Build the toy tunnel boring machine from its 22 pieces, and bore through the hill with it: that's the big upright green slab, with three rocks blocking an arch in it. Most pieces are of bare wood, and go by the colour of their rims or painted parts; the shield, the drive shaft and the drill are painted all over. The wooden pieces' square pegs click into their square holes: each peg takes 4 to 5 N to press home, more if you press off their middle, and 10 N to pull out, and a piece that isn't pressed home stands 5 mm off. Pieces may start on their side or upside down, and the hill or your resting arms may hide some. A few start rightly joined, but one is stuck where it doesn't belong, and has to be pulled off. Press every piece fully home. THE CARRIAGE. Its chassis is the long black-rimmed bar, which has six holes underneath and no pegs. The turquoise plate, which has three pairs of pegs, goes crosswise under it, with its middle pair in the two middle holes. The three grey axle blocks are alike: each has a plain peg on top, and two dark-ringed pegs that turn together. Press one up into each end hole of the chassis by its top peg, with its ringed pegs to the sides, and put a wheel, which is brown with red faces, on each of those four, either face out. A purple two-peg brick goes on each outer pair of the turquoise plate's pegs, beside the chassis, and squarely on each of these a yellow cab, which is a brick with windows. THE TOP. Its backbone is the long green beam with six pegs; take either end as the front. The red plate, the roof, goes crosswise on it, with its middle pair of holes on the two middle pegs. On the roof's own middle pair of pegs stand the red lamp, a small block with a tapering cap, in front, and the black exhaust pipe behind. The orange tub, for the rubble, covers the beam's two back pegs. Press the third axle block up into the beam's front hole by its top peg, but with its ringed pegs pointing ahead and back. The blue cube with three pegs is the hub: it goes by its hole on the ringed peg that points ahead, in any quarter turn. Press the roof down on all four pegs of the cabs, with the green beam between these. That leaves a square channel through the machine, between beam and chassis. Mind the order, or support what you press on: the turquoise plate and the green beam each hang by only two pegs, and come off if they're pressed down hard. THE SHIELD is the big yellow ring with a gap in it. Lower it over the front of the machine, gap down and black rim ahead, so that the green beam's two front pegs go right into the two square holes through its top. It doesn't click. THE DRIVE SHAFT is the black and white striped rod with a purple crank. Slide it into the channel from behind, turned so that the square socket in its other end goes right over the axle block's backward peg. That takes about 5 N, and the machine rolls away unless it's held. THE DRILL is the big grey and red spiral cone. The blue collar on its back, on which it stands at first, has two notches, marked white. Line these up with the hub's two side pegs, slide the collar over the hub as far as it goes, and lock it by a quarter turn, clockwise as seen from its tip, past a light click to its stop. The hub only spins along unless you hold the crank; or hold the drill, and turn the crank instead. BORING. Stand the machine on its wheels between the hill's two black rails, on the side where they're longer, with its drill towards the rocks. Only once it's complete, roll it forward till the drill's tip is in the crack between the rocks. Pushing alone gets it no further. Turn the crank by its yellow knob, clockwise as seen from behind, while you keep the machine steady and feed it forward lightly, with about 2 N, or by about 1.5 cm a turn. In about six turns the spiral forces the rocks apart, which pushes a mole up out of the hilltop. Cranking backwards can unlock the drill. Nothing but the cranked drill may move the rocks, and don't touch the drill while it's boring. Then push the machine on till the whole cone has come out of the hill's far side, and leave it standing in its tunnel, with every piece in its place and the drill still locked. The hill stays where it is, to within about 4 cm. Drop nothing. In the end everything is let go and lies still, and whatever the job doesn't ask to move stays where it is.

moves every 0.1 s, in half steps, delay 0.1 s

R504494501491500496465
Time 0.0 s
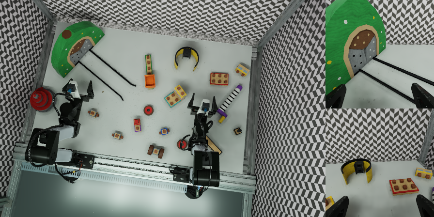C579 R550805327517507598598503483092 L400808348510514599599499490092

R508490502482500491465
R526484504473502483481
R540486506467504473500
R553512501456504468500
R555536493449502467500
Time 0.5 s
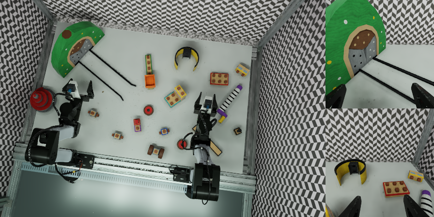C579 R555800327521513597598494480058 L400808348510514599599499490092

R557542485445500466500
R556536481447498466500
R554530474448496468500
R553528468448494470500
R553528460447492474500
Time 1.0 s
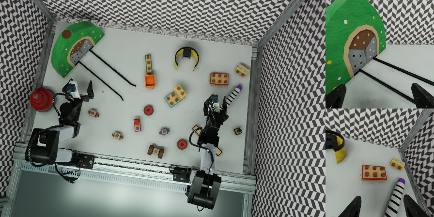C579 R569805324530537588593469481058 L400808348510514599599499490092

R550530455444490476500
R547530446444488478500
R542530440443484482500
R538534431442482485500
R533536426443480490500
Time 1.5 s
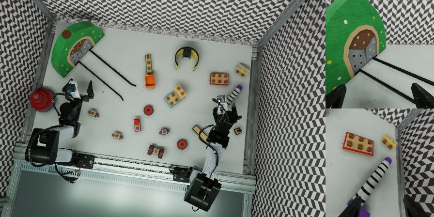C579 R583811313536561571588452498058 L400808348510514599599499490092

R525536418443476496500
R518534410442474500500
R504526433456476503500
R495524431457474506500
R490526423456472512500
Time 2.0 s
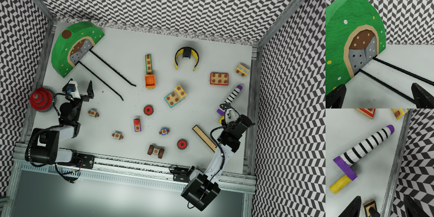C579 R590815300533577554585451517058 L400808348510514599599499490092

R490520434464476512500
R485516426466474514500
R475518419465472518500
R475514428470474519500
R468510422471472524500
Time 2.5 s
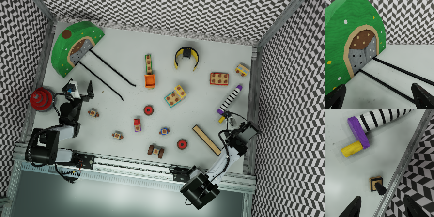C579 R591818286525588540585460535058 L400808348510514599599499490092

R459508418472468528500
R457506423475472527500
R445504424478470532500
R433504421481468536500
R434500426484470537500
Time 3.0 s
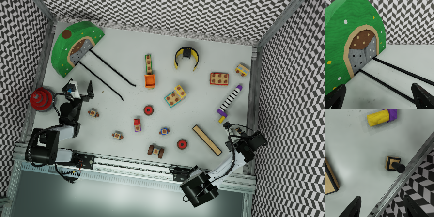C579 R589819271510596527583477552058 L400808348510514599599499490092

R423504427490470541500
R416504434494470542500
R418506440496474540500
R425518454500478535500
R430530466502482532500
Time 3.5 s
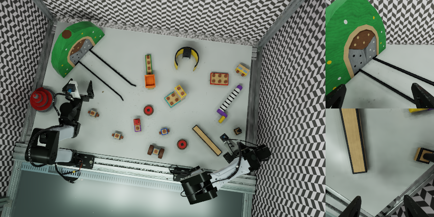C579 R583820259495597522579490561058 L400808348510514599599499490092

R438534474503488528500
R449526483504490524500
R458520494503494519500
R465516500502496515500
R467518500502498515500
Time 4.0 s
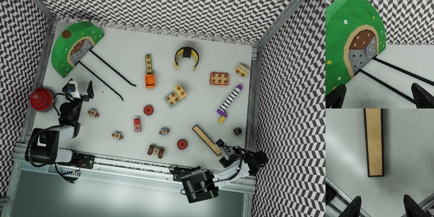C579 R578826255486597522576496565058 L400808348510514599599499490092

R469518500502498515500
R469518500500498515500
R468518502501498513500
R471512501501500513500
R471506501501498513500
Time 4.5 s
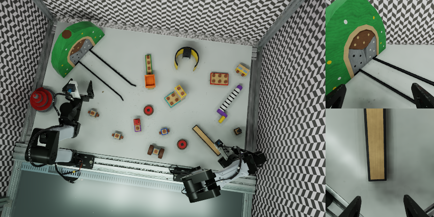C579 R577830255485596522576497565058 L400808348510514599599499490092

R471500501501498513500
R469500500500500515500
R469500500500500515500
R469500499500500515500
R467500498500500515500
R467500498500500515500
R467500498500500515500
R467500498500500515500
R467498498500500515500
R469498499500500515500
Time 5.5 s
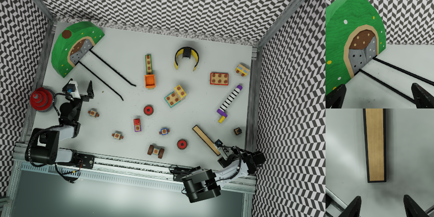C579 R577830255485596522576497565058 L400808348510514599599499490092

R475496500501500513500
R480498499500500510500
R482498500500500510500
R482498500500500510500
R482498498500500510500
R482498498500500508500
R482498498500498508500
R482498498500498508500
R482498498500500508500
R482498498500500508500
R482498498500500508500
R482498498500500508500
R476508504500500510500
R473516510501500513500
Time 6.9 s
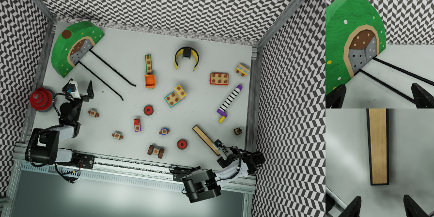C579 R575831255483596523576498565058 L400808348510514599599499490092

R472526514499498512500
R482530514500500508500
R488530514
R493526511501502502500
R496522509
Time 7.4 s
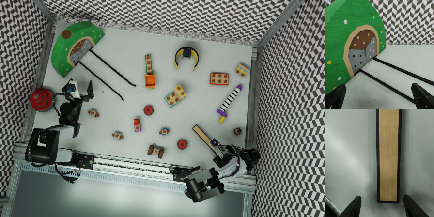C579 R570836257477595521575503567058 L400808348510514599599499490092

R498514508
R498512508
R496510507
R497508505501500502482
R497506503500500502482
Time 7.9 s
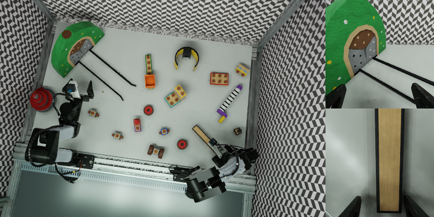C579 R569839257477595522575503566050 L400808348510514599599499490092

R499502504500500502490
hold
hold
hold
R505502503500502498479
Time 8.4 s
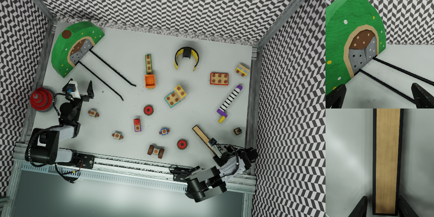C579 R569839258476595522575503567040 L400808348510514599599499490092

R511502505501502496479
R516502504501502494487
R516502504501502494488
R516502504501500494488
R516502504501500494490
R516502504501500494490
R516502504501500494490
R516502504501500494490
R516502504501500494490
R516502504501500494490
R516502504501500494490
R516502504501500494490
R516502504501500494490
R516502504501500494490
R516502504501500494490
R510466502
R506430500500502498490
R506390501497504497490
R501366502493506496490
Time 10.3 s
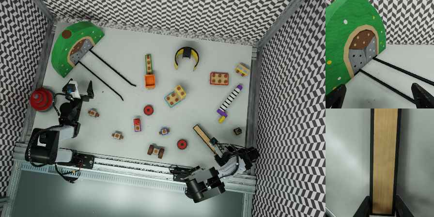C579 R571834258478595522575501566032 L400808348510514599599499490092

R492364516490508500490
R483372529485510502490
R479382550487512501490
R478390565488516499490
R479420569492518498490
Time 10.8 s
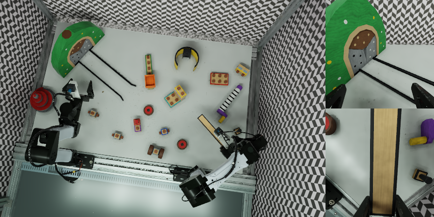C579 R572806271485596523575496566032 L400808348510514599599499490092

R483444568497518495490
R488462565500518494490
R496470550502516492490
R494472558506516491490
R486474565509514490490
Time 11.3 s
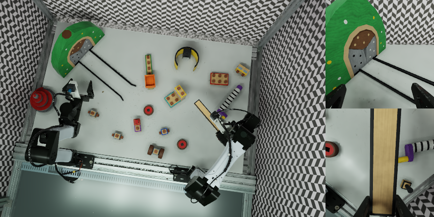C579 R567799283487596523577496563032 L400808348510514599599499490092

R478472581513512491490
R486474571513512491490
R483482568515514491490
R474488570514514493490
R460492577516512496490
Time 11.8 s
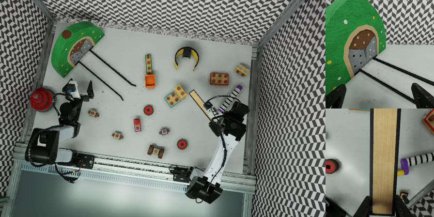C579 R558797295488596526579493561032 L400808348510514599599499490092

R471494567516510496490
R471500565517512496490
R465504565517512498490
R452512570517510498490
R462510561517510498490
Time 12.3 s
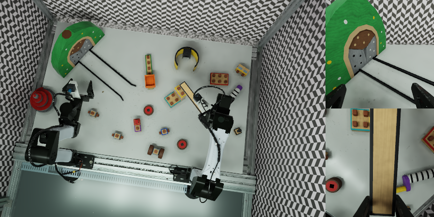C579 R546799304486595530579493561032 L400808348510514599599499490092

R465516559516510500490
R461522558518510500490
R449528564520508503490
R459522556518508502490
R464526553518508502490
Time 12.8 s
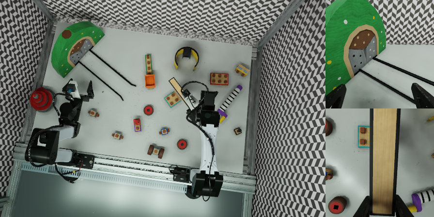C579 R535806309483593532580494560032 L400808348510514599599499490092

R465534551518506502490
R455548549517504504490
R468534544516504502490
R486530540515504500490
R498526534515504500490
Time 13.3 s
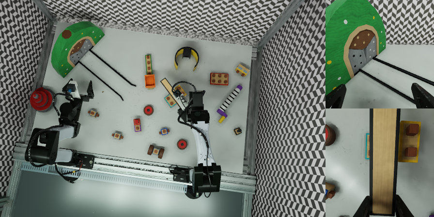C579 R526817312480593532580496560032 L400808348510514599599499490092

R501532527511504499490
R499532520509502498490
R501524521509500498490
R503514521509500498490
R505510522509500498490
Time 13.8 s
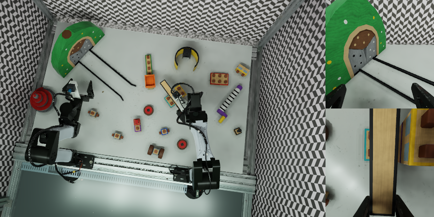C579 R526825311480593530580498560032 L400808348510514599599499490092

R505508520509500498490
R504510517508500500490
R504510516506500500490
R504510516506500500490
R504504517508500500490
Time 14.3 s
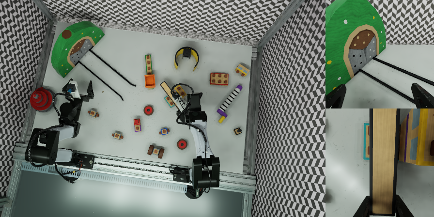C579 R526828311480594528580499560032 L400808348510514599599499490092

R503498519508500500490
R503494521510500500490
R502494523510500500490
R502492523510500500490
R501492521510500500490
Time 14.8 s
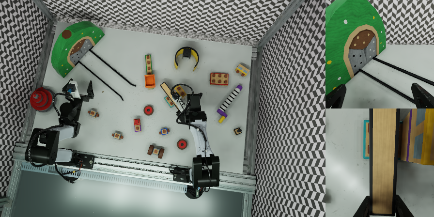C579 R526829310480594528580499560032 L400808348510514599599499490092

R501492521510500500490
R501492521510500500490
R503492521510500500490
R503492521510500500490
R503492521510500500490
R501492521510500500490
R501492519510500500490
R502494517508500500490
R501494513506500500490
R501494513506500500490
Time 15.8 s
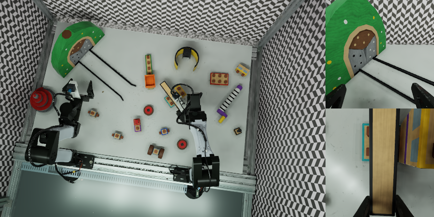C579 R526829311480593529580498560032 L400808348510514599599499490092

R503494513506500500490
R503494513506500500490
R503494513506500500490
R501494513506500500490
R501494513506500500490
R503494513506500500490
R503494513506500500490
R503494513506500500490
R508496516502500500490
R514498518497502503490
R514496520
R513490522
R509488523506500501490
R506494518
R504498516504500501490
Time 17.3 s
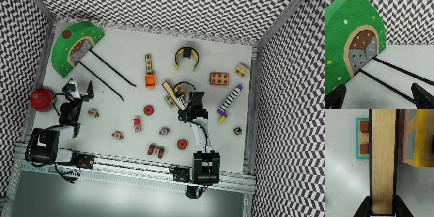C579 R527831312479594526581502558032 L400808348510514599599499490092

R502496515
R502496515
R502494515
R504492517506500500490
R504492517506500500490
R504492517506500500490
R504492517506500500490
R502490517506500500490
R502490515506500500490
R502490515506500500490
R502490515506500500490
R504490516506500500490
R504490516506500500490
R502490515506500500490
R502490515506500500490
R502490515
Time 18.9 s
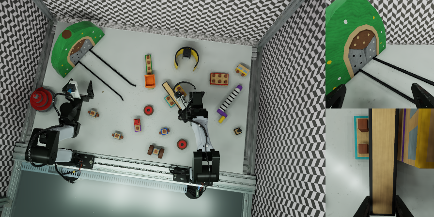C579 R527832312479595525581503558032 L400808348510514599599499490092

R503490513
R503490513
R503490513
R503490513
R503492513
R503492513
R501492511
R502494507
R500496506
R501496504
R500496506
R500494506
R500494506
R501496504
R501496504
R501496504
R501496504
R501496504
R501496504
R501496504
R501496504
R501498502
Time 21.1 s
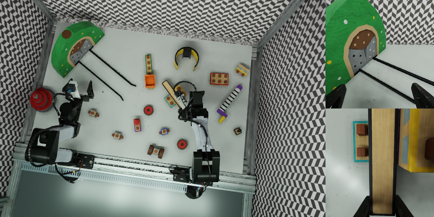C579 R528831313479594527581502558032 L400808348510514599599499490092

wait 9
R500504498
R500508498498500501490
R501512496496500501490
R501516494494500500490
R501520494492500500490
R500520494492500500490
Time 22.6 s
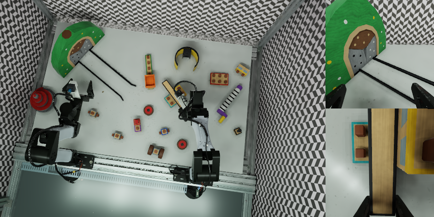C579 R528832313479594526581502558032 L400808348510514599599499490092

R500518494494500500490
R500516494494500500490
R500514494
R500514494
R500514494
R500514494
R500514494
R500514494
R498512493
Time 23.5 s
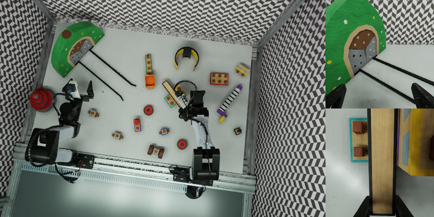C579 R528833313478594525581503558032 L400808348510514599599499490092

R498512493
R500512492
R500512492
R500510492
R500510492
R502510492
R502514492494500499490
R500516490492500498490
R499520489492500498490
R501520488492500498490
R501514488494500499490
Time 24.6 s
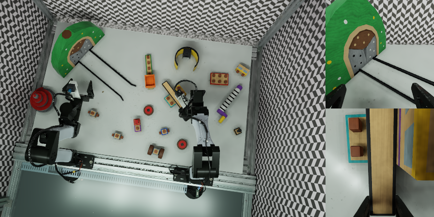C579 R528834313478595523581505558031 L400808348510514599599499490092

R501516488492500498490
R501516488492500498490
R501516488492500498490
R501512488495500497490
R503510488495500497490
R503510488495500497490
R501510488495500497490
R501510488495500497490
R503510488495500497490
R503510488495500497490
R501510488495500497490
R501510488495500497490
R503510488495500497490
R501510488495500497490
R503510488495500497490
R503510488495500497490
R501510488495500497490
R501510488495500497490
R500506490496500499517
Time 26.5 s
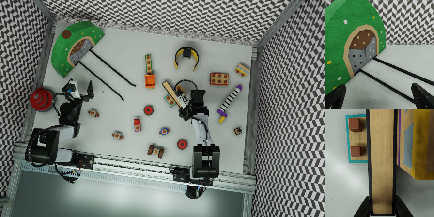C579 R528835314478595523581505558031 L400808348510514599599499490092

R500502492496500499517
R504480466490500500513
R511454439486498499500
R519412424485500492500
R528376422487500486500
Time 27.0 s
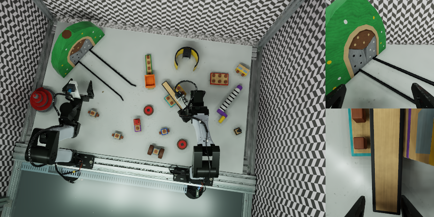C579 R529834310478596518581508558047 L400808348510514599599499490092

R514368452488500474500
R501382471482498465500
R484434498480496464460
R475478517480496464460
R480510530482500467472
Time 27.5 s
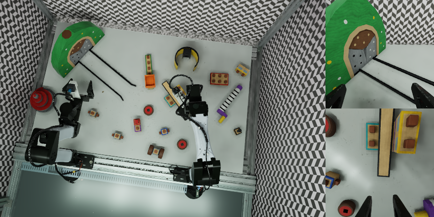C579 R527811311490598517579497561017 L400808348510514599599499490092

R490512524488502472494
R487510534497502479500
R484514541502502482500
R476522554506500485500
R478522548505500487500
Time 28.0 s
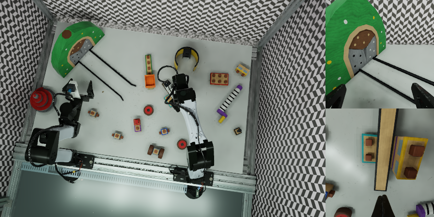C579 R521816320502599511577492564000 L400808348510514599599499490092

R484522541505500489500
R489516536506500491500
R490516531506500493500
R490514524505500495500
R491510520503500495500
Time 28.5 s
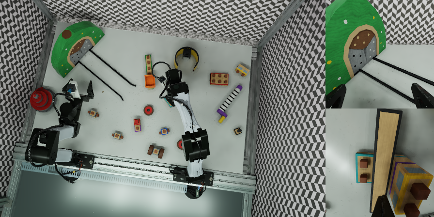C579 R518823327505599511575489565000 L400808348510514599599499490092

R492500516505502495500
R495500513505502495500
R498500508
R500506508
R500510506
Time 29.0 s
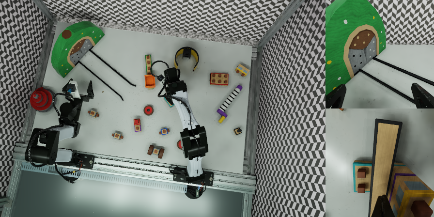C579 R516826330505599513575488565000 L400808348510514599599499490092

R500512506501502496500
R501508502
hold
R503498497
R501496496
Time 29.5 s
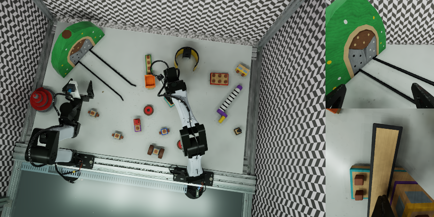C579 R516828331505599513575488565000 L400808348510514599599499490092

R501496494
R503496495
R503496495
R503496495
R503496495
R501496494
R501496494
R501496494
R501496494
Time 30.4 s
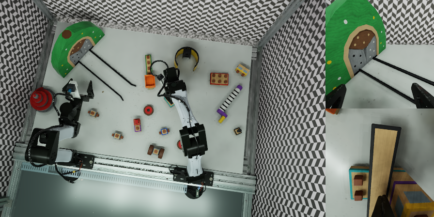C579 R516828331506599513575487565000 L400808348510514599599499490092

R501496494
R500504490496500499500
R500510484494498499500
R502516484492498498500
R502522484490498498500
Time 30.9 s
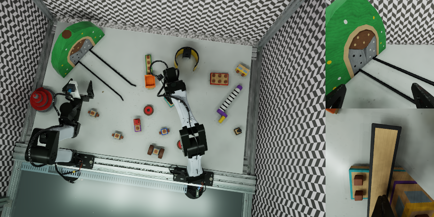C579 R516828331507599513575486565000 L400808348510514599599499490092

R501520486492500498500
R501518488492500498500
R504538468482500498500
R507560448472500495500
R511576433462498495500
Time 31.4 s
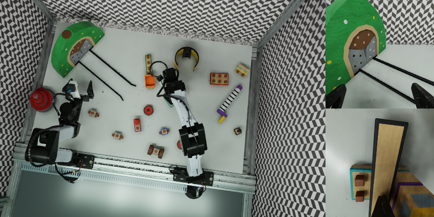C579 R516830330508599511575487565000 L400808348510514599599499490092

R512584419456498495500
R514598402448500495500
R514594402448500495500
R514588404450500496500
R508560434464500497500
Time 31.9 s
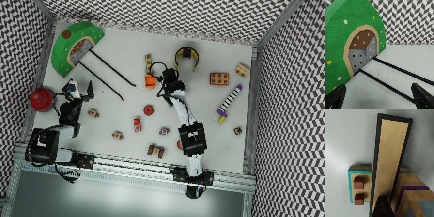C579 R516832329508599510575487565000 L400808348510514599599499490092

R506534460480498499500
R503516478490498500500
R500494498500500500500
R501496496
R501496496
R499498496
R499498496
R499498496
R499496496
R499498496
R499498496
R499498496
R499498496
R499498496
R499496496
R499498496
R506472477492500498500
R510448459484500496500
R511406455484502496500
R507370465494504499500
R500356475498508500500
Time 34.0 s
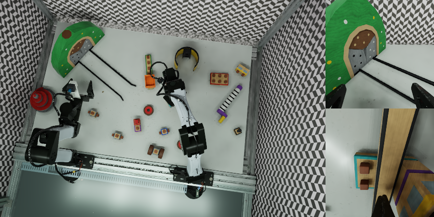C579 R517826325510599503575491566000 L400808348510514599599499490092

R496360474498512500500
R488364483502516500540
R485370486504520501540
R482382491515524506540
R483396496523526508540
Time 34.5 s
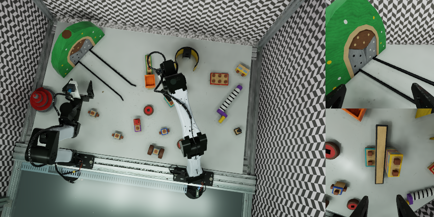C579 R513796327507599512580487559042 L400808348510514599599499490092

R476422498522532512532
R466420514529536516514
R452426527532542520500
R444444533530546522500
R442492543517544521500
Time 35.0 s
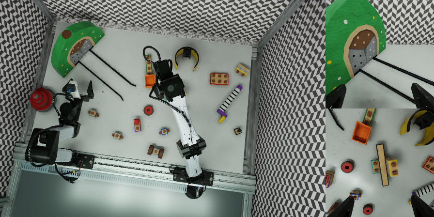C579 R505779329501596528591487541078 L400808348510514599599499490092

R441534553510542517500
R444554558506538516500
R448562561507532512500
R450566560506528510500
R454568559506524508500
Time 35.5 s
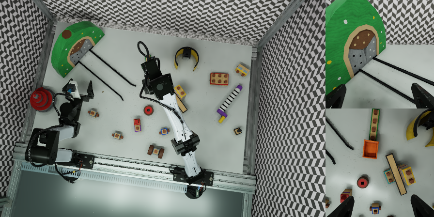C579 R494785334498595531598495520078 L400808348510514599599499490092

R457568557512520511500
R459564556519518515500
R464564553521514514500
R466542553527512515500
R468518554531510516500
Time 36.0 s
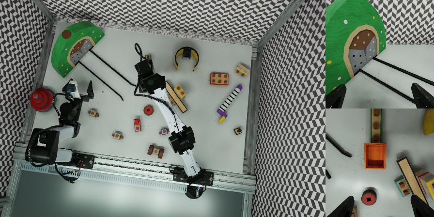C579 R487808338500596527599498510078 L400808348510514599599499490092

R478510546526506513500
R486506540522504510500
R490504533517502506500
R493502527514502503500
R496500526514502503500
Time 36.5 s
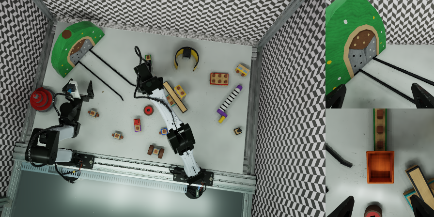C579 R485816341497595531600500508078 L400808348510514599599499490092

R497504522510502502500
R500506518508502500500
R499502520510502502500
R500508523510502502500
R504512524510502500500
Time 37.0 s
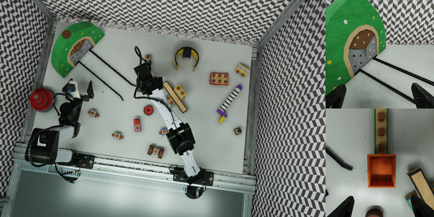C579 R485818342497595532600501508078 L400808348510514599599499490092

R504508526510502500500
R504502526510502502500
R502500523510502500500
R503500519508502500500
R504500517506502500500
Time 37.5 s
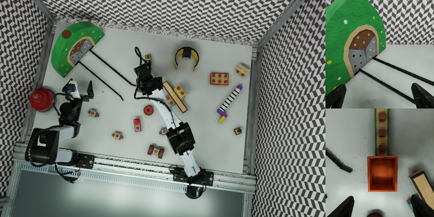C579 R484819343496594533600501508078 L400808348510514599599499490092

R504498517506502500500
R504498517506502500500
R504500517506502500500
R504500517506502500500
R504498517506502500500
R504498517506502500500
R504498517506502500500
R504500517506502500500
R504498517506502500500
R502498517506502500500
R502500515506502500500
R504506526511502499500
R507514537513504497500
R506524541514504495500
R506532541511504497500
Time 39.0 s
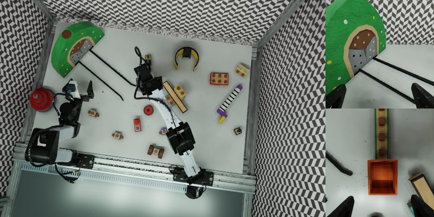C579 R484819345496593537600501507078 L400808348510514599599499490092

R507540537507504496500
R508544533505502497500
R509544531
R509542529
R506540526
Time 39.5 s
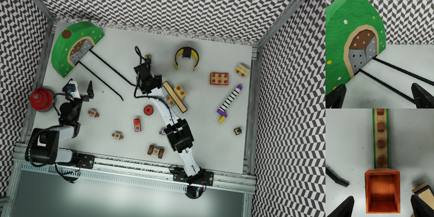C579 R484824349497592539600500506078 L400808348510514599599499490092

R503538521502500500500
R501536519
R502528515
R505526514
R505526514
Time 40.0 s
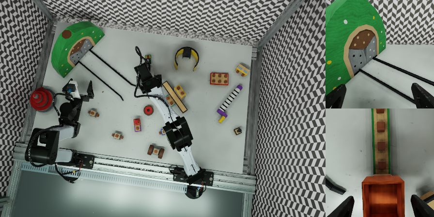C579 R483828350497592539600501505078 L400808348510514599599499490092

R505524514500498500482
R505522512500498500482
R505520512500498500490
R503516511
R503514511
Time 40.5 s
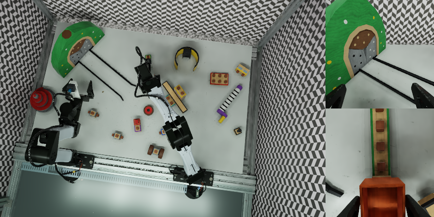C579 R484830351498592539600500505061 L400808348510514599599499490092

R503514511
R501516504498498500479
R500516498496498501479
R499516496494498500488
R499516496494498500489
R499516496494498500489
R499516496494498500490
R499516496494498500490
R500516498
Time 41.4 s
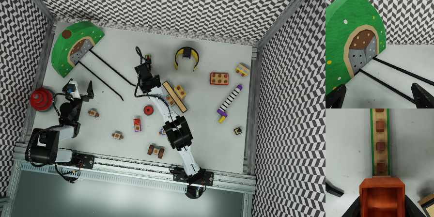C579 R484830351498592539600500505052 L400808348510514599599499490092

R500514498
R501514496
R501514496
R501514496
R501514496
R501514496
R501514496
R501514496
R501512496
R500496502500498500490
R499478506504498501490
R499480506
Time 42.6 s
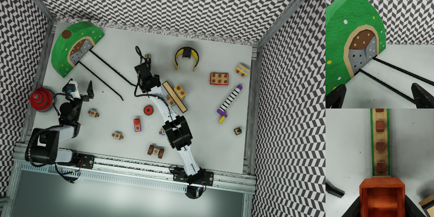C579 R483830351497592539600501505052 L400808348510514599599499490092

R499480506
R499482506
R499482506
R499482506
R499482506
R499482506
R499482506
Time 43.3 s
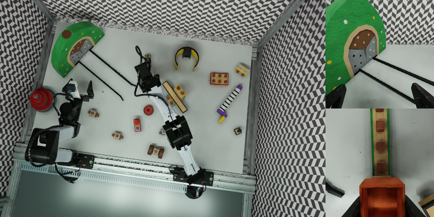C579 R483829351497592538600501506052 L400808348510514599599499490092

R499484504
R499484504
R508464492499500498490
R517442482491500494490
R533410482493498496490
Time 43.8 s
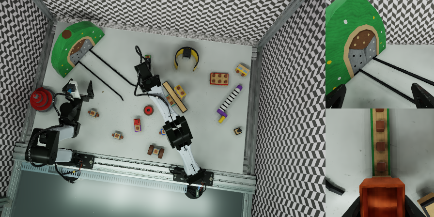C579 R483828350497593536600500507052 L400808348510514599599499490092

R549388487498496500490
R578394484
R598388479502496499490
R596380479510496502490
R586388476514496503490
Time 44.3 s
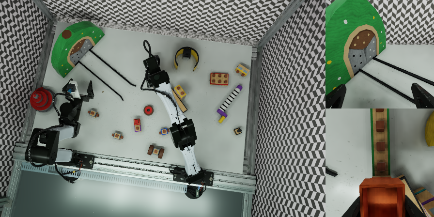C579 R495816347498596528600500508052 L400808348510514599599499490092

R572410475512496503490
R566428473514494501490
R570436476516494502490
R567438478518496502490
R566434482522498503490
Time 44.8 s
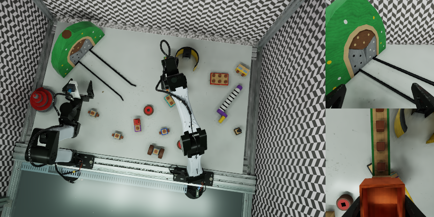C579 R512806341497596528600500509052 L400808348510514599599499490092

R565436477524496504490
R563444470520496503490
R565450465520496501490
R563456462522496501490
R560462459520496501490
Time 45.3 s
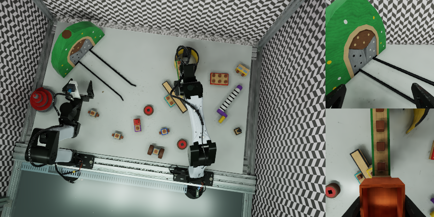C579 R528802332496595530600502509052 L400808348510514599599499490092

R558466459522496501490
R556472458523496500490
R552480455523494500490
R549486452523494498490
R545492453523494498490
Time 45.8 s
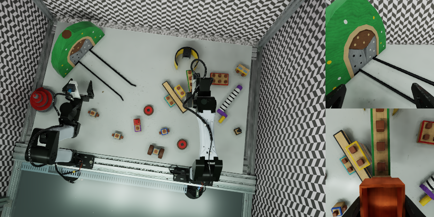C579 R540803319495595532600502508052 L400808348510514599599499490092

R540496454523496498490
R537502458524496496490
R535510457526496496490
R532514461524496496490
R530520464524498494490
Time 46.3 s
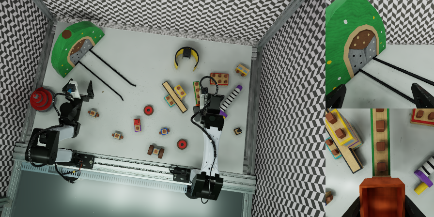C579 R548809306495594534600502508052 L400808348510514599599499490092

R526524471526498494490
R523526475524498494490
R518524484522498493490
R513516497522498493490
R509512504520498495490
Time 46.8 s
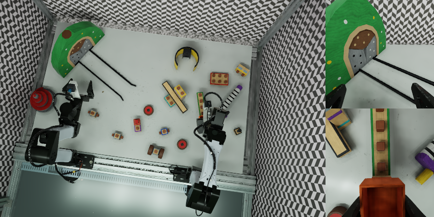C579 R552818295497593537600501507052 L400808348510514599599499490092

R508508508520500495490
R509500513519500497490
R507498514517502496490
R506496516517502496490
R506500518517502496490
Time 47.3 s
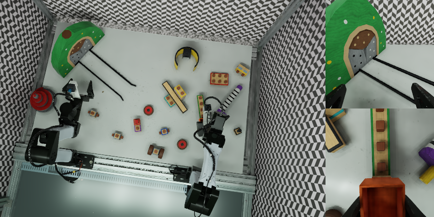C579 R553823293497592538600500507052 L400808348510514599599499490092

R506502516516502496490
R506502516516502496490
R506496518516502496490
R506494516516502496490
R506490516514502495490
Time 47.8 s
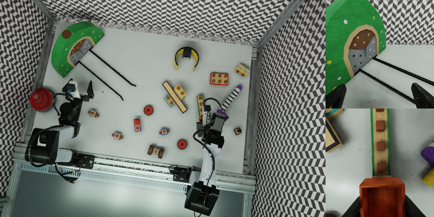C579 R553826293497592539600500507052 L400808348510514599599499490092

R504488516513502497490
R504488516513502497490
R505488514513502497490
R505488514513502497490
R505488514513502497490
R505488514511502497490
R505488514511502497490
R503488511511502497490
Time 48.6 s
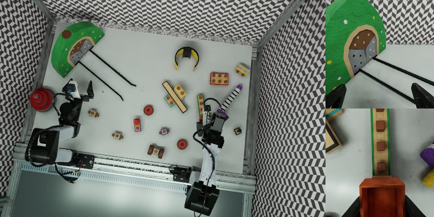C579 R553826294498591540600499507052 L400808348510514599599499490092

R503488511511502497490
R504490509509502496490
R504490509509502496490
R504490509509502498490
R504490509509502498490
R502490509509502498490
R502490509509502498490
R504490509509502498490
R502490509509502498490
R502490509509502498490
R504496509507502498490
R506502510502502499490
R506506508500502500490
R504512507
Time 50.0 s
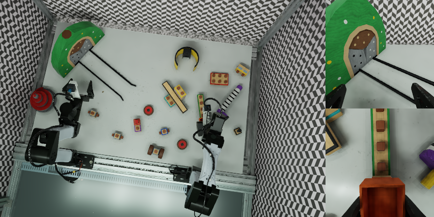C579 R553826294498591540600499507052 L400808348510514599599499490092

R504510507500504500490
R504508507500502500490
R504506507
R504500507
R503494505502502499517
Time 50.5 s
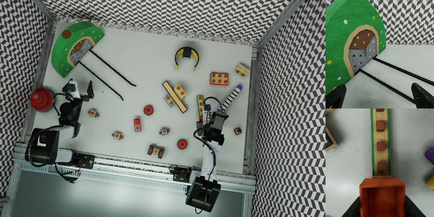C579 R553829294497593538600501507052 L400808348510514599599499490092

R503490505502502499517
R501466486498502500513
R500442467494502500500
R517412490492508500500
R531396516490510498500
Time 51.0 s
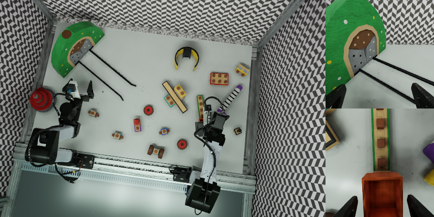C579 R553825293496593536600502506068 L400808348510514599599499490092

R534414544490510498500
R531444549486508499500
R526466546484508498500
R516478527488508497500
R520478536491508496524
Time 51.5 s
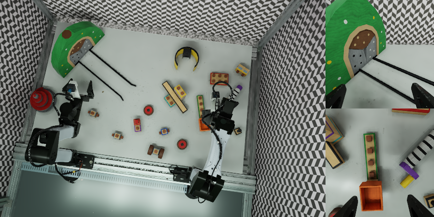C579 R560809306498594533600502503068 L400808348510514599599499490092

R524480545491510496524
R531478565491510496513
R533486574491510496500
R532490572491510496500
R528494569491510496500
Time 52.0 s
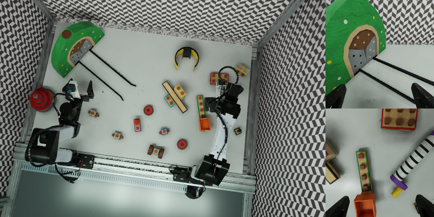C579 R565807317499596529600501499091 L400808348510514599599499490092

R527502566490510498500
R527510566488508497500
R527516566488508497500
R525528564489508495500
R522538561489508495500
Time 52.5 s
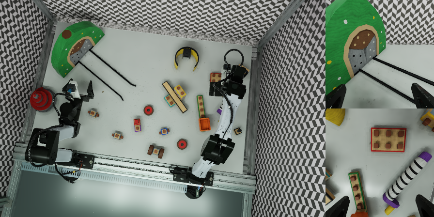C579 R572809336500597525600501495091 L400808348510514599599499490092

R520540559489508495500
R518544552491508496500
R513542540491506496500
R509536529493506496500
R506526524495504495500
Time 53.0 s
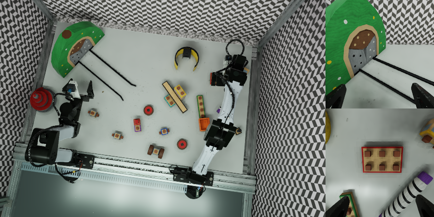C579 R576817346500598522600501493091 L400808348510514599599499490092

R502524515495504497500
R500522506495502497500
R501522504
R500522502
R500524502
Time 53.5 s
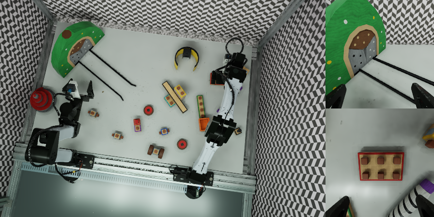C579 R576821349500598520600502492091 L400808348510514599599499490092

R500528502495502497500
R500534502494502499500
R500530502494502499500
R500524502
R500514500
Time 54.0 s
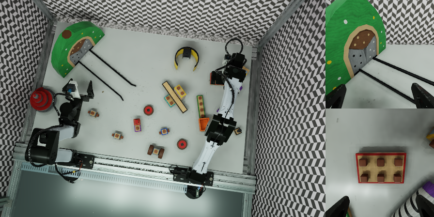C579 R576824349500598519600502492091 L400808348510514599599499490092

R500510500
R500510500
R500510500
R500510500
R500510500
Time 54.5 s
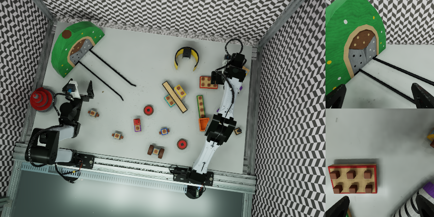C579 R576824349500598519600502492091 L400808348510514599599499490092

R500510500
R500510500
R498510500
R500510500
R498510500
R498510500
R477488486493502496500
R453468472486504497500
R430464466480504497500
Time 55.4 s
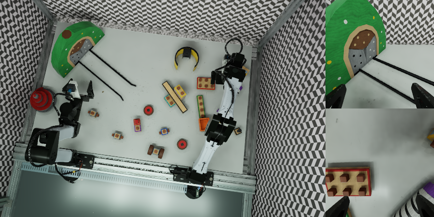C579 R576825349500598518600502492091 L400808348510514599599499490092

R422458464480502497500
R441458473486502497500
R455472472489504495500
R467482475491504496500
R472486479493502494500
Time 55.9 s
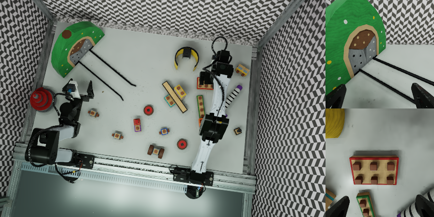C579 R562823346499600508600502494091 L400808348510514599599499490092

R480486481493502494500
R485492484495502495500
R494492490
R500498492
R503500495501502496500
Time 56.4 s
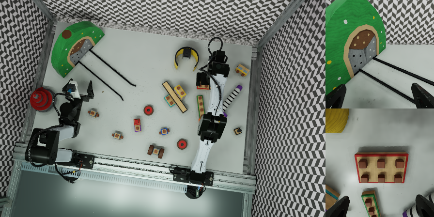C579 R558824344499600504600501493091 L400808348510514599599499490092

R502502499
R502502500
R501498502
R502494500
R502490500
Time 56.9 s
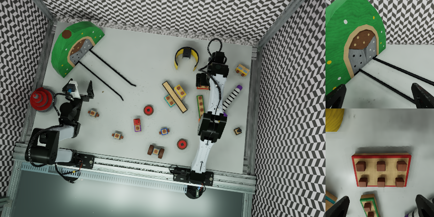C579 R558827344499600504600501493091 L400808348510514599599499490092

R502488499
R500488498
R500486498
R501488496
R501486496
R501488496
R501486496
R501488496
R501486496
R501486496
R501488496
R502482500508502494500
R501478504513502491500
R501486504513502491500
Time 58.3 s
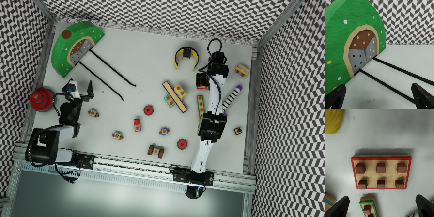C579 R558829344499600504600501493091 L400808348510514599599499490092

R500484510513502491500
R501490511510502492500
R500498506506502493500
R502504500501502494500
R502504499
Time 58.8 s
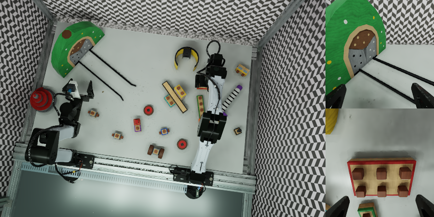C579 R558832345500600506600500493091 L400808348510514599599499490092

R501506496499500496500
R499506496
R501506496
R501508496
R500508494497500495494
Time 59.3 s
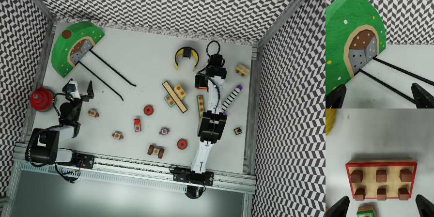C579 R558833345501600507600500492091 L400808348510514599599499490092

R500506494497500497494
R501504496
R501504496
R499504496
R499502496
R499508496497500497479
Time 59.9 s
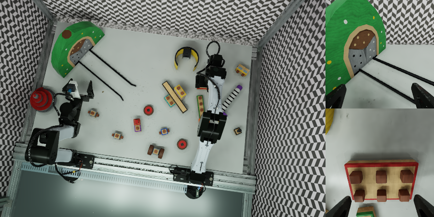C579 R558833345501600506600500492086 L400808348510514599599499490092

R499514498496500499479
R500516498496500499488
R500516498496500499489
R500518498496500499489
R501518496
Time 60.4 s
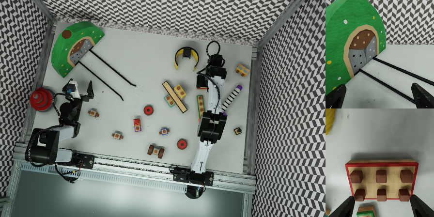C579 R558833345500600507600500492071 L400808348510514599599499490092

R500518494
R500518494
R500518494
R500518494
R500518494
R500518494
R500518494
R498518493
R498518493
R498518493
R496516491494500500526
R494512490494500500526
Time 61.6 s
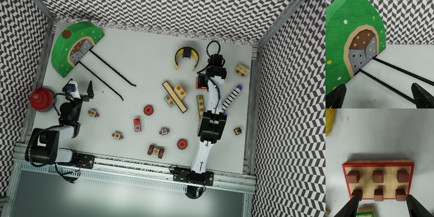C579 R559833345501600507600499492071 L400808348510514599599499490092

R488496483491498504515
R477480478488496505500
R477460484491496504500
R480440489495496503500
R487440495
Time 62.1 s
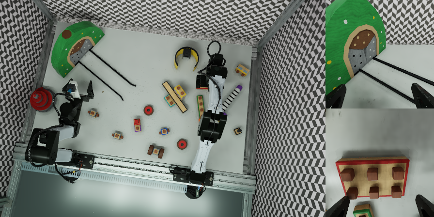C579 R559832344502600503600498492090 L400808348510514599599499490092

R495446497
R497458495
R497462497
R498462500
R498462501506500501500
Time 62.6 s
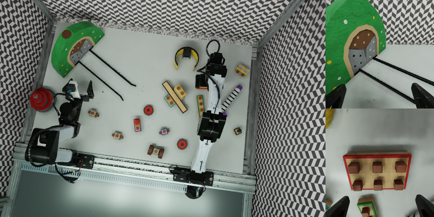C579 R558830343502600501600498493090 L400808348510514599599499490092

R498462501506500501500
R497462503506500501500
R499462504508500502500
R499462504508500502500
R499462506508500502500
R499462506508500502500
R499462506508500502500
R495438505510502502500
R489416503511502505500
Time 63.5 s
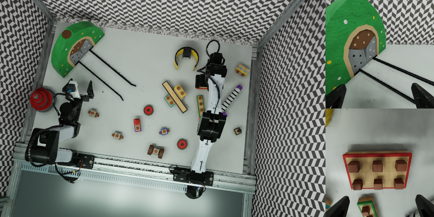C579 R558830343502600501600498493090 L400808348510514599599499490092

R490416508514502503500
R490426508514502503500
R493454502510502502500
R494470500508502500500
R496478501506500500500
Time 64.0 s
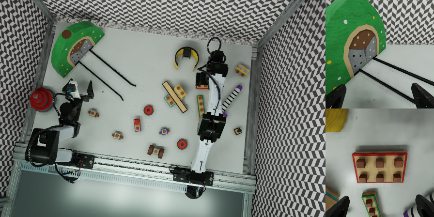C579 R558825344500600503600500492090 L400808348510514599599499490092

R496484501506500500500
R497484505506500500500
R497488505506500500500
R499490506506500500500
R499496506
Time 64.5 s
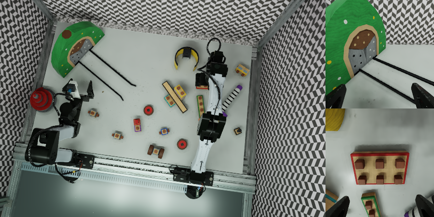C579 R558826344500600503600500492090 L400808348510514599599499490092

R497494503
R499488504
R499482506
R499478506506500500500
R499478506506500500500
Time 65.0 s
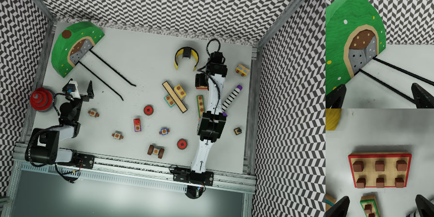C579 R558828344500600502600500492090 L400808348510514599599499490092

R499478506506500500500
R499478506506500500500
R499478506506500500500
R499478506
R499480506
R499480506
R499480506
R499480504
R499480504
R497474514513500497500
R495468521519500497500
R495478519517500496500
R496482516515500498500
R500498510509502498500
R499508504
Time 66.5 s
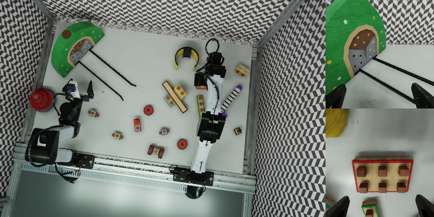C579 R557830346501600507600499493090 L400808348510514599599499490092

R500510502502502499500
R500512500
R501502504502500500500
R500506500
R500506500
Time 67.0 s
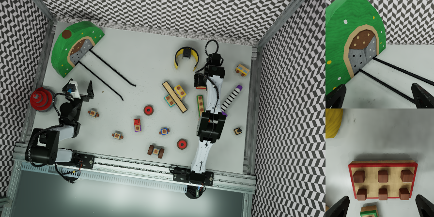C579 R557832346501600507600499493090 L400808348510514599599499490092

R500506500500500500494
R500506498500500500494
R499506498
R499506496
R499504498
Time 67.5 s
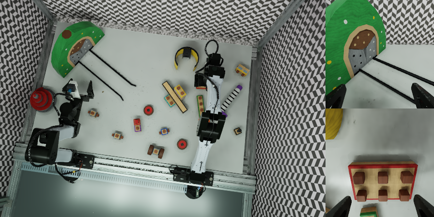C579 R557832346501600508600499493085 L400808348510514599599499490092

R499504498
R499508496498500500480
R500514494496500501480
R500520492494500500489
R500522492494500500500
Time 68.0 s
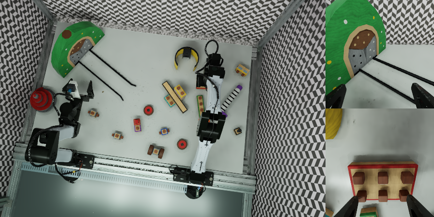C579 R557833346501600508600499493066 L400808348510514599599499490092

R500520492494500500500
R500520492
R500518492
R500518492
R500518492
R500518492
R500518492
R500518492
R500518492
R500518492
R500518492
R500518492
R500518492
R500514490494500500526
R499512489494500500526
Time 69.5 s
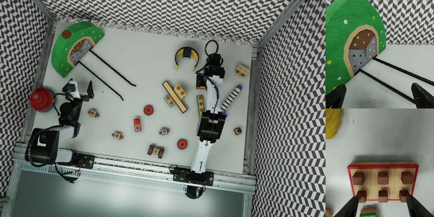C579 R557833346501600507600500493071 L400808348510514599599499490092

R500496482491500502515
R508478475489502501500
R513458481492504500500
R516438485496504501500
R516440494
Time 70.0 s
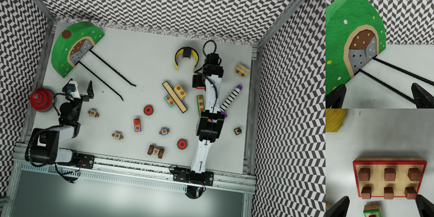C579 R555832344500600503600500494091 L400808348510514599599499490092

R514446501506502500500
R510458500506502500500
R507460504507502498500
R507460506509502498500
R508460508509502498500
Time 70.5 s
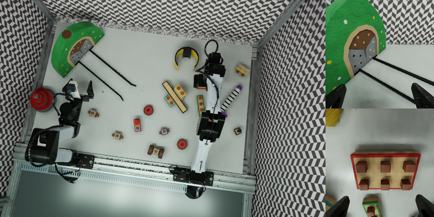C579 R556830343500600501600500493091 L400808348510514599599499490092

R508460508509502498500
R508460508509502498500
R508458508509502498500
R508460510509502498500
R508460510511502499500
R507460512511502499500
R508460510511502499500
R500500500500500500500
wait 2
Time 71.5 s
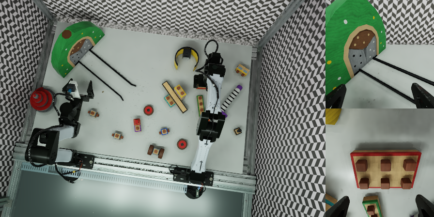C579 R556831342500600499600500493091 L400808348510514599599499490092

R503490503
R504478507506500500500
R504476509506500500500
R504476509506500500500
R500482506
R499492504502500500500
R498498501
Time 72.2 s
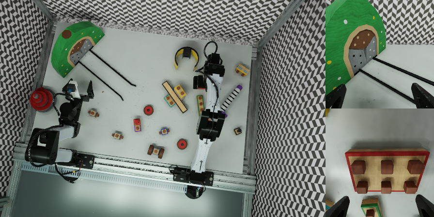C579 R556833341499600497600501493091 L400808348510514599599499490092

R500496502
R500492502
R500488506
R502486507
R502486507
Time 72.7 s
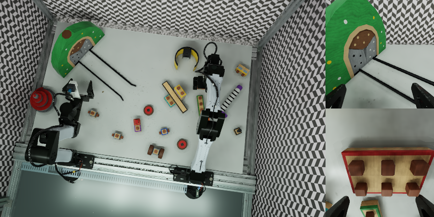C579 R555835340499600496600501493091 L400808348510514599599499490092

R502486507
R500486506
R500486506
R500486506
R502486507
R502486507
R502484507
R500486506
R502486507
R509472523519502497500
R515460539534502496500
R516458537540502496500
R515456539542502496500
R514456536536502497500
R514456534530502497500
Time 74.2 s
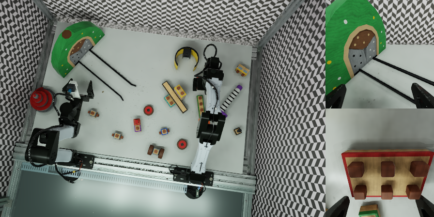C579 R556836341500600505600500493091 L400808348510514599599499490092

R514466528519502499500
R511474523513502499500
R511476521510502500500
R509476521508502500500
R508474525508502500500
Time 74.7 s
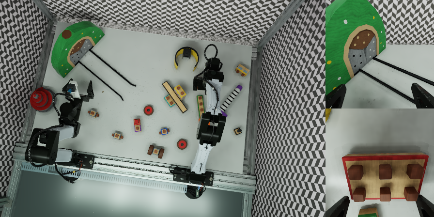C579 R556836342501600508600500492091 L400808348510514599599499490092

R506480524508502500500
R506486518508500500500
R503492513506500500500
R503496513506500500500
R503496511506500500500
R501496511
R501496511
R501496511
R504496509
R504496509
R503496511
R501496511
R501496511
R501496511
R504496509
R504496509
R501496511
R502496515508500500500
R504496517508500500500
R504494517508500500500
R504494517508500500500
R504496517508500500474
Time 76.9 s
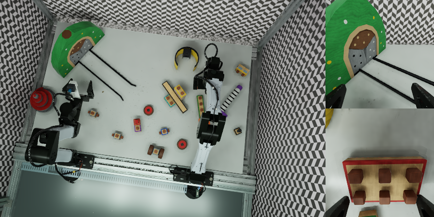C579 R556836343501600508600500492091 L400808348510514599599499490092

R504494517508500500474
R502494515508500500485
R501494513506500501488
R501494513506500501488
R501494513506500501488
R499494512506500501490
R499494512506500501490
R499494512506500501490
R499494512506500501490
R501494513506500501490
R499494512506500501490
R499494512506500501490
R499494512506500501490
R499494512506500501490
R499494512506500501490
R500494510
R500494510
R500494510
R499454506506498500490
R498412500508496500490
R495386472511490499490
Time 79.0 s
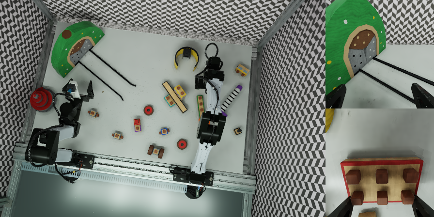C579 R557835345501599510600500492077 L400808348510514599599499490092

R494366443512486495490
R489376411514484495490
R486396400516484496490
R488428417516486496490
R492456424512488495490
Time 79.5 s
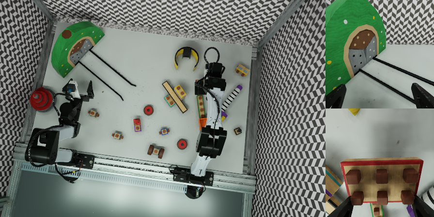C579 R554819332500598518600500500077 L400808348510514599599499490092

R496470427510490494490
R495474412508490494490
R499468438508492494490
R501472447508494494490
R501482453508496494490
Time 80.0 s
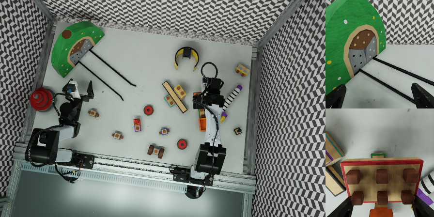C579 R552819319500598521600499505077 L400808348510514599599499490092

R500496440501496496490
R503490447
R505486462503498495490
R505488470
R505492472501498496490
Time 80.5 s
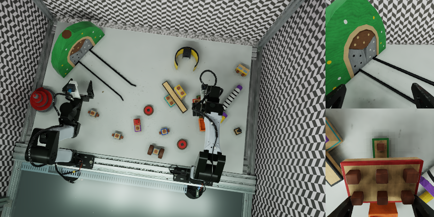C579 R551823311500598519600499507077 L400808348510514599599499490092

R506490477
R507488479499500496490
R506488477
R506490475
R506488475
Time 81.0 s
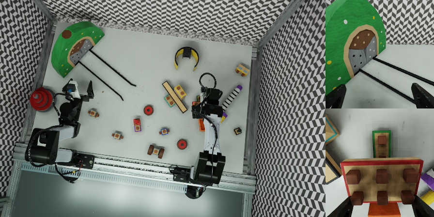C579 R551825308500598518600499507077 L400808348510514599599499490092

R507482481
R507476487
R507476489
R507476487
R507476487
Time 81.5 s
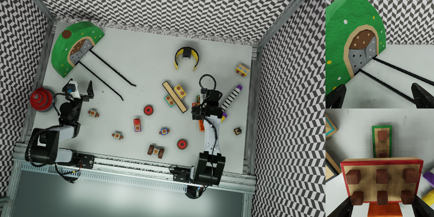C579 R551826307500598517600499507077 L400808348510514599599499490092

R507478487
R505476487
R505476487
R506478485
R506478485
R505478487
R505476487
R505476487
R510480476495500495490
R513482466491498494490
R514486460487498493490
R515486458488498491490
R511486464490498491490
R512486468492500492490
R511488472493500494490
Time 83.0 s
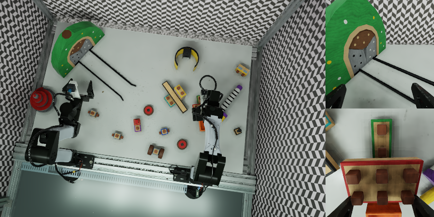C579 R552826306500599515600499508077 L400808348510514599599499490092

R510492478495500495490
R508494484
R505498489499500498490
R507496487
R506496485
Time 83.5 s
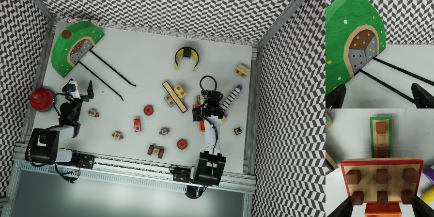C579 R552827305500599515600499507077 L400808348510514599599499490092

R506494485
R504494484
R504494484
R504494484495500497490
R504494483495500497490
R504494483495500497490
R504494483495500497490
R504494483495500497490
R504494483495500497490
R504494484495500497490
R503492486
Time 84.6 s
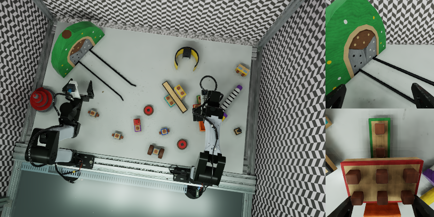C579 R552827305500599515600499507077 L400808348510514599599499490092

R504492491
R504492493
R503492495
R503492495
R503492495
R503492495
R503492495
R503492497
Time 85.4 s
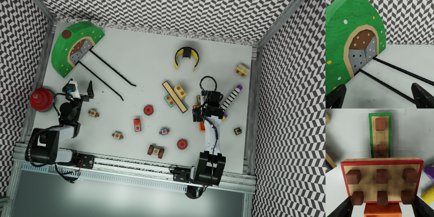C579 R552827304500599513600499507077 L400808348510514599599499490092

R502492499
R502492500
R502492500
R502492500
R501494502
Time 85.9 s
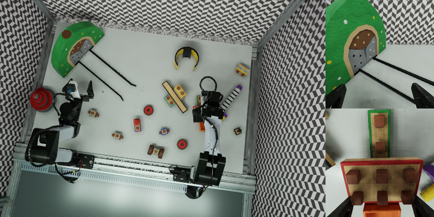C579 R552827304501599513600498507077 L400808348510514599599499490092

R501494502
R501496502
R501496502
R501496502
R501496502
R501496502
R501496502
R501496502
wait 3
R498500501
R496500501500498500490
R496500501
R496500501
R496500501
R496500501
hold
hold
R498506500
R499510498496500501490
R497514497
R497518495493500502490
R497522495491500502490
R498526493489500501490
R498530493489500503490
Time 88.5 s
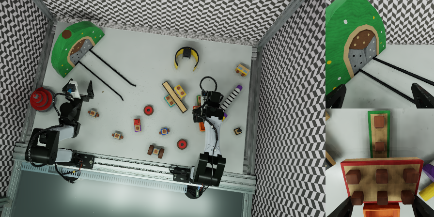C579 R553827304501599513600498507077 L400808348510514599599499490092

R496532493489500503490
R498526493489500501490
R498522493491500502490
R497520495493500502490
R497518495493500502490
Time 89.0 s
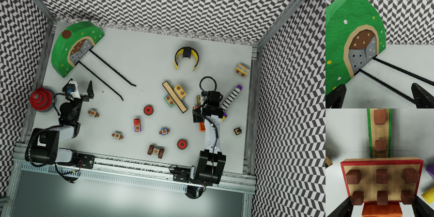C579 R552829303500599510600499507077 L400808348510514599599499490092

R497518495493500502490
R497518495493500502490
R497518495494500500490
R497518495494500500490
R497516495
R499514496
R499514496
R499514496
R499514496
R499514496
R497514495
R499512498
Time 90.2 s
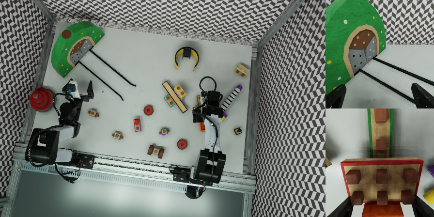C579 R552830303500600509600499507077 L400808348510514599599499490092

R499508498
R499506498
R499506498
R499506498
R499506498
R499506498
R499506498
R499504498
R499504498
R499504498
R499504498
R499502496498500501515
R500498494498500501515
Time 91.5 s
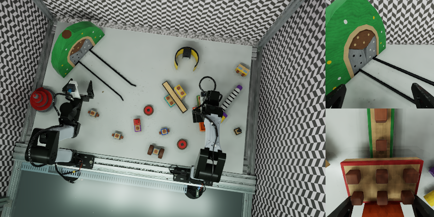C579 R552830303500600508600499508080 L400808348510514599599499490092

R497472481494500500512
R496442468491500502500
R498428485489502501500
R500416515494502499500
R503440538
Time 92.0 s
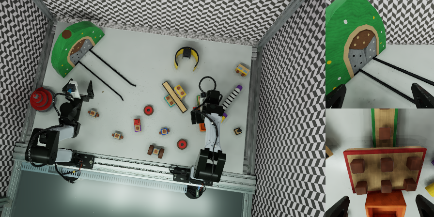C579 R552824302500600504600500508091 L400808348510514599599499490092

R501478535500502498500
R500508523
R503508521
R505496528
R505490528509502496460
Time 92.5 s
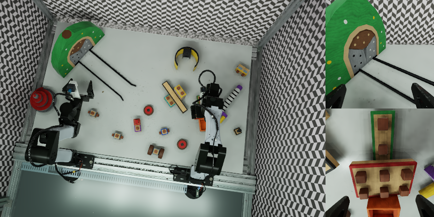C579 R552826306500600500600500508091 L400808348510514599599499490092

R504490524511502497460
R503494519509502498460
R505500514506502500476
R504506507504502499485
R503506503
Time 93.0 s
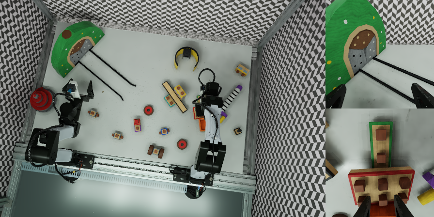C579 R552827308501600502600499508029 L400808348510514599599499490092

R503500503
R502494507
R502492507
R503492505
R503492505
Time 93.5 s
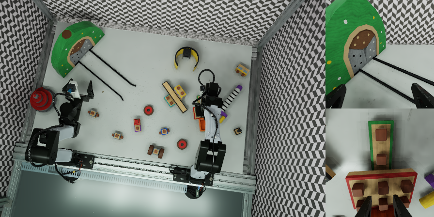C579 R552828308501600502600499508029 L400808348510514599599499490092

R503492503
R503492503
R503492503
R503492503
R503492503
R503492503
R503492503
R501492502
R501498502500500500500
R500506500496500501500
R500512500
R499518498494500500500
R500512500
R500506500
R497524479485500502500
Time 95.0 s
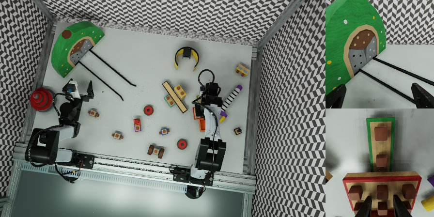C579 R552830308500600500600500507029 L400808348510514599599499490092

R494546459474500504500
R494548457474500504500
R493554447470500505500
R491556438466500506500
R491556438468500506500
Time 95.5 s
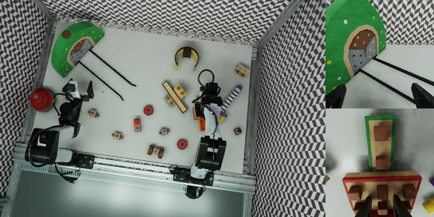C579 R552832308500600498600500507029 L400808348510514599599499490092

R491554438468500506500
R494528466481500503500
R496504491496498501500
R499496498500498500500
R499488504502500500500
R500490502
R500490502
R500490502
R500490502
R500490502
R500490502
R500490502
R499492504
R500492502
R500494502
R500496500
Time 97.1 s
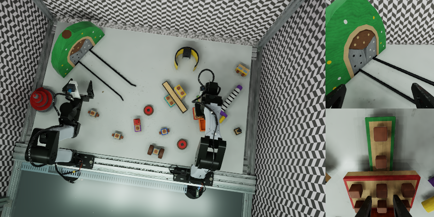C579 R552831308500600498600500507029 L400808348510514599599499490092

R500496502
R501496502
R501496502
R500496502
R500496502
R500496502
R501496502
R500496502
L504492501492500506466
R500498500 L507486504487500511466
L529478509482506522482
L548482516479514534500
L563506512473520543500
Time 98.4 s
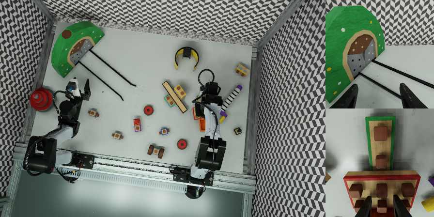C579 R552831308500600498600500507029 L404802349513516598599505486058

L566524506468522548500
L568536500467524549500
L566536498469524550500
L564530491473526549500
L565530489475526549500
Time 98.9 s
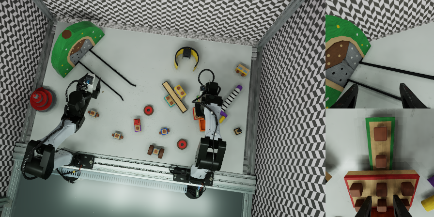C579 R552830308500600499600500507029 L419803351522533592592525469058

L562532484477528550500
L560534482477528550500
L558532475479530550500
L558530473481530551500
L555528468484532549500
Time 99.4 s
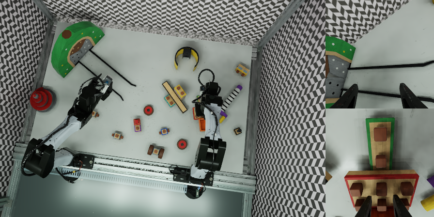C579 R552830308501600499600500507029 L435806347529550582572545447058

L551528467484532549500
L548528465484532549500
L547526462485532550500
L544526457488534549500
L540526456488534549500
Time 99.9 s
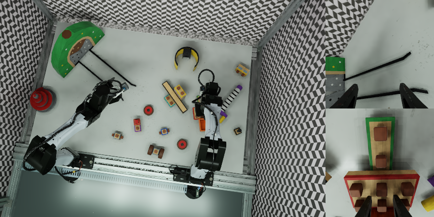C579 R552831308501600499600500507029 L447808342532561572547556432058

L536524453488534549500
L534522453490534547500
L531520450490536547500
L527522449490536547500
L525520449490538547500
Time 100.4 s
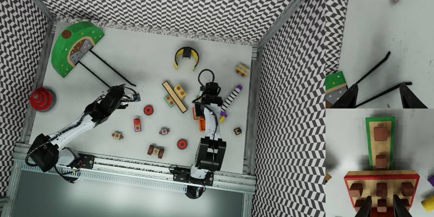C579 R552831308501600499600500507029 L458810332531573561511561422058

L524520446492538548500
L518520443492538548500
L516520442493538546500
L513518441493540546500
L510516443495540546500
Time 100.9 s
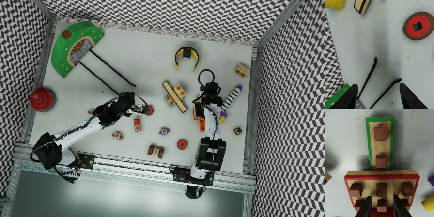C579 R552831308501600499600500507029 L465812321527581552477558422058

R499500496496500501500 L506516442495540546500
R498500491 L504516441495540546500
R488474483489502503500 L500516440497540547500
R476448473482504506500 L499516440497540547500
R451440490482506506500 L493516445497538545500
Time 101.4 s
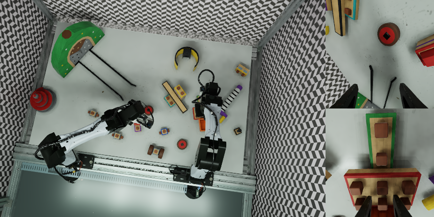C579 R551829306500600495600500507029 L470813310521587545445549432058

R430446509486506507500 L489514452496534542500
R421466511484506508500 L485512461497530536500
R418484508482506508500 L484512463498528534500
R416496506480508507500 L485512461498528534500
R412496507482506506500 L489512460498528534500
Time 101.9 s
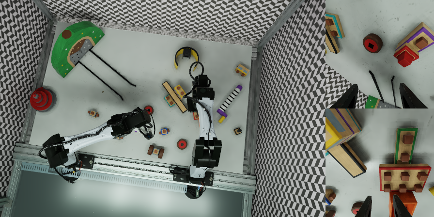C579 R539820311499600493600502507029 L471814302516590542427539444058

R407494508484506506529 L487512460498530534500
R408496506484508504529 L483512461498530534500
R409500500483508504516 L481512462498528534500
R409502494483508502500 L480512464500528535500
R408502489483508502500 L480512464500530535500
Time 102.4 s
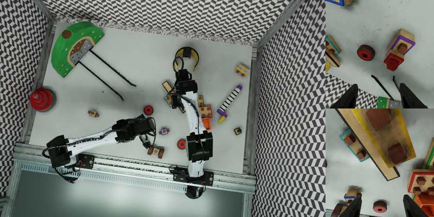C579 R520818314497599489600504508057 L472815294510591539412527460058

R409502485484508500500 L478512464500530535500
R410502482482508500500 L478512466500530535500
R411504478482508498500 L478514466500530533500
R414504472482508498500 L477516468500528533500
R414506466482508498500 L481526470499526531500
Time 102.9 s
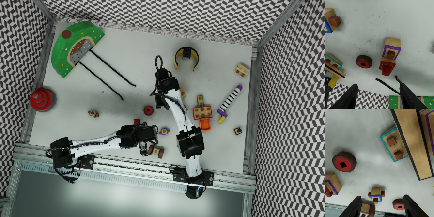C579 R501816312497599485600504507057 L473817287506592539404516477058

R414506464483508496500 L482538473499524529500
R417506463483506496500 L483544477500522525500
R418508459483506494500 L477548486499516522500
R421510453483506494500 L473550493500508518500
R427512453484506492500 L475546500498504516500
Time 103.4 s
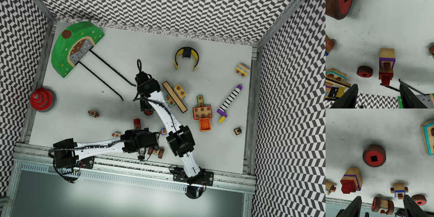C579 R485815308498598481600503508057 L472822283503592538401508488058

R451512463485506494500 L477536500499502514500
R461514468485506492500 L479524501499502512500
R466516471487504493500 L480518499499502512500
R466516473489504493500 L478516499499500512500
R466518471489502493500 L478514499499500514500
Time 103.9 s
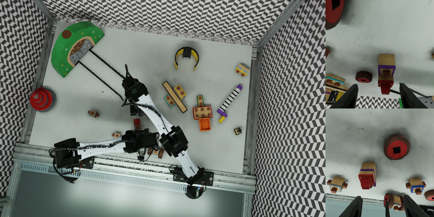C579 R475816302500598479600502507057 L472825283503592538401507490058

R472516472489500495500 L476514498499500514500
R480516481489502495500 L476514498499500514500
R487520484489502493500 L476514498499500514500
R489522487489502493500 L476514498499500514500
R487526484489500493500 L476514498499500514500
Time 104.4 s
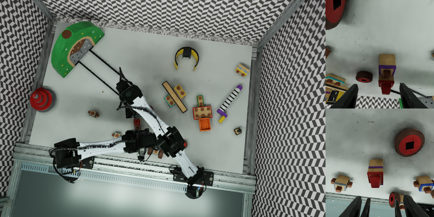C579 R470817299501597477600501507057 L472825283503592538401508490058

R485528484489500493500 L478512499499500512500
R487526484491500494500 L480510499500500510500
R491522487491500494500 L484506498498500508500
R494518490493500496500 L488504499
R496516493493502496500 L490502500
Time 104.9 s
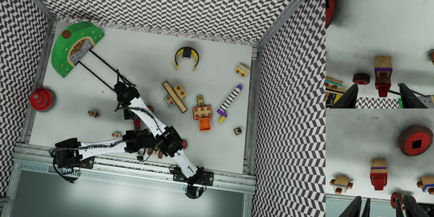C579 R469818298502597476600500508057 L471826283500593538401504490058

R498516493493502496500 L490502500
R498516493493502496500 L490502500
R498516493493500496500 L492502500
R496516493493500496500 L492502500
R496516493493500496500 L492502500
R498516493493500496500 L492502500
R496516493493500496500 L492502500
R498516493493500496500 L492502500
R498516493493500496500 L494502500
R498516493493500496500
R496516493493500496500
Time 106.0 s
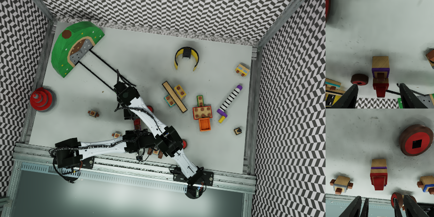C579 R469818298502597476600500508057 L470827283498593537401502490058

R498516493493500496500
R498514493493500496500
R498508493495500497500
R498508493494500499500
R498508493494500499500
R498508493495500497500
R498508493495500497500
R491524494494500499500 L500510506
R485540492494500499500 L503520513502500499500
R482550489492500498500 L501530519
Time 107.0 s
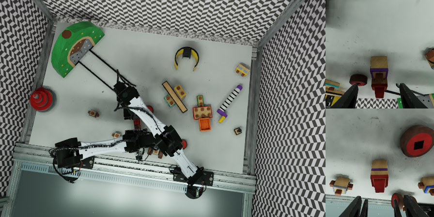C579 R468820298502597475600500508057 L469827284497593537401501490058

R483558485490500498500 L505534520502500499500
R486548488496500501500 L512532519
R490534489499500504500 L516530520503500495500
R491520494 L515520514504500493500
R491510496 L513516514503500495500
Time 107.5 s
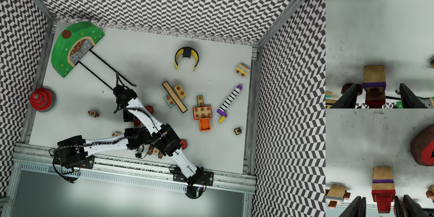C579 R467828296504596472600499509057 L467834286495593537401499489058

R491504496 L514514512503500495500
R494506490501500502500 L509516513
R494498492 L508514510
R493494494 L508512510
R496496493 L510510509
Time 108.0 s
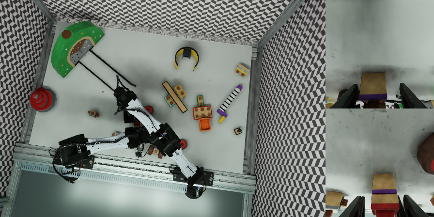C579 R467832295504596472600499509057 L467838288495593537401499489058

R501490494501502502487 L511506507501500496487
R505482497502500500487 L511502505501500496487
R502478499504500501492 L511498505501500496493
R502478499 L514496503
R502480499 L514496503
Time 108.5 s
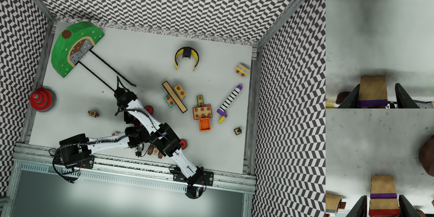C579 R467833294504596472600498509045 L467839288495593537401499489046

R503480497 L514496503
R503482497 L513496505
R503484497 L513496505
R503484497 L514496503
R503484497 L514496503
R503484497 L514496503
R501484496 L514496503
R501484496 L514494503
R501484496 L512494503
R501484496 L512494503
R500484498 L512494503
R500484498 L512494503
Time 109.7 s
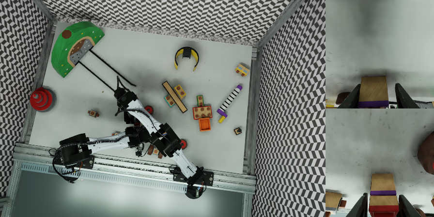C579 R468832294504596472600499509045 L467839288495593537401499489046

R502490499 L512494503
R503494497 L512494503
R503496497 L512494503
R503496497 L510496502
R503496497 L506498501
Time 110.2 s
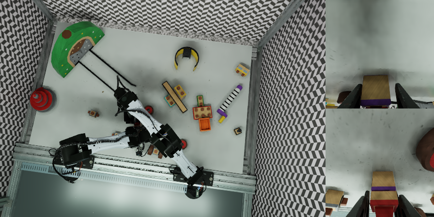C579 R467831295503596473600499509045 L468839289496593537401500489046

R503496497
R503496497
R503498497
R503498497
hold
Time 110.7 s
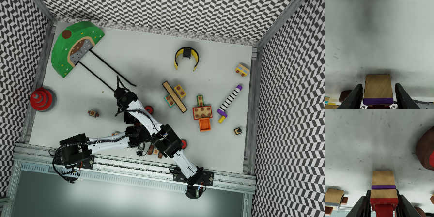C579 R467830294503596473600499509045 L468839289496593537401501489046

hold
hold
R502500499498500500475 L500500500500500500474
R502500499498500500475 L500500500500500500474
R502500500498500500486 L500500500500500500487
R500500500498500500489 L500500500500500500490
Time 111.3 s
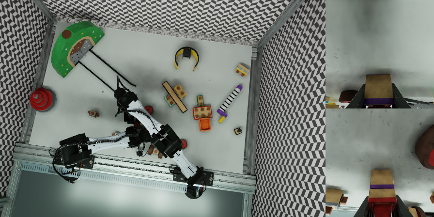C579 R468830294503596473600499509031 L468839289497593537401501489031

R500500500500500500489 L500500500500500500490
R500500500500500500489 L500500500500500500490
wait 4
R499486498500500502490 L485522484492500508490
R497470495499500504490 L468544469482500516490
R497460495500500506490 L456558460476500521490
R496436491501502511490 L441574446468500527490
R495412486500502515490 L428588433461500533490
R495412486500502515490 L428588435461500533490
R495414486501502513490 L428588435463500534490
R495444488500502510490 L447568450471500524490
R497498495496500501490 L460552461477500519490
R496534499493500496490 L468542469482500514490
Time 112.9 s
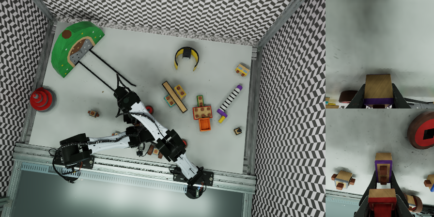C579 R467819293498597477600504508031 L468839289496593537401500489031

R496540501493500496490 L470540472484502513490
R497544503493500494490 L477532478489502512490
R495546503493500494490 L480526483492500508490
R495546505493500494490 L485520486492500506490
R495544505495500497490 L488516489495500505490
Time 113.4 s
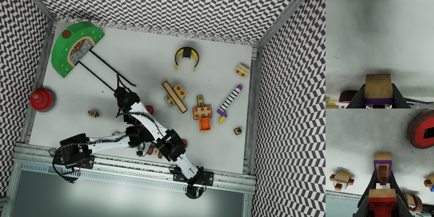C579 R468820293499597476600503508031 L468839289496593537401500489031

R495542505495500497490 L490512491497500503490
R494540507 L493508494498500501490
R494538509 L497504497500500500490
R492540508 L500498500502500499490
R494540509
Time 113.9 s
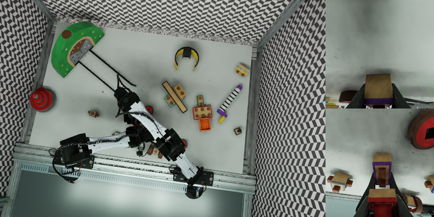C579 R468821293499597475600503508031 L468839289496593537401500489031

R494538507
R494538507
R494536507
R494536507
R494536507
R494536507
R494536507
R495532505
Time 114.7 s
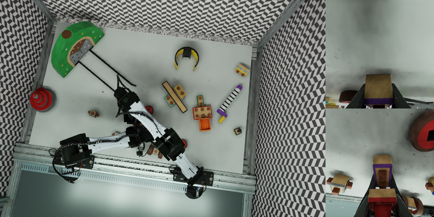C579 R468823293500597474600502508031 L468839289496593537401501489031

R497516505
R499502504
hold
hold
hold
L500500500500500500522
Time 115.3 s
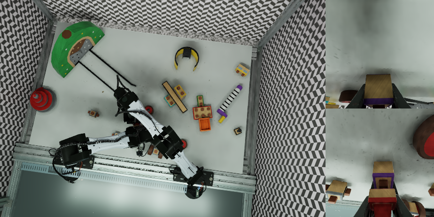C579 R467826293501596473600501508031 L468839289497593537401501489031

L502500500500500500522
R502496499500500500490 L502500499500500500516
R503496495499498498490 L504498499
R513468497 L504498499
R524440502 L504498499
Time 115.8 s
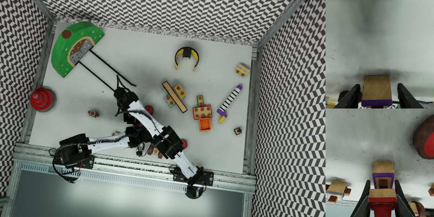C579 R467826293501596473600501508031 L468839289496592538401501489052

R532414506500496500490 L504498499
R546416524505496503490 L504498499
R563428538507496504490 L504498499
R575434548511494505490 L504498499
R582440549514494503490 L502498499
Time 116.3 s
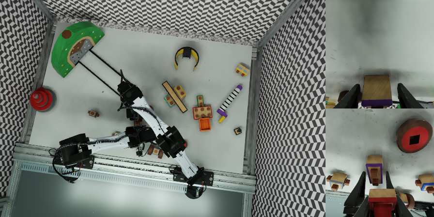C579 R473818298500596473600502508031 L468839289496592538401501489052

R586444544514492503490 L500498498
R588448536512492501490 L497498497498500501500
R565458520508492500490 L497498497
R568466515507492498490 L488482489497500505500
R577470513505492497490 L480466483493500511500
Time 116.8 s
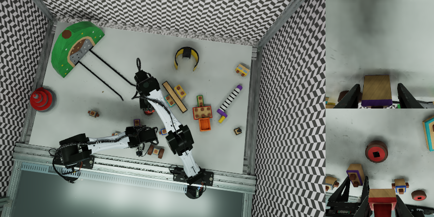C579 R487813308497598479600504508031 L467839289496592538401500488052

R591468516505494497490 L473448475493500513500
R575468513505496497490 L481450479494500509500
R578468511505494495490 L474444481486494505500
R579470505505492495490 L465442485478490505500
R590470504503492495490 L458434485472486503500
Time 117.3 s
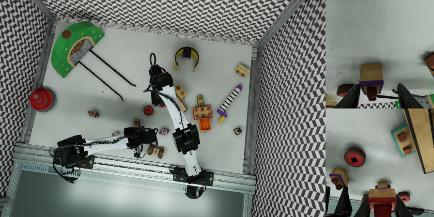C579 R501812313499598480600503509031 L464832286490594533401494488052

R574470500503494497490 L463446491477488502500
R578472503505496495490 L459458492475486502500
R578476501505494495490 L455470491472486503500
R588476503507492498490 L451472492468484502500
R569476505509494498490 L465474493475490500500
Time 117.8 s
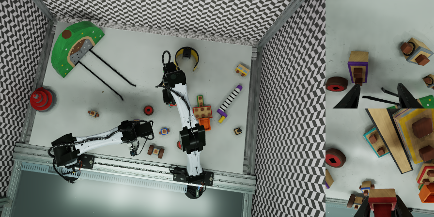C579 R515811315500598480600502508031 L458825286487597521402491480052

R573478504509494496490 L464476487473490500505
R576482502511492497490 L461482484471488499505
R586484503511492497490 L452484486467486500500
R569482503511494497490 L460486486473490500500
R571486503511496497490 L462488480472490497500
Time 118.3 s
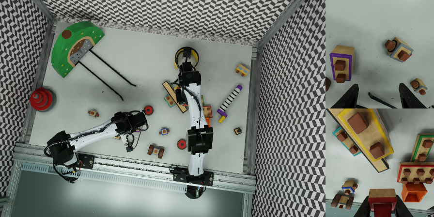C579 R532812316500598481600501507031 L450823287486599505405488470057

R573494498509494496490 L461490476470488497500
R582500494507494496490 L452490478466484496500
R589508489508498494490 L448490477463480493500
R588514487508500494490 L445490472459476492500
R558506490508498494490 L460490469465484491500
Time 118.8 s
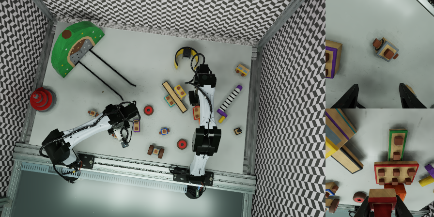C579 R545816314501598479600500506031 L444822286489599490409486461057

R532516498507496496490 L463488466464482489500
R514528501507496498490 L466488463460480486500
R506520501505496497490 L460488461457472481500
R505504505507498498490 L463486460456470479500
R504490509509498498490 L469484457457470475500
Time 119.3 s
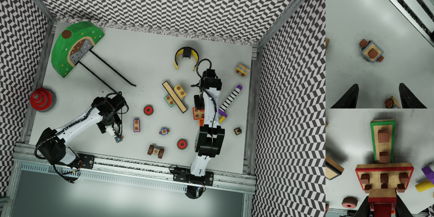C579 R550823311502597478600500505031 L436822284499596471416484448057

R505490505507498498490 L478482457459470473500
R503488503505498497490 L483482459460468469500
R504488501 L489482460463468468500
R504488501 L496482468467468465500
R504488499 L503484478472466462500
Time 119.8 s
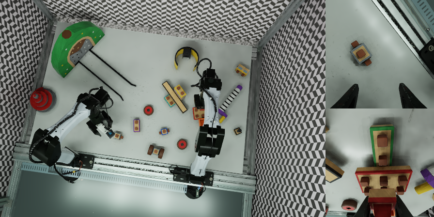C579 R551823312502598479600499505031 L430821280523586454429483432057

R504488501 L507484481475466459500
R504488499 L510484486478464457500
R504488499 L511484488480464458500
R504488501 L514482493482464456500
R504488501 L515484498484462455500
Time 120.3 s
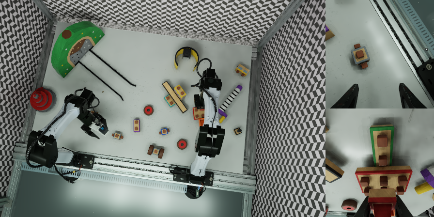C579 R551823312502598479600499505031 L429821278546575452443484420057

R504488499 L516486502489462454500
R504488499 L516488508493460455500
R504488499 L517490513497460454500
R504488499 L520498519501460455500
R504488499 L519504523503462453500
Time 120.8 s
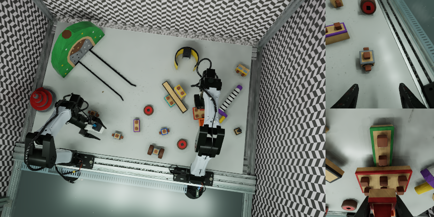C579 R551823312502598479600499505031 L429823279573558464465487407057

R504488499 L519512521506470460500
R504488501 L518514517506478468500
R501490502 L519516513506486475500
R500494502 L516512510505488481500
L512504509502490482500
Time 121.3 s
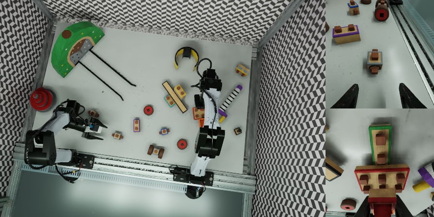C579 R551822312503598481600498506031 L431828280584548475474495404057

L513502507501492486500
L514502503501496488500
L515504498501498488500
L517504496500500490500
L516502494499500489500
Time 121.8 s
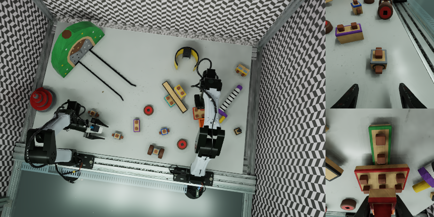C579 R551822312503598481600498506031 L432830281585548478475499403057

L513498497499498489500
L511494497496498491500
L509492496494498490500
L510490494494498490500
L507490496492498490500
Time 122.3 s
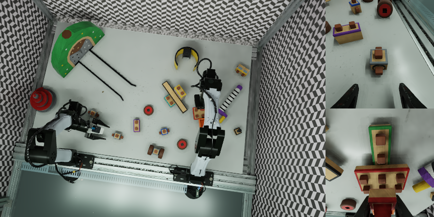C579 R551822312503598481600498506031 L433831281585548478474501403057

L507490496492498490500
L508488494492498490500
L507488496494498490500
L507486496494498490500
L507486496494498490500
L507486496494498490500
L507486496494498490500
L507486496494498490500
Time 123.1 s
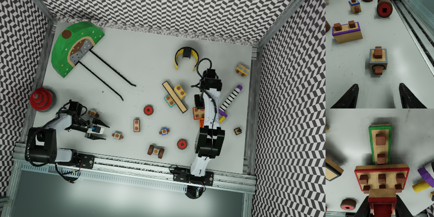C579 R551822312503598481600498506031 L433832281585548478474500403057

L507488496494498490500
L505492495496498493500
L503496497
L501498496
L501498496
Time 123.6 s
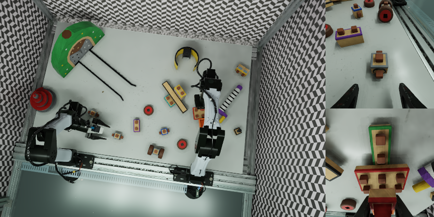C579 R551822312503598481600498506031 L434830281587544478475500403057

L501500496
L501500496
L501500496
L499500496
L499500496
L499500496
L501500496
R501504494496496501490 L501500496
R503508488489494501490 L501500496
R503508488489496501490
R502514490491496502490
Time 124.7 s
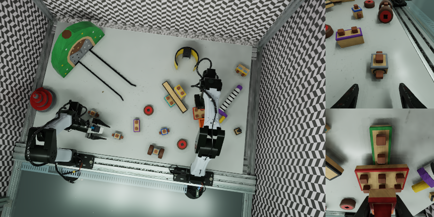C579 R551821312503598481600498508031 L434830281587544478475500403057

R502524492491498502490
R501530494492500500490
R500532494490500500490
R500534494490502500490
R500534494490502500490
R502534492490502500490
R502534492490502500490
R502534492490502500490
R500534492490502500490
R500534492490502500490
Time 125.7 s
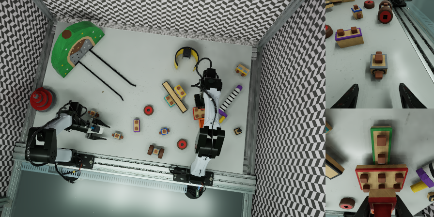C579 R551821313503598481600498509031 L434830281587544478475500403057

R500530490490502500490
R502526490492502500490
R500524492492502500490
R500524492492502500490
R500524492492502500490
R500524492492502500490
R500524492492502500490
R500522492492502500490
R500524492492502500490
R500522492492502500490
R500522492492502500490
R500522492492502500490
R500522492492502500490
R500524492492502500490
R500520492492502500490
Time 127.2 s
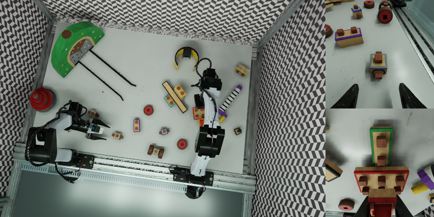C579 R551823312503598480600498509031 L434830281587544478475499403057

R500514494
R501506496
R501506496
R499506496
R501506496
R503506495
R503506495
R503506495
R503506495
R503504497
R503504497
R503504497
R503504497
R503504497
R501504496
R501504496
R501504496
R501504496
R501504496
R501502496
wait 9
R500504500
R500510500498500501490
R500514500496500501490
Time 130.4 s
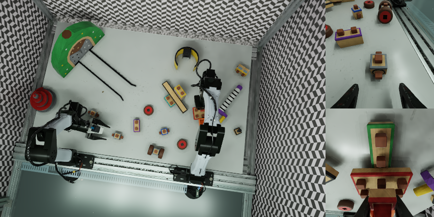C579 R552825311503597476600499508031 L434830281587544478475499403057

R500516500
R500514500496500501490
R498512500
R500512500496500501490
R498514500
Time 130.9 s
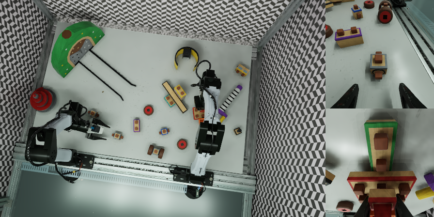C579 R552828310503596474600499508031 L434830281587544478475499403057

R498518500494500500490
R499522498491500502490
R499522498491500502490
R499522498494500500490
R498532500493500502490
R496544499493500502490
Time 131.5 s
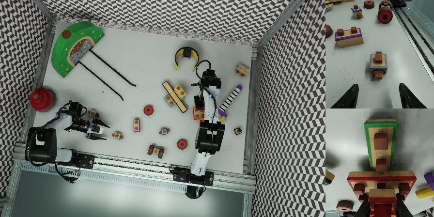C579 R552828310503596473600499508031 L434830281587544478475499403057

R494554499491500504490
R494564499491502504490
R494564500491500504490
R494564499491500504490
R496540499493500502490
R499516498496500501490
R498518500
R498518500
R498518500
R498518500
R498518500
R498518500
R498518500
R498518500
R498518500
R498518500
R498518500
R498518500
R498518500
R499498498
R499478496
R499470496
R499460496
R500454500502500500490
R501454504504500499490
R498468508509498498490
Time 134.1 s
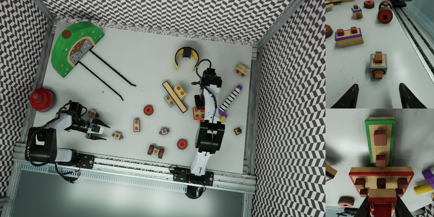C579 R552825311503596471600500508031 L434830281587544478475499403057

R495476511513498499490
R494484515517498498490
R494486517519498499490
R495484513517498498490
R495478513517498498490
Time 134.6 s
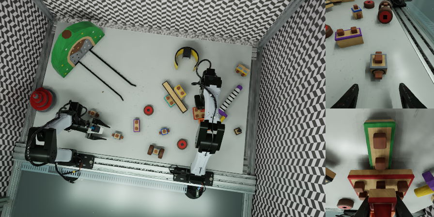C579 R552827311503596472600499508031 L434830281587544478475499403057

R496474507515498498490
R497474503513498499490
R497472505511498499490
R496472507511498499490
R498472508511498499490
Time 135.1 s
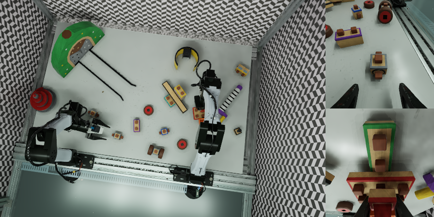C579 R552828311503597474600499508031 L434830281587544478475499403057

R498472508511498499490
R498472508511498499490
R496472507511498499490
R496472507511498499490
R498474508511498499490
R497478505508498500490
R497480505506498500490
R497480503506498500490
R497480503506500500490
R497480503506498500490
R497480503506498500490
R497480503506498500490
R497480503506498500490
R497480503506498500490
R497480503506500500490
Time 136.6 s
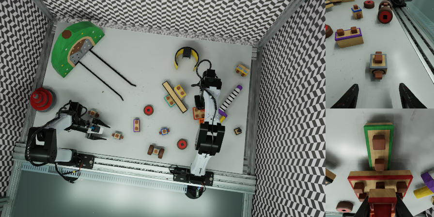C579 R552826311503597476600498508031 L434830281587544478475499403057

R497486503
R498492501
R496498501
hold
hold
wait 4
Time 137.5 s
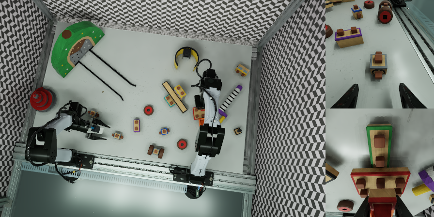C579 R552824312504598478600498508031 L434830281587544478475499403057

hold
hold
hold
R498500500
hold
hold
hold
hold
R503500497
R505502495
R505502497
R505502497
R503502497
R503502497
R503502497
R505502497
R505502497
R503502497
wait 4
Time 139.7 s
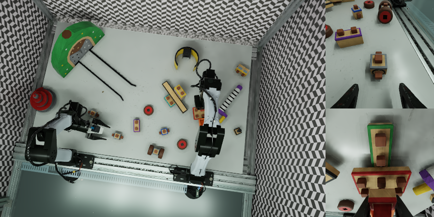C579 R552824311504598478600498508031 L434830281587544478475499403057

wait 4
R500512500496500501490
R500524498491500502490
R501528496489500501490
R501532494487500501490
R501536494485500500490
R500540494485500502490
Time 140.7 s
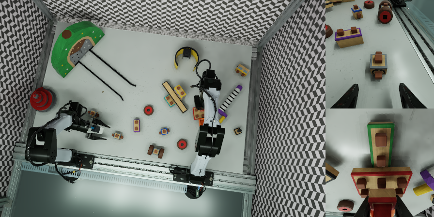C579 R552825311504597477600498508031 L434830281587544478475499403057

R500538494485500502490
R500536494485500502490
R500536494485500500490
R500536492485500500490
R500536494487500501490
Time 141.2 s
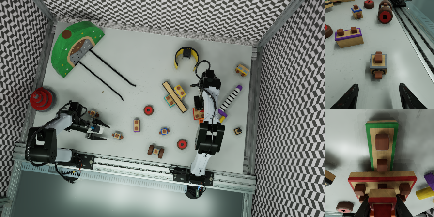C579 R551828311503597474600499508031 L434830281587544478475499403057

R500536494487500501490
R498548491485500502490
R498560491483500504490
R496572491481500503490
R495584488478502505490
R497584489478502505490
R497584489481502503490
R500552492487500501490
R501520494494500500490
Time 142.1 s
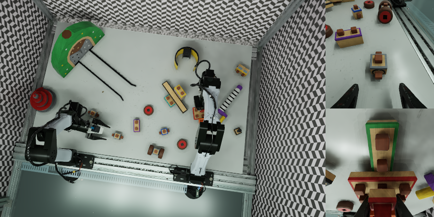C579 R551828311503596473600499509031 L434830281587544478475499403057

R501520496494500500490
R501522496494500500490
R501522496494500500490
R501522496494500500490
R501522496494500500490
R501522496494500500490
R501522496494500500490
R501522496494500500490
R500518494494500500490
R500506494
R500502494
R499500496
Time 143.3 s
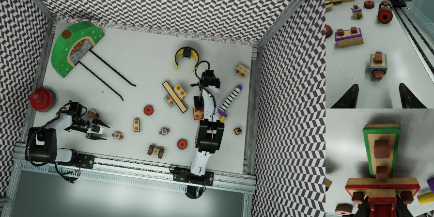C579 R552830311503596472600499509031 L434830281587544478475499403057

R499500496
R499500496
R499500496
R499500496
R499500496
R499500496
R499500496
R499500496
R500498494496500501514
R500496492496500501506
R503474497493496502500
R505452505493492504500
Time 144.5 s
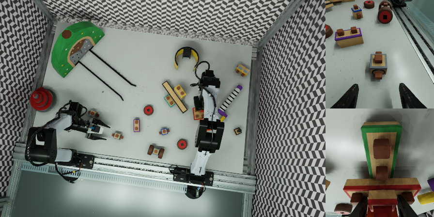C579 R552831310503595470600499509038 L434830281587544478475499403057

R541424510508486510500
R576402511525480516500
R597418493531480516500
R597432489534478511500
R587448491536474505500
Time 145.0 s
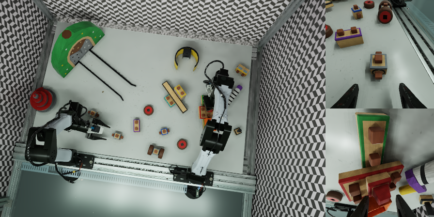C579 R564824309497596472599507513037 L434830281587544478475499403057

R553464501531476501500
R552470499531476500521
R558466492532478498521
R568460482533480498512
R562456491532484496500
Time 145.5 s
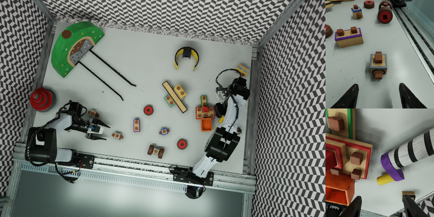C579 R577823302495598479596510525057 L434830281587544478475499403057

R557458487531482493500
R556462481529480493500
R561464472529480491500
R554462481529484491500
R548466483527486490500
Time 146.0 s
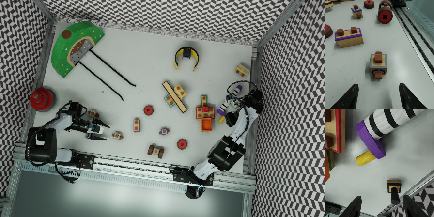C579 R589822293496599487595508531057 L434830281587544478475499403057

R536470488525488490500
R532474487523490489500
R530472489521492489500
R530470497521494489500
R521474505519494488500
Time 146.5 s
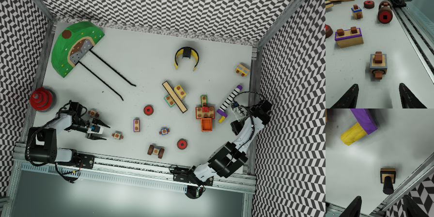C579 R595823286497600491593506535057 L434830281587544478475499403057

R514478510517496490500
R510480509517498490500
R512480509517498490500
R515480508517500490500
R514478512515500489500
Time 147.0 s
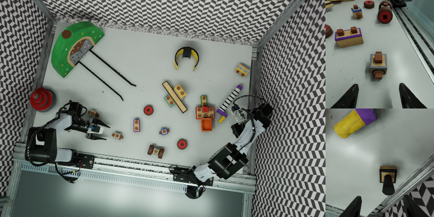C579 R596826284497600491593506536057 L434830281587544478475499403057

R513474516515500489500
R512470517515498489500
R512470517515498489500
R510470517515498489500
R511470515515500489500
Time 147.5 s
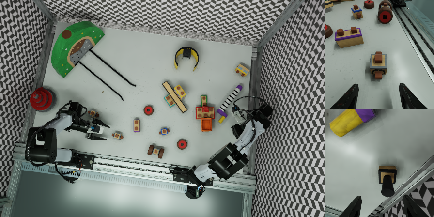C579 R596827283497600491593506537057 L434830281587544478475499403057

R511470515515500491500
R511468515515500491500
R510468517515500489500
R510466517515500489500
R510466517515500489500
R508468516515500491500
R508468516515500491500
R508466516515500491500
R518472527522500485500 L512508501502498500500
R528476536532500479500 L524514504506496500500
R528484538532500477500 L532516504506496500500
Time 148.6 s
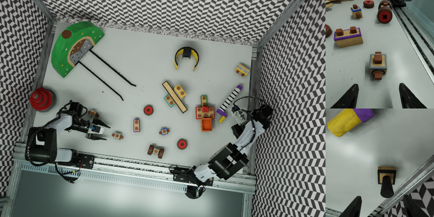C579 R597828283498600492593505537057 L435831280587544477475498403057

R530488538532500479500 L533510515511496497500
R524498535527500484500 L536504521512494495500
R519508530519500488500 L536504519510494494500
R517510525516500492500 L535504517509494496500
R515510524514500493500 L534506519509494496500
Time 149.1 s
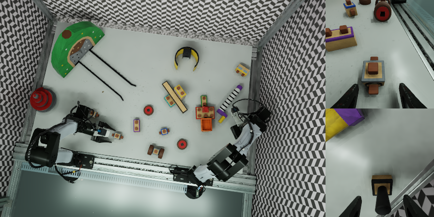C579 R598833284502600499593498536057 L440835277586545476474498404057

R513508522514500493500 L533508515509494496500
R511504521512500495500 L531510508507496498500
R513494522514500495500 L522506512505496497500
R515488524514500493487 L516504516507494498500
R513484522514500493487 L513504514506496500500
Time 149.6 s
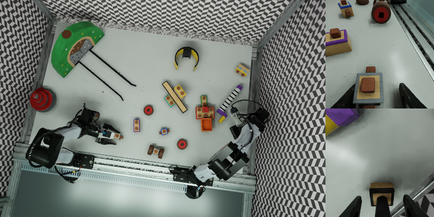C579 R598837285503600499593498536052 L445837275586544475474498404057

R508490516509500496493 L510502511506498500488
R505494512506500500500 L507500512506498500488
R502498509504500501500 L504498516507496498493
R502500507 L505498514505498497500
R500498506502500500500 L505498514
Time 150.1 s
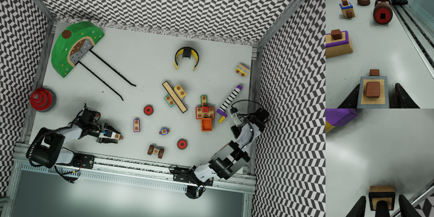C579 R598838284502600498593499536045 L446837275586544475474497404045

R501498504502500500500 L505496512
R501498504 L505494514505498497500
R502492507 L505494514507498498500
R502492507 L505494514507498498500
R502492507 L505494514507498498500
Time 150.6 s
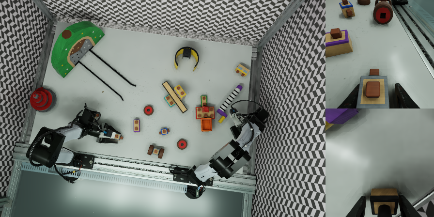C579 R597839284500600497593501536045 L446837275586544475474496404045

R502492507 L505494514507498498500
R502492507 L505494514507500496500
R502492507 L505494514507500496500
R502492507 L505494514507500496500
R502492507 L505494514507500496500
R502492507 L505494514507500496500
R502492507 L505494514507500496500
R502494507 L505494514507500496500
R503494505 L505494514507500496500
R503494505 L505494512507500496500
R503494505 L506494510507500498500
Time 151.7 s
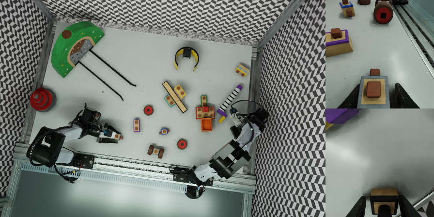C579 R597839284500600497593501536045 L446837275586544475474496403045

R503494505 L504494507
R502494507 L502496507
R503494505 L502496507
R503494505 L502496507
R503494505 L502496507
R503494505 L502496507
R503494505 L502496507
R503494505 L502496507
R503494505 L502496507
R503494505 L502496507
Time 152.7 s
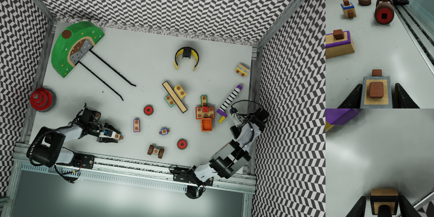C579 R597839284500600497593501536045 L447837276586544476474498403045

R503494503 L502496507
R504494501 L501496504
R504496501
R504496501
R502496500
R504496501
R504496501
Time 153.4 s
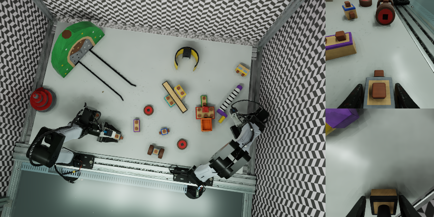C579 R597839285500600498593501536045 L447836276587544476474499403045

R504496501
R502496500
R504496501
R502496500
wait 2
R502498500498500500475 L500502500500500500475
R502498500498500500475 L500502500500500500475
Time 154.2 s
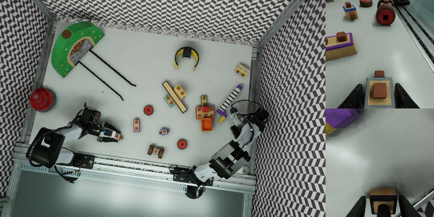C579 R597839285500600499593500536034 L447836277587544477474499403033

R502498500498500500486 L500502500500500500487
R502498500498500500489 L500502500500500500490
R502498500498500500489 L500502500500500500490
R502498500498500500489 L500502500500500500490
hold
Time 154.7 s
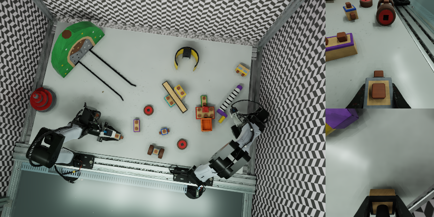C579 R598839285501600499593500536031 L447836277587544477474500403031

hold
R501502496
R501504496 L499502498
R501502496 L499502498
R501504496 L499502496
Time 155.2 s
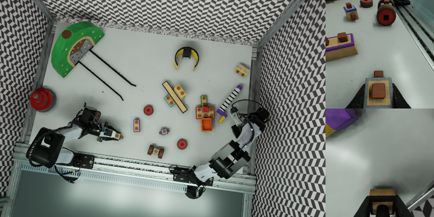C579 R598838285500600499593500536031 L447836277587544477474500403031

R501504496 L499502496
R500504498 L499502498
R500504498 L499502498
R500504498 L499502498
R501504496 L499502496
R501504496 L499502498
R500504498 L499502498
R498470493 L496474491493500504490
R492436490498504500490 L494446484486500507490
R472412512500514498490 L494420490492500508490
R450400537503522495490 L495412497498502510490
R431422547505528497490 L496438501499504520490
R419448546504530499490 L498462508501508529490
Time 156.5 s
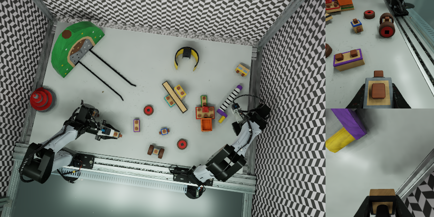C579 R593824291503600502595496532031 L448821279587545478474503403031

R426470533502532500490 L500480515504510534490
R428472532504534501490 L503490521512512536490
R428470533506534500490 L504498526516512537490
R432466534509532498490 L504502526516512535490
R430464534511532499490 L505504530518514533490
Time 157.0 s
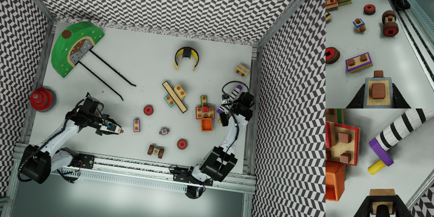C579 R578820297502600502598497520031 L450817283577559476468504406031

R428466532511532499490 L504506532520514534490
R431468528510530500490 L503506530521514532490
R429476528511526499490 L506506532524518535490
R431482528513524499490 L509506537527520540490
R444502519510518500490 L512506542531522543490
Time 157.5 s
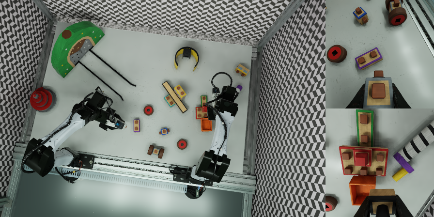C579 R563815303502600505600497508031 L454817290563574478458510410031

R461520509506514501490 L510508544533522543490
R483522502504512501490 L506508543532524545490
R493516502504510501490 L506508543532524545490
R500506508506506500490 L506508541532524545490
R500506508504504499490 L507506539534524544490
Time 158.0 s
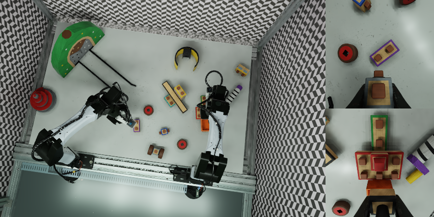C579 R556817304502600506600498502031 L460817299542590487442515420031

R499506506 L507504539534526544490
R499506506 L507502539534526544490
R499506506 L509502539536526544490
R499506506 L509500537536526544490
R499506506 L510500535537526542490
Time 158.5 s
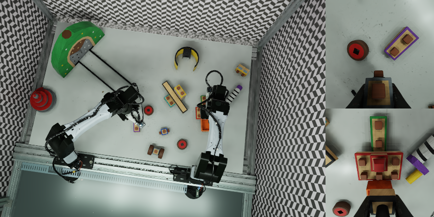C579 R556817304502600506600498501031 L467818306521598501427517434031

R499506506 L512498536537526542490
R499506504 L514498534539526541490
R500504502 L518498533539526541490
L521498532542526539490
L525498531542526537490
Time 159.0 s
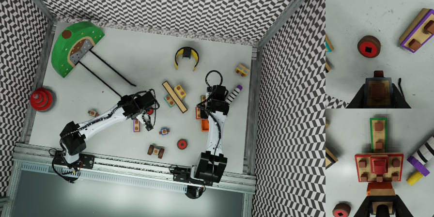C579 R556817305502600507600498500031 L475818311503597523413514453031

L526504527539524532490
L527508523535520525490
L523508522530516520490
L517504521523510514490
L511504521518506511490
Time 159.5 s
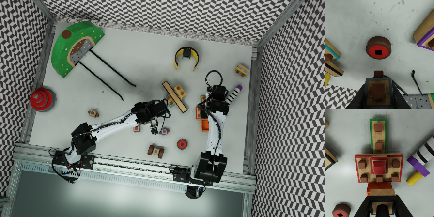C579 R556817305502600507600498500031 L481821312495592539406509466031

L506508518513504507490
L500512515511502507490
L500516510509502506490
L497522505506502508490
L493528502506502510490
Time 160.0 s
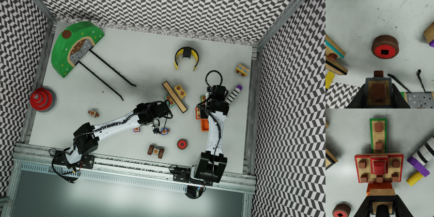C579 R556817305502600507600498500031 L483822314496591542406511467031

L493526502506502510490
L493520504506502510490
L492514506506502510490
L492512506506502510490
L490510506506502510490
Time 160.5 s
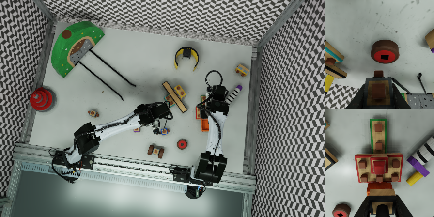C579 R556817305502600508600498500031 L483824314496591542406511468031

L490510506506502510490
L490512506506502510490
L490510506504502509490
L491510504504502509490
L491510504504502509490
L491510504504502509490
L491510504504502509490
L491510504504502509490
L491510504504502509490
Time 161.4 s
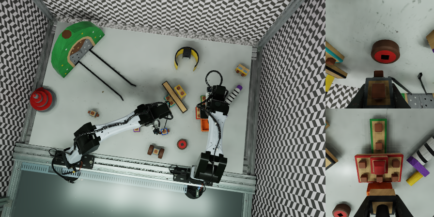C579 R556817305502600508600498500031 L483824314495590543406510468031

L491506502504500507490
L494502500
L496500501
hold
L496500501
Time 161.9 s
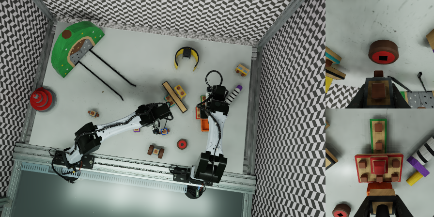C579 R556817305502600508600498500031 L482825314494590544405509469031

L496500501
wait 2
R494506499497500503490
R490510498495502505490
R490514498492502506490
R490518498490502506490
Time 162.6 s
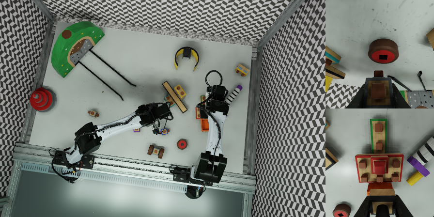C579 R556817305502600508600498500031 L482825315493589545405509469031

R494524499491500504490
R496528501493500504490
R497526503495500505490
R498526500493500502490
R499526498493500502490
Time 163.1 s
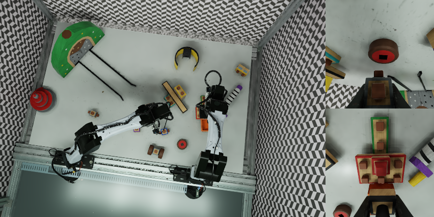C579 R555819305502600506600498500031 L482825315493589545405509469031

R499524498493500502490
R499520498493500502490
R500518500493500502490
R500516502495500503490
R500516502495500503490
R500516502
R500516502
R500516500
R500516500495500503490
R500516500495500503490
R500516500493500502490
R500516500493500502490
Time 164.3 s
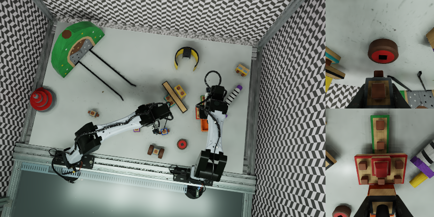C579 R555820304502600505600498500031 L482825315493589545405508469031

R500514500
R500508500
R500506500
R500506500
R500506500
R500506500
R500506502
hold
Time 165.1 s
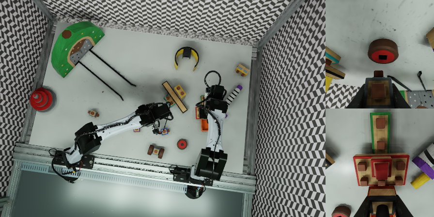C579 R555822304501600503600499500031 L482825315493589545405508469031

hold
R500496502
R500496502
R500496502
R500500502
R500504502498500501490
R500508500
R500512500495500503490
R500512500
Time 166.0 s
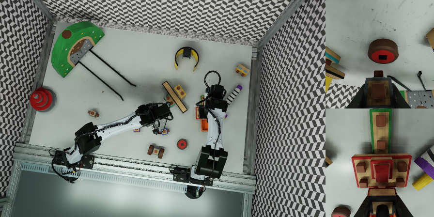C579 R555823304501600501600499500031 L482825315493589545405508468031

R498512500495500503490
R500512502502500500490
R503512505506500500490
R503510505508500500490
R501504502506500500490
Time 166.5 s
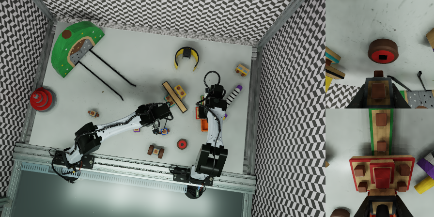C579 R555826304500600500600500500031 L482825315493589545405508468031

R501498504
R501496502
R500496500
R500496500
R500496498
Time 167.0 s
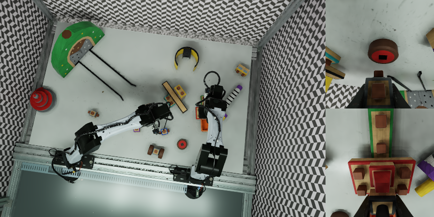C579 R555826304501600501600499500031 L482825315493589545405508468031

R500496498
R500496498
R500496498
R500496498
R500494498
R500492500
R501492502
R501496502
hold
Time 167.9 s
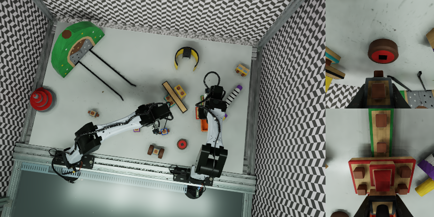C579 R555826304500600502600500500031 L482825315493589545405508468031

hold
R500506498498500501490
R501514496495500503490
R501520496493500502490
R499522496491500502490
R498526493489498501490
R498528493489498501490
R498528493489498501490
R498530493489498503490
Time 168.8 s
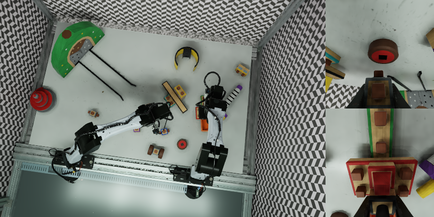C579 R555828304500600500600500499031 L482825315493589545405508468031

R498528493489498501490
R500522494491498502490
R497526487489498501490
R495536478485498502490
R493544471478498505490
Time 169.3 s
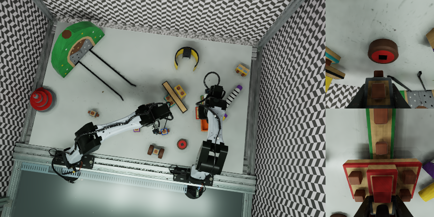C579 R555830304499600498600501499031 L482825315493589545405508468031

R493550463474498506490
R493546463476498504490
R493540463478498505490
R495520480487498503490
R499500496498498500490
R499500496
R499500496
R499500496
R499500496
R499502496
R499502496
R499500496
R499500496
R499500496
R499500496
R499500496
R499502496
R499500496
R500500494496500501514 L503504495495506503490
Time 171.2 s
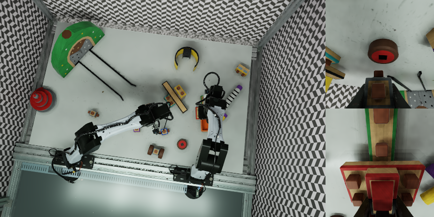C579 R555831304499600497600501499031 L482825315493589545405508468031

R500498492496500501506 L506506491491512504490
R497472481491500502500 L508512492493512504490
R493446469487500503500 L511514497496512501490
R484418471489502501500 L508512500498508501490
R479402478 L504512499
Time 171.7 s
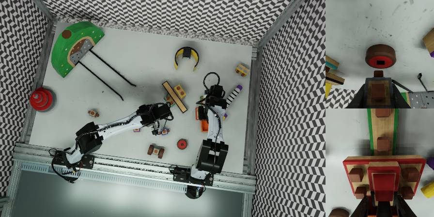C579 R555828301498600493600502500037 L482827313492590542404505471031

R477408484498504500500 L502512500
R456438468 L502508500
R440468450498506500500 L504502501
R437486445496508499500 L508498502
R436498443501508496540 L508498502
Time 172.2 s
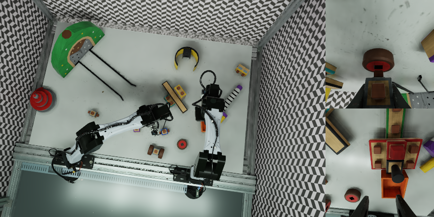C579 R548815297499600494600501501037 L481829313491590542404503472031

R437506447506510493540 L506498501
R452510461508510494523 L506498501
R460508463509510496500 L506498501
R464512462509510496500 L506498501
R462516453507510496500 L506498501
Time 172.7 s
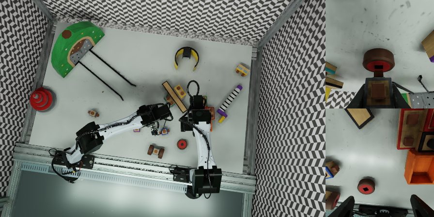C579 R535816285500600495600500500077 L481829313491591542404503473031

R460522447507506498500 L506498501
R467524451509508498500 L504498501
R472526454507508498500
R478526466507506498500
R485526478506506500500
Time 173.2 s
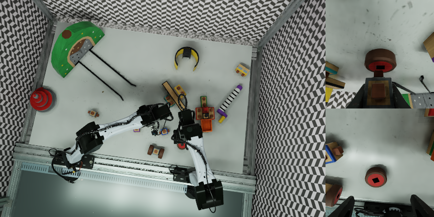C579 R528820273500600496600500502077 L482829313492591542404504474031

R490526481506506500500
R493520488506504500500
R493514494506504500500
R493514502506504500500
R495516503
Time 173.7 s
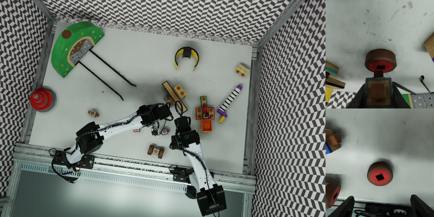C579 R526824267500600497600500502077 L482829313493591541404504474031

R495518503
R497518503504502501500
R497520505
R497514505
R496508507
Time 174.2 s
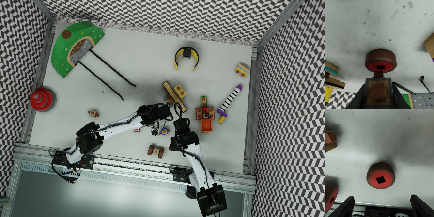C579 R526827266500600497600500501077 L482829313493591541404504474031

R496504509
R498504508
R498504508
R499504506
R499502506
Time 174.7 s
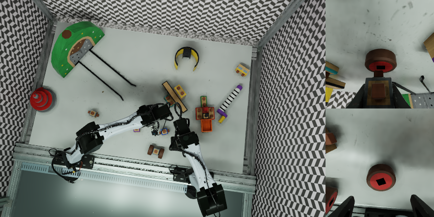C579 R526827267500600498600500501077 L482829313493591541404504474031

R499502506
R499502506
R499502506
R499502504
R499502504
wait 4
L496502501500498502490
L491504504
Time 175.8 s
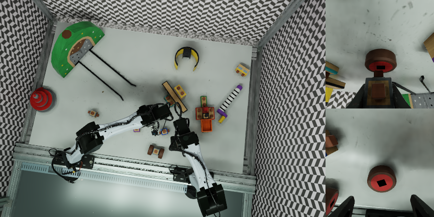C579 R525828267500600498600500501077 L482829313493591541404504474031

L493504504
L493504502
L495502503
L495502503
L495502503
L495502503
L495502503
L495502503
L495502503
L495502503
L495502503
L495502503
L495502503
L493514502499498506490
L494528500498498508490
L494532499498498510490
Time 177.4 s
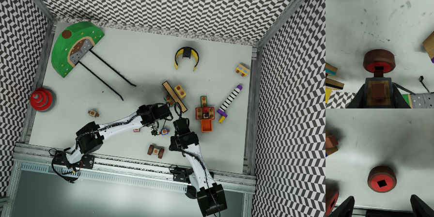C579 R525828267500600499600500501077 L481830313492591541404503474031

L496534499498498510490
L496532499498500508490
L496528499496500507490
L497526497497500505490
L497530497496498507490
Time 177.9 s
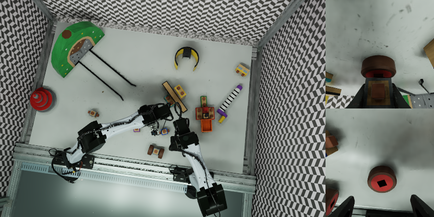C579 R525828267500600499600500501077 L481833313489591541404500473031

L497530497496498507490
L497528497496500507490
L497528497496500507490
L497528497496500507490
L497528497496498507490
L497528497496498507490
L485552484488500514490
L474578471481500520490
L469586468478500523490
L462590462475500525490
L455602456470498528490
L455600456470498528490
L457600456470498528490
L473566475483498518490
L490532491494498509490
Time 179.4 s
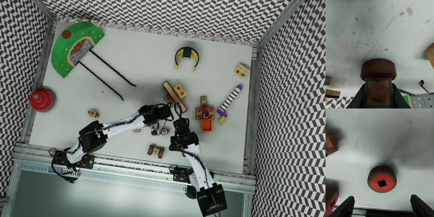C579 R525828267500600499600500501077 L481834313488591540404499474031

L495516497497500503490
L500502500500500500490
hold
L498504500
L498504500
L499504498
L499504498
L499504498
L499504498
L499504498
L499504498
L499504498
L498504500
L498504500
L498504500
R500500500500500500463 L496502499500498502518
R500500500500500500463 L494500499500498502518
R500500500500500500479 L489478479496498507513
L485454459495498511500
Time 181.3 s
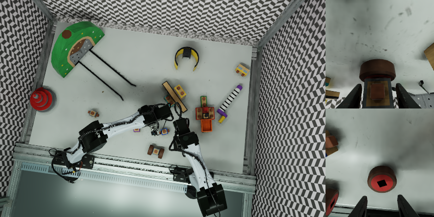C579 R525828267500600499600500501041 L480834313487591540404498473047

L487452460496498509500
L485430468496490501500
L475412475495484495500
L477412484496484493500
L455420497498476491500
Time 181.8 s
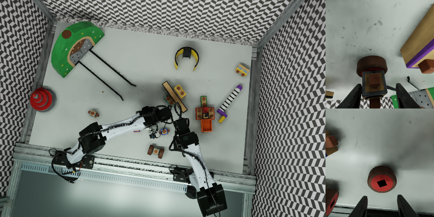C579 R525828267500600499600500501040 L477829308482592535405493470047

L433442512498470491500
L422462516495468495500
L417470520496464491510
L422470522500462485510
L443472515501470486506
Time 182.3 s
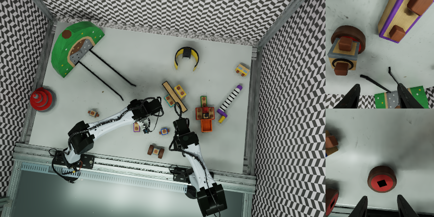C579 R525828267500600499600500501040 L463822311478593529412495452054

L445472513504470484500
L442476508503470486500
L437480503501470488500
L431478503501468488500
L430478499501466488500
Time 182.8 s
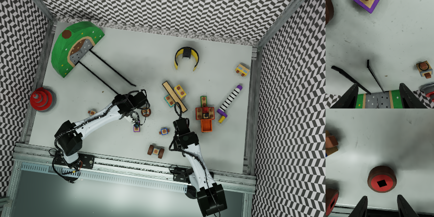C579 R525828267500600499600500501040 L447820314476594523425497434058

L439482495501470488500
L438486493501468488500
L435490488503466488500
L441490489502470490500
L439492487502468490500
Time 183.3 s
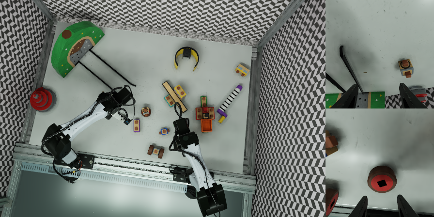C579 R525828267500600499600500501040 L432820312475595517439498421058

L442496485502468490500
L444500484502470490500
L454500484502474490500
L466500489504478491500
L473502491504482493500
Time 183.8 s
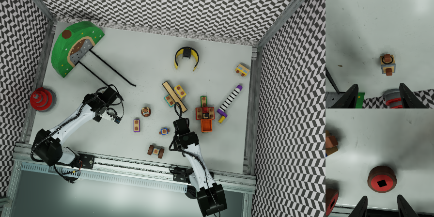C579 R525828267500600499600500501040 L419822308475596511455499411058

L477502492503486495500
L484498496503488495500
L490498500505492495500
L495500503505494495500
L495502503505496495500
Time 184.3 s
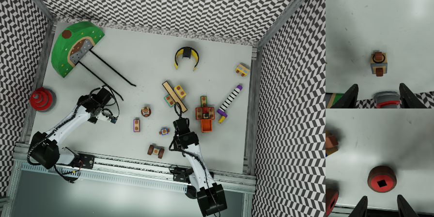C579 R525828267500600499600500501040 L413825306475596509462498408058

L495504505505496495500
L494502507505496497500
L499498506505498497500
L502494507505500497500
L503492505505500497500
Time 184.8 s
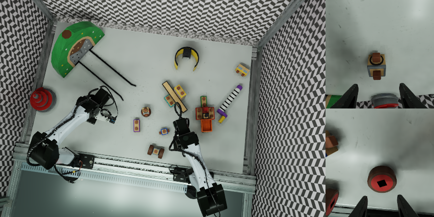C579 R525828267500600499600500501040 L412827306475596508464499407058

L503490505
L503490505
L503490505
L503490505
L503490505
L503490505
L503490505
L503490505
L503490505
L503490505
L503490505
R500500502500498500537 L502504509
R500500502502498500537 L499518512
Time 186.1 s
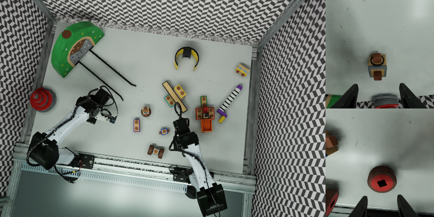C579 R525828267500600499600500501048 L412827306476597509464500407058

R499516506503490497521 L497528514505498497500
R500530510505482495500 L493534511
R500538510503478495500 L496534509
R499536512503480497500 L498532510
R497534514502486499500 L496536507
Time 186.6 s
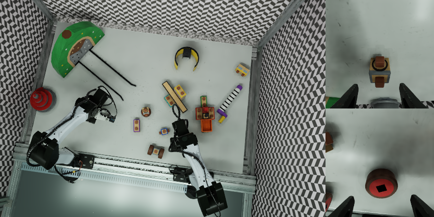C579 R526832267502600499600499507077 L411831308477597511466503406058

R497532514504492501500 L493538504
R498530510 L493534502495502503500
R499528506502496500500 L495526503
R499524506 L498520501
R499520504498498500500 L498516500497502503482
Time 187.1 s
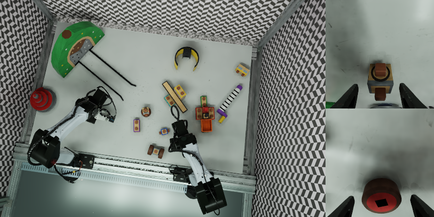C579 R526837267502600500599498511077 L410835308477597511466503406058

R499518504 L499514498497502503482
R499514504498498500483 L499512498495502503470
R500510502500498500483 L499512498495502503480
R500506502500498500490 L499512498495502503489
R500506502 L499512498495502503490
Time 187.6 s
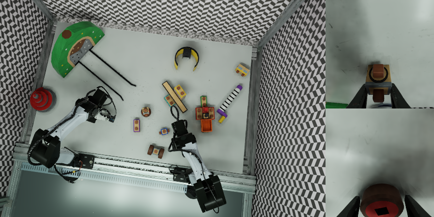C579 R526839267502600499599498511061 L410835308478597512466503406031

R500504502 L499512498495502503490
R500504502 L499512498
R500498500500500502479 L497514495
R498492500497500503479 L497514495
R498492500497500503488 L497514495
R496492499497498503488 L497514495
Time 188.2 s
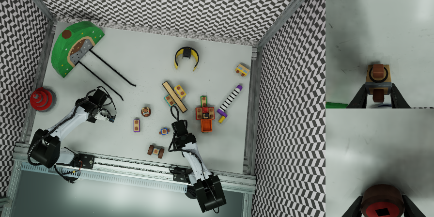C579 R526839267502600499599498511052 L410835308478597512466503406031

R495492503499500504489 L497514495
R495492505 L497514495
R495492505 L497514495
R495492505 L497514495
R495492505 L496514493
R495492505 L496514493
R495494505 L496514493
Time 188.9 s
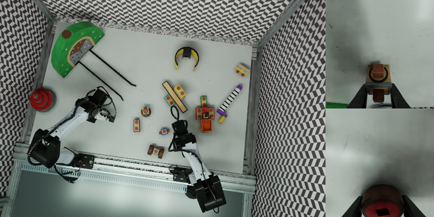C579 R526839267502600498599498511052 L410835308478597512466503406031

R495496503 L496514493495502503490
L496514493
L496514493
L496514493
L496514493
R501470496498500500490 L497508495498500501490
R503442488 L500500500500500500490
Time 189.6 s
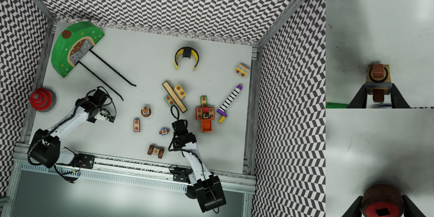C579 R525838267501600498599499511052 L410835308478597512465503406031

R505442487496500499490
R496442499494502499490
R489448512490506498490
R482450522492506498490
R473456534496510499490
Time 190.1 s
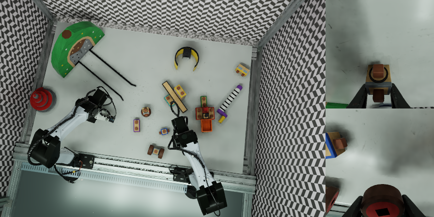C579 R524825271500600500599500510052 L410835308478597512465503406031

R464466538496510499490
R457470547496510499490
R452472552496512499490
R449474555498512500490
R448476551498512500490
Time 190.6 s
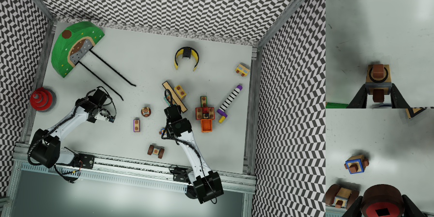C579 R516816282499600502600501506052 L410835308478597512465503406031

R447482549498512500490
R443484548498512500490
R443488546496512499490
R437492546496512499490
R434496543496514501490
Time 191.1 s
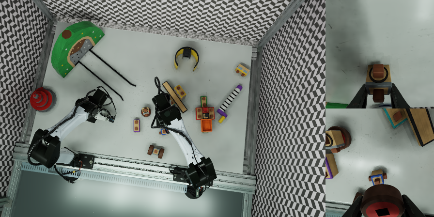C579 R504810294498600503600502502052 L410835308478597512465503406031

R432500541496512501490
R430506540496512501490
R428512540498512501490
R431518536498512500490
R439524530498510500490
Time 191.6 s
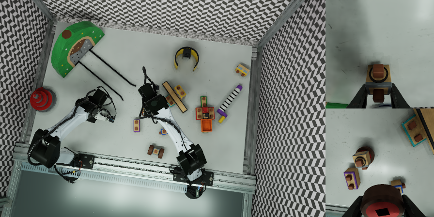C579 R490808304495600505600505497052 L410835308478597512465503406031

R450526527500510500490
R459526523500508500490
R464524520500506500490
R467520518
R476526513
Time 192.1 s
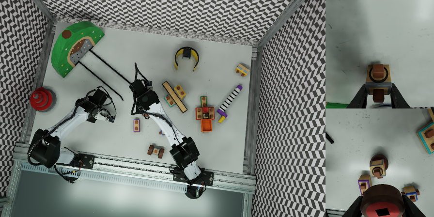C579 R481810309494600505600506494052 L410835308478597512465503406031

R484532506
R487536503
R487540503499504496490
R490546500497504495490
R492546500496502493490
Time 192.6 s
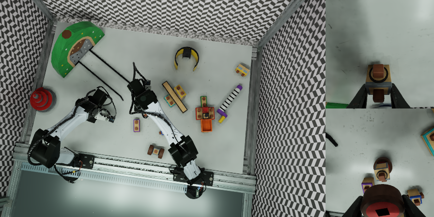C579 R479811310493600506600507494052 L410835308478597512465503406031

R496542499496502493490
R496536501497502495490
R496530501
R496528499
R496528499
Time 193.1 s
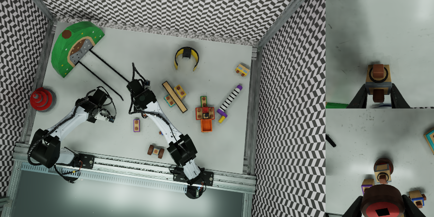C579 R479813310494600505600507493052 L410835308478597512465503406031

R496526499
R496526499
R496526499
R497526497
R497526497
R499526498
R500522500
R500522500
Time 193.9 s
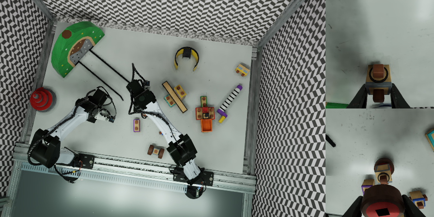C579 R479814310494600505600507493052 L410835308478597512465503406031

R500522500
R500522500
R500522500
R500522500
R500520500
R500520500
R500520500
R500520500
R500520500
R500518500
R500512500
R502506500
hold
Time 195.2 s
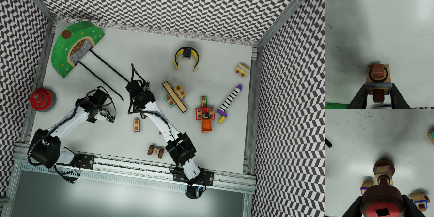C579 R478816310495600504600505492052 L410835308478597512465503406031

hold
R503498503
R503498503
R502498500
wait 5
R507500498498508493490
R510500494496516491490
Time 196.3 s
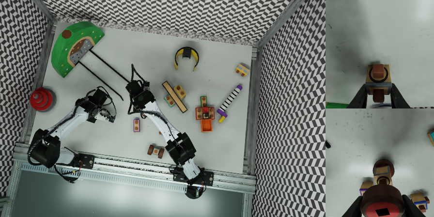C579 R478817310496600504600505492052 L410835308478597512465503406031

R507506496496514491490
R502508500497510495490
R499506506499506498490
R497508505
R495508503500502502490
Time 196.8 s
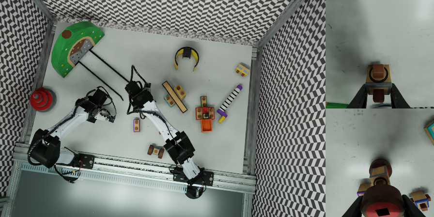C579 R479819309500600502599500486052 L410835308478597512465503406031

R495504503
R496504501
hold
hold
hold
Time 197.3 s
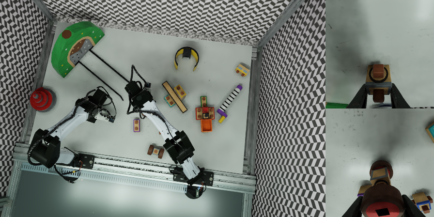C579 R479820310499600503599501485052 L410835308478597511465503406031

hold
R497500497
R495500497
R495500497
R496498499
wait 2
R498504500
R498510500496500499490
R499516498
R499520498494500499490
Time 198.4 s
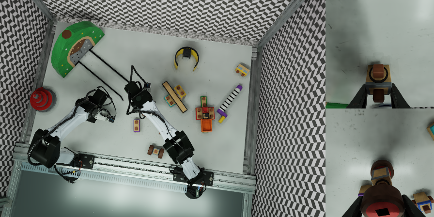C579 R478820309500600502599501485052 L410835308478597511465503406031

R499520498494500499490
R499520498492500498490
R499520498492500498490
R499520498494500499490
R499510498
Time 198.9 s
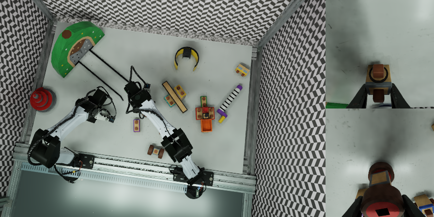C579 R479824309502600499599498485052 L410835308478597511465503406031

R499510498
R505524489491500496490
R508538484485500492490
R515552475480500489490
R518562469477500486490
R520556468479500486490
R520556468479500486490
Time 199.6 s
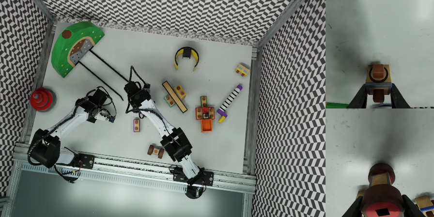C579 R478825309502600499599498485052 L410835308478597511465503406031

R510524484489500495490
R500492498500500502490
R500494498
R500494498
R500496498
R500496498
R501496496
R501496496
R500496498
R500496498
R500496498
R500496498
R501496496
R500496498
R500496498
R501496496498500500517 L499472498500496500490
R503498497498500500517 L496442491498492500490
R509482488495500497512 L498430500504480493490
R516468477489500493500 L501426511515466483490
R514454479490494491500 L505436520522458477490
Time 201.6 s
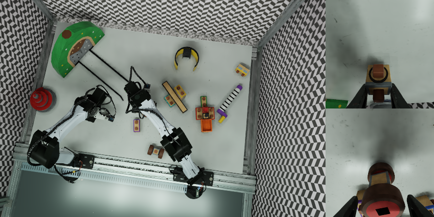C579 R479824308503600497599496485067 L409830309479597511471504404031

R508446485490488491500 L508448525525454473490
R498454485491470494500 L508458525526450471490
R492468482491456494500 L506462524526448471490
R492488475492446492500 L506462524526446469490
R491496477491442494500 L507464522524446469490
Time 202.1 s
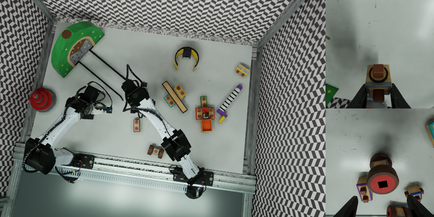C579 R478816307504600496600495497067 L408825312486598516497516401031

R493506478491440494522 L505464520522448468490
R497510479492440492522 L505464520522448468490
R495510478494440492513 L505462520523450467490
R495510478494440492500 L505460520523450467490
R497512479492440492500 L503458521523450467490
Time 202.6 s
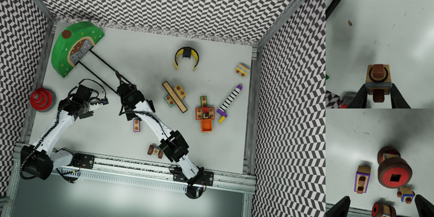C579 R475816303508600494594495534089 L407820315496597524532524409031

R499512479492442492500 L504458524523450467490
R501514480492442492500 L504456524523450467490
R500514477492440492500 L504456524523450465490
R500514477492440492500 L502454523523452465490
R498512477492440492500 L500452525524452463490
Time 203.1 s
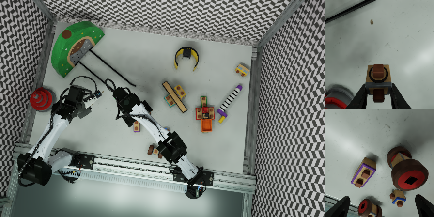C579 R473817299511599494577495564089 L406816317503594533561524425031

R499512479492440492500 L502450525522452462490
R499512479492440492500 L502448525522452462490
R494516484493440494500 L502446523522454462490
R488516489495442497500 L500446523522454462490
R488516489495442497500 L497444520524456463490
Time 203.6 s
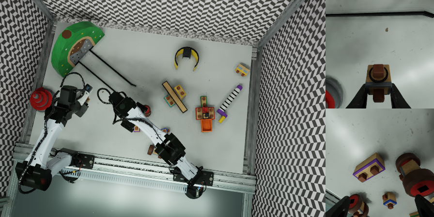C579 R470818296513599496551497586089 L404810319509591541583516447031

R489518487495442497500 L497444520524458463490
R491518485495440497500 L496442517523458465490
R491516485495442497500 L496442517521462466490
R494512490497456497500 L498450516519472474490
R494506492498460500500 L502460515515482481490
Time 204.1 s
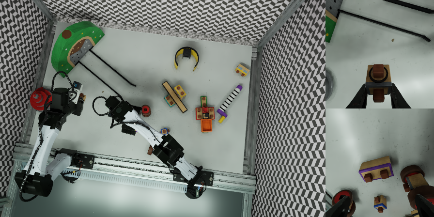C579 R468820294514599497524499597089 L401805320513586549594505467031

R494504490500460500500 L507466514514490487490
R496502491500468500500 L507470514515494491490
R498504493502476500500 L507468514514496493490
R499504498502484500500 L504470516514496493490
R502506500502488500500 L504470516516498494490
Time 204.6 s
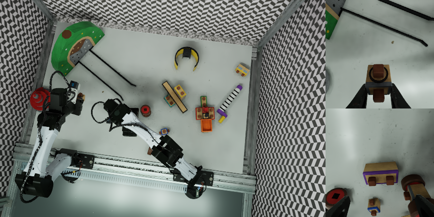C579 R467823292516599498506501600089 L401804320514586550596501472031

R500504500503490503500 L504470516516498494490
R500504498501490502500 L504470516516498496490
R500498500503492503500 L505470514516498496490
R498490501503494503500 L505468514516498496490
R498488500503494503500 L505468514516498496490
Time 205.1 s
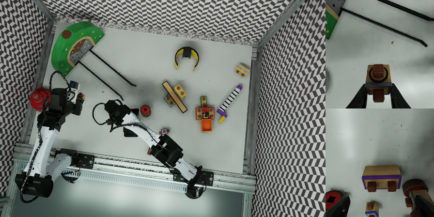C579 R467826292516599498503501600089 L401804320514586550596500473031

R500486500503496503500 L505470514516498496490
R500486500 L504470516516498496490
R500486498 L505470514516498496490
R502486499 L505470514516498496490
R502484499 L505470514514498495490
R502484499 L505470514514498495490
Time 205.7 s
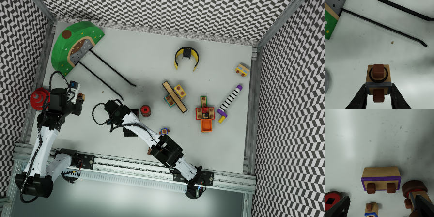C579 R467826293515599499503501600089 L401804320514585550596500473031

R500484500 L504470516514498495490
R500484500 L504470516514498495490
R500484498 L505470514514498495490
R500482498 L505470514514498495490
R500492502505494503493 L504470516514498495490
R497502503507490506493 L504470516516498496490
R500510502507490504495 L504470516516498496490
R498508501507490506500 L505470514514498495490
R497510503505492505500 L505470514514498495490
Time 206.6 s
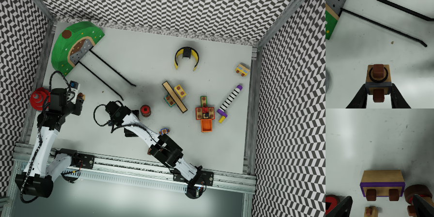C579 R467830292516599499501501600082 L401804320514585550596500472031

R497512503505494503500 L505470514514498495490
R499512504503494503500 L505470514514498495490
R499506504 L505470514514498495490
R503506505 L505470514514498495490
R505508505502498500500 L503474513511498497490
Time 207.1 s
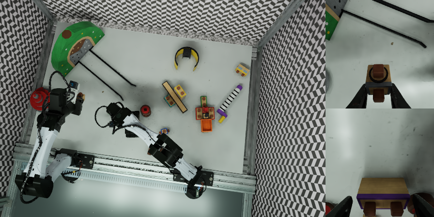C579 R467834292516599500499500600082 L402803321515584552596500473031

R509510504 L503482511509498498490
R509506506 L502486509506500500490
R509508504 L502486509
R508508502500498498500 L502488507
R507504504500498498489 L502488507
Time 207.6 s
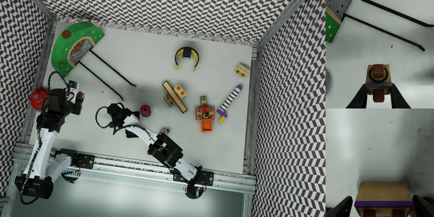C579 R468836292516599500499500600082 L402802321515583554596500474031

R507500504500498500489 L502488507
R505500503500498500494 L502488507
R507500504 L502488507
R507498504 L500490506
R508498502 L499490504
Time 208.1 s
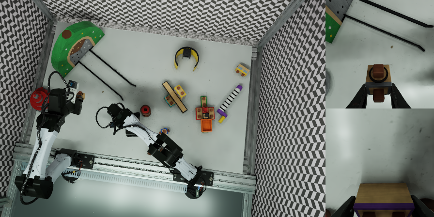C579 R468836292515599500499500600072 L402802322515583554596500474031

R503496503500500500479 L499492504
R501494502500502502480 L500492502
R501494502500502502488 L500494502
R501494502500502502489 L501494502
R501494502502500500489 L501494502
R501494502 L500494502
R501494502 L499494504
R503494503 L500494502
R503494503 L500494502
R501494502 L500496502
R501494502 L500496502
R501494502 L500496502
R501494502 L500496502
R501494502 L500496502
R501494502 L500496502
R512456493498502500490 L500496502
R522416485495502495490 L500496502
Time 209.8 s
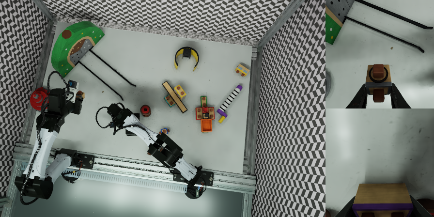C579 R468836292516599500499500600064 L402801322515582555597500474031

R525376483495500495490
R521350489497498497490
R530350503498488501490
R544362515496480499490
R558400533495472497490
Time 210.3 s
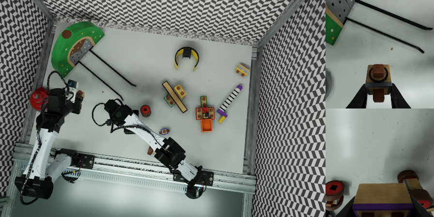C579 R468815293513599502497499600064 L402800322515582556597500474031

R563430547493466496490
R556460539493466494490
R553468544499466498490
R548472547502464500490
R548466555507464504490
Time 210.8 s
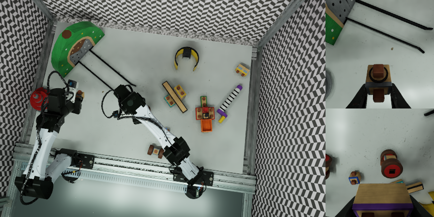C579 R478802305511599505481497598064 L402800322515582556597500474031

R532468545509472506490
R538478545509470504490
R544486548512466503490
R551490552512466503490
R562502557512466501490
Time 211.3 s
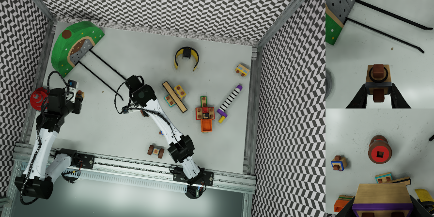C579 R487801314508599509468495595064 L402800322515582556597500474031

R562512559512466501490
R556518555513466499490
R553526552515468500490
R550534548515470500490
R545536542515474500490
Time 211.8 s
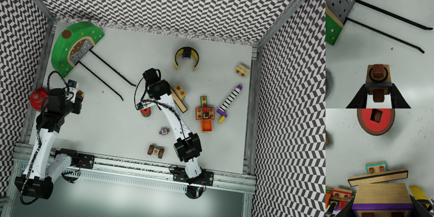C579 R501807323508599512454493589064 L402800322515582556597500474031

R534536535513480499490
R522534528511486499490
R514530520508490500490
R511520515506492500490
R507514512506494501490
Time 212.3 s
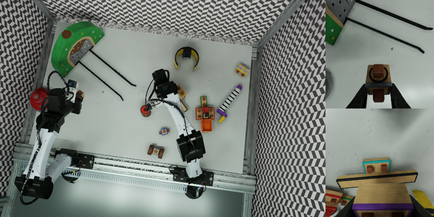C579 R507817326508599514447492584064 L402800322515582556597500474031

R504512509504496501490
R500514506
R499512504
R500514502500498498490
R501516502
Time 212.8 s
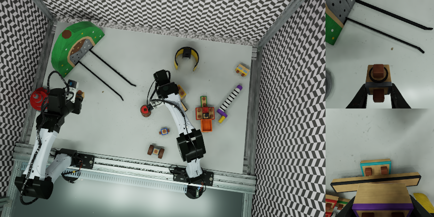C579 R508820327508599515446492584064 L402800322515582556597500474031

R500518502
R500518500
R500512500
R500508502
R500506502
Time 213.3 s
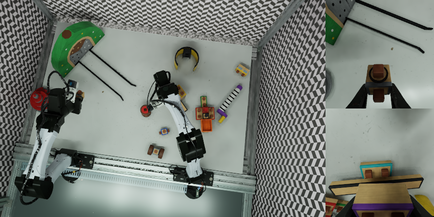C579 R508822327508598516446491584064 L402800322515582556597500474031

R500506500
R500506500
R500506500
R500506500
R500506500
R500506500
R500506500
R500506498
R500506498
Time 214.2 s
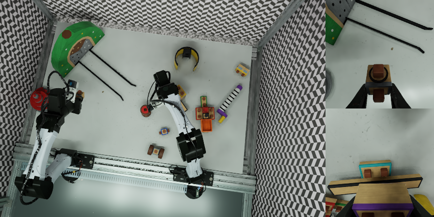C579 R508822327508598516446491583064 L402800322515582556597500474031

R504508493493500496490
R509508490489500493490
R509512490489500493490
R508510494491498494490
R502510500
R501510504498500500490
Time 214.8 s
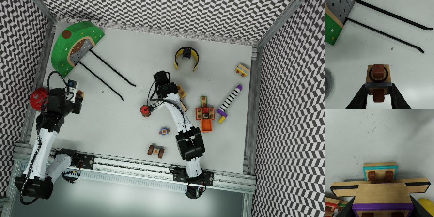C579 R509824326511599512445496583064 L402800322515582556597500474031

R499510506
R499510506502500500490
R499512504
R500512502
R500508500
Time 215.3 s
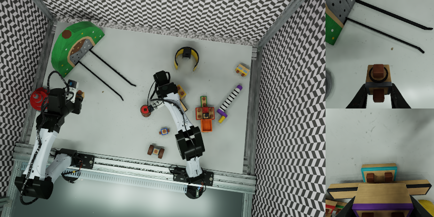C579 R509826327511599513445495583064 L402800322515582556597500474031

hold
hold
R500504498
R500504498
R500504498
R500504498
R500504498
R500504498
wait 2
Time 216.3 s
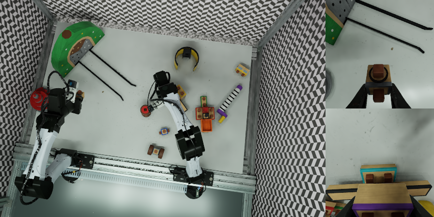C579 R509826327511599513445495583064 L402800322515582556597500474031

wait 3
R500506498
R501510496496500499490
R501514496
R500516498494500499490
R500516498
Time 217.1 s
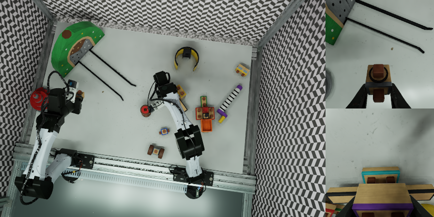C579 R509828326512599511445497583064 L402800322515582556597500474031

R500514500496500499490
R500512500496500499490
R500514500
R501518496494500499490
R501516496494500499490
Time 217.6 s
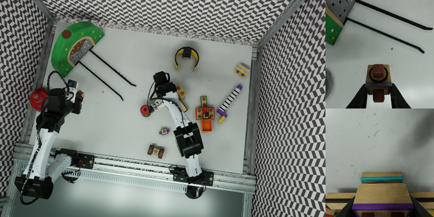C579 R510831326513599509445500583064 L402800322515582556597500474031

R501514496
R501512496
R504536476484500498490
R507558454472500495490
R509574438462500495490
R513584425456500493490
R500500500500500500490
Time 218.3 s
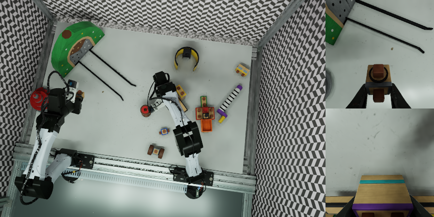C579 R510833326514599508445501583064 L402800322515582556597500474031

hold
hold
hold
hold
R500500500
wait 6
R500500498500500500517
R503500497498500500517
R497472497502500500512
R490442498506498501500
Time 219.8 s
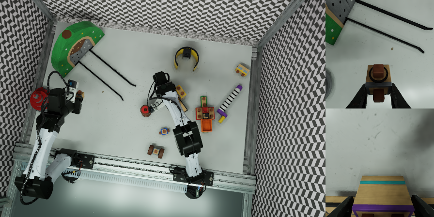C579 R510833325514599506445502583079 L402800322515582556597500474031

R489416495506500501500
R492398492
R495370488511510499500
R496350484514516495500
R484358488524528496500
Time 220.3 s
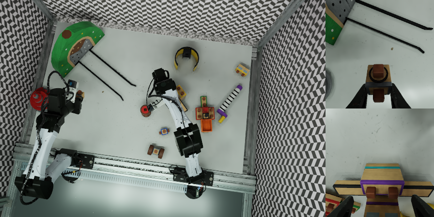C579 R509822326514599507446502584079 L402800322515582556597500474031

R479378484530540497500
R476412482533546498500
R471432491537552501500
R470440497542554506500
R470440497545556509500
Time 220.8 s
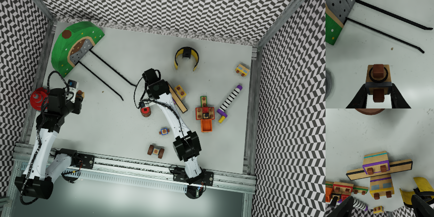C579 R503807325521596517466491593079 L402800322515582556597500474031

R470442497549556512500
R470444495550556515500
R470450497549554518500
R472452497549554520500
R471454499550552523500
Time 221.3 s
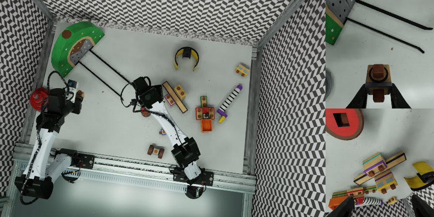C579 R497803321525592530493471595079 L402800322515582556597500474031

R469454499549552525500
R470454497551550527500
R470454497550550529500
R472456495552550532500
R472456497551548533500
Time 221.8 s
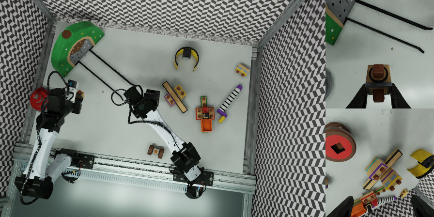C579 R493802318527588539517455588079 L402800322515582556597500474031

R472458497552548538500
R472458497552546540500
R472458497553546542500
R472456497553544544500
R472456497552544546500
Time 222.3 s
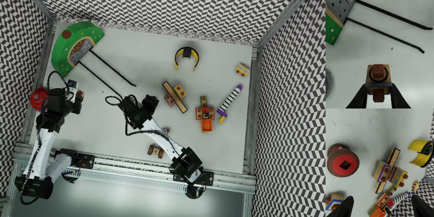C579 R489803313527582550542443570079 L402800322515582556597500474031

R472458495552544548500
R474458496551542550500
R475460494551542550500
R475460494551540552500
R475460494550540554500
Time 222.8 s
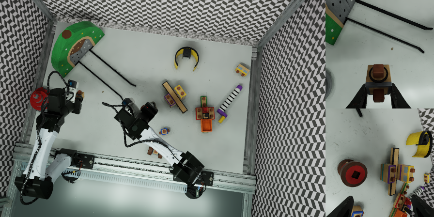C579 R484804309525576560565441548079 L402800322515582556597500474031

R477462494549538558500
R477460494549538560500
R479460495549536562500
R477460494549536562500
R477464494546534563500
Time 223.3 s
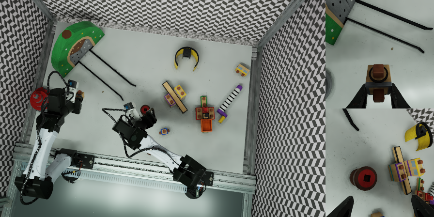C579 R481807304520568570585452522079 L402800322515582556597500474031

R477466494546534565500
R481468493544534564500
R481470493543532566500
R483474494543530568500
R483478494543530568500
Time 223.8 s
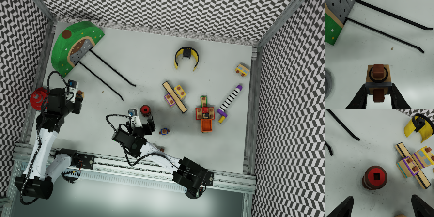C579 R479810300516562577596471503079 L402800322515582556597500474031

R486486499536526563500
R485488502532522553500
R489490503528518546500
R488482505526514537500
R492484508522510528500
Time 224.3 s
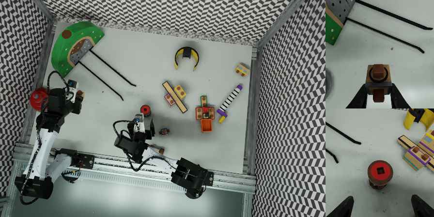C579 R478817298512556582599493490079 L402800322515582556597500474031

R493484513517508521500
R497488512515508516500
R499492514513508514500
R501496513512506511500
R501496513512506511500
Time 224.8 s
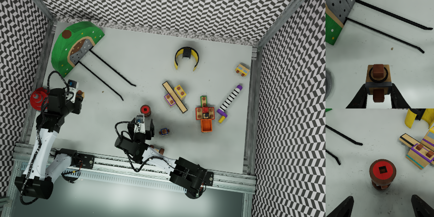C579 R477818298510555583599497490079 L402800322515582556597500474031

R503494513512506511500
R501488513512506511500
R500484510512506511500
R498480510512504511500
R498480508512504511500
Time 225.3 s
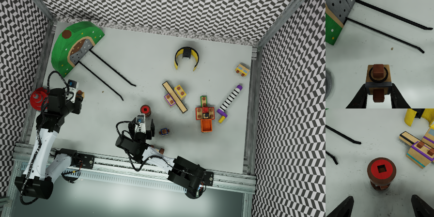C579 R478820299511555583599497489079 L402800322515582556597500474031

R500480508512504511500
R500480508510504509500
R500480508510506509500
R500478508510506509500
R500478508510506511500
R498478508510504509500
R498478508512504511500
R498478508512504511500
R498478508512506511500
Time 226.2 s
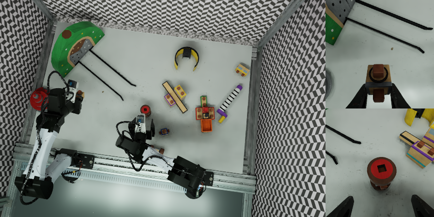C579 R478821299511555583599498489079 L402800322515582556597500474031

R500478508510506511500
R500478508510506509500
R497476522513504514500
R495474536516506516500
R495474544520506519500
R497478545518506519500
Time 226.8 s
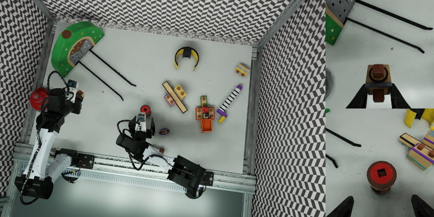C579 R478820302511553584599500488079 L402800322515582556597500474031

R497482538516504516500
R497484538515502514500
R495490536513502514500
R493494535511500513500
R494496533509500513500
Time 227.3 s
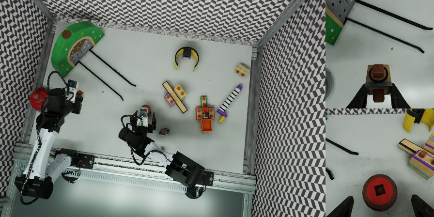C579 R479822309512550586599502485079 L402800322515582556597500474031

R494494532507500512500
R494490523509500513500
R493486519509500513500
R492486516509500513500
R491490510506500510485
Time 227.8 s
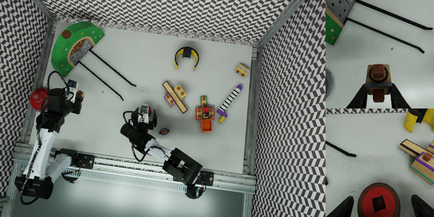C579 R480824312512550586599502485079 L402800322515582556597500474031

R492496506502500507485
R491498502500498506492
R489498501501496504500
R489494501500498506500
R491490504502498507500
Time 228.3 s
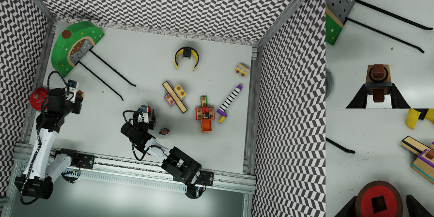C579 R480827312512553584599499487065 L402800322515582556597500474031

R491486504504500509500
R490480506508500510500
R490480508508502510500
R490480508508502510500
R490480508508502510500
R490478508508502510500
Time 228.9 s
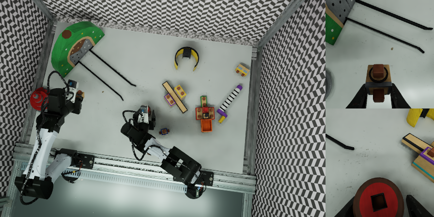C579 R480828311512554583599497488065 L402800322515582556597500474031

R490476508509502513500
R490476508510502511500
R490476508508502510500
R490476508508502510500
R490476508508502510500
R490476508508502510500
R487470509511502515500
R484462513514502518500
R484460513514502518500
R487458511514502518500
R489462510513502516500
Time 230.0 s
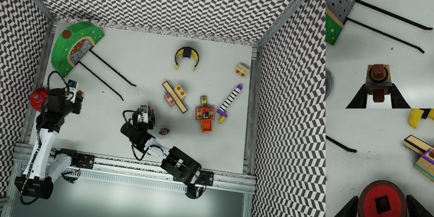C579 R479827312510552585599501488065 L402800322515582556597500474031

R492464508511502513500
R494468507510502511500
R497470505508502510500
R497470505508502510500
R497470505508502510500
R497470505508502510500
R497470505508502510500
R497470505508502510500
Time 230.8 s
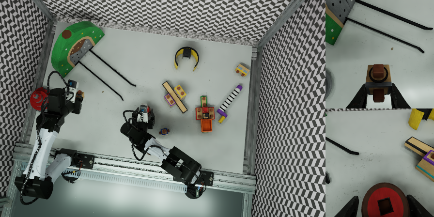C579 R478826313509551585599503488065 L402800322515582556597500474031

R497474503508502508500
R499486504505502505500
hold
hold
hold
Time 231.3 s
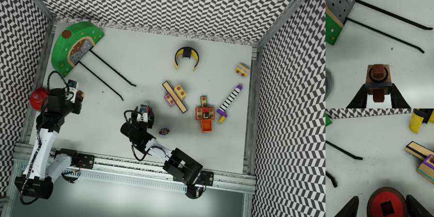C579 R477822313507549587599507488065 L402800322515582556597500474031

R509514496498504493500
R516524494497504489500
R520532493494504484500
R518532492494504484500
R519538490492502482500
R519540490490502481500
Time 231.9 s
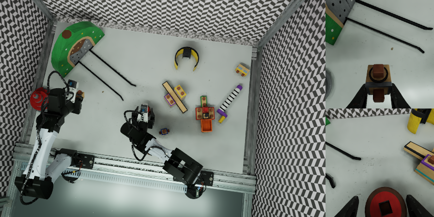C579 R478822313509549587599506486065 L402800322515582556597500474031

R517538490492502482500
R515534491492502484495
R512528493493502486495
R512526495495500488500
R510524494495500488500
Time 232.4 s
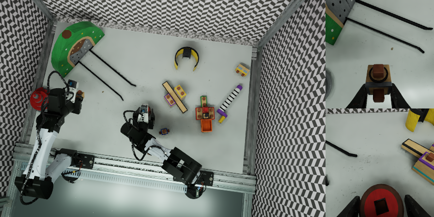C579 R480824313511551586599503486060 L402800322515582556597500474031

R510522494495500488500
R510524494495500488500
R501514496497498495479
R494504499498496500479
R494504499498496500488
R494504499498498500489
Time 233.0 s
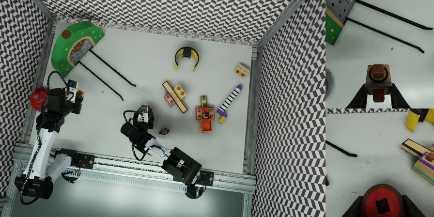C579 R480824313511551586599503486052 L402800322515582556597500474031

R496506499498498500489
R494504499
R494506499
R496506499
R496506499
R496504499
R496504499
R496504499
R496506499
R496506499
R496504499
R496474499497496495490
R497444497494494492490
R487442501490486481490
R478456505485478468490
R478488507481470454490
R480512505477466445490
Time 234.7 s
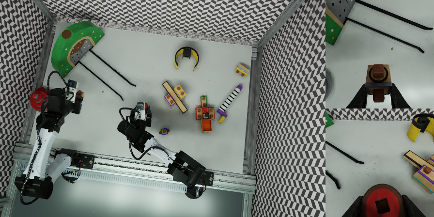C579 R476814314509551586600498491052 L402800322515582556597500474031

R482526508476464440490
R479530509476464438490
R479532509476464440490
R479530509478464441490
R480530507477464443490
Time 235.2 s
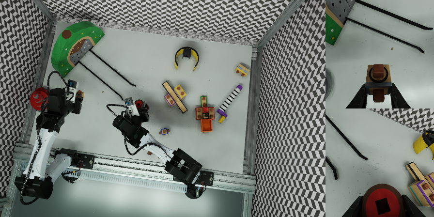C579 R471813318509557582593467513052 L402800322515582556597500474031

R482532508477464445490
R482532506477462445490
R484532506478462447490
R484534506478462447490
R482534506478462447490
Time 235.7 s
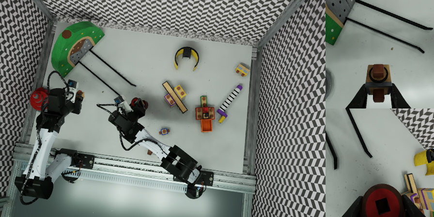C579 R468813320509561579578446532052 L402800322515582556597500474031

R482534506478462447490
R484534506478460449490
R486534505478460449490
R486536505476460449490
R484536504476460449490
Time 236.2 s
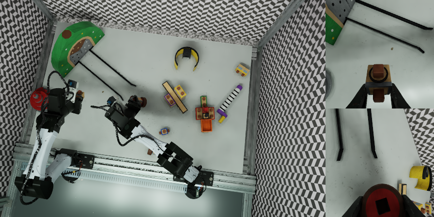C579 R464814323509565576552432551052 L402800322515582556597500474031

R485538502475460451490
R487540501475458451490
R489540501475458451490
R489540501475458451490
R489540501475458451490
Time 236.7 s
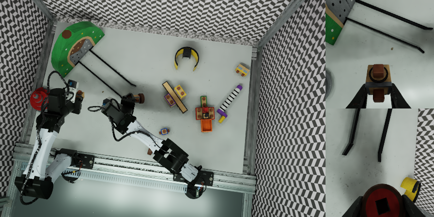C579 R460816325510569571518428567052 L402800322515582556597500474031

R490540500475456452490
R492542498475456452490
R493544496475456452490
R493546496475456452490
R493548496474454454490
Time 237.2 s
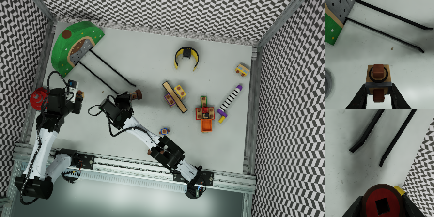C579 R457817327510573568488433573052 L402800322515582556597500474031

R495548497472454454490
R497548497472454454490
R497546497474454456490
R498548491474454456490
R500548492474454456490
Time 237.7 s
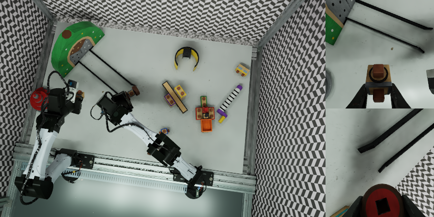C579 R454820330511577563454447571052 L402800322515582556597500474031

R500546494475456459490
R501548496476460463490
R506550493481470470490
R508552492483478475490
R511552490486484480490
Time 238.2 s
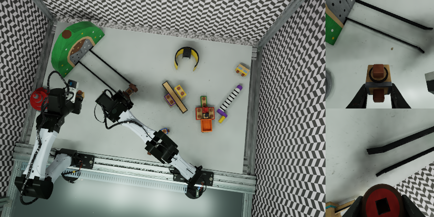C579 R453822331511579561434460563052 L402800322515582556597500474031

R509548490487488484490
R509546490489492487490
R509546488488494489490
R509546488488496489490
R511546488488496489490
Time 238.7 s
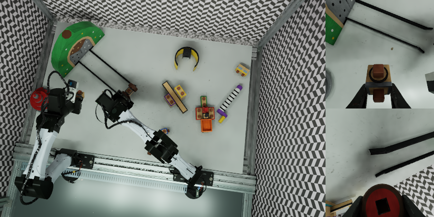C579 R453822331511578561431462561052 L402800322515582556597500474031

R511546488488496489490
R511546488488496489490
R511546488488496489490
R511546488488496489490
R509544488488498491490
R509536488489498493490
R509530490491498494490
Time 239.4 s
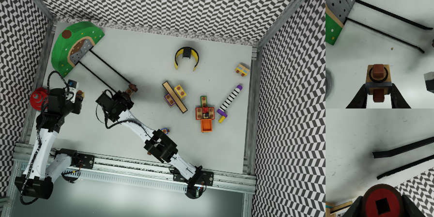C579 R453825331512579560430464561052 L402800322515582556597500474031

R509530490491498494490
R509528490491498494490
R509528490491498494490
R509528490491498494490
R509528490491498494490
R509528490491498494490
R509528490491498494490
R506522491493498494490
R506512493
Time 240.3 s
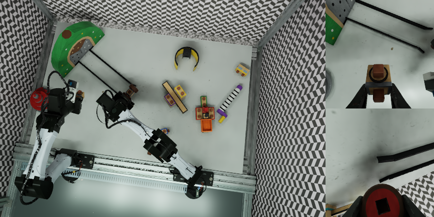C579 R454827330513580558429466562052 L402800322515582556597500474031

R503504497
R503502497
R503502497
R503502497
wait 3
R502506499
R504512499497500497490
R504516499
R504520499497502495490
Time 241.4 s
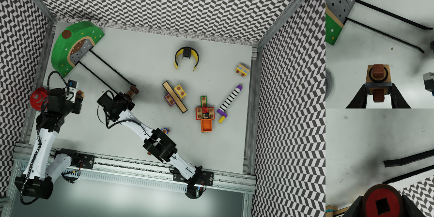C579 R455829330514581557428469562052 L402800322515582556597500474031

R502522500
R502522499497500495490
R500518500
R500516500499500498490
R500518500
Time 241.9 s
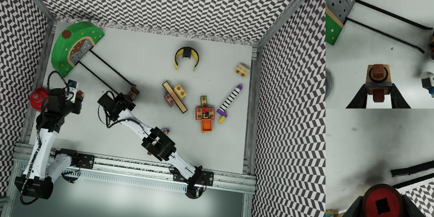C579 R455833329516582555427472563052 L402800322515582556597500474031

R502522499497500495490
R502518500
R500510500
R498508501500500500529
R498508501500500500529
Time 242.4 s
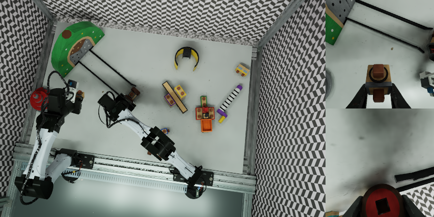C579 R456835329517582554427473563055 L402800322515582556597500474031

R500508502499500498520
R502508500
R498474491500502498500
R497440481502502499500
R497418472
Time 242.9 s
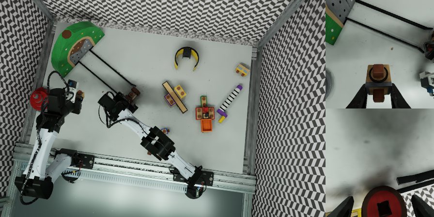C579 R457835328518583553427476564079 L402800322515582556597500474031

R500398469504502499500
R497364462506504501500
R495336462507504504500
R499362473507504506500
R519368490507516512500
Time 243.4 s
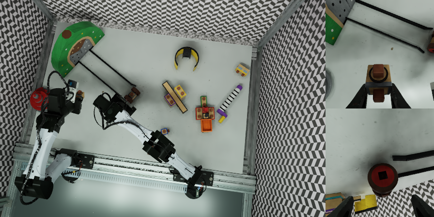C579 R455822324519583552426477564079 L402800322515582556597500474031

R538376505506528518500
R545384526510538527510
R553396542512546534510
R561424544510548533506
R557432545510546535500
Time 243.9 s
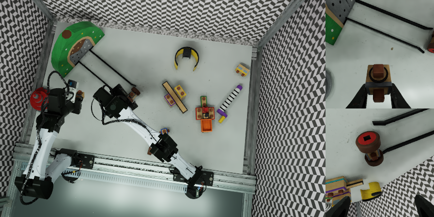C579 R460804329519583553442466574088 L402800322515582556597500474031

R548436549515544539500
R542438554518544542500
R547446553518546542500
R550446554520546542500
R554444555522546543500
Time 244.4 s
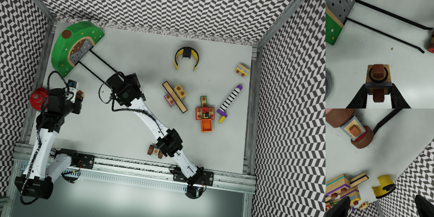C579 R473801339521584550471456585088 L402800322515582556597500474031

R557442551523546541500
R558446549523544541500
R556450547525544541500
R559454546525544541500
R558450548527544542500
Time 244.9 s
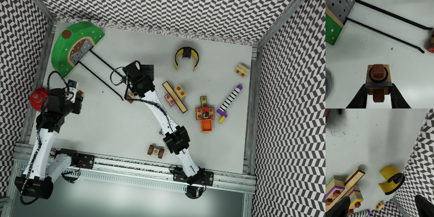C579 R488800349522583551504447585088 L402800322515582556597500474031

R560448548529544540500
R563450547529544540500
R566452543529544540500
R565452545531544541500
R567452544533544539500
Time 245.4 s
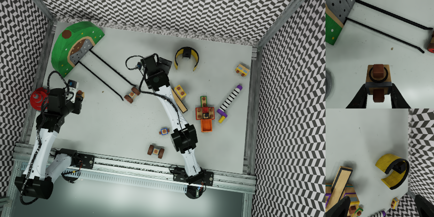C579 R505801357523583551536444575088 L402800322515582556597500474031

R568452542535544540500
R568452540536544538500
R568450540536544538500
R541446533533532531500
R542448529534530529500
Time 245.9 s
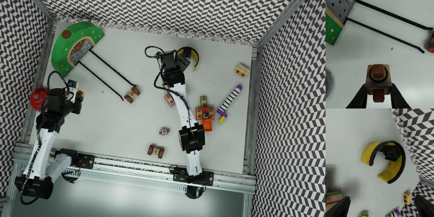C579 R524803362525581553566446552088 L402800322515582556597500474031

R551450527534532529500
R537448524531526526500
R551448527533530527500
R559450527536534528500
R544452521533526523500
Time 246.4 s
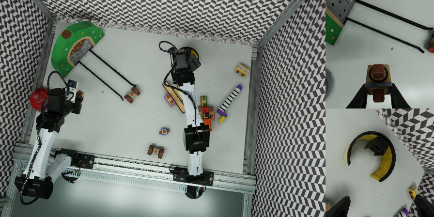C579 R533804364526580554578449537088 L402800322515582556597500474031

R554450522535530525500
R560448525537532526500
R546444524535526523500
R557448520537528524500
R561450519539530524500
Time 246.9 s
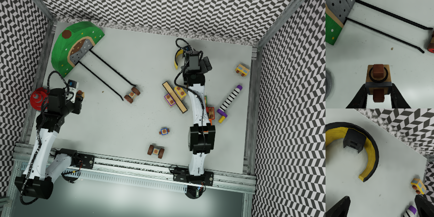C579 R547807365529578556588455517088 L402800322515582556597500474031

R547448518536526521500
R557446520538528520500
R561448519540530520500
R549450516536526519500
R562452515538528520500
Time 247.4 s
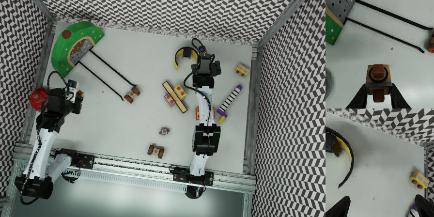C579 R561810364532576557593465495088 L402800322515582556597500474031

R566450516542530521500
R556452516539526518500
R561452513541528516500
R564452516545528517500
R556452514541524516500
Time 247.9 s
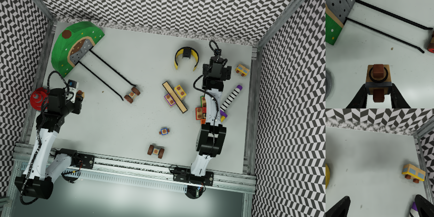C579 R573814363535573558594474476088 L402800322515582556597500474031

R561462513539526516500
R560470515540526514500
R561488513535526515500
R568496509535526515500
R574498508538528514500
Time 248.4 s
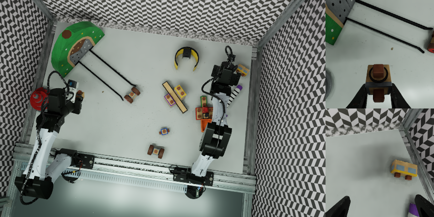C579 R585817361539569560590486458088 L402800322515582556597500474031

R568506507536526513500
R556518508528520511500
R540516512525514508500
R529512516523510506500
R523508516520508503500
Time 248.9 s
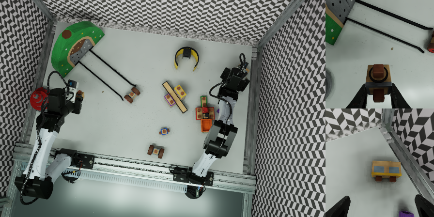C579 R598824357544566560583496444088 L402800322515582556597500474031

R518500517518506502500
R514496520516504500500
R509496521515502500500
R507500522513502499500
R507504520512502501500
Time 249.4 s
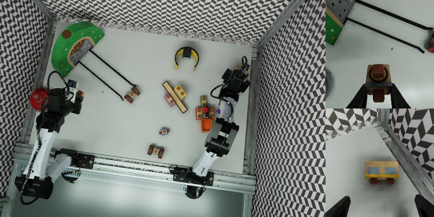C579 R600828358545565561581498442088 L402800322515582556597500474031

R507502520512502501500
R509498523513500499500
R509492523513500499500
R507486520513500497500
R507480520513500497500
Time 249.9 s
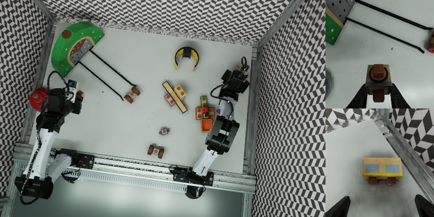C579 R601833358544566560581498442088 L402800322515582556597500474031

R505474520513500497500
R505476520513502497500
R505478520513502499500
R505478520513500499500
R503478519513500499500
R503478519513500499500
R505478520513500497500
R505478520513500497500
R505478520513500499500
R504478517511500499500
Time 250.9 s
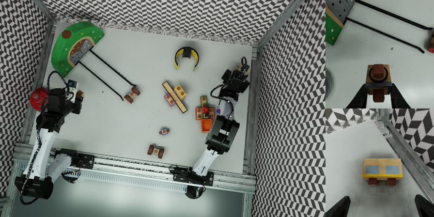C579 R601832358545566561581499442088 L402800322515582556597500474031

R504478517511500499500
R504478517511502499500
R504480517511502499500
R504478517511500499500
R504480517511500499500
R504480517511500499500
R504480517511500499500
R504478517511500499500
R504480517511500499500
R513478530516502500500
R521478540521504499500
R527478550523504500500
R532472555525504498500
R528470552523502498500
R527472550519500497500
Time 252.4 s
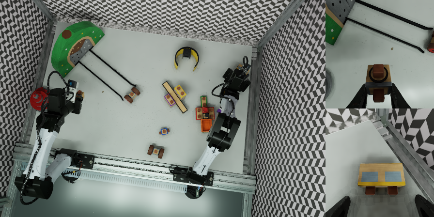C579 R604835361545565561580500441088 L402800322515582556597500474031

R522482545515500498500
R517488539513500499500
R513490530511500499500
R510486525509500498500
R510482525509500498500
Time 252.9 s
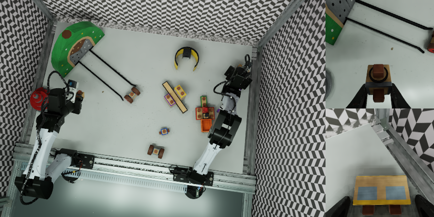C579 R606837365545564562580501440088 L402800322515582556597500474031

R510484527509500498500
R508484525511500499483
R507482520511500499483
R507480520511500499490
R505480520511500499500
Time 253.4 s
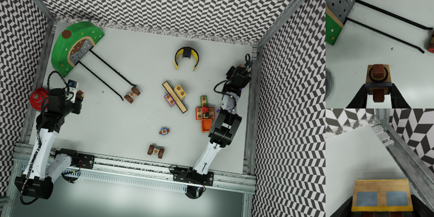C579 R607838366545564562580501440072 L402800322515582556597500474031

R505480520511500499500
R505480520511500499500
R506484516507500498479
R505488512504500499479
R504490509504500499488
R504490507504500499488
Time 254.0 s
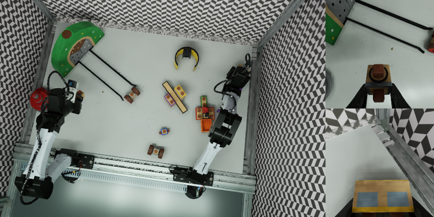C579 R607838367545564563580502440064 L402800322515582556597500474031

R504490507504500499488
R504490507
R504490507
R504490507
R504490507
R504490507
R504490507
R502490507
R500490506
R499492506
R499494504
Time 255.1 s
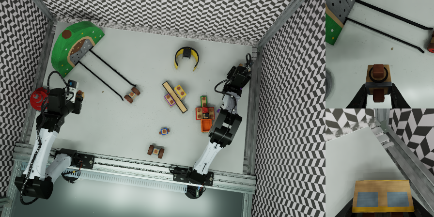C579 R608838367545563563580502440064 L402800322515582556597500474031

R499494504
R499496504
R499496504
R499496504
R499496504
R499494504
R499496504
R499496504
R500496502
R500496502
R496456499
R496414493498500500490
R484374492495496495490
R473332493492494490490
R476350496497494489490
R453372497488484483490
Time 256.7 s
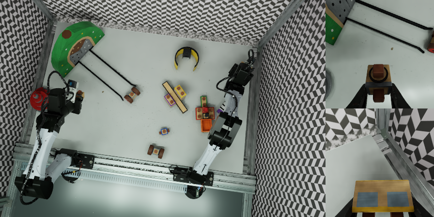C579 R607825367545564562581500441064 L402800322515582556597500474031

R428410490474476479490
R411440484463470476490
R405438485462466472490
R410432480464466470490
R417430477467466469490
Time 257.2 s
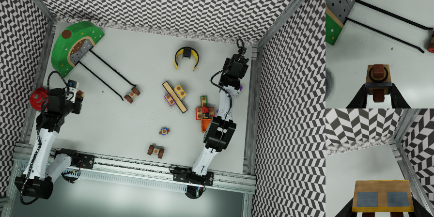C579 R594813370541568561589484458064 L402800322515582556597500474031

R420434472469466468490
R421440468469466468490
R422446466469466468490
R424446467469464468490
R427446463469464468490
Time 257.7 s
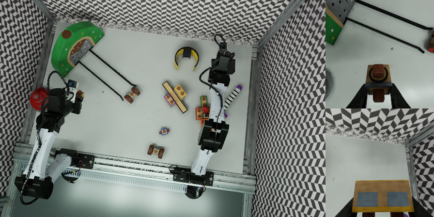C579 R578808369537573557592464485064 L402800322515582556597500474031

R430446460471464468490
R433446456471464468490
R433448454471464468490
R435450453471462466490
R436452451473462467490
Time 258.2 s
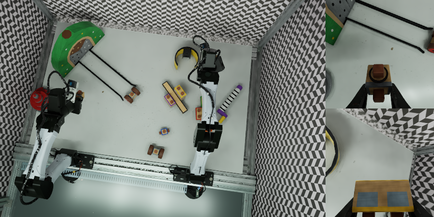C579 R561805366536578552584449519064 L402800322515582556597500474031

R439454448473462467490
R441454448473462467490
R443454447473462467490
R446456445473462467490
R449456442473460467490
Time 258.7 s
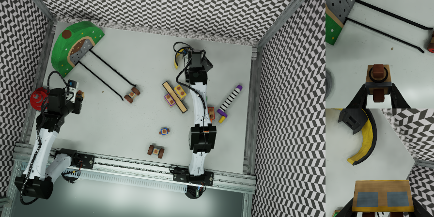C579 R549804362535580548568442545064 L402800322515582556597500474031

R451456440473460467490
R454462437473460467490
R457468434471460466490
R459470432471460466490
R462474431471460466490
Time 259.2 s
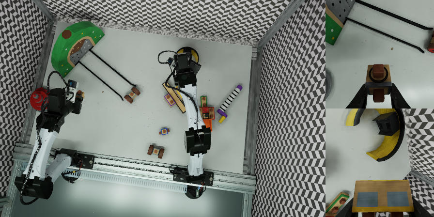C579 R536802355536582545541443571064 L402800322515582556597500474031

R464476429471460466490
R468478428471460466490
R471482425470458464490
R473486425470458464490
R476488424470458464490
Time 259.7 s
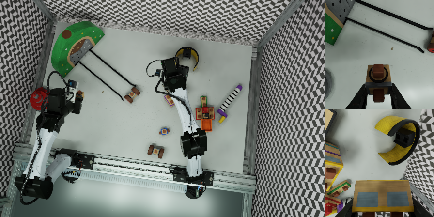C579 R527801349537582544514449585064 L402800322515582556597500474031

R478488424472458462490
R480488425472458462490
R482488425472458462490
R485490428472458462490
R489494427472458462490
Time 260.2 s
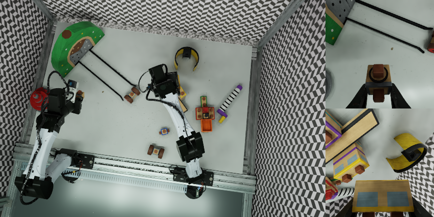C579 R517802342539582543483461590064 L402800322515582556597500474031

R491498428470458462490
R491502430472458462490
R491510436476462465490
R496516441479466468490
R502512451486474474490
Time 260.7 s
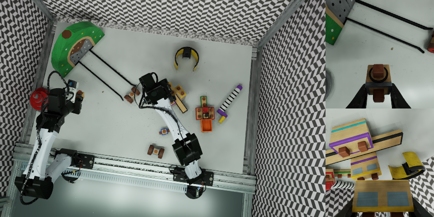C579 R510807334541581541455478587064 L402800322515582556597500474031

R509508463491482479490
R516500471496490484490
R518496476497494487490
R521496474497496489490
R521498474495498488490
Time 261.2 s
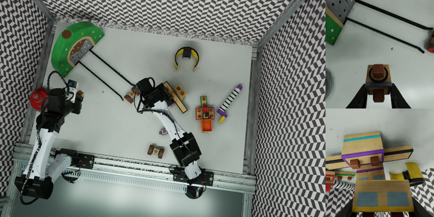C579 R509813331542581541447485583064 L402800322515582556597500474031

R521500472495498488490
R521502472495498488490
R521502472493498488490
R519496472495498488490
R519492474494498490490
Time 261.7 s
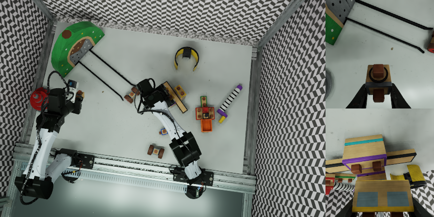C579 R509815331542581541447486583064 L402800322515582556597500474031

R519492474494498490490
R521492474495498488490
R519492472493498488490
R521492472493498488490
R521492472493498488490
R521492472493498488490
R521492472493498488490
R521492472493498488490
R519490474494498490490
R514488479496498493490
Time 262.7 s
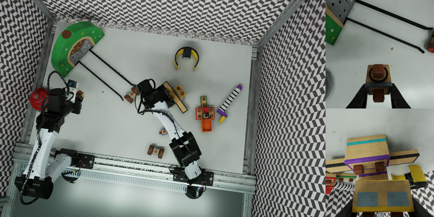C579 R510815330544580540446488584064 L402800322515582556597500474031

R507488487
R504492493
R501494494
R501494494
R501494494
R501494494
R501494494
R501494496
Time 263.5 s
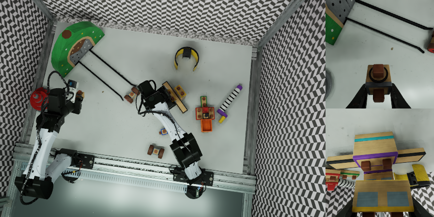C579 R511814328545580539446490583064 L402800322515582556597500474031

R501494496
R501494496
R501494496
R501494496
R501494496
R501496496
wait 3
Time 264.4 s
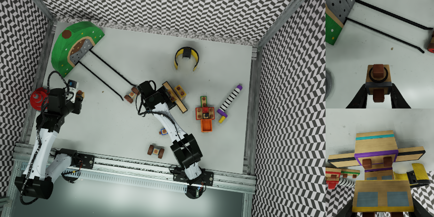C579 R511814328546580539445490583064 L402800322515582556597500474031

hold
R501504496495500495490
R502506492490498491490
R502512492490498491490
R499516498493498494490
R497520503495500497490
R494524507
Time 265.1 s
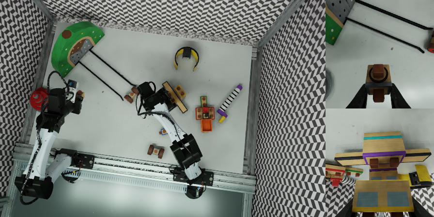C579 R512813326548580537444494583064 L402800322515582556597500474031

R493528511498500500490
R493528511
R493526511
R494526509
R496528507
R496528507
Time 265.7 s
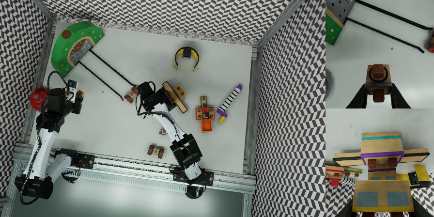C579 R512814326547580538444493583064 L402800322515582556597500474031

R496528507
R497526505
R497526505
R497526505
R497526505
R497526505
R497524505
R497516503
R497506503
hold
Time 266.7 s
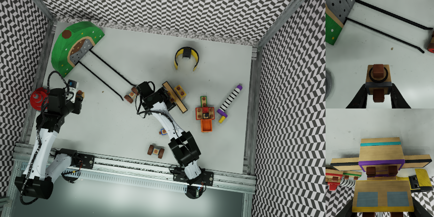C579 R511817327548580537444495583064 L402800322515582556597500474031

hold
R500500502
R497498503502500500490
R497498503
R497498503
R499498504
R499498504
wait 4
R500502502
R500506502498500500490
R500512500
R500514500496500499490
R500514500496500499490
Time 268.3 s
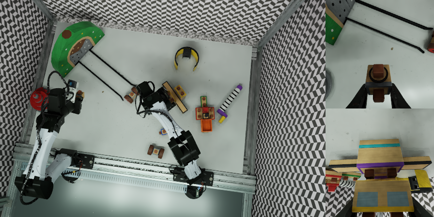C579 R511818327548580537444496583064 L402800322515582556597500474031

R500516498495500497490
R500516498
R500518498494500499490
R500514498
R500508498
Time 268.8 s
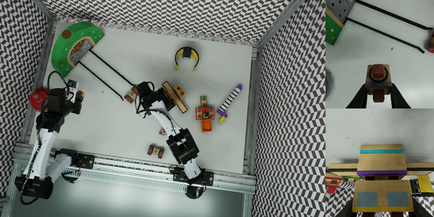C579 R511821327550579535444499583064 L402800322515582556597500474031

R500506498
R500506498
R499506498
R500506498
R500506498
R500506498
R499506498
R499506498
R499506498
R499506498
R500506498
R499508498
R499512498
R499514498496500501490
R499516498
R495542480483500502490
R492568465472500505490
R491590452463500507490
R489606437456502510490
R487620420445502513490
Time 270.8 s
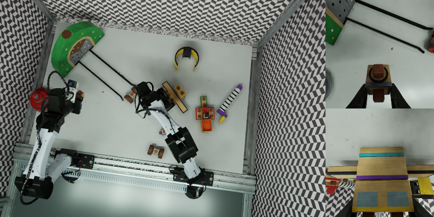C579 R511822327552578535444500583064 L402800322515582556597500474031

R487620420445502515490
R487618420447502516490
R487618420447502516490
R487618420447502516490
R489586444462502513490
R492556467477500511490
R497526481488500507490
R499496496500500506490
R499498496499500506490
R499498496499500506490
R499500496499500506490
R499500496499500506490
R497498495499500506490
R497500495499500506490
R497500495499500506490
R497500495498500508490
R497500495498500508490
R497500495499500506490
R499498496499500506490
R499498496499500506490
R497500495499500506490
R499500496499500504517
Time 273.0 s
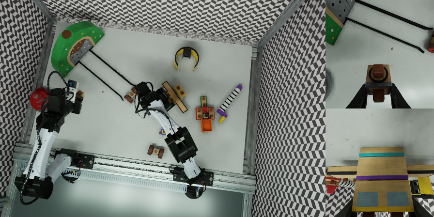C579 R511822327552578535444501583064 L402800322515582556597500474031

R503500497498500500517
R502488484495502497512
R501476469491502494500
R492452465493504496500
R483434463496506499500
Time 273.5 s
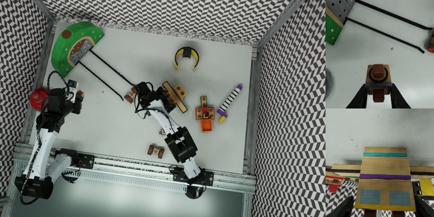C579 R511821326553578532444504583079 L402800322515582556597500474031

R478434464504518509500
R483444459508530518500
R498460458510542525478
R507466463514550528478
R509468463517552529488 L500498502
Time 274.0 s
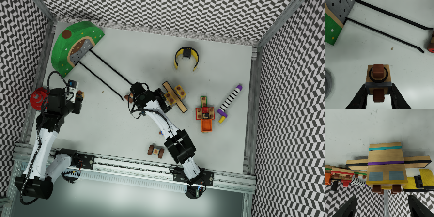C579 R507815322552581528454499589064 L402800322515582556597500474031

R511468464519554532500 L499496504502500499490
R513468466519554530500 L516486527511504499490
R515472467518552527500 L534476552517508496490
R512478468513542522500 L539474557519508497490
R510482469512538519500 L552480564522510495490
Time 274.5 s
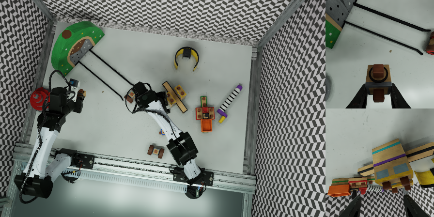C579 R508813318548585522482485597058 L404800325517581557596500471031

R511482472510536519500 L560484566526512494490
R513480472512538519500 L571492569529514493490
R512478476508530516500 L550494556522510493490
R511478474510530517500 L554500547522510493490
R508478475510530517500 L564502543523510491490
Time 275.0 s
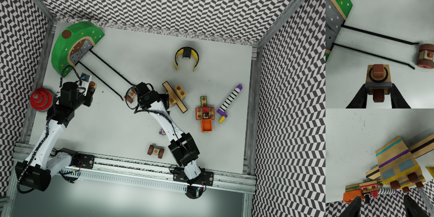C579 R509814315544588518503479598058 L417800335525573563592502461031

R509480473512534519500 L582508545525514492490
R507480479513538522500 L587512540525516490490
R504480484515540522500 L586510536526514488490
R499480489517538523500 L583504531526514486490
R499482487517540523500 L586500526527514484490
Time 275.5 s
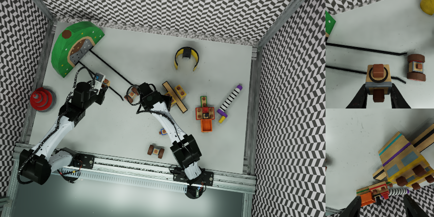C579 R510814313541590514521476595058 L432805339536566566587502450031

R500482484517542525500 L588500518527514484490
R502480482515540522500 L583502513527514484490
R502480482515542522500 L583502504525514483490
R500482482515542522500 L582502500525514482490
R500484484513540522500 L577498497523512481490
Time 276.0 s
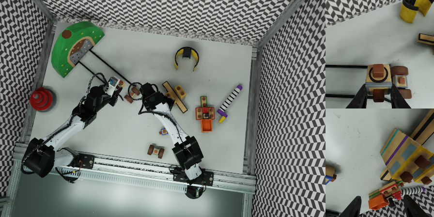C579 R510814310535593511544473585058 L451809338550555567579503439031

R502482482513542522500 L575500488523512481490
R500482484513544522500 L575498482524514479490
R500482484514540520500 L566496482522512479490
R498482483514540520500 L564498475522512479490
R500482482513544522500 L566496467520514476490
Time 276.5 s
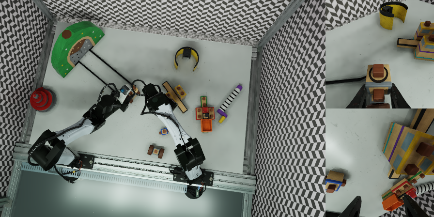C579 R511815308531595508562474574058 L465813333561545565572503430031

R500482484512540519500 L557494469520512478490
R500482484512542519500 L555494462518512476490
R498484483511546521500 L554494458519512474490
R498484483512540519500 L542490463516510477490
R498484483512544519500 L542494457516512475490
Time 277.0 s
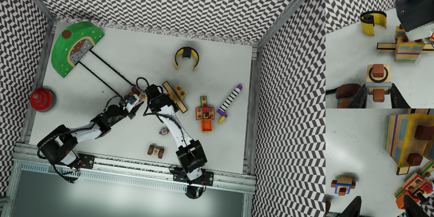C579 R511815305526597504578477557058 L476816323572535560563503423031

R498484483512548519500 L539492452517512473490
R497484487510538517500 L530492464514508477490
R498484485510542519500 L525506457509510482490
R498484485510546519500 L521510458509510482490
R498482485510538517500 L515510467506506485490
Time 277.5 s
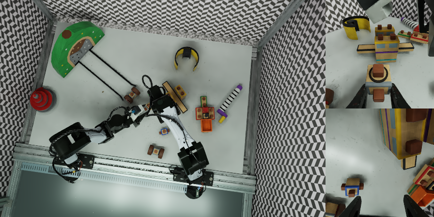C579 R511816302520598501590481538058 L483820313580525555556502417031

R498482485510542519500 L508526475505504489490
R496484483510546519500 L504524491505500489490
R497486481509554521500 L500516498504500491490
R495486480507558520500 L499504498502498492490
R494486482507560520500 L500484498504498491490
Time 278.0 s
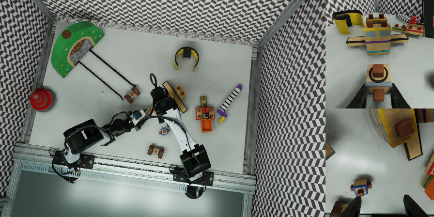C579 R511816299514599498598486514058 L485828309582524552554502416031

R494486482507560520500 L500482500504498491490
R495488480505560520500 L498488500501498494490
R493486480505560520500 L498492500
R492486482505560520500 L498494500
R492488482505562520500 L498494500
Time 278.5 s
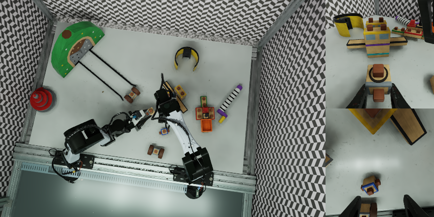C579 R510817295506600495598493481058 L485827309582522553554502416031

R492488482503562519500 L498494500
R490488481501562519500 L498494500
R490490483501560519500 L498494500
R490490483501560519500 L498494500
R490492481500560518500 L498494500
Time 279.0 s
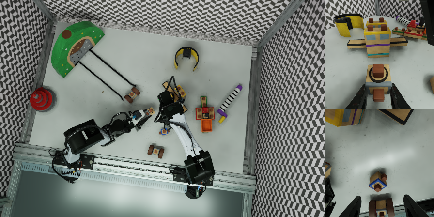C579 R509818291496600492586499450058 L485826309582522553554501416031

R490490483500560518500
R490492483498560516500
R490492483498560516500
R489494485496560516500
R489494485496560517500
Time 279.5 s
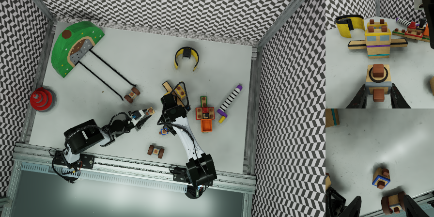C579 R508819288488599490565500424058 L485826309582521553554501416031

R487496486496560517500
R487496486496560516500
R486498488496556516500
R488500489497552514500
R491496494499538512500
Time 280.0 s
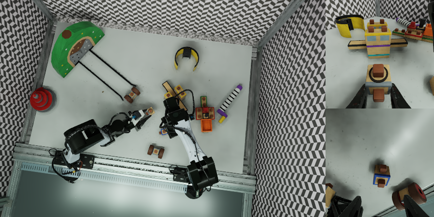C579 R506821285479597490537498407058 L485826309582521553554501416031

R492498498502526509500
R492498500504516507500
R494504499504512507500
R495504497505510505500
R492506498505508505500
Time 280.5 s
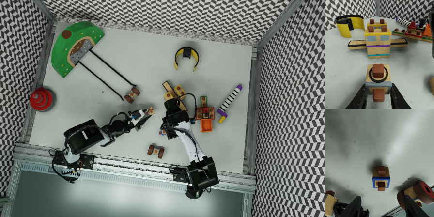C579 R505824284476597490526497403058 L485826309582521553554501416031

R492500498505508505500
R494496500505506505500
R496492499505506505500
R497492497503504505500
R497492495503504505500
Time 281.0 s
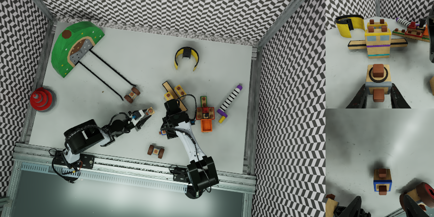C579 R505825285476597492524498403058 L485826309582521553554501416031

R497490495503504505500
R497490495503504505500
R497490495503504505500
R497490495503504505500
R497490495
R497490497
R496492499
hold
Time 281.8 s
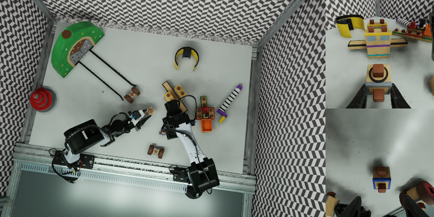C579 R504824284474596493522499403058 L485826309582521553554501416031

hold
hold
R496510501 L498512500500502502490
R491518504502500500500 L497524497497502505490
R489526501 L497530497497500505490
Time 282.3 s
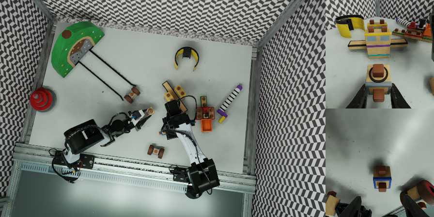C579 R504825284474596494522499402058 L485826309582520553554501416031

R485530500 L497536497496500507490
R485534500 L494540499496500509490
R487536503 L494538499496500509490
R489538503 L495536497496500509490
R489538503 L495538497496500509490
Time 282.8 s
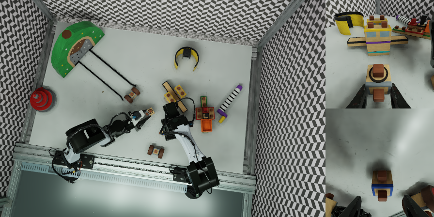C579 R502829284473596495522501402058 L485828309582522553554501416031

R489538501 L495540497496500509490
R490536500 L495540497496500509490
R492530498 L495534497496500507490
R494524499 L497526497497500505490
R494520499496498499500 L497522497497500505490
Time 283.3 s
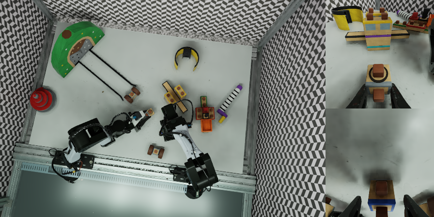C579 R501835283473596495521501402058 L484831309581525553554501416031

R496518499496498499482 L498516500497502503490
R497516497496498499482 L498510500500502502490
R497512497496498499490 L500504500
R499510498 L500500500
R499510498497498497479
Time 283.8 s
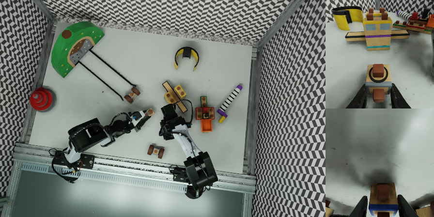C579 R501836283473596495521501402040 L484831309581525553554501416031

R499510498497498497479
R499510498496498499488
R499510498497498497489
R499510498497498497489 L500504498
R499510498 L500506498
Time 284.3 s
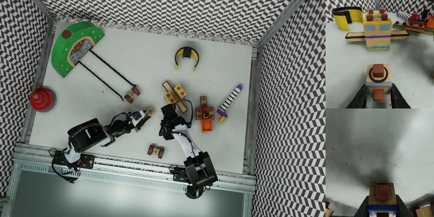C579 R501836283473596495521501402031 L484831309581525553554501416031

R499510498 L500506498
R499510498
R499510498
R499508498
R499508498
R499508498
R499508498
R499508498
R499508498
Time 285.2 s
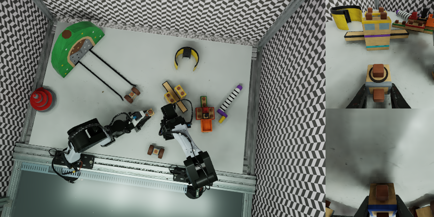C579 R501836283473596494521500402031 L484831308581526552554501416031

R499508498
R499508498
R500482492496498499490 L500504500
R502456484492498498490 L500506500
R494432500493492496490 L500506500
R486414523497486497490 L500506500
R486428523500486500490 L500506500
R484448525499482498490 L498506501
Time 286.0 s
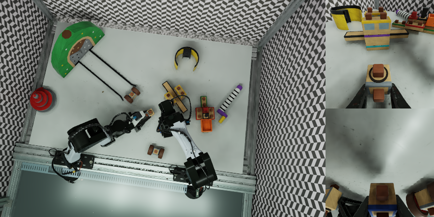C579 R498827287473596493524500403031 L484831308581526552554501416031

R481460526497478497490 L498506500
R473458541499476498490 L500506500
R468452554504474501490 L500506500
R469452548504474499490 L500504500
R473456543504474499490
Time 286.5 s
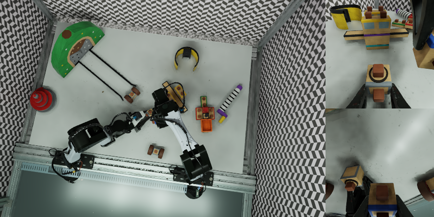C579 R491819296474596491535501407031 L484832308581526552554501416031

R484470523502480499490
R489478518502484499490
R492484516500486498490
R486484523504486499490
R488486524504488499490
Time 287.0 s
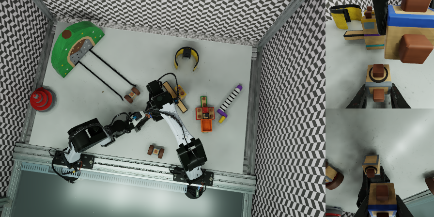C579 R486815303474596491545504411031 L484832308581526552554501416031

R491486518504490499490
R494486517504490499490
R497488512504492499490
R500494508504494499490
R500500508504496499490
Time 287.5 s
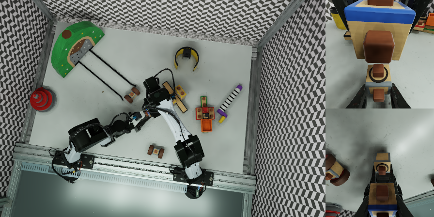C579 R483814306473596492549506413031 L484832308581526552554501416031

R500506510504496499490
R500506510504496499490
R501504511504496499490
R504502509
R504500507
R504500507
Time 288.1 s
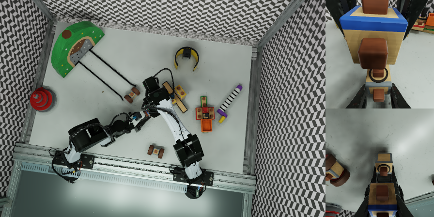C579 R483815307473596492549506413031 L484832308581526552554501416031

R505500505
R505500505
R505500505
R505500505
R505500505
R505500505
R505500505
R503500503
R503500503
hold
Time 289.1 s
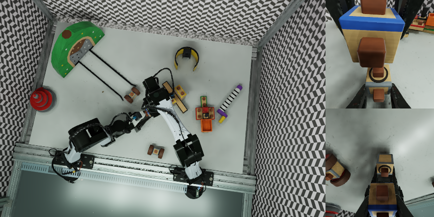C579 R483815307474596493551507414031 L484832308581526552554501416031

hold
R503502497496500501490
R504504493489500503490 L500500498
R501508494489498503490
R501512496491500502490
R498508501495500503490
R496500501
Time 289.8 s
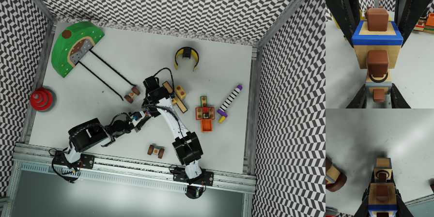C579 R484818307475596489552504415031 L484832308581526552554501416031

R496504499
R496508499
R496508499
R497506495
R497504495
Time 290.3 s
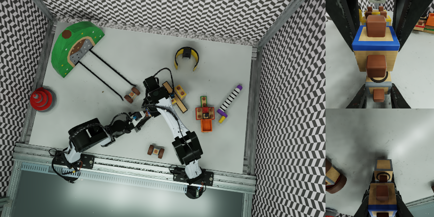C579 R484819307475596490552504415031 L484832308581526552554501416031

R497502495
R497502495
R497500495
R497500495
R497500495
R497500495
R497500495
R497500495
R499500496
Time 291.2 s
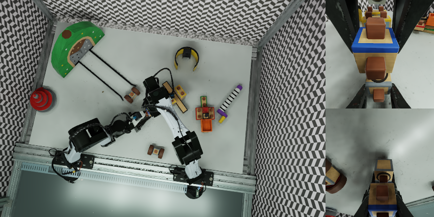C579 R483819307474596489552505415031 L484832308581526552554501416031

hold
hold
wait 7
R500506498497500497490
R500510498
R500514498495498497490
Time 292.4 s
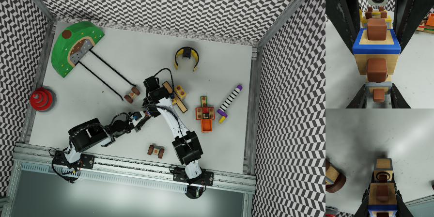C579 R483820307474596488552504415031 L484832308581526552554501416031

R500516498495498497490
R500516498495498497490
R500514498
R501514496495500497490
R501516496495500497490
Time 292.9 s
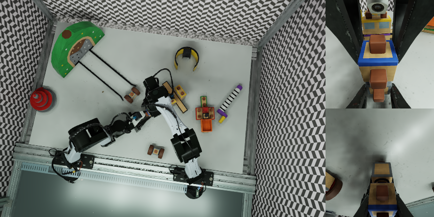C579 R483823307475596486552501414031 L484832308581526552554501416031

R501512496495500497490
R501510496
R508524492492498492490
R518538486489498487490
R525550482486498482490
R531558475483498477490
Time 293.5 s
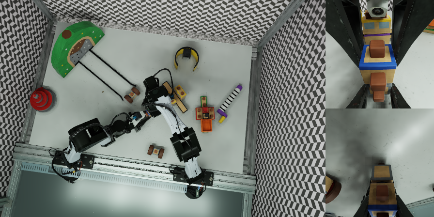C579 R483824307475596484552499414031 L484832308581526552554501416031

R531554475485498478490
R531554477485498478490
R514522487493498488490
R499490498500498500490
R499490496
R499492496
R501492496
R501492496
R501492496
R501492496
R501492496
R501492496
R500492498
R502492499
R502494499
R500494500
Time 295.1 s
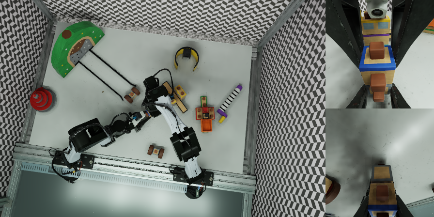C579 R483824307475596484552499414031 L485832308582526552553501415031

R500494500
R500494500
R502496499500500500519
R503500497498500500519
R509486490495500497514
R514472487493498496500
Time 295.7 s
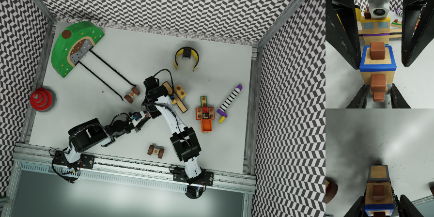C579 R484824305476595482552496414049 L484832308582526552553501415031

R515452489495498497500
R518438492495498497500
R531428501495494495500
R541420510498488493500
R534448511500488494500
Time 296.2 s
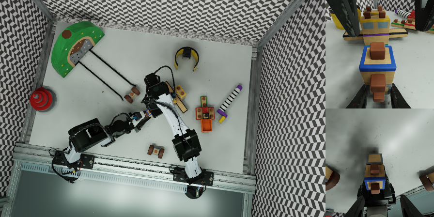C579 R486812305477595480553495415049 L485832308582526552553501415031

R547472518503480495500
R555486526509472496500
R553486536515472500500
R558486549527468500508 L500504502
R561488554533462502508 L498510500497500503490
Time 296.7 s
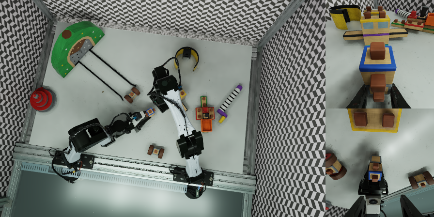C579 R495804310479596482562499422050 L485832308582526552553501415031

R572492557537456501505 L485494492493500504490
R582492562541454500500 L475480484488500505490
R564492549538460497500 L474478481488500505490
R563496547538458495500 L487472495483496502490
R569500546537456493500 L500468506475494500490
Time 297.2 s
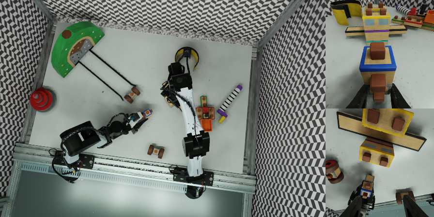C579 R509804317481598491577509437057 L481831306580531551554500416031

R558500541532462494500 L504474509478494499490
R569504544533464492500 L512474511472494497490
R574506543535460490500 L516484510465494500490
R559502535531466491500 L515488508469494499490
R567504537532464489500 L516482508466494498490
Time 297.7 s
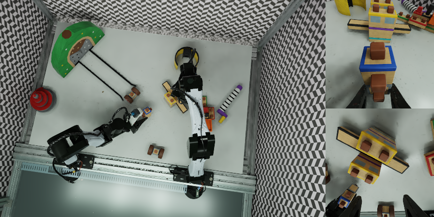C579 R522808320485599498589513456057 L480829307576542549559488420031

R571508538534462486500 L517486506461492499490
R558508533530466487500 L519484507467494498490
R567510535531466485500 L519480505466492496490
R573512539533462483500 L517484504464490497490
R564512534531466485500 L517482506468490496490
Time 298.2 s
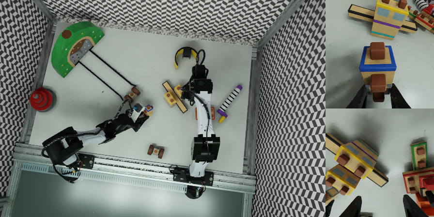C579 R535813322490599505597511477057 L481831307570556543565473429031

R570518532529468483500 L519484507466490498490
R572522534532466481500 L517490506463488499490
R565522531529468483500 L517492506467488500490
R564530526525474483500 L516492504463486501490
R560536525522478485500 L514498501458482504490
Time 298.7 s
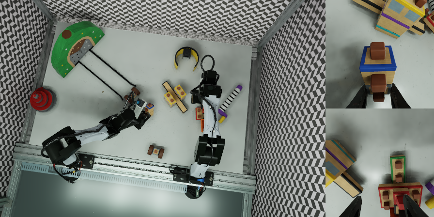C579 R547820322495600509600506493057 L483832308565566538571464440031

R541540525521484489500 L512498501451478506490
R526538529518490492500 L508500500449476508490
R512520534520494495500 L501504496448474512490
R508506535517496496500 L498506493447474514490
R505502528515498498500 L495506488447472514490
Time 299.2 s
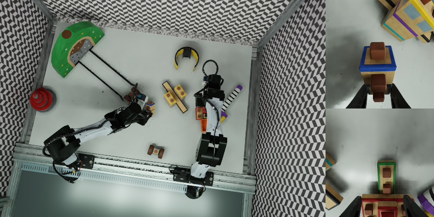C579 R553827322498599512600502500057 L484831309555579528582455464031

R504502524513500497500 L495502488449470514490
R505502522511500497500 L491500487449468516490
R505502520511500497500 L489496487451468517490
R504502517511500499500 L485494484450466518490
R504502517511500499500 L482494481452466519490
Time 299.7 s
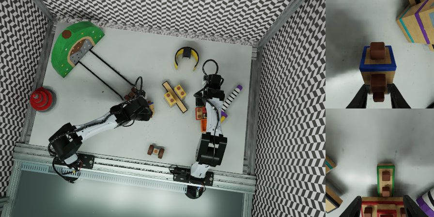C579 R553827323498599513600502500057 L484830307545588516589456489031

R504502517509500498500 L483492479452464521490
R504502517509500498500 L481492479453464521490
R504502517509500498500 L479490478453462523490
R504502517511500499500 L475490475452462525490
R504502517511500499500 L474488473454460526490
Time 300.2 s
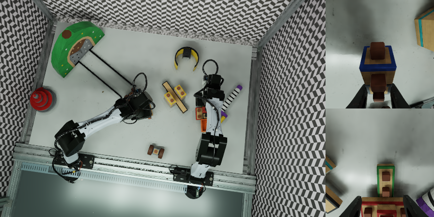C579 R553827323498599513600502500057 L482827305531595501593469521031

R504502517509500498500 L472486470454460528490
R506502518509500496500 L471486468456460528490
R506502518509500496500 L471486468457460531490
R504502517511500499500 L480496474460462527490
R504502517509500498500 L488502481465466526490
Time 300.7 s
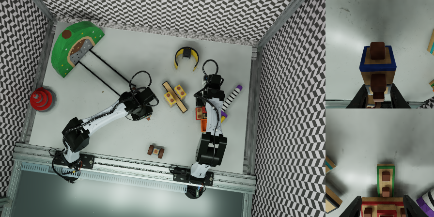C579 R553827323498599513600502500057 L480824303520597489589486543031

R504502517509500498500 L496512484473476518490
R504502517509500498500 L495516486481484512490
R504502517511500499500 L498514485486492507490
R504502517511500499500 L503512488489496503490
R504502516509500498500 L506516491491498502490
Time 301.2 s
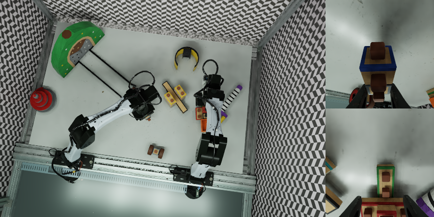C579 R553828323498599514600502501057 L480825302515597483585497553031

R505500514507500498500 L508516492491498502490
R505498514507500498500 L508512492492498500490
R503498513507500498500 L506508491492498500490
R503498513507500498500 L504506491492498500490
R503500513507500498500 L502506490492498500490
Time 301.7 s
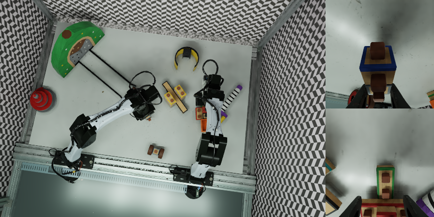C579 R553828323498599514600502501057 L480827302515597483584497553031

R503500513507500498500 L502506490491498502490
R505498514507500498500 L502506490491498502490
R505498514507500498500 L500506490491500502490
R505500514507500498500 L500506490491498502490
R503500513507500498500 L500504490491500502490
R503498513507500498500 L503506488491500502490
R503500513507500498500 L502504490491500502490
R505500514507500498500 L500504490491500502490
R505500514507500498500 L500504490491498502490
R505498514507500498500 L502504490491500502490
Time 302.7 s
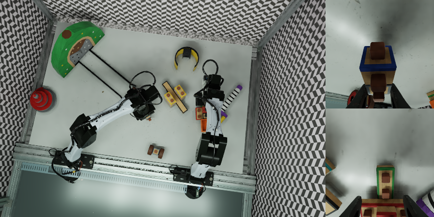C579 R553828323498599514600502501057 L480827302514597482584497554031

R503498513507500498500 L503504488491500502490
R506510524511500497500 L495512478484502506490
R512520534517500496500 L490520467477504509490
R514528536518500494500 L493530471480504507490
R515532532516500494500 L499534481485502502490
R513530530512500495500 L500530485489502501490
R512532528509500496500 L499530487489502501490
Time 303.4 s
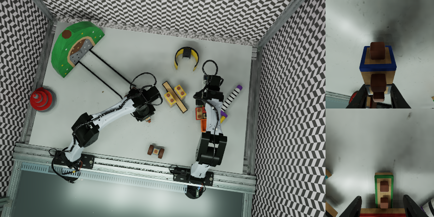C579 R554831326499598519600500501057 L480831300512597478585501553031

R511536523507500498500 L503518488489502503490
R508538518507500498500 L503510488488502507490
R502538517505500497500 L508508492488500507490
R498536516505498497500 L514510495488498507490
R498530518 L513514497488498505490
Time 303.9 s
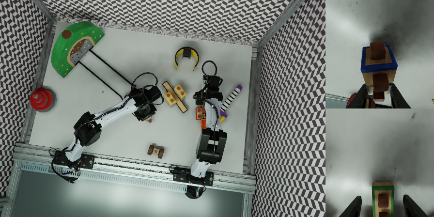C579 R554836328500598520600500501057 L482832301512597477585502553031

R501528513504502499500 L513516499490498506490
R501520513504502499487 L513518499490498506490
R501516513504502499487 L512518501490498506490
R501512511504502499492 L505512495490498506490
R500512510 L503512495492500506490
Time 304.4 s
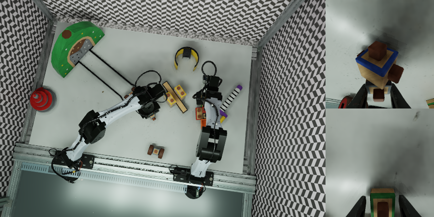C579 R554838328500598520600500501044 L486834304513597478585501553031

R500512510 L501512494492500506490
R500512510 L507512498492500506490
R500512508 L505510495492500506490
R501510502500500500500 L503508497495500505490
R500508494496500501500 L501504496497500503490
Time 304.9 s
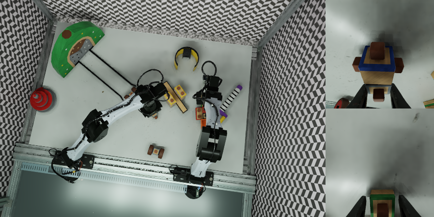C579 R554839329500598521600500501044 L488835306513597478585500553031

R500506490494500500500 L502502499498500501490
R502504492 L502502499
R501504496 L502502499
L502502499
R501502504 L503502497
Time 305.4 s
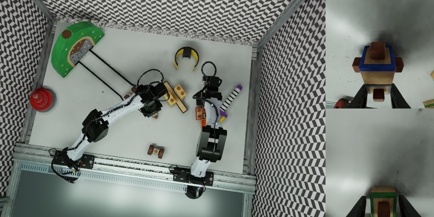C579 R554839327500598518600500501044 L489835306514597478585500553031

R503502505 L501504496
R503502505 L498506493
R503502505 L496506493
R503502505 L496504493
R503502505 L496502493
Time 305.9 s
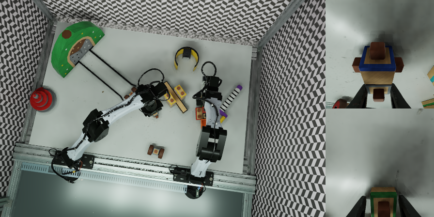C579 R554839327500598518600500501044 L489835307514597479585499553031

R503500505 L496504493
R502498507 L496504493
R502498507 L496504493
R500498506 L496502493
R502498507502500500475 L497502495498500501530
R502498507502500500475 L499500498500500502530
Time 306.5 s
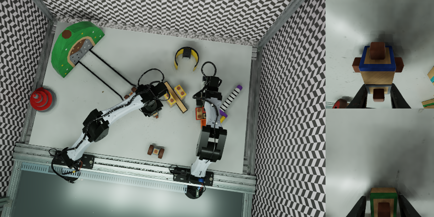C579 R554840327500598518600500501033 L489835307514597479585500553040

R500498506502500500486 L489486503500500502520
R499498506502500500489 L482472508497502503500
R499498506502500500489 L478450513500504502500
R500498506502500500489 L475432517500508500500
R500498506 L459428523507514498500
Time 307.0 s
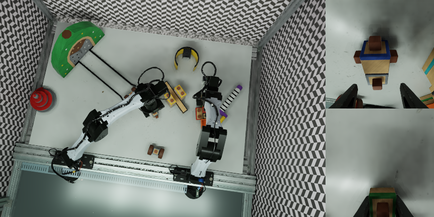C579 R555840327500598518600500501032 L490830308515597480585498552059

R499498506 L445426523511520497500
R499498506 L436420523516526494500
R499498506 L451424517514522493500
R501498504 L451418523522526487500
R500498506 L445424530527532484500
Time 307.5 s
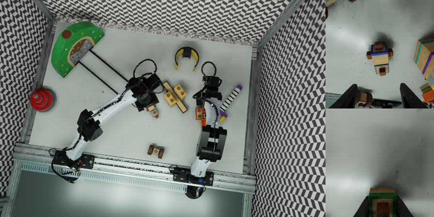C579 R555840327500598518600500501032 L483820313516598484590492543059

R501498504 L452442525522526487500
R499498504 L447438530526528486500
R499498504 L440440526530532487500
R499498504 L439446520529532491500
R501498504 L431440520531534491500
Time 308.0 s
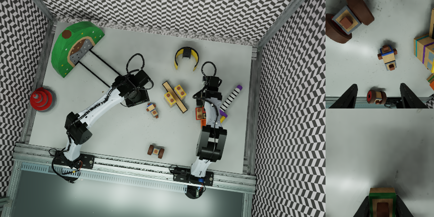C579 R555840327500598518600500501032 L472812317518598492595484526059

R501498504 L429440521535536490500
R499498504 L433450514531534493500
R499498504 L427452511532534496500
R499498504 L427456511534538496500
R499498504 L436466507530532497500
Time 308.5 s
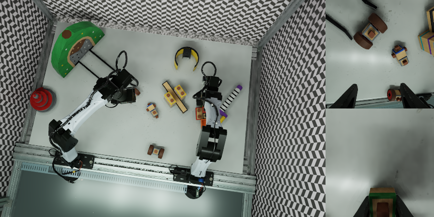C579 R555840327500598518600500501032 L458805319520598503598480505059

R499498504 L433466506531532500500
R499498504 L429466503535536500500
L440474501529530501500
L435474498531532501500
L431478497534536504500
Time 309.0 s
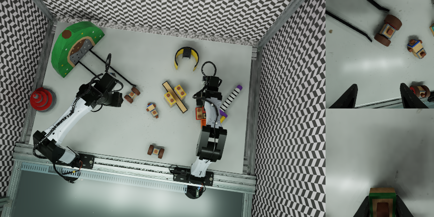C579 R555840327500598518600500501032 L444801318519597512597483485059

L439486495528530505500
L440484493528528505500
L446486495528526505500
L445494488525524506500
L462490497522518503500
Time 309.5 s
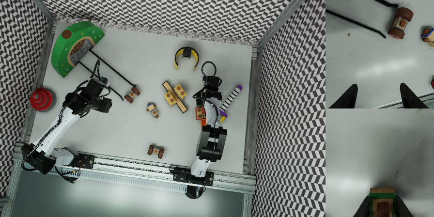C579 R555840327500598518600500501032 L431801314517597520594490468060

L471488499520516501500
L475494500518514502500
L474498498516512502500
L476494498514510501500
L479492501515508500500
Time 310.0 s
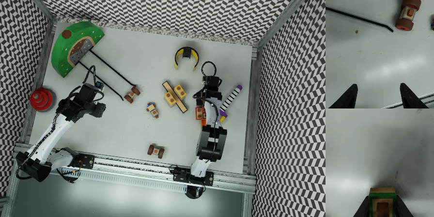C579 R555840327500598518600500501032 L425802311515596524591496459060

L481492501515508500500
L484494500513508499500
L484494500513508499500
L487494503513506499500
L491492504513504499500
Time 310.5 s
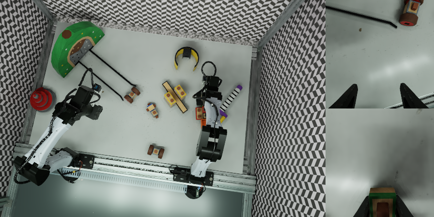C579 R555839327500598518600500501032 L422802310514596526590499455060

L496490507511504497500
L498490508511502497500
L498492508509502496500
L498492508510500494500
L500492506510500494500
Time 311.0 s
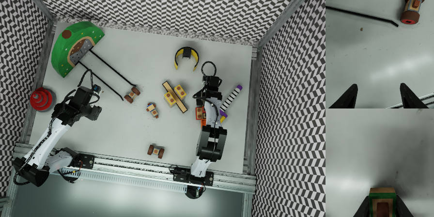C579 R554839327500598518600500501032 L421802310513595527589500454060

L500492506510500494500
L500490506510500494500
L500490506510500494500
L500490506509500496500
L500490506509500496500
L500490506509500496500
L502490507508500494500
L502490507508500494500
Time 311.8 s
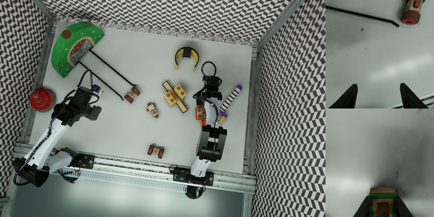C579 R554839327500598518600500501032 L420802310513595527589501454060

L502492507507500496500
L501494504507500496500
L501494504505500495500
R501488496498500500490 L501494504505500495500
R500478492494500500490 L501494504505500495500
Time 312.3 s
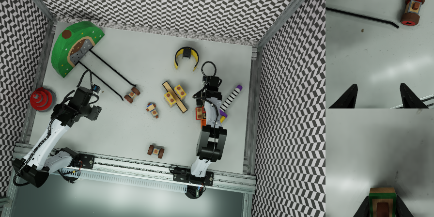C579 R554839327500598518600500501032 L421802310514595528589501454060

R500470494 L501494504505500495500
R500470492 L501494504505500495500
R499472487498500500490 L501494504505500497500
R499472487 L501494504505500497500
R500466492 L501494504505500497500
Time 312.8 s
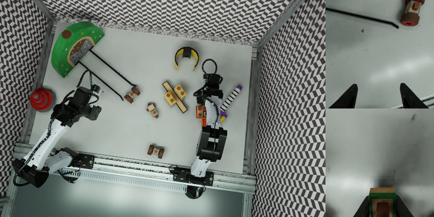C579 R554836328500599516600500501032 L421802310514595529589501454060

R500458498504500499490 L501496504
R502462500507500498490 L501496502
R500468498 L501496502
R501474496 L501496502
R501476494 L501496502
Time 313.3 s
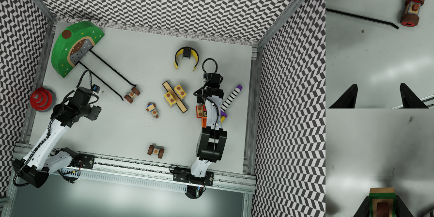C579 R554834328500599517600500501032 L421801310514595529589501454060

R501478494 L501496502
R501478494 L501496502
R501478494 L501496502
R501478494
R501478494
R501480494
R501490494
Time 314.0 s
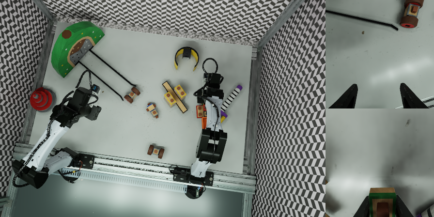C579 R554831328500598519600500501032 L421801311515594531589501454060

R501502494
R501508494
R501508494
R501508494
R501508494
R501508494
R501508494
R501508494
R501508494
R501508496
R499482487492500500490
R495454480489500501490
R475418484492496498490
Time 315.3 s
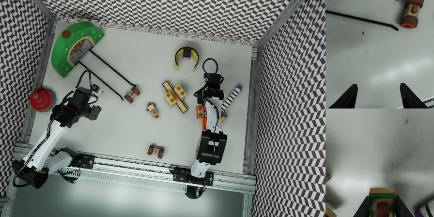C579 R554829326499599516600500501032 L421801311515594531589501454060

R456390495499492496490
R426384498503484495490
R406390497503482497490
R408420487500482498490
R416444483499484498490
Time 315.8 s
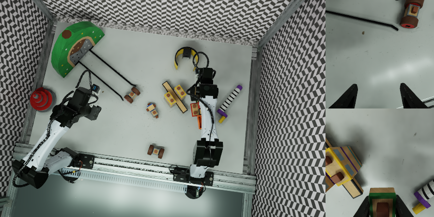C579 R542811328499598519599499512032 L421801311515594531589501454060

R426458482499488498490
R425462485502488499490
R422460489506486500490
R420462488508486500490
R420470490510484500490
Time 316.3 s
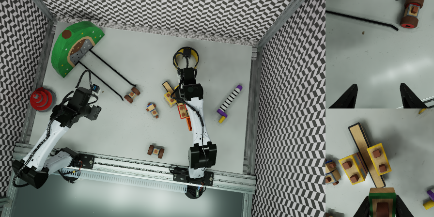C579 R524805324496598518597499525032 L421801311515594531589501454060

R418480490512484501490
R418488492514484501490
R419504484512484501490
R420514482512486503490
R422520481512486503490
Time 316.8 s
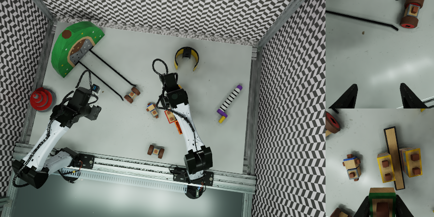C579 R507803319493598520592499538032 L421801311515594531589501454060

R428528482513486505490
R432536483513488505490
R439538487513488505490
R454522501511494505490
R469522507511498505490
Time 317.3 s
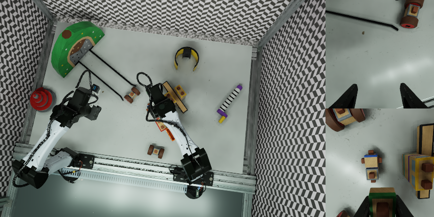C579 R494812311489597520587500549032 L421801311515594531589501454060

R481524510509500504490
R487534503506500501490
R485530502504498501490
R484522506
R485516509
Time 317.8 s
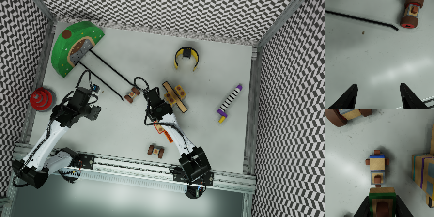C579 R492818309488597520586500551032 L421801311515594531589501454060

R488518507504500501490
R490518506
R493520504
R493522502
R493520504501500502490
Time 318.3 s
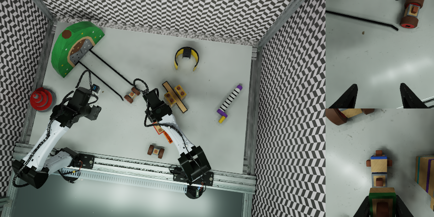C579 R491821308488597520586500551032 L421801311515594531589501454060

R492512508
R491506510
R492506508
R494506507
R494506507
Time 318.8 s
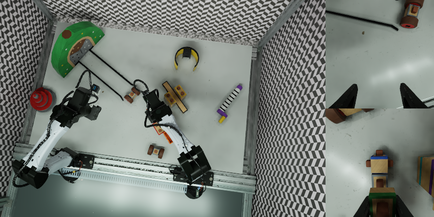C579 R491822308488597520586500551032 L421801311515594531589501454060

R494506507
R494506507
R494506507
R494506507
R494506507
R494506507
R495506505
R497506503
R498508501
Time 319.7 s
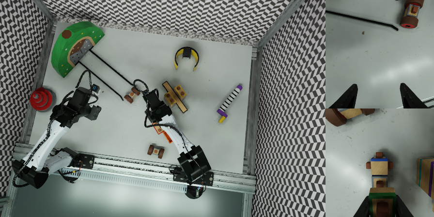C579 R491822309487597522586500551032 L421801311515594531589501454060

R498508500
R500508500
R500508500
R500506500
R500506500
R500506500
R498506500
R500506500
R497510495492502498490
R495512488486502497490
R492516492488502497490
R487512501492500500490
R486506505
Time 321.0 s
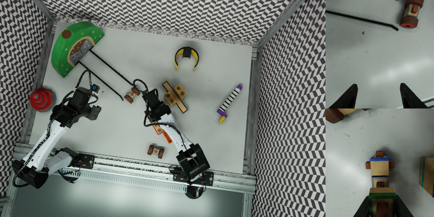C579 R491824308489598519586500550032 L421801311515594531589501454060

R491506504
R493508502
R496510501
R496510501
R497510497
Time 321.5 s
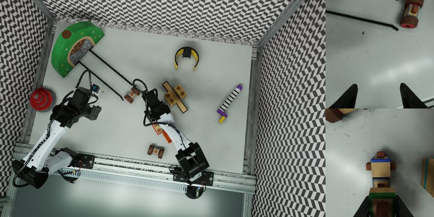C579 R490825308488598518586501551032 L421801311515594531589501454060

R499510498
R499510496
R499508496
R499508496
R499508498
R499508496
R499508496
R499508496
R499508498
R499508498
R499508498
R499514496495500497490
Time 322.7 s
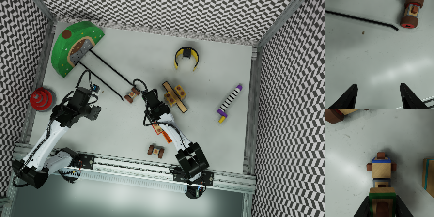C579 R490825308488598518586501551032 L421801311515594531589501454060

R501518496495500497490
R501520496493500496490
R501518496495500497490
R501518496495502497490
R501518496495502497490
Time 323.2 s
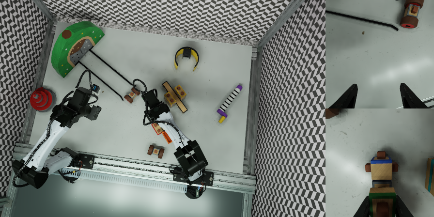C579 R490828308489598516586501551032 L421801311515594531589501454060

R501518496495500497490
R501520496495500497490
R501520496493500496490
R501520494493500496490
R501518494495500497490
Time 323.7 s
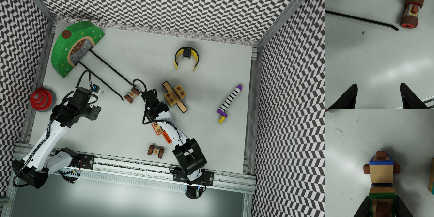C579 R490830308491599514586501550032 L421801311515594531589501454060

R501516496495500497490
R515534475484500490490
R528552453473500483490
R528552455473500483490
R532556446471500483490
R539562435466500479490
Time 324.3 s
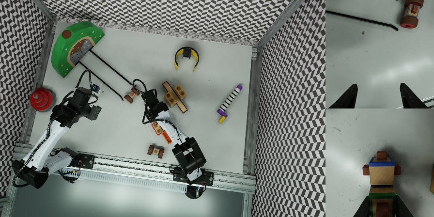C579 R490831308491599513586501550032 L421801311515594531589501454060

R538562437466500479490
R538562437466500479490
R524540463479500486490
R507518487493500496490
R501506494497500497490
R498492501502500500490
R498494500
R500494500
R500494500
R500494498
R500494498
R500494498
R500494498
R500494498
R500494500
R500494500
R498494500
R498494500
R498494500
R508472485495500497490
R518450469487498493490
R522420487486498490490
R520394511489496493490
R517390558496494499490
R523410582498492500490
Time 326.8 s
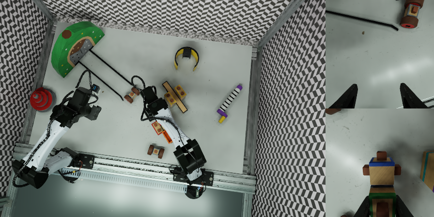C579 R490816311492599512586501551032 L421801311515594531589501454060

R533452582493492496490
R536480569491490496490
R533486558493488496490
R522488536494488499490
R524486545498490500490
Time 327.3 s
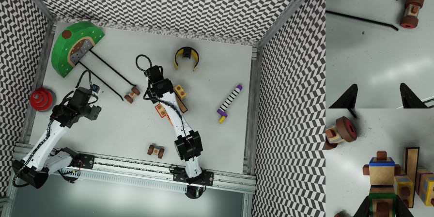C579 R495809327492599513586500552032 L421801311515594531589501454060

R528490552501492502490
R533494566503492503490
R532500555504494501490
R526508544502494500490
R520512534504494501490
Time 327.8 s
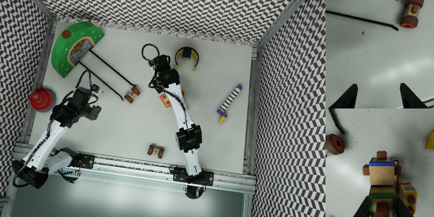C579 R501807340491598517585499553032 L421801311515594531589501454060

R518512535503496503490
R514512536505496503490
R516510537505498503490
R511508532507498504490
R506508524505498503490
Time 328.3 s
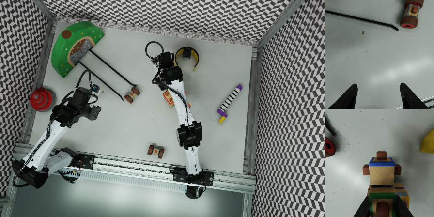C579 R504809343491598517584499554032 L421801311515594531589501454060

R501512519505498503490
R503520513
R504526509
R504516507
R503502511505498503490
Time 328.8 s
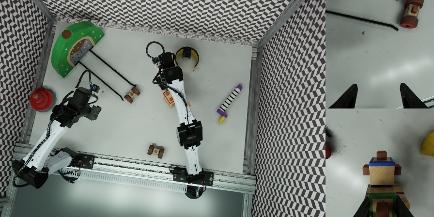C579 R504813344490598517584499554032 L421801311515594531589501454060

R503494511505498503490
R504492509505498503490
R504492507
R506492508
R506490508
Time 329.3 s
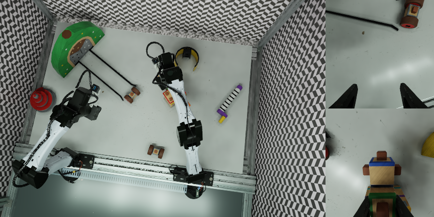C579 R504814345490598518584499554032 L421801311515594531589501454060

R506488508
R504490507
R504488507
R504488507
R505490505
R504488507
R505490505
R507498506502496500490
R509504506500496502490
R509508506498496501490
R511514505496496501490
R508518508
R507520512
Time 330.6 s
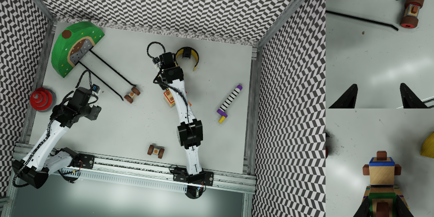C579 R504814345490598517584499555032 L421801311515594531589501454060

R503516511500498502490
R502508509
R502502507
R503502505
R503502505
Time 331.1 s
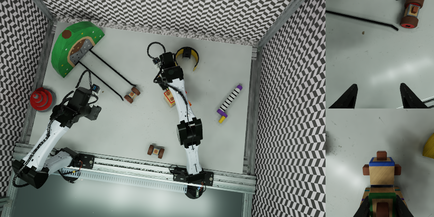C579 R505816345490598516584499555032 L421801311515594531589501454060

R503500505
R503500505
R503500505
R503500505
R503500505
R503500505
R503500505
R503500505
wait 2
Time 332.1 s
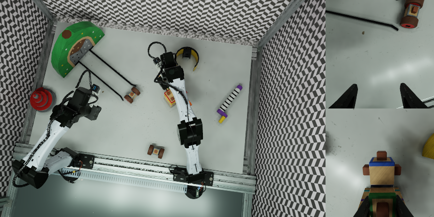C579 R505816346489598516583500555032 L421801311515594531589501454060

hold
R500518502498500500490
R501534502494500499490
R502538500492500498490
R502542499491500496490
R503538497491500496490
R501530496492500498490
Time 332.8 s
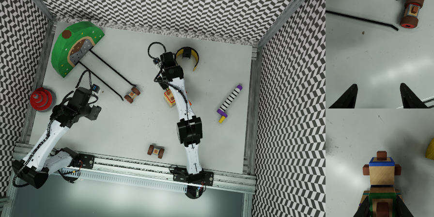C579 R505820346489598514583501555032 L421801311515594531589501454060

R501528496493500496490
R503532497493500496490
R503538495491500496490
R503542495489500495490
R503542495489500495490
R503542495490500498490
R503530497493500496490
R503518497497500497490
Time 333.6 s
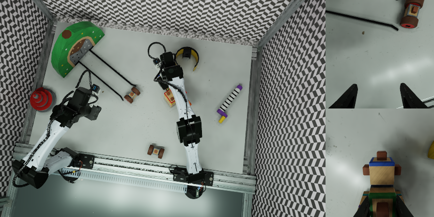C579 R505821346490599513583501555032 L421801311515594531589501454060

R503518497
R503518497
R503518497
R501518496
R503518497
R503518497
R501518496
R503518497
R503518497
R501518496
R503518497
R503518497
R501518496
R503534495492500498490
R503548495489500495490
R503552495489500495490
R504558493487500495490
R504562493485500494490
R502562492485500494490
R504562493487500495490
R501544494490500498490
R503526497494500499490
R503526497
R501526496
R501526496
R501526496
R501526496
R501526496
R503526497
R503526497
R501526496
R501526496
R501526496
R501526496
R503526497
R501516494492500498490
R502508490490500498490
R502496490490500498490
R502482490492500498490
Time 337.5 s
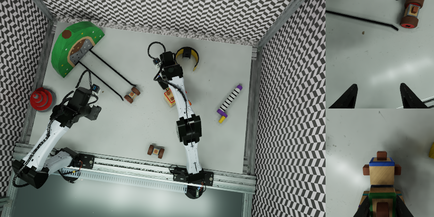C579 R505821346490599511583502555032 L421801311515594531589501454060

R500466500498500500490
R498448510506500501490
R500446510518500502490
R504442509530500503490
R504446501526500502490
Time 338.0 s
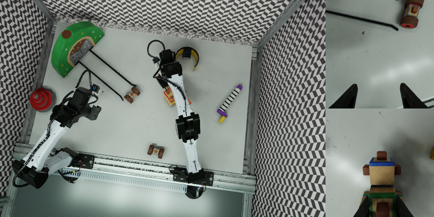C579 R505821346490599511583502556032 L421801311515594531589501454060

R504450499518500502490
R500454506514502501490
R501450504512502501490
R501446504512502501490
R501446504512502501490
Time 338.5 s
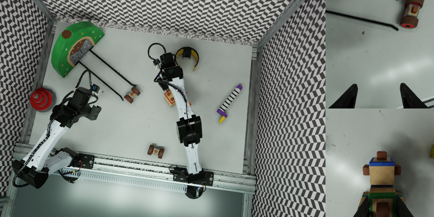C579 R505822345490599513583501556032 L421801311515594531589501454060

R501446504512502501490
R501446504512502501490
R501446504512502501490
R501446504512502501490
R501446504512500501490
R501446504512500501490
R500452506512500501490
R500462506510500500490
R501468504508500500490
R501470504508500500490
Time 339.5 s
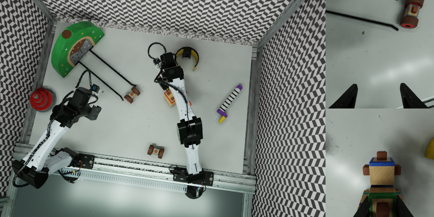C579 R505819346489598516583500556032 L421801311515594531589501454060

R501472504506500500490
R501472504506500500490
R501472504506500500490
R501472504506500500490
R501474502506500501490
R501476502
R502478500
R502480500
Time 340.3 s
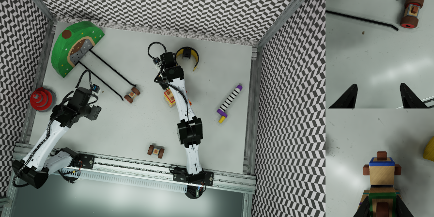C579 R505818346489598517583500556032 L421801311515594531589501454060

R502480500
R502480500
R502480500
R502480500
R502482500
R502488500
R502496500
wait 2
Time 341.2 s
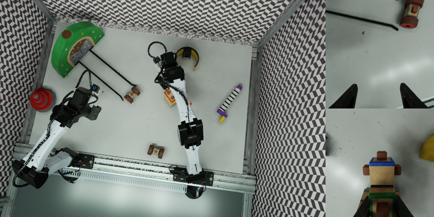C579 R505815346488598519583499556032 L421801311515594531589501454060

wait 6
R499506498
R500510494497500497490
R501510494
R500510494
R499510496
R499510496
R499510496
R499510496
R499510496
R499510496
R499510496
R499510496
R501510496
R501510496
R501510496
R499526496494500499490
R500542494490500498490
R500546494488500497490
R501548496488500497490
R501548496488500497490
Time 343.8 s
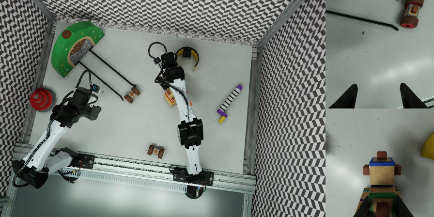C579 R505817346489598516583500556032 L421801311515594531589501454060

R501546496490500498490
R499542496490500498490
R499542496490500498490
R500544498490500498490
R500544498490502498490
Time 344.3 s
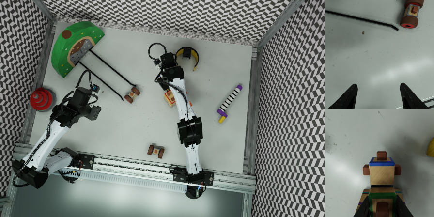C579 R506821345490599513583501556032 L421801311515594531589501454060

R500546498490500498490
R501548496488500497490
R501548496488500497490
R501548496488500497490
R498536500492500498490
R498524501496500499490
R500524502
R500524502
R500524500
R500524500
R500524500
R500524500
R498524500
R498524500
R498524500
R500524500
R500524500
R500524500
R500524500
R500540498490500498490
R501556496486500497490
R501556496488500497490
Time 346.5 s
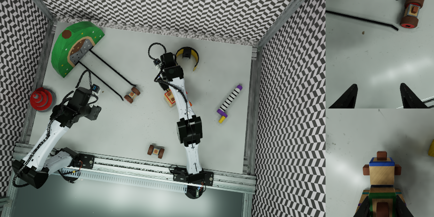C579 R506821345491599512583501556032 L421801311515594531589501454060

R501560494488500497490
R501566494486500497490
R501566494486500497490
R501564494486500497490
R499538496494500499490
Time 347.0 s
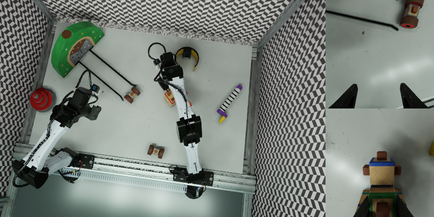C579 R506822345491599511583501555032 L421801311515594531589501454060

R498516500500500500490
R500516500
R500518500
R500518500
R500518500
R500518498
R500520500
R500520500
R500520500
R500520500
R499520498
R498520500
R500520500
R500520500
R501514494494500499490
R502508490490500498490
R502496490490500498490
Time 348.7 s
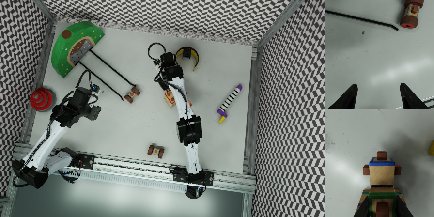C579 R506821345491599512583501555032 L421801311515594531589501454060

R502486492492500498490
R500472500498500500490
R498458508504500501490
R492448516516500508490
R486442521528498513490
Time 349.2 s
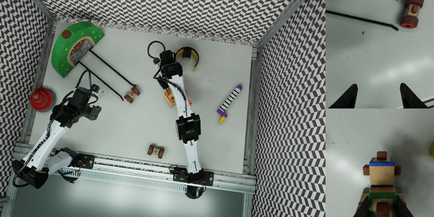C579 R505821346492599509583502555032 L421801311515594531589501454060

R490454508524498512490
R493452504522498510490
R493450502518498509490
R496454501513498505490
R496450501513498505490
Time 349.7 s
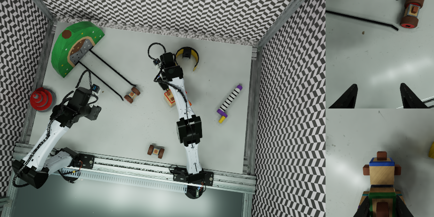C579 R505822346490599513583501556032 L421801311515594531589501454060

R496446501513498505490
R496446501513498505490
R496444501513498505490
R496444501513498505490
R496448501511498505490
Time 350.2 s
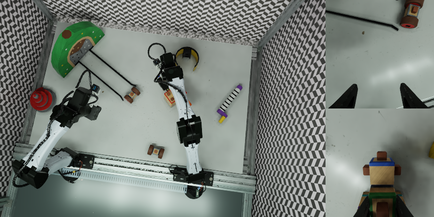C579 R505821346490599514583501556032 L421801311515594531589501454060

R496456499509498504490
R496462499507498504490
R496462499507500504490
R496462499507500504490
R496462501509500504490
R496462501509500504490
R498462501507500504490
R498462500507500504490
R498462500507500504490
R496462501509500504490
R496462501509500504490
R498466501507500504490
R498470500505500503490
R498474500505500503490
R496478499
R496482501503500503490
R498486500
R498484501
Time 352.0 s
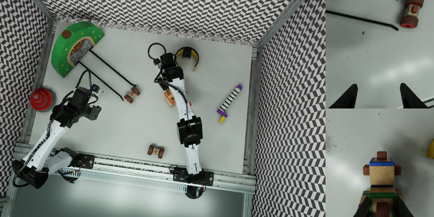C579 R505821346490598515583500556032 L421801311515594531589501454060

R498484501
R496490499501500502490
R496496499500500502490
R496502499
R498508500498500501490
R498514500496500501490
R499518498
R497516497
R497510497
R497508497
R499508498
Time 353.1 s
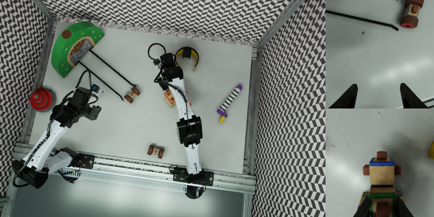C579 R505822346490599514583500556032 L421801311515594531589501454060

R498508500
R497508497
R497508497
R497508497
R499508498
R496508499
R497506497
R497506497
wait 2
R497502497
R497502497
R499502498
R500502498498500501521
R501502496498500500521
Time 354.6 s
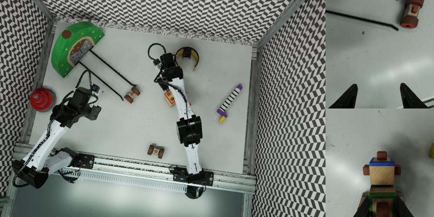C579 R505822346490599514583501556034 L421801311515594531589501454060

R501486488496500499515
R503472480492500498500
R505452479492500498500
R505434481492500498500
R507422479493500496500
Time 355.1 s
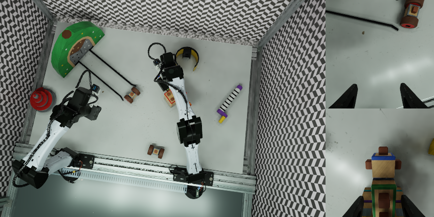C579 R505818344490599512583501556051 L421801311515594531589501454060

R511420474491500496500
R526416461493500494500
R542412449496500491500
R551442434493500486488
R558456434498500485488
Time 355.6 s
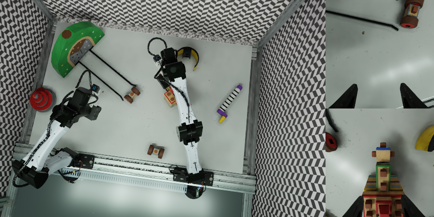C579 R507804342491599512583501556049 L421801311515594531589501454060

R552474439499500487493
R540490454502500490500
R527502476506500493500
R519504490507500496500
R513500499507500498500
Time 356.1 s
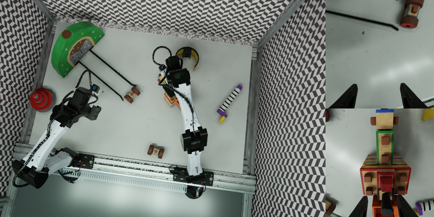C579 R514805330497600504583500556040 L421801311515594531589501454060

R510494502509500498500
R510492502509500498500
R511492499507500498500
R510490500509500498500
R510490500509500498500
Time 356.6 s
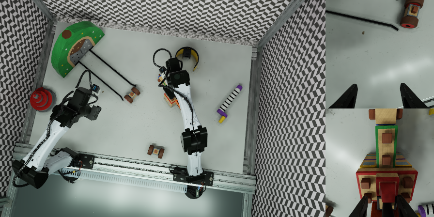C579 R514809329498600503583500556040 L421801311515594531589501454060

R511488499507500498500
R508484500507500498500
R508484500507500498500
R508484500507500498500
R508482500507500498500
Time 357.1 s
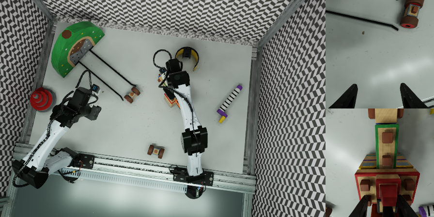C579 R515810329498600504583500556040 L421801311515594531589501454060

R508482500507500498500
R508484500
R508482500507500498500
R508482500
R508484500
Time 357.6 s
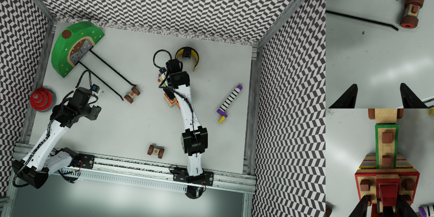C579 R515810329498600504583499555040 L421801311515594531589501454060

R508482500
R508482500
R508482500
R508482500
R511488497501500496500
R514494495495500495500
R512496493493500496500
R513494497495500497500
R512496501
R508500502
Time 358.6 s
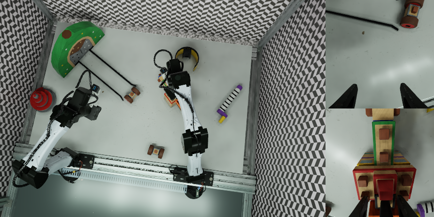C579 R516809329499600504583498555040 L421801311515594531589501454060

R506502501
R504506501
R504508499
R504508499
R504508499
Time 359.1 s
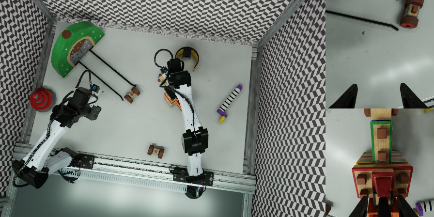C579 R516808329500600504583498555040 L421801311515594531589501454060

R504506501
R504506501
R502506500
R502508500
R502508500
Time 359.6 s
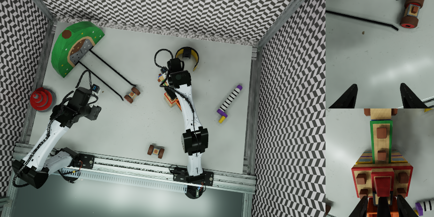C579 R517808329500600504583498555040 L421801311515594531589501454060

R502508500
R502508500
R502514500
R504520501492500498500
R502524500492500498500
R502530500490500498500
R502528500490500498500
R502528500490500498500
R502528500490500498500
R502526500490500498500
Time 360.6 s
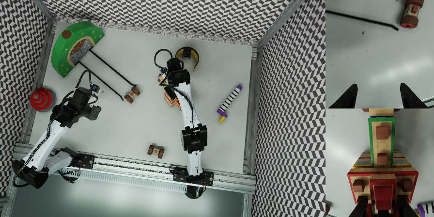C579 R517812329501600499583500556040 L421801311515594531589501454060

R502524500492500498500
R502524499492500498500
R502518499494500499500
R502518499494500499500
R506544485483500496500
R509572471471500493500
R512594460461500490500
R515616442451500488500
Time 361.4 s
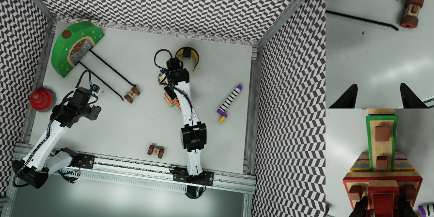C579 R517815329501600497583500556039 L421801311515594531589501454060

R518638426439500487500
R518632426441500487500
R517626430443500488500
R519630424441500487500
R519628424441500487500
R519628424441500487500
R519628424441500487500
R519628424441500487500
R519628424443500488500
R519628424441500487500
R519628424441500487500
R519628424443500488500
R519628424443500488500
R519628424441500487500
R519628424441500487500
R519628424441500487500
R519628424443500488500
R500500500500500500500
hold
R501514496
R501516496
R501512496
R500504498498500500500
R500500500
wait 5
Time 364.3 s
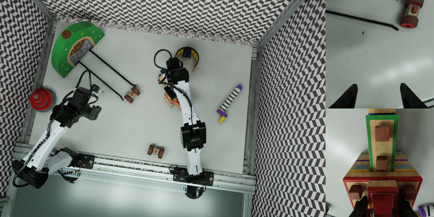C579 R517815329502600496583501556039 L421801311515594531589501454060

hold
hold
hold
hold
R501474496506500501500 L496498509513506489500
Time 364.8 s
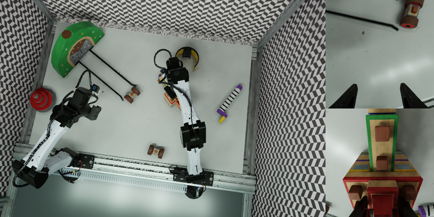C579 R517816329502600495583501556039 L421801311515594531589501454060

R504450493508500502500 L491496518524510477500
R504424493512500503500 L480496522536510470500
R504402493516500504500 L482488524548512467500
R481402479516496504500 L486488521546512472500
R458412461514492503500 L489488520545512478500
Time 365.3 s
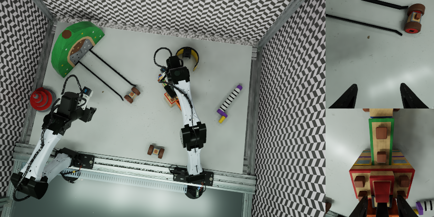C579 R517809329501600498583500556039 L414803312525586544589497455060

R446426452510490502500 L493488519537512483500
R431452446508486502500 L492490516536510486500
R430474443506484501500 L490492514536508488500
R437488445504486501500 L491492512535508490500
R440496442504486501510 L499488512527508492500
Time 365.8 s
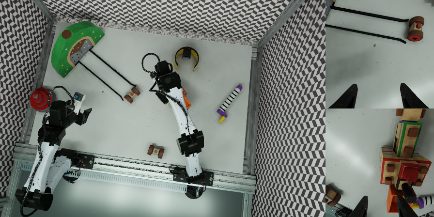C579 R505802319503600498576499565039 L408804312532573560589498454060

R443496440504486499510 L507484514520508495500
R446496435504486499506 L513484514514508495500
R449494432504486499500 L510488511509506496500
R454496427504486501500 L508492508507506498500
R459498426502486499500 L506494508507504498500
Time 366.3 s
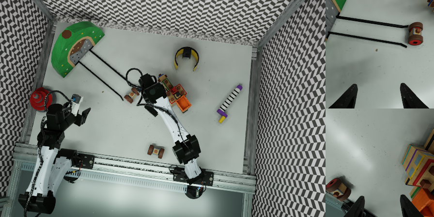C579 R495805307506600494567500574048 L409802313535568564588500453060

R463498425502486499500 L506492508507504498500
R466500423502484499500 L506492508507504498500
R472504421502484499500 L506494508505504497500
R479506419502484499500 L506494508507504498500
R483506418502484499500 L506494508507504498500
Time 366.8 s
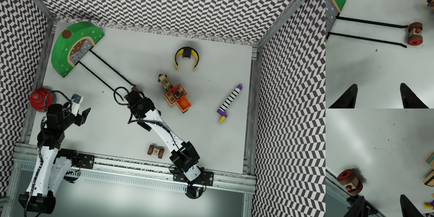C579 R488809289513599490555501583048 L409802313535568564588500452060

R487508420502484499500 L506492508507504498500
R493512422503484497500 L507494506505504497500
R499516419503484497500 L507494506505504497500
R503518422503484497500 L507494506505504497500
R502508449504490501500 L507494506505504497500
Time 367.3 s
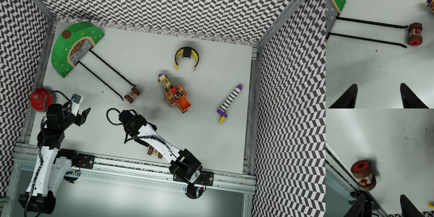C579 R487814271521597489542501591048 L409802313535568564588500452060

R503508462506492501500 L507494506507504498500
R506508467506494501500 L505494505507504498500
R514512462504494501500 L504494507505502497500
R509508463504492501500 L506496508505502497500
R507504473503496503500 L506496508505504497500
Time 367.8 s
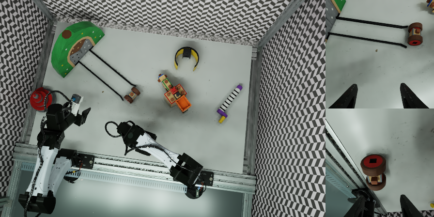C579 R488816264525596490537501593048 L409802313535568564588500452060

R506504483503498503500 L507494506507504498500
R507508487 L507494506505504497500
R509510488503498503500 L507494506505504497500
R510508486503498503500 L507496506505504497500
R508508485503498503500 L507494506507502498500
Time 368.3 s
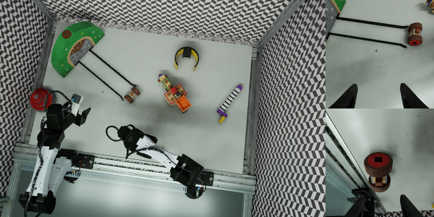C579 R489819262527596489535501594049 L409802313535568564588500452060

R507506487 L507494506507502498500
R506502491 L504496507
R503498495 L504496507
R501494496 L506496508
R503494497 L506494508
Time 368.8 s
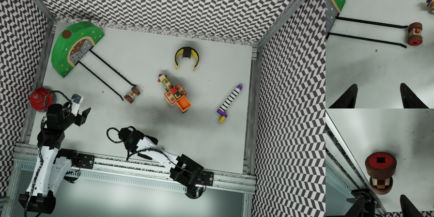C579 R490821260528595489534501594049 L409803313535568564588500452060

R503494495 L506496508
R503494495 L504494507
R503494495 L504494507
R503494495 L505494505
R503494495 L505494505
R503494497 L506496508
L506496508
L504496507
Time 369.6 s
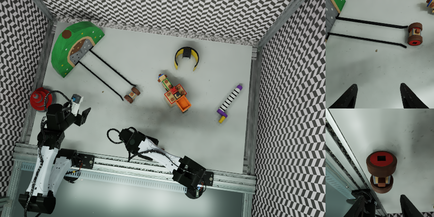C579 R490820260525596491534500594049 L409802313535568564588500452060

L505494505
L505494505
L507496506
L506496508
L504496507
R498510500 L504496507
R498522501 L505494505
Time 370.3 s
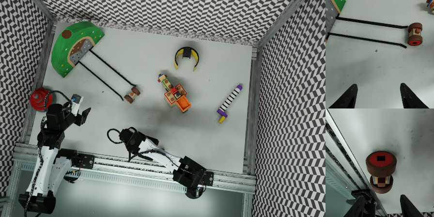C579 R491820260525596491534500594049 L409802314535568564588500452060

R500534500500500498500 L505494505
R502540499499500496500 L507496506
R502542499 L506496508
R502542500 L504496507
R503542503 L504496507
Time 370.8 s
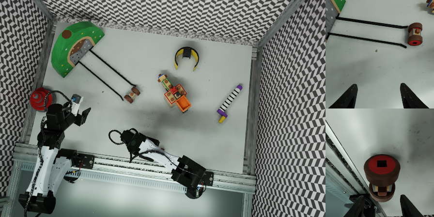C579 R492825259526596491534499594049 L409802314535568564588500452060

R505540503 L505494505
R505530505 L505494505
R505526505 L505496505
R505526503 L506496508
R508526500497498495500 L506496508
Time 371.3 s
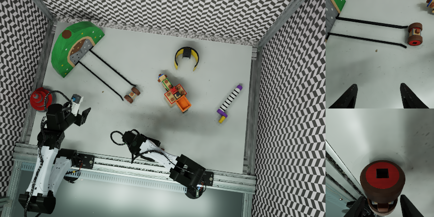C579 R493830259526596492534499594049 L409802314535568564588500452060

R506522501 L504496507
R504518501 L505494505
R506520501 L505494505
R508516500497498495491 L505496505
R506514500497498495491 L506496508
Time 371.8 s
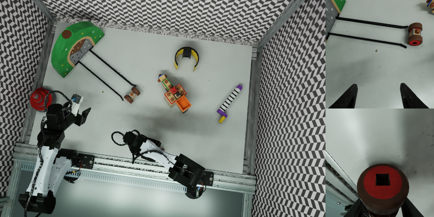C579 R493832259527596492534499594047 L409802314535568564588500452060

R504510501497498497494 L506496508
R504510501 L505496505
R504510501495500495500 L505494505
R504508501495498495500 L505496505
R502504500498500500479 L506496508
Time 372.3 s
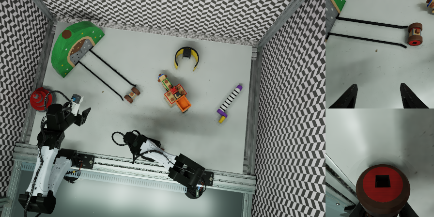C579 R494833259527596492534498594040 L409802314535568564588500452060

R498498501500500502479 L506496508
R498498501500500502488 L504496507
R498498500500500502489 L505494505
R498498501500500502489 L505494505
L504496507
L506496508
L507496506
L505496505
L505494505
L506496508
L504496507
L504496507
L505494505
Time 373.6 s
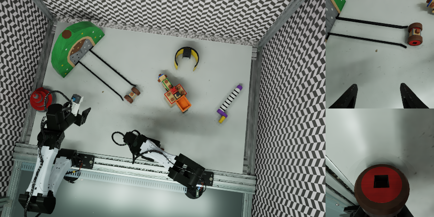C579 R493833259527596492534498594032 L409802314535568564588500452060

L507494506
R507462498498498500490 L505496505
R514424493497496497490 L504496507
R508416510498480501490 L504496507
R501426527497464505490 L507496506
R500462543498452508490 L507496506
R495486554502446509490 L505496505
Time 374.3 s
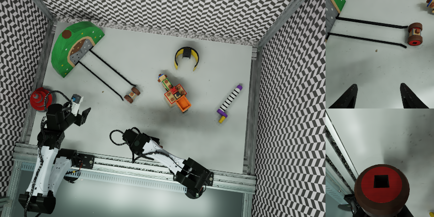C579 R492822262521598495525499597032 L409802314535568564588500452060

R495496561506442508490 L504496507
R489496567510440511490 L504496507
R489494569512440509490 L507496506
R490492572513440507490 L505496505
R492490572513440505490 L505496505
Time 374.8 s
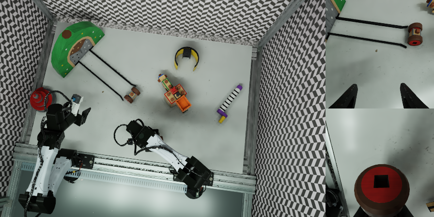C579 R493822273516599503491498600032 L409802314535568564588500452060

R494490573513442505490 L507496506
R496490573516442502490 L506496508
R499490572516442500490 L504496507
R501496572516442496490 L504496507
R504500573514442493490 L505494505
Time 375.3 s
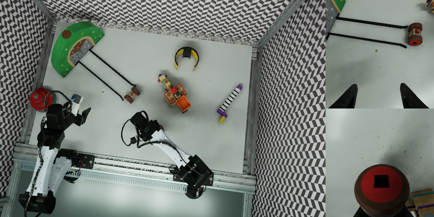C579 R494821284512599512462493592031 L409802314535568564588500452060

R509504572513442491490 L507494506
R514510569513444489490 L507496506
R508512551509458490490 L504496507
R508516543509466490490 L504496507
R509520537507470489490 L505496505
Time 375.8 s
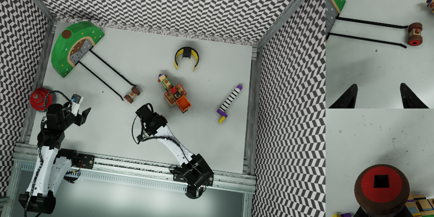C579 R496820295510597523437488577031 L409802314535568564588500452060

R514522536505476489490 L505496505
R513522530503482488490 L507496506
R509526521502486490490 L506496508
R507532514500490492490 L504496507
R508536510500494492490 L504496507
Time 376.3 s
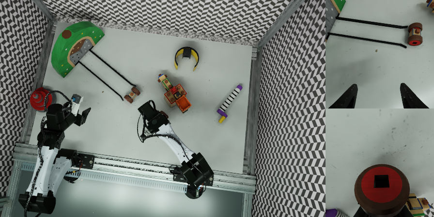C579 R497821300509596527428488568031 L409802314535568564588500452060

R508536510500496492490 L505494505
R508536510500496494490 L505494505
R506532510500498494490 L507496506
R504526509 L504496507
R502522507 L504496507
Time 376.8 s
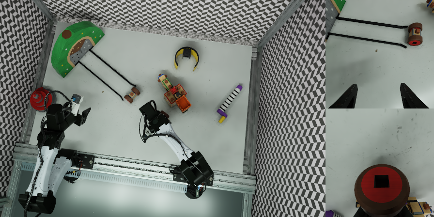C579 R498824301510596528426488566031 L409802314535568564588500452060

R503520505 L504496507
R505520503 L507496506
R505520503 L505494505
R505520503498500493490 L505496505
R505520503498500493490 L505496505
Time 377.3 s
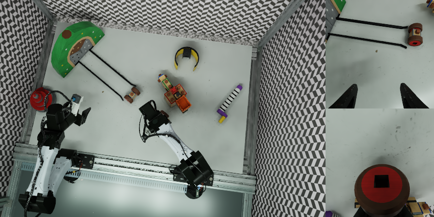C579 R498824301510595528425488565031 L409802314535568565588500452060

R505520503 L505496505
R505518503 L505496503
R505518503 L505496503
R503514503 L505496503
R503510503 L505498505
R503510503 L505498505
R501510502 L505498503
R501510502 L505496503
R501510502 L505498503
R501510502 L505498503
R501510502 L505498503
R501510502 L505498503
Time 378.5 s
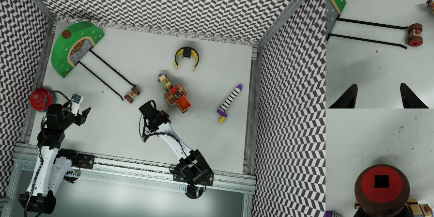C579 R499826301511595528425490565031 L409802314535567565588500452060

R502506500 L505498503
L505498503
L505498503
L505498503
L503498503
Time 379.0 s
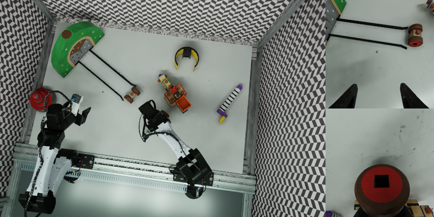C579 R499826302512595528425491566031 L409802314535567565588500452060

L504498501
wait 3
R505502497497500497490
R510506494491500494490
R510506494491500494490
R509510496493500494490
R504508501
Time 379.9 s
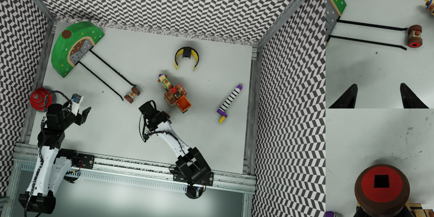C579 R500828301514596525425494566031 L409802314536566566588500452060

R501508504
R501512504
R501516504
R501512502
R502508500
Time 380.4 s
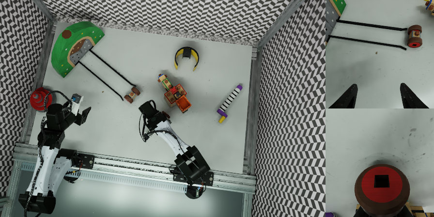C579 R500830301515596524425495566031 L409802314536566566588500452060

R501504502
R502504500
R502504500
R502504500
R502504500
R502504499
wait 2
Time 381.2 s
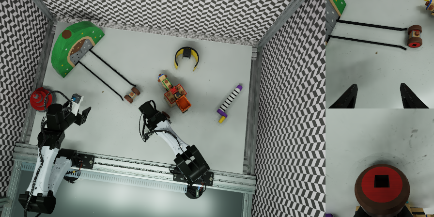C579 R500831301515596524425495566031 L409802314536566566588500452060

hold
R504506501497500497490
R506510501495502497490
R506514500495502497490
R504512499495500497490
R502510499497500497490
R500512498495500497490
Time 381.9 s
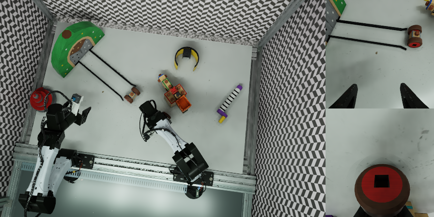C579 R501833301517596522425498566031 L409802314536566566588500452060

R500510498
R500510498
R500506502499500498537
R497502505498500500537
R497500503498500500524
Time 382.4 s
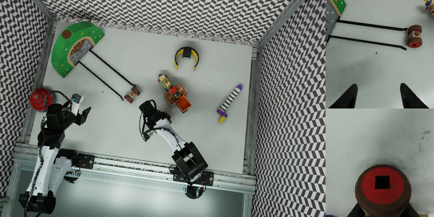C579 R501834301518596521425500566054 L409802314536566566588500452060

R497496503
R496474491498500500500
R498454477496502499500
R497428470495502497500
R496406468
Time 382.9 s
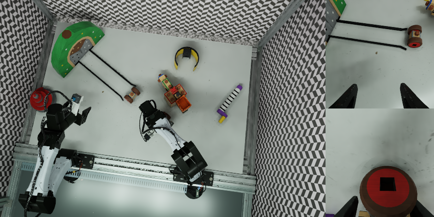C579 R502833300520596518425503567067 L409802314536566566588500452060

R494388490501510496500
R502382509500518490500
R510390552505528487500
R518410577508534484500
R528448571504532484523
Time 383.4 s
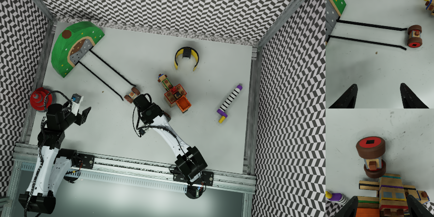C579 R498812306522595522430499572067 L409802314536566566588500452060

R532470553503526486523
R525480533500520490512
R517480525502514492500
R509482521503512497500
R511494513503508497500
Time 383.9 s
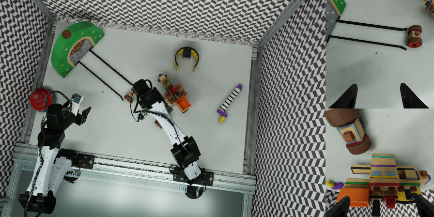C579 R501807319530593523441500580089 L409802314536566566588500452060

R510502509500508498500
R508506510
R505512512
R505512514502504500500
R502510515506504501500
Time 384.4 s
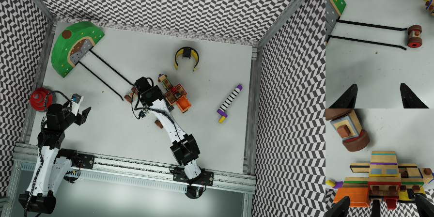C579 R503809321532592521443501582089 L409802314536566566588500452060

R501508511
R500506506
hold
hold
hold
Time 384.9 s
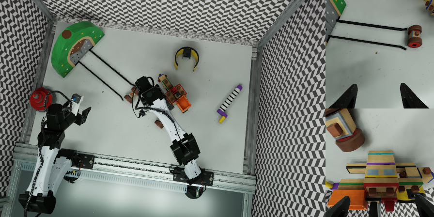C579 R504810322532592523444499583089 L409802314536566566588500452060

hold
R505510505
R507520512502502500500
R513530514
R513534514
R511534513
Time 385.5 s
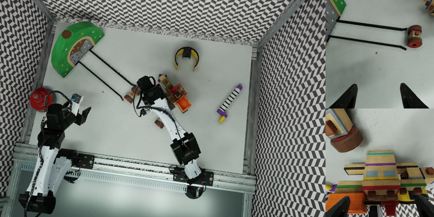C579 R505812323532592523445498584089 L409802314536566566588500452060

R509534515
R507536514
R507534514
R503526511
R502522509
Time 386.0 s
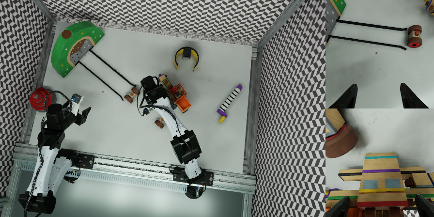C579 R508819325532592523446498584089 L409802314536566566588500452060

R501520504500498500500
R503522503
R506522501
R506520501
R504518501496498499500
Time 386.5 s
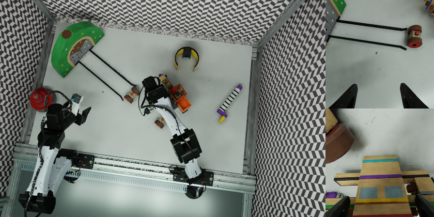C579 R509822326532592523446497584089 L409802314536566566588500452060

R502514500496498499487
R500510500496496499487
R498506500498496500493
R498504500
R498504500
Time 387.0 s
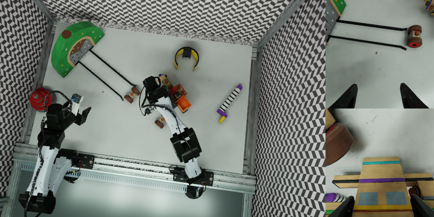C579 R510823326533592523446498584077 L409802314536566566588500452060

R499504498
R499504498
R499504498
R499504498
R499504496
R499504498
R499504496
R499504498
R499504498
R499504498
R499504498498498500475
R499504498498496500475
R499504498498498500486
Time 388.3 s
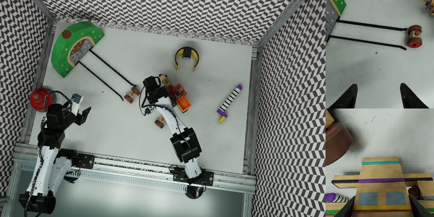C579 R510823326533592523446498584065 L409802314536566566588500452060

R499504498498498500489
R499504498498498500489
R499504498498498500489
R499504498
R499504498
R499504498
R499504498
R499504498
R499504498
R499504498
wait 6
R501494504502498499490
R504486509507498498490
R505480512509500498490
R507474514511502497490
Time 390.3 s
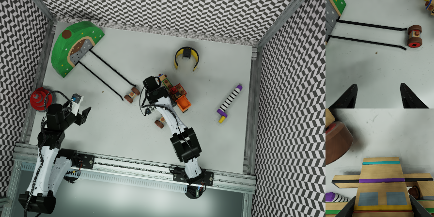C579 R510823326533592523444499583064 L409802314536566566588500452060

R505474514513502497490
R505474514513504497490
R507474514513504497490
R507474514513504497490
R507474514513504497490
R507474514513504497490
R507474514513504499490
R509474515513504497490
R507476514511504499490
R505476514511504499490
R505472514511504499490
R505470514511504497490
R505468514511504499490
R505466514511504499490
R505464512511504499490
R505460512511504499490
R505458512511504499490
R505456512513504499490
R505454512513504499490
R505452512511504499490
R510412500509504496490
R516374487507504496490
R484376488507500498490
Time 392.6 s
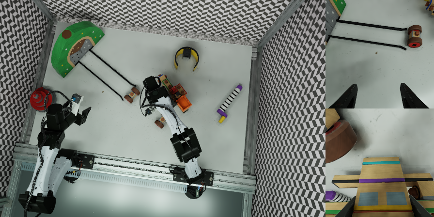C579 R510820325534592521444502583064 L409802314536566566588500452060

R453394488508496502490
R430420485507494504490
R417442479507490504490
R417458477505492503490
R419460478507492504490
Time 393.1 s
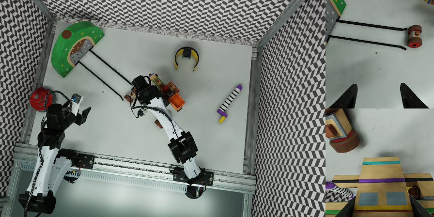C579 R499811323531592524437501577064 L409802314536566566588500452060

R419454478509494506490
R417452477512494509490
R423452477512494509490
R449456483511498507490
R458462487511500507490
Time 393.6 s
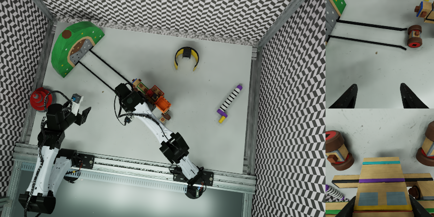C579 R480810317527592528428500569064 L409802314536566566588500452060

R464466489511500507490
R463466491510500509490
R463464493512500509490
R466462496512502509490
R473466500512502509490
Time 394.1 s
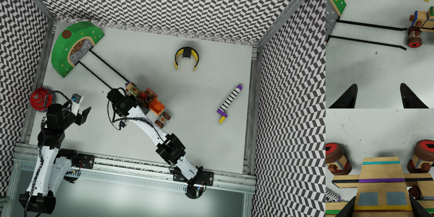C579 R475811314526592528425501566064 L409802314536566566588500452060

R480470505512504509490
R485474509512506509490
R484480508514506510490
R484486506513504507490
R486486505513504507490
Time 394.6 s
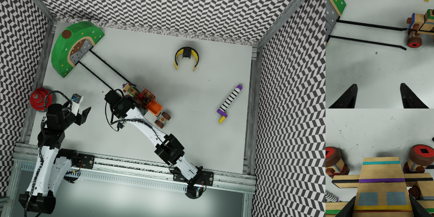C579 R472813314525592529424500566064 L409802314536566566588500452060

R488476507513504507490
R489470510513506507490
R494466509511506507490
R494466507511506507490
R494466507511506507490
R494466507511506507490
R494466507511506507490
R494466507511506507490
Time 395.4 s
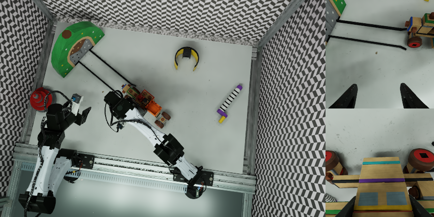C579 R471814313524592530425499566064 L409802314536566566588500452060

R494468507511504507490
R494468507511502505490
R498470508509502504490
R500470508509502504490
R500470510509502504490
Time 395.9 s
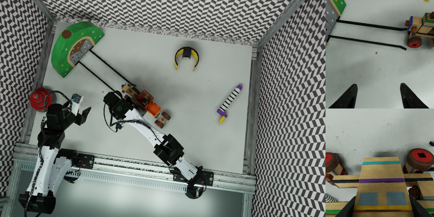C579 R471814313524592530426497567064 L409802314536566566588500452060

R500470510509500504490
R500470510509500504490
R500472508508500502490
R500472508508500502490
R500472508508500502490
R502474507508500502490
R504476507508500502490
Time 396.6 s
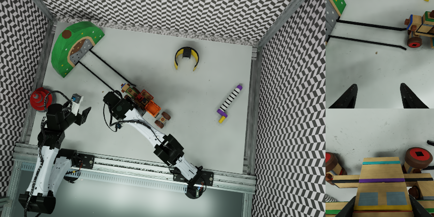C579 R470813314523592531426496567064 L409802314536566566588500452060

R502478507506500501490
R502478507506500501490
R502478507506500501490
R505478505506500501490
R505480505506500501490
R505480505
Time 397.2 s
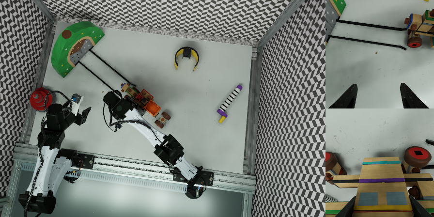C579 R470812314523592532426496567064 L409802314536566566588500452060

R505482503
R505480505
R505482503
R503482505
R503482505
R505482505
R503480505
R505482503
R503482503
R505482505
R505482505
R503482505
R503482505
R507480506506502501490
R508480508506502501490
R508480508506502501490
R506480508506502501490
R505480505
R505480505
R506480508
R506480508
R506480508
R505482505
R505482505
R503482505
R503484505
R503484505
R505486503
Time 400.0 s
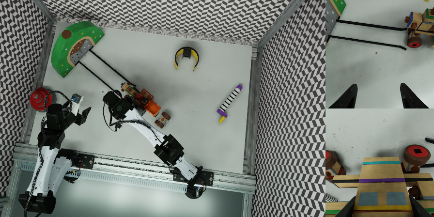C579 R470812314523592532426495567064 L409802314536566566588500452060

R505486503
R503486503
R503486503
R503486503
R505486503
R503486503
R503486503
R503486503
R503486503
R498486500
R495486495503498503490
R495486497
R499486498
R499488498
R499490498
R499492498
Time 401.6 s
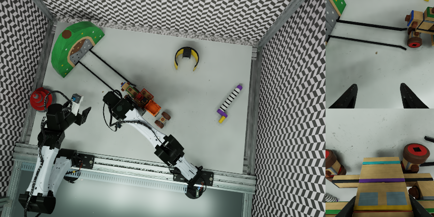C579 R470811314523592533426494567064 L409802314536566566588500452060

R499492498
R498492500
R499492498
R499494498
R498494500
R498496500
hold
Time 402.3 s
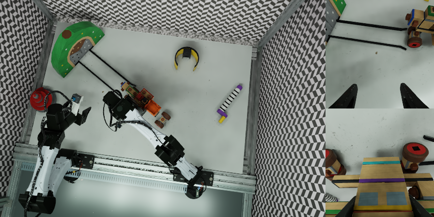C579 R470810314523591533426494567064 L409802314536566566588500452060

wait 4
R498500500
R498506500500498498490
R498510500
R500514500497500497490
R500518500
R500522500
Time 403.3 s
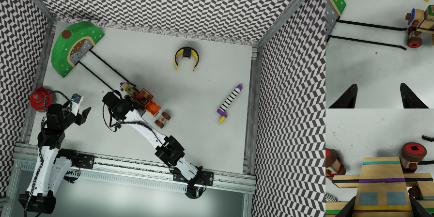C579 R470810314522591534426493567064 L409802314536566566588500452060

R500524500495500495490
R500528500495500495490
R502530500493500494490
R500534500493500494490
R500536500494500492490
R500540500492500492490
R500540500492500492490
R500540500492500492490
R500542500492500492490
R500544500492500492490
R502540500492500492490
R502530500495500495490
R500526500495500495490
R500526500495500495490
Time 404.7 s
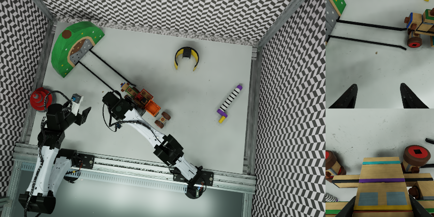C579 R470812314524591533426495567064 L409802314536566566588500452060

R502526500495500495490
R500526500495500495490
R500526500495500495490
R500526500495500495490
R502526500495500495490
R502526500495500495490
R500522500
R500518500
R500516500
R502516500
R502516500
R502516500
R500516500
R500516500
R500516500
R502516500
R502516500
R500514500
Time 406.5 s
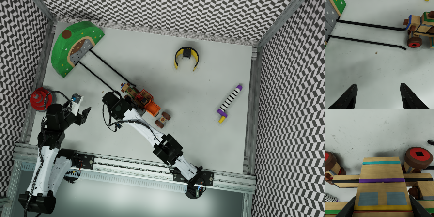C579 R470814314525591532425497567064 L409802314536566566588500452060

R500510500
R502510500
R502510500
R500510500
R500510500
R502510500
R502510500
R500510500
R500510500
R502510500
R502512500
R502514500
R502516500
R502518500497500497490
R502518499
R504518499
R504512499
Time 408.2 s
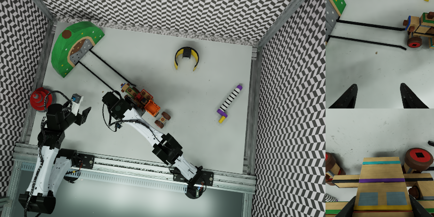C579 R470814314525591532425497567064 L409802314536566566588500452060

R504508499
R502508499
R502508499
R502508499
R502508499
R504508499
R504508499
R505508497
R505508497
R505508497
R505508497
R505508497
R503508497
R503508497
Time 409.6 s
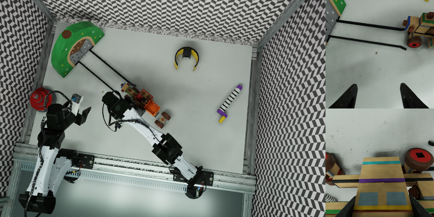C579 R470814314526591532425498567064 L409802314536566566588500452060

R501506496
R501506496
R501506496
R501506496
R501506496
R503500495498500501490
R504494493500500502490
R504494493
R504494493
R504494493
R504494493
R504494493
R504494493
R506494493
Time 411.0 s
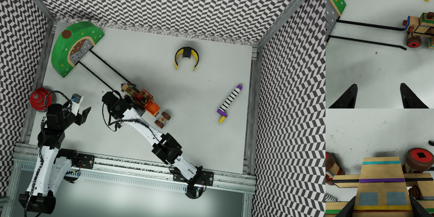C579 R470814315526591532425498567064 L409802314536566566588500452060

R503494495
R500488498
R499486498
R499486498
R497486497
R496486499
R503486495498500500490
R509486490493500494490
R509474488493500494490
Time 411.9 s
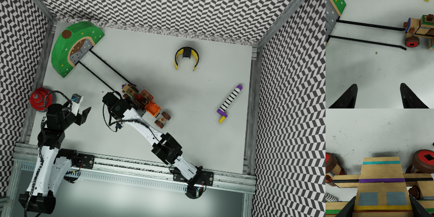C579 R471815314527591531425500567064 L409802314536566566588500452060

R509462490495500497490
R500458498
R496458501
R501450504501498504490 L497496505502500500500
R507444506502498507490 L495492511504498501500
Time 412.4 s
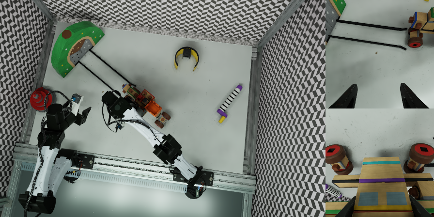C579 R472808313529591529425502567064 L409802314536566566588500452060

R518460509504498507490 L512500534511500507514
R525466515506498510490 L530506555520502511514
R523470516508498510490 L533510560520502511508
R527468515509498513490 L537522557520498511500
R530470514511498513490 L545522552522498512500
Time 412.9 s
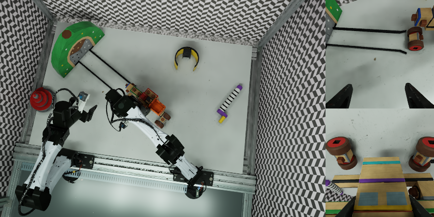C579 R477806313530591528425504566064 L415805320536565567585507448074

R532474512509498513490 L552520548524500510500
R530474512509500513490 L555520543525498508500
R523476514509500513490 L557520537525498506500
R516480510507500512490 L559518529526498504500
R510482511508500510490 L561516519526498502500
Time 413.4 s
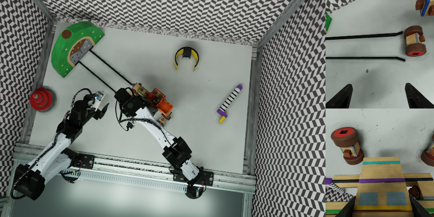C579 R486806313530591528425505566064 L428814324536563569580518442074

R505484512508500510490 L563516512527496500500
R501484511510502509490 L562512507525496498500
R497480512510502509490 L550514504521496497500
R495476511510502511490 L538512503519496497500
R493472513510500511490 L529510499516496496500
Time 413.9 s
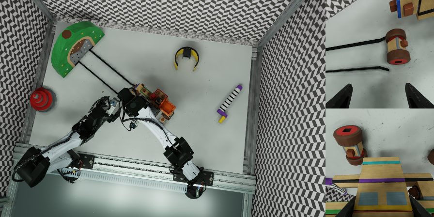C579 R488808313531591527425506566064 L442821322539558572575526439074

R493472511510500511490 L525510498513496497500
R493472511510500511490 L521508499511496497500
R493472511510502511490 L511504505507496498500
R493472511510502511490 L504506507505494497500
R493472511510502511490 L504506509505494497500
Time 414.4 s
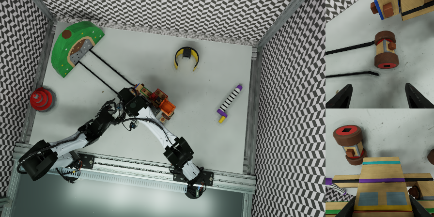C579 R488808313531591527425506566064 L448824320540554574573529438074

R493472511510502511490 L506512508504496499500
R493472511510502511490 L506514508
R493474511510502511490 L506512508
R494480509508500508490 L506510508
R494488509505500505490 L504506507
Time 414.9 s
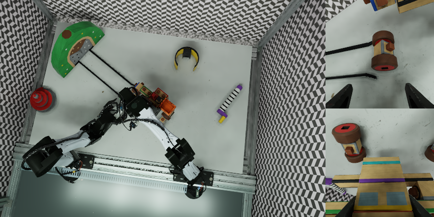C579 R488805314529591529425502566064 L450827321540554574573530438074

R492496506 L500500506
R495500505 L499496506
R495500505 L499498506
R495500505 L497498505
R493498504 L497498505
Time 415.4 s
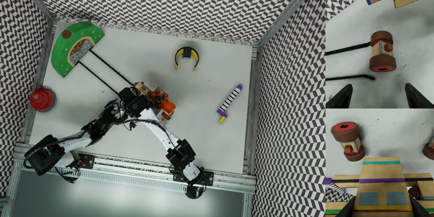C579 R488805314528591530425501567064 L450827321541553574573530438074

R493498504 L497500505
R495498505 L497500505
R495500505 L497500505
R495500505 L497500505
R495498505 L497500505
R495498505 L497500503
R495500505
R495498505
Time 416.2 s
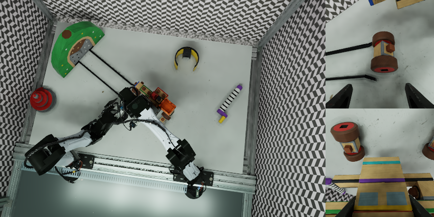C579 R488805314528591530425501567064 L450827321540553575574530440074

R495500505
R495498505
R495500505 L513504505500504494500
R495500505 L528506511501506488500
R495498505 L531514518501504486500
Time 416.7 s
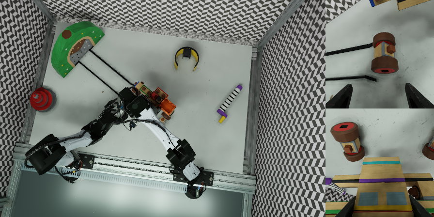C579 R488805314528591530425501567064 L451828322540552575574530440074

R495498505 L532512522501504486500
R495498505 L530504528505504489500
R495498505 L529496534506504491500
R495500505 L527494540506502493500
R495500505 L523498539505502495500
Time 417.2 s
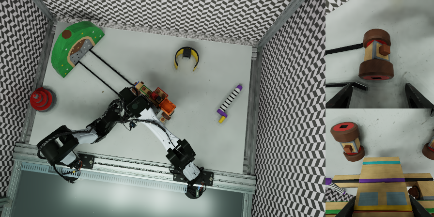C579 R488804314527591530425500567064 L455833324542552574574527439074

R495500505 L517500531
R497502503 L513500524
R497502503 L508494516502504499486
R497502503 L507490514502504499486
R498502501 L505490512502504499472
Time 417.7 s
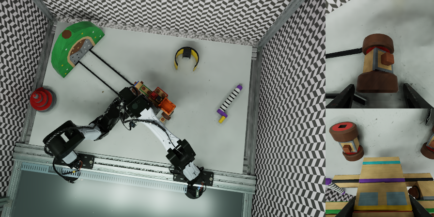C579 R488804314527591530425500567064 L457835328542551575575527439064

R497502503 L506492510502502500479
R498502501 L504492507502502500489
R498502501 L504492507502502500490
R497502503 L506492508502504500490
R498504501 L507494506500504498490
R498502501 L509494504
R498504501 L510492500489504487490
R498504501 L509490498479504476490
R498504501 L505494495469504468490
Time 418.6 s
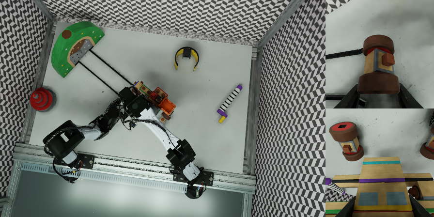C579 R488804314527591531425500567064 L457835328544551574575524439051

R498504501 L503498488466504465490
R498502501 L506492491467506461490
R498504501 L510484492469506457490
R498502501 L508492492470506462490
R498502501 L507498489470506464490
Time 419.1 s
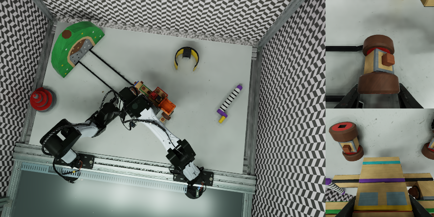C579 R488804314527591531425500567064 L457835329554553565578496438051

L504500491476506471490
L502500492481504477490
L504502493489504485490
L501502494494504492490
L501502496497504495518
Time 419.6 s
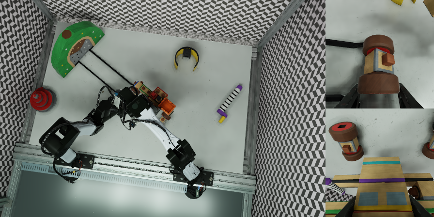C579 R487804314527591531425499567064 L457835328561552559577478440051

R500504502 L499502496497504497518
R500504500 L499502498497504497513
R500506500 L495506497
R500506500 L495506497
R500504500 L495506497
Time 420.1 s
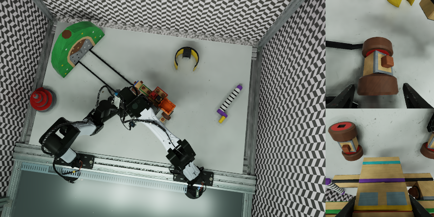C579 R487804314526591531425499567064 L458834328563551559576477439068

R500504500 L494508499498502501500
R500506500 L492508500499500504500
R500506500 L493502502510500517500
R500506500 L494496507520498528500
R500506500 L494496507528498538500
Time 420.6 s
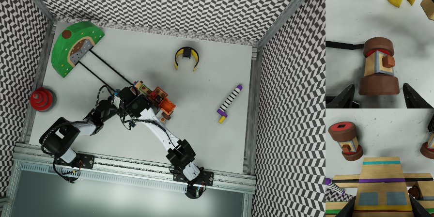C579 R487804314526591531425499567064 L457835328562552560577479439068

R500506500 L495492505531500541500
R500506500 L494494507529500540500
R500504500 L494496507528500538500
R500504500 L496494507523500531500
R500506500 L504486509525500525500
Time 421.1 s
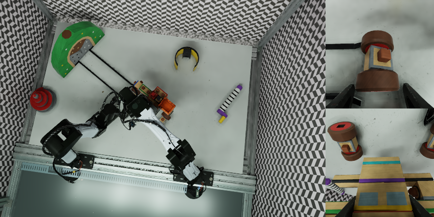C579 R487804315526591531425499567064 L457836328551555567578505437068

R500504500 L507480512526500521500
R500504500 L507480512519500515500
R500504500 L507482514515500508500
R500506500 L505484514509500504500
R500504500 L506486510508500502500
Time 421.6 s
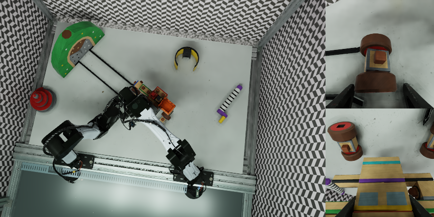C579 R487804315526591531425499567064 L457835328546553572576518438068

R500504500 L506488510506500501500
R500504500 L506488508506502501500
R500504500 L506488508506502501500
R500504500 L506488508506502501500
R500504500 L506488508
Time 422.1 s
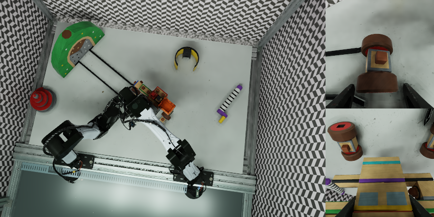C579 R487804315526591531425499567064 L457835328545553572576519438068

R500504500 L508488508
R500504498 L506488508
L506490508
L505492505
L505492505
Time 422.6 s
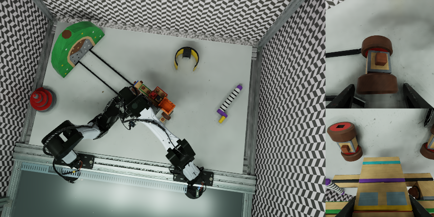C579 R487804315527591531425499567064 L457835328545552572576520438068

L505492505
L505492505
L505492505
L505492505
L505492505
L505494505
L505494505
L501496502
L502498500
hold
L502500500500500500490
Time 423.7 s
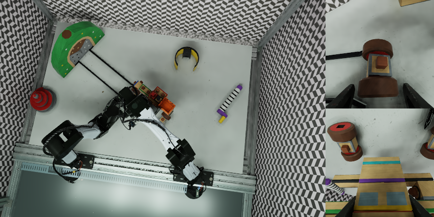C579 R487804315527591531425499567064 L457834329545551573576520438068

L502500500500500500491
L502498500500500500495
hold
hold
hold
L502500500500500500481
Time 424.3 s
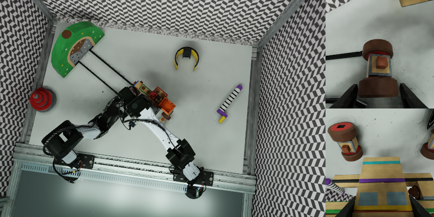C579 R487804315527591531425499567064 L457834329545551573576520438059

L502500500500500500481
L500502498500500500489
L500500498500500500490
L500502498500500500490
L503502497
L503502495499502498490
L503500495487502486490
L503498495475504475490
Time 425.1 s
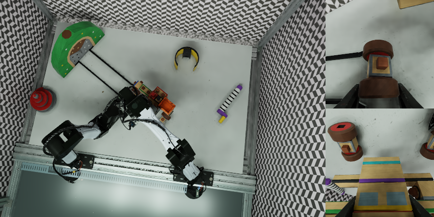C579 R487804315527591531425499567064 L458834329546551573576520438051

L503502488467504467490
L500508484462504464490
L502506484464504462490
L506506485465506460490
L503504486467504465490
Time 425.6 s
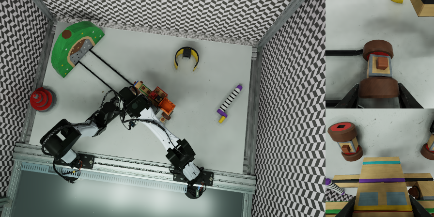C579 R487804315527591531425499567064 L458834330556552565578494438051

L503506488472504470490
L502504490479504476490
L501504494484502482490
L501504494489502487490
L501504494494502492490
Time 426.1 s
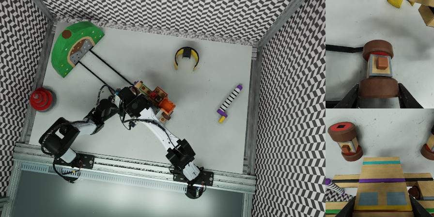C579 R487804315527591531425500567064 L458834329562552559576478439051

L501504494495502495490
L500504494495502495490
L500504494497502495490
L499504496497502495490
L499504496
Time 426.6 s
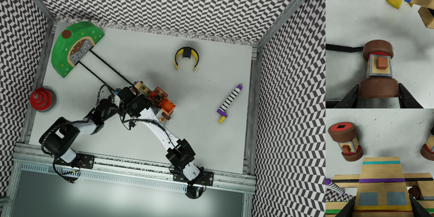C579 R487804314527591530425500567064 L458834329563551559576476439051

L499502496
L497502495
L497504495
L497502495
L497504495
L497504495
L499502498498502500518
L500500500500500500518
L500500500500500500513
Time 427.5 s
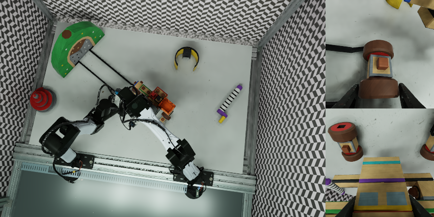C579 R487804314527591530425500567064 L459834329563551558576476439061

hold
L490496489498502500500
L481494479494504500500
L476488471494504500500
L471486468494504500500
L471492466495504503500
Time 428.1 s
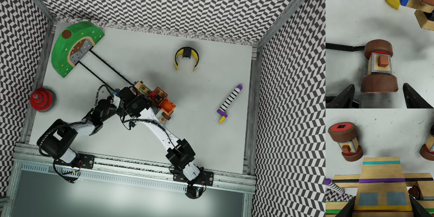C579 R487804314527591530425500567064 L457832328563551558575476439068

L470502462492506506500
L458502454493514513500
L445498449494520517500
R502500500 L432486460499528520500
R502500499 L428482466502536523500
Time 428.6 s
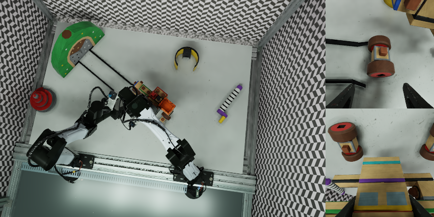C579 R487804314527591530425500567064 L450827324564552557574479436068

R471496501503500503490 L428488466502540523500
R441490504507500506490 L434486461503544519500
R438488507508500508490 L459490459501538513500
R427498513510498509490 L465482460502534509500
R437506513509500506490 L470478462503530505500
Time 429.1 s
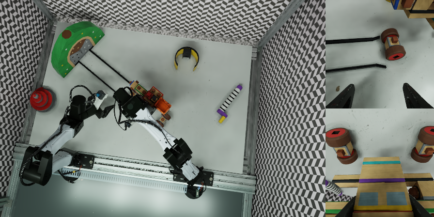C579 R480804314524591533424497565064 L435821322566557550564492424068

R440510518509500506490 L466470471506524501500
R452508517509500506490 L476474473504520499500
R470510511507500504490 L484478471504518499500
R481510510505502503490 L486482472503516497500
R485514511 L487480476503514497500
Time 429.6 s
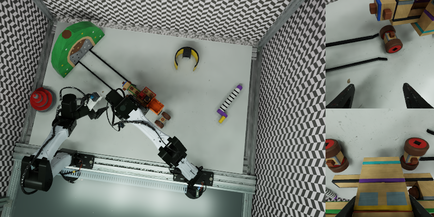C579 R474806315523591534424495565064 L429817321568556548559497420068

R488518507 L491478479503512497500
R488522505502500499490 L493480480503512497500
R491524504 L493480480503510495500
R489522503 L492480482503510495500
R491522504 L494480482503508495500
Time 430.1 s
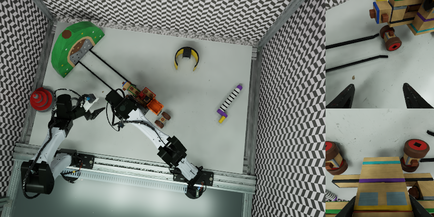C579 R473808315523591534424495565064 L426815320569555548557500418068

R490514506 L500484484501508496500
R490508508 L504488484499508496500
R490504508 L505490487499508496500
R490504508 L503492486497506495500
R492502506 L503492488498506493500
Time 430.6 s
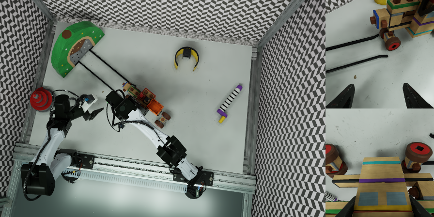C579 R473810315523591533424496565064 L425813319569554548556502417068

R492502506 L503492488498504493500
R492502506 L505490489498504493500
R492502506 L505492489497504495500
R492502506 L505492489497504495500
R492502506 L505492489497504495500
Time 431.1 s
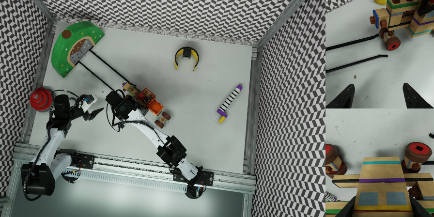C579 R473810315523591534424495565064 L425813319569554548556502417068

R495502505 L505492489497504495500
R499502504 L505492489497504495500
R501502504 L504492491499504496500
R501502504 L503492495
R501502504 L501496496
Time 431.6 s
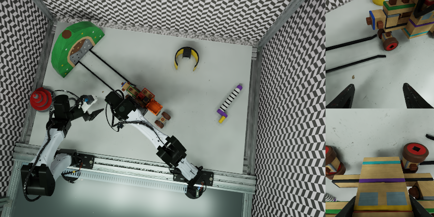C579 R472810315522591535424494565064 L425813318571553546554500416068

R501502504
R501502504
R501502504
R501502504
R501502504
R501502504
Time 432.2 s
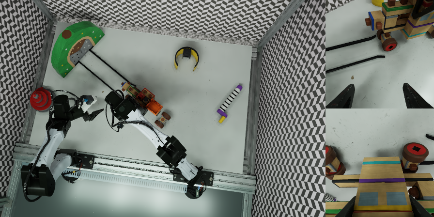C579 R472810315522591535424494565064 L425812318571553546554500416068

R501502504
hold
hold
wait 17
R501500496497500497490
R502502492495500497490
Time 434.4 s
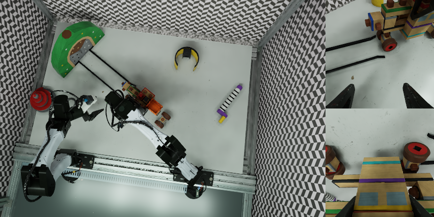C579 R472811315523591535424494565064 L425812318571553546554500416068

R502508492
R504514491497500497490
R504514491
R504512491
R504512491
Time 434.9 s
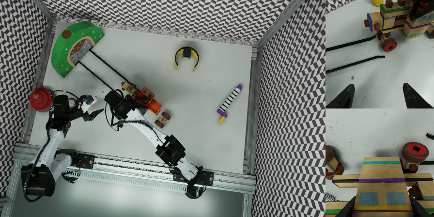C579 R472811316523591535424494565064 L425812318571553546554500416068

R504510491
R504510491
R504510491
R504510491
R504510491
R504510491
R504510491
R504510491
R504508491
R502508492
R502508492
R502508492
R502508492
R504508493
R504506493
R503502497
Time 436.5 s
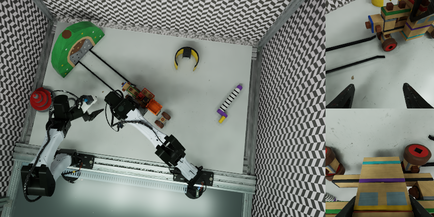C579 R472812315524591534424495565064 L425812318571553546554500416068

R500500498
hold
R501502496
R501506496499500498490
R501508496
R501510496
R503510497
R503510497
R502506499
R500504500
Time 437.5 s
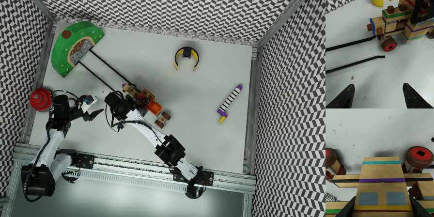C579 R472813314524591534424496565064 L425812318571553546554500416068

R500504500
R502504500
hold
R500504500
R500504498
R502504499
R502504499
R502504499
hold
R502506499497500497490
R502508499
R502510499
R502508499
R502506499
R502508499497500497490
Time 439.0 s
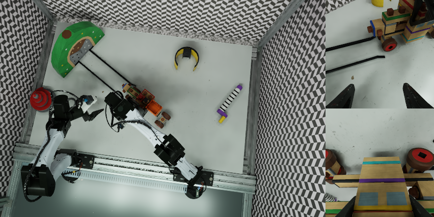C579 R472814314525591533424497565064 L425812318571553546554500416068

R502508499
R502508499
R502500499
R500492500500500500490
R500492500
R500492500
R502492500
R502492500
R500492498
R500492500
R500492500
R502492500
R502492500
R500492500
R500492500
R502492500
R500492500
R500494500
R500496500
R502498500498500500490
R502502499
R509524482485498492490
R517548463472496487490
R518554459469496484490
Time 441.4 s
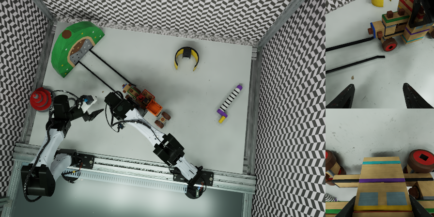C579 R472816314526591532424499565064 L425812318571553546554500416068

R527570441458496479490
R536584422446494476490
R538580421446494476490
R540578423446494476490
R531558444461496482490
R522536462474496487490
R513512483487498495490
R504488499500500500490
R502490499
R505490497
R505492497
R505492497
R505492497
R505490497
R505492497
R505492497
R505492497
R505492497
R505492497
R503492497
R503492497
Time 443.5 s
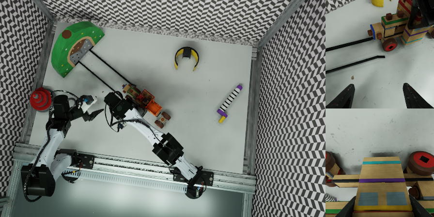C579 R472817314527591532424499565064 L425812318571553546554500416068

R502492499
R502492499
R500492498
R499492498
R499494498
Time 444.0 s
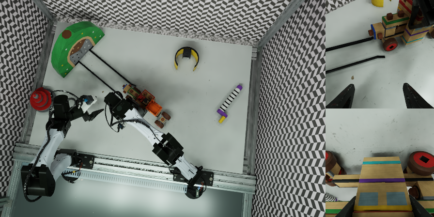C579 R472817314527591532424500565064 L425812318571553546554500416068

R500494500
R500494500
R500494500
R499484504505500503490
R500476508508500502490
R501470513512500503490
R502464515514500503490
R502464515514500503490
R500464515514500503490
R499466512511500505490
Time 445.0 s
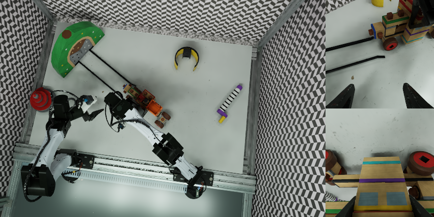C579 R473816314528591532424500565064 L425812318571553546554500416068

R499466512511500505490
R499466512511500505490
R497466512511500505490
R497466512511500505490
R497466512511500505490
R499466512511500505490
R499468512511500505490
R499468512511500505490
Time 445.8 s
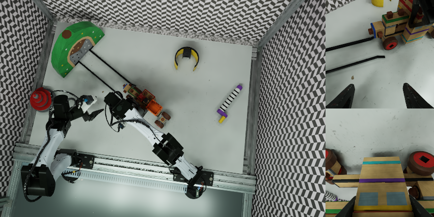C579 R473816315528590533424500565064 L425812318571553546554500416068

R498466510509500504490
R498464510509500504490
R498464510509500504490
R500468508509500504490
R500470506507500504490
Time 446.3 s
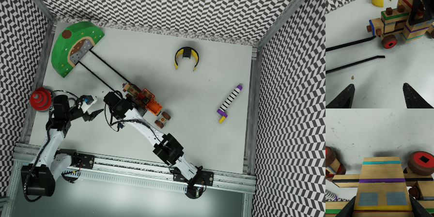C579 R472814315528590534424499565064 L425812318571553546554500416068

R501468504507500504490
R500466506507500504490
R500466506509500504490
R500466506509500504490
R502478490494500499490
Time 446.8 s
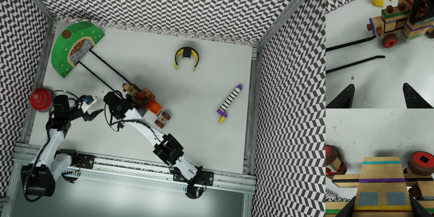C579 R472813315528590534424499565064 L425812318571553546554500416068

R506488475479500493490
R500490482484500496490
R497512487488500497490
R507506481495500503490
R512484478503502513490
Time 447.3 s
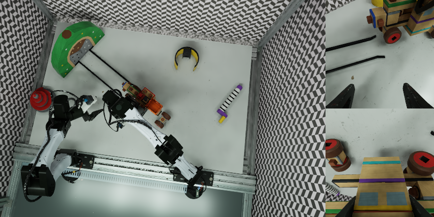C579 R473807314528590532424501565064 L425812318571553546554500416068

R522484470506502516490
R522474470510502519490
R514476477512500519490
R506490485508500516490
R498504491505500514490
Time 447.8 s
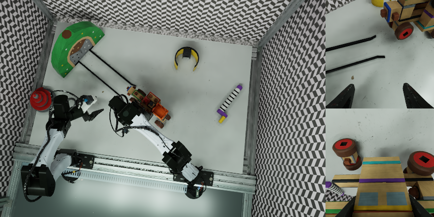C579 R480805308526591534424498565064 L425812318571553546554500416068

R492514498504500509490
R490516500504500509490
R491516502504500509490
R492514500504500509490
R492512500504500509490
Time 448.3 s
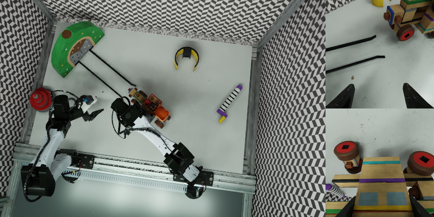C579 R481808307526591534424497565064 L425812318571553546554500416068

R491508502504500509490
R491502502504500509490
R489498501504500509490
R491496502504502509490
R492496500504502509490
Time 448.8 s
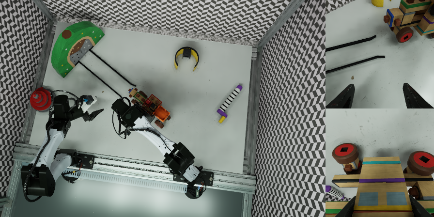C579 R481810307525591534424497565064 L425812318571553546554500416068

R492496500504500509490
R492496500504500509490
R492496500502500507490
R492498500502500507490
R492498500502500507490
R492498500502500507490
R492498500502500507490
R492498500502500507490
R494498500502500507490
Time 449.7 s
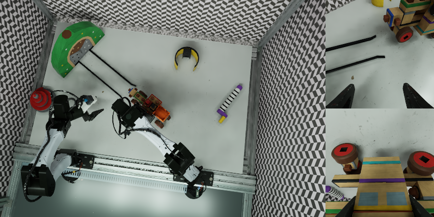C579 R481809307525590535424496565064 L425812318571553546554500416068

R494498499502500507490
R494498499
R494500499
R494502499
R496502499
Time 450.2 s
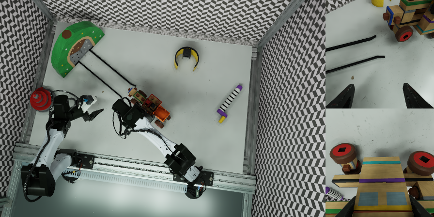C579 R480809307523591536424493565064 L425812318571553546554500416068

R496502499
R496502499
R495506497496502501490
R495512495494502499490
R493514494492502498490
R495514497496502499490
R492514500
R491514502
R491514502
R492514500
R492514500
R492514500
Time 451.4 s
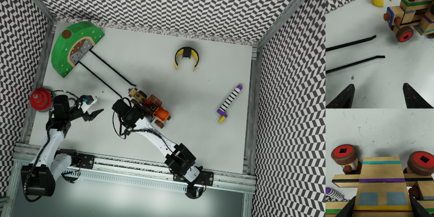C579 R481809307523591535425494566064 L425812318571553546554500416068

R493514502
R493514502
R493512502
R493510502
R493510502
R493510502
R493510502
R493510502
R493510502
R493508502
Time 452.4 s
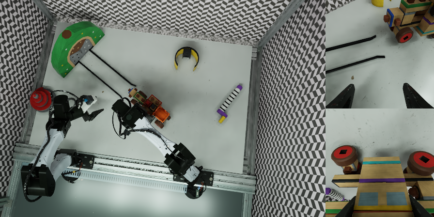C579 R480810306524591534425495566064 L425812318571553546554500416068

R495502503
R496498501
R498496501
R498496501
R498496501
R500496502
R500496502
R500496502
R500496502
R498496501
R498498501
R497502503
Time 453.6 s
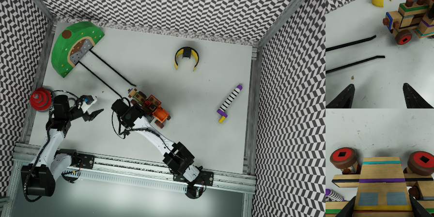C579 R480811307524591534425495566064 L425812318571553546554500416068

R498506501
R498510501
R500510500
R502510500
R502512499
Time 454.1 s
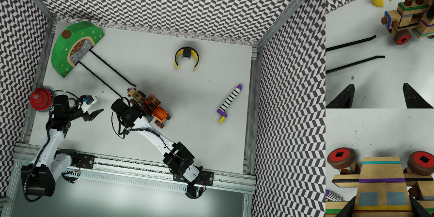C579 R479811307523591535425494566064 L425812318571553546554500416068

R503514497497500495490
R505512497
R505512497
R505506497
R505504497
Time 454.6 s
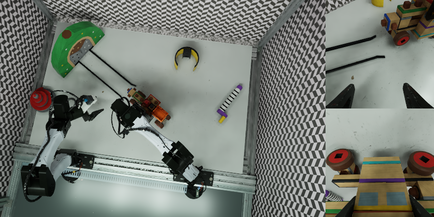C579 R479812307523591534425494566064 L425812318571553546554500416068

R505504497
R505504497
R505504497
R505504497
R505504497
R505504497
R505504497
R505504497
R505504497
R508502492497500495490
R513502489495500495490
R511502488495500495490
R510502492497500495490
R508502494
R505502495
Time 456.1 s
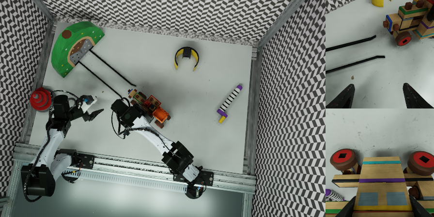C579 R480812306525591533425497566064 L425812318571553546554500416068

R504502499
R502502500
R502500500500500500490
R500500502
R500498502
R500496502
hold
R500496502
R500496502
R500496502
R500496502
R500498502
R500496502
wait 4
R503498505
R505498505501502502490
R505498505
R501498504
R501498504
R501498504
R501498504
R501498504
R501498502
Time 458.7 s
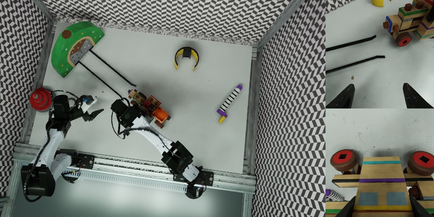C579 R479813306525591533425497566064 L425812318571553546554500416068

hold
hold
hold
hold
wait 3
R500496498
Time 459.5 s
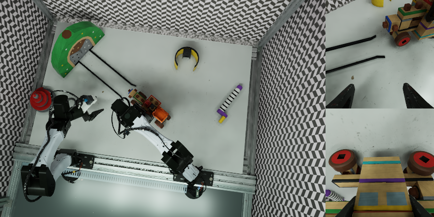C579 R480813307525591533425497566064 L425812318571553546554500416068

R500494500
R500494500
R500498500500500500490
R500502500
R500506500499500498490
R500510500
R500510500
R500510500
R500508500
R500508500
R500508500
R500508500
R500508500
R500508500
R500508500
R500506500
R500506500
R500506500
R500506500
R500510500497500497490
R500512500
R500514500495500495490
R500514500497500495490
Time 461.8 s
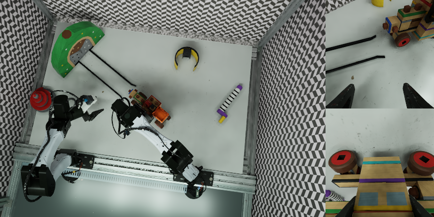C579 R480814307526591532425498566064 L425812318571553546554500416068

R500510500
hold
R500498500
R500496500500500500490
R500496500
R500496500
R500496500
R500496500
R500496500
R500496500
R500496500
R500496500
R500496500
R498496500
R498496501
R498496501
hold
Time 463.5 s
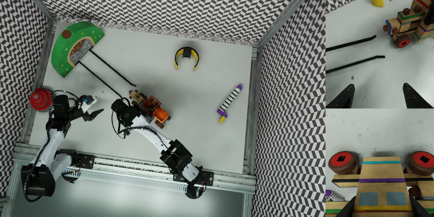C579 R480815306527591531425499566064 L425812318571553546554500416068

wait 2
R498502501
R500504500
R500508500499500498490
R500510500
R499516496494500499490
R498524491490500498490
R498528485488500497490
R498532483486500499490
R496530484487500501490
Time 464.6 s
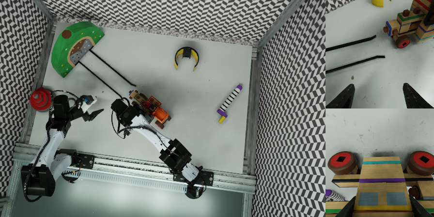C579 R480816306528591530425502566064 L425812318571553546554500416068

R495528486489500501490
R493528486489500501490
R493528486489500501490
R493528486489500501490
R493528486489500501490
R495528486489500501490
R495528486489500501490
R497526487489500501490
R495526486489500501490
R495526486489500501490
R495526486489500501490
R496518493494500500490
R497512497498500501490
R498504501500500500490
R499496506504500501490
R498492508506500501519
R500490508506500500519
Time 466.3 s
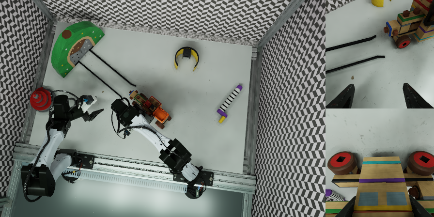C579 R480816306528591530425502566067 L425812318571553546554500416068

R501476494503500497514
R505462479498498491500
R509448473495500488500
R513444466492500484500
R511434472495504486500
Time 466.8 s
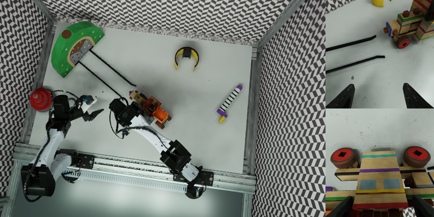C579 R479810306528591531425500566081 L425812318571553546554500416068

R512428478496508491500
R513428483500510494500
R524432494506520501500
R536440503513530507500
R549454512516538510500 L501504496498502500500
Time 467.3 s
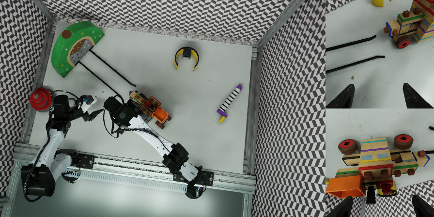C579 R476796306525591533429495570081 L425812318571553546554500416068

R552456521519544515500 L502506492494502499500
R557454527524548520500 L492496467487500501500
R555452528527548523500 L482486442481500501500
R553460526531548526500 L481462435483494510500
R553470528531548526500 L488442441485492517500
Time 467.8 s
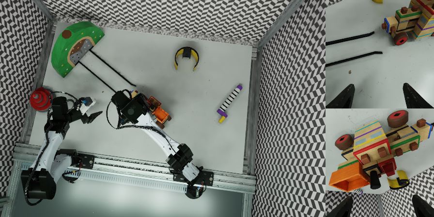C579 R485790310526590535451481585081 L423812313570555545556497417068

R555478528531550526500 L507438463490488522460
R552480532531550526500 L522448477493482527460
R552482530532550529500 L539462493499478522460
R553482528532550529500 L543464511506472516472
R554482524534548529500 L548468522512466509482
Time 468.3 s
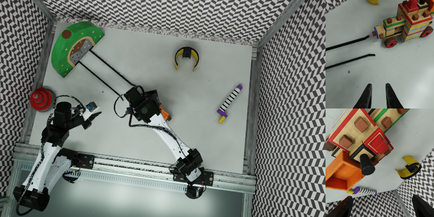C579 R497789314525589539485463592081 L431799306562564546556505417000

R551482525534548527500 L554466530517466504500
R550486521534548527500 L563468528519464497500
R550486523534548527500 L567470529523462491500
R535486517528534521500 L544472530519466490500
R533486516528532519500 L547474526520468484500
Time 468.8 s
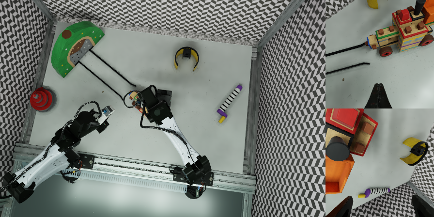C579 R508790316525586544516451586081 L446799304556562555561513422000

R533488515528532519500 L552476521519468480500
R536490513524530518500 L559478511520476478500
R540488512526532519500 L565486502518476476500
R538486514528532519500 L566488498517476473500
R537490509528532519500 L572488493517476471500
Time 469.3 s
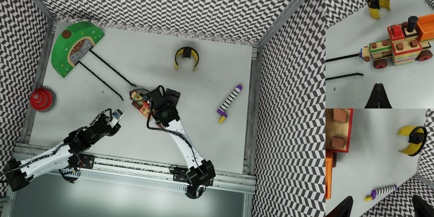C579 R513791317525584547532447578081 L456799303555555563568514429000

R539490510528532519500 L573492489516478469500
R541490510530534520500 L569494486515478467500
R539490510528532519500 L565496485513480466500
R541490510530534520500 L566500483511482466500
R543490509532536520500 L566502482509482463500
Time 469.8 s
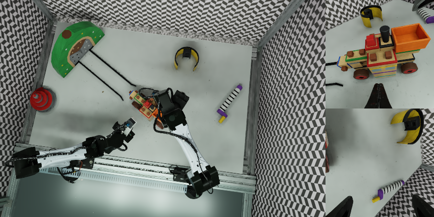C579 R520793316527582550551444565081 L471803296558545568572511432000

R539490508531532518500 L558502482508484467500
R539490508531532518500 L560506482506486467500
R539490508532534520500 L562506484506486467500
R540492506531532518500 L559508486506488468500
R542494504532534520500 L556518498504490476500
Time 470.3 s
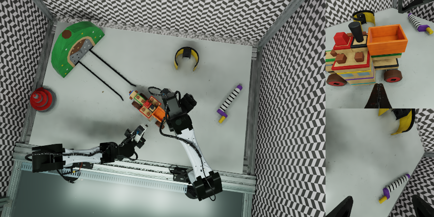C579 R529796315529579554568443546081 L485812290560536571575504434000

R547494503536538521500 L557520510503492480500
R538492503533532518500 L546508516502492482500
R541492502534534519500 L542508515503494486500
R545494503538536522500 L539506518503496486500
R554502497542542523500 L531498516503496488500
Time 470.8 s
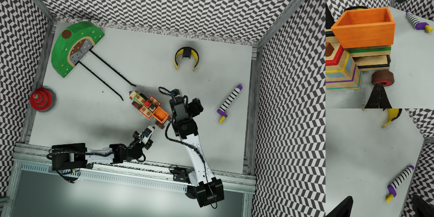C579 R536799313532576557581447526081 L493819290561534572576501435000

R557502494543544525500 L519496513502496490500
R555502495545544526500 L511488507502496492500
R554500497547544526500 L511486507502498492500
R555502495549544525500 L509490506503498495500
R553504495549544525500 L509490506503496495500
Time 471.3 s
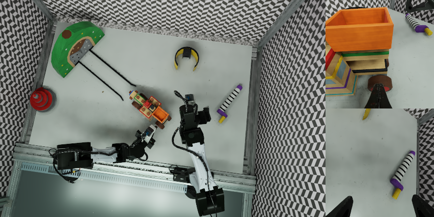C579 R547805308537570560590457495081 L494819291561532572576500435000

R553504493549544525500 L507492506
R555502493551544525500 L507494506
R554504491552544523500 L507494506
R554506489554542524500 L505494505
R552508490554542522500 L505494505
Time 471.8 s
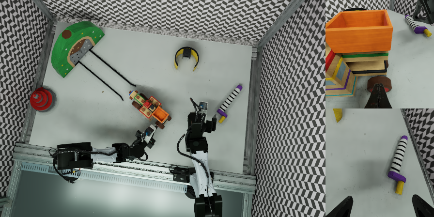C579 R555812303543565563590471468081 L494819291562532572576499435000

R552508490556542522500 L505494505
R548512491556538522500 L505494505
R545514493556534522500 L505496505
R535500500548526516500 L505496505
R522494510541518510500 L503496505
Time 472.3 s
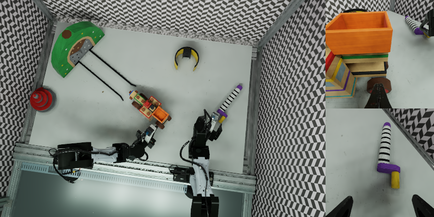C579 R564823297551558563582490443081 L495819291561531572577499436000

R515492514533510506500 L501496502
R515504508524508504500 L501496502
R514508503519508505500
R509498506520506503500
R506496508518504502500
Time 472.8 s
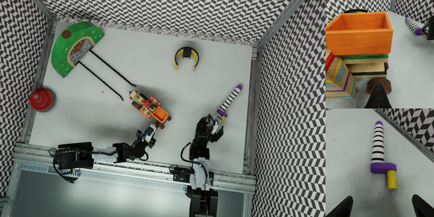C579 R567827296554555564578498437081 L495819292561531573577499436000

R508496510516502502500
R508500510512502501500
R508502508512502501500
R506500508512500501500
R506494508513500499500
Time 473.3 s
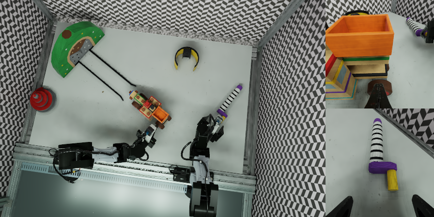C579 R568829297554555564577500436081 L495818292560530574578499437000

R504488507513500499500
R502486507513500499500
R501488504511500499500
R501488504511500499500
R501490502511500499500
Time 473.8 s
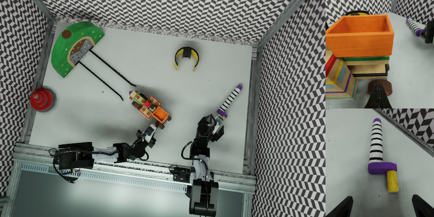C579 R569830298554554564576501435081 L495818292560530574578499437000

R501490502511500499500
R501490502509500498500
R501490502509500498500
R501490502509500498500
R501490502509500498500
R501490502509500498500
R501490502509500498500
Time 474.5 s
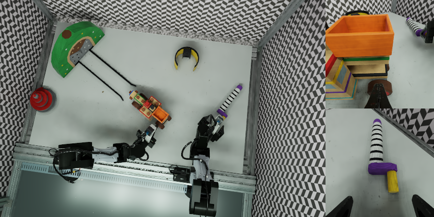C579 R569830298554554565576501436081 L495818292560530574578499437000

R501490502508500500500
R501492502506500500500
R501492502
R502494500
R500496500
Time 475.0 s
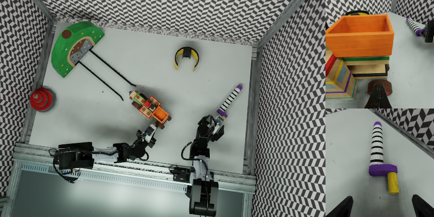C579 R569829298554552566576502436081 L495818292560530574578499437000

hold
R500496500
R500496500
R500496500
hold
R500496500
R500496500
R500496502
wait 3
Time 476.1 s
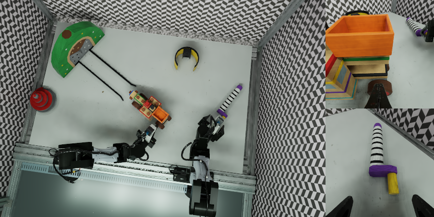C579 R569828298554551567576503436081 L495818292560530574578499437000

hold
R508496516504500499500 L509502506498502501500
R515492532509498498500 L516504512498504501500
R522498536507498498500 L522506518
R521496538507498498500 L518512525
R522492543509496496500 L514518526498502508500
R521492547509496496500 L513520524500502510500
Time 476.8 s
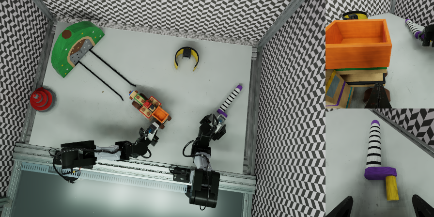C579 R572832300555552566576503435081 L499818295561530573577498436000

R522496545507498498500 L512514519499502506500
R522496545507498498500 L510510517500502502500
R522496545509498498500 L509510515
R521500540507498498500 L509510515
R515498532507496498500 L506506510
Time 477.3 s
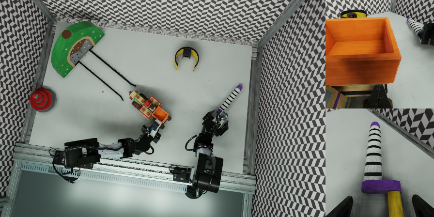C579 R576835306555552566576503435081 L501821298561531573577499436000

R513496530505498497500 L502502507
R514496528 L501498504
R514502528 L501498504
R513502522 L500498506
R510502519 L500498506
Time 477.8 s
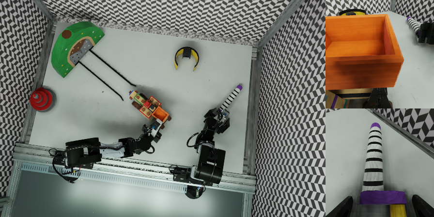C579 R578836309555551566576503435081 L502821298561531572577499436000

R510500517 L500498506
R508498516500498498485 L499500506
R507498514500500500485 L499500506
R505496514500500500492 L499500504
R503498511
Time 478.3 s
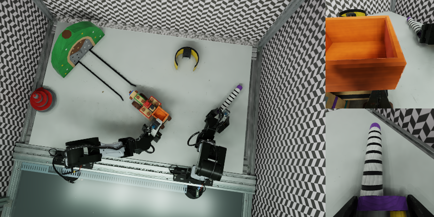C579 R579837310555550567576503435067 L502821299562531572577499436000

R502500509
R502502507
R501506502498500501480 L499500504502498500500
R500510498496500501480 L499498504
R499510498496500501488 L497498503
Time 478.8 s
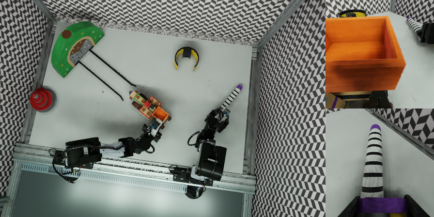C579 R579836310555550567576503435059 L502821299562531572576499436000

R499510498496500501489 L497496503
R499510498496500501489 L497498503
R500510498 L497498503
R500510498 L497498503
R499510498 L497498503
R499510498 L497498503
R500510498 L497498503
R500510498 L497498503
R499510498 L497498503
R499510498
R500510498
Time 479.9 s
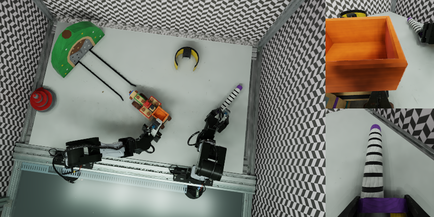C579 R579836310555550567576503435059 L502821299561531573577499436000

R500510498
R500510498
R499510498
R500510498 L500502500
R499510498 L500506500500498502500
R499510498 L500510500
R500510498 L500514500
R500510498 L500516498
R500510498 L500512498
R499510498 L501508496
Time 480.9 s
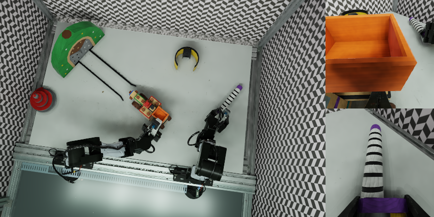C579 R579836310555550567576503435059 L501821300560530574578500437000

R499510498 L501510496
R500510498 L501510496
R499510498 L501508496
R499510498 L490538491496502516500
R500510498 L480566489493504527500
R500510498 L473588485491506535500
R499510498 L461610482487506544500
R499510498 L450630477485508552500
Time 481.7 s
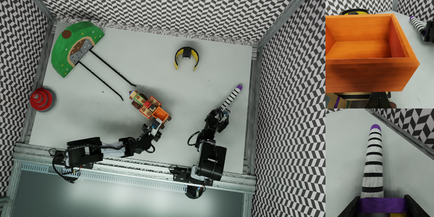C579 R579836310555550567576503435059 L501822300560531574578501437000

R499510498 L450624477485508550500
R500510498 L450620479487506550500
R500510498 L467586485491504535500
R499510498 L482552491495502521500
R499510498 L493520494498502508500
R500510498 L503490497499500498500
R500510498 L503492497
R500508498 L503494497
R499510498 L503494497
R499510498 L501496496
R500510498 L501496496
R500508498 L501496496
R499510498 L501496496
R499510498 L501498496
R500510498 L501496496
R500510498 L501498496
R499510498 L501496496
R499510498 L501496496
R499510498 L501496496
R500510498 L496502491
R500510498 L491504485
R500508498 L488502483
R499508498 L484500482
R499508498 L478502474498500501500
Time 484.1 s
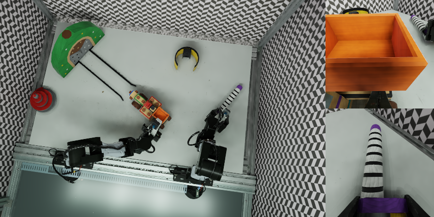C579 R579836310555550567576503435059 L501823300559531574578501438000

R499510498 L469504466497500505500
R500508498 L465502460497500505500
R500508498 L461498459
R500508498 L454496453497500503500
R499508498 L447496448499500506500
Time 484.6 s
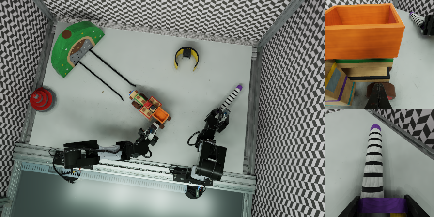C579 R579836310555550567576503435059 L496823294559533574578502437000

R499510498 L432490452496500509540
R499508498 L419480459493502513540
R500508498 L432484477493500511540
R500508498 L428476501491502512540
R500508498 L421480519485504517540
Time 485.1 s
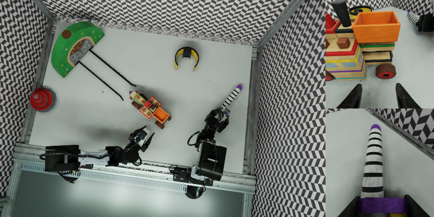C579 R579836310555550567576503435059 L485816287559535573577502436057

R500508498 L421486528485504517525
R499510498 L439490530487502511509
R499508498 L459512517489506512500
R499508498 L467528508490508514500
R500508498 L475526500491508512500
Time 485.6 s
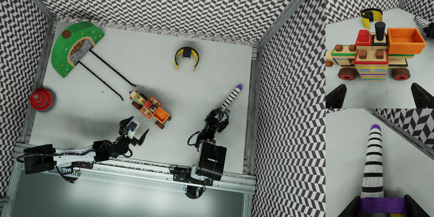C579 R579836310555550567576503435059 L474809295557540572579500438091

R500508498 L490516500494506507500
R500508498 L500514502497506503500
R499508498 L502514507
R499508498 L506514508498502501500
R499508498 L510512509
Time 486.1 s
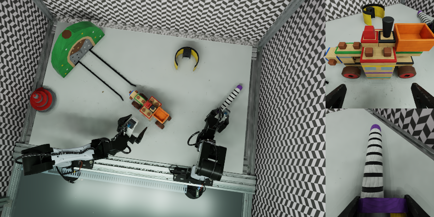C579 R579836310555550567576503435059 L473810297556542571578500438091

R500508498 L514506510499502498500
R500508498 L515498508
R500508498 L514494503500504494500
R499508498 L513492499500504494500
R499508498 L511494499
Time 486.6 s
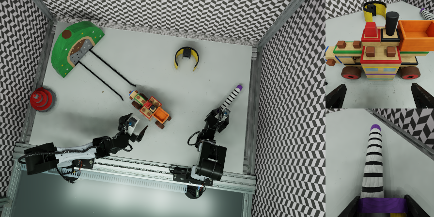C579 R579836310555550567576503435059 L474812298556542571579500438091

R499508498 L509496496
R499508496 L509498496
R499508496 L507498496
R499508496 L507498496
R499508496 L507498496
R499508496 L507498496
R499508496 L507498496
R499508496 L507498498
R499508496 L507500498
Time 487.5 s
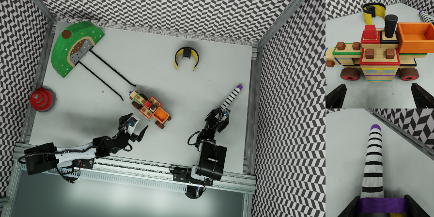C579 R579836310555550567576503435059 L474812298557542571578499438091

R499508496 L504500499
R499508496
R499508496
R499508496
R501484502504500499490 L511500507502502500500
R506460510511500497490 L517502515
R506462510511500497490 L521506522
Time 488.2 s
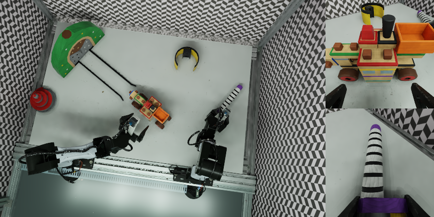C579 R580836310555550567576503435059 L475812298557542570578499437091

R504466509509500498490 L520508526502502500500
R503468511511500497490 L519508523
R503468511511500497490 L519506521
R505468512511500497490 L521506522
R505468512511500497490 L521506522
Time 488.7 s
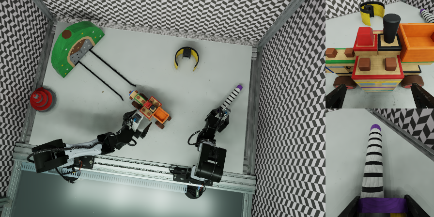C579 R579836310555551566576502435059 L479815303557542570578500437091

R503468511511500497490 L515504516
R504468509513500497490 L511504513
R504468509513500497490 L510504511
R504468509513500497490 L511506513
R504468509513500497490 L509506513
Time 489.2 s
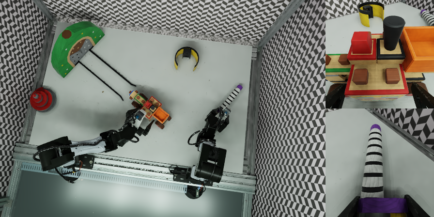C579 R579836310555551566576502435059 L482816306558542570577500437091

R503468511513500497490 L507506512
R504468509513500497490 L506504510
R506470510512500495490 L504504507500500500481
R503470511514500495490 L503502505500500500481
R503470511514500495490 L501500502500500500489
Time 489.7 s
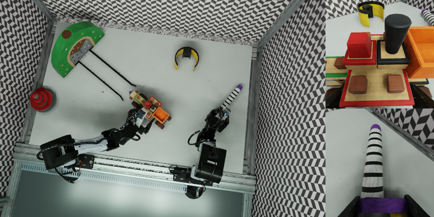C579 R579836310555552566576502435059 L483817308558542570577500437078

R505470512513500497490
R505470512513500497490
R503470511513500497490
R503470511514500495490 L497502503500500502480
R505470512514500495490 L497504503500498500480
R505470512514500495490 L498502501500498500489
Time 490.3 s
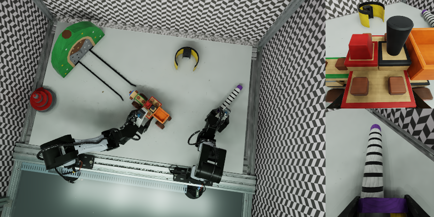C579 R579836310555552566576502435059 L483817308558542570577500437064

R503470511513500497490 L498502501500500500489
R503470511513500497490 L498504501500500500489
R505470512514500495490
R505470512514500495490
R503470511514500495490
R505470512514500495490
R505470512513500497490
R503470511513500497490
R503470511513500497490
R503470511514500495490
R505470512514500495490
R505470512514500495490
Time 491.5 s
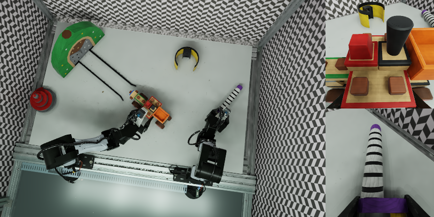C579 R579836310555552566576502435059 L483817308558541570577500436063

R503450505509500498490 L486500505
R500432498504500499490 L474498512500502500490
R495406503502496499490 L459498523
R492388515505490497490 L449500531500504502490
R482388524503476495490 L449500531
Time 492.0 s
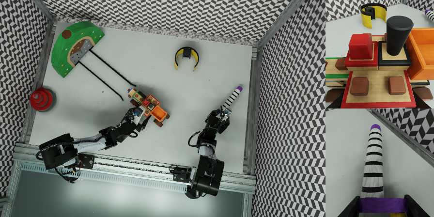C579 R579830308554555564576501436059 L479817312558540570577500436063

R468400523499466496490 L452500525497504503490
R456424518495456495490 L455500522497506503490
R448436520495450495490 L457500522497506503490
R442444518496446493490 L455502522498508501490
R439444520500444494490 L457502522498508501490
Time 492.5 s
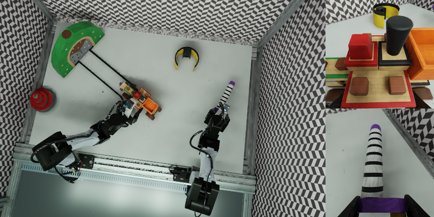C579 R572820308539562569588497453059 L469817320558540571578500437063

R437442521504442493490 L457502522498508501490
R437440521508442494490 L459502523497508503490
R434440518512440495490 L459500523497506503490
R433438514514440495490 L459500525497504503490
R429438511517440496490 L464500522
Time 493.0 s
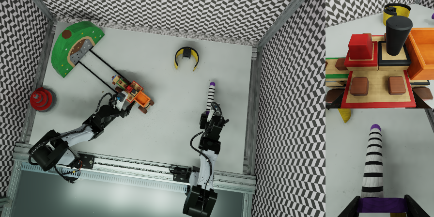C579 R560820306514570570599496484059 L459817329558540571578500437064

R427438511519438497490 L468500521
R426438506523438498490 L482500508498506501490
R425438504525438500490 L494500499498506501490
R422442497527438500490 L504500491498506501490
R418450490526436502490 L507500489498506501490
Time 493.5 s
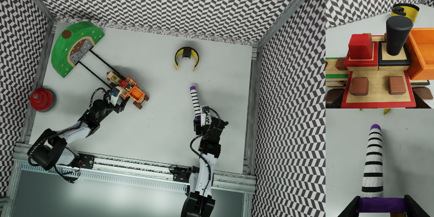C579 R547819302488572568599500517059 L454817333557540572578500438064

R417450487530436505490 L507500489498506501490
R416452483531436508490 L507500489498506501490
R413454478533438510490 L507500489
R410458473534438513490 L505500489
R410462471535440515490 L505500489
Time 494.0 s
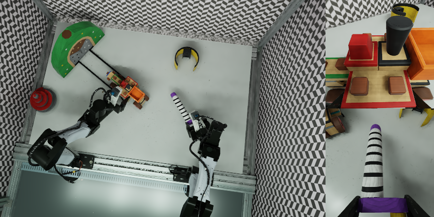C579 R533816296460566564586503550059 L454817333557540572578500438064

R414464472537442517490 L505500489
R432464483533454515490 L505500489
R439468489534460513490 L504500491
R446472493533466510490 L504500491
R448476495533470510490 L504500491
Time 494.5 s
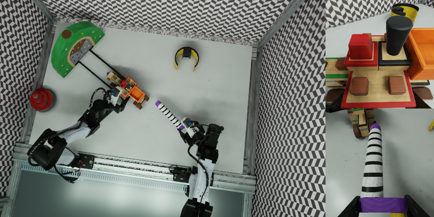C579 R523816291443558558574505567059 L454817333557540572578500438064

R460470502533476508490 L505500489
R471470509529482507490 L504500491
R478472515525486506490 L504500491
R478478513519488507490 L504500493
R478484513515490506490 L504500493
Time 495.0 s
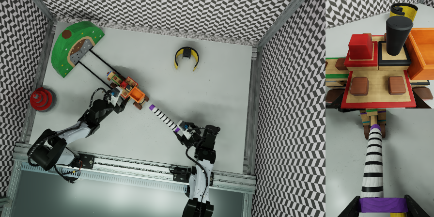C579 R519818289437555555568504573059 L454817333558540571578500437064

R481486512515492508490 L504500493
R483488512513494507490 L504500493
R486484513515494506490 L504500493
R486478515517494504490 L504500493
R490474516518494502490 L501500494
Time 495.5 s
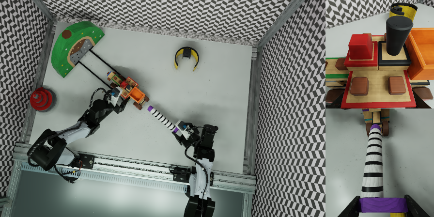C579 R517821289435555553567508574059 L454817333558541571577500436064

R490474514518494502490
R492474515518496502490
R492474515518496502490
R492474515518496502490
R492474515518494502490
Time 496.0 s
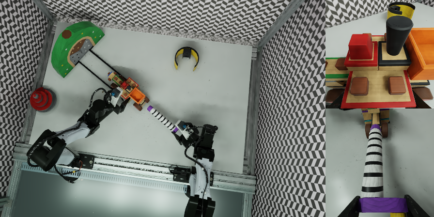C579 R516821289435555553567508574059 L454817332559541569576500435064

R492474515518494502490
R493476513516494502490
R493476511516494502490
R493478511516494502490 L497500503
R493478511516494502490
R493478511516494502490
R491478510516494504490
R491478510514494503490
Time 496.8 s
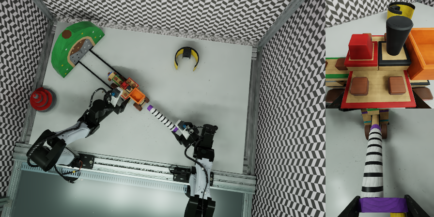C579 R516820290435554554567506574059 L454817332559541569576500435064

R492480508514494503490
R492480506512496503490
R492482506512496503490
R493482504510496502490
R493482504509496504490
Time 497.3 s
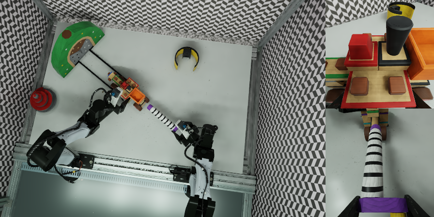C579 R516820290435553555567505574059 L454817332559541569576500435064

R493482504509496504490
R493484504509496504490
R493484504510496502490
R493482504510496502490
R493482504510496502490
R495482505509496504490
R495484505509496504490
R495484505509496504490
R493484504507496504490
R495484505509496504490
R495484505509496504490
R495484505507496504490
R493484504508496502490
R495484505510496502490
R495484505507496504490
R495484505510496502490
R495484505507496504490
R495484505507496504490
R495484505507496504490
R495484505510496502490
R495484505508496502490
R495486505508496502490
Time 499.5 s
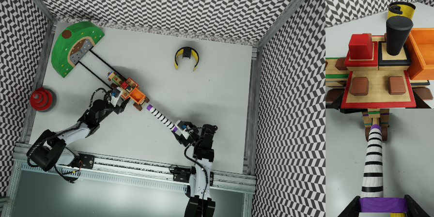C579 R516820290435553555566505575059 L454817332559541570576500435063

R497486505508496502490
R497486505508496502490
R497486505508496502490
R497486505508498502490
R497486505508498502490
R497486505508498502490
R497488505508498502490
R497488505506498501490
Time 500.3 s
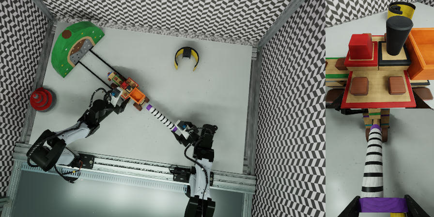C579 R516819290434552555566504575059 L454817332559541570576500435063

R497490503506498501490
R497490503
R497490503
R495490511506500501490
R493490519508504500490
R490490522508504500490
R490494524506506500490
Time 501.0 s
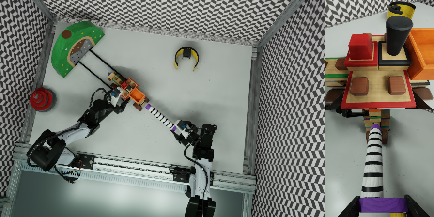C579 R514818291433550555565503576059 L454817332559541570576500435063

R492498525506506500490
R492500525504508499490
R494500525507508498490
R494498525507508498490
R496498524507508498490
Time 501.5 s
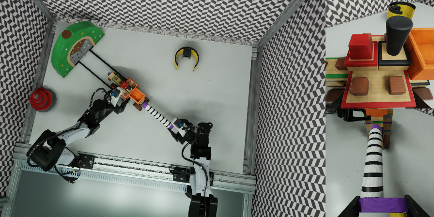C579 R511818293432549555564503576059 L454817332559541570576500436063

R497498522505508497490
R498492526507508498490
R499488529507508496490
R499486531509508496490
R497486530509506496490
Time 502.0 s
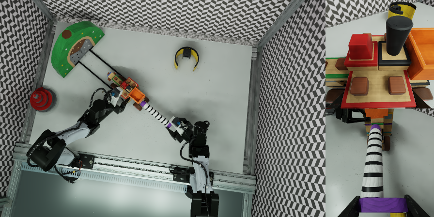C579 R509818295432549555565504576059 L454817332558541570577500436063

R498492524509506498490
R500500518507506498490 L505500495
R502502517507506498490 L505500495
R502504515507506496490 L505500495
R502506515507506496490 L508500494
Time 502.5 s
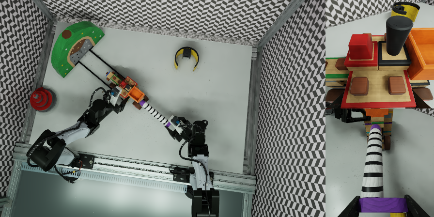C579 R508819296432548555565504576059 L453817333556541571578500438063

R502508515505506495490 L508500492
R503512513503506497490 L508500492
R503514511503506497490 L510500492
R503508511501506496490 L511500490500506500490
R501498511499506496490 L511500490500508500490
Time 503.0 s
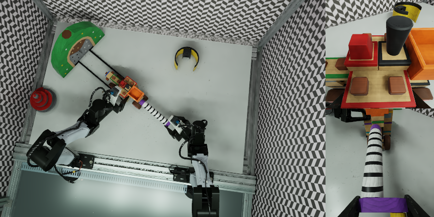C579 R507821297432548556565503576059 L452817334556541572579500439063

R503488513503506497490 L511500490500508500490
R500482515503506495490 L511500490500508500490
R502486517505506495490 L511500490500508500490
R501488519505506495490 L511500490500508500490
R501494521505506497490 L511500490500506500490
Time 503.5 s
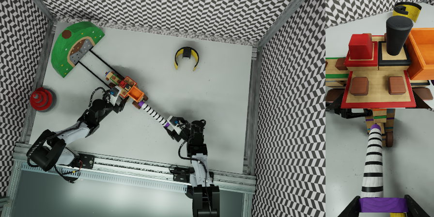C579 R506822296432550554564505576059 L452817334556541572579500439063

R499498520503506497490 L511500490500506500490
R501496521505508497490 L508500492
R505492520505508497490 L508500494
R508492518505508497490 L508500494
R508494516505508495490 L505500495
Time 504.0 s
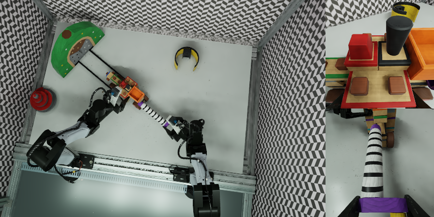C579 R505822296432550553564506576059 L453817333557541571578500438063

R508492516505506495490 L503500497
R508492516505506495490 L503500497
R508492516505508495490 L503500497
R508492516505506495490 L503500497
R508492516505506495490 L503500497
R508492516505506495490 L503500497
R508492516505506495490
R508492516505506495490
R508494516505506497490
R505494514505506497490
R504494509
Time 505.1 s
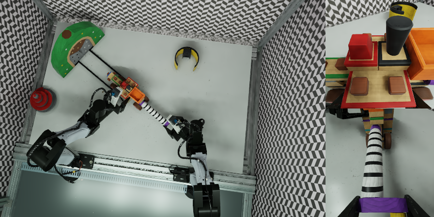C579 R506822297433550555566505575059 L454817332558541570577500436063

R502494509
R502494507
R502496507
R502496507
R502496507
R500496506
R500496506
R501496504
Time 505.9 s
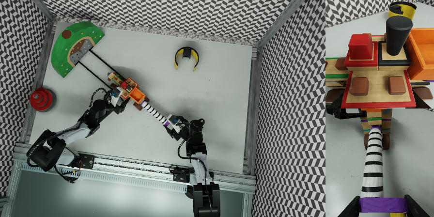C579 R506822298434550556566504575059 L454817332558541570577500436064

R501496504
R499496504
R499496504
R499496504
R499496504
R499496504
R500496502
R500496502
R498496501
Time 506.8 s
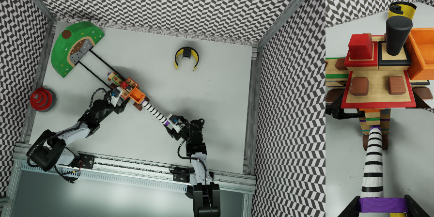C579 R507822298435551557567503574059 L454817332558541570577500436064

R498496501
R501500494500496502490 L500500500
R503506486496492501490 L500498500
R505504487498492501490
R504502484497490503490
R498498493500494502490
R489494501501496502490
R486494505
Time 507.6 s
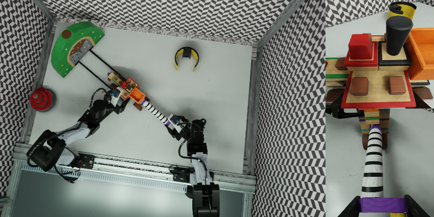C579 R508822298434550556567503575059 L454817332558541570577500436064

R487494509
R489494512
R489492512
R483492518
R478492523
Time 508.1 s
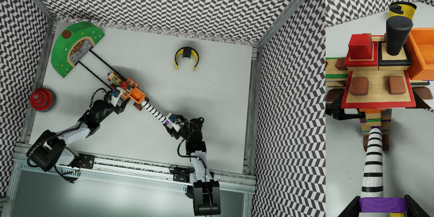C579 R505822299434550555566504575059 L454817332558542570577500436064

R474492529
R474494529
R477494527
R478494523
R483494520
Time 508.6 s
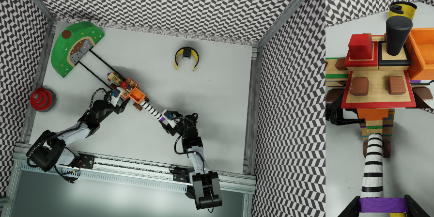C579 R500822303433550555565504576059 L454817332558542570577500437064

R485496517
R488496516
R491496512
R489496512
R486498513
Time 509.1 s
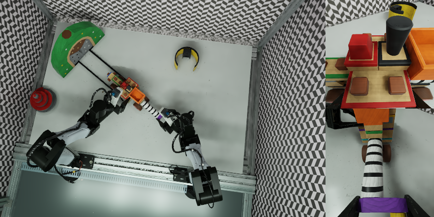C579 R497822306433550555565504576059 L454817332558542570577500437064

R489498512
R494498509
R499498506
R499498504
R499496504
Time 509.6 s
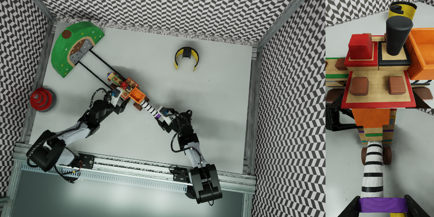C579 R496822307434550556566503575059 L454817332558542570577500437064

R499496504
R499496504
R500498502
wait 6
R493496504501496502490
R486496507501494502490
R483494510501494502490
R481494512501492502490
R482494516500496502490
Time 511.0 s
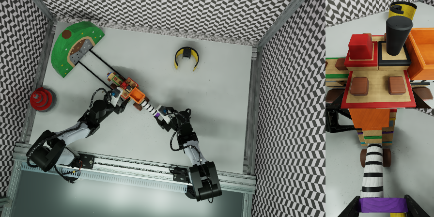C579 R494822309433550555565503576059 L454817332558542570577500437064

R483496520
R483496520
R482496522
R482496522
R482496522
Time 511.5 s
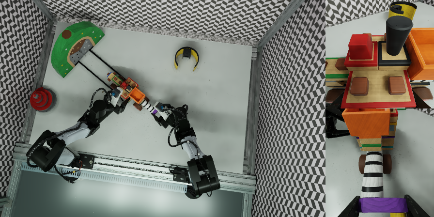C579 R490822313432550553563504577059 L454817332558542570577500437064

R480496524
R477496525502500500490
R477496527
R477496525
R478496523
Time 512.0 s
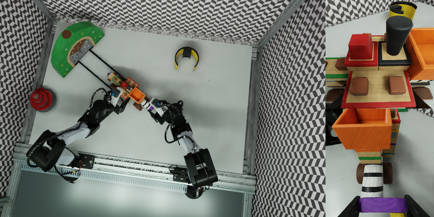C579 R485822317431550553563504578059 L454817332558542570577500437064

R480496522
R485496519502500500490
R486496515
R486498513
R489496512
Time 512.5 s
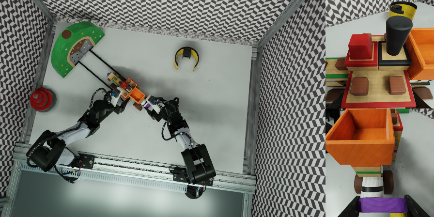C579 R482822320431550552562504578059 L454817332558542570577500437064

R489496512
R487496511
R487496511 L504500499
R489496510 L505500497
R495498505 L507500496
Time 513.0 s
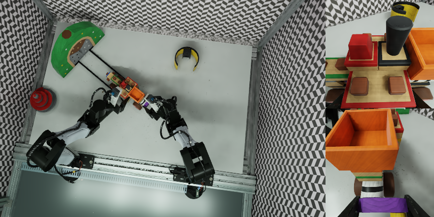C579 R480822322431550553563504578059 L453817333556542571578500438064

R497496503 L507500496
R497498503 L507500496
R497496503 L507500496
R497496503 L507500496
R497496503 L505500495
R497496503 L505500495
R497496503 L505500495
R497498503 L505500497
R497498503 L505500497
L505500497
L505500497
L505500495
L505500497
L505500497
L505500497
L505498497
L505500497
L505500497
R494480509508496502490 L529498476497518495490
R486464513513496505490 L551500453494532492490
R486462515515496506490 L553500451494534492490
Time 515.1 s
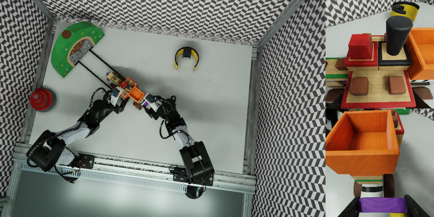C579 R479822322431550553563504578059 L453817333557542571578500438064

R481446520520496509490 L560500443492538490490
R475428525528494513490 L568500433490544489490
R475428525528494513490 L568500434490544489490
R475430525528494513490 L568498434490544489490
R484450516520496509490 L554500448492536492490
R489466512513496505490 L546500458494530492490
R494478507509498504490 L538500464495526495490
R497488503506498501490 L532500471495522495490
R500496500502498500490 L529500476497518495490
R502498499500498500490 L526500478497518495490
L521500483497514497490
L518500486499512498490
L513500489499508498490
L508500494499506498490
L505500497500504500490
L502500499
L504500499
L505500497
R497498497 L505500497
R497498497 L504500499
L505498497
L505500497
L505500497
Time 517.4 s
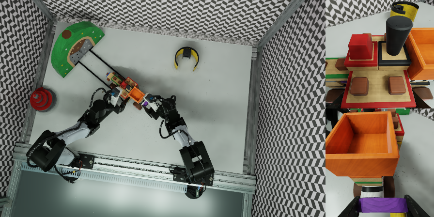C579 R479822322431550552562504578059 L453817333557542571578500438064

L505500497
L505500497
L505500497
L505500497
L505500497
L505500497
R501508494499500498490 L502502499500502500526
R504514493495500497490 L498504500498500501526
R507522489491502496490 L484506488495498505517
R510530486489502495490 L461512482493490511500
R508530485489502495490 L451496467493490513500
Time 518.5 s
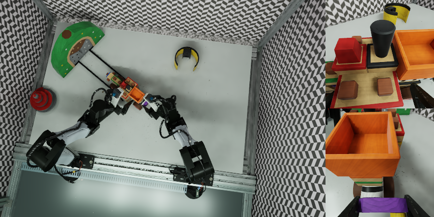C579 R479822322431550552562503579059 L456816330562541567574498433088

R510530486489504495490 L447482456493494513500
R507528487489504495490 L459464457502504515500
R507528487488504497490 L474458463510514517500
R507528487488504497490 L484472471512516517500
R507528487488504497490 L492480484518518519500
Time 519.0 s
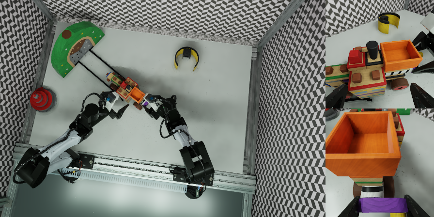C579 R479822322431550552562503579059 L454802322569536563567503426088

R507528487488504497490 L498484493524520520500
R505520489490504498490 L504486501530524520500
R502512492494502499490 L506480508536524519500
R501506496496502501490 L508482508541524518500
R498498500500502502490 L510486509541524516500
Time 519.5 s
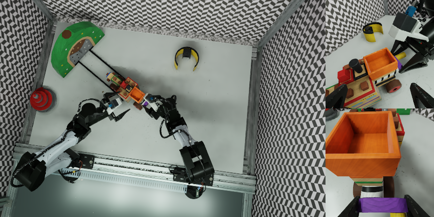C579 R480822322431550552562503579059 L458797318579531553549519415088

R495480505505500505527 L506492508541522516500
R489460510508498508527 L504492507544520515500
R503468497503498505519 L503498505544520513500
R523480483496502499500 L501508502542520513500
R545480470491504496500 L500512502542518513500
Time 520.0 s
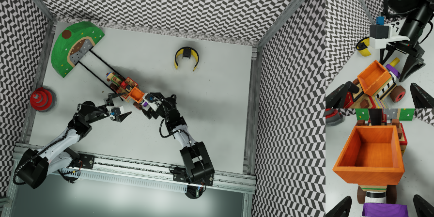C579 R478818322427546550558503581084 L463794314589524540527544414088

R561482464487506493500 L498512501542518513500
R574480475482512491500 L496516501541516510500
R575480488478518490500 L493520502537512509500
R568484499476520490500 L493522504531508510500
R559494529474530489500 L491526502531508510500
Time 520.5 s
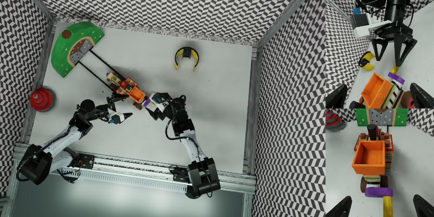C579 R487807320429547552561503579084 L466791310595516526510567426088

R555506551470538488500 L489530501531508508500
R546522548470536488500 L488532507523502508500
R551536560466544487460 L488534505525502508500
R553544567462550486460 L489532503527504507500
R550540562466548487465 L488534507523502508500
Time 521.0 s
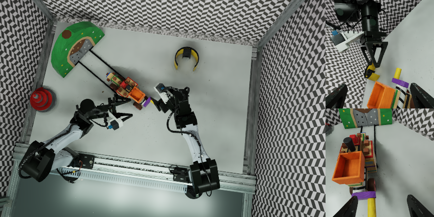C579 R492802329437553557570508571057 L468790307598510516501581442088

R553534569468552486486 L486538505525502506500
R554536573467558485492 L487538501528504505500
R549536558470550486500 L486538505519500505500
R555540559469554484500 L486538505524502504500
R564544557467558484500 L487538503528504503500
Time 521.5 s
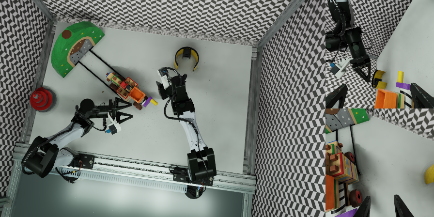C579 R497801344454563562586513550032 L468791303600506504496592462088

R569542571467564482500 L486542499534506502500
R575546570468568480500 L487544495537508501500
R579554563468570480500 L485542494539508500500
R581558557470570478500 L485542494539506500500
R570554532476554482500 L485538502527500500500
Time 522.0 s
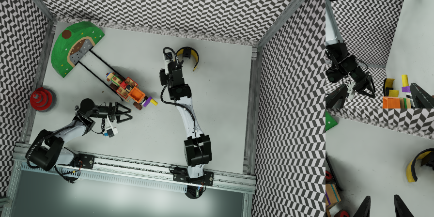C579 R505803360478573565597512520032 L467795298599502490497599490088

R564552526480548483500 L486540505520496501500
R558548523484542484500 L487542511512494501500
R551542533488540483500 L489546512507492504500
R549542527488536483500 L488542514503490505500
R546546516487530484500 L490540516500486506500
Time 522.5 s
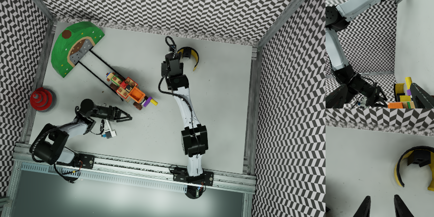C579 R509806367491577564600509503032 L466797295598500483501600505088

R543544509487524486500 L491542520496484507500
R540544506489522487500 L492546523492484508500
R538542505491520487500 L492548523490484508500
R536544505491520487500 L492546523490482508500
R537542507491518487500 L492544523490482508500
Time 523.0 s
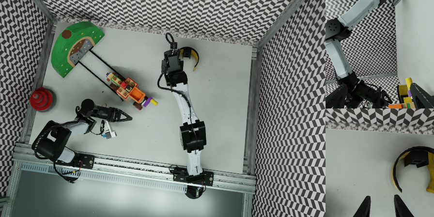C579 R510809370496578562600507498032 L466799294598500480502599512088

R537540507493518488500 L492540523488482507500
R536536503493518488500 L492536525487482509500
R537532499493518488500 L492534525485480509500
R535528499493516488500 L492530523483480510500
R535528499492516490500 L492530523483480510500
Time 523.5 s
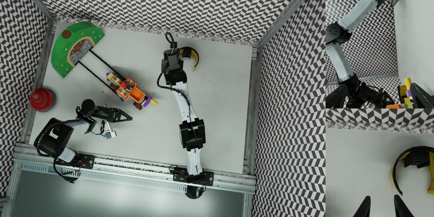C579 R510811371497579562600506497032 L465801294598500479503599515088

R535528499492516490500 L492532523483480510500
R536530497492516490500 L492532523481480510500
R534532496492516490500 L492532523481480510500
R534532496492516490500 L492532523481480510500
R534532496492516490500 L494532525481480510500
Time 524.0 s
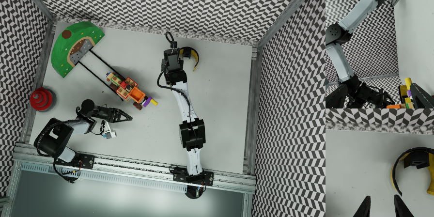C579 R510810371497578562600507497032 L465801294598500479504599516088

R534532496492516490500 L494532525481480512500
R534532496492516490500 L494532525481480512500
R532530496492514490500 L494532525479480511500
R526520496494510490500 L494532525481480512500
R517508496498506493500 L494530525481480510500
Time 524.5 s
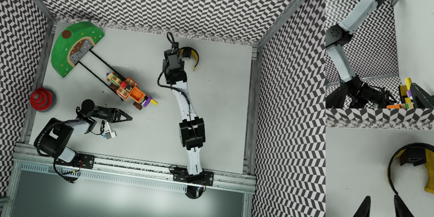C579 R513814371502580560600504492032 L465801294598500479504599516088

R509500498 L494530525481480510500
R506498500 L494530525481480510500
R506498500 L494530525481480512500
R504498499 L494532525479480511500
R504498499 L494530523481480510500
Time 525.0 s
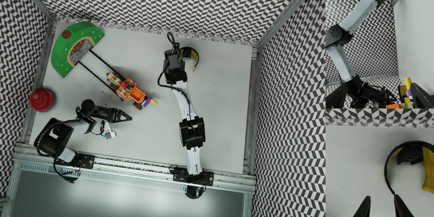C579 R514814371503581559600502491032 L465801294598500479503599515088

R504498499 L497526522484480508500
R504498499 L496526524484482508500
R504498499 L498522524485482509500
R504498499 L498522524485482509500
L498522524485482509500
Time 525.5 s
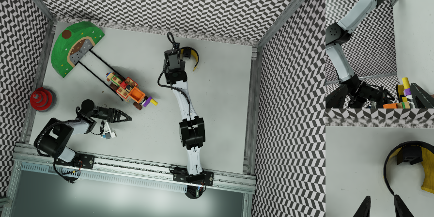C579 R515814371504581559600502490032 L465802294598500480502599513088

L498520524486482507500
L498520524486482507500
L498520524486482507500
L498522524486482507500
L498522524486482507500
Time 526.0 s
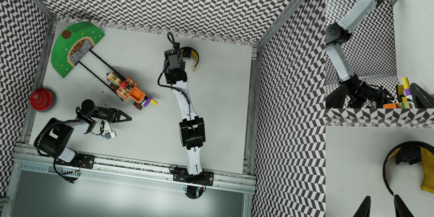C579 R515814371505581559600501490032 L465802294598501480502599513088

L497520520488484507500
L498514518490486506500
L498514518490486506500
L498514516490486506500
L498514516490486506500
L496514516490488506500
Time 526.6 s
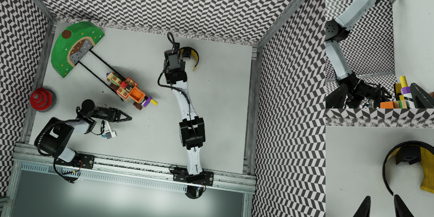C579 R515814371505581559599501490032 L465803295598501482501599511088

L496514516490488506500
L498514516490488506500
L499512514490488506500
L499512514490488506500
L499512514492488506500
R499502512504500501500 L499512514493488504500
R500506527508498500500 L499512514493488504500
R498516533508498502500 L499510514493488504500
R497526536507498504500 L499510514493488504500
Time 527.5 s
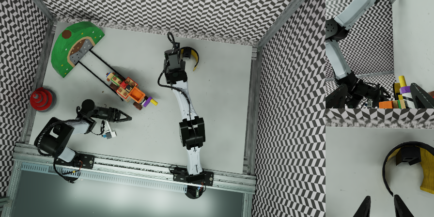C579 R515814372505580560599502490032 L465803295598501482500599510088

R497536536 L499510514493488504500
R495536536 L499510514493488504500
R495532536503496503500 L499510514493488504500
R493528537505496503500 L497510512493490504500
R491528537505494503500 L498506510495492503500
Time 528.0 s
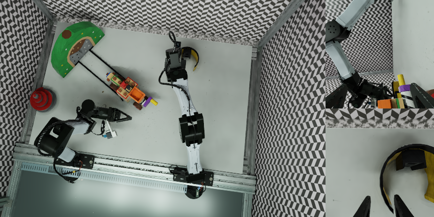C579 R517820376506580560599502488032 L465804296599502485499600509088

R491530535503494503500 L499504506
R489530534503494503500 L499502504
R490528531503494503500
R489524526503494503500
R491518520503494503500
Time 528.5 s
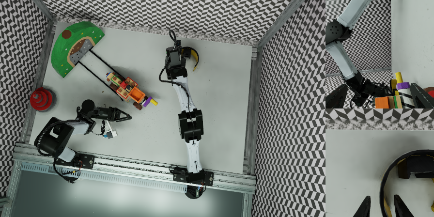C579 R517825380506580560599502488032 L465805297599503487498600508088

R491514520503494503500
R491512520503494503500
R489512520503494503481
R490512516501494502481
R489512512501494502490
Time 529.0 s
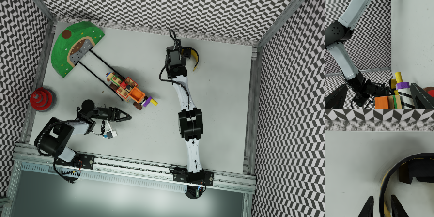C579 R517826382506579561599502488019 L465805297599503488498600508088

R487514509501494502500
R487516509
R489516510
R493520504498496501486
R494522500496498501486
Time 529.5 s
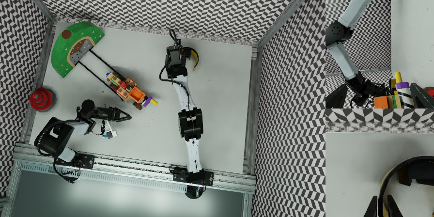C579 R517825382506579561599502488011 L465805297599503488498600507088

R497526497492498500492
R497526497494498500492
R497526497494498500492
R497526497494498500492
R497526497494498500492
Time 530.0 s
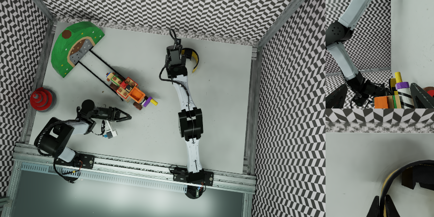C579 R517825382506579561599502488009 L465805297599503488498600507088

R497526497494498500492
R497526497494498500492
R497526497494498500492
R497526497494498500492
R497524497
R497524497
R497524497
R497524497
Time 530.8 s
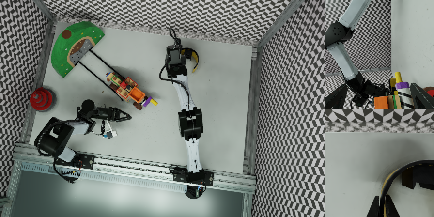C579 R517825382506579561599502488009 L465805297599503488498600507088

R497524497
R498506501500498500492
R499486506502498499492
R499486506
R499486506
R499488504
R499488504
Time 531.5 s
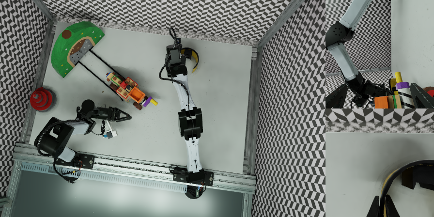C579 R517825383506580560599502488009 L465805297599503488498600507088

R499488504
R499486504
R499488504
R499488504
R499488504
R499486504
R501462504506500500492
R502438507508500500492
R502440507508500500492
R502442509510500500492
R502452509510500500492
R500456508510500500492
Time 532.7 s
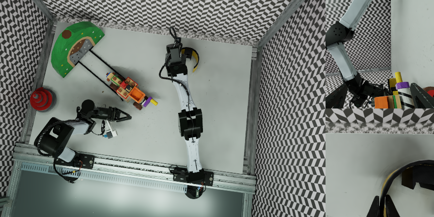C579 R517824382506580559599501488009 L465805297599503488498600507088

R500454510512500501492
R499452512512500501492
R499452512512500501492
R499452512512500501492
R499450514514500501492
R500450515514500501492
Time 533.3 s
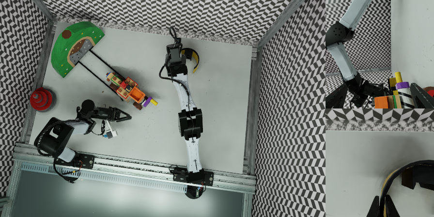C579 R517824381506581558599501488009 L465805297599503488498600507088

R499452514514500501492
R499452514514500501492
R499452514514500501492
R500500500500500500492
hold
hold
hold
hold
hold
R500500500
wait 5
R500486506506500501492
R499470514510500500492
R499462514512500501492
R499452514512500501492
R499452514512500501492
R499454512512500501492
R500462508510500500492
R500466508510500500492
R500466508510500500492
R500466506510500500492
R500466506508500500492
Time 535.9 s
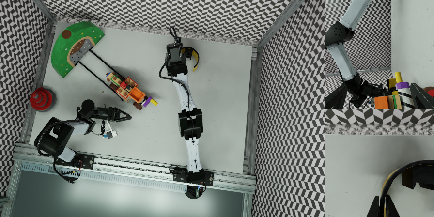C579 R517822382506580560599501488009 L465805297599503488498600507088

R500466506508500500492
R500466506508500500492
R500466506508500500492
R500466506508500500492
R500466506508500500492
R500466506508500500492
R501468504508500500492
R501468504508502500492
R501470504508502500492
R501474502506502500492
R501480502
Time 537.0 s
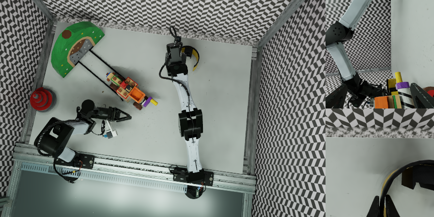C579 R517821383505579561599502489009 L465805297599503488498600507088

R502482500
R502482500
R502482500
R502482500
R502482500
R502482500
R502484500
R502488500
R502496500
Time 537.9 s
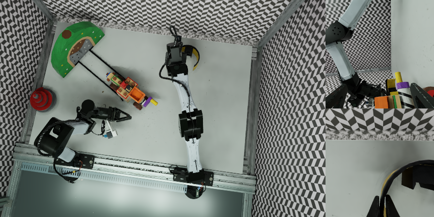C579 R517818383506578563599502488009 L465805297599503488498600507088

hold
R500506498
R500506498
R500506498
R500508498
R500506498
R500506498
R500506498
R500506498
R497506489490496500492
R493504480480492497492
R476462463479476495492
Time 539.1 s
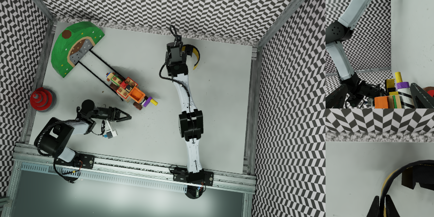C579 R517817383506578563599502488009 L465805297599503488498600507088

R459432449480462491492
R452448426474452487492
R448456411470444486492
R445458406472442487492
R447460408476440490492
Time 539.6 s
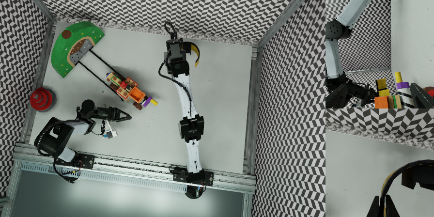C579 R514802376500582558600495508009 L465805297599503488498600507088

R453476406474442489492
R456490404471442491492
R456496404473440491492
R454496402475440494492
R455494398478440497492
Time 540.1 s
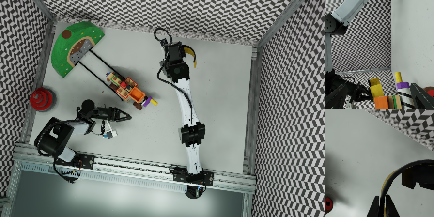C579 R508794363490587548592489539009 L465805297599503488498600507088

R456498394478440497492
R457504392476438498492
R456510394478438499492
R457516390475438500492
R461518385475438500492
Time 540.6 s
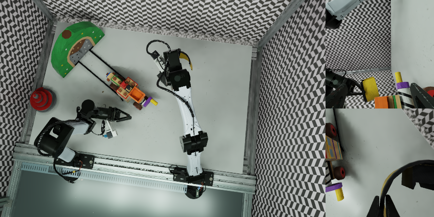C579 R503788347480590538574489567009 L465805297599503488498600507088

R461514385478438505492
R461514383478438505492
R464514382480438507492
R462514381479438509492
R465520378479438511492
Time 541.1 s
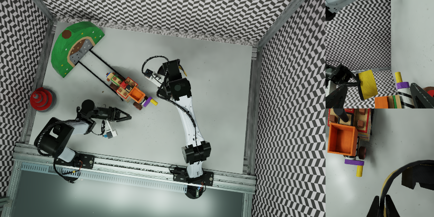C579 R499786328470592524545491589009 L465805297599503488498600507088

R465522378478438513492
R470522406481454512492
R472520406480454514492
R471522400482452516492
R475522411480460514492
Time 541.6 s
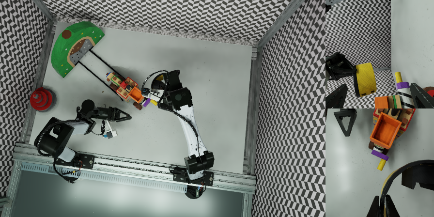C579 R497787315464592514521494598009 L465805297599503488498600507088

R473520403482458516492
R471518400481454518492
R475522409479462517492
R471522410483458520492
R468524405486454523492
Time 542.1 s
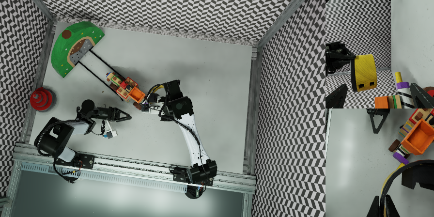C579 R495789301457590504497494600009 L465805297599503488498600507088

R466530390487450526492
R465528386487448528492
R469520410485460525492
R468524414485462525492
R468530414485462525492
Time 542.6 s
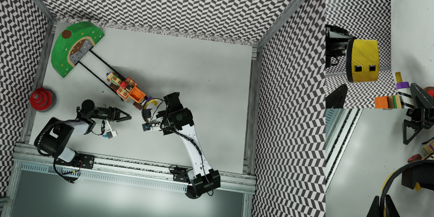C579 R493793287451587495474491596009 L465805297599503488498600507088

R469530416484466523492
R469528426481472520492
R470528439481480518492
R471532443478484515492
R474530446478486515492
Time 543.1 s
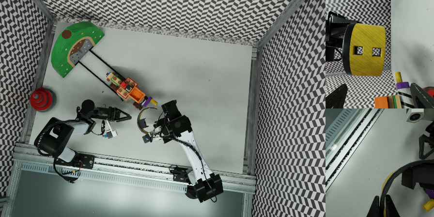C579 R490798277447584488460487591009 L465805297599503488498600507088

R477522453478488513492
R479514460478490513492
R478512464477494511492
R476512465475496508492
R474516463474496506492
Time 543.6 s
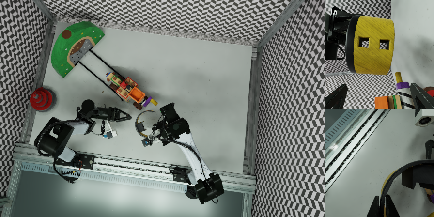C579 R488802275446583487456486589009 L465805297599503488498600507088

R474518463472498505492
R478520466472498505492
R483520467470500503492
R486516466470500503492
R488516466470500503492
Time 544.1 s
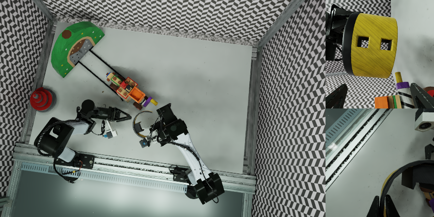C579 R485802275445583487455484588009 L465805297599503488498600507088

R490516465470498503492
R492516467470498503492
R492516465470498503492
R492518465470498503492
R492516465470498503492
R492516465470498503492
R492516465470498503492
R492516465470498503492
R492516465470498503492
R494514468473498501492
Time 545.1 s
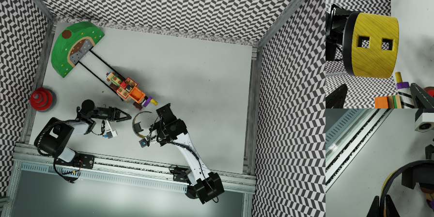C579 R485803274445582485455486588009 L465805297599503488498600507088

R495506472479498503492
R495500480487500503492
R495496486491500504492
R497498487493500502492
R497496489493500502492
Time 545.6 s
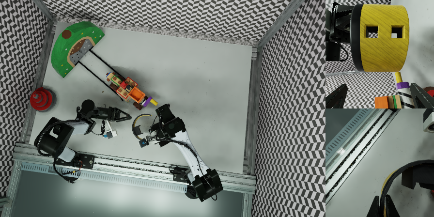C579 R484805272445581479455493589009 L465805297599503488498600507088

R497498489493500502492
R496496491495500503492
R496496491495500503492
R496496491495498503492
R496496491495498503492
R496496491495498503492
R496496491495498503492
R496496491495498503492
R498496491
R500498494
hold
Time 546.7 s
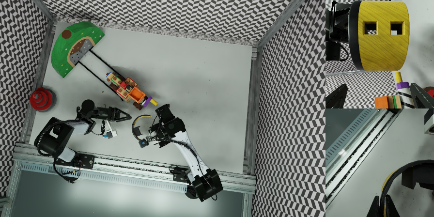C579 R484804271445580477455494589009 L465805297599503488498600507088

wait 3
L516500502500504500500
L532502504
L542502506500506500500
L546506507
L544506505498502500500
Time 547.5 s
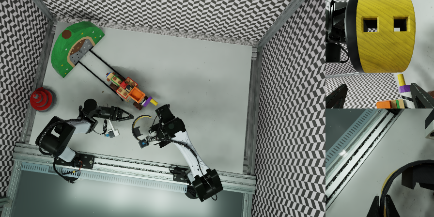C579 R484804270445580476455495589009 L468804298599502486499600509088

L540504504
L530504503
L526502502
L526502502502500499500
L529504499
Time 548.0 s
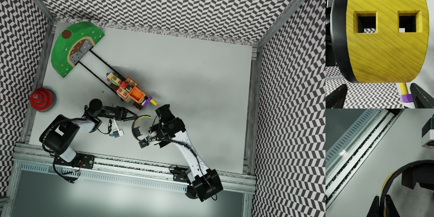C579 R484804270445580476455495589009 L473805297599503485499600508088

L525502500
L522502501
L520502501
L518502502500500500494
L514504501500500500494
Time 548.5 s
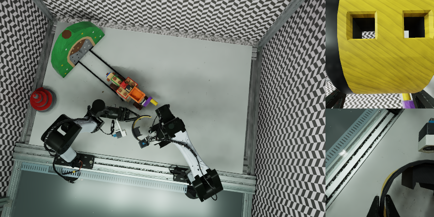C579 R484804270445580476455495589009 L476805297599503484499600509087

L512504503
L510504502
L510504502
L510504502
L506504500498500500480
L504504499498500501479
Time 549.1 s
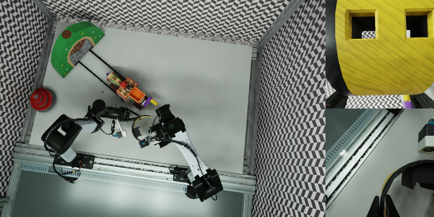C579 R484804270444580476454495589009 L477805297599503485498600509078

L502498499500500500488
L502498499500500498489
L505498497500500498489
L505498497
L505498497
L504498499
L504498499
L504498499
L504498499
L504498499
L502498499
L502498499
L502498499
R500500502500502500520 L502498499
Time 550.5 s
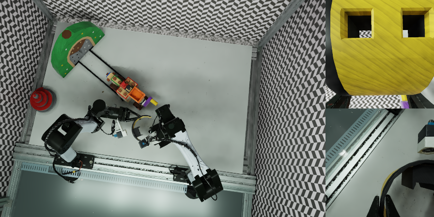C579 R484804270444580476454495589009 L477805297599503485498600508074

R500500502500502500520 L505498497
R500500500500500500516 L503498497
R501500496 L503500497
R512486503
R523470508
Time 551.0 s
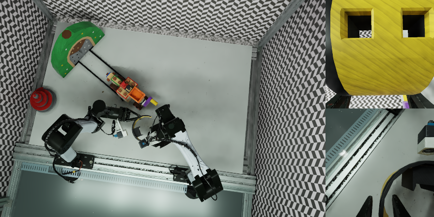C579 R484804270444580476454495589027 L477805297599502486499600509074

R533452516
R539436526501500502500
R543436535500512508500
R546440540501524513500
R534456529499522512500
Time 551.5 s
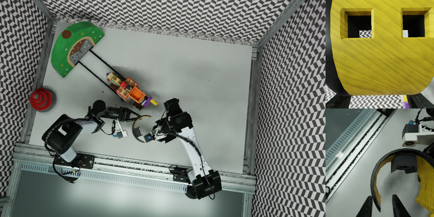C579 R490795277441578481460492592027 L477805297599502486499600509074

R527468540502528515500 L500504498
R526474554506534518500 L499504496500502502490
R529482567507542522500 L473500493497504503490
R532488572507548522500 L447496491495506503490
R527496566506548524500 L421486495489500503490
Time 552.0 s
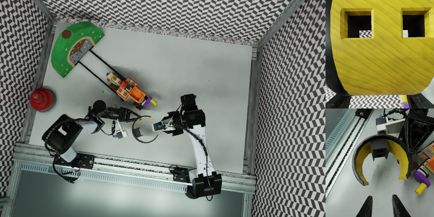C579 R498792288430571498487490599027 L475806296599504485497600506074

R522498567508548525500 L411470502485494502490
R512494550508534518500 L438472499487496501490
R510494552510536519518 L450480502477490502490
R511498556510538519518 L455492507466482504490
R515508555507544520510 L445492513457472506490
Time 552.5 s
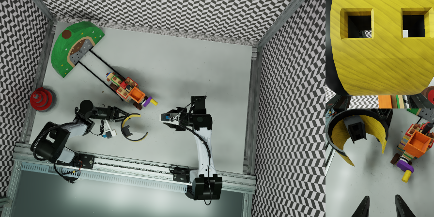C579 R502795296424564514510490599039 L463802298600503492497600498074

R516508560509546521500 L444486519456466503490
R514508561510544519500 L448486520453464505490
R514506561512544517500 L449494522449462506490
R507502562515540516500 L451498523447462505490
R502502558515538516500 L451502523447462507490
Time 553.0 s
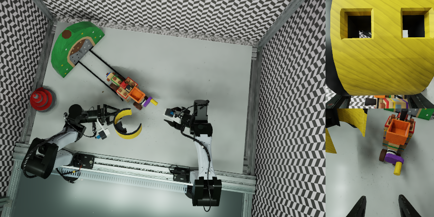C579 R504804302424555533538497593044 L452798302599505514499596473074

R500506560515538514500 L451502525445460507490
R499510562513540514500 L450496527445458505490
R497508563514538512500 L452498525445460505490
R496504567516538512500 L454500526445460505490
R488514565514534510500 L456496528448460503490
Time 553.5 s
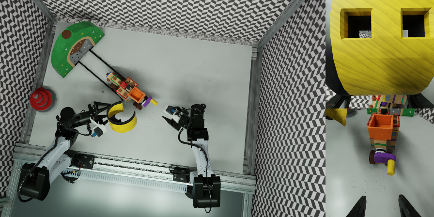C579 R502810307426550545553502585044 L444796305594513533506586450074

R479524559511528507500 L458492529451460504490
R472524555508520502500 L458490527453460505490
R470518554510514500500 L456488526454462503490
R484502548513512499500 L456486526456462503490
R496486540515512500500 L457486524456462501490
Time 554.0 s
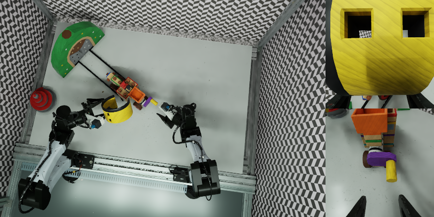C579 R495820311427550547558508581044 L437794311584526548518570430074

R505474536517512498500 L459486523458462502490
R506472532517510498500 L457486524458460502490
R505474530515508498500 L457482524460460502490
R505474528515508498500 L458480527460460502490
R505476528515508500500 L460482529460462502490
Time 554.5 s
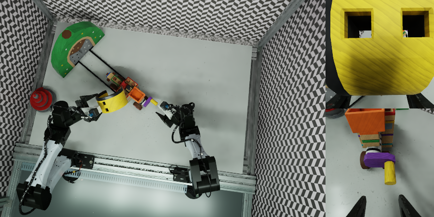C579 R495821312428550549559508580044 L431793316571542557534550420074

R505474528515508500500 L460484529460462502490
R505476528515508500500 L464484528460462502490
R505476528515508498500 L468480527462464503490
R505476528515508498500 L473480533462464503490
R506478526513508497500 L477478535464464503490
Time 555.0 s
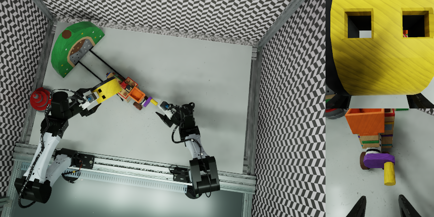C579 R495821312428549549559507580044 L424792324554561557554527420074

R506478526513508497500 L484480539464462503490
R506478526513508497500 L492482539465462501490
R506478526513508497500 L504486540465462501490
R506478526513508497500 L513490540467460502490
R504478526513508499500 L525504541469462500490
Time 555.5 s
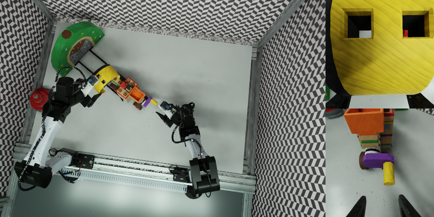C579 R495821313429549550560506580044 L424792332541575551570511429074

R501478521512506501500 L531516541473464500490
R499482514508502500500 L529536534486476499490
R498486508 L526550529499486498490
R499490506 L519536523509494496490
R499492504 L514534518511498497490
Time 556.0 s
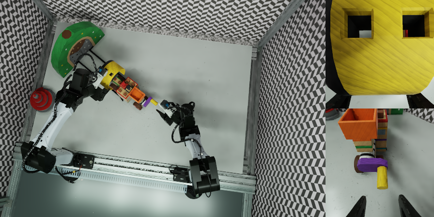C579 R496819315430548553562503578044 L430802337532584544580500440074

R499492504 L514528518511500497490
R499492504 L513524516511502497490
R499492504 L511520513511502499490
R499494504 L510514511509502498490
R500494502 L508508510509502498490
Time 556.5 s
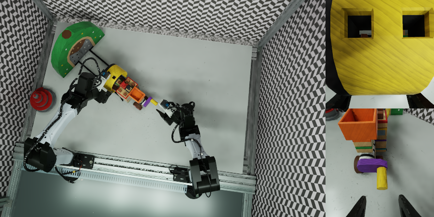C579 R496819315430548554562503578044 L431812337532584544581500441074

R500494502 L506504510509504498490
R500496502 L506500510508504500490
R500496502 L506502508506504500490
R500496502 L506502508506504500490
R500496502 L505508503506504500490
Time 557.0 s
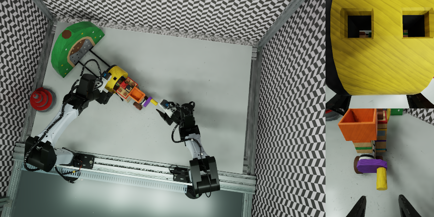C579 R496818315430547554562503578044 L431815336532584544581500441074

R500496502 L503504505506504500490
R500496502 L504498507506504500490
L504490509506504500490
L505488512508504500490
L504488509506504500490
L503488511508504500490
L503488511506504500490
L504488509506504500490
L504488509506504500490
L503488511508504500490
L503486511508504500490
L503486511508504500490
L504488509506504500490
L506486510507504498490
L512488511508504500490
L518488511508506502490
L522488512509506504490
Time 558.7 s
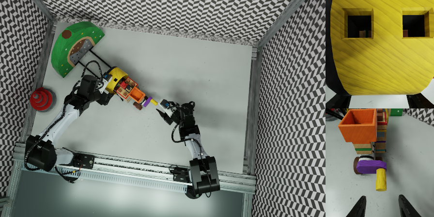C579 R496818316430547554562502578044 L432817335531585543580500440074

L517486515509504504490
L509484515508502502490
L503486511506502500490
L503486511504502499490
L503484511
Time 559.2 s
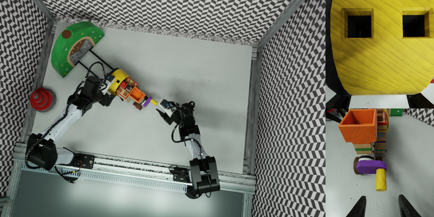C579 R496818316430547554562502578044 L433819334530586542580502440074

L503484511
L503482511506502500490
L503482511506502500490
L503482511506502500490
L503482511506502500490
L503482511506502500490
L503482511506502500490
L504484509
L503490505
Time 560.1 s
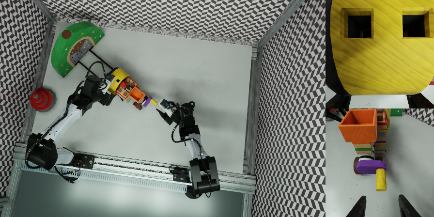C579 R496818316430547554562502578044 L434818335530585543580502440074

L501494502
hold
hold
hold
hold
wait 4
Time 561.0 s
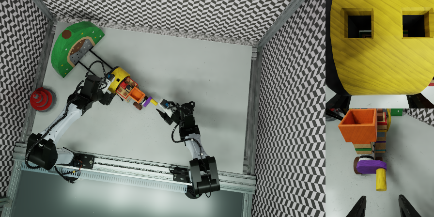C579 R496818316430547554562502578044 L434817336530585543580503440074

L500500498
L501502496
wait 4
L499506498498500500490
L500510498
L499514498496500501490
L499518498
L499520496493500502490
L499524496493500502490
L499528496491500502490
L499530496491500504490
L499528496491500502490
L499522496493500502490
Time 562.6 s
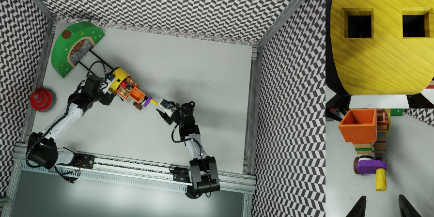C579 R496818316430547554562502578044 L434819336529586542579503439074

L499516496
L499516496
L499516496
L499516496
L499516496
L499516496
L499514496
L499512496
L499512498
L499512498
L499512496
L499512496
L499512496
L499512498
L499512498
L499512496
L499512498
L499516496
L499520496493500502490
L499524496493500502490
L497526495491500502490
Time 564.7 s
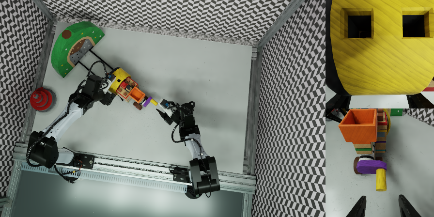C579 R496818316430547554562502578044 L434820336529586541579503439074

L496526493491500504490
L494528490491500504490
L494522490491500504490
L493518488491500504490
L493518488491500504490
L493520488491500504490
L493520488491500504490
L493520488491500504490
L493520488491500504490
L493520488491500504490
L493518488491500504490
L493518488491500504490
L495518488493500504490
L495518488493500504490
L495518488493500504490
L493518488493500504490
L492518490493500504490
L488516491495498503490
L484514490498498501490
L486516488498498501517
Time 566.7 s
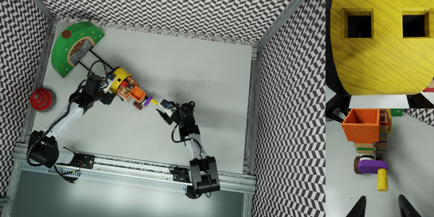C579 R496818316430547554562502578044 L435820337530586542579502439074

L487516486495498503517
L485500486495498503513
L486474488
L486460490
L487448493507500498500
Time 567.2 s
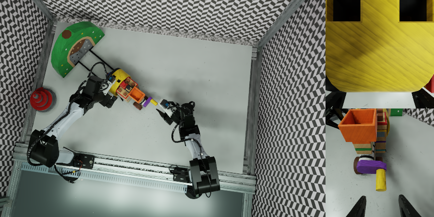C579 R496818316430547554562502578044 L433824333528589536579501439090

L492434500512500495500
L495424505516500494500
L496434507516500494500
L496448507512500495500
L497460505509500496500
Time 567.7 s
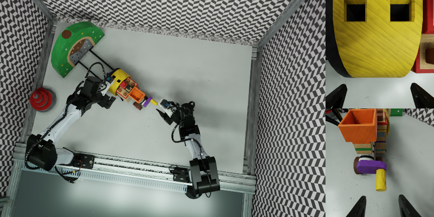C579 R496818316430547554562502578044 L432819332528588538579501438090

L496462507509498496500
L498462508510498494500
L498462510512498495500
L498462510512498495500
L498462510512498495500
L498462510512498495500
L498462510512498495500
L498466510509498496500
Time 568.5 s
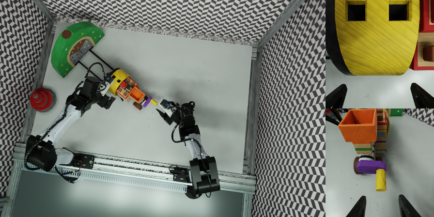C579 R496818316430547554562502578044 L432818332529588539579502438090

L500476508507500498500
L500488506
hold
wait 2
R492504506501502502500 L492476482496500501500
R486508515501504502500 L484456463493502502500
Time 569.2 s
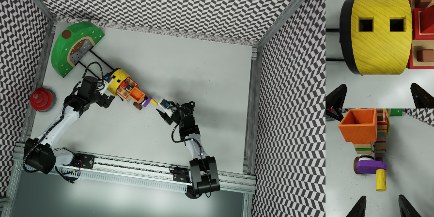C579 R496818316430547554562502578044 L432814332529586541579502439090

R481512520 L469436457494502499500
R483520520497506503500 L457428456495500495500
R486518521497506503500 L452442459494500492500
R488512524 L445458464492498490500
R485510525 L438468468493498488500
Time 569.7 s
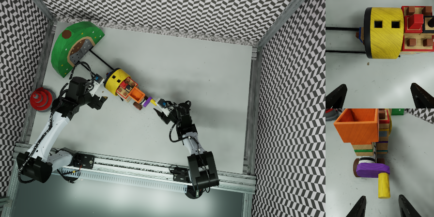C579 R492820317430547554562503578044 L424800328532584544580501441090

R486510523 L439472472495498486500
R484512521 L436478474498498483500
R483514520 L437482472501498480500
R485514519 L447492474500498482500
R487512517500502500500 L448502468502498482500
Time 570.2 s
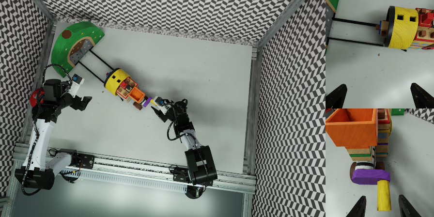C579 R489822320430547554562503578044 L407793326535580549586494449090

R492510515 L446510468503498480500
R495508513 L457512473502500482500
R496510509500502502482 L457510473507500481500
R498510508498502501482 L456510470511500480500
R498508508498502501489 L465512475508500484500
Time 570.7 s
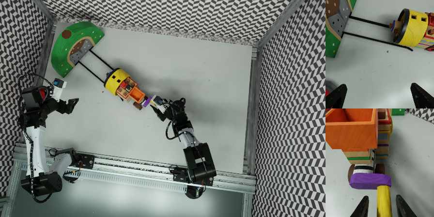C579 R488823321430547554562503578032 L393791322537574557589489456090

R498506508498502501481 L464508479516500485500
R499508506498502501481 L461508482522500487500
R499510504498502501490 L465510485519498488500
R499510504498502501491 L461508484525498490500
R499510504498502501491 L457508483529498491500
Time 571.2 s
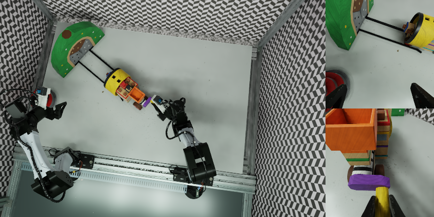C579 R488823321430546555563502578018 L380792318535565567593488464090

R499510504 L465510483525498492500
R499510504 L463514483528498495500
R499508504 L460514480532496496500
R501504504 L463514483528496497500
R501502502 L461518482531494500500
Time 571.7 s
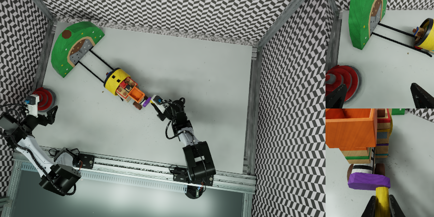C579 R487824322430547554563504578018 L366795313526553581596491475090

R503500503 L459522484535494500500
R503500503 L455530483531492500500
R503500503 L452534484533490502500
R503500503 L450536485533490506500
R503500503 L464532489528492505500
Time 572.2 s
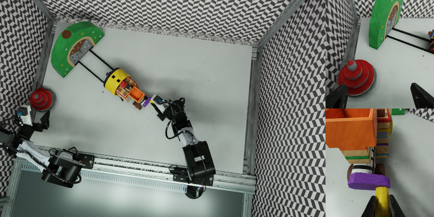C579 R487824322430547554563504578018 L356800309516541589599496484090

L468528494526492504500
L471528499524494504500
L471534501520492501500
L474534504519492499500
L479530511516496502500
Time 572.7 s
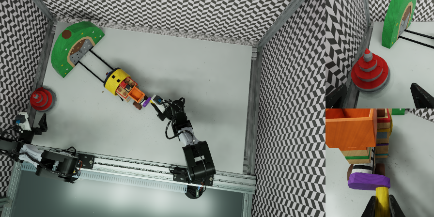C579 R487824322430547554563504578018 L347808306506531595600502493090

L482530516514496501500
L484528521510498500500
L490526522508500500500
L495518519506502500500
L498520518
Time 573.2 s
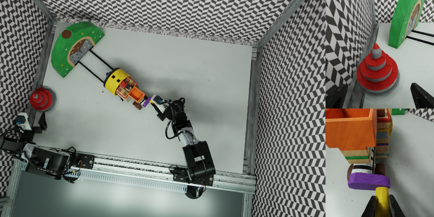C579 R487824322430547554563504578018 L343813309502526596600504496090

L502522515501502494500
L507528514500502492500
L509528513498502491500
R500500500500498498490 L511528513498502491500
L513526516498502491500
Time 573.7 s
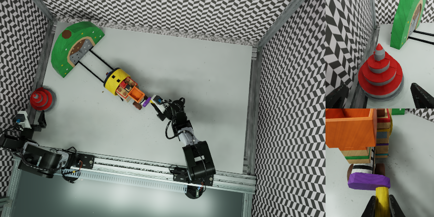C579 R487824322430547554563504578018 L342814312503525597600505495090

R498500500 L513526516499502489500
L512522509499502489500
L511520505498500491500
L512518501498500491500
L512518501498500491500
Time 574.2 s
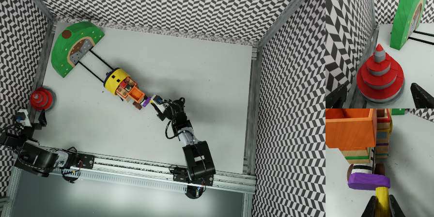C579 R487824322430547554563504578018 L342815313504524597600504495090

L514520501498500491500
L516520502498502491500
L516520500496502491500
L516520500496502491500
L516520500496502491500
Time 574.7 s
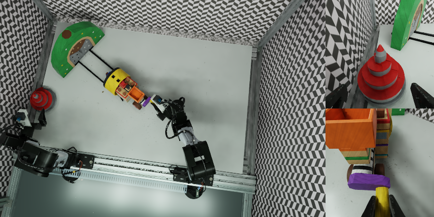C579 R487824322430547554562503578018 L341815313503524597600504495090

L515520500496502491500
L516520500496502491500
L516520500496502491500
L516520500496502491500
R500502498 L514522512498500491500
R500500500 L513526522498500491500
L513528530498500491500
L509524531498498493500
L507522531498498493500
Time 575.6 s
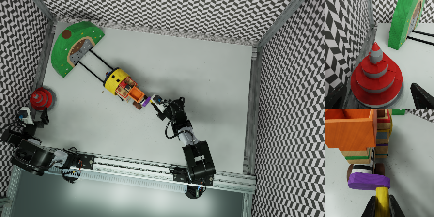C579 R487824322430547554562503578018 L344818317506525597600501494090

L507522529498496493500
L502516533499496496500
L497508536502496500500
L495506538
L493504537
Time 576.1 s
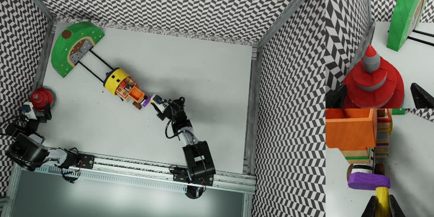C579 R487824322430547554562503578018 L345822323507526596600498493090

L491500527
L494500525
L497504522500498500500
L500506523
L498506518
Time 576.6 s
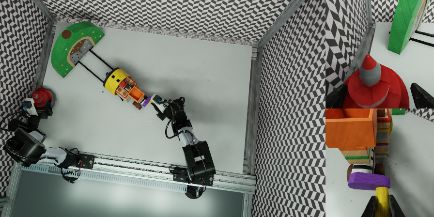C579 R487824322430547554562503578018 L345822328507526596600500493090

L500508515
L501508513
L498504510500498498493
L495500505500498498493
L493500502500498498495
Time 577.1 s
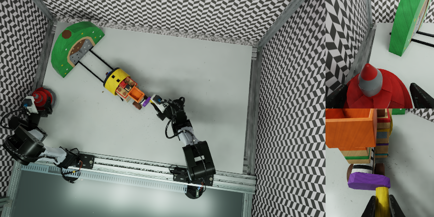C579 R487824322430547554562503578018 L345822330506525597600501494085

L495500503
L497502503
hold
hold
hold
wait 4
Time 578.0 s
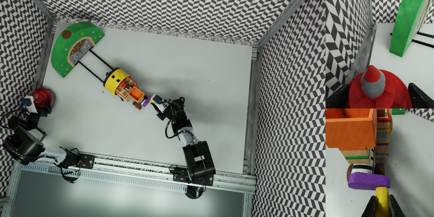C579 R487824322430547554562503578018 L344822330506525597600500494083

hold
hold
L500500500500500500475
L500500498500500500475
L502502499498500500486
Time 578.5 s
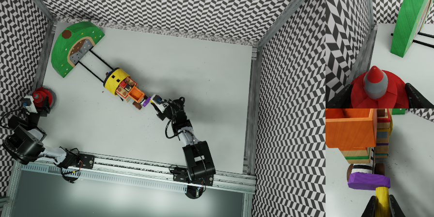C579 R487824322430547554562503578018 L344822331505525597600500495073

L502502499498502500486
L504502499498502500486
hold
L504502499
L502502499
L502502499
L502502499
L504502499
L504502499
L504502499
L502502499
L503502497
L505502497
L505502497
L504502499
R508496494 L512492493495500495490
R516494485498502500490 L521480489491500487490
R517490482 L537464476489500487490
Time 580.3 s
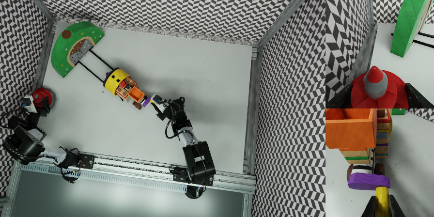C579 R487823322430547554562503578018 L344822330505526596600499495073

R518494478 L551450467489500487490
R516496475 L558452467488498489490
R517496473 L557464471483498485490
R517496473496504501490 L554484472478494480490
R519496474494506500490 L552496472473492477490
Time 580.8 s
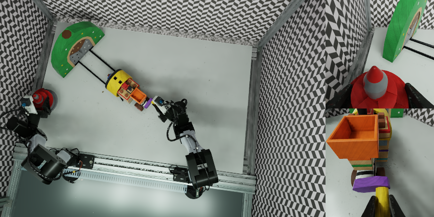C579 R490818319431547555563503577018 L352810326504531595600496497073

R514498470494504500490 L554496474469488476490
R506498468494502500490 L555492479467484475490
R506498467 L559484488463480474490
R504500466496504501490 L562484493459476473490
R504502466 L562488501455476472490
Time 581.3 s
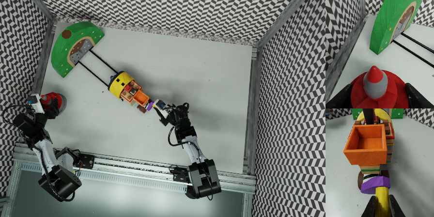C579 R491815314431547556564503577018 L364807324505546589599484502073

R502502467 L557492504453474472490
R501504469 L553492509453472472490
R501504469 L550492513453472474490
R501506471 L549492516455472474490
R499506473 L549490516457472475490
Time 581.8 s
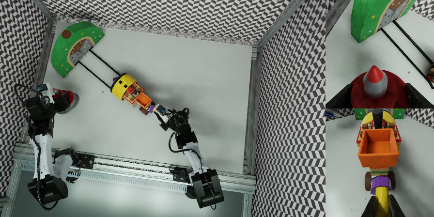C579 R491814308432547557565502576018 L380805328509568572595471515073

R496506476498502501490 L549490516457472473490
R496506476 L551490517457474473490
R496506483 L557490518456476470490
R499506489 L564490516456478468490
R497506495 L566490515454480468490
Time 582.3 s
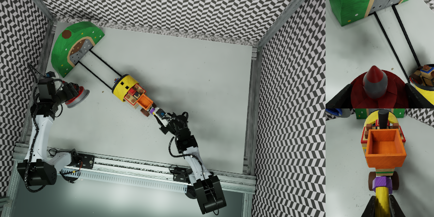C579 R491813305433547558566502575018 L394804335516585550585463536073

R497506495 L566490515454480470490
R497506495 L570490515452480469490
R497506495 L573492514452480468490
R497506495 L575492515451480467490
R497506495 L576492517449482467490
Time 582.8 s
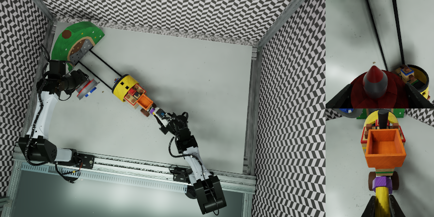C579 R491813305433547558566502575018 L405803342526592531575461553073

R497506495 L576492525450484469490
R497506495 L576494527451484471490
R499504498 L557496510460488478490
R499504498 L548502514467490482490
R499504498 L544506523473492485490
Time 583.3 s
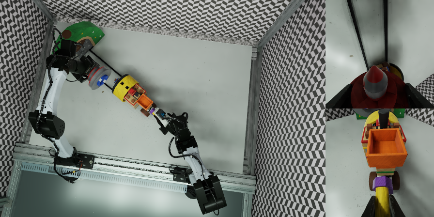C579 R491813304433547557566503575018 L418803353537592513564464568073

R499504498 L538504528481494487490
R499504498 L536528530488498489490
R499504498 L527542523494500492490
R500504498 L521532516497502495490
L517520513503502495490
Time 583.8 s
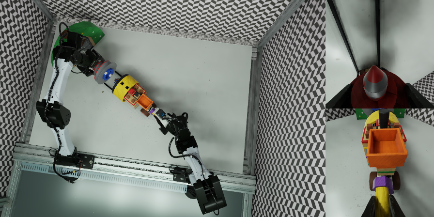C579 R491814304433547557566503575018 L423808362541591509561466572073

L514508503505502495490
L512510495503502495490
L511510490
L511504490
L510500492
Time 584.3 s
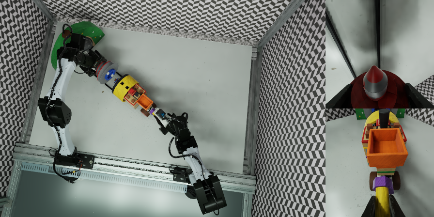C579 R491814304433547557566503575018 L424816363541591509561466572073

L510498494
L510498494503500497490
L510498494
L508500494
L506500491
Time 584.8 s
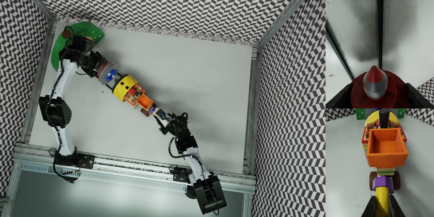C579 R491814304433547557566503575018 L425820364541591510560465572073

L504498491
L504498493500500498490
L504498493
L504500493
L502502490
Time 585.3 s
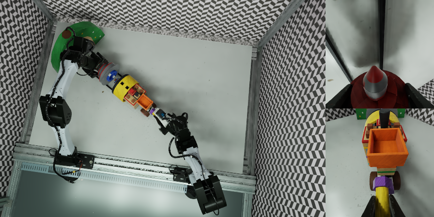C579 R491814304433547557566503575018 L425822364541590511560464571073

L502500490
L502496490
L502494490
L503494488
L501494488
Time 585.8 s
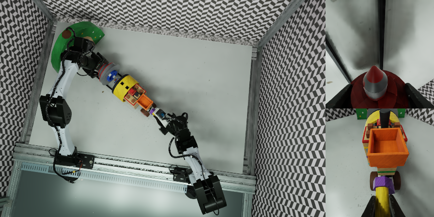C579 R491814304432547557566504575018 L425823365541590511560464571073

L501494488
L501494488
L501494488
L503494488
L501494488
L501494488
L501494488
L501494488
L504496491502500492490
L505496495507500487490
L508496494510500484490
L509480498516500484490
L506476501516500487490
L508478500512500493490
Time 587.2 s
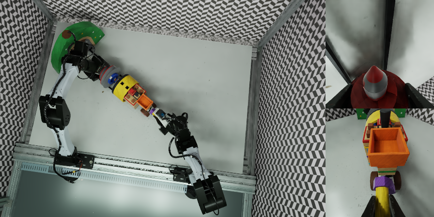C579 R491814304432547557566504575018 L426827362545588511559461571072

L510480500507500496490
L512480495507500498490
L514482495506500500490
L514484495506502500490
L514484495506502500490
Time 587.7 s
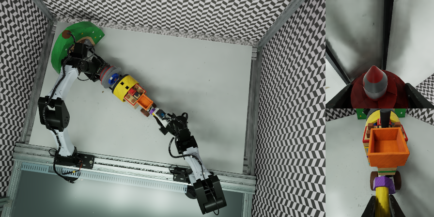C579 R491814304432547557566504575018 L427827362547587514558458570072

L509484496
L505484497
L503484497
L503484497
L503484497
L503484497
L503484497
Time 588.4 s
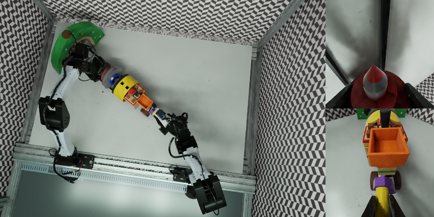C579 R491814304432547557566504575018 L428827362547587514558457569072

L503484497
L502484500
L500488502
L500492502
L500494502
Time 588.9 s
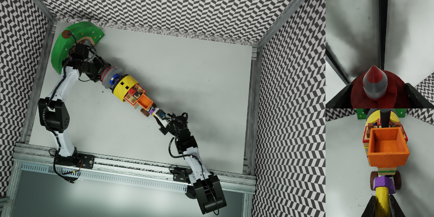C579 R491814304432547557566504575018 L428826361547587515558457569072

L500494502
L500492502
L500494502
L500494502
L500494502
L500494502
L500494502
L500494502
L500496502
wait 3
R494494509502500500490
R490490516504500501490
R489488518
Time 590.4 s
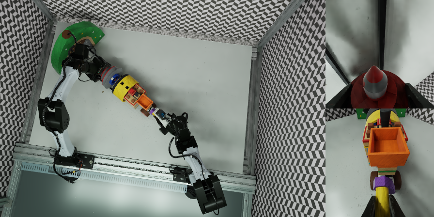C579 R491814304432547557566504575018 L428825361547587515558457569072

R487490517
R488490516
R486492515
R486492515
R486494513
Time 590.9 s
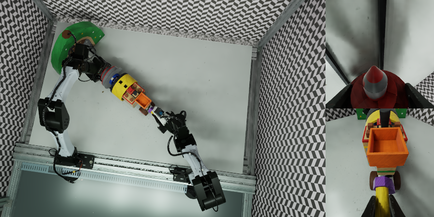C579 R489814306432547556565503576018 L428825361547587516558457569072

R486494513
R486496513500502500490
R488496514
R493496513
R498494510
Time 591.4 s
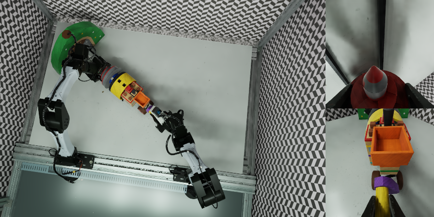C579 R486814307431547555564503577018 L428825361546587516558456569072

R498494510
R500494510
R500494510
R500494508
R500494510
R500494510
R498494508
R498494508
R500494510
R500494510
R500494510
R503502503498500500490
R507510496494498499490
R507508498
R507508498
R506508500 L506504491498500500490
R504508499 L510508486496500499490
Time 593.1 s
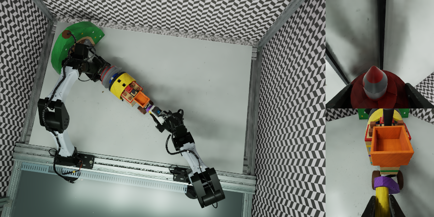C579 R486814307431547555564504577018 L428825361546587516558456569072

R505508497 L513510483
R505508497 L516508479
R506506501 L520508476
R509504504 L523508473
R503502503500500498490 L528508470
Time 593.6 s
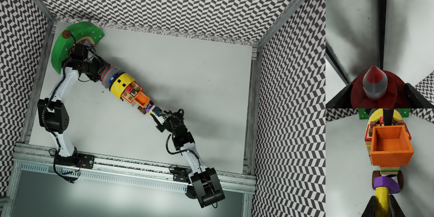C579 R487815307431548554564505577018 L428825361547587517557456569072

R498498500504502499490 L533508467494502499490
R497500497 L540510463491504494490
R497500497 L548510458486506488490
R500498502 L540512463486502488490
R502496509 L532514465484498488490
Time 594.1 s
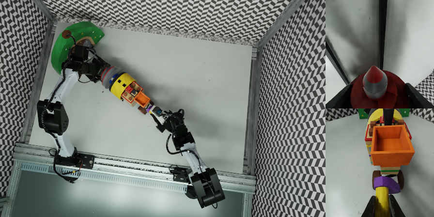C579 R487815306431548554564505577018 L428825361546587519556455570072

R504496509 L534512463491500496490
R502496509 L536510462497504505490
R502496509 L540514463496514507490
R500496508 L544518464492522508490
R500496508 L541520467488518499490
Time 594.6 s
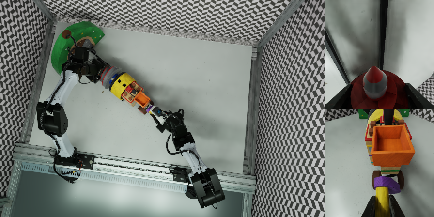C579 R487815306431548554564505577018 L427824361542588522556455570072

R500496508 L536518472485512492490
R502496509 L536520470484508490490
R502496509 L535516474484506488490
R500496508 L532512479487506486490
R500496508 L532512481487506486490
R500496508 L532512479487506486490
R502496509 L532510479487506486490
R502496509 L532512479487506486490
R500496508 L532512479487506486490
R500496508 L532512479487506486490
R500496508 L532512479487506486490
R502496509 L532512479487506486490
R500496508 L532510481489506487490
R500496508 L532510481489506487490
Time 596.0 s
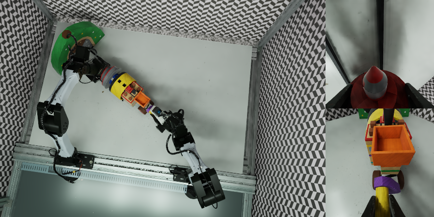C579 R487815306431548554564505577018 L427824361542588521558456568072

R500496508 L530508481490504489490
R502496509 L529508483492504490490
R502496509 L529508483492504490490
R502496509 L530508481492504490490
R500496508 L530508481492504490490
R500496508 L530508481492506490490
R500496508 L530508481492506490490
R502496509 L530508481492506490490
R502496509 L530508481492506490490
R500496508 L529508483492506490490
R499498504502500500490 L516508494492506490490
R500500500500500500490 L505506505493508488490
L505494512504508484490
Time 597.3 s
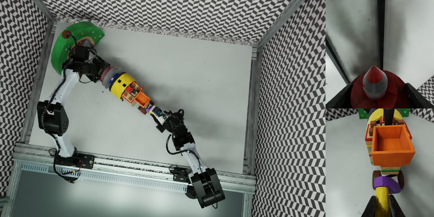C579 R487815306431548554564505577018 L428824361544588519558456569072

L504482516516506485490
L505480514522502487490
L505478512526502486490
L504478509525500490490
L506478508523500491490
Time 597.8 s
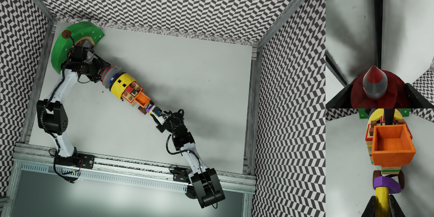C579 R487815306431548554564505577018 L429825361551584520555450567072

L507478504521500491490
L510480502520500493490
R501498504 L512480501518500492490
R501498504 L512480501518500492490
R501498504 L515482500517500490490
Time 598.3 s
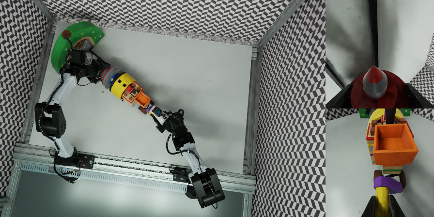C579 R487815306431548553563505577018 L429824361554580527553443563072

R499496504 L516484496515500489490
R499496504 L520488493513502491490
R501496504 L524490487510504492490
R502496507 L526492488508506494490
R502496507 L524498485503506497490
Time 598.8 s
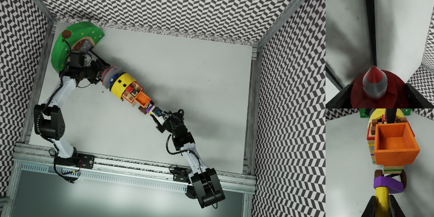C579 R487815306431549553563506577018 L429824361555577531550439561072

R500496506 L523504483498504500490
R501496504 L523508481494504500490
R501496504 L524506479493504502490
R500496506 L526504480491504502490
R500494506 L525504482491504502490
R500496506 L527504482494506500490
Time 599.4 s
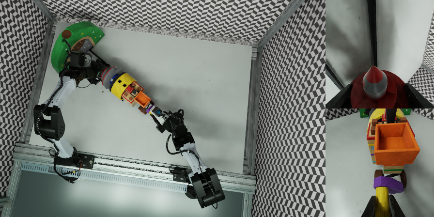C579 R487815306431549553563506577018 L428824361554578531551440562072

R500496506 L527504482494506499490
R500496506 L527504482494506499490
R501496504 L527504482494506499490
R500496506 L527504484496506499490
R500496506 L527504484497506497490
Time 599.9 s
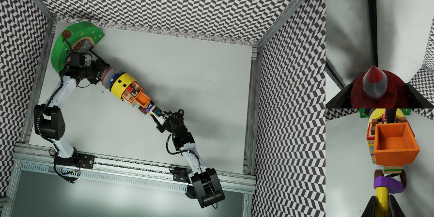C579 R487815306431549553563506577018 L428824361554579530551441563072

R500494506 L527504484497506497490
R501494504 L527504482495506497490
R499496504 L527506482495506497490
R499496504 L527504482495506497490
R500496506 L527504482495506497490
R502494507 L527504482495506497490
R501498502502500500490 L512502493497506495490
R498500500500500500490 L499500504498506493490
L494496515504508491490
L491492527511506490490
L490490524512504493490
L485482525518502494490
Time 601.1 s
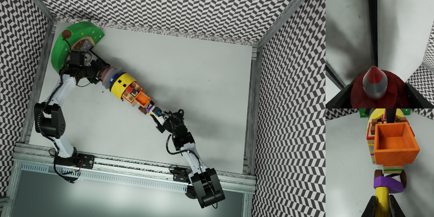C579 R487815306431549553563506577018 L429825361557577527550441563072

L482474524522500495490
L484476523522498493490
L487478519521498491490
L492480516520498495490
L495480513516498500490
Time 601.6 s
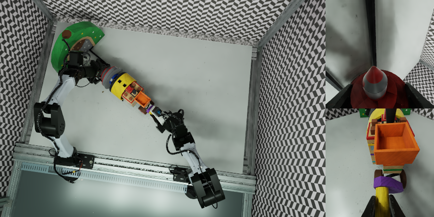C579 R487815306431549553563506577018 L429825361561574528549437561072

L493482513516496502490
L491484512513496505490
L489486512513494507490
L487490511513494507490
L487496509508494508490
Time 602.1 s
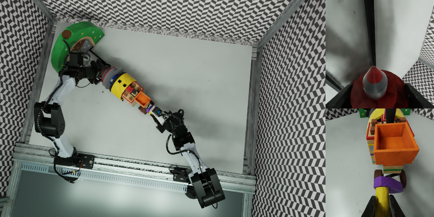C579 R487815306431549553563506577018 L430825361563573527548436561072

L487496509508494508490
L485494509510494509490
L485494509510494509490
L485494509510494509490
L485494509510494509490
L485494511510494509490
L483494510510494509490
L482494514508494508490
L482496514508494508490
L482496514508494508490
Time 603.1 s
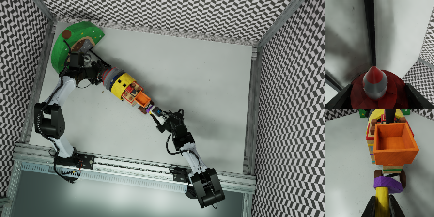C579 R487815306431549553563506577018 L431825360562573528548436560072

L482496514508494508490
L482496514508494508490
L482496514508494508490
L480496516508494508490
L480496516509494506490
L482496514507496506490
L486496513507496506490
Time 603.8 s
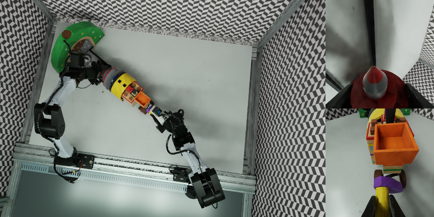C579 R487815306431549553563506577018 L431825360562573528548436560072

L486498513507496506490
L486496513507496506490
L499498504503498503490
L512500495
L512500495
L512498495
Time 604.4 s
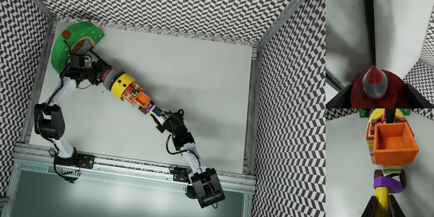C579 R487815306431549553563506577018 L432825359561574529548436560072

L507498498505496505490
L505498497505496503490
L508508494500498500490
L512520493493500494490
L505510495493496494490
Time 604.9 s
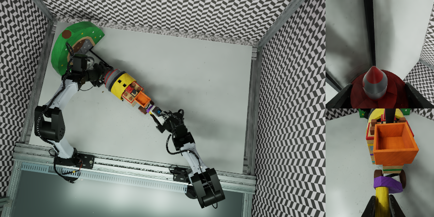C579 R487815306431549553564506577018 L433824358560574530548436560072

L496502499498492493490
L499500496503496503490
L503498495508502510490
L508502494505510512490
L512506495501516511490
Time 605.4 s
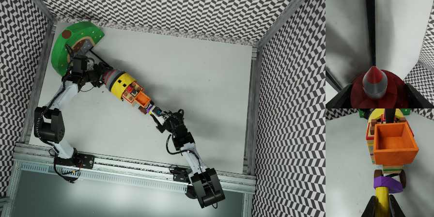C579 R487815306431549553564506577018 L433824358559574533547436561072

L509506498499512504490
L503506503498508501490
L500506506497502497490
L500506506
L499504506497502495490
L495504505495500495490
L497504505495500495490
L499504504495500495490
L499504504495500495490
L499504504495502495490
L499504504495502495490
L499504504497502495490
L499504504495502495490
L499504504495502495490
L499504504495502495490
L499504504495502495490
L499504504495502495490
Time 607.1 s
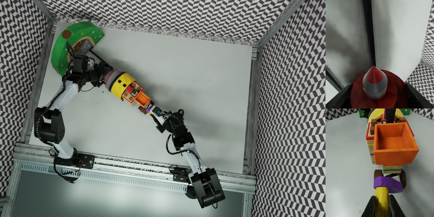C579 R487815306431549553563506577018 L433824358557575532550437559072

L501504504497502495490
L501502504
L501502504
L501500504
L501500504
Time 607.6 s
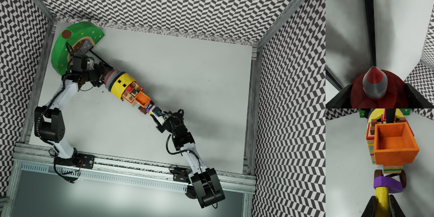C579 R487815306431549553563506577018 L433824358559575531549437560072

L501502504
R504490507502498500490 L508502500
R508480516504496501490 L514502495500502500490
R509478521 L513502497
R513478524503496503490 L509502498
R514482526 L509502498
R516484529506498501490 L509502498
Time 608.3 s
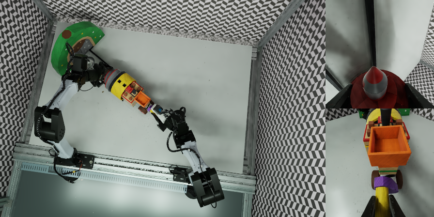C579 R489814308430549552563506578018 L433824358559575531549437560072

R515482531510498502490 L509502498
R514480534514498503490 L511500499
R515486532512498503490 L511500499
R511490530512496503490 L509500498
R510494527510496502490 L509502498
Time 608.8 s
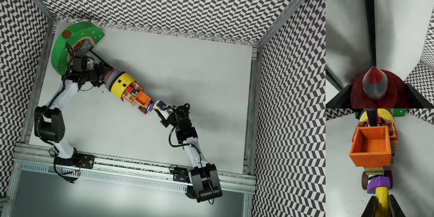C579 R492815313431549554563505577018 L433824358558575531549437561072

R507498522508496502490 L507502498
R506504518505498503490 L507502498
R505508512 L507502498
R502506507503498503490 L507502498
R503508505 L507502498
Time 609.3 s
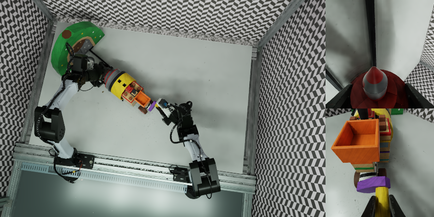C579 R494817315431549553563505577018 L433824358558575531549437561072

R503510503 L504500499
R504512501501500502490 L502500500
R502516499500500502490 L498500501
R502518499 L497500503500500498490
R503518497 L497500503
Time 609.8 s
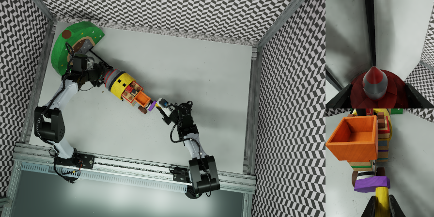C579 R494818316431548553563505577018 L432824358558575531549437561072

R505518495
R505518495
R505518495
R505518495
R506518493
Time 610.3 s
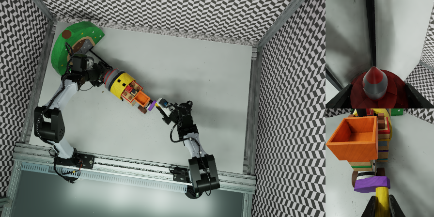C579 R494819316430547554563505578018 L432824358558575531548437561072

R506518493
R506518493
R506518493494502499490
R506518493494502499490
R506518493494502499490
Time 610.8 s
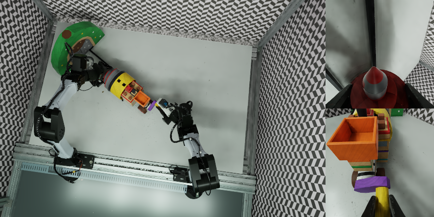C579 R494819316430547554563504578018 L432824358559575531548437561072

R506518493494502499490
R506518493494502499490
R503506503500500500490 L500500500
R501496511508500502490
R501502511508500502490
R501508511506500501490
R504510507
R505510505 L505500497
R508510502 L507500496
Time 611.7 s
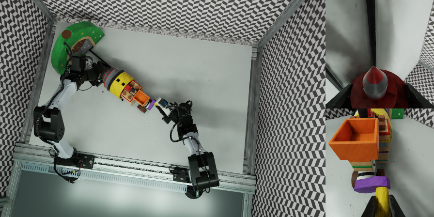C579 R493818317429544554562503579018 L431824359558575532548436561072

R508510502 L505500495
R508510502 L506502493498502500521
R508510502 L506502491498502501521
R506506501 L496486484498502501515
R504498501 L478474474495498505500
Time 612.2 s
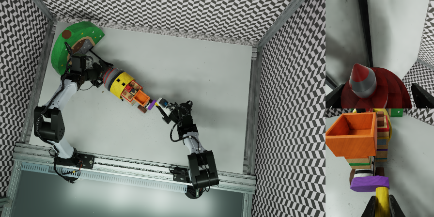C579 R493820317429545554562504578018 L433823359561573532548434558091

R501494502 L463460466492496506500
R501494502 L453446457488494507500
R501494502 L441428454484490513500
R501492502 L437418455483488518500
R501490502 L443438463485488519500
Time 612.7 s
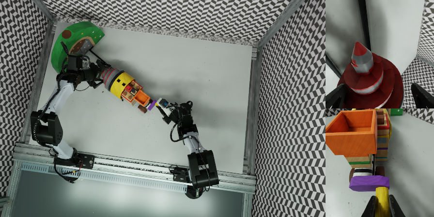C579 R494821317430546554563504578018 L431815355562573529548435559091

R501490502 L467450465477484527500
R501490502 L487464468468480537500
R501490504 L503458472470476546460
R501490504 L507464471470476552460
R501490504 L483494471471472550460
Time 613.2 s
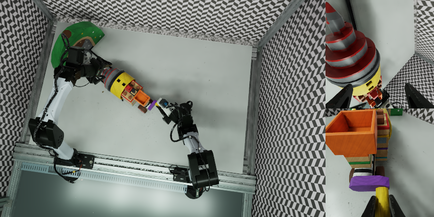C579 R494821317430546554563504578018 L438796353558578526553441561062

R490486514504504501490 L470500470474470553460
R479482526506504501490 L469498466480468557460
R476480531506506501490 L468490471484470554477
R465478543506508501490 L482488465493474552500
R457478547506508501490 L483494463498476549500
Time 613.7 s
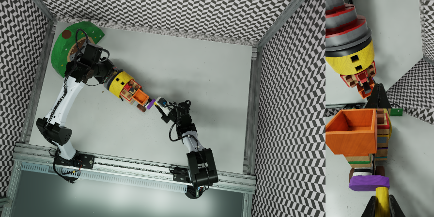C579 R492821319430546555563503578018 L449787347543587522559454567000

R465480543503508503490 L467508473499476545500
R460480544503508503490 L458530487500478539500
R454482544503506505490 L446552501500480533500
R444482550503506503490 L437552511500480531500
R441484553501508502490 L441530514504482526500
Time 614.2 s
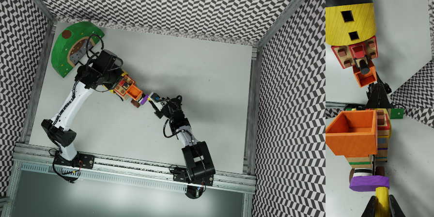C579 R483821325431546556564503577018 L454789340534592520563462568000

R443488548500508502490 L444502519511482521500
R449494541496508501490 L444500519509482521500
R464498528496506501490 L443502515509484523500
R469498523496504501490 L443502513507484522500
R471498517 L443502513507484522500
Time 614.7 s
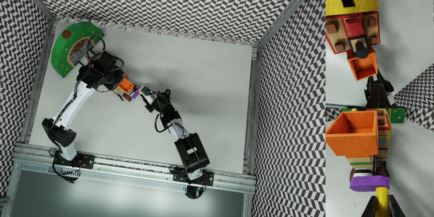C579 R473821332432546557565502576018 L454791340532592521562463569000

R469498517 L443502513507484522500
R475498517 L443502513507484522500
R481498512 L443502513507484522500
R483500510 L443500513507484522500
R481500510 L443502513507484522500
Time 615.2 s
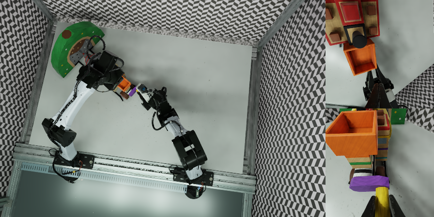C579 R470821335432546557566503575018 L454791341532593521562463569000

R478502513 L448500510507486520500
R477502511 L451500508506488518500
R482500508 L451500508506488518500
R486500505 L451500506506488518500
R491498502 L453500507506488518500
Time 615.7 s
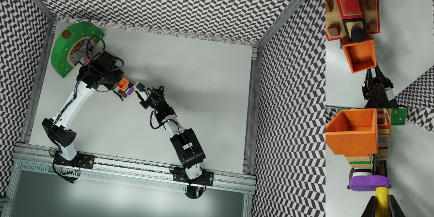C579 R467821337433546558566503575018 L453791341531593522562463570000

R491500502 L453500507506488518500
R491500502 L453500507506488518500
R490498500 L453500507506488518500
R492498500 L453500507506488518500
R491498502 L455498505506490516500
R491498502 L461496507505492514500
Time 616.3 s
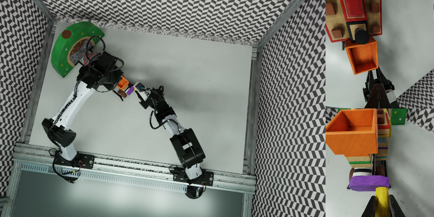C579 R467821337433546558566503575018 L451791341527594523562465571000

R490498500 L471496507503494511500
R492498500 L478500507504494509500
R491498502 L484500508504496507500
R491498502 L485498509504496507500
R492498500 L485498509503496505500
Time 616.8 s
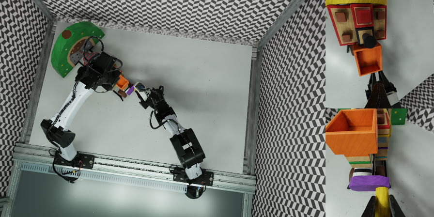C579 R467821337433546558566503575018 L449791341525594523561466571000

R492498500 L485498509503496505500
R492498500 L486498507503496505500
R490498500 L486498507503496505500
R490498500 L486498507503496505500
R493500502 L486498507503496505500
R493498502 L486498507503496505500
R494498500 L488498507503498505500
R494500500 L490498506
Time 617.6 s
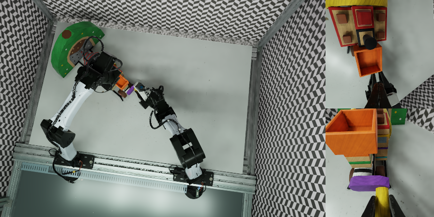C579 R467821337433547558566503575018 L448791341524594524561466572000

R494500500 L493498502
R494498500 L497498503
R494498500 L498498501
R493498502 L498498501
R493498502 L498498501
R494498500 L498498501
R494498500
R494498500
R494498500
R494498500
R494498500
R494500500
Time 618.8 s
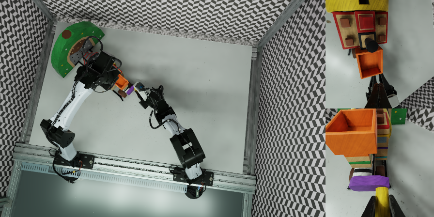C579 R467821337433547557566503575018 L447791342522594525561467572000

R496500501
R498504500
R500504498
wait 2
R492496506503498503490 L499518512504498499500
R484488515505500503490 L498538524507496498500
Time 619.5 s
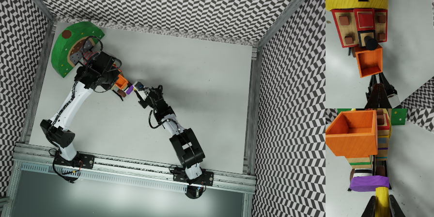C579 R466821337433547558566504575018 L447791342522594525561467572000

R484488515507500504490 L498562526507496498500
R489486510505500503490 L501574529507496496500
R495486505505500503490 L504568526507498496500
R497486505505500503490 L506556524507500496500
R497484505507500504490 L509540523507500496500
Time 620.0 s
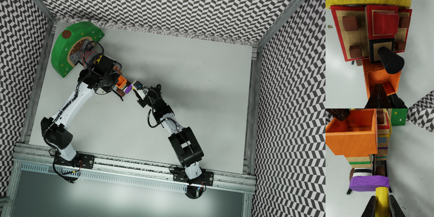C579 R465821338433547558567504574018 L444805342520595523560469574000

R497482505507500504490 L508534518507500496500
R495502503507500504490 L507536514503500497500
R496520501505500503490 L506538510499500498500
R491532494505500503490 L508534500
R487540486 L516534494492500500500
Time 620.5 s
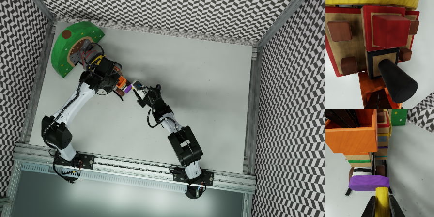C579 R464823339433546558567503574018 L444810345521594526559466573000

R481534477503502503490 L516522492496500501500
R475528469 L514512493498500501500
R471504466505502505490 L512512493
R471482466507502506490 L515514489
R474478465501502504490 L510514494
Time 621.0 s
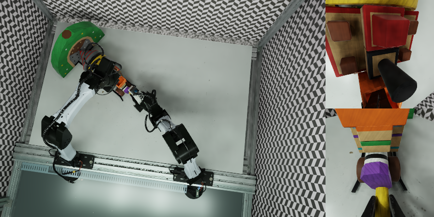C579 R458829333433546558566503575018 L444810345520594527559466573000

R477476461498502501490 L505514497
R478460464 L509510498499500498500
R479444468501498502490 L513504499499502496500
R487436478 L515514500497502497500
R493432486 L512524501492502498500
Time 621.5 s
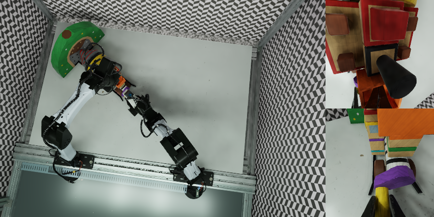C579 R453826328433547558567504574018 L444810345520594527559466573000

R504428499501496502490 L509528496490502500500
R512426509503494503490 L504528491487502501500
R518430519503494503490 L502528492489502501500
R524436527506494501490 L501528494489502501500
R529462534504494501490 L503528495489502501500
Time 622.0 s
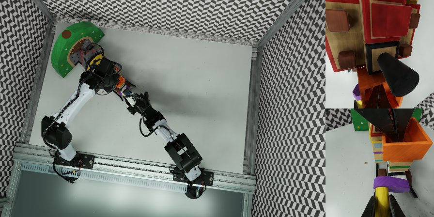C579 R454816330432547556566505575018 L444810345521594527559466573000

R532482539 L503528495489502501500
R531490541506496501490 L504528493489502501500
R525496541510494502490 L503528495489502501500
R516506535510492502490 L503528495489502501500
R511512532509492504490 L503528497489502501500
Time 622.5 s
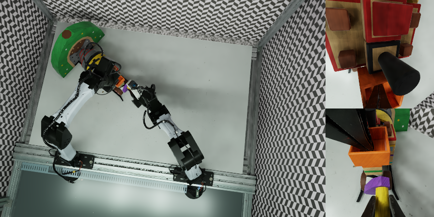C579 R460815338433546558567504574018 L443810345521594527559466573000

R507524520509494504490 L503528497489502501500
R503532513507494504490 L503528497489502501500
R493532502507496504490 L503528497489502501500
R487534495507498504490 L503528497489502501500
R484532484507498504490 L505528497489502501500
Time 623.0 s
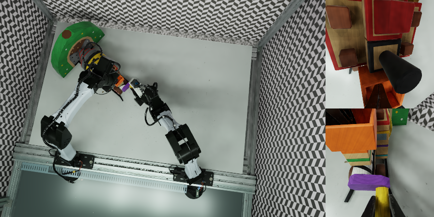C579 R461823341433547558567505574018 L443810345520594527559466573000

R481532479506500501490 L505528497489502501500
R476526471 L505528497489502501500
R471518466 L502528499489502501500
R473502460501500502490 L504528499490502500500
R472486456 L504528501490502500500
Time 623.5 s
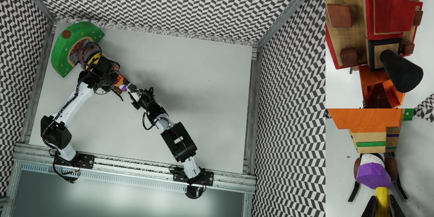C579 R457829337434547558567503574018 L442810345520594527560466573000

R472466462 L504528501490502500500
R471452466 L504528501489502501500
R479440470 L504528501489500501500
R482432475 L504528501491500502500
R495426488503496503490 L503528503491500502500
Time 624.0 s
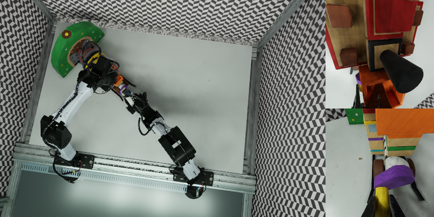C579 R450826330434547558567504574018 L442810346521594526560467573000

R504422501503494503490 L501528502491500502500
R511426513503494503490 L501528504492500500500
R516430518505494503490 L501526504492500500500
R524450529504494501490 L503526503492502500500
R531468534 L503524503494502500500
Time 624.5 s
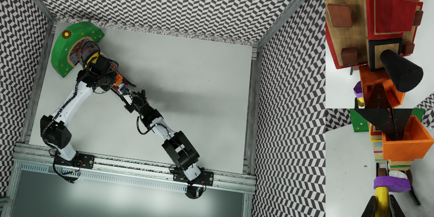C579 R450817332432547556566505575018 L441810346521594526560466573000

R533476539 L506524501494502500500
R534488537 L506522501494502500500
R530496530502500499490 L506522501494502500500
R520502519 L506522501494502500500
R512506511 L503520503494502499500
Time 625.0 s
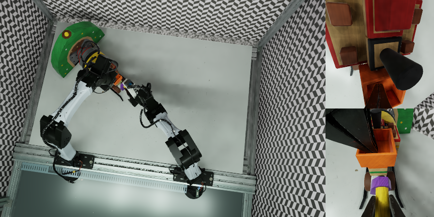C579 R455814338433546558567504574018 L441810347521594527560466573000

R504506507 L503516505
R506510510 L502514507
R507512512 L502510509496502499500
R505512512502496500490 L502508509
R502508507 L504508509
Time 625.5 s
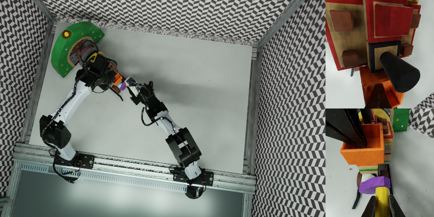C579 R458817341434547558568504573018 L439809347521594527560466572000

R499502504 L506510508
R500498502502494500490 L507514506
R498498501502494500490 L507516504
L507518504
R498498500501494502490 L509518504
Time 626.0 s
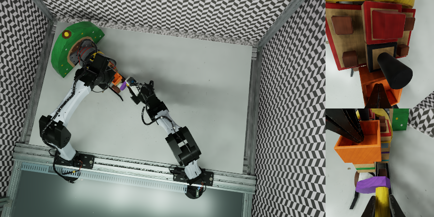C579 R458817342434547559568504573018 L439808348521594527560466572000

L509518504
L509518504
L509518504
L509518504
L509518504
L507516504
R498496500 L506514501
R496494499 L504506501
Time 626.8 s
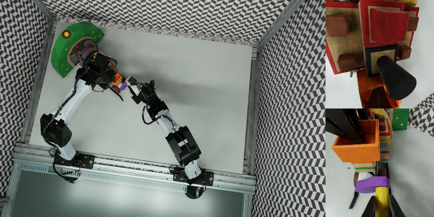C579 R458818342433547558567505574018 L440810348522594526560467572000

R496494499 L502504499
R496494499 L502504500
R496494499 L502504500
R496494499 L502504500
R496494499 L500504500
R496494499 L500504500
R496496499 L500504500
R496496499 L500504500
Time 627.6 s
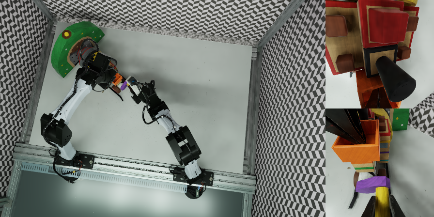C579 R458817342433547558567504574018 L440810348522594525560467572000

R496496499 L500504500
R496496499 L500504500
R503514505 L503510505502500499500
R508534508 L503516511
R502550507 L509506504505500497500
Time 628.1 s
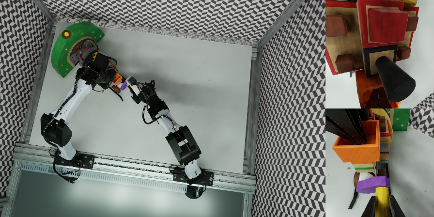C579 R459819343433547557567504575018 L440810349522594526560466572000

R496556499500504500490 L513496497507500496500
R489552487 L512496495506498500500
R488548483 L508498492
R480542472500506500490 L506498491
R477536468498506500490 L509498488
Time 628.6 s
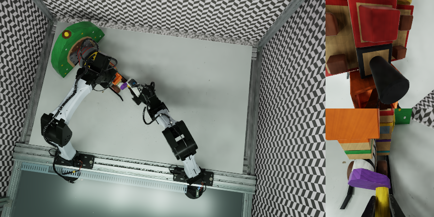C579 R457827342432547557566504575018 L441810350523593528560464572000

R474510465500508500490 L502498490
R472486464501508502490 L497498495
R474482463498508500490 L499504496
R481480460495506497490 L505508497499500498500
R483462467495506497490 L503512488496502501500
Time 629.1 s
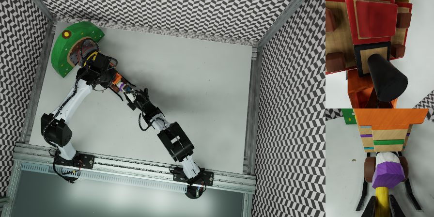C579 R451829336433547558566503575018 L441810350522593529559464572000

R484446471496504499490 L498512483493502502500
R494438482 L496512484493502502500
R501434494496502501490 L495512486493502502500
R511432507 L495512488493502502500
R515430516500502500490 L495512488493500502500
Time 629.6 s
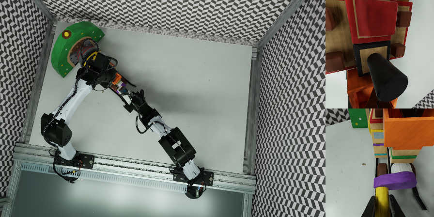C579 R448822332432548556565504575018 L441810350523593528560464572000

R521436524 L495512488493500502500
R530444530 L495512488493500502500
R535468540 L494512490493500502500
R539494543499504496490 L494512490493502502500
R538504545500504498490 L494512490495502503500
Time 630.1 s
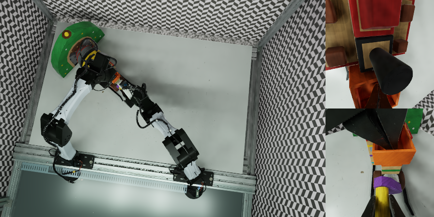C579 R450814337431546555564505576018 L440810350522593528559464572000

R533512548504504499490 L494512490495502503500
R527528542 L494512492495500503500
R518538533 L494512492495500503500
R503548513 L494512492495500503500
R492554498500500500490 L494512492495500503500
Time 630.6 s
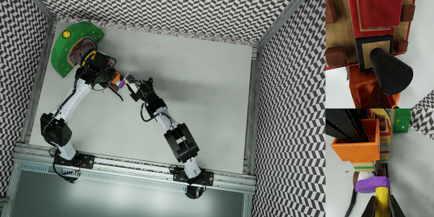C579 R456819345432546557566504575018 L440810351523593528560464572000

R488552491500502500490 L494512492495502503500
R489552487498506500490 L496512493495502503500
R483546477498508500490 L494512492493502502500
R477540469498508500490 L493512494493500502500
R472516464500508502490 L493512494495500503500
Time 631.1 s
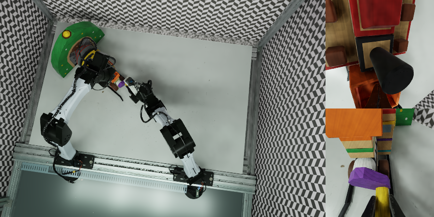C579 R454828344433547557566503575018 L439810351523593528560464572000

R470494464501506502490 L493512494
R471488460498506501490 L493512494
R474486456494506499490 L493512494
R478466464496504499490 L493512494
R479450468496504499490 L493512494
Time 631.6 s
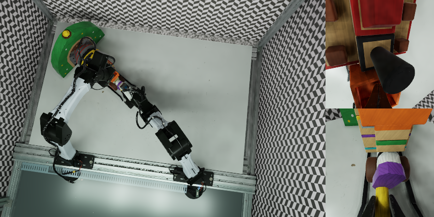C579 R448829338433547558566503575018 L439810351523593528560464572000

R487440476 L493512494
R494434482 L493512494
R505432497498502500490 L493512496
R512430509 L491512496
R521436522 L490512498
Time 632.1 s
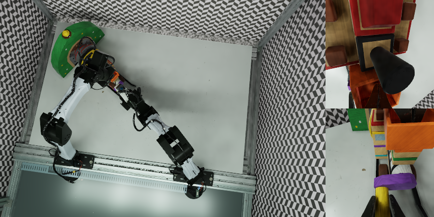C579 R445822335432548556566504575018 L438810352523593528560464572000

R524440529500500500490 L491512496
R531460534 L493512494
R531472534 L493512494495502503500
R531482534502506499490 L493512494495502503500
R529486532503508497490 L496512493493500502500
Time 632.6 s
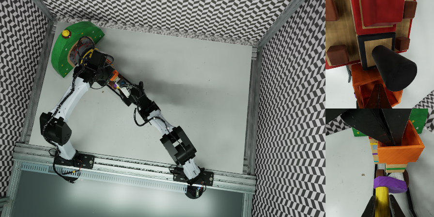C579 R446816339430547554563506577018 L437810352523593528560464572000

R526496527501508496490 L493510494493500502500
R525502525501508496490 L493508496
R524506527500508498490 L490508498
R524508529500508498490 L488506499
R523510531500508498490 L487504501
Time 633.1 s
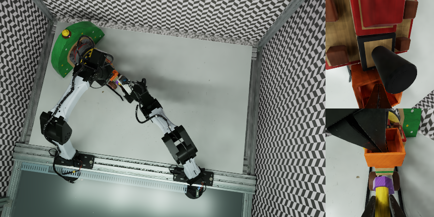C579 R449814342430546555563505577018 L437810353523594526560465572000

R522512526500508498490 L487504501
R518512519500508498490 L490504500
R513510514500506498490 L492504498
R508508508500506498490 L495504497
R506508508 L495504497
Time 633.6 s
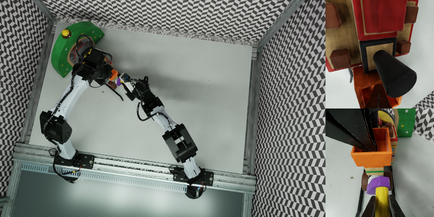C579 R451814345431546556565504576018 L436810353523594526560465572000

R508508508 L495504497
R509508506 L495504497
R509508506 L495504497
R507508506 L495504497
R507508506 L495504497
R507508506 L495504497
R509508506 L495504497
R509508506499506498490 L497504497
R507508506 L497504497
R511510515500506498490 L495510503501498502500
R515514522500508498490 L494518509505498505500
R516526527502506499490 L501506504506498501500
R514536526502504500490 L509494498508498500500
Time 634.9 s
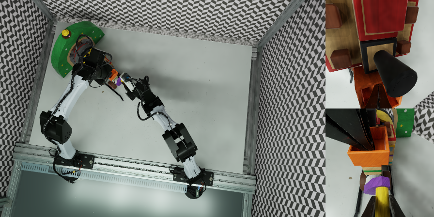C579 R451815346431545557565504576018 L436810353523594526560465572000

R507550514500504500490 L509494496506498500500
R500560502499504498490 L512496495506498500500
R492556492498504500490 L512496495
R490554483496506499490 L516496492
R482548473496506499490 L511492497
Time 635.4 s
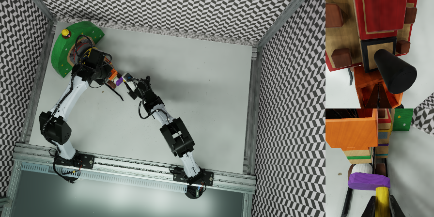C579 R452826348432546557566503575018 L435810354521593529560465572000

R477542468496508499490 L507486504507500498500
R472516462498508501490 L510496502503502497500
R468492461499506504490 L512508501499502496500
R471484460496506501490 L512510495497502497500
R477480459492506498490 L509512488492504498500
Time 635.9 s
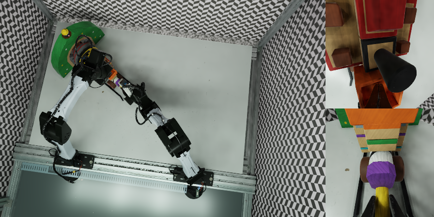C579 R447830343432546558566503575018 L435810354521593529560465572000

R480462464492506498490 L509512490492504498500
R481446468494506499490 L509512490492504498500
R489438477494504499490 L508510492494504499500
R496434484496504499490 L508510492494504499500
R508432500 L508510494494502499500
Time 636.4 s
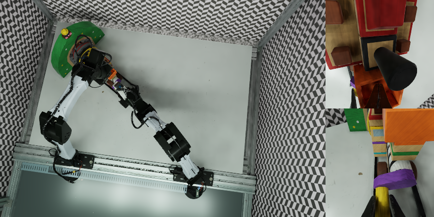C579 R442824338432547557566503575018 L434810354520594529560465572000

R516428512498502500490 L506510493495502497500
R523432522 L506510493495502497500
R530436530 L508512494495504497500
R538466536 L508512492494504499500
R541490541497504497490 L508512492494504499500
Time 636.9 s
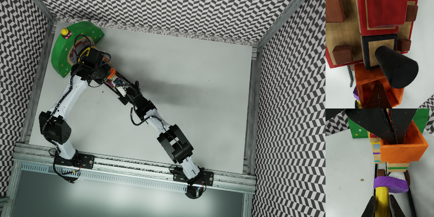C579 R442816341430547555564505577018 L433810355520594529559465572000

R542498548500506498490 L508512492492504498500
R542502556504506499490 L508512492492504498500
R536522552504508499490 L508510492495504497500
R529538542502506499490 L508512492495504497500
R517552525500506498490 L506512493495504497500
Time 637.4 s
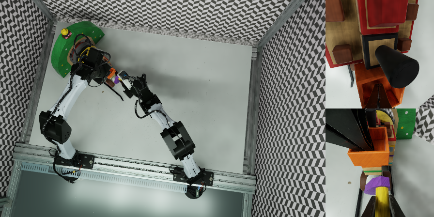C579 R449816349431545557565504576018 L433810355520594529560465572000

R506556510 L506512493495502497500
R493552496498504500490 L505512495494502499500
R486552488 L508512494494502499500
R481548479498506500490 L508512494494504499500
R476546471497508497490 L508512494495504497500
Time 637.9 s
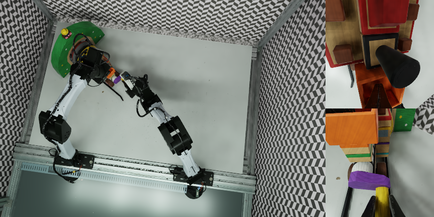C579 R449826351432546557566504575018 L433810355520594528560465572000

R471518466500508500490 L507512496495504497500
R469492466501508502490 L505512495494502499500
R473488460498508500490 L507512496494502499500
R475484459494508499490 L507512496494502499500
R478468464494506499490 L507510496494504499500
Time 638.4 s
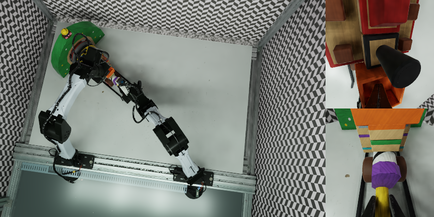C579 R443829345432546557566503575018 L432810356521594528559465572000

R481452468494506499490 L510510494494504499500
R487444476494504499490 L510510494495504497500
R490438481 L508510494495504497500
R500438494 L507512496495504497500
R505438503498502500490 L507512496
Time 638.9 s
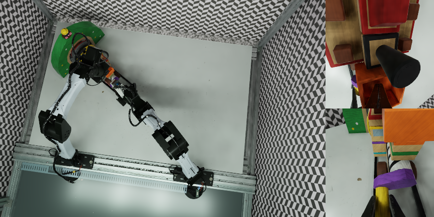C579 R439824341432547557566504575018 L432810356521594528560465572000

R512442509 L508512494494502499500
R511450505 L508512492494502499500
R516458510 L508510494494504499500
R519462513500504500490 L508508494494504499500
R520462517 L507506498495504497500
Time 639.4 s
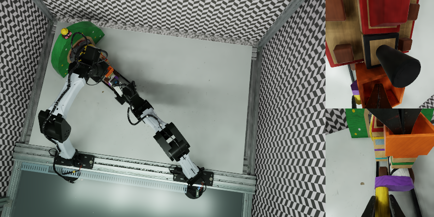C579 R438820341431547555565505576018 L431810357520594528560465572000

R520462519 L505506497495502497500
R521462522502506500490 L502504499
R522464520502506500490 L504504499
R522466518504508499490 L505504497
R520468517504508499490 L505504497
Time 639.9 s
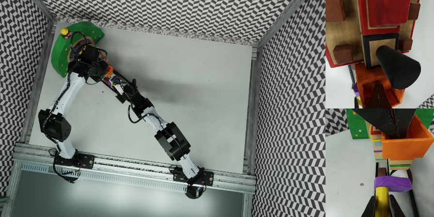C579 R438818342430547554564506577018 L430810357521594527560466573000

R520468517504508499490 L505504497
R520468517504508499490 L505504497
R520468517504508499490 L505502497
R520468517504508499490 L505502497
R520468517504508499490 L505504497
R520468517504508499490 L505502497
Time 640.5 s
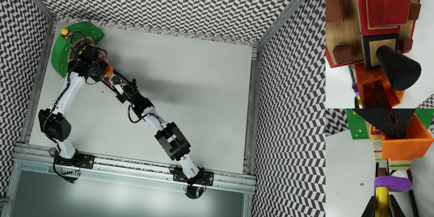C579 R439818342430547554563506577018 L430810357521594527560466573000

R519474515504508499490 L505502497
R514484512502508500490 L505502497
R506496501 L505504497
R499502496 L504504499
R499502496 L502502499
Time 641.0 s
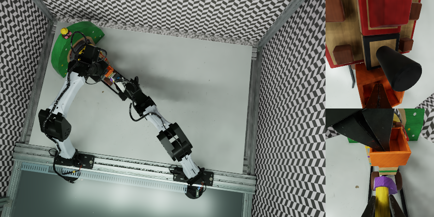C579 R441814345431546557565504576018 L431810357522594526560466573000

R499502496 L502502499
R497502495 L502502499
R497500495 L502504499
R497502495 L502502499
R497502495 L502502499
R497502495 L502502499
R497502495 L502502499
R507516506497502497490 L501510504502502500500
R516532518493500496490 L498516508
R521530532497500497490 L503504503505502497500
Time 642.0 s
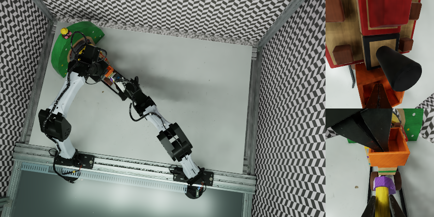C579 R442814346432546557566503575018 L431810357522594526560466572000

R524528543500500500490 L511492499507500496500
R520542542 L509494498509498498500
R516550537 L507494498508498502500
R510566527 L507494498506498501500
R506578518500500502490 L507496496
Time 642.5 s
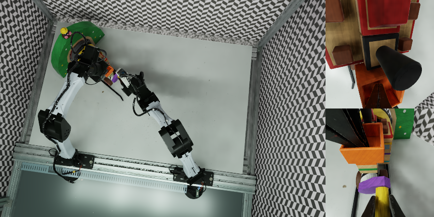C579 R447818352433547558567503575018 L431810357522594527560465572000

R495580505 L504490501506496500500
R487582495498502501490 L500484506507496498500
R480582483 L503496505504498499500
R475578475 L503508505502500500500
R471570468496504501490 L504510499500500502500
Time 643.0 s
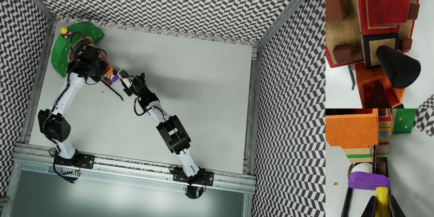C579 R447825353433546558566503575018 L430810358521594528560465572000

R467562461494504500490 L500512492496500501500
R464538454494504500490 L504510493
R463516452494504500490 L506510491494502499500
R464500454494502500490 L506510493
R471488458492502500490 L504510493
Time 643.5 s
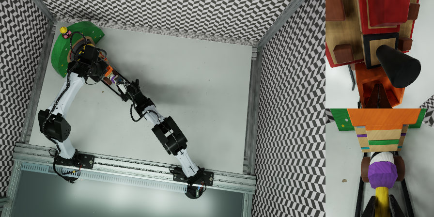C579 R441829347434547558567502574018 L430810358521594528560465572000

R477472468494502500490 L506510493
R479456476 L506510493
R492450490498500501490 L506510493
R504446501 L508510494
R511450513 L505510495
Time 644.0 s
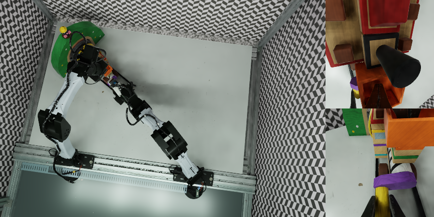C579 R436822342433547557566503575018 L429810358521594528560465572000

R517452521498498501490 L505510495
R525480533 L506510493
R531506541495498497490 L508510494
R533524541495498497490 L508510494
R532536539495498497490 L508510492
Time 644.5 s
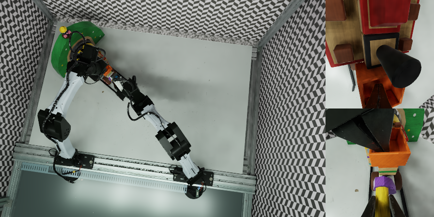C579 R441814349433546558567503574018 L429810358521594528560465572000

R520544536498496500490 L508510494
R514546536501496502490 L506510493
R509562529 L506510493
R507574520500498502490 L505510495
R496576509 L505510495
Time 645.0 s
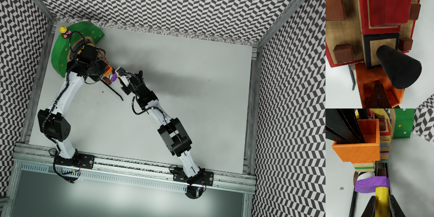C579 R446819354433547558567504574018 L429810358521594528560465572000

R488578497500502502490 L506510493
R483578487 L508510494
R477578478 L508510494
R474570471 L506510493
R470562464 L506510493
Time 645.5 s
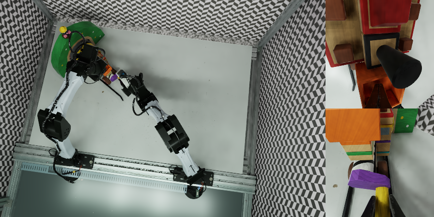C579 R445826353433546558567503574018 L429810358521594528560465572000

R465532458 L508510494
R463510458 L508510494
R469500466497500503490 L506510493
R473490467 L506510493
R480484466496500501490 L506510491
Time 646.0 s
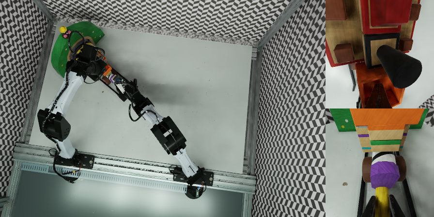C579 R439829347434547559567502574018 L428810359521594528559465572000

R481484468 L508510492
R485478476 L506510493
R492478484497500503490 L503508495
R493478486 L503506497
R493478488500498502490 L503506497
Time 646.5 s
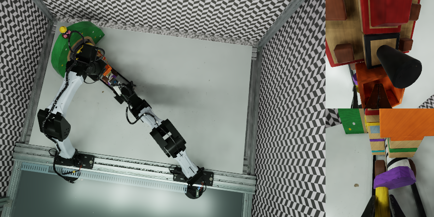C579 R436826344434548558567503574018 L428810359521594528560465572000

R494476490 L502504499
R494476492 L500504498
R493476494501498502490 L500502500
R495482497
R495484497
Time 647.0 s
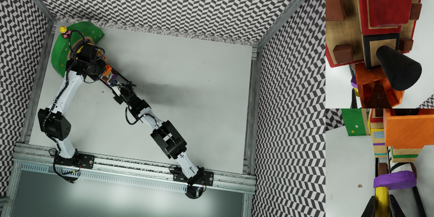C579 R436824343433547557566503575018 L428810358522594526560466572000

R495486497
R495486497
R495486497
R495486497
R495486497
R495486497
R494490499
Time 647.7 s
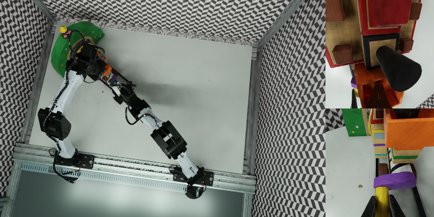C579 R435823343433547557566503575018 L429810358522594526560466572000

R496494499
R496498499
R496498499
R496498499
R496498499
R496498499
hold
R496498499
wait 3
R498500500 L497490495498500501500
R500500500 L497478489496500501500
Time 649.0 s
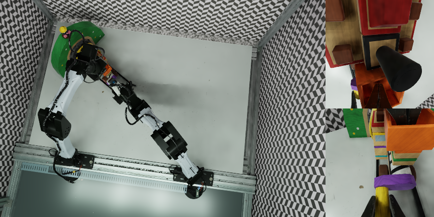C579 R435822342433547557566503575018 L429810358522594525560466572000

L496458484493500502500
L494438482
L494410484
L494394482
L495406480505500497500
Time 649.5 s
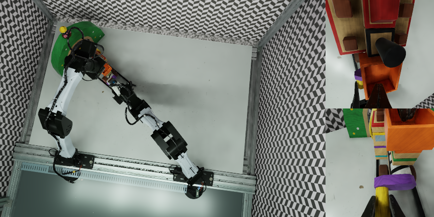C579 R435822342433547557566503575018 L428801357521595522561470573000

L486424457505500497500
L477440435504500499500
L471430425509500496500
R493512502498500500490 L468414420518500494500
R488524505496498499490 L467414418524500494500
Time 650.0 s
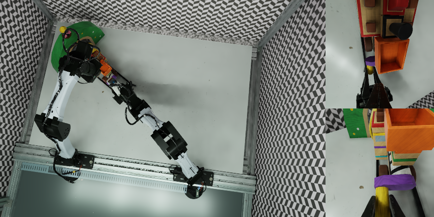C579 R435822342433547557566503575018 L425796348519596518561474575000

R486526507 L474434432522500493500
R483524512 L477452436518500494500
R484528515 L479464443516500494500
R484528515497500497490 L479470443514500495500
R487530511 L484466455516500496500
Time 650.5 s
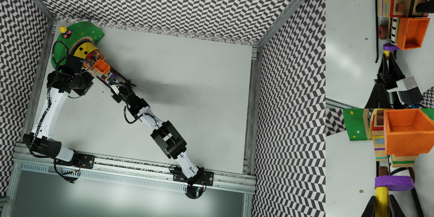C579 R433820344432546557566504575018 L418791331519596519561473575000

R487526509 L488464464518502494500
R489524510 L489470468516502496500
R489524510499502498490 L491474471514500495500
R491524510 L494472476514500495500
R491526510 L495472478514500495500
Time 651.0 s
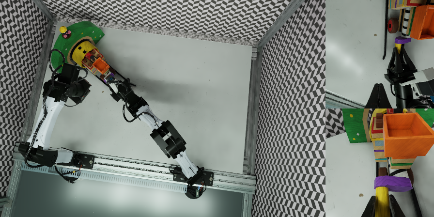C579 R433819345432546557566504575018 L416791325519596520561472574000

R491524510 L495472480514500495500
R491524510 L495474480514500495500
R491524510 L495474480514500495500
R493524511500502498490 L494474482514500495500
R494526509 L497472489514500495500
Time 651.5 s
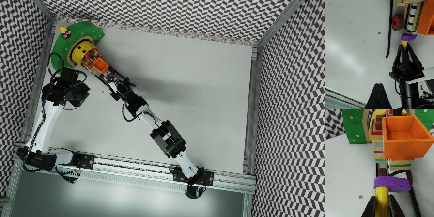C579 R432818346432546558566504575018 L415792321519596519561473574000

R494528509 L498472493514500495500
R494528509 L499472496514500495500
R494528509 L499472496514500495500
R494528509 L499472496514500495500
R494528509 L499472496514500495500
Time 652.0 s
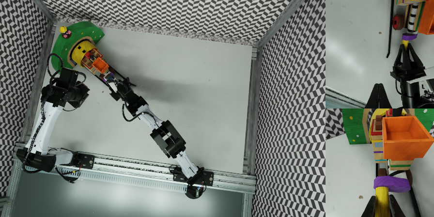C579 R432819346432546558566504575018 L414791321519596520561473574000

R496526507 L501474496514500495500
R500518506 L502484500509500496500
R501508502 L503494503
R502504500 L504502507
L502502507
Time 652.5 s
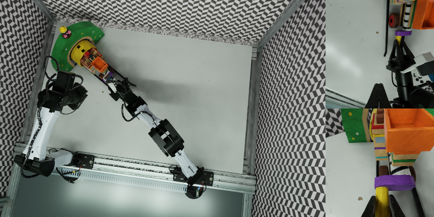C579 R431821347432546557566504575018 L414788320521595525560467573000

R503504503 L502502507
R503504503 L502502507
R502504500 L502502507
L502502507
L503502505
R503504503 L503502505
R503504503 L501504502
R504504501 L501504502
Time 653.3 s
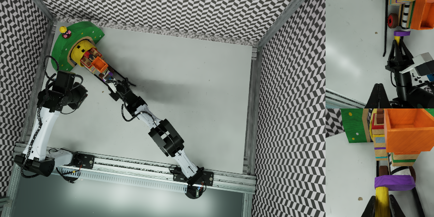C579 R430821347432545558566504575018 L414788321522594526560466573000

R502504500 L501504502
R502504500 L502504500
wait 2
R502504500
R502504500
R502504500
R492504508497500497490
R482504516
R473504524
R474506522
R479506517
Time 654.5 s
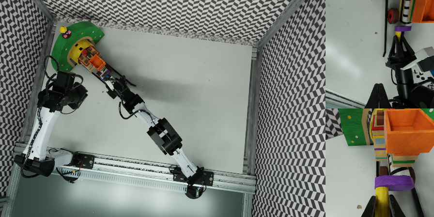C579 R426821350432545558566503575018 L414788321522594526560466573000

R484506513
R487506509
R487506509
R490508508
R490508508496500499490
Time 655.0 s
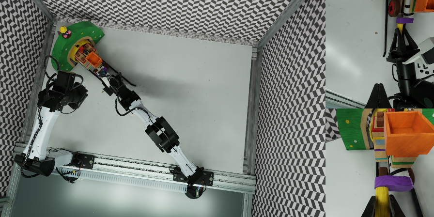C579 R422820354432545558566503575018 L414788321521594525560467573000

R490508506
R490508506
R495508503
R498508500
R500508498
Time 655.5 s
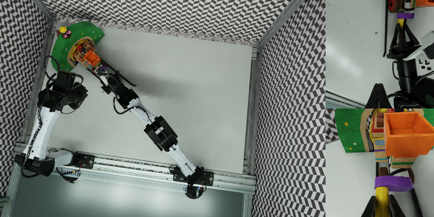C579 R421820355432545558566503575018 L414788321521594525560467573000

R500508498
R500508498
R500510498
R501510496
R501510496
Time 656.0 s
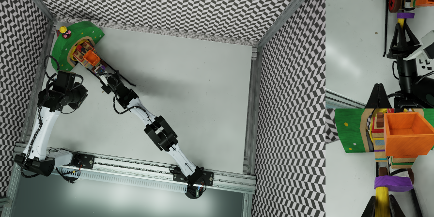C579 R421820355432545558566503575018 L414788321521594525560467573000

R501510496
R501508496
R503510497
R501510496
R501510496
R500504498498500500533 L500500500500500500540
R500500500500500500533 L500500500500500500540
R509474498503498505523 L500500500500500500540
R516450492506496510500 L500500500500500500521
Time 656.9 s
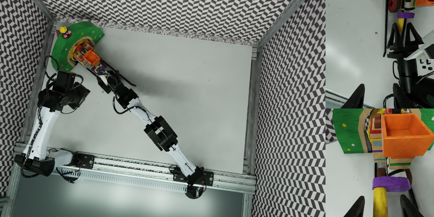C579 R421819356433544560567502574049 L414788321521594525560467573047

R523450483504494507500 L500500500500500500513
R529452474503494505500
R526442471505494505500
R522440468505492505500
R532440456501492502500
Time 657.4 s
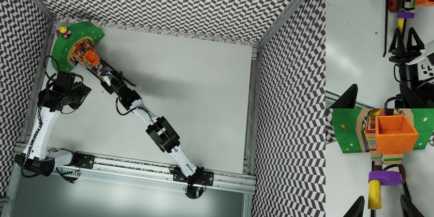C579 R425818355434543561568502573049 L414788321521594525560467573060

R544442447497492497500
R552434441495492497500
R552426441496492499500
R537446451496492499500
R532460452496490499500
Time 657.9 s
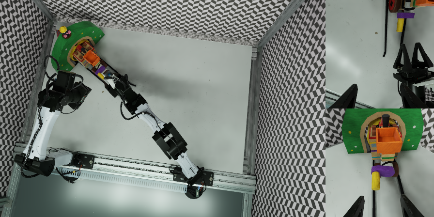C579 R433807348434543562569502572049 L414788321521594525560467573060

R528476453493490496500
R533482451491490494500
R525476457493490496500
R522470460496490499500
R520476462496490499500
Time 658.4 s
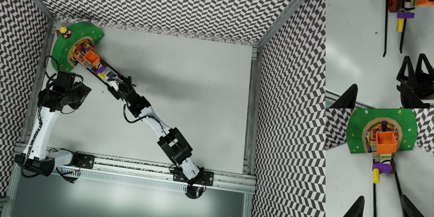C579 R437802345435543562570502572049 L414788321521594525560467573060

R520484460495490497500
R520486462495490497500
R517484463495490497500
R519482464494490499500
R519482464494490499500
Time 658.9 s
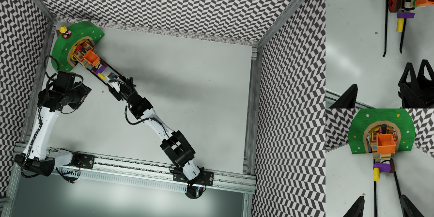C579 R439799343435543562570502572049 L414788321521594525560467573060

R517488465495490497500
R512492468495490497500
R510496469495490497500
R507500471495490497500
R507498471494490499500
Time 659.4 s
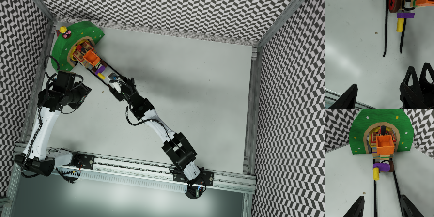C579 R440797342435543562570502572049 L414788321521594525560467573060

R507498471494490499500
R507498471494490499500
R507498471494490499500
R507498471494490499500
R507498471494490499500
R506494477496492499500
R503492486498494500500
R502498492
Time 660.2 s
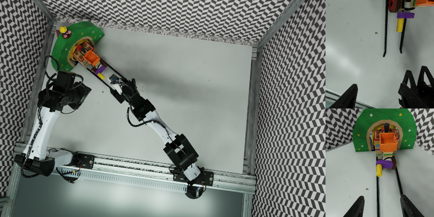C579 R441796339433544559567504574049 L414788321521594525560467573060

R501506496
R501506496
R500506498
R500504498
R500504498
R500504498
R500504498
R500504498
R500504498
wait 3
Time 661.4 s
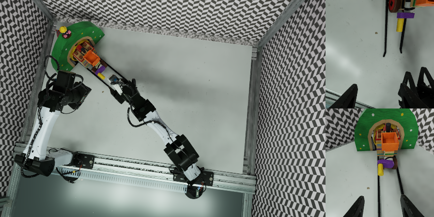C579 R441797338433545558567504574049 L414788321521594525560467573060

hold
hold
hold
hold
hold
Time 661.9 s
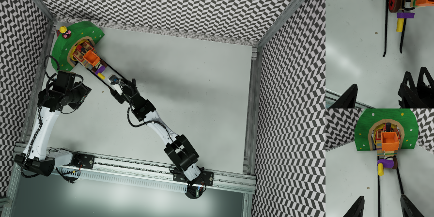C579 R441797338433545558567504574049 L414788321521594525560467573060

hold
hold
hold
hold
hold
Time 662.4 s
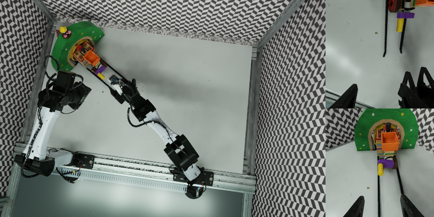C579 R441797338433545558567504574049 L414788321521594525560467573060

hold
hold
hold
hold
hold
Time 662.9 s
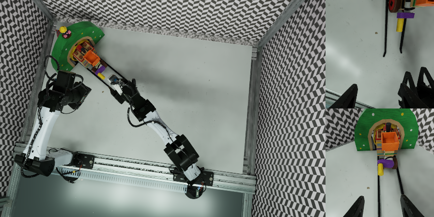C579 R441797338433545558567504574049 L414788321521594525560467573060

done
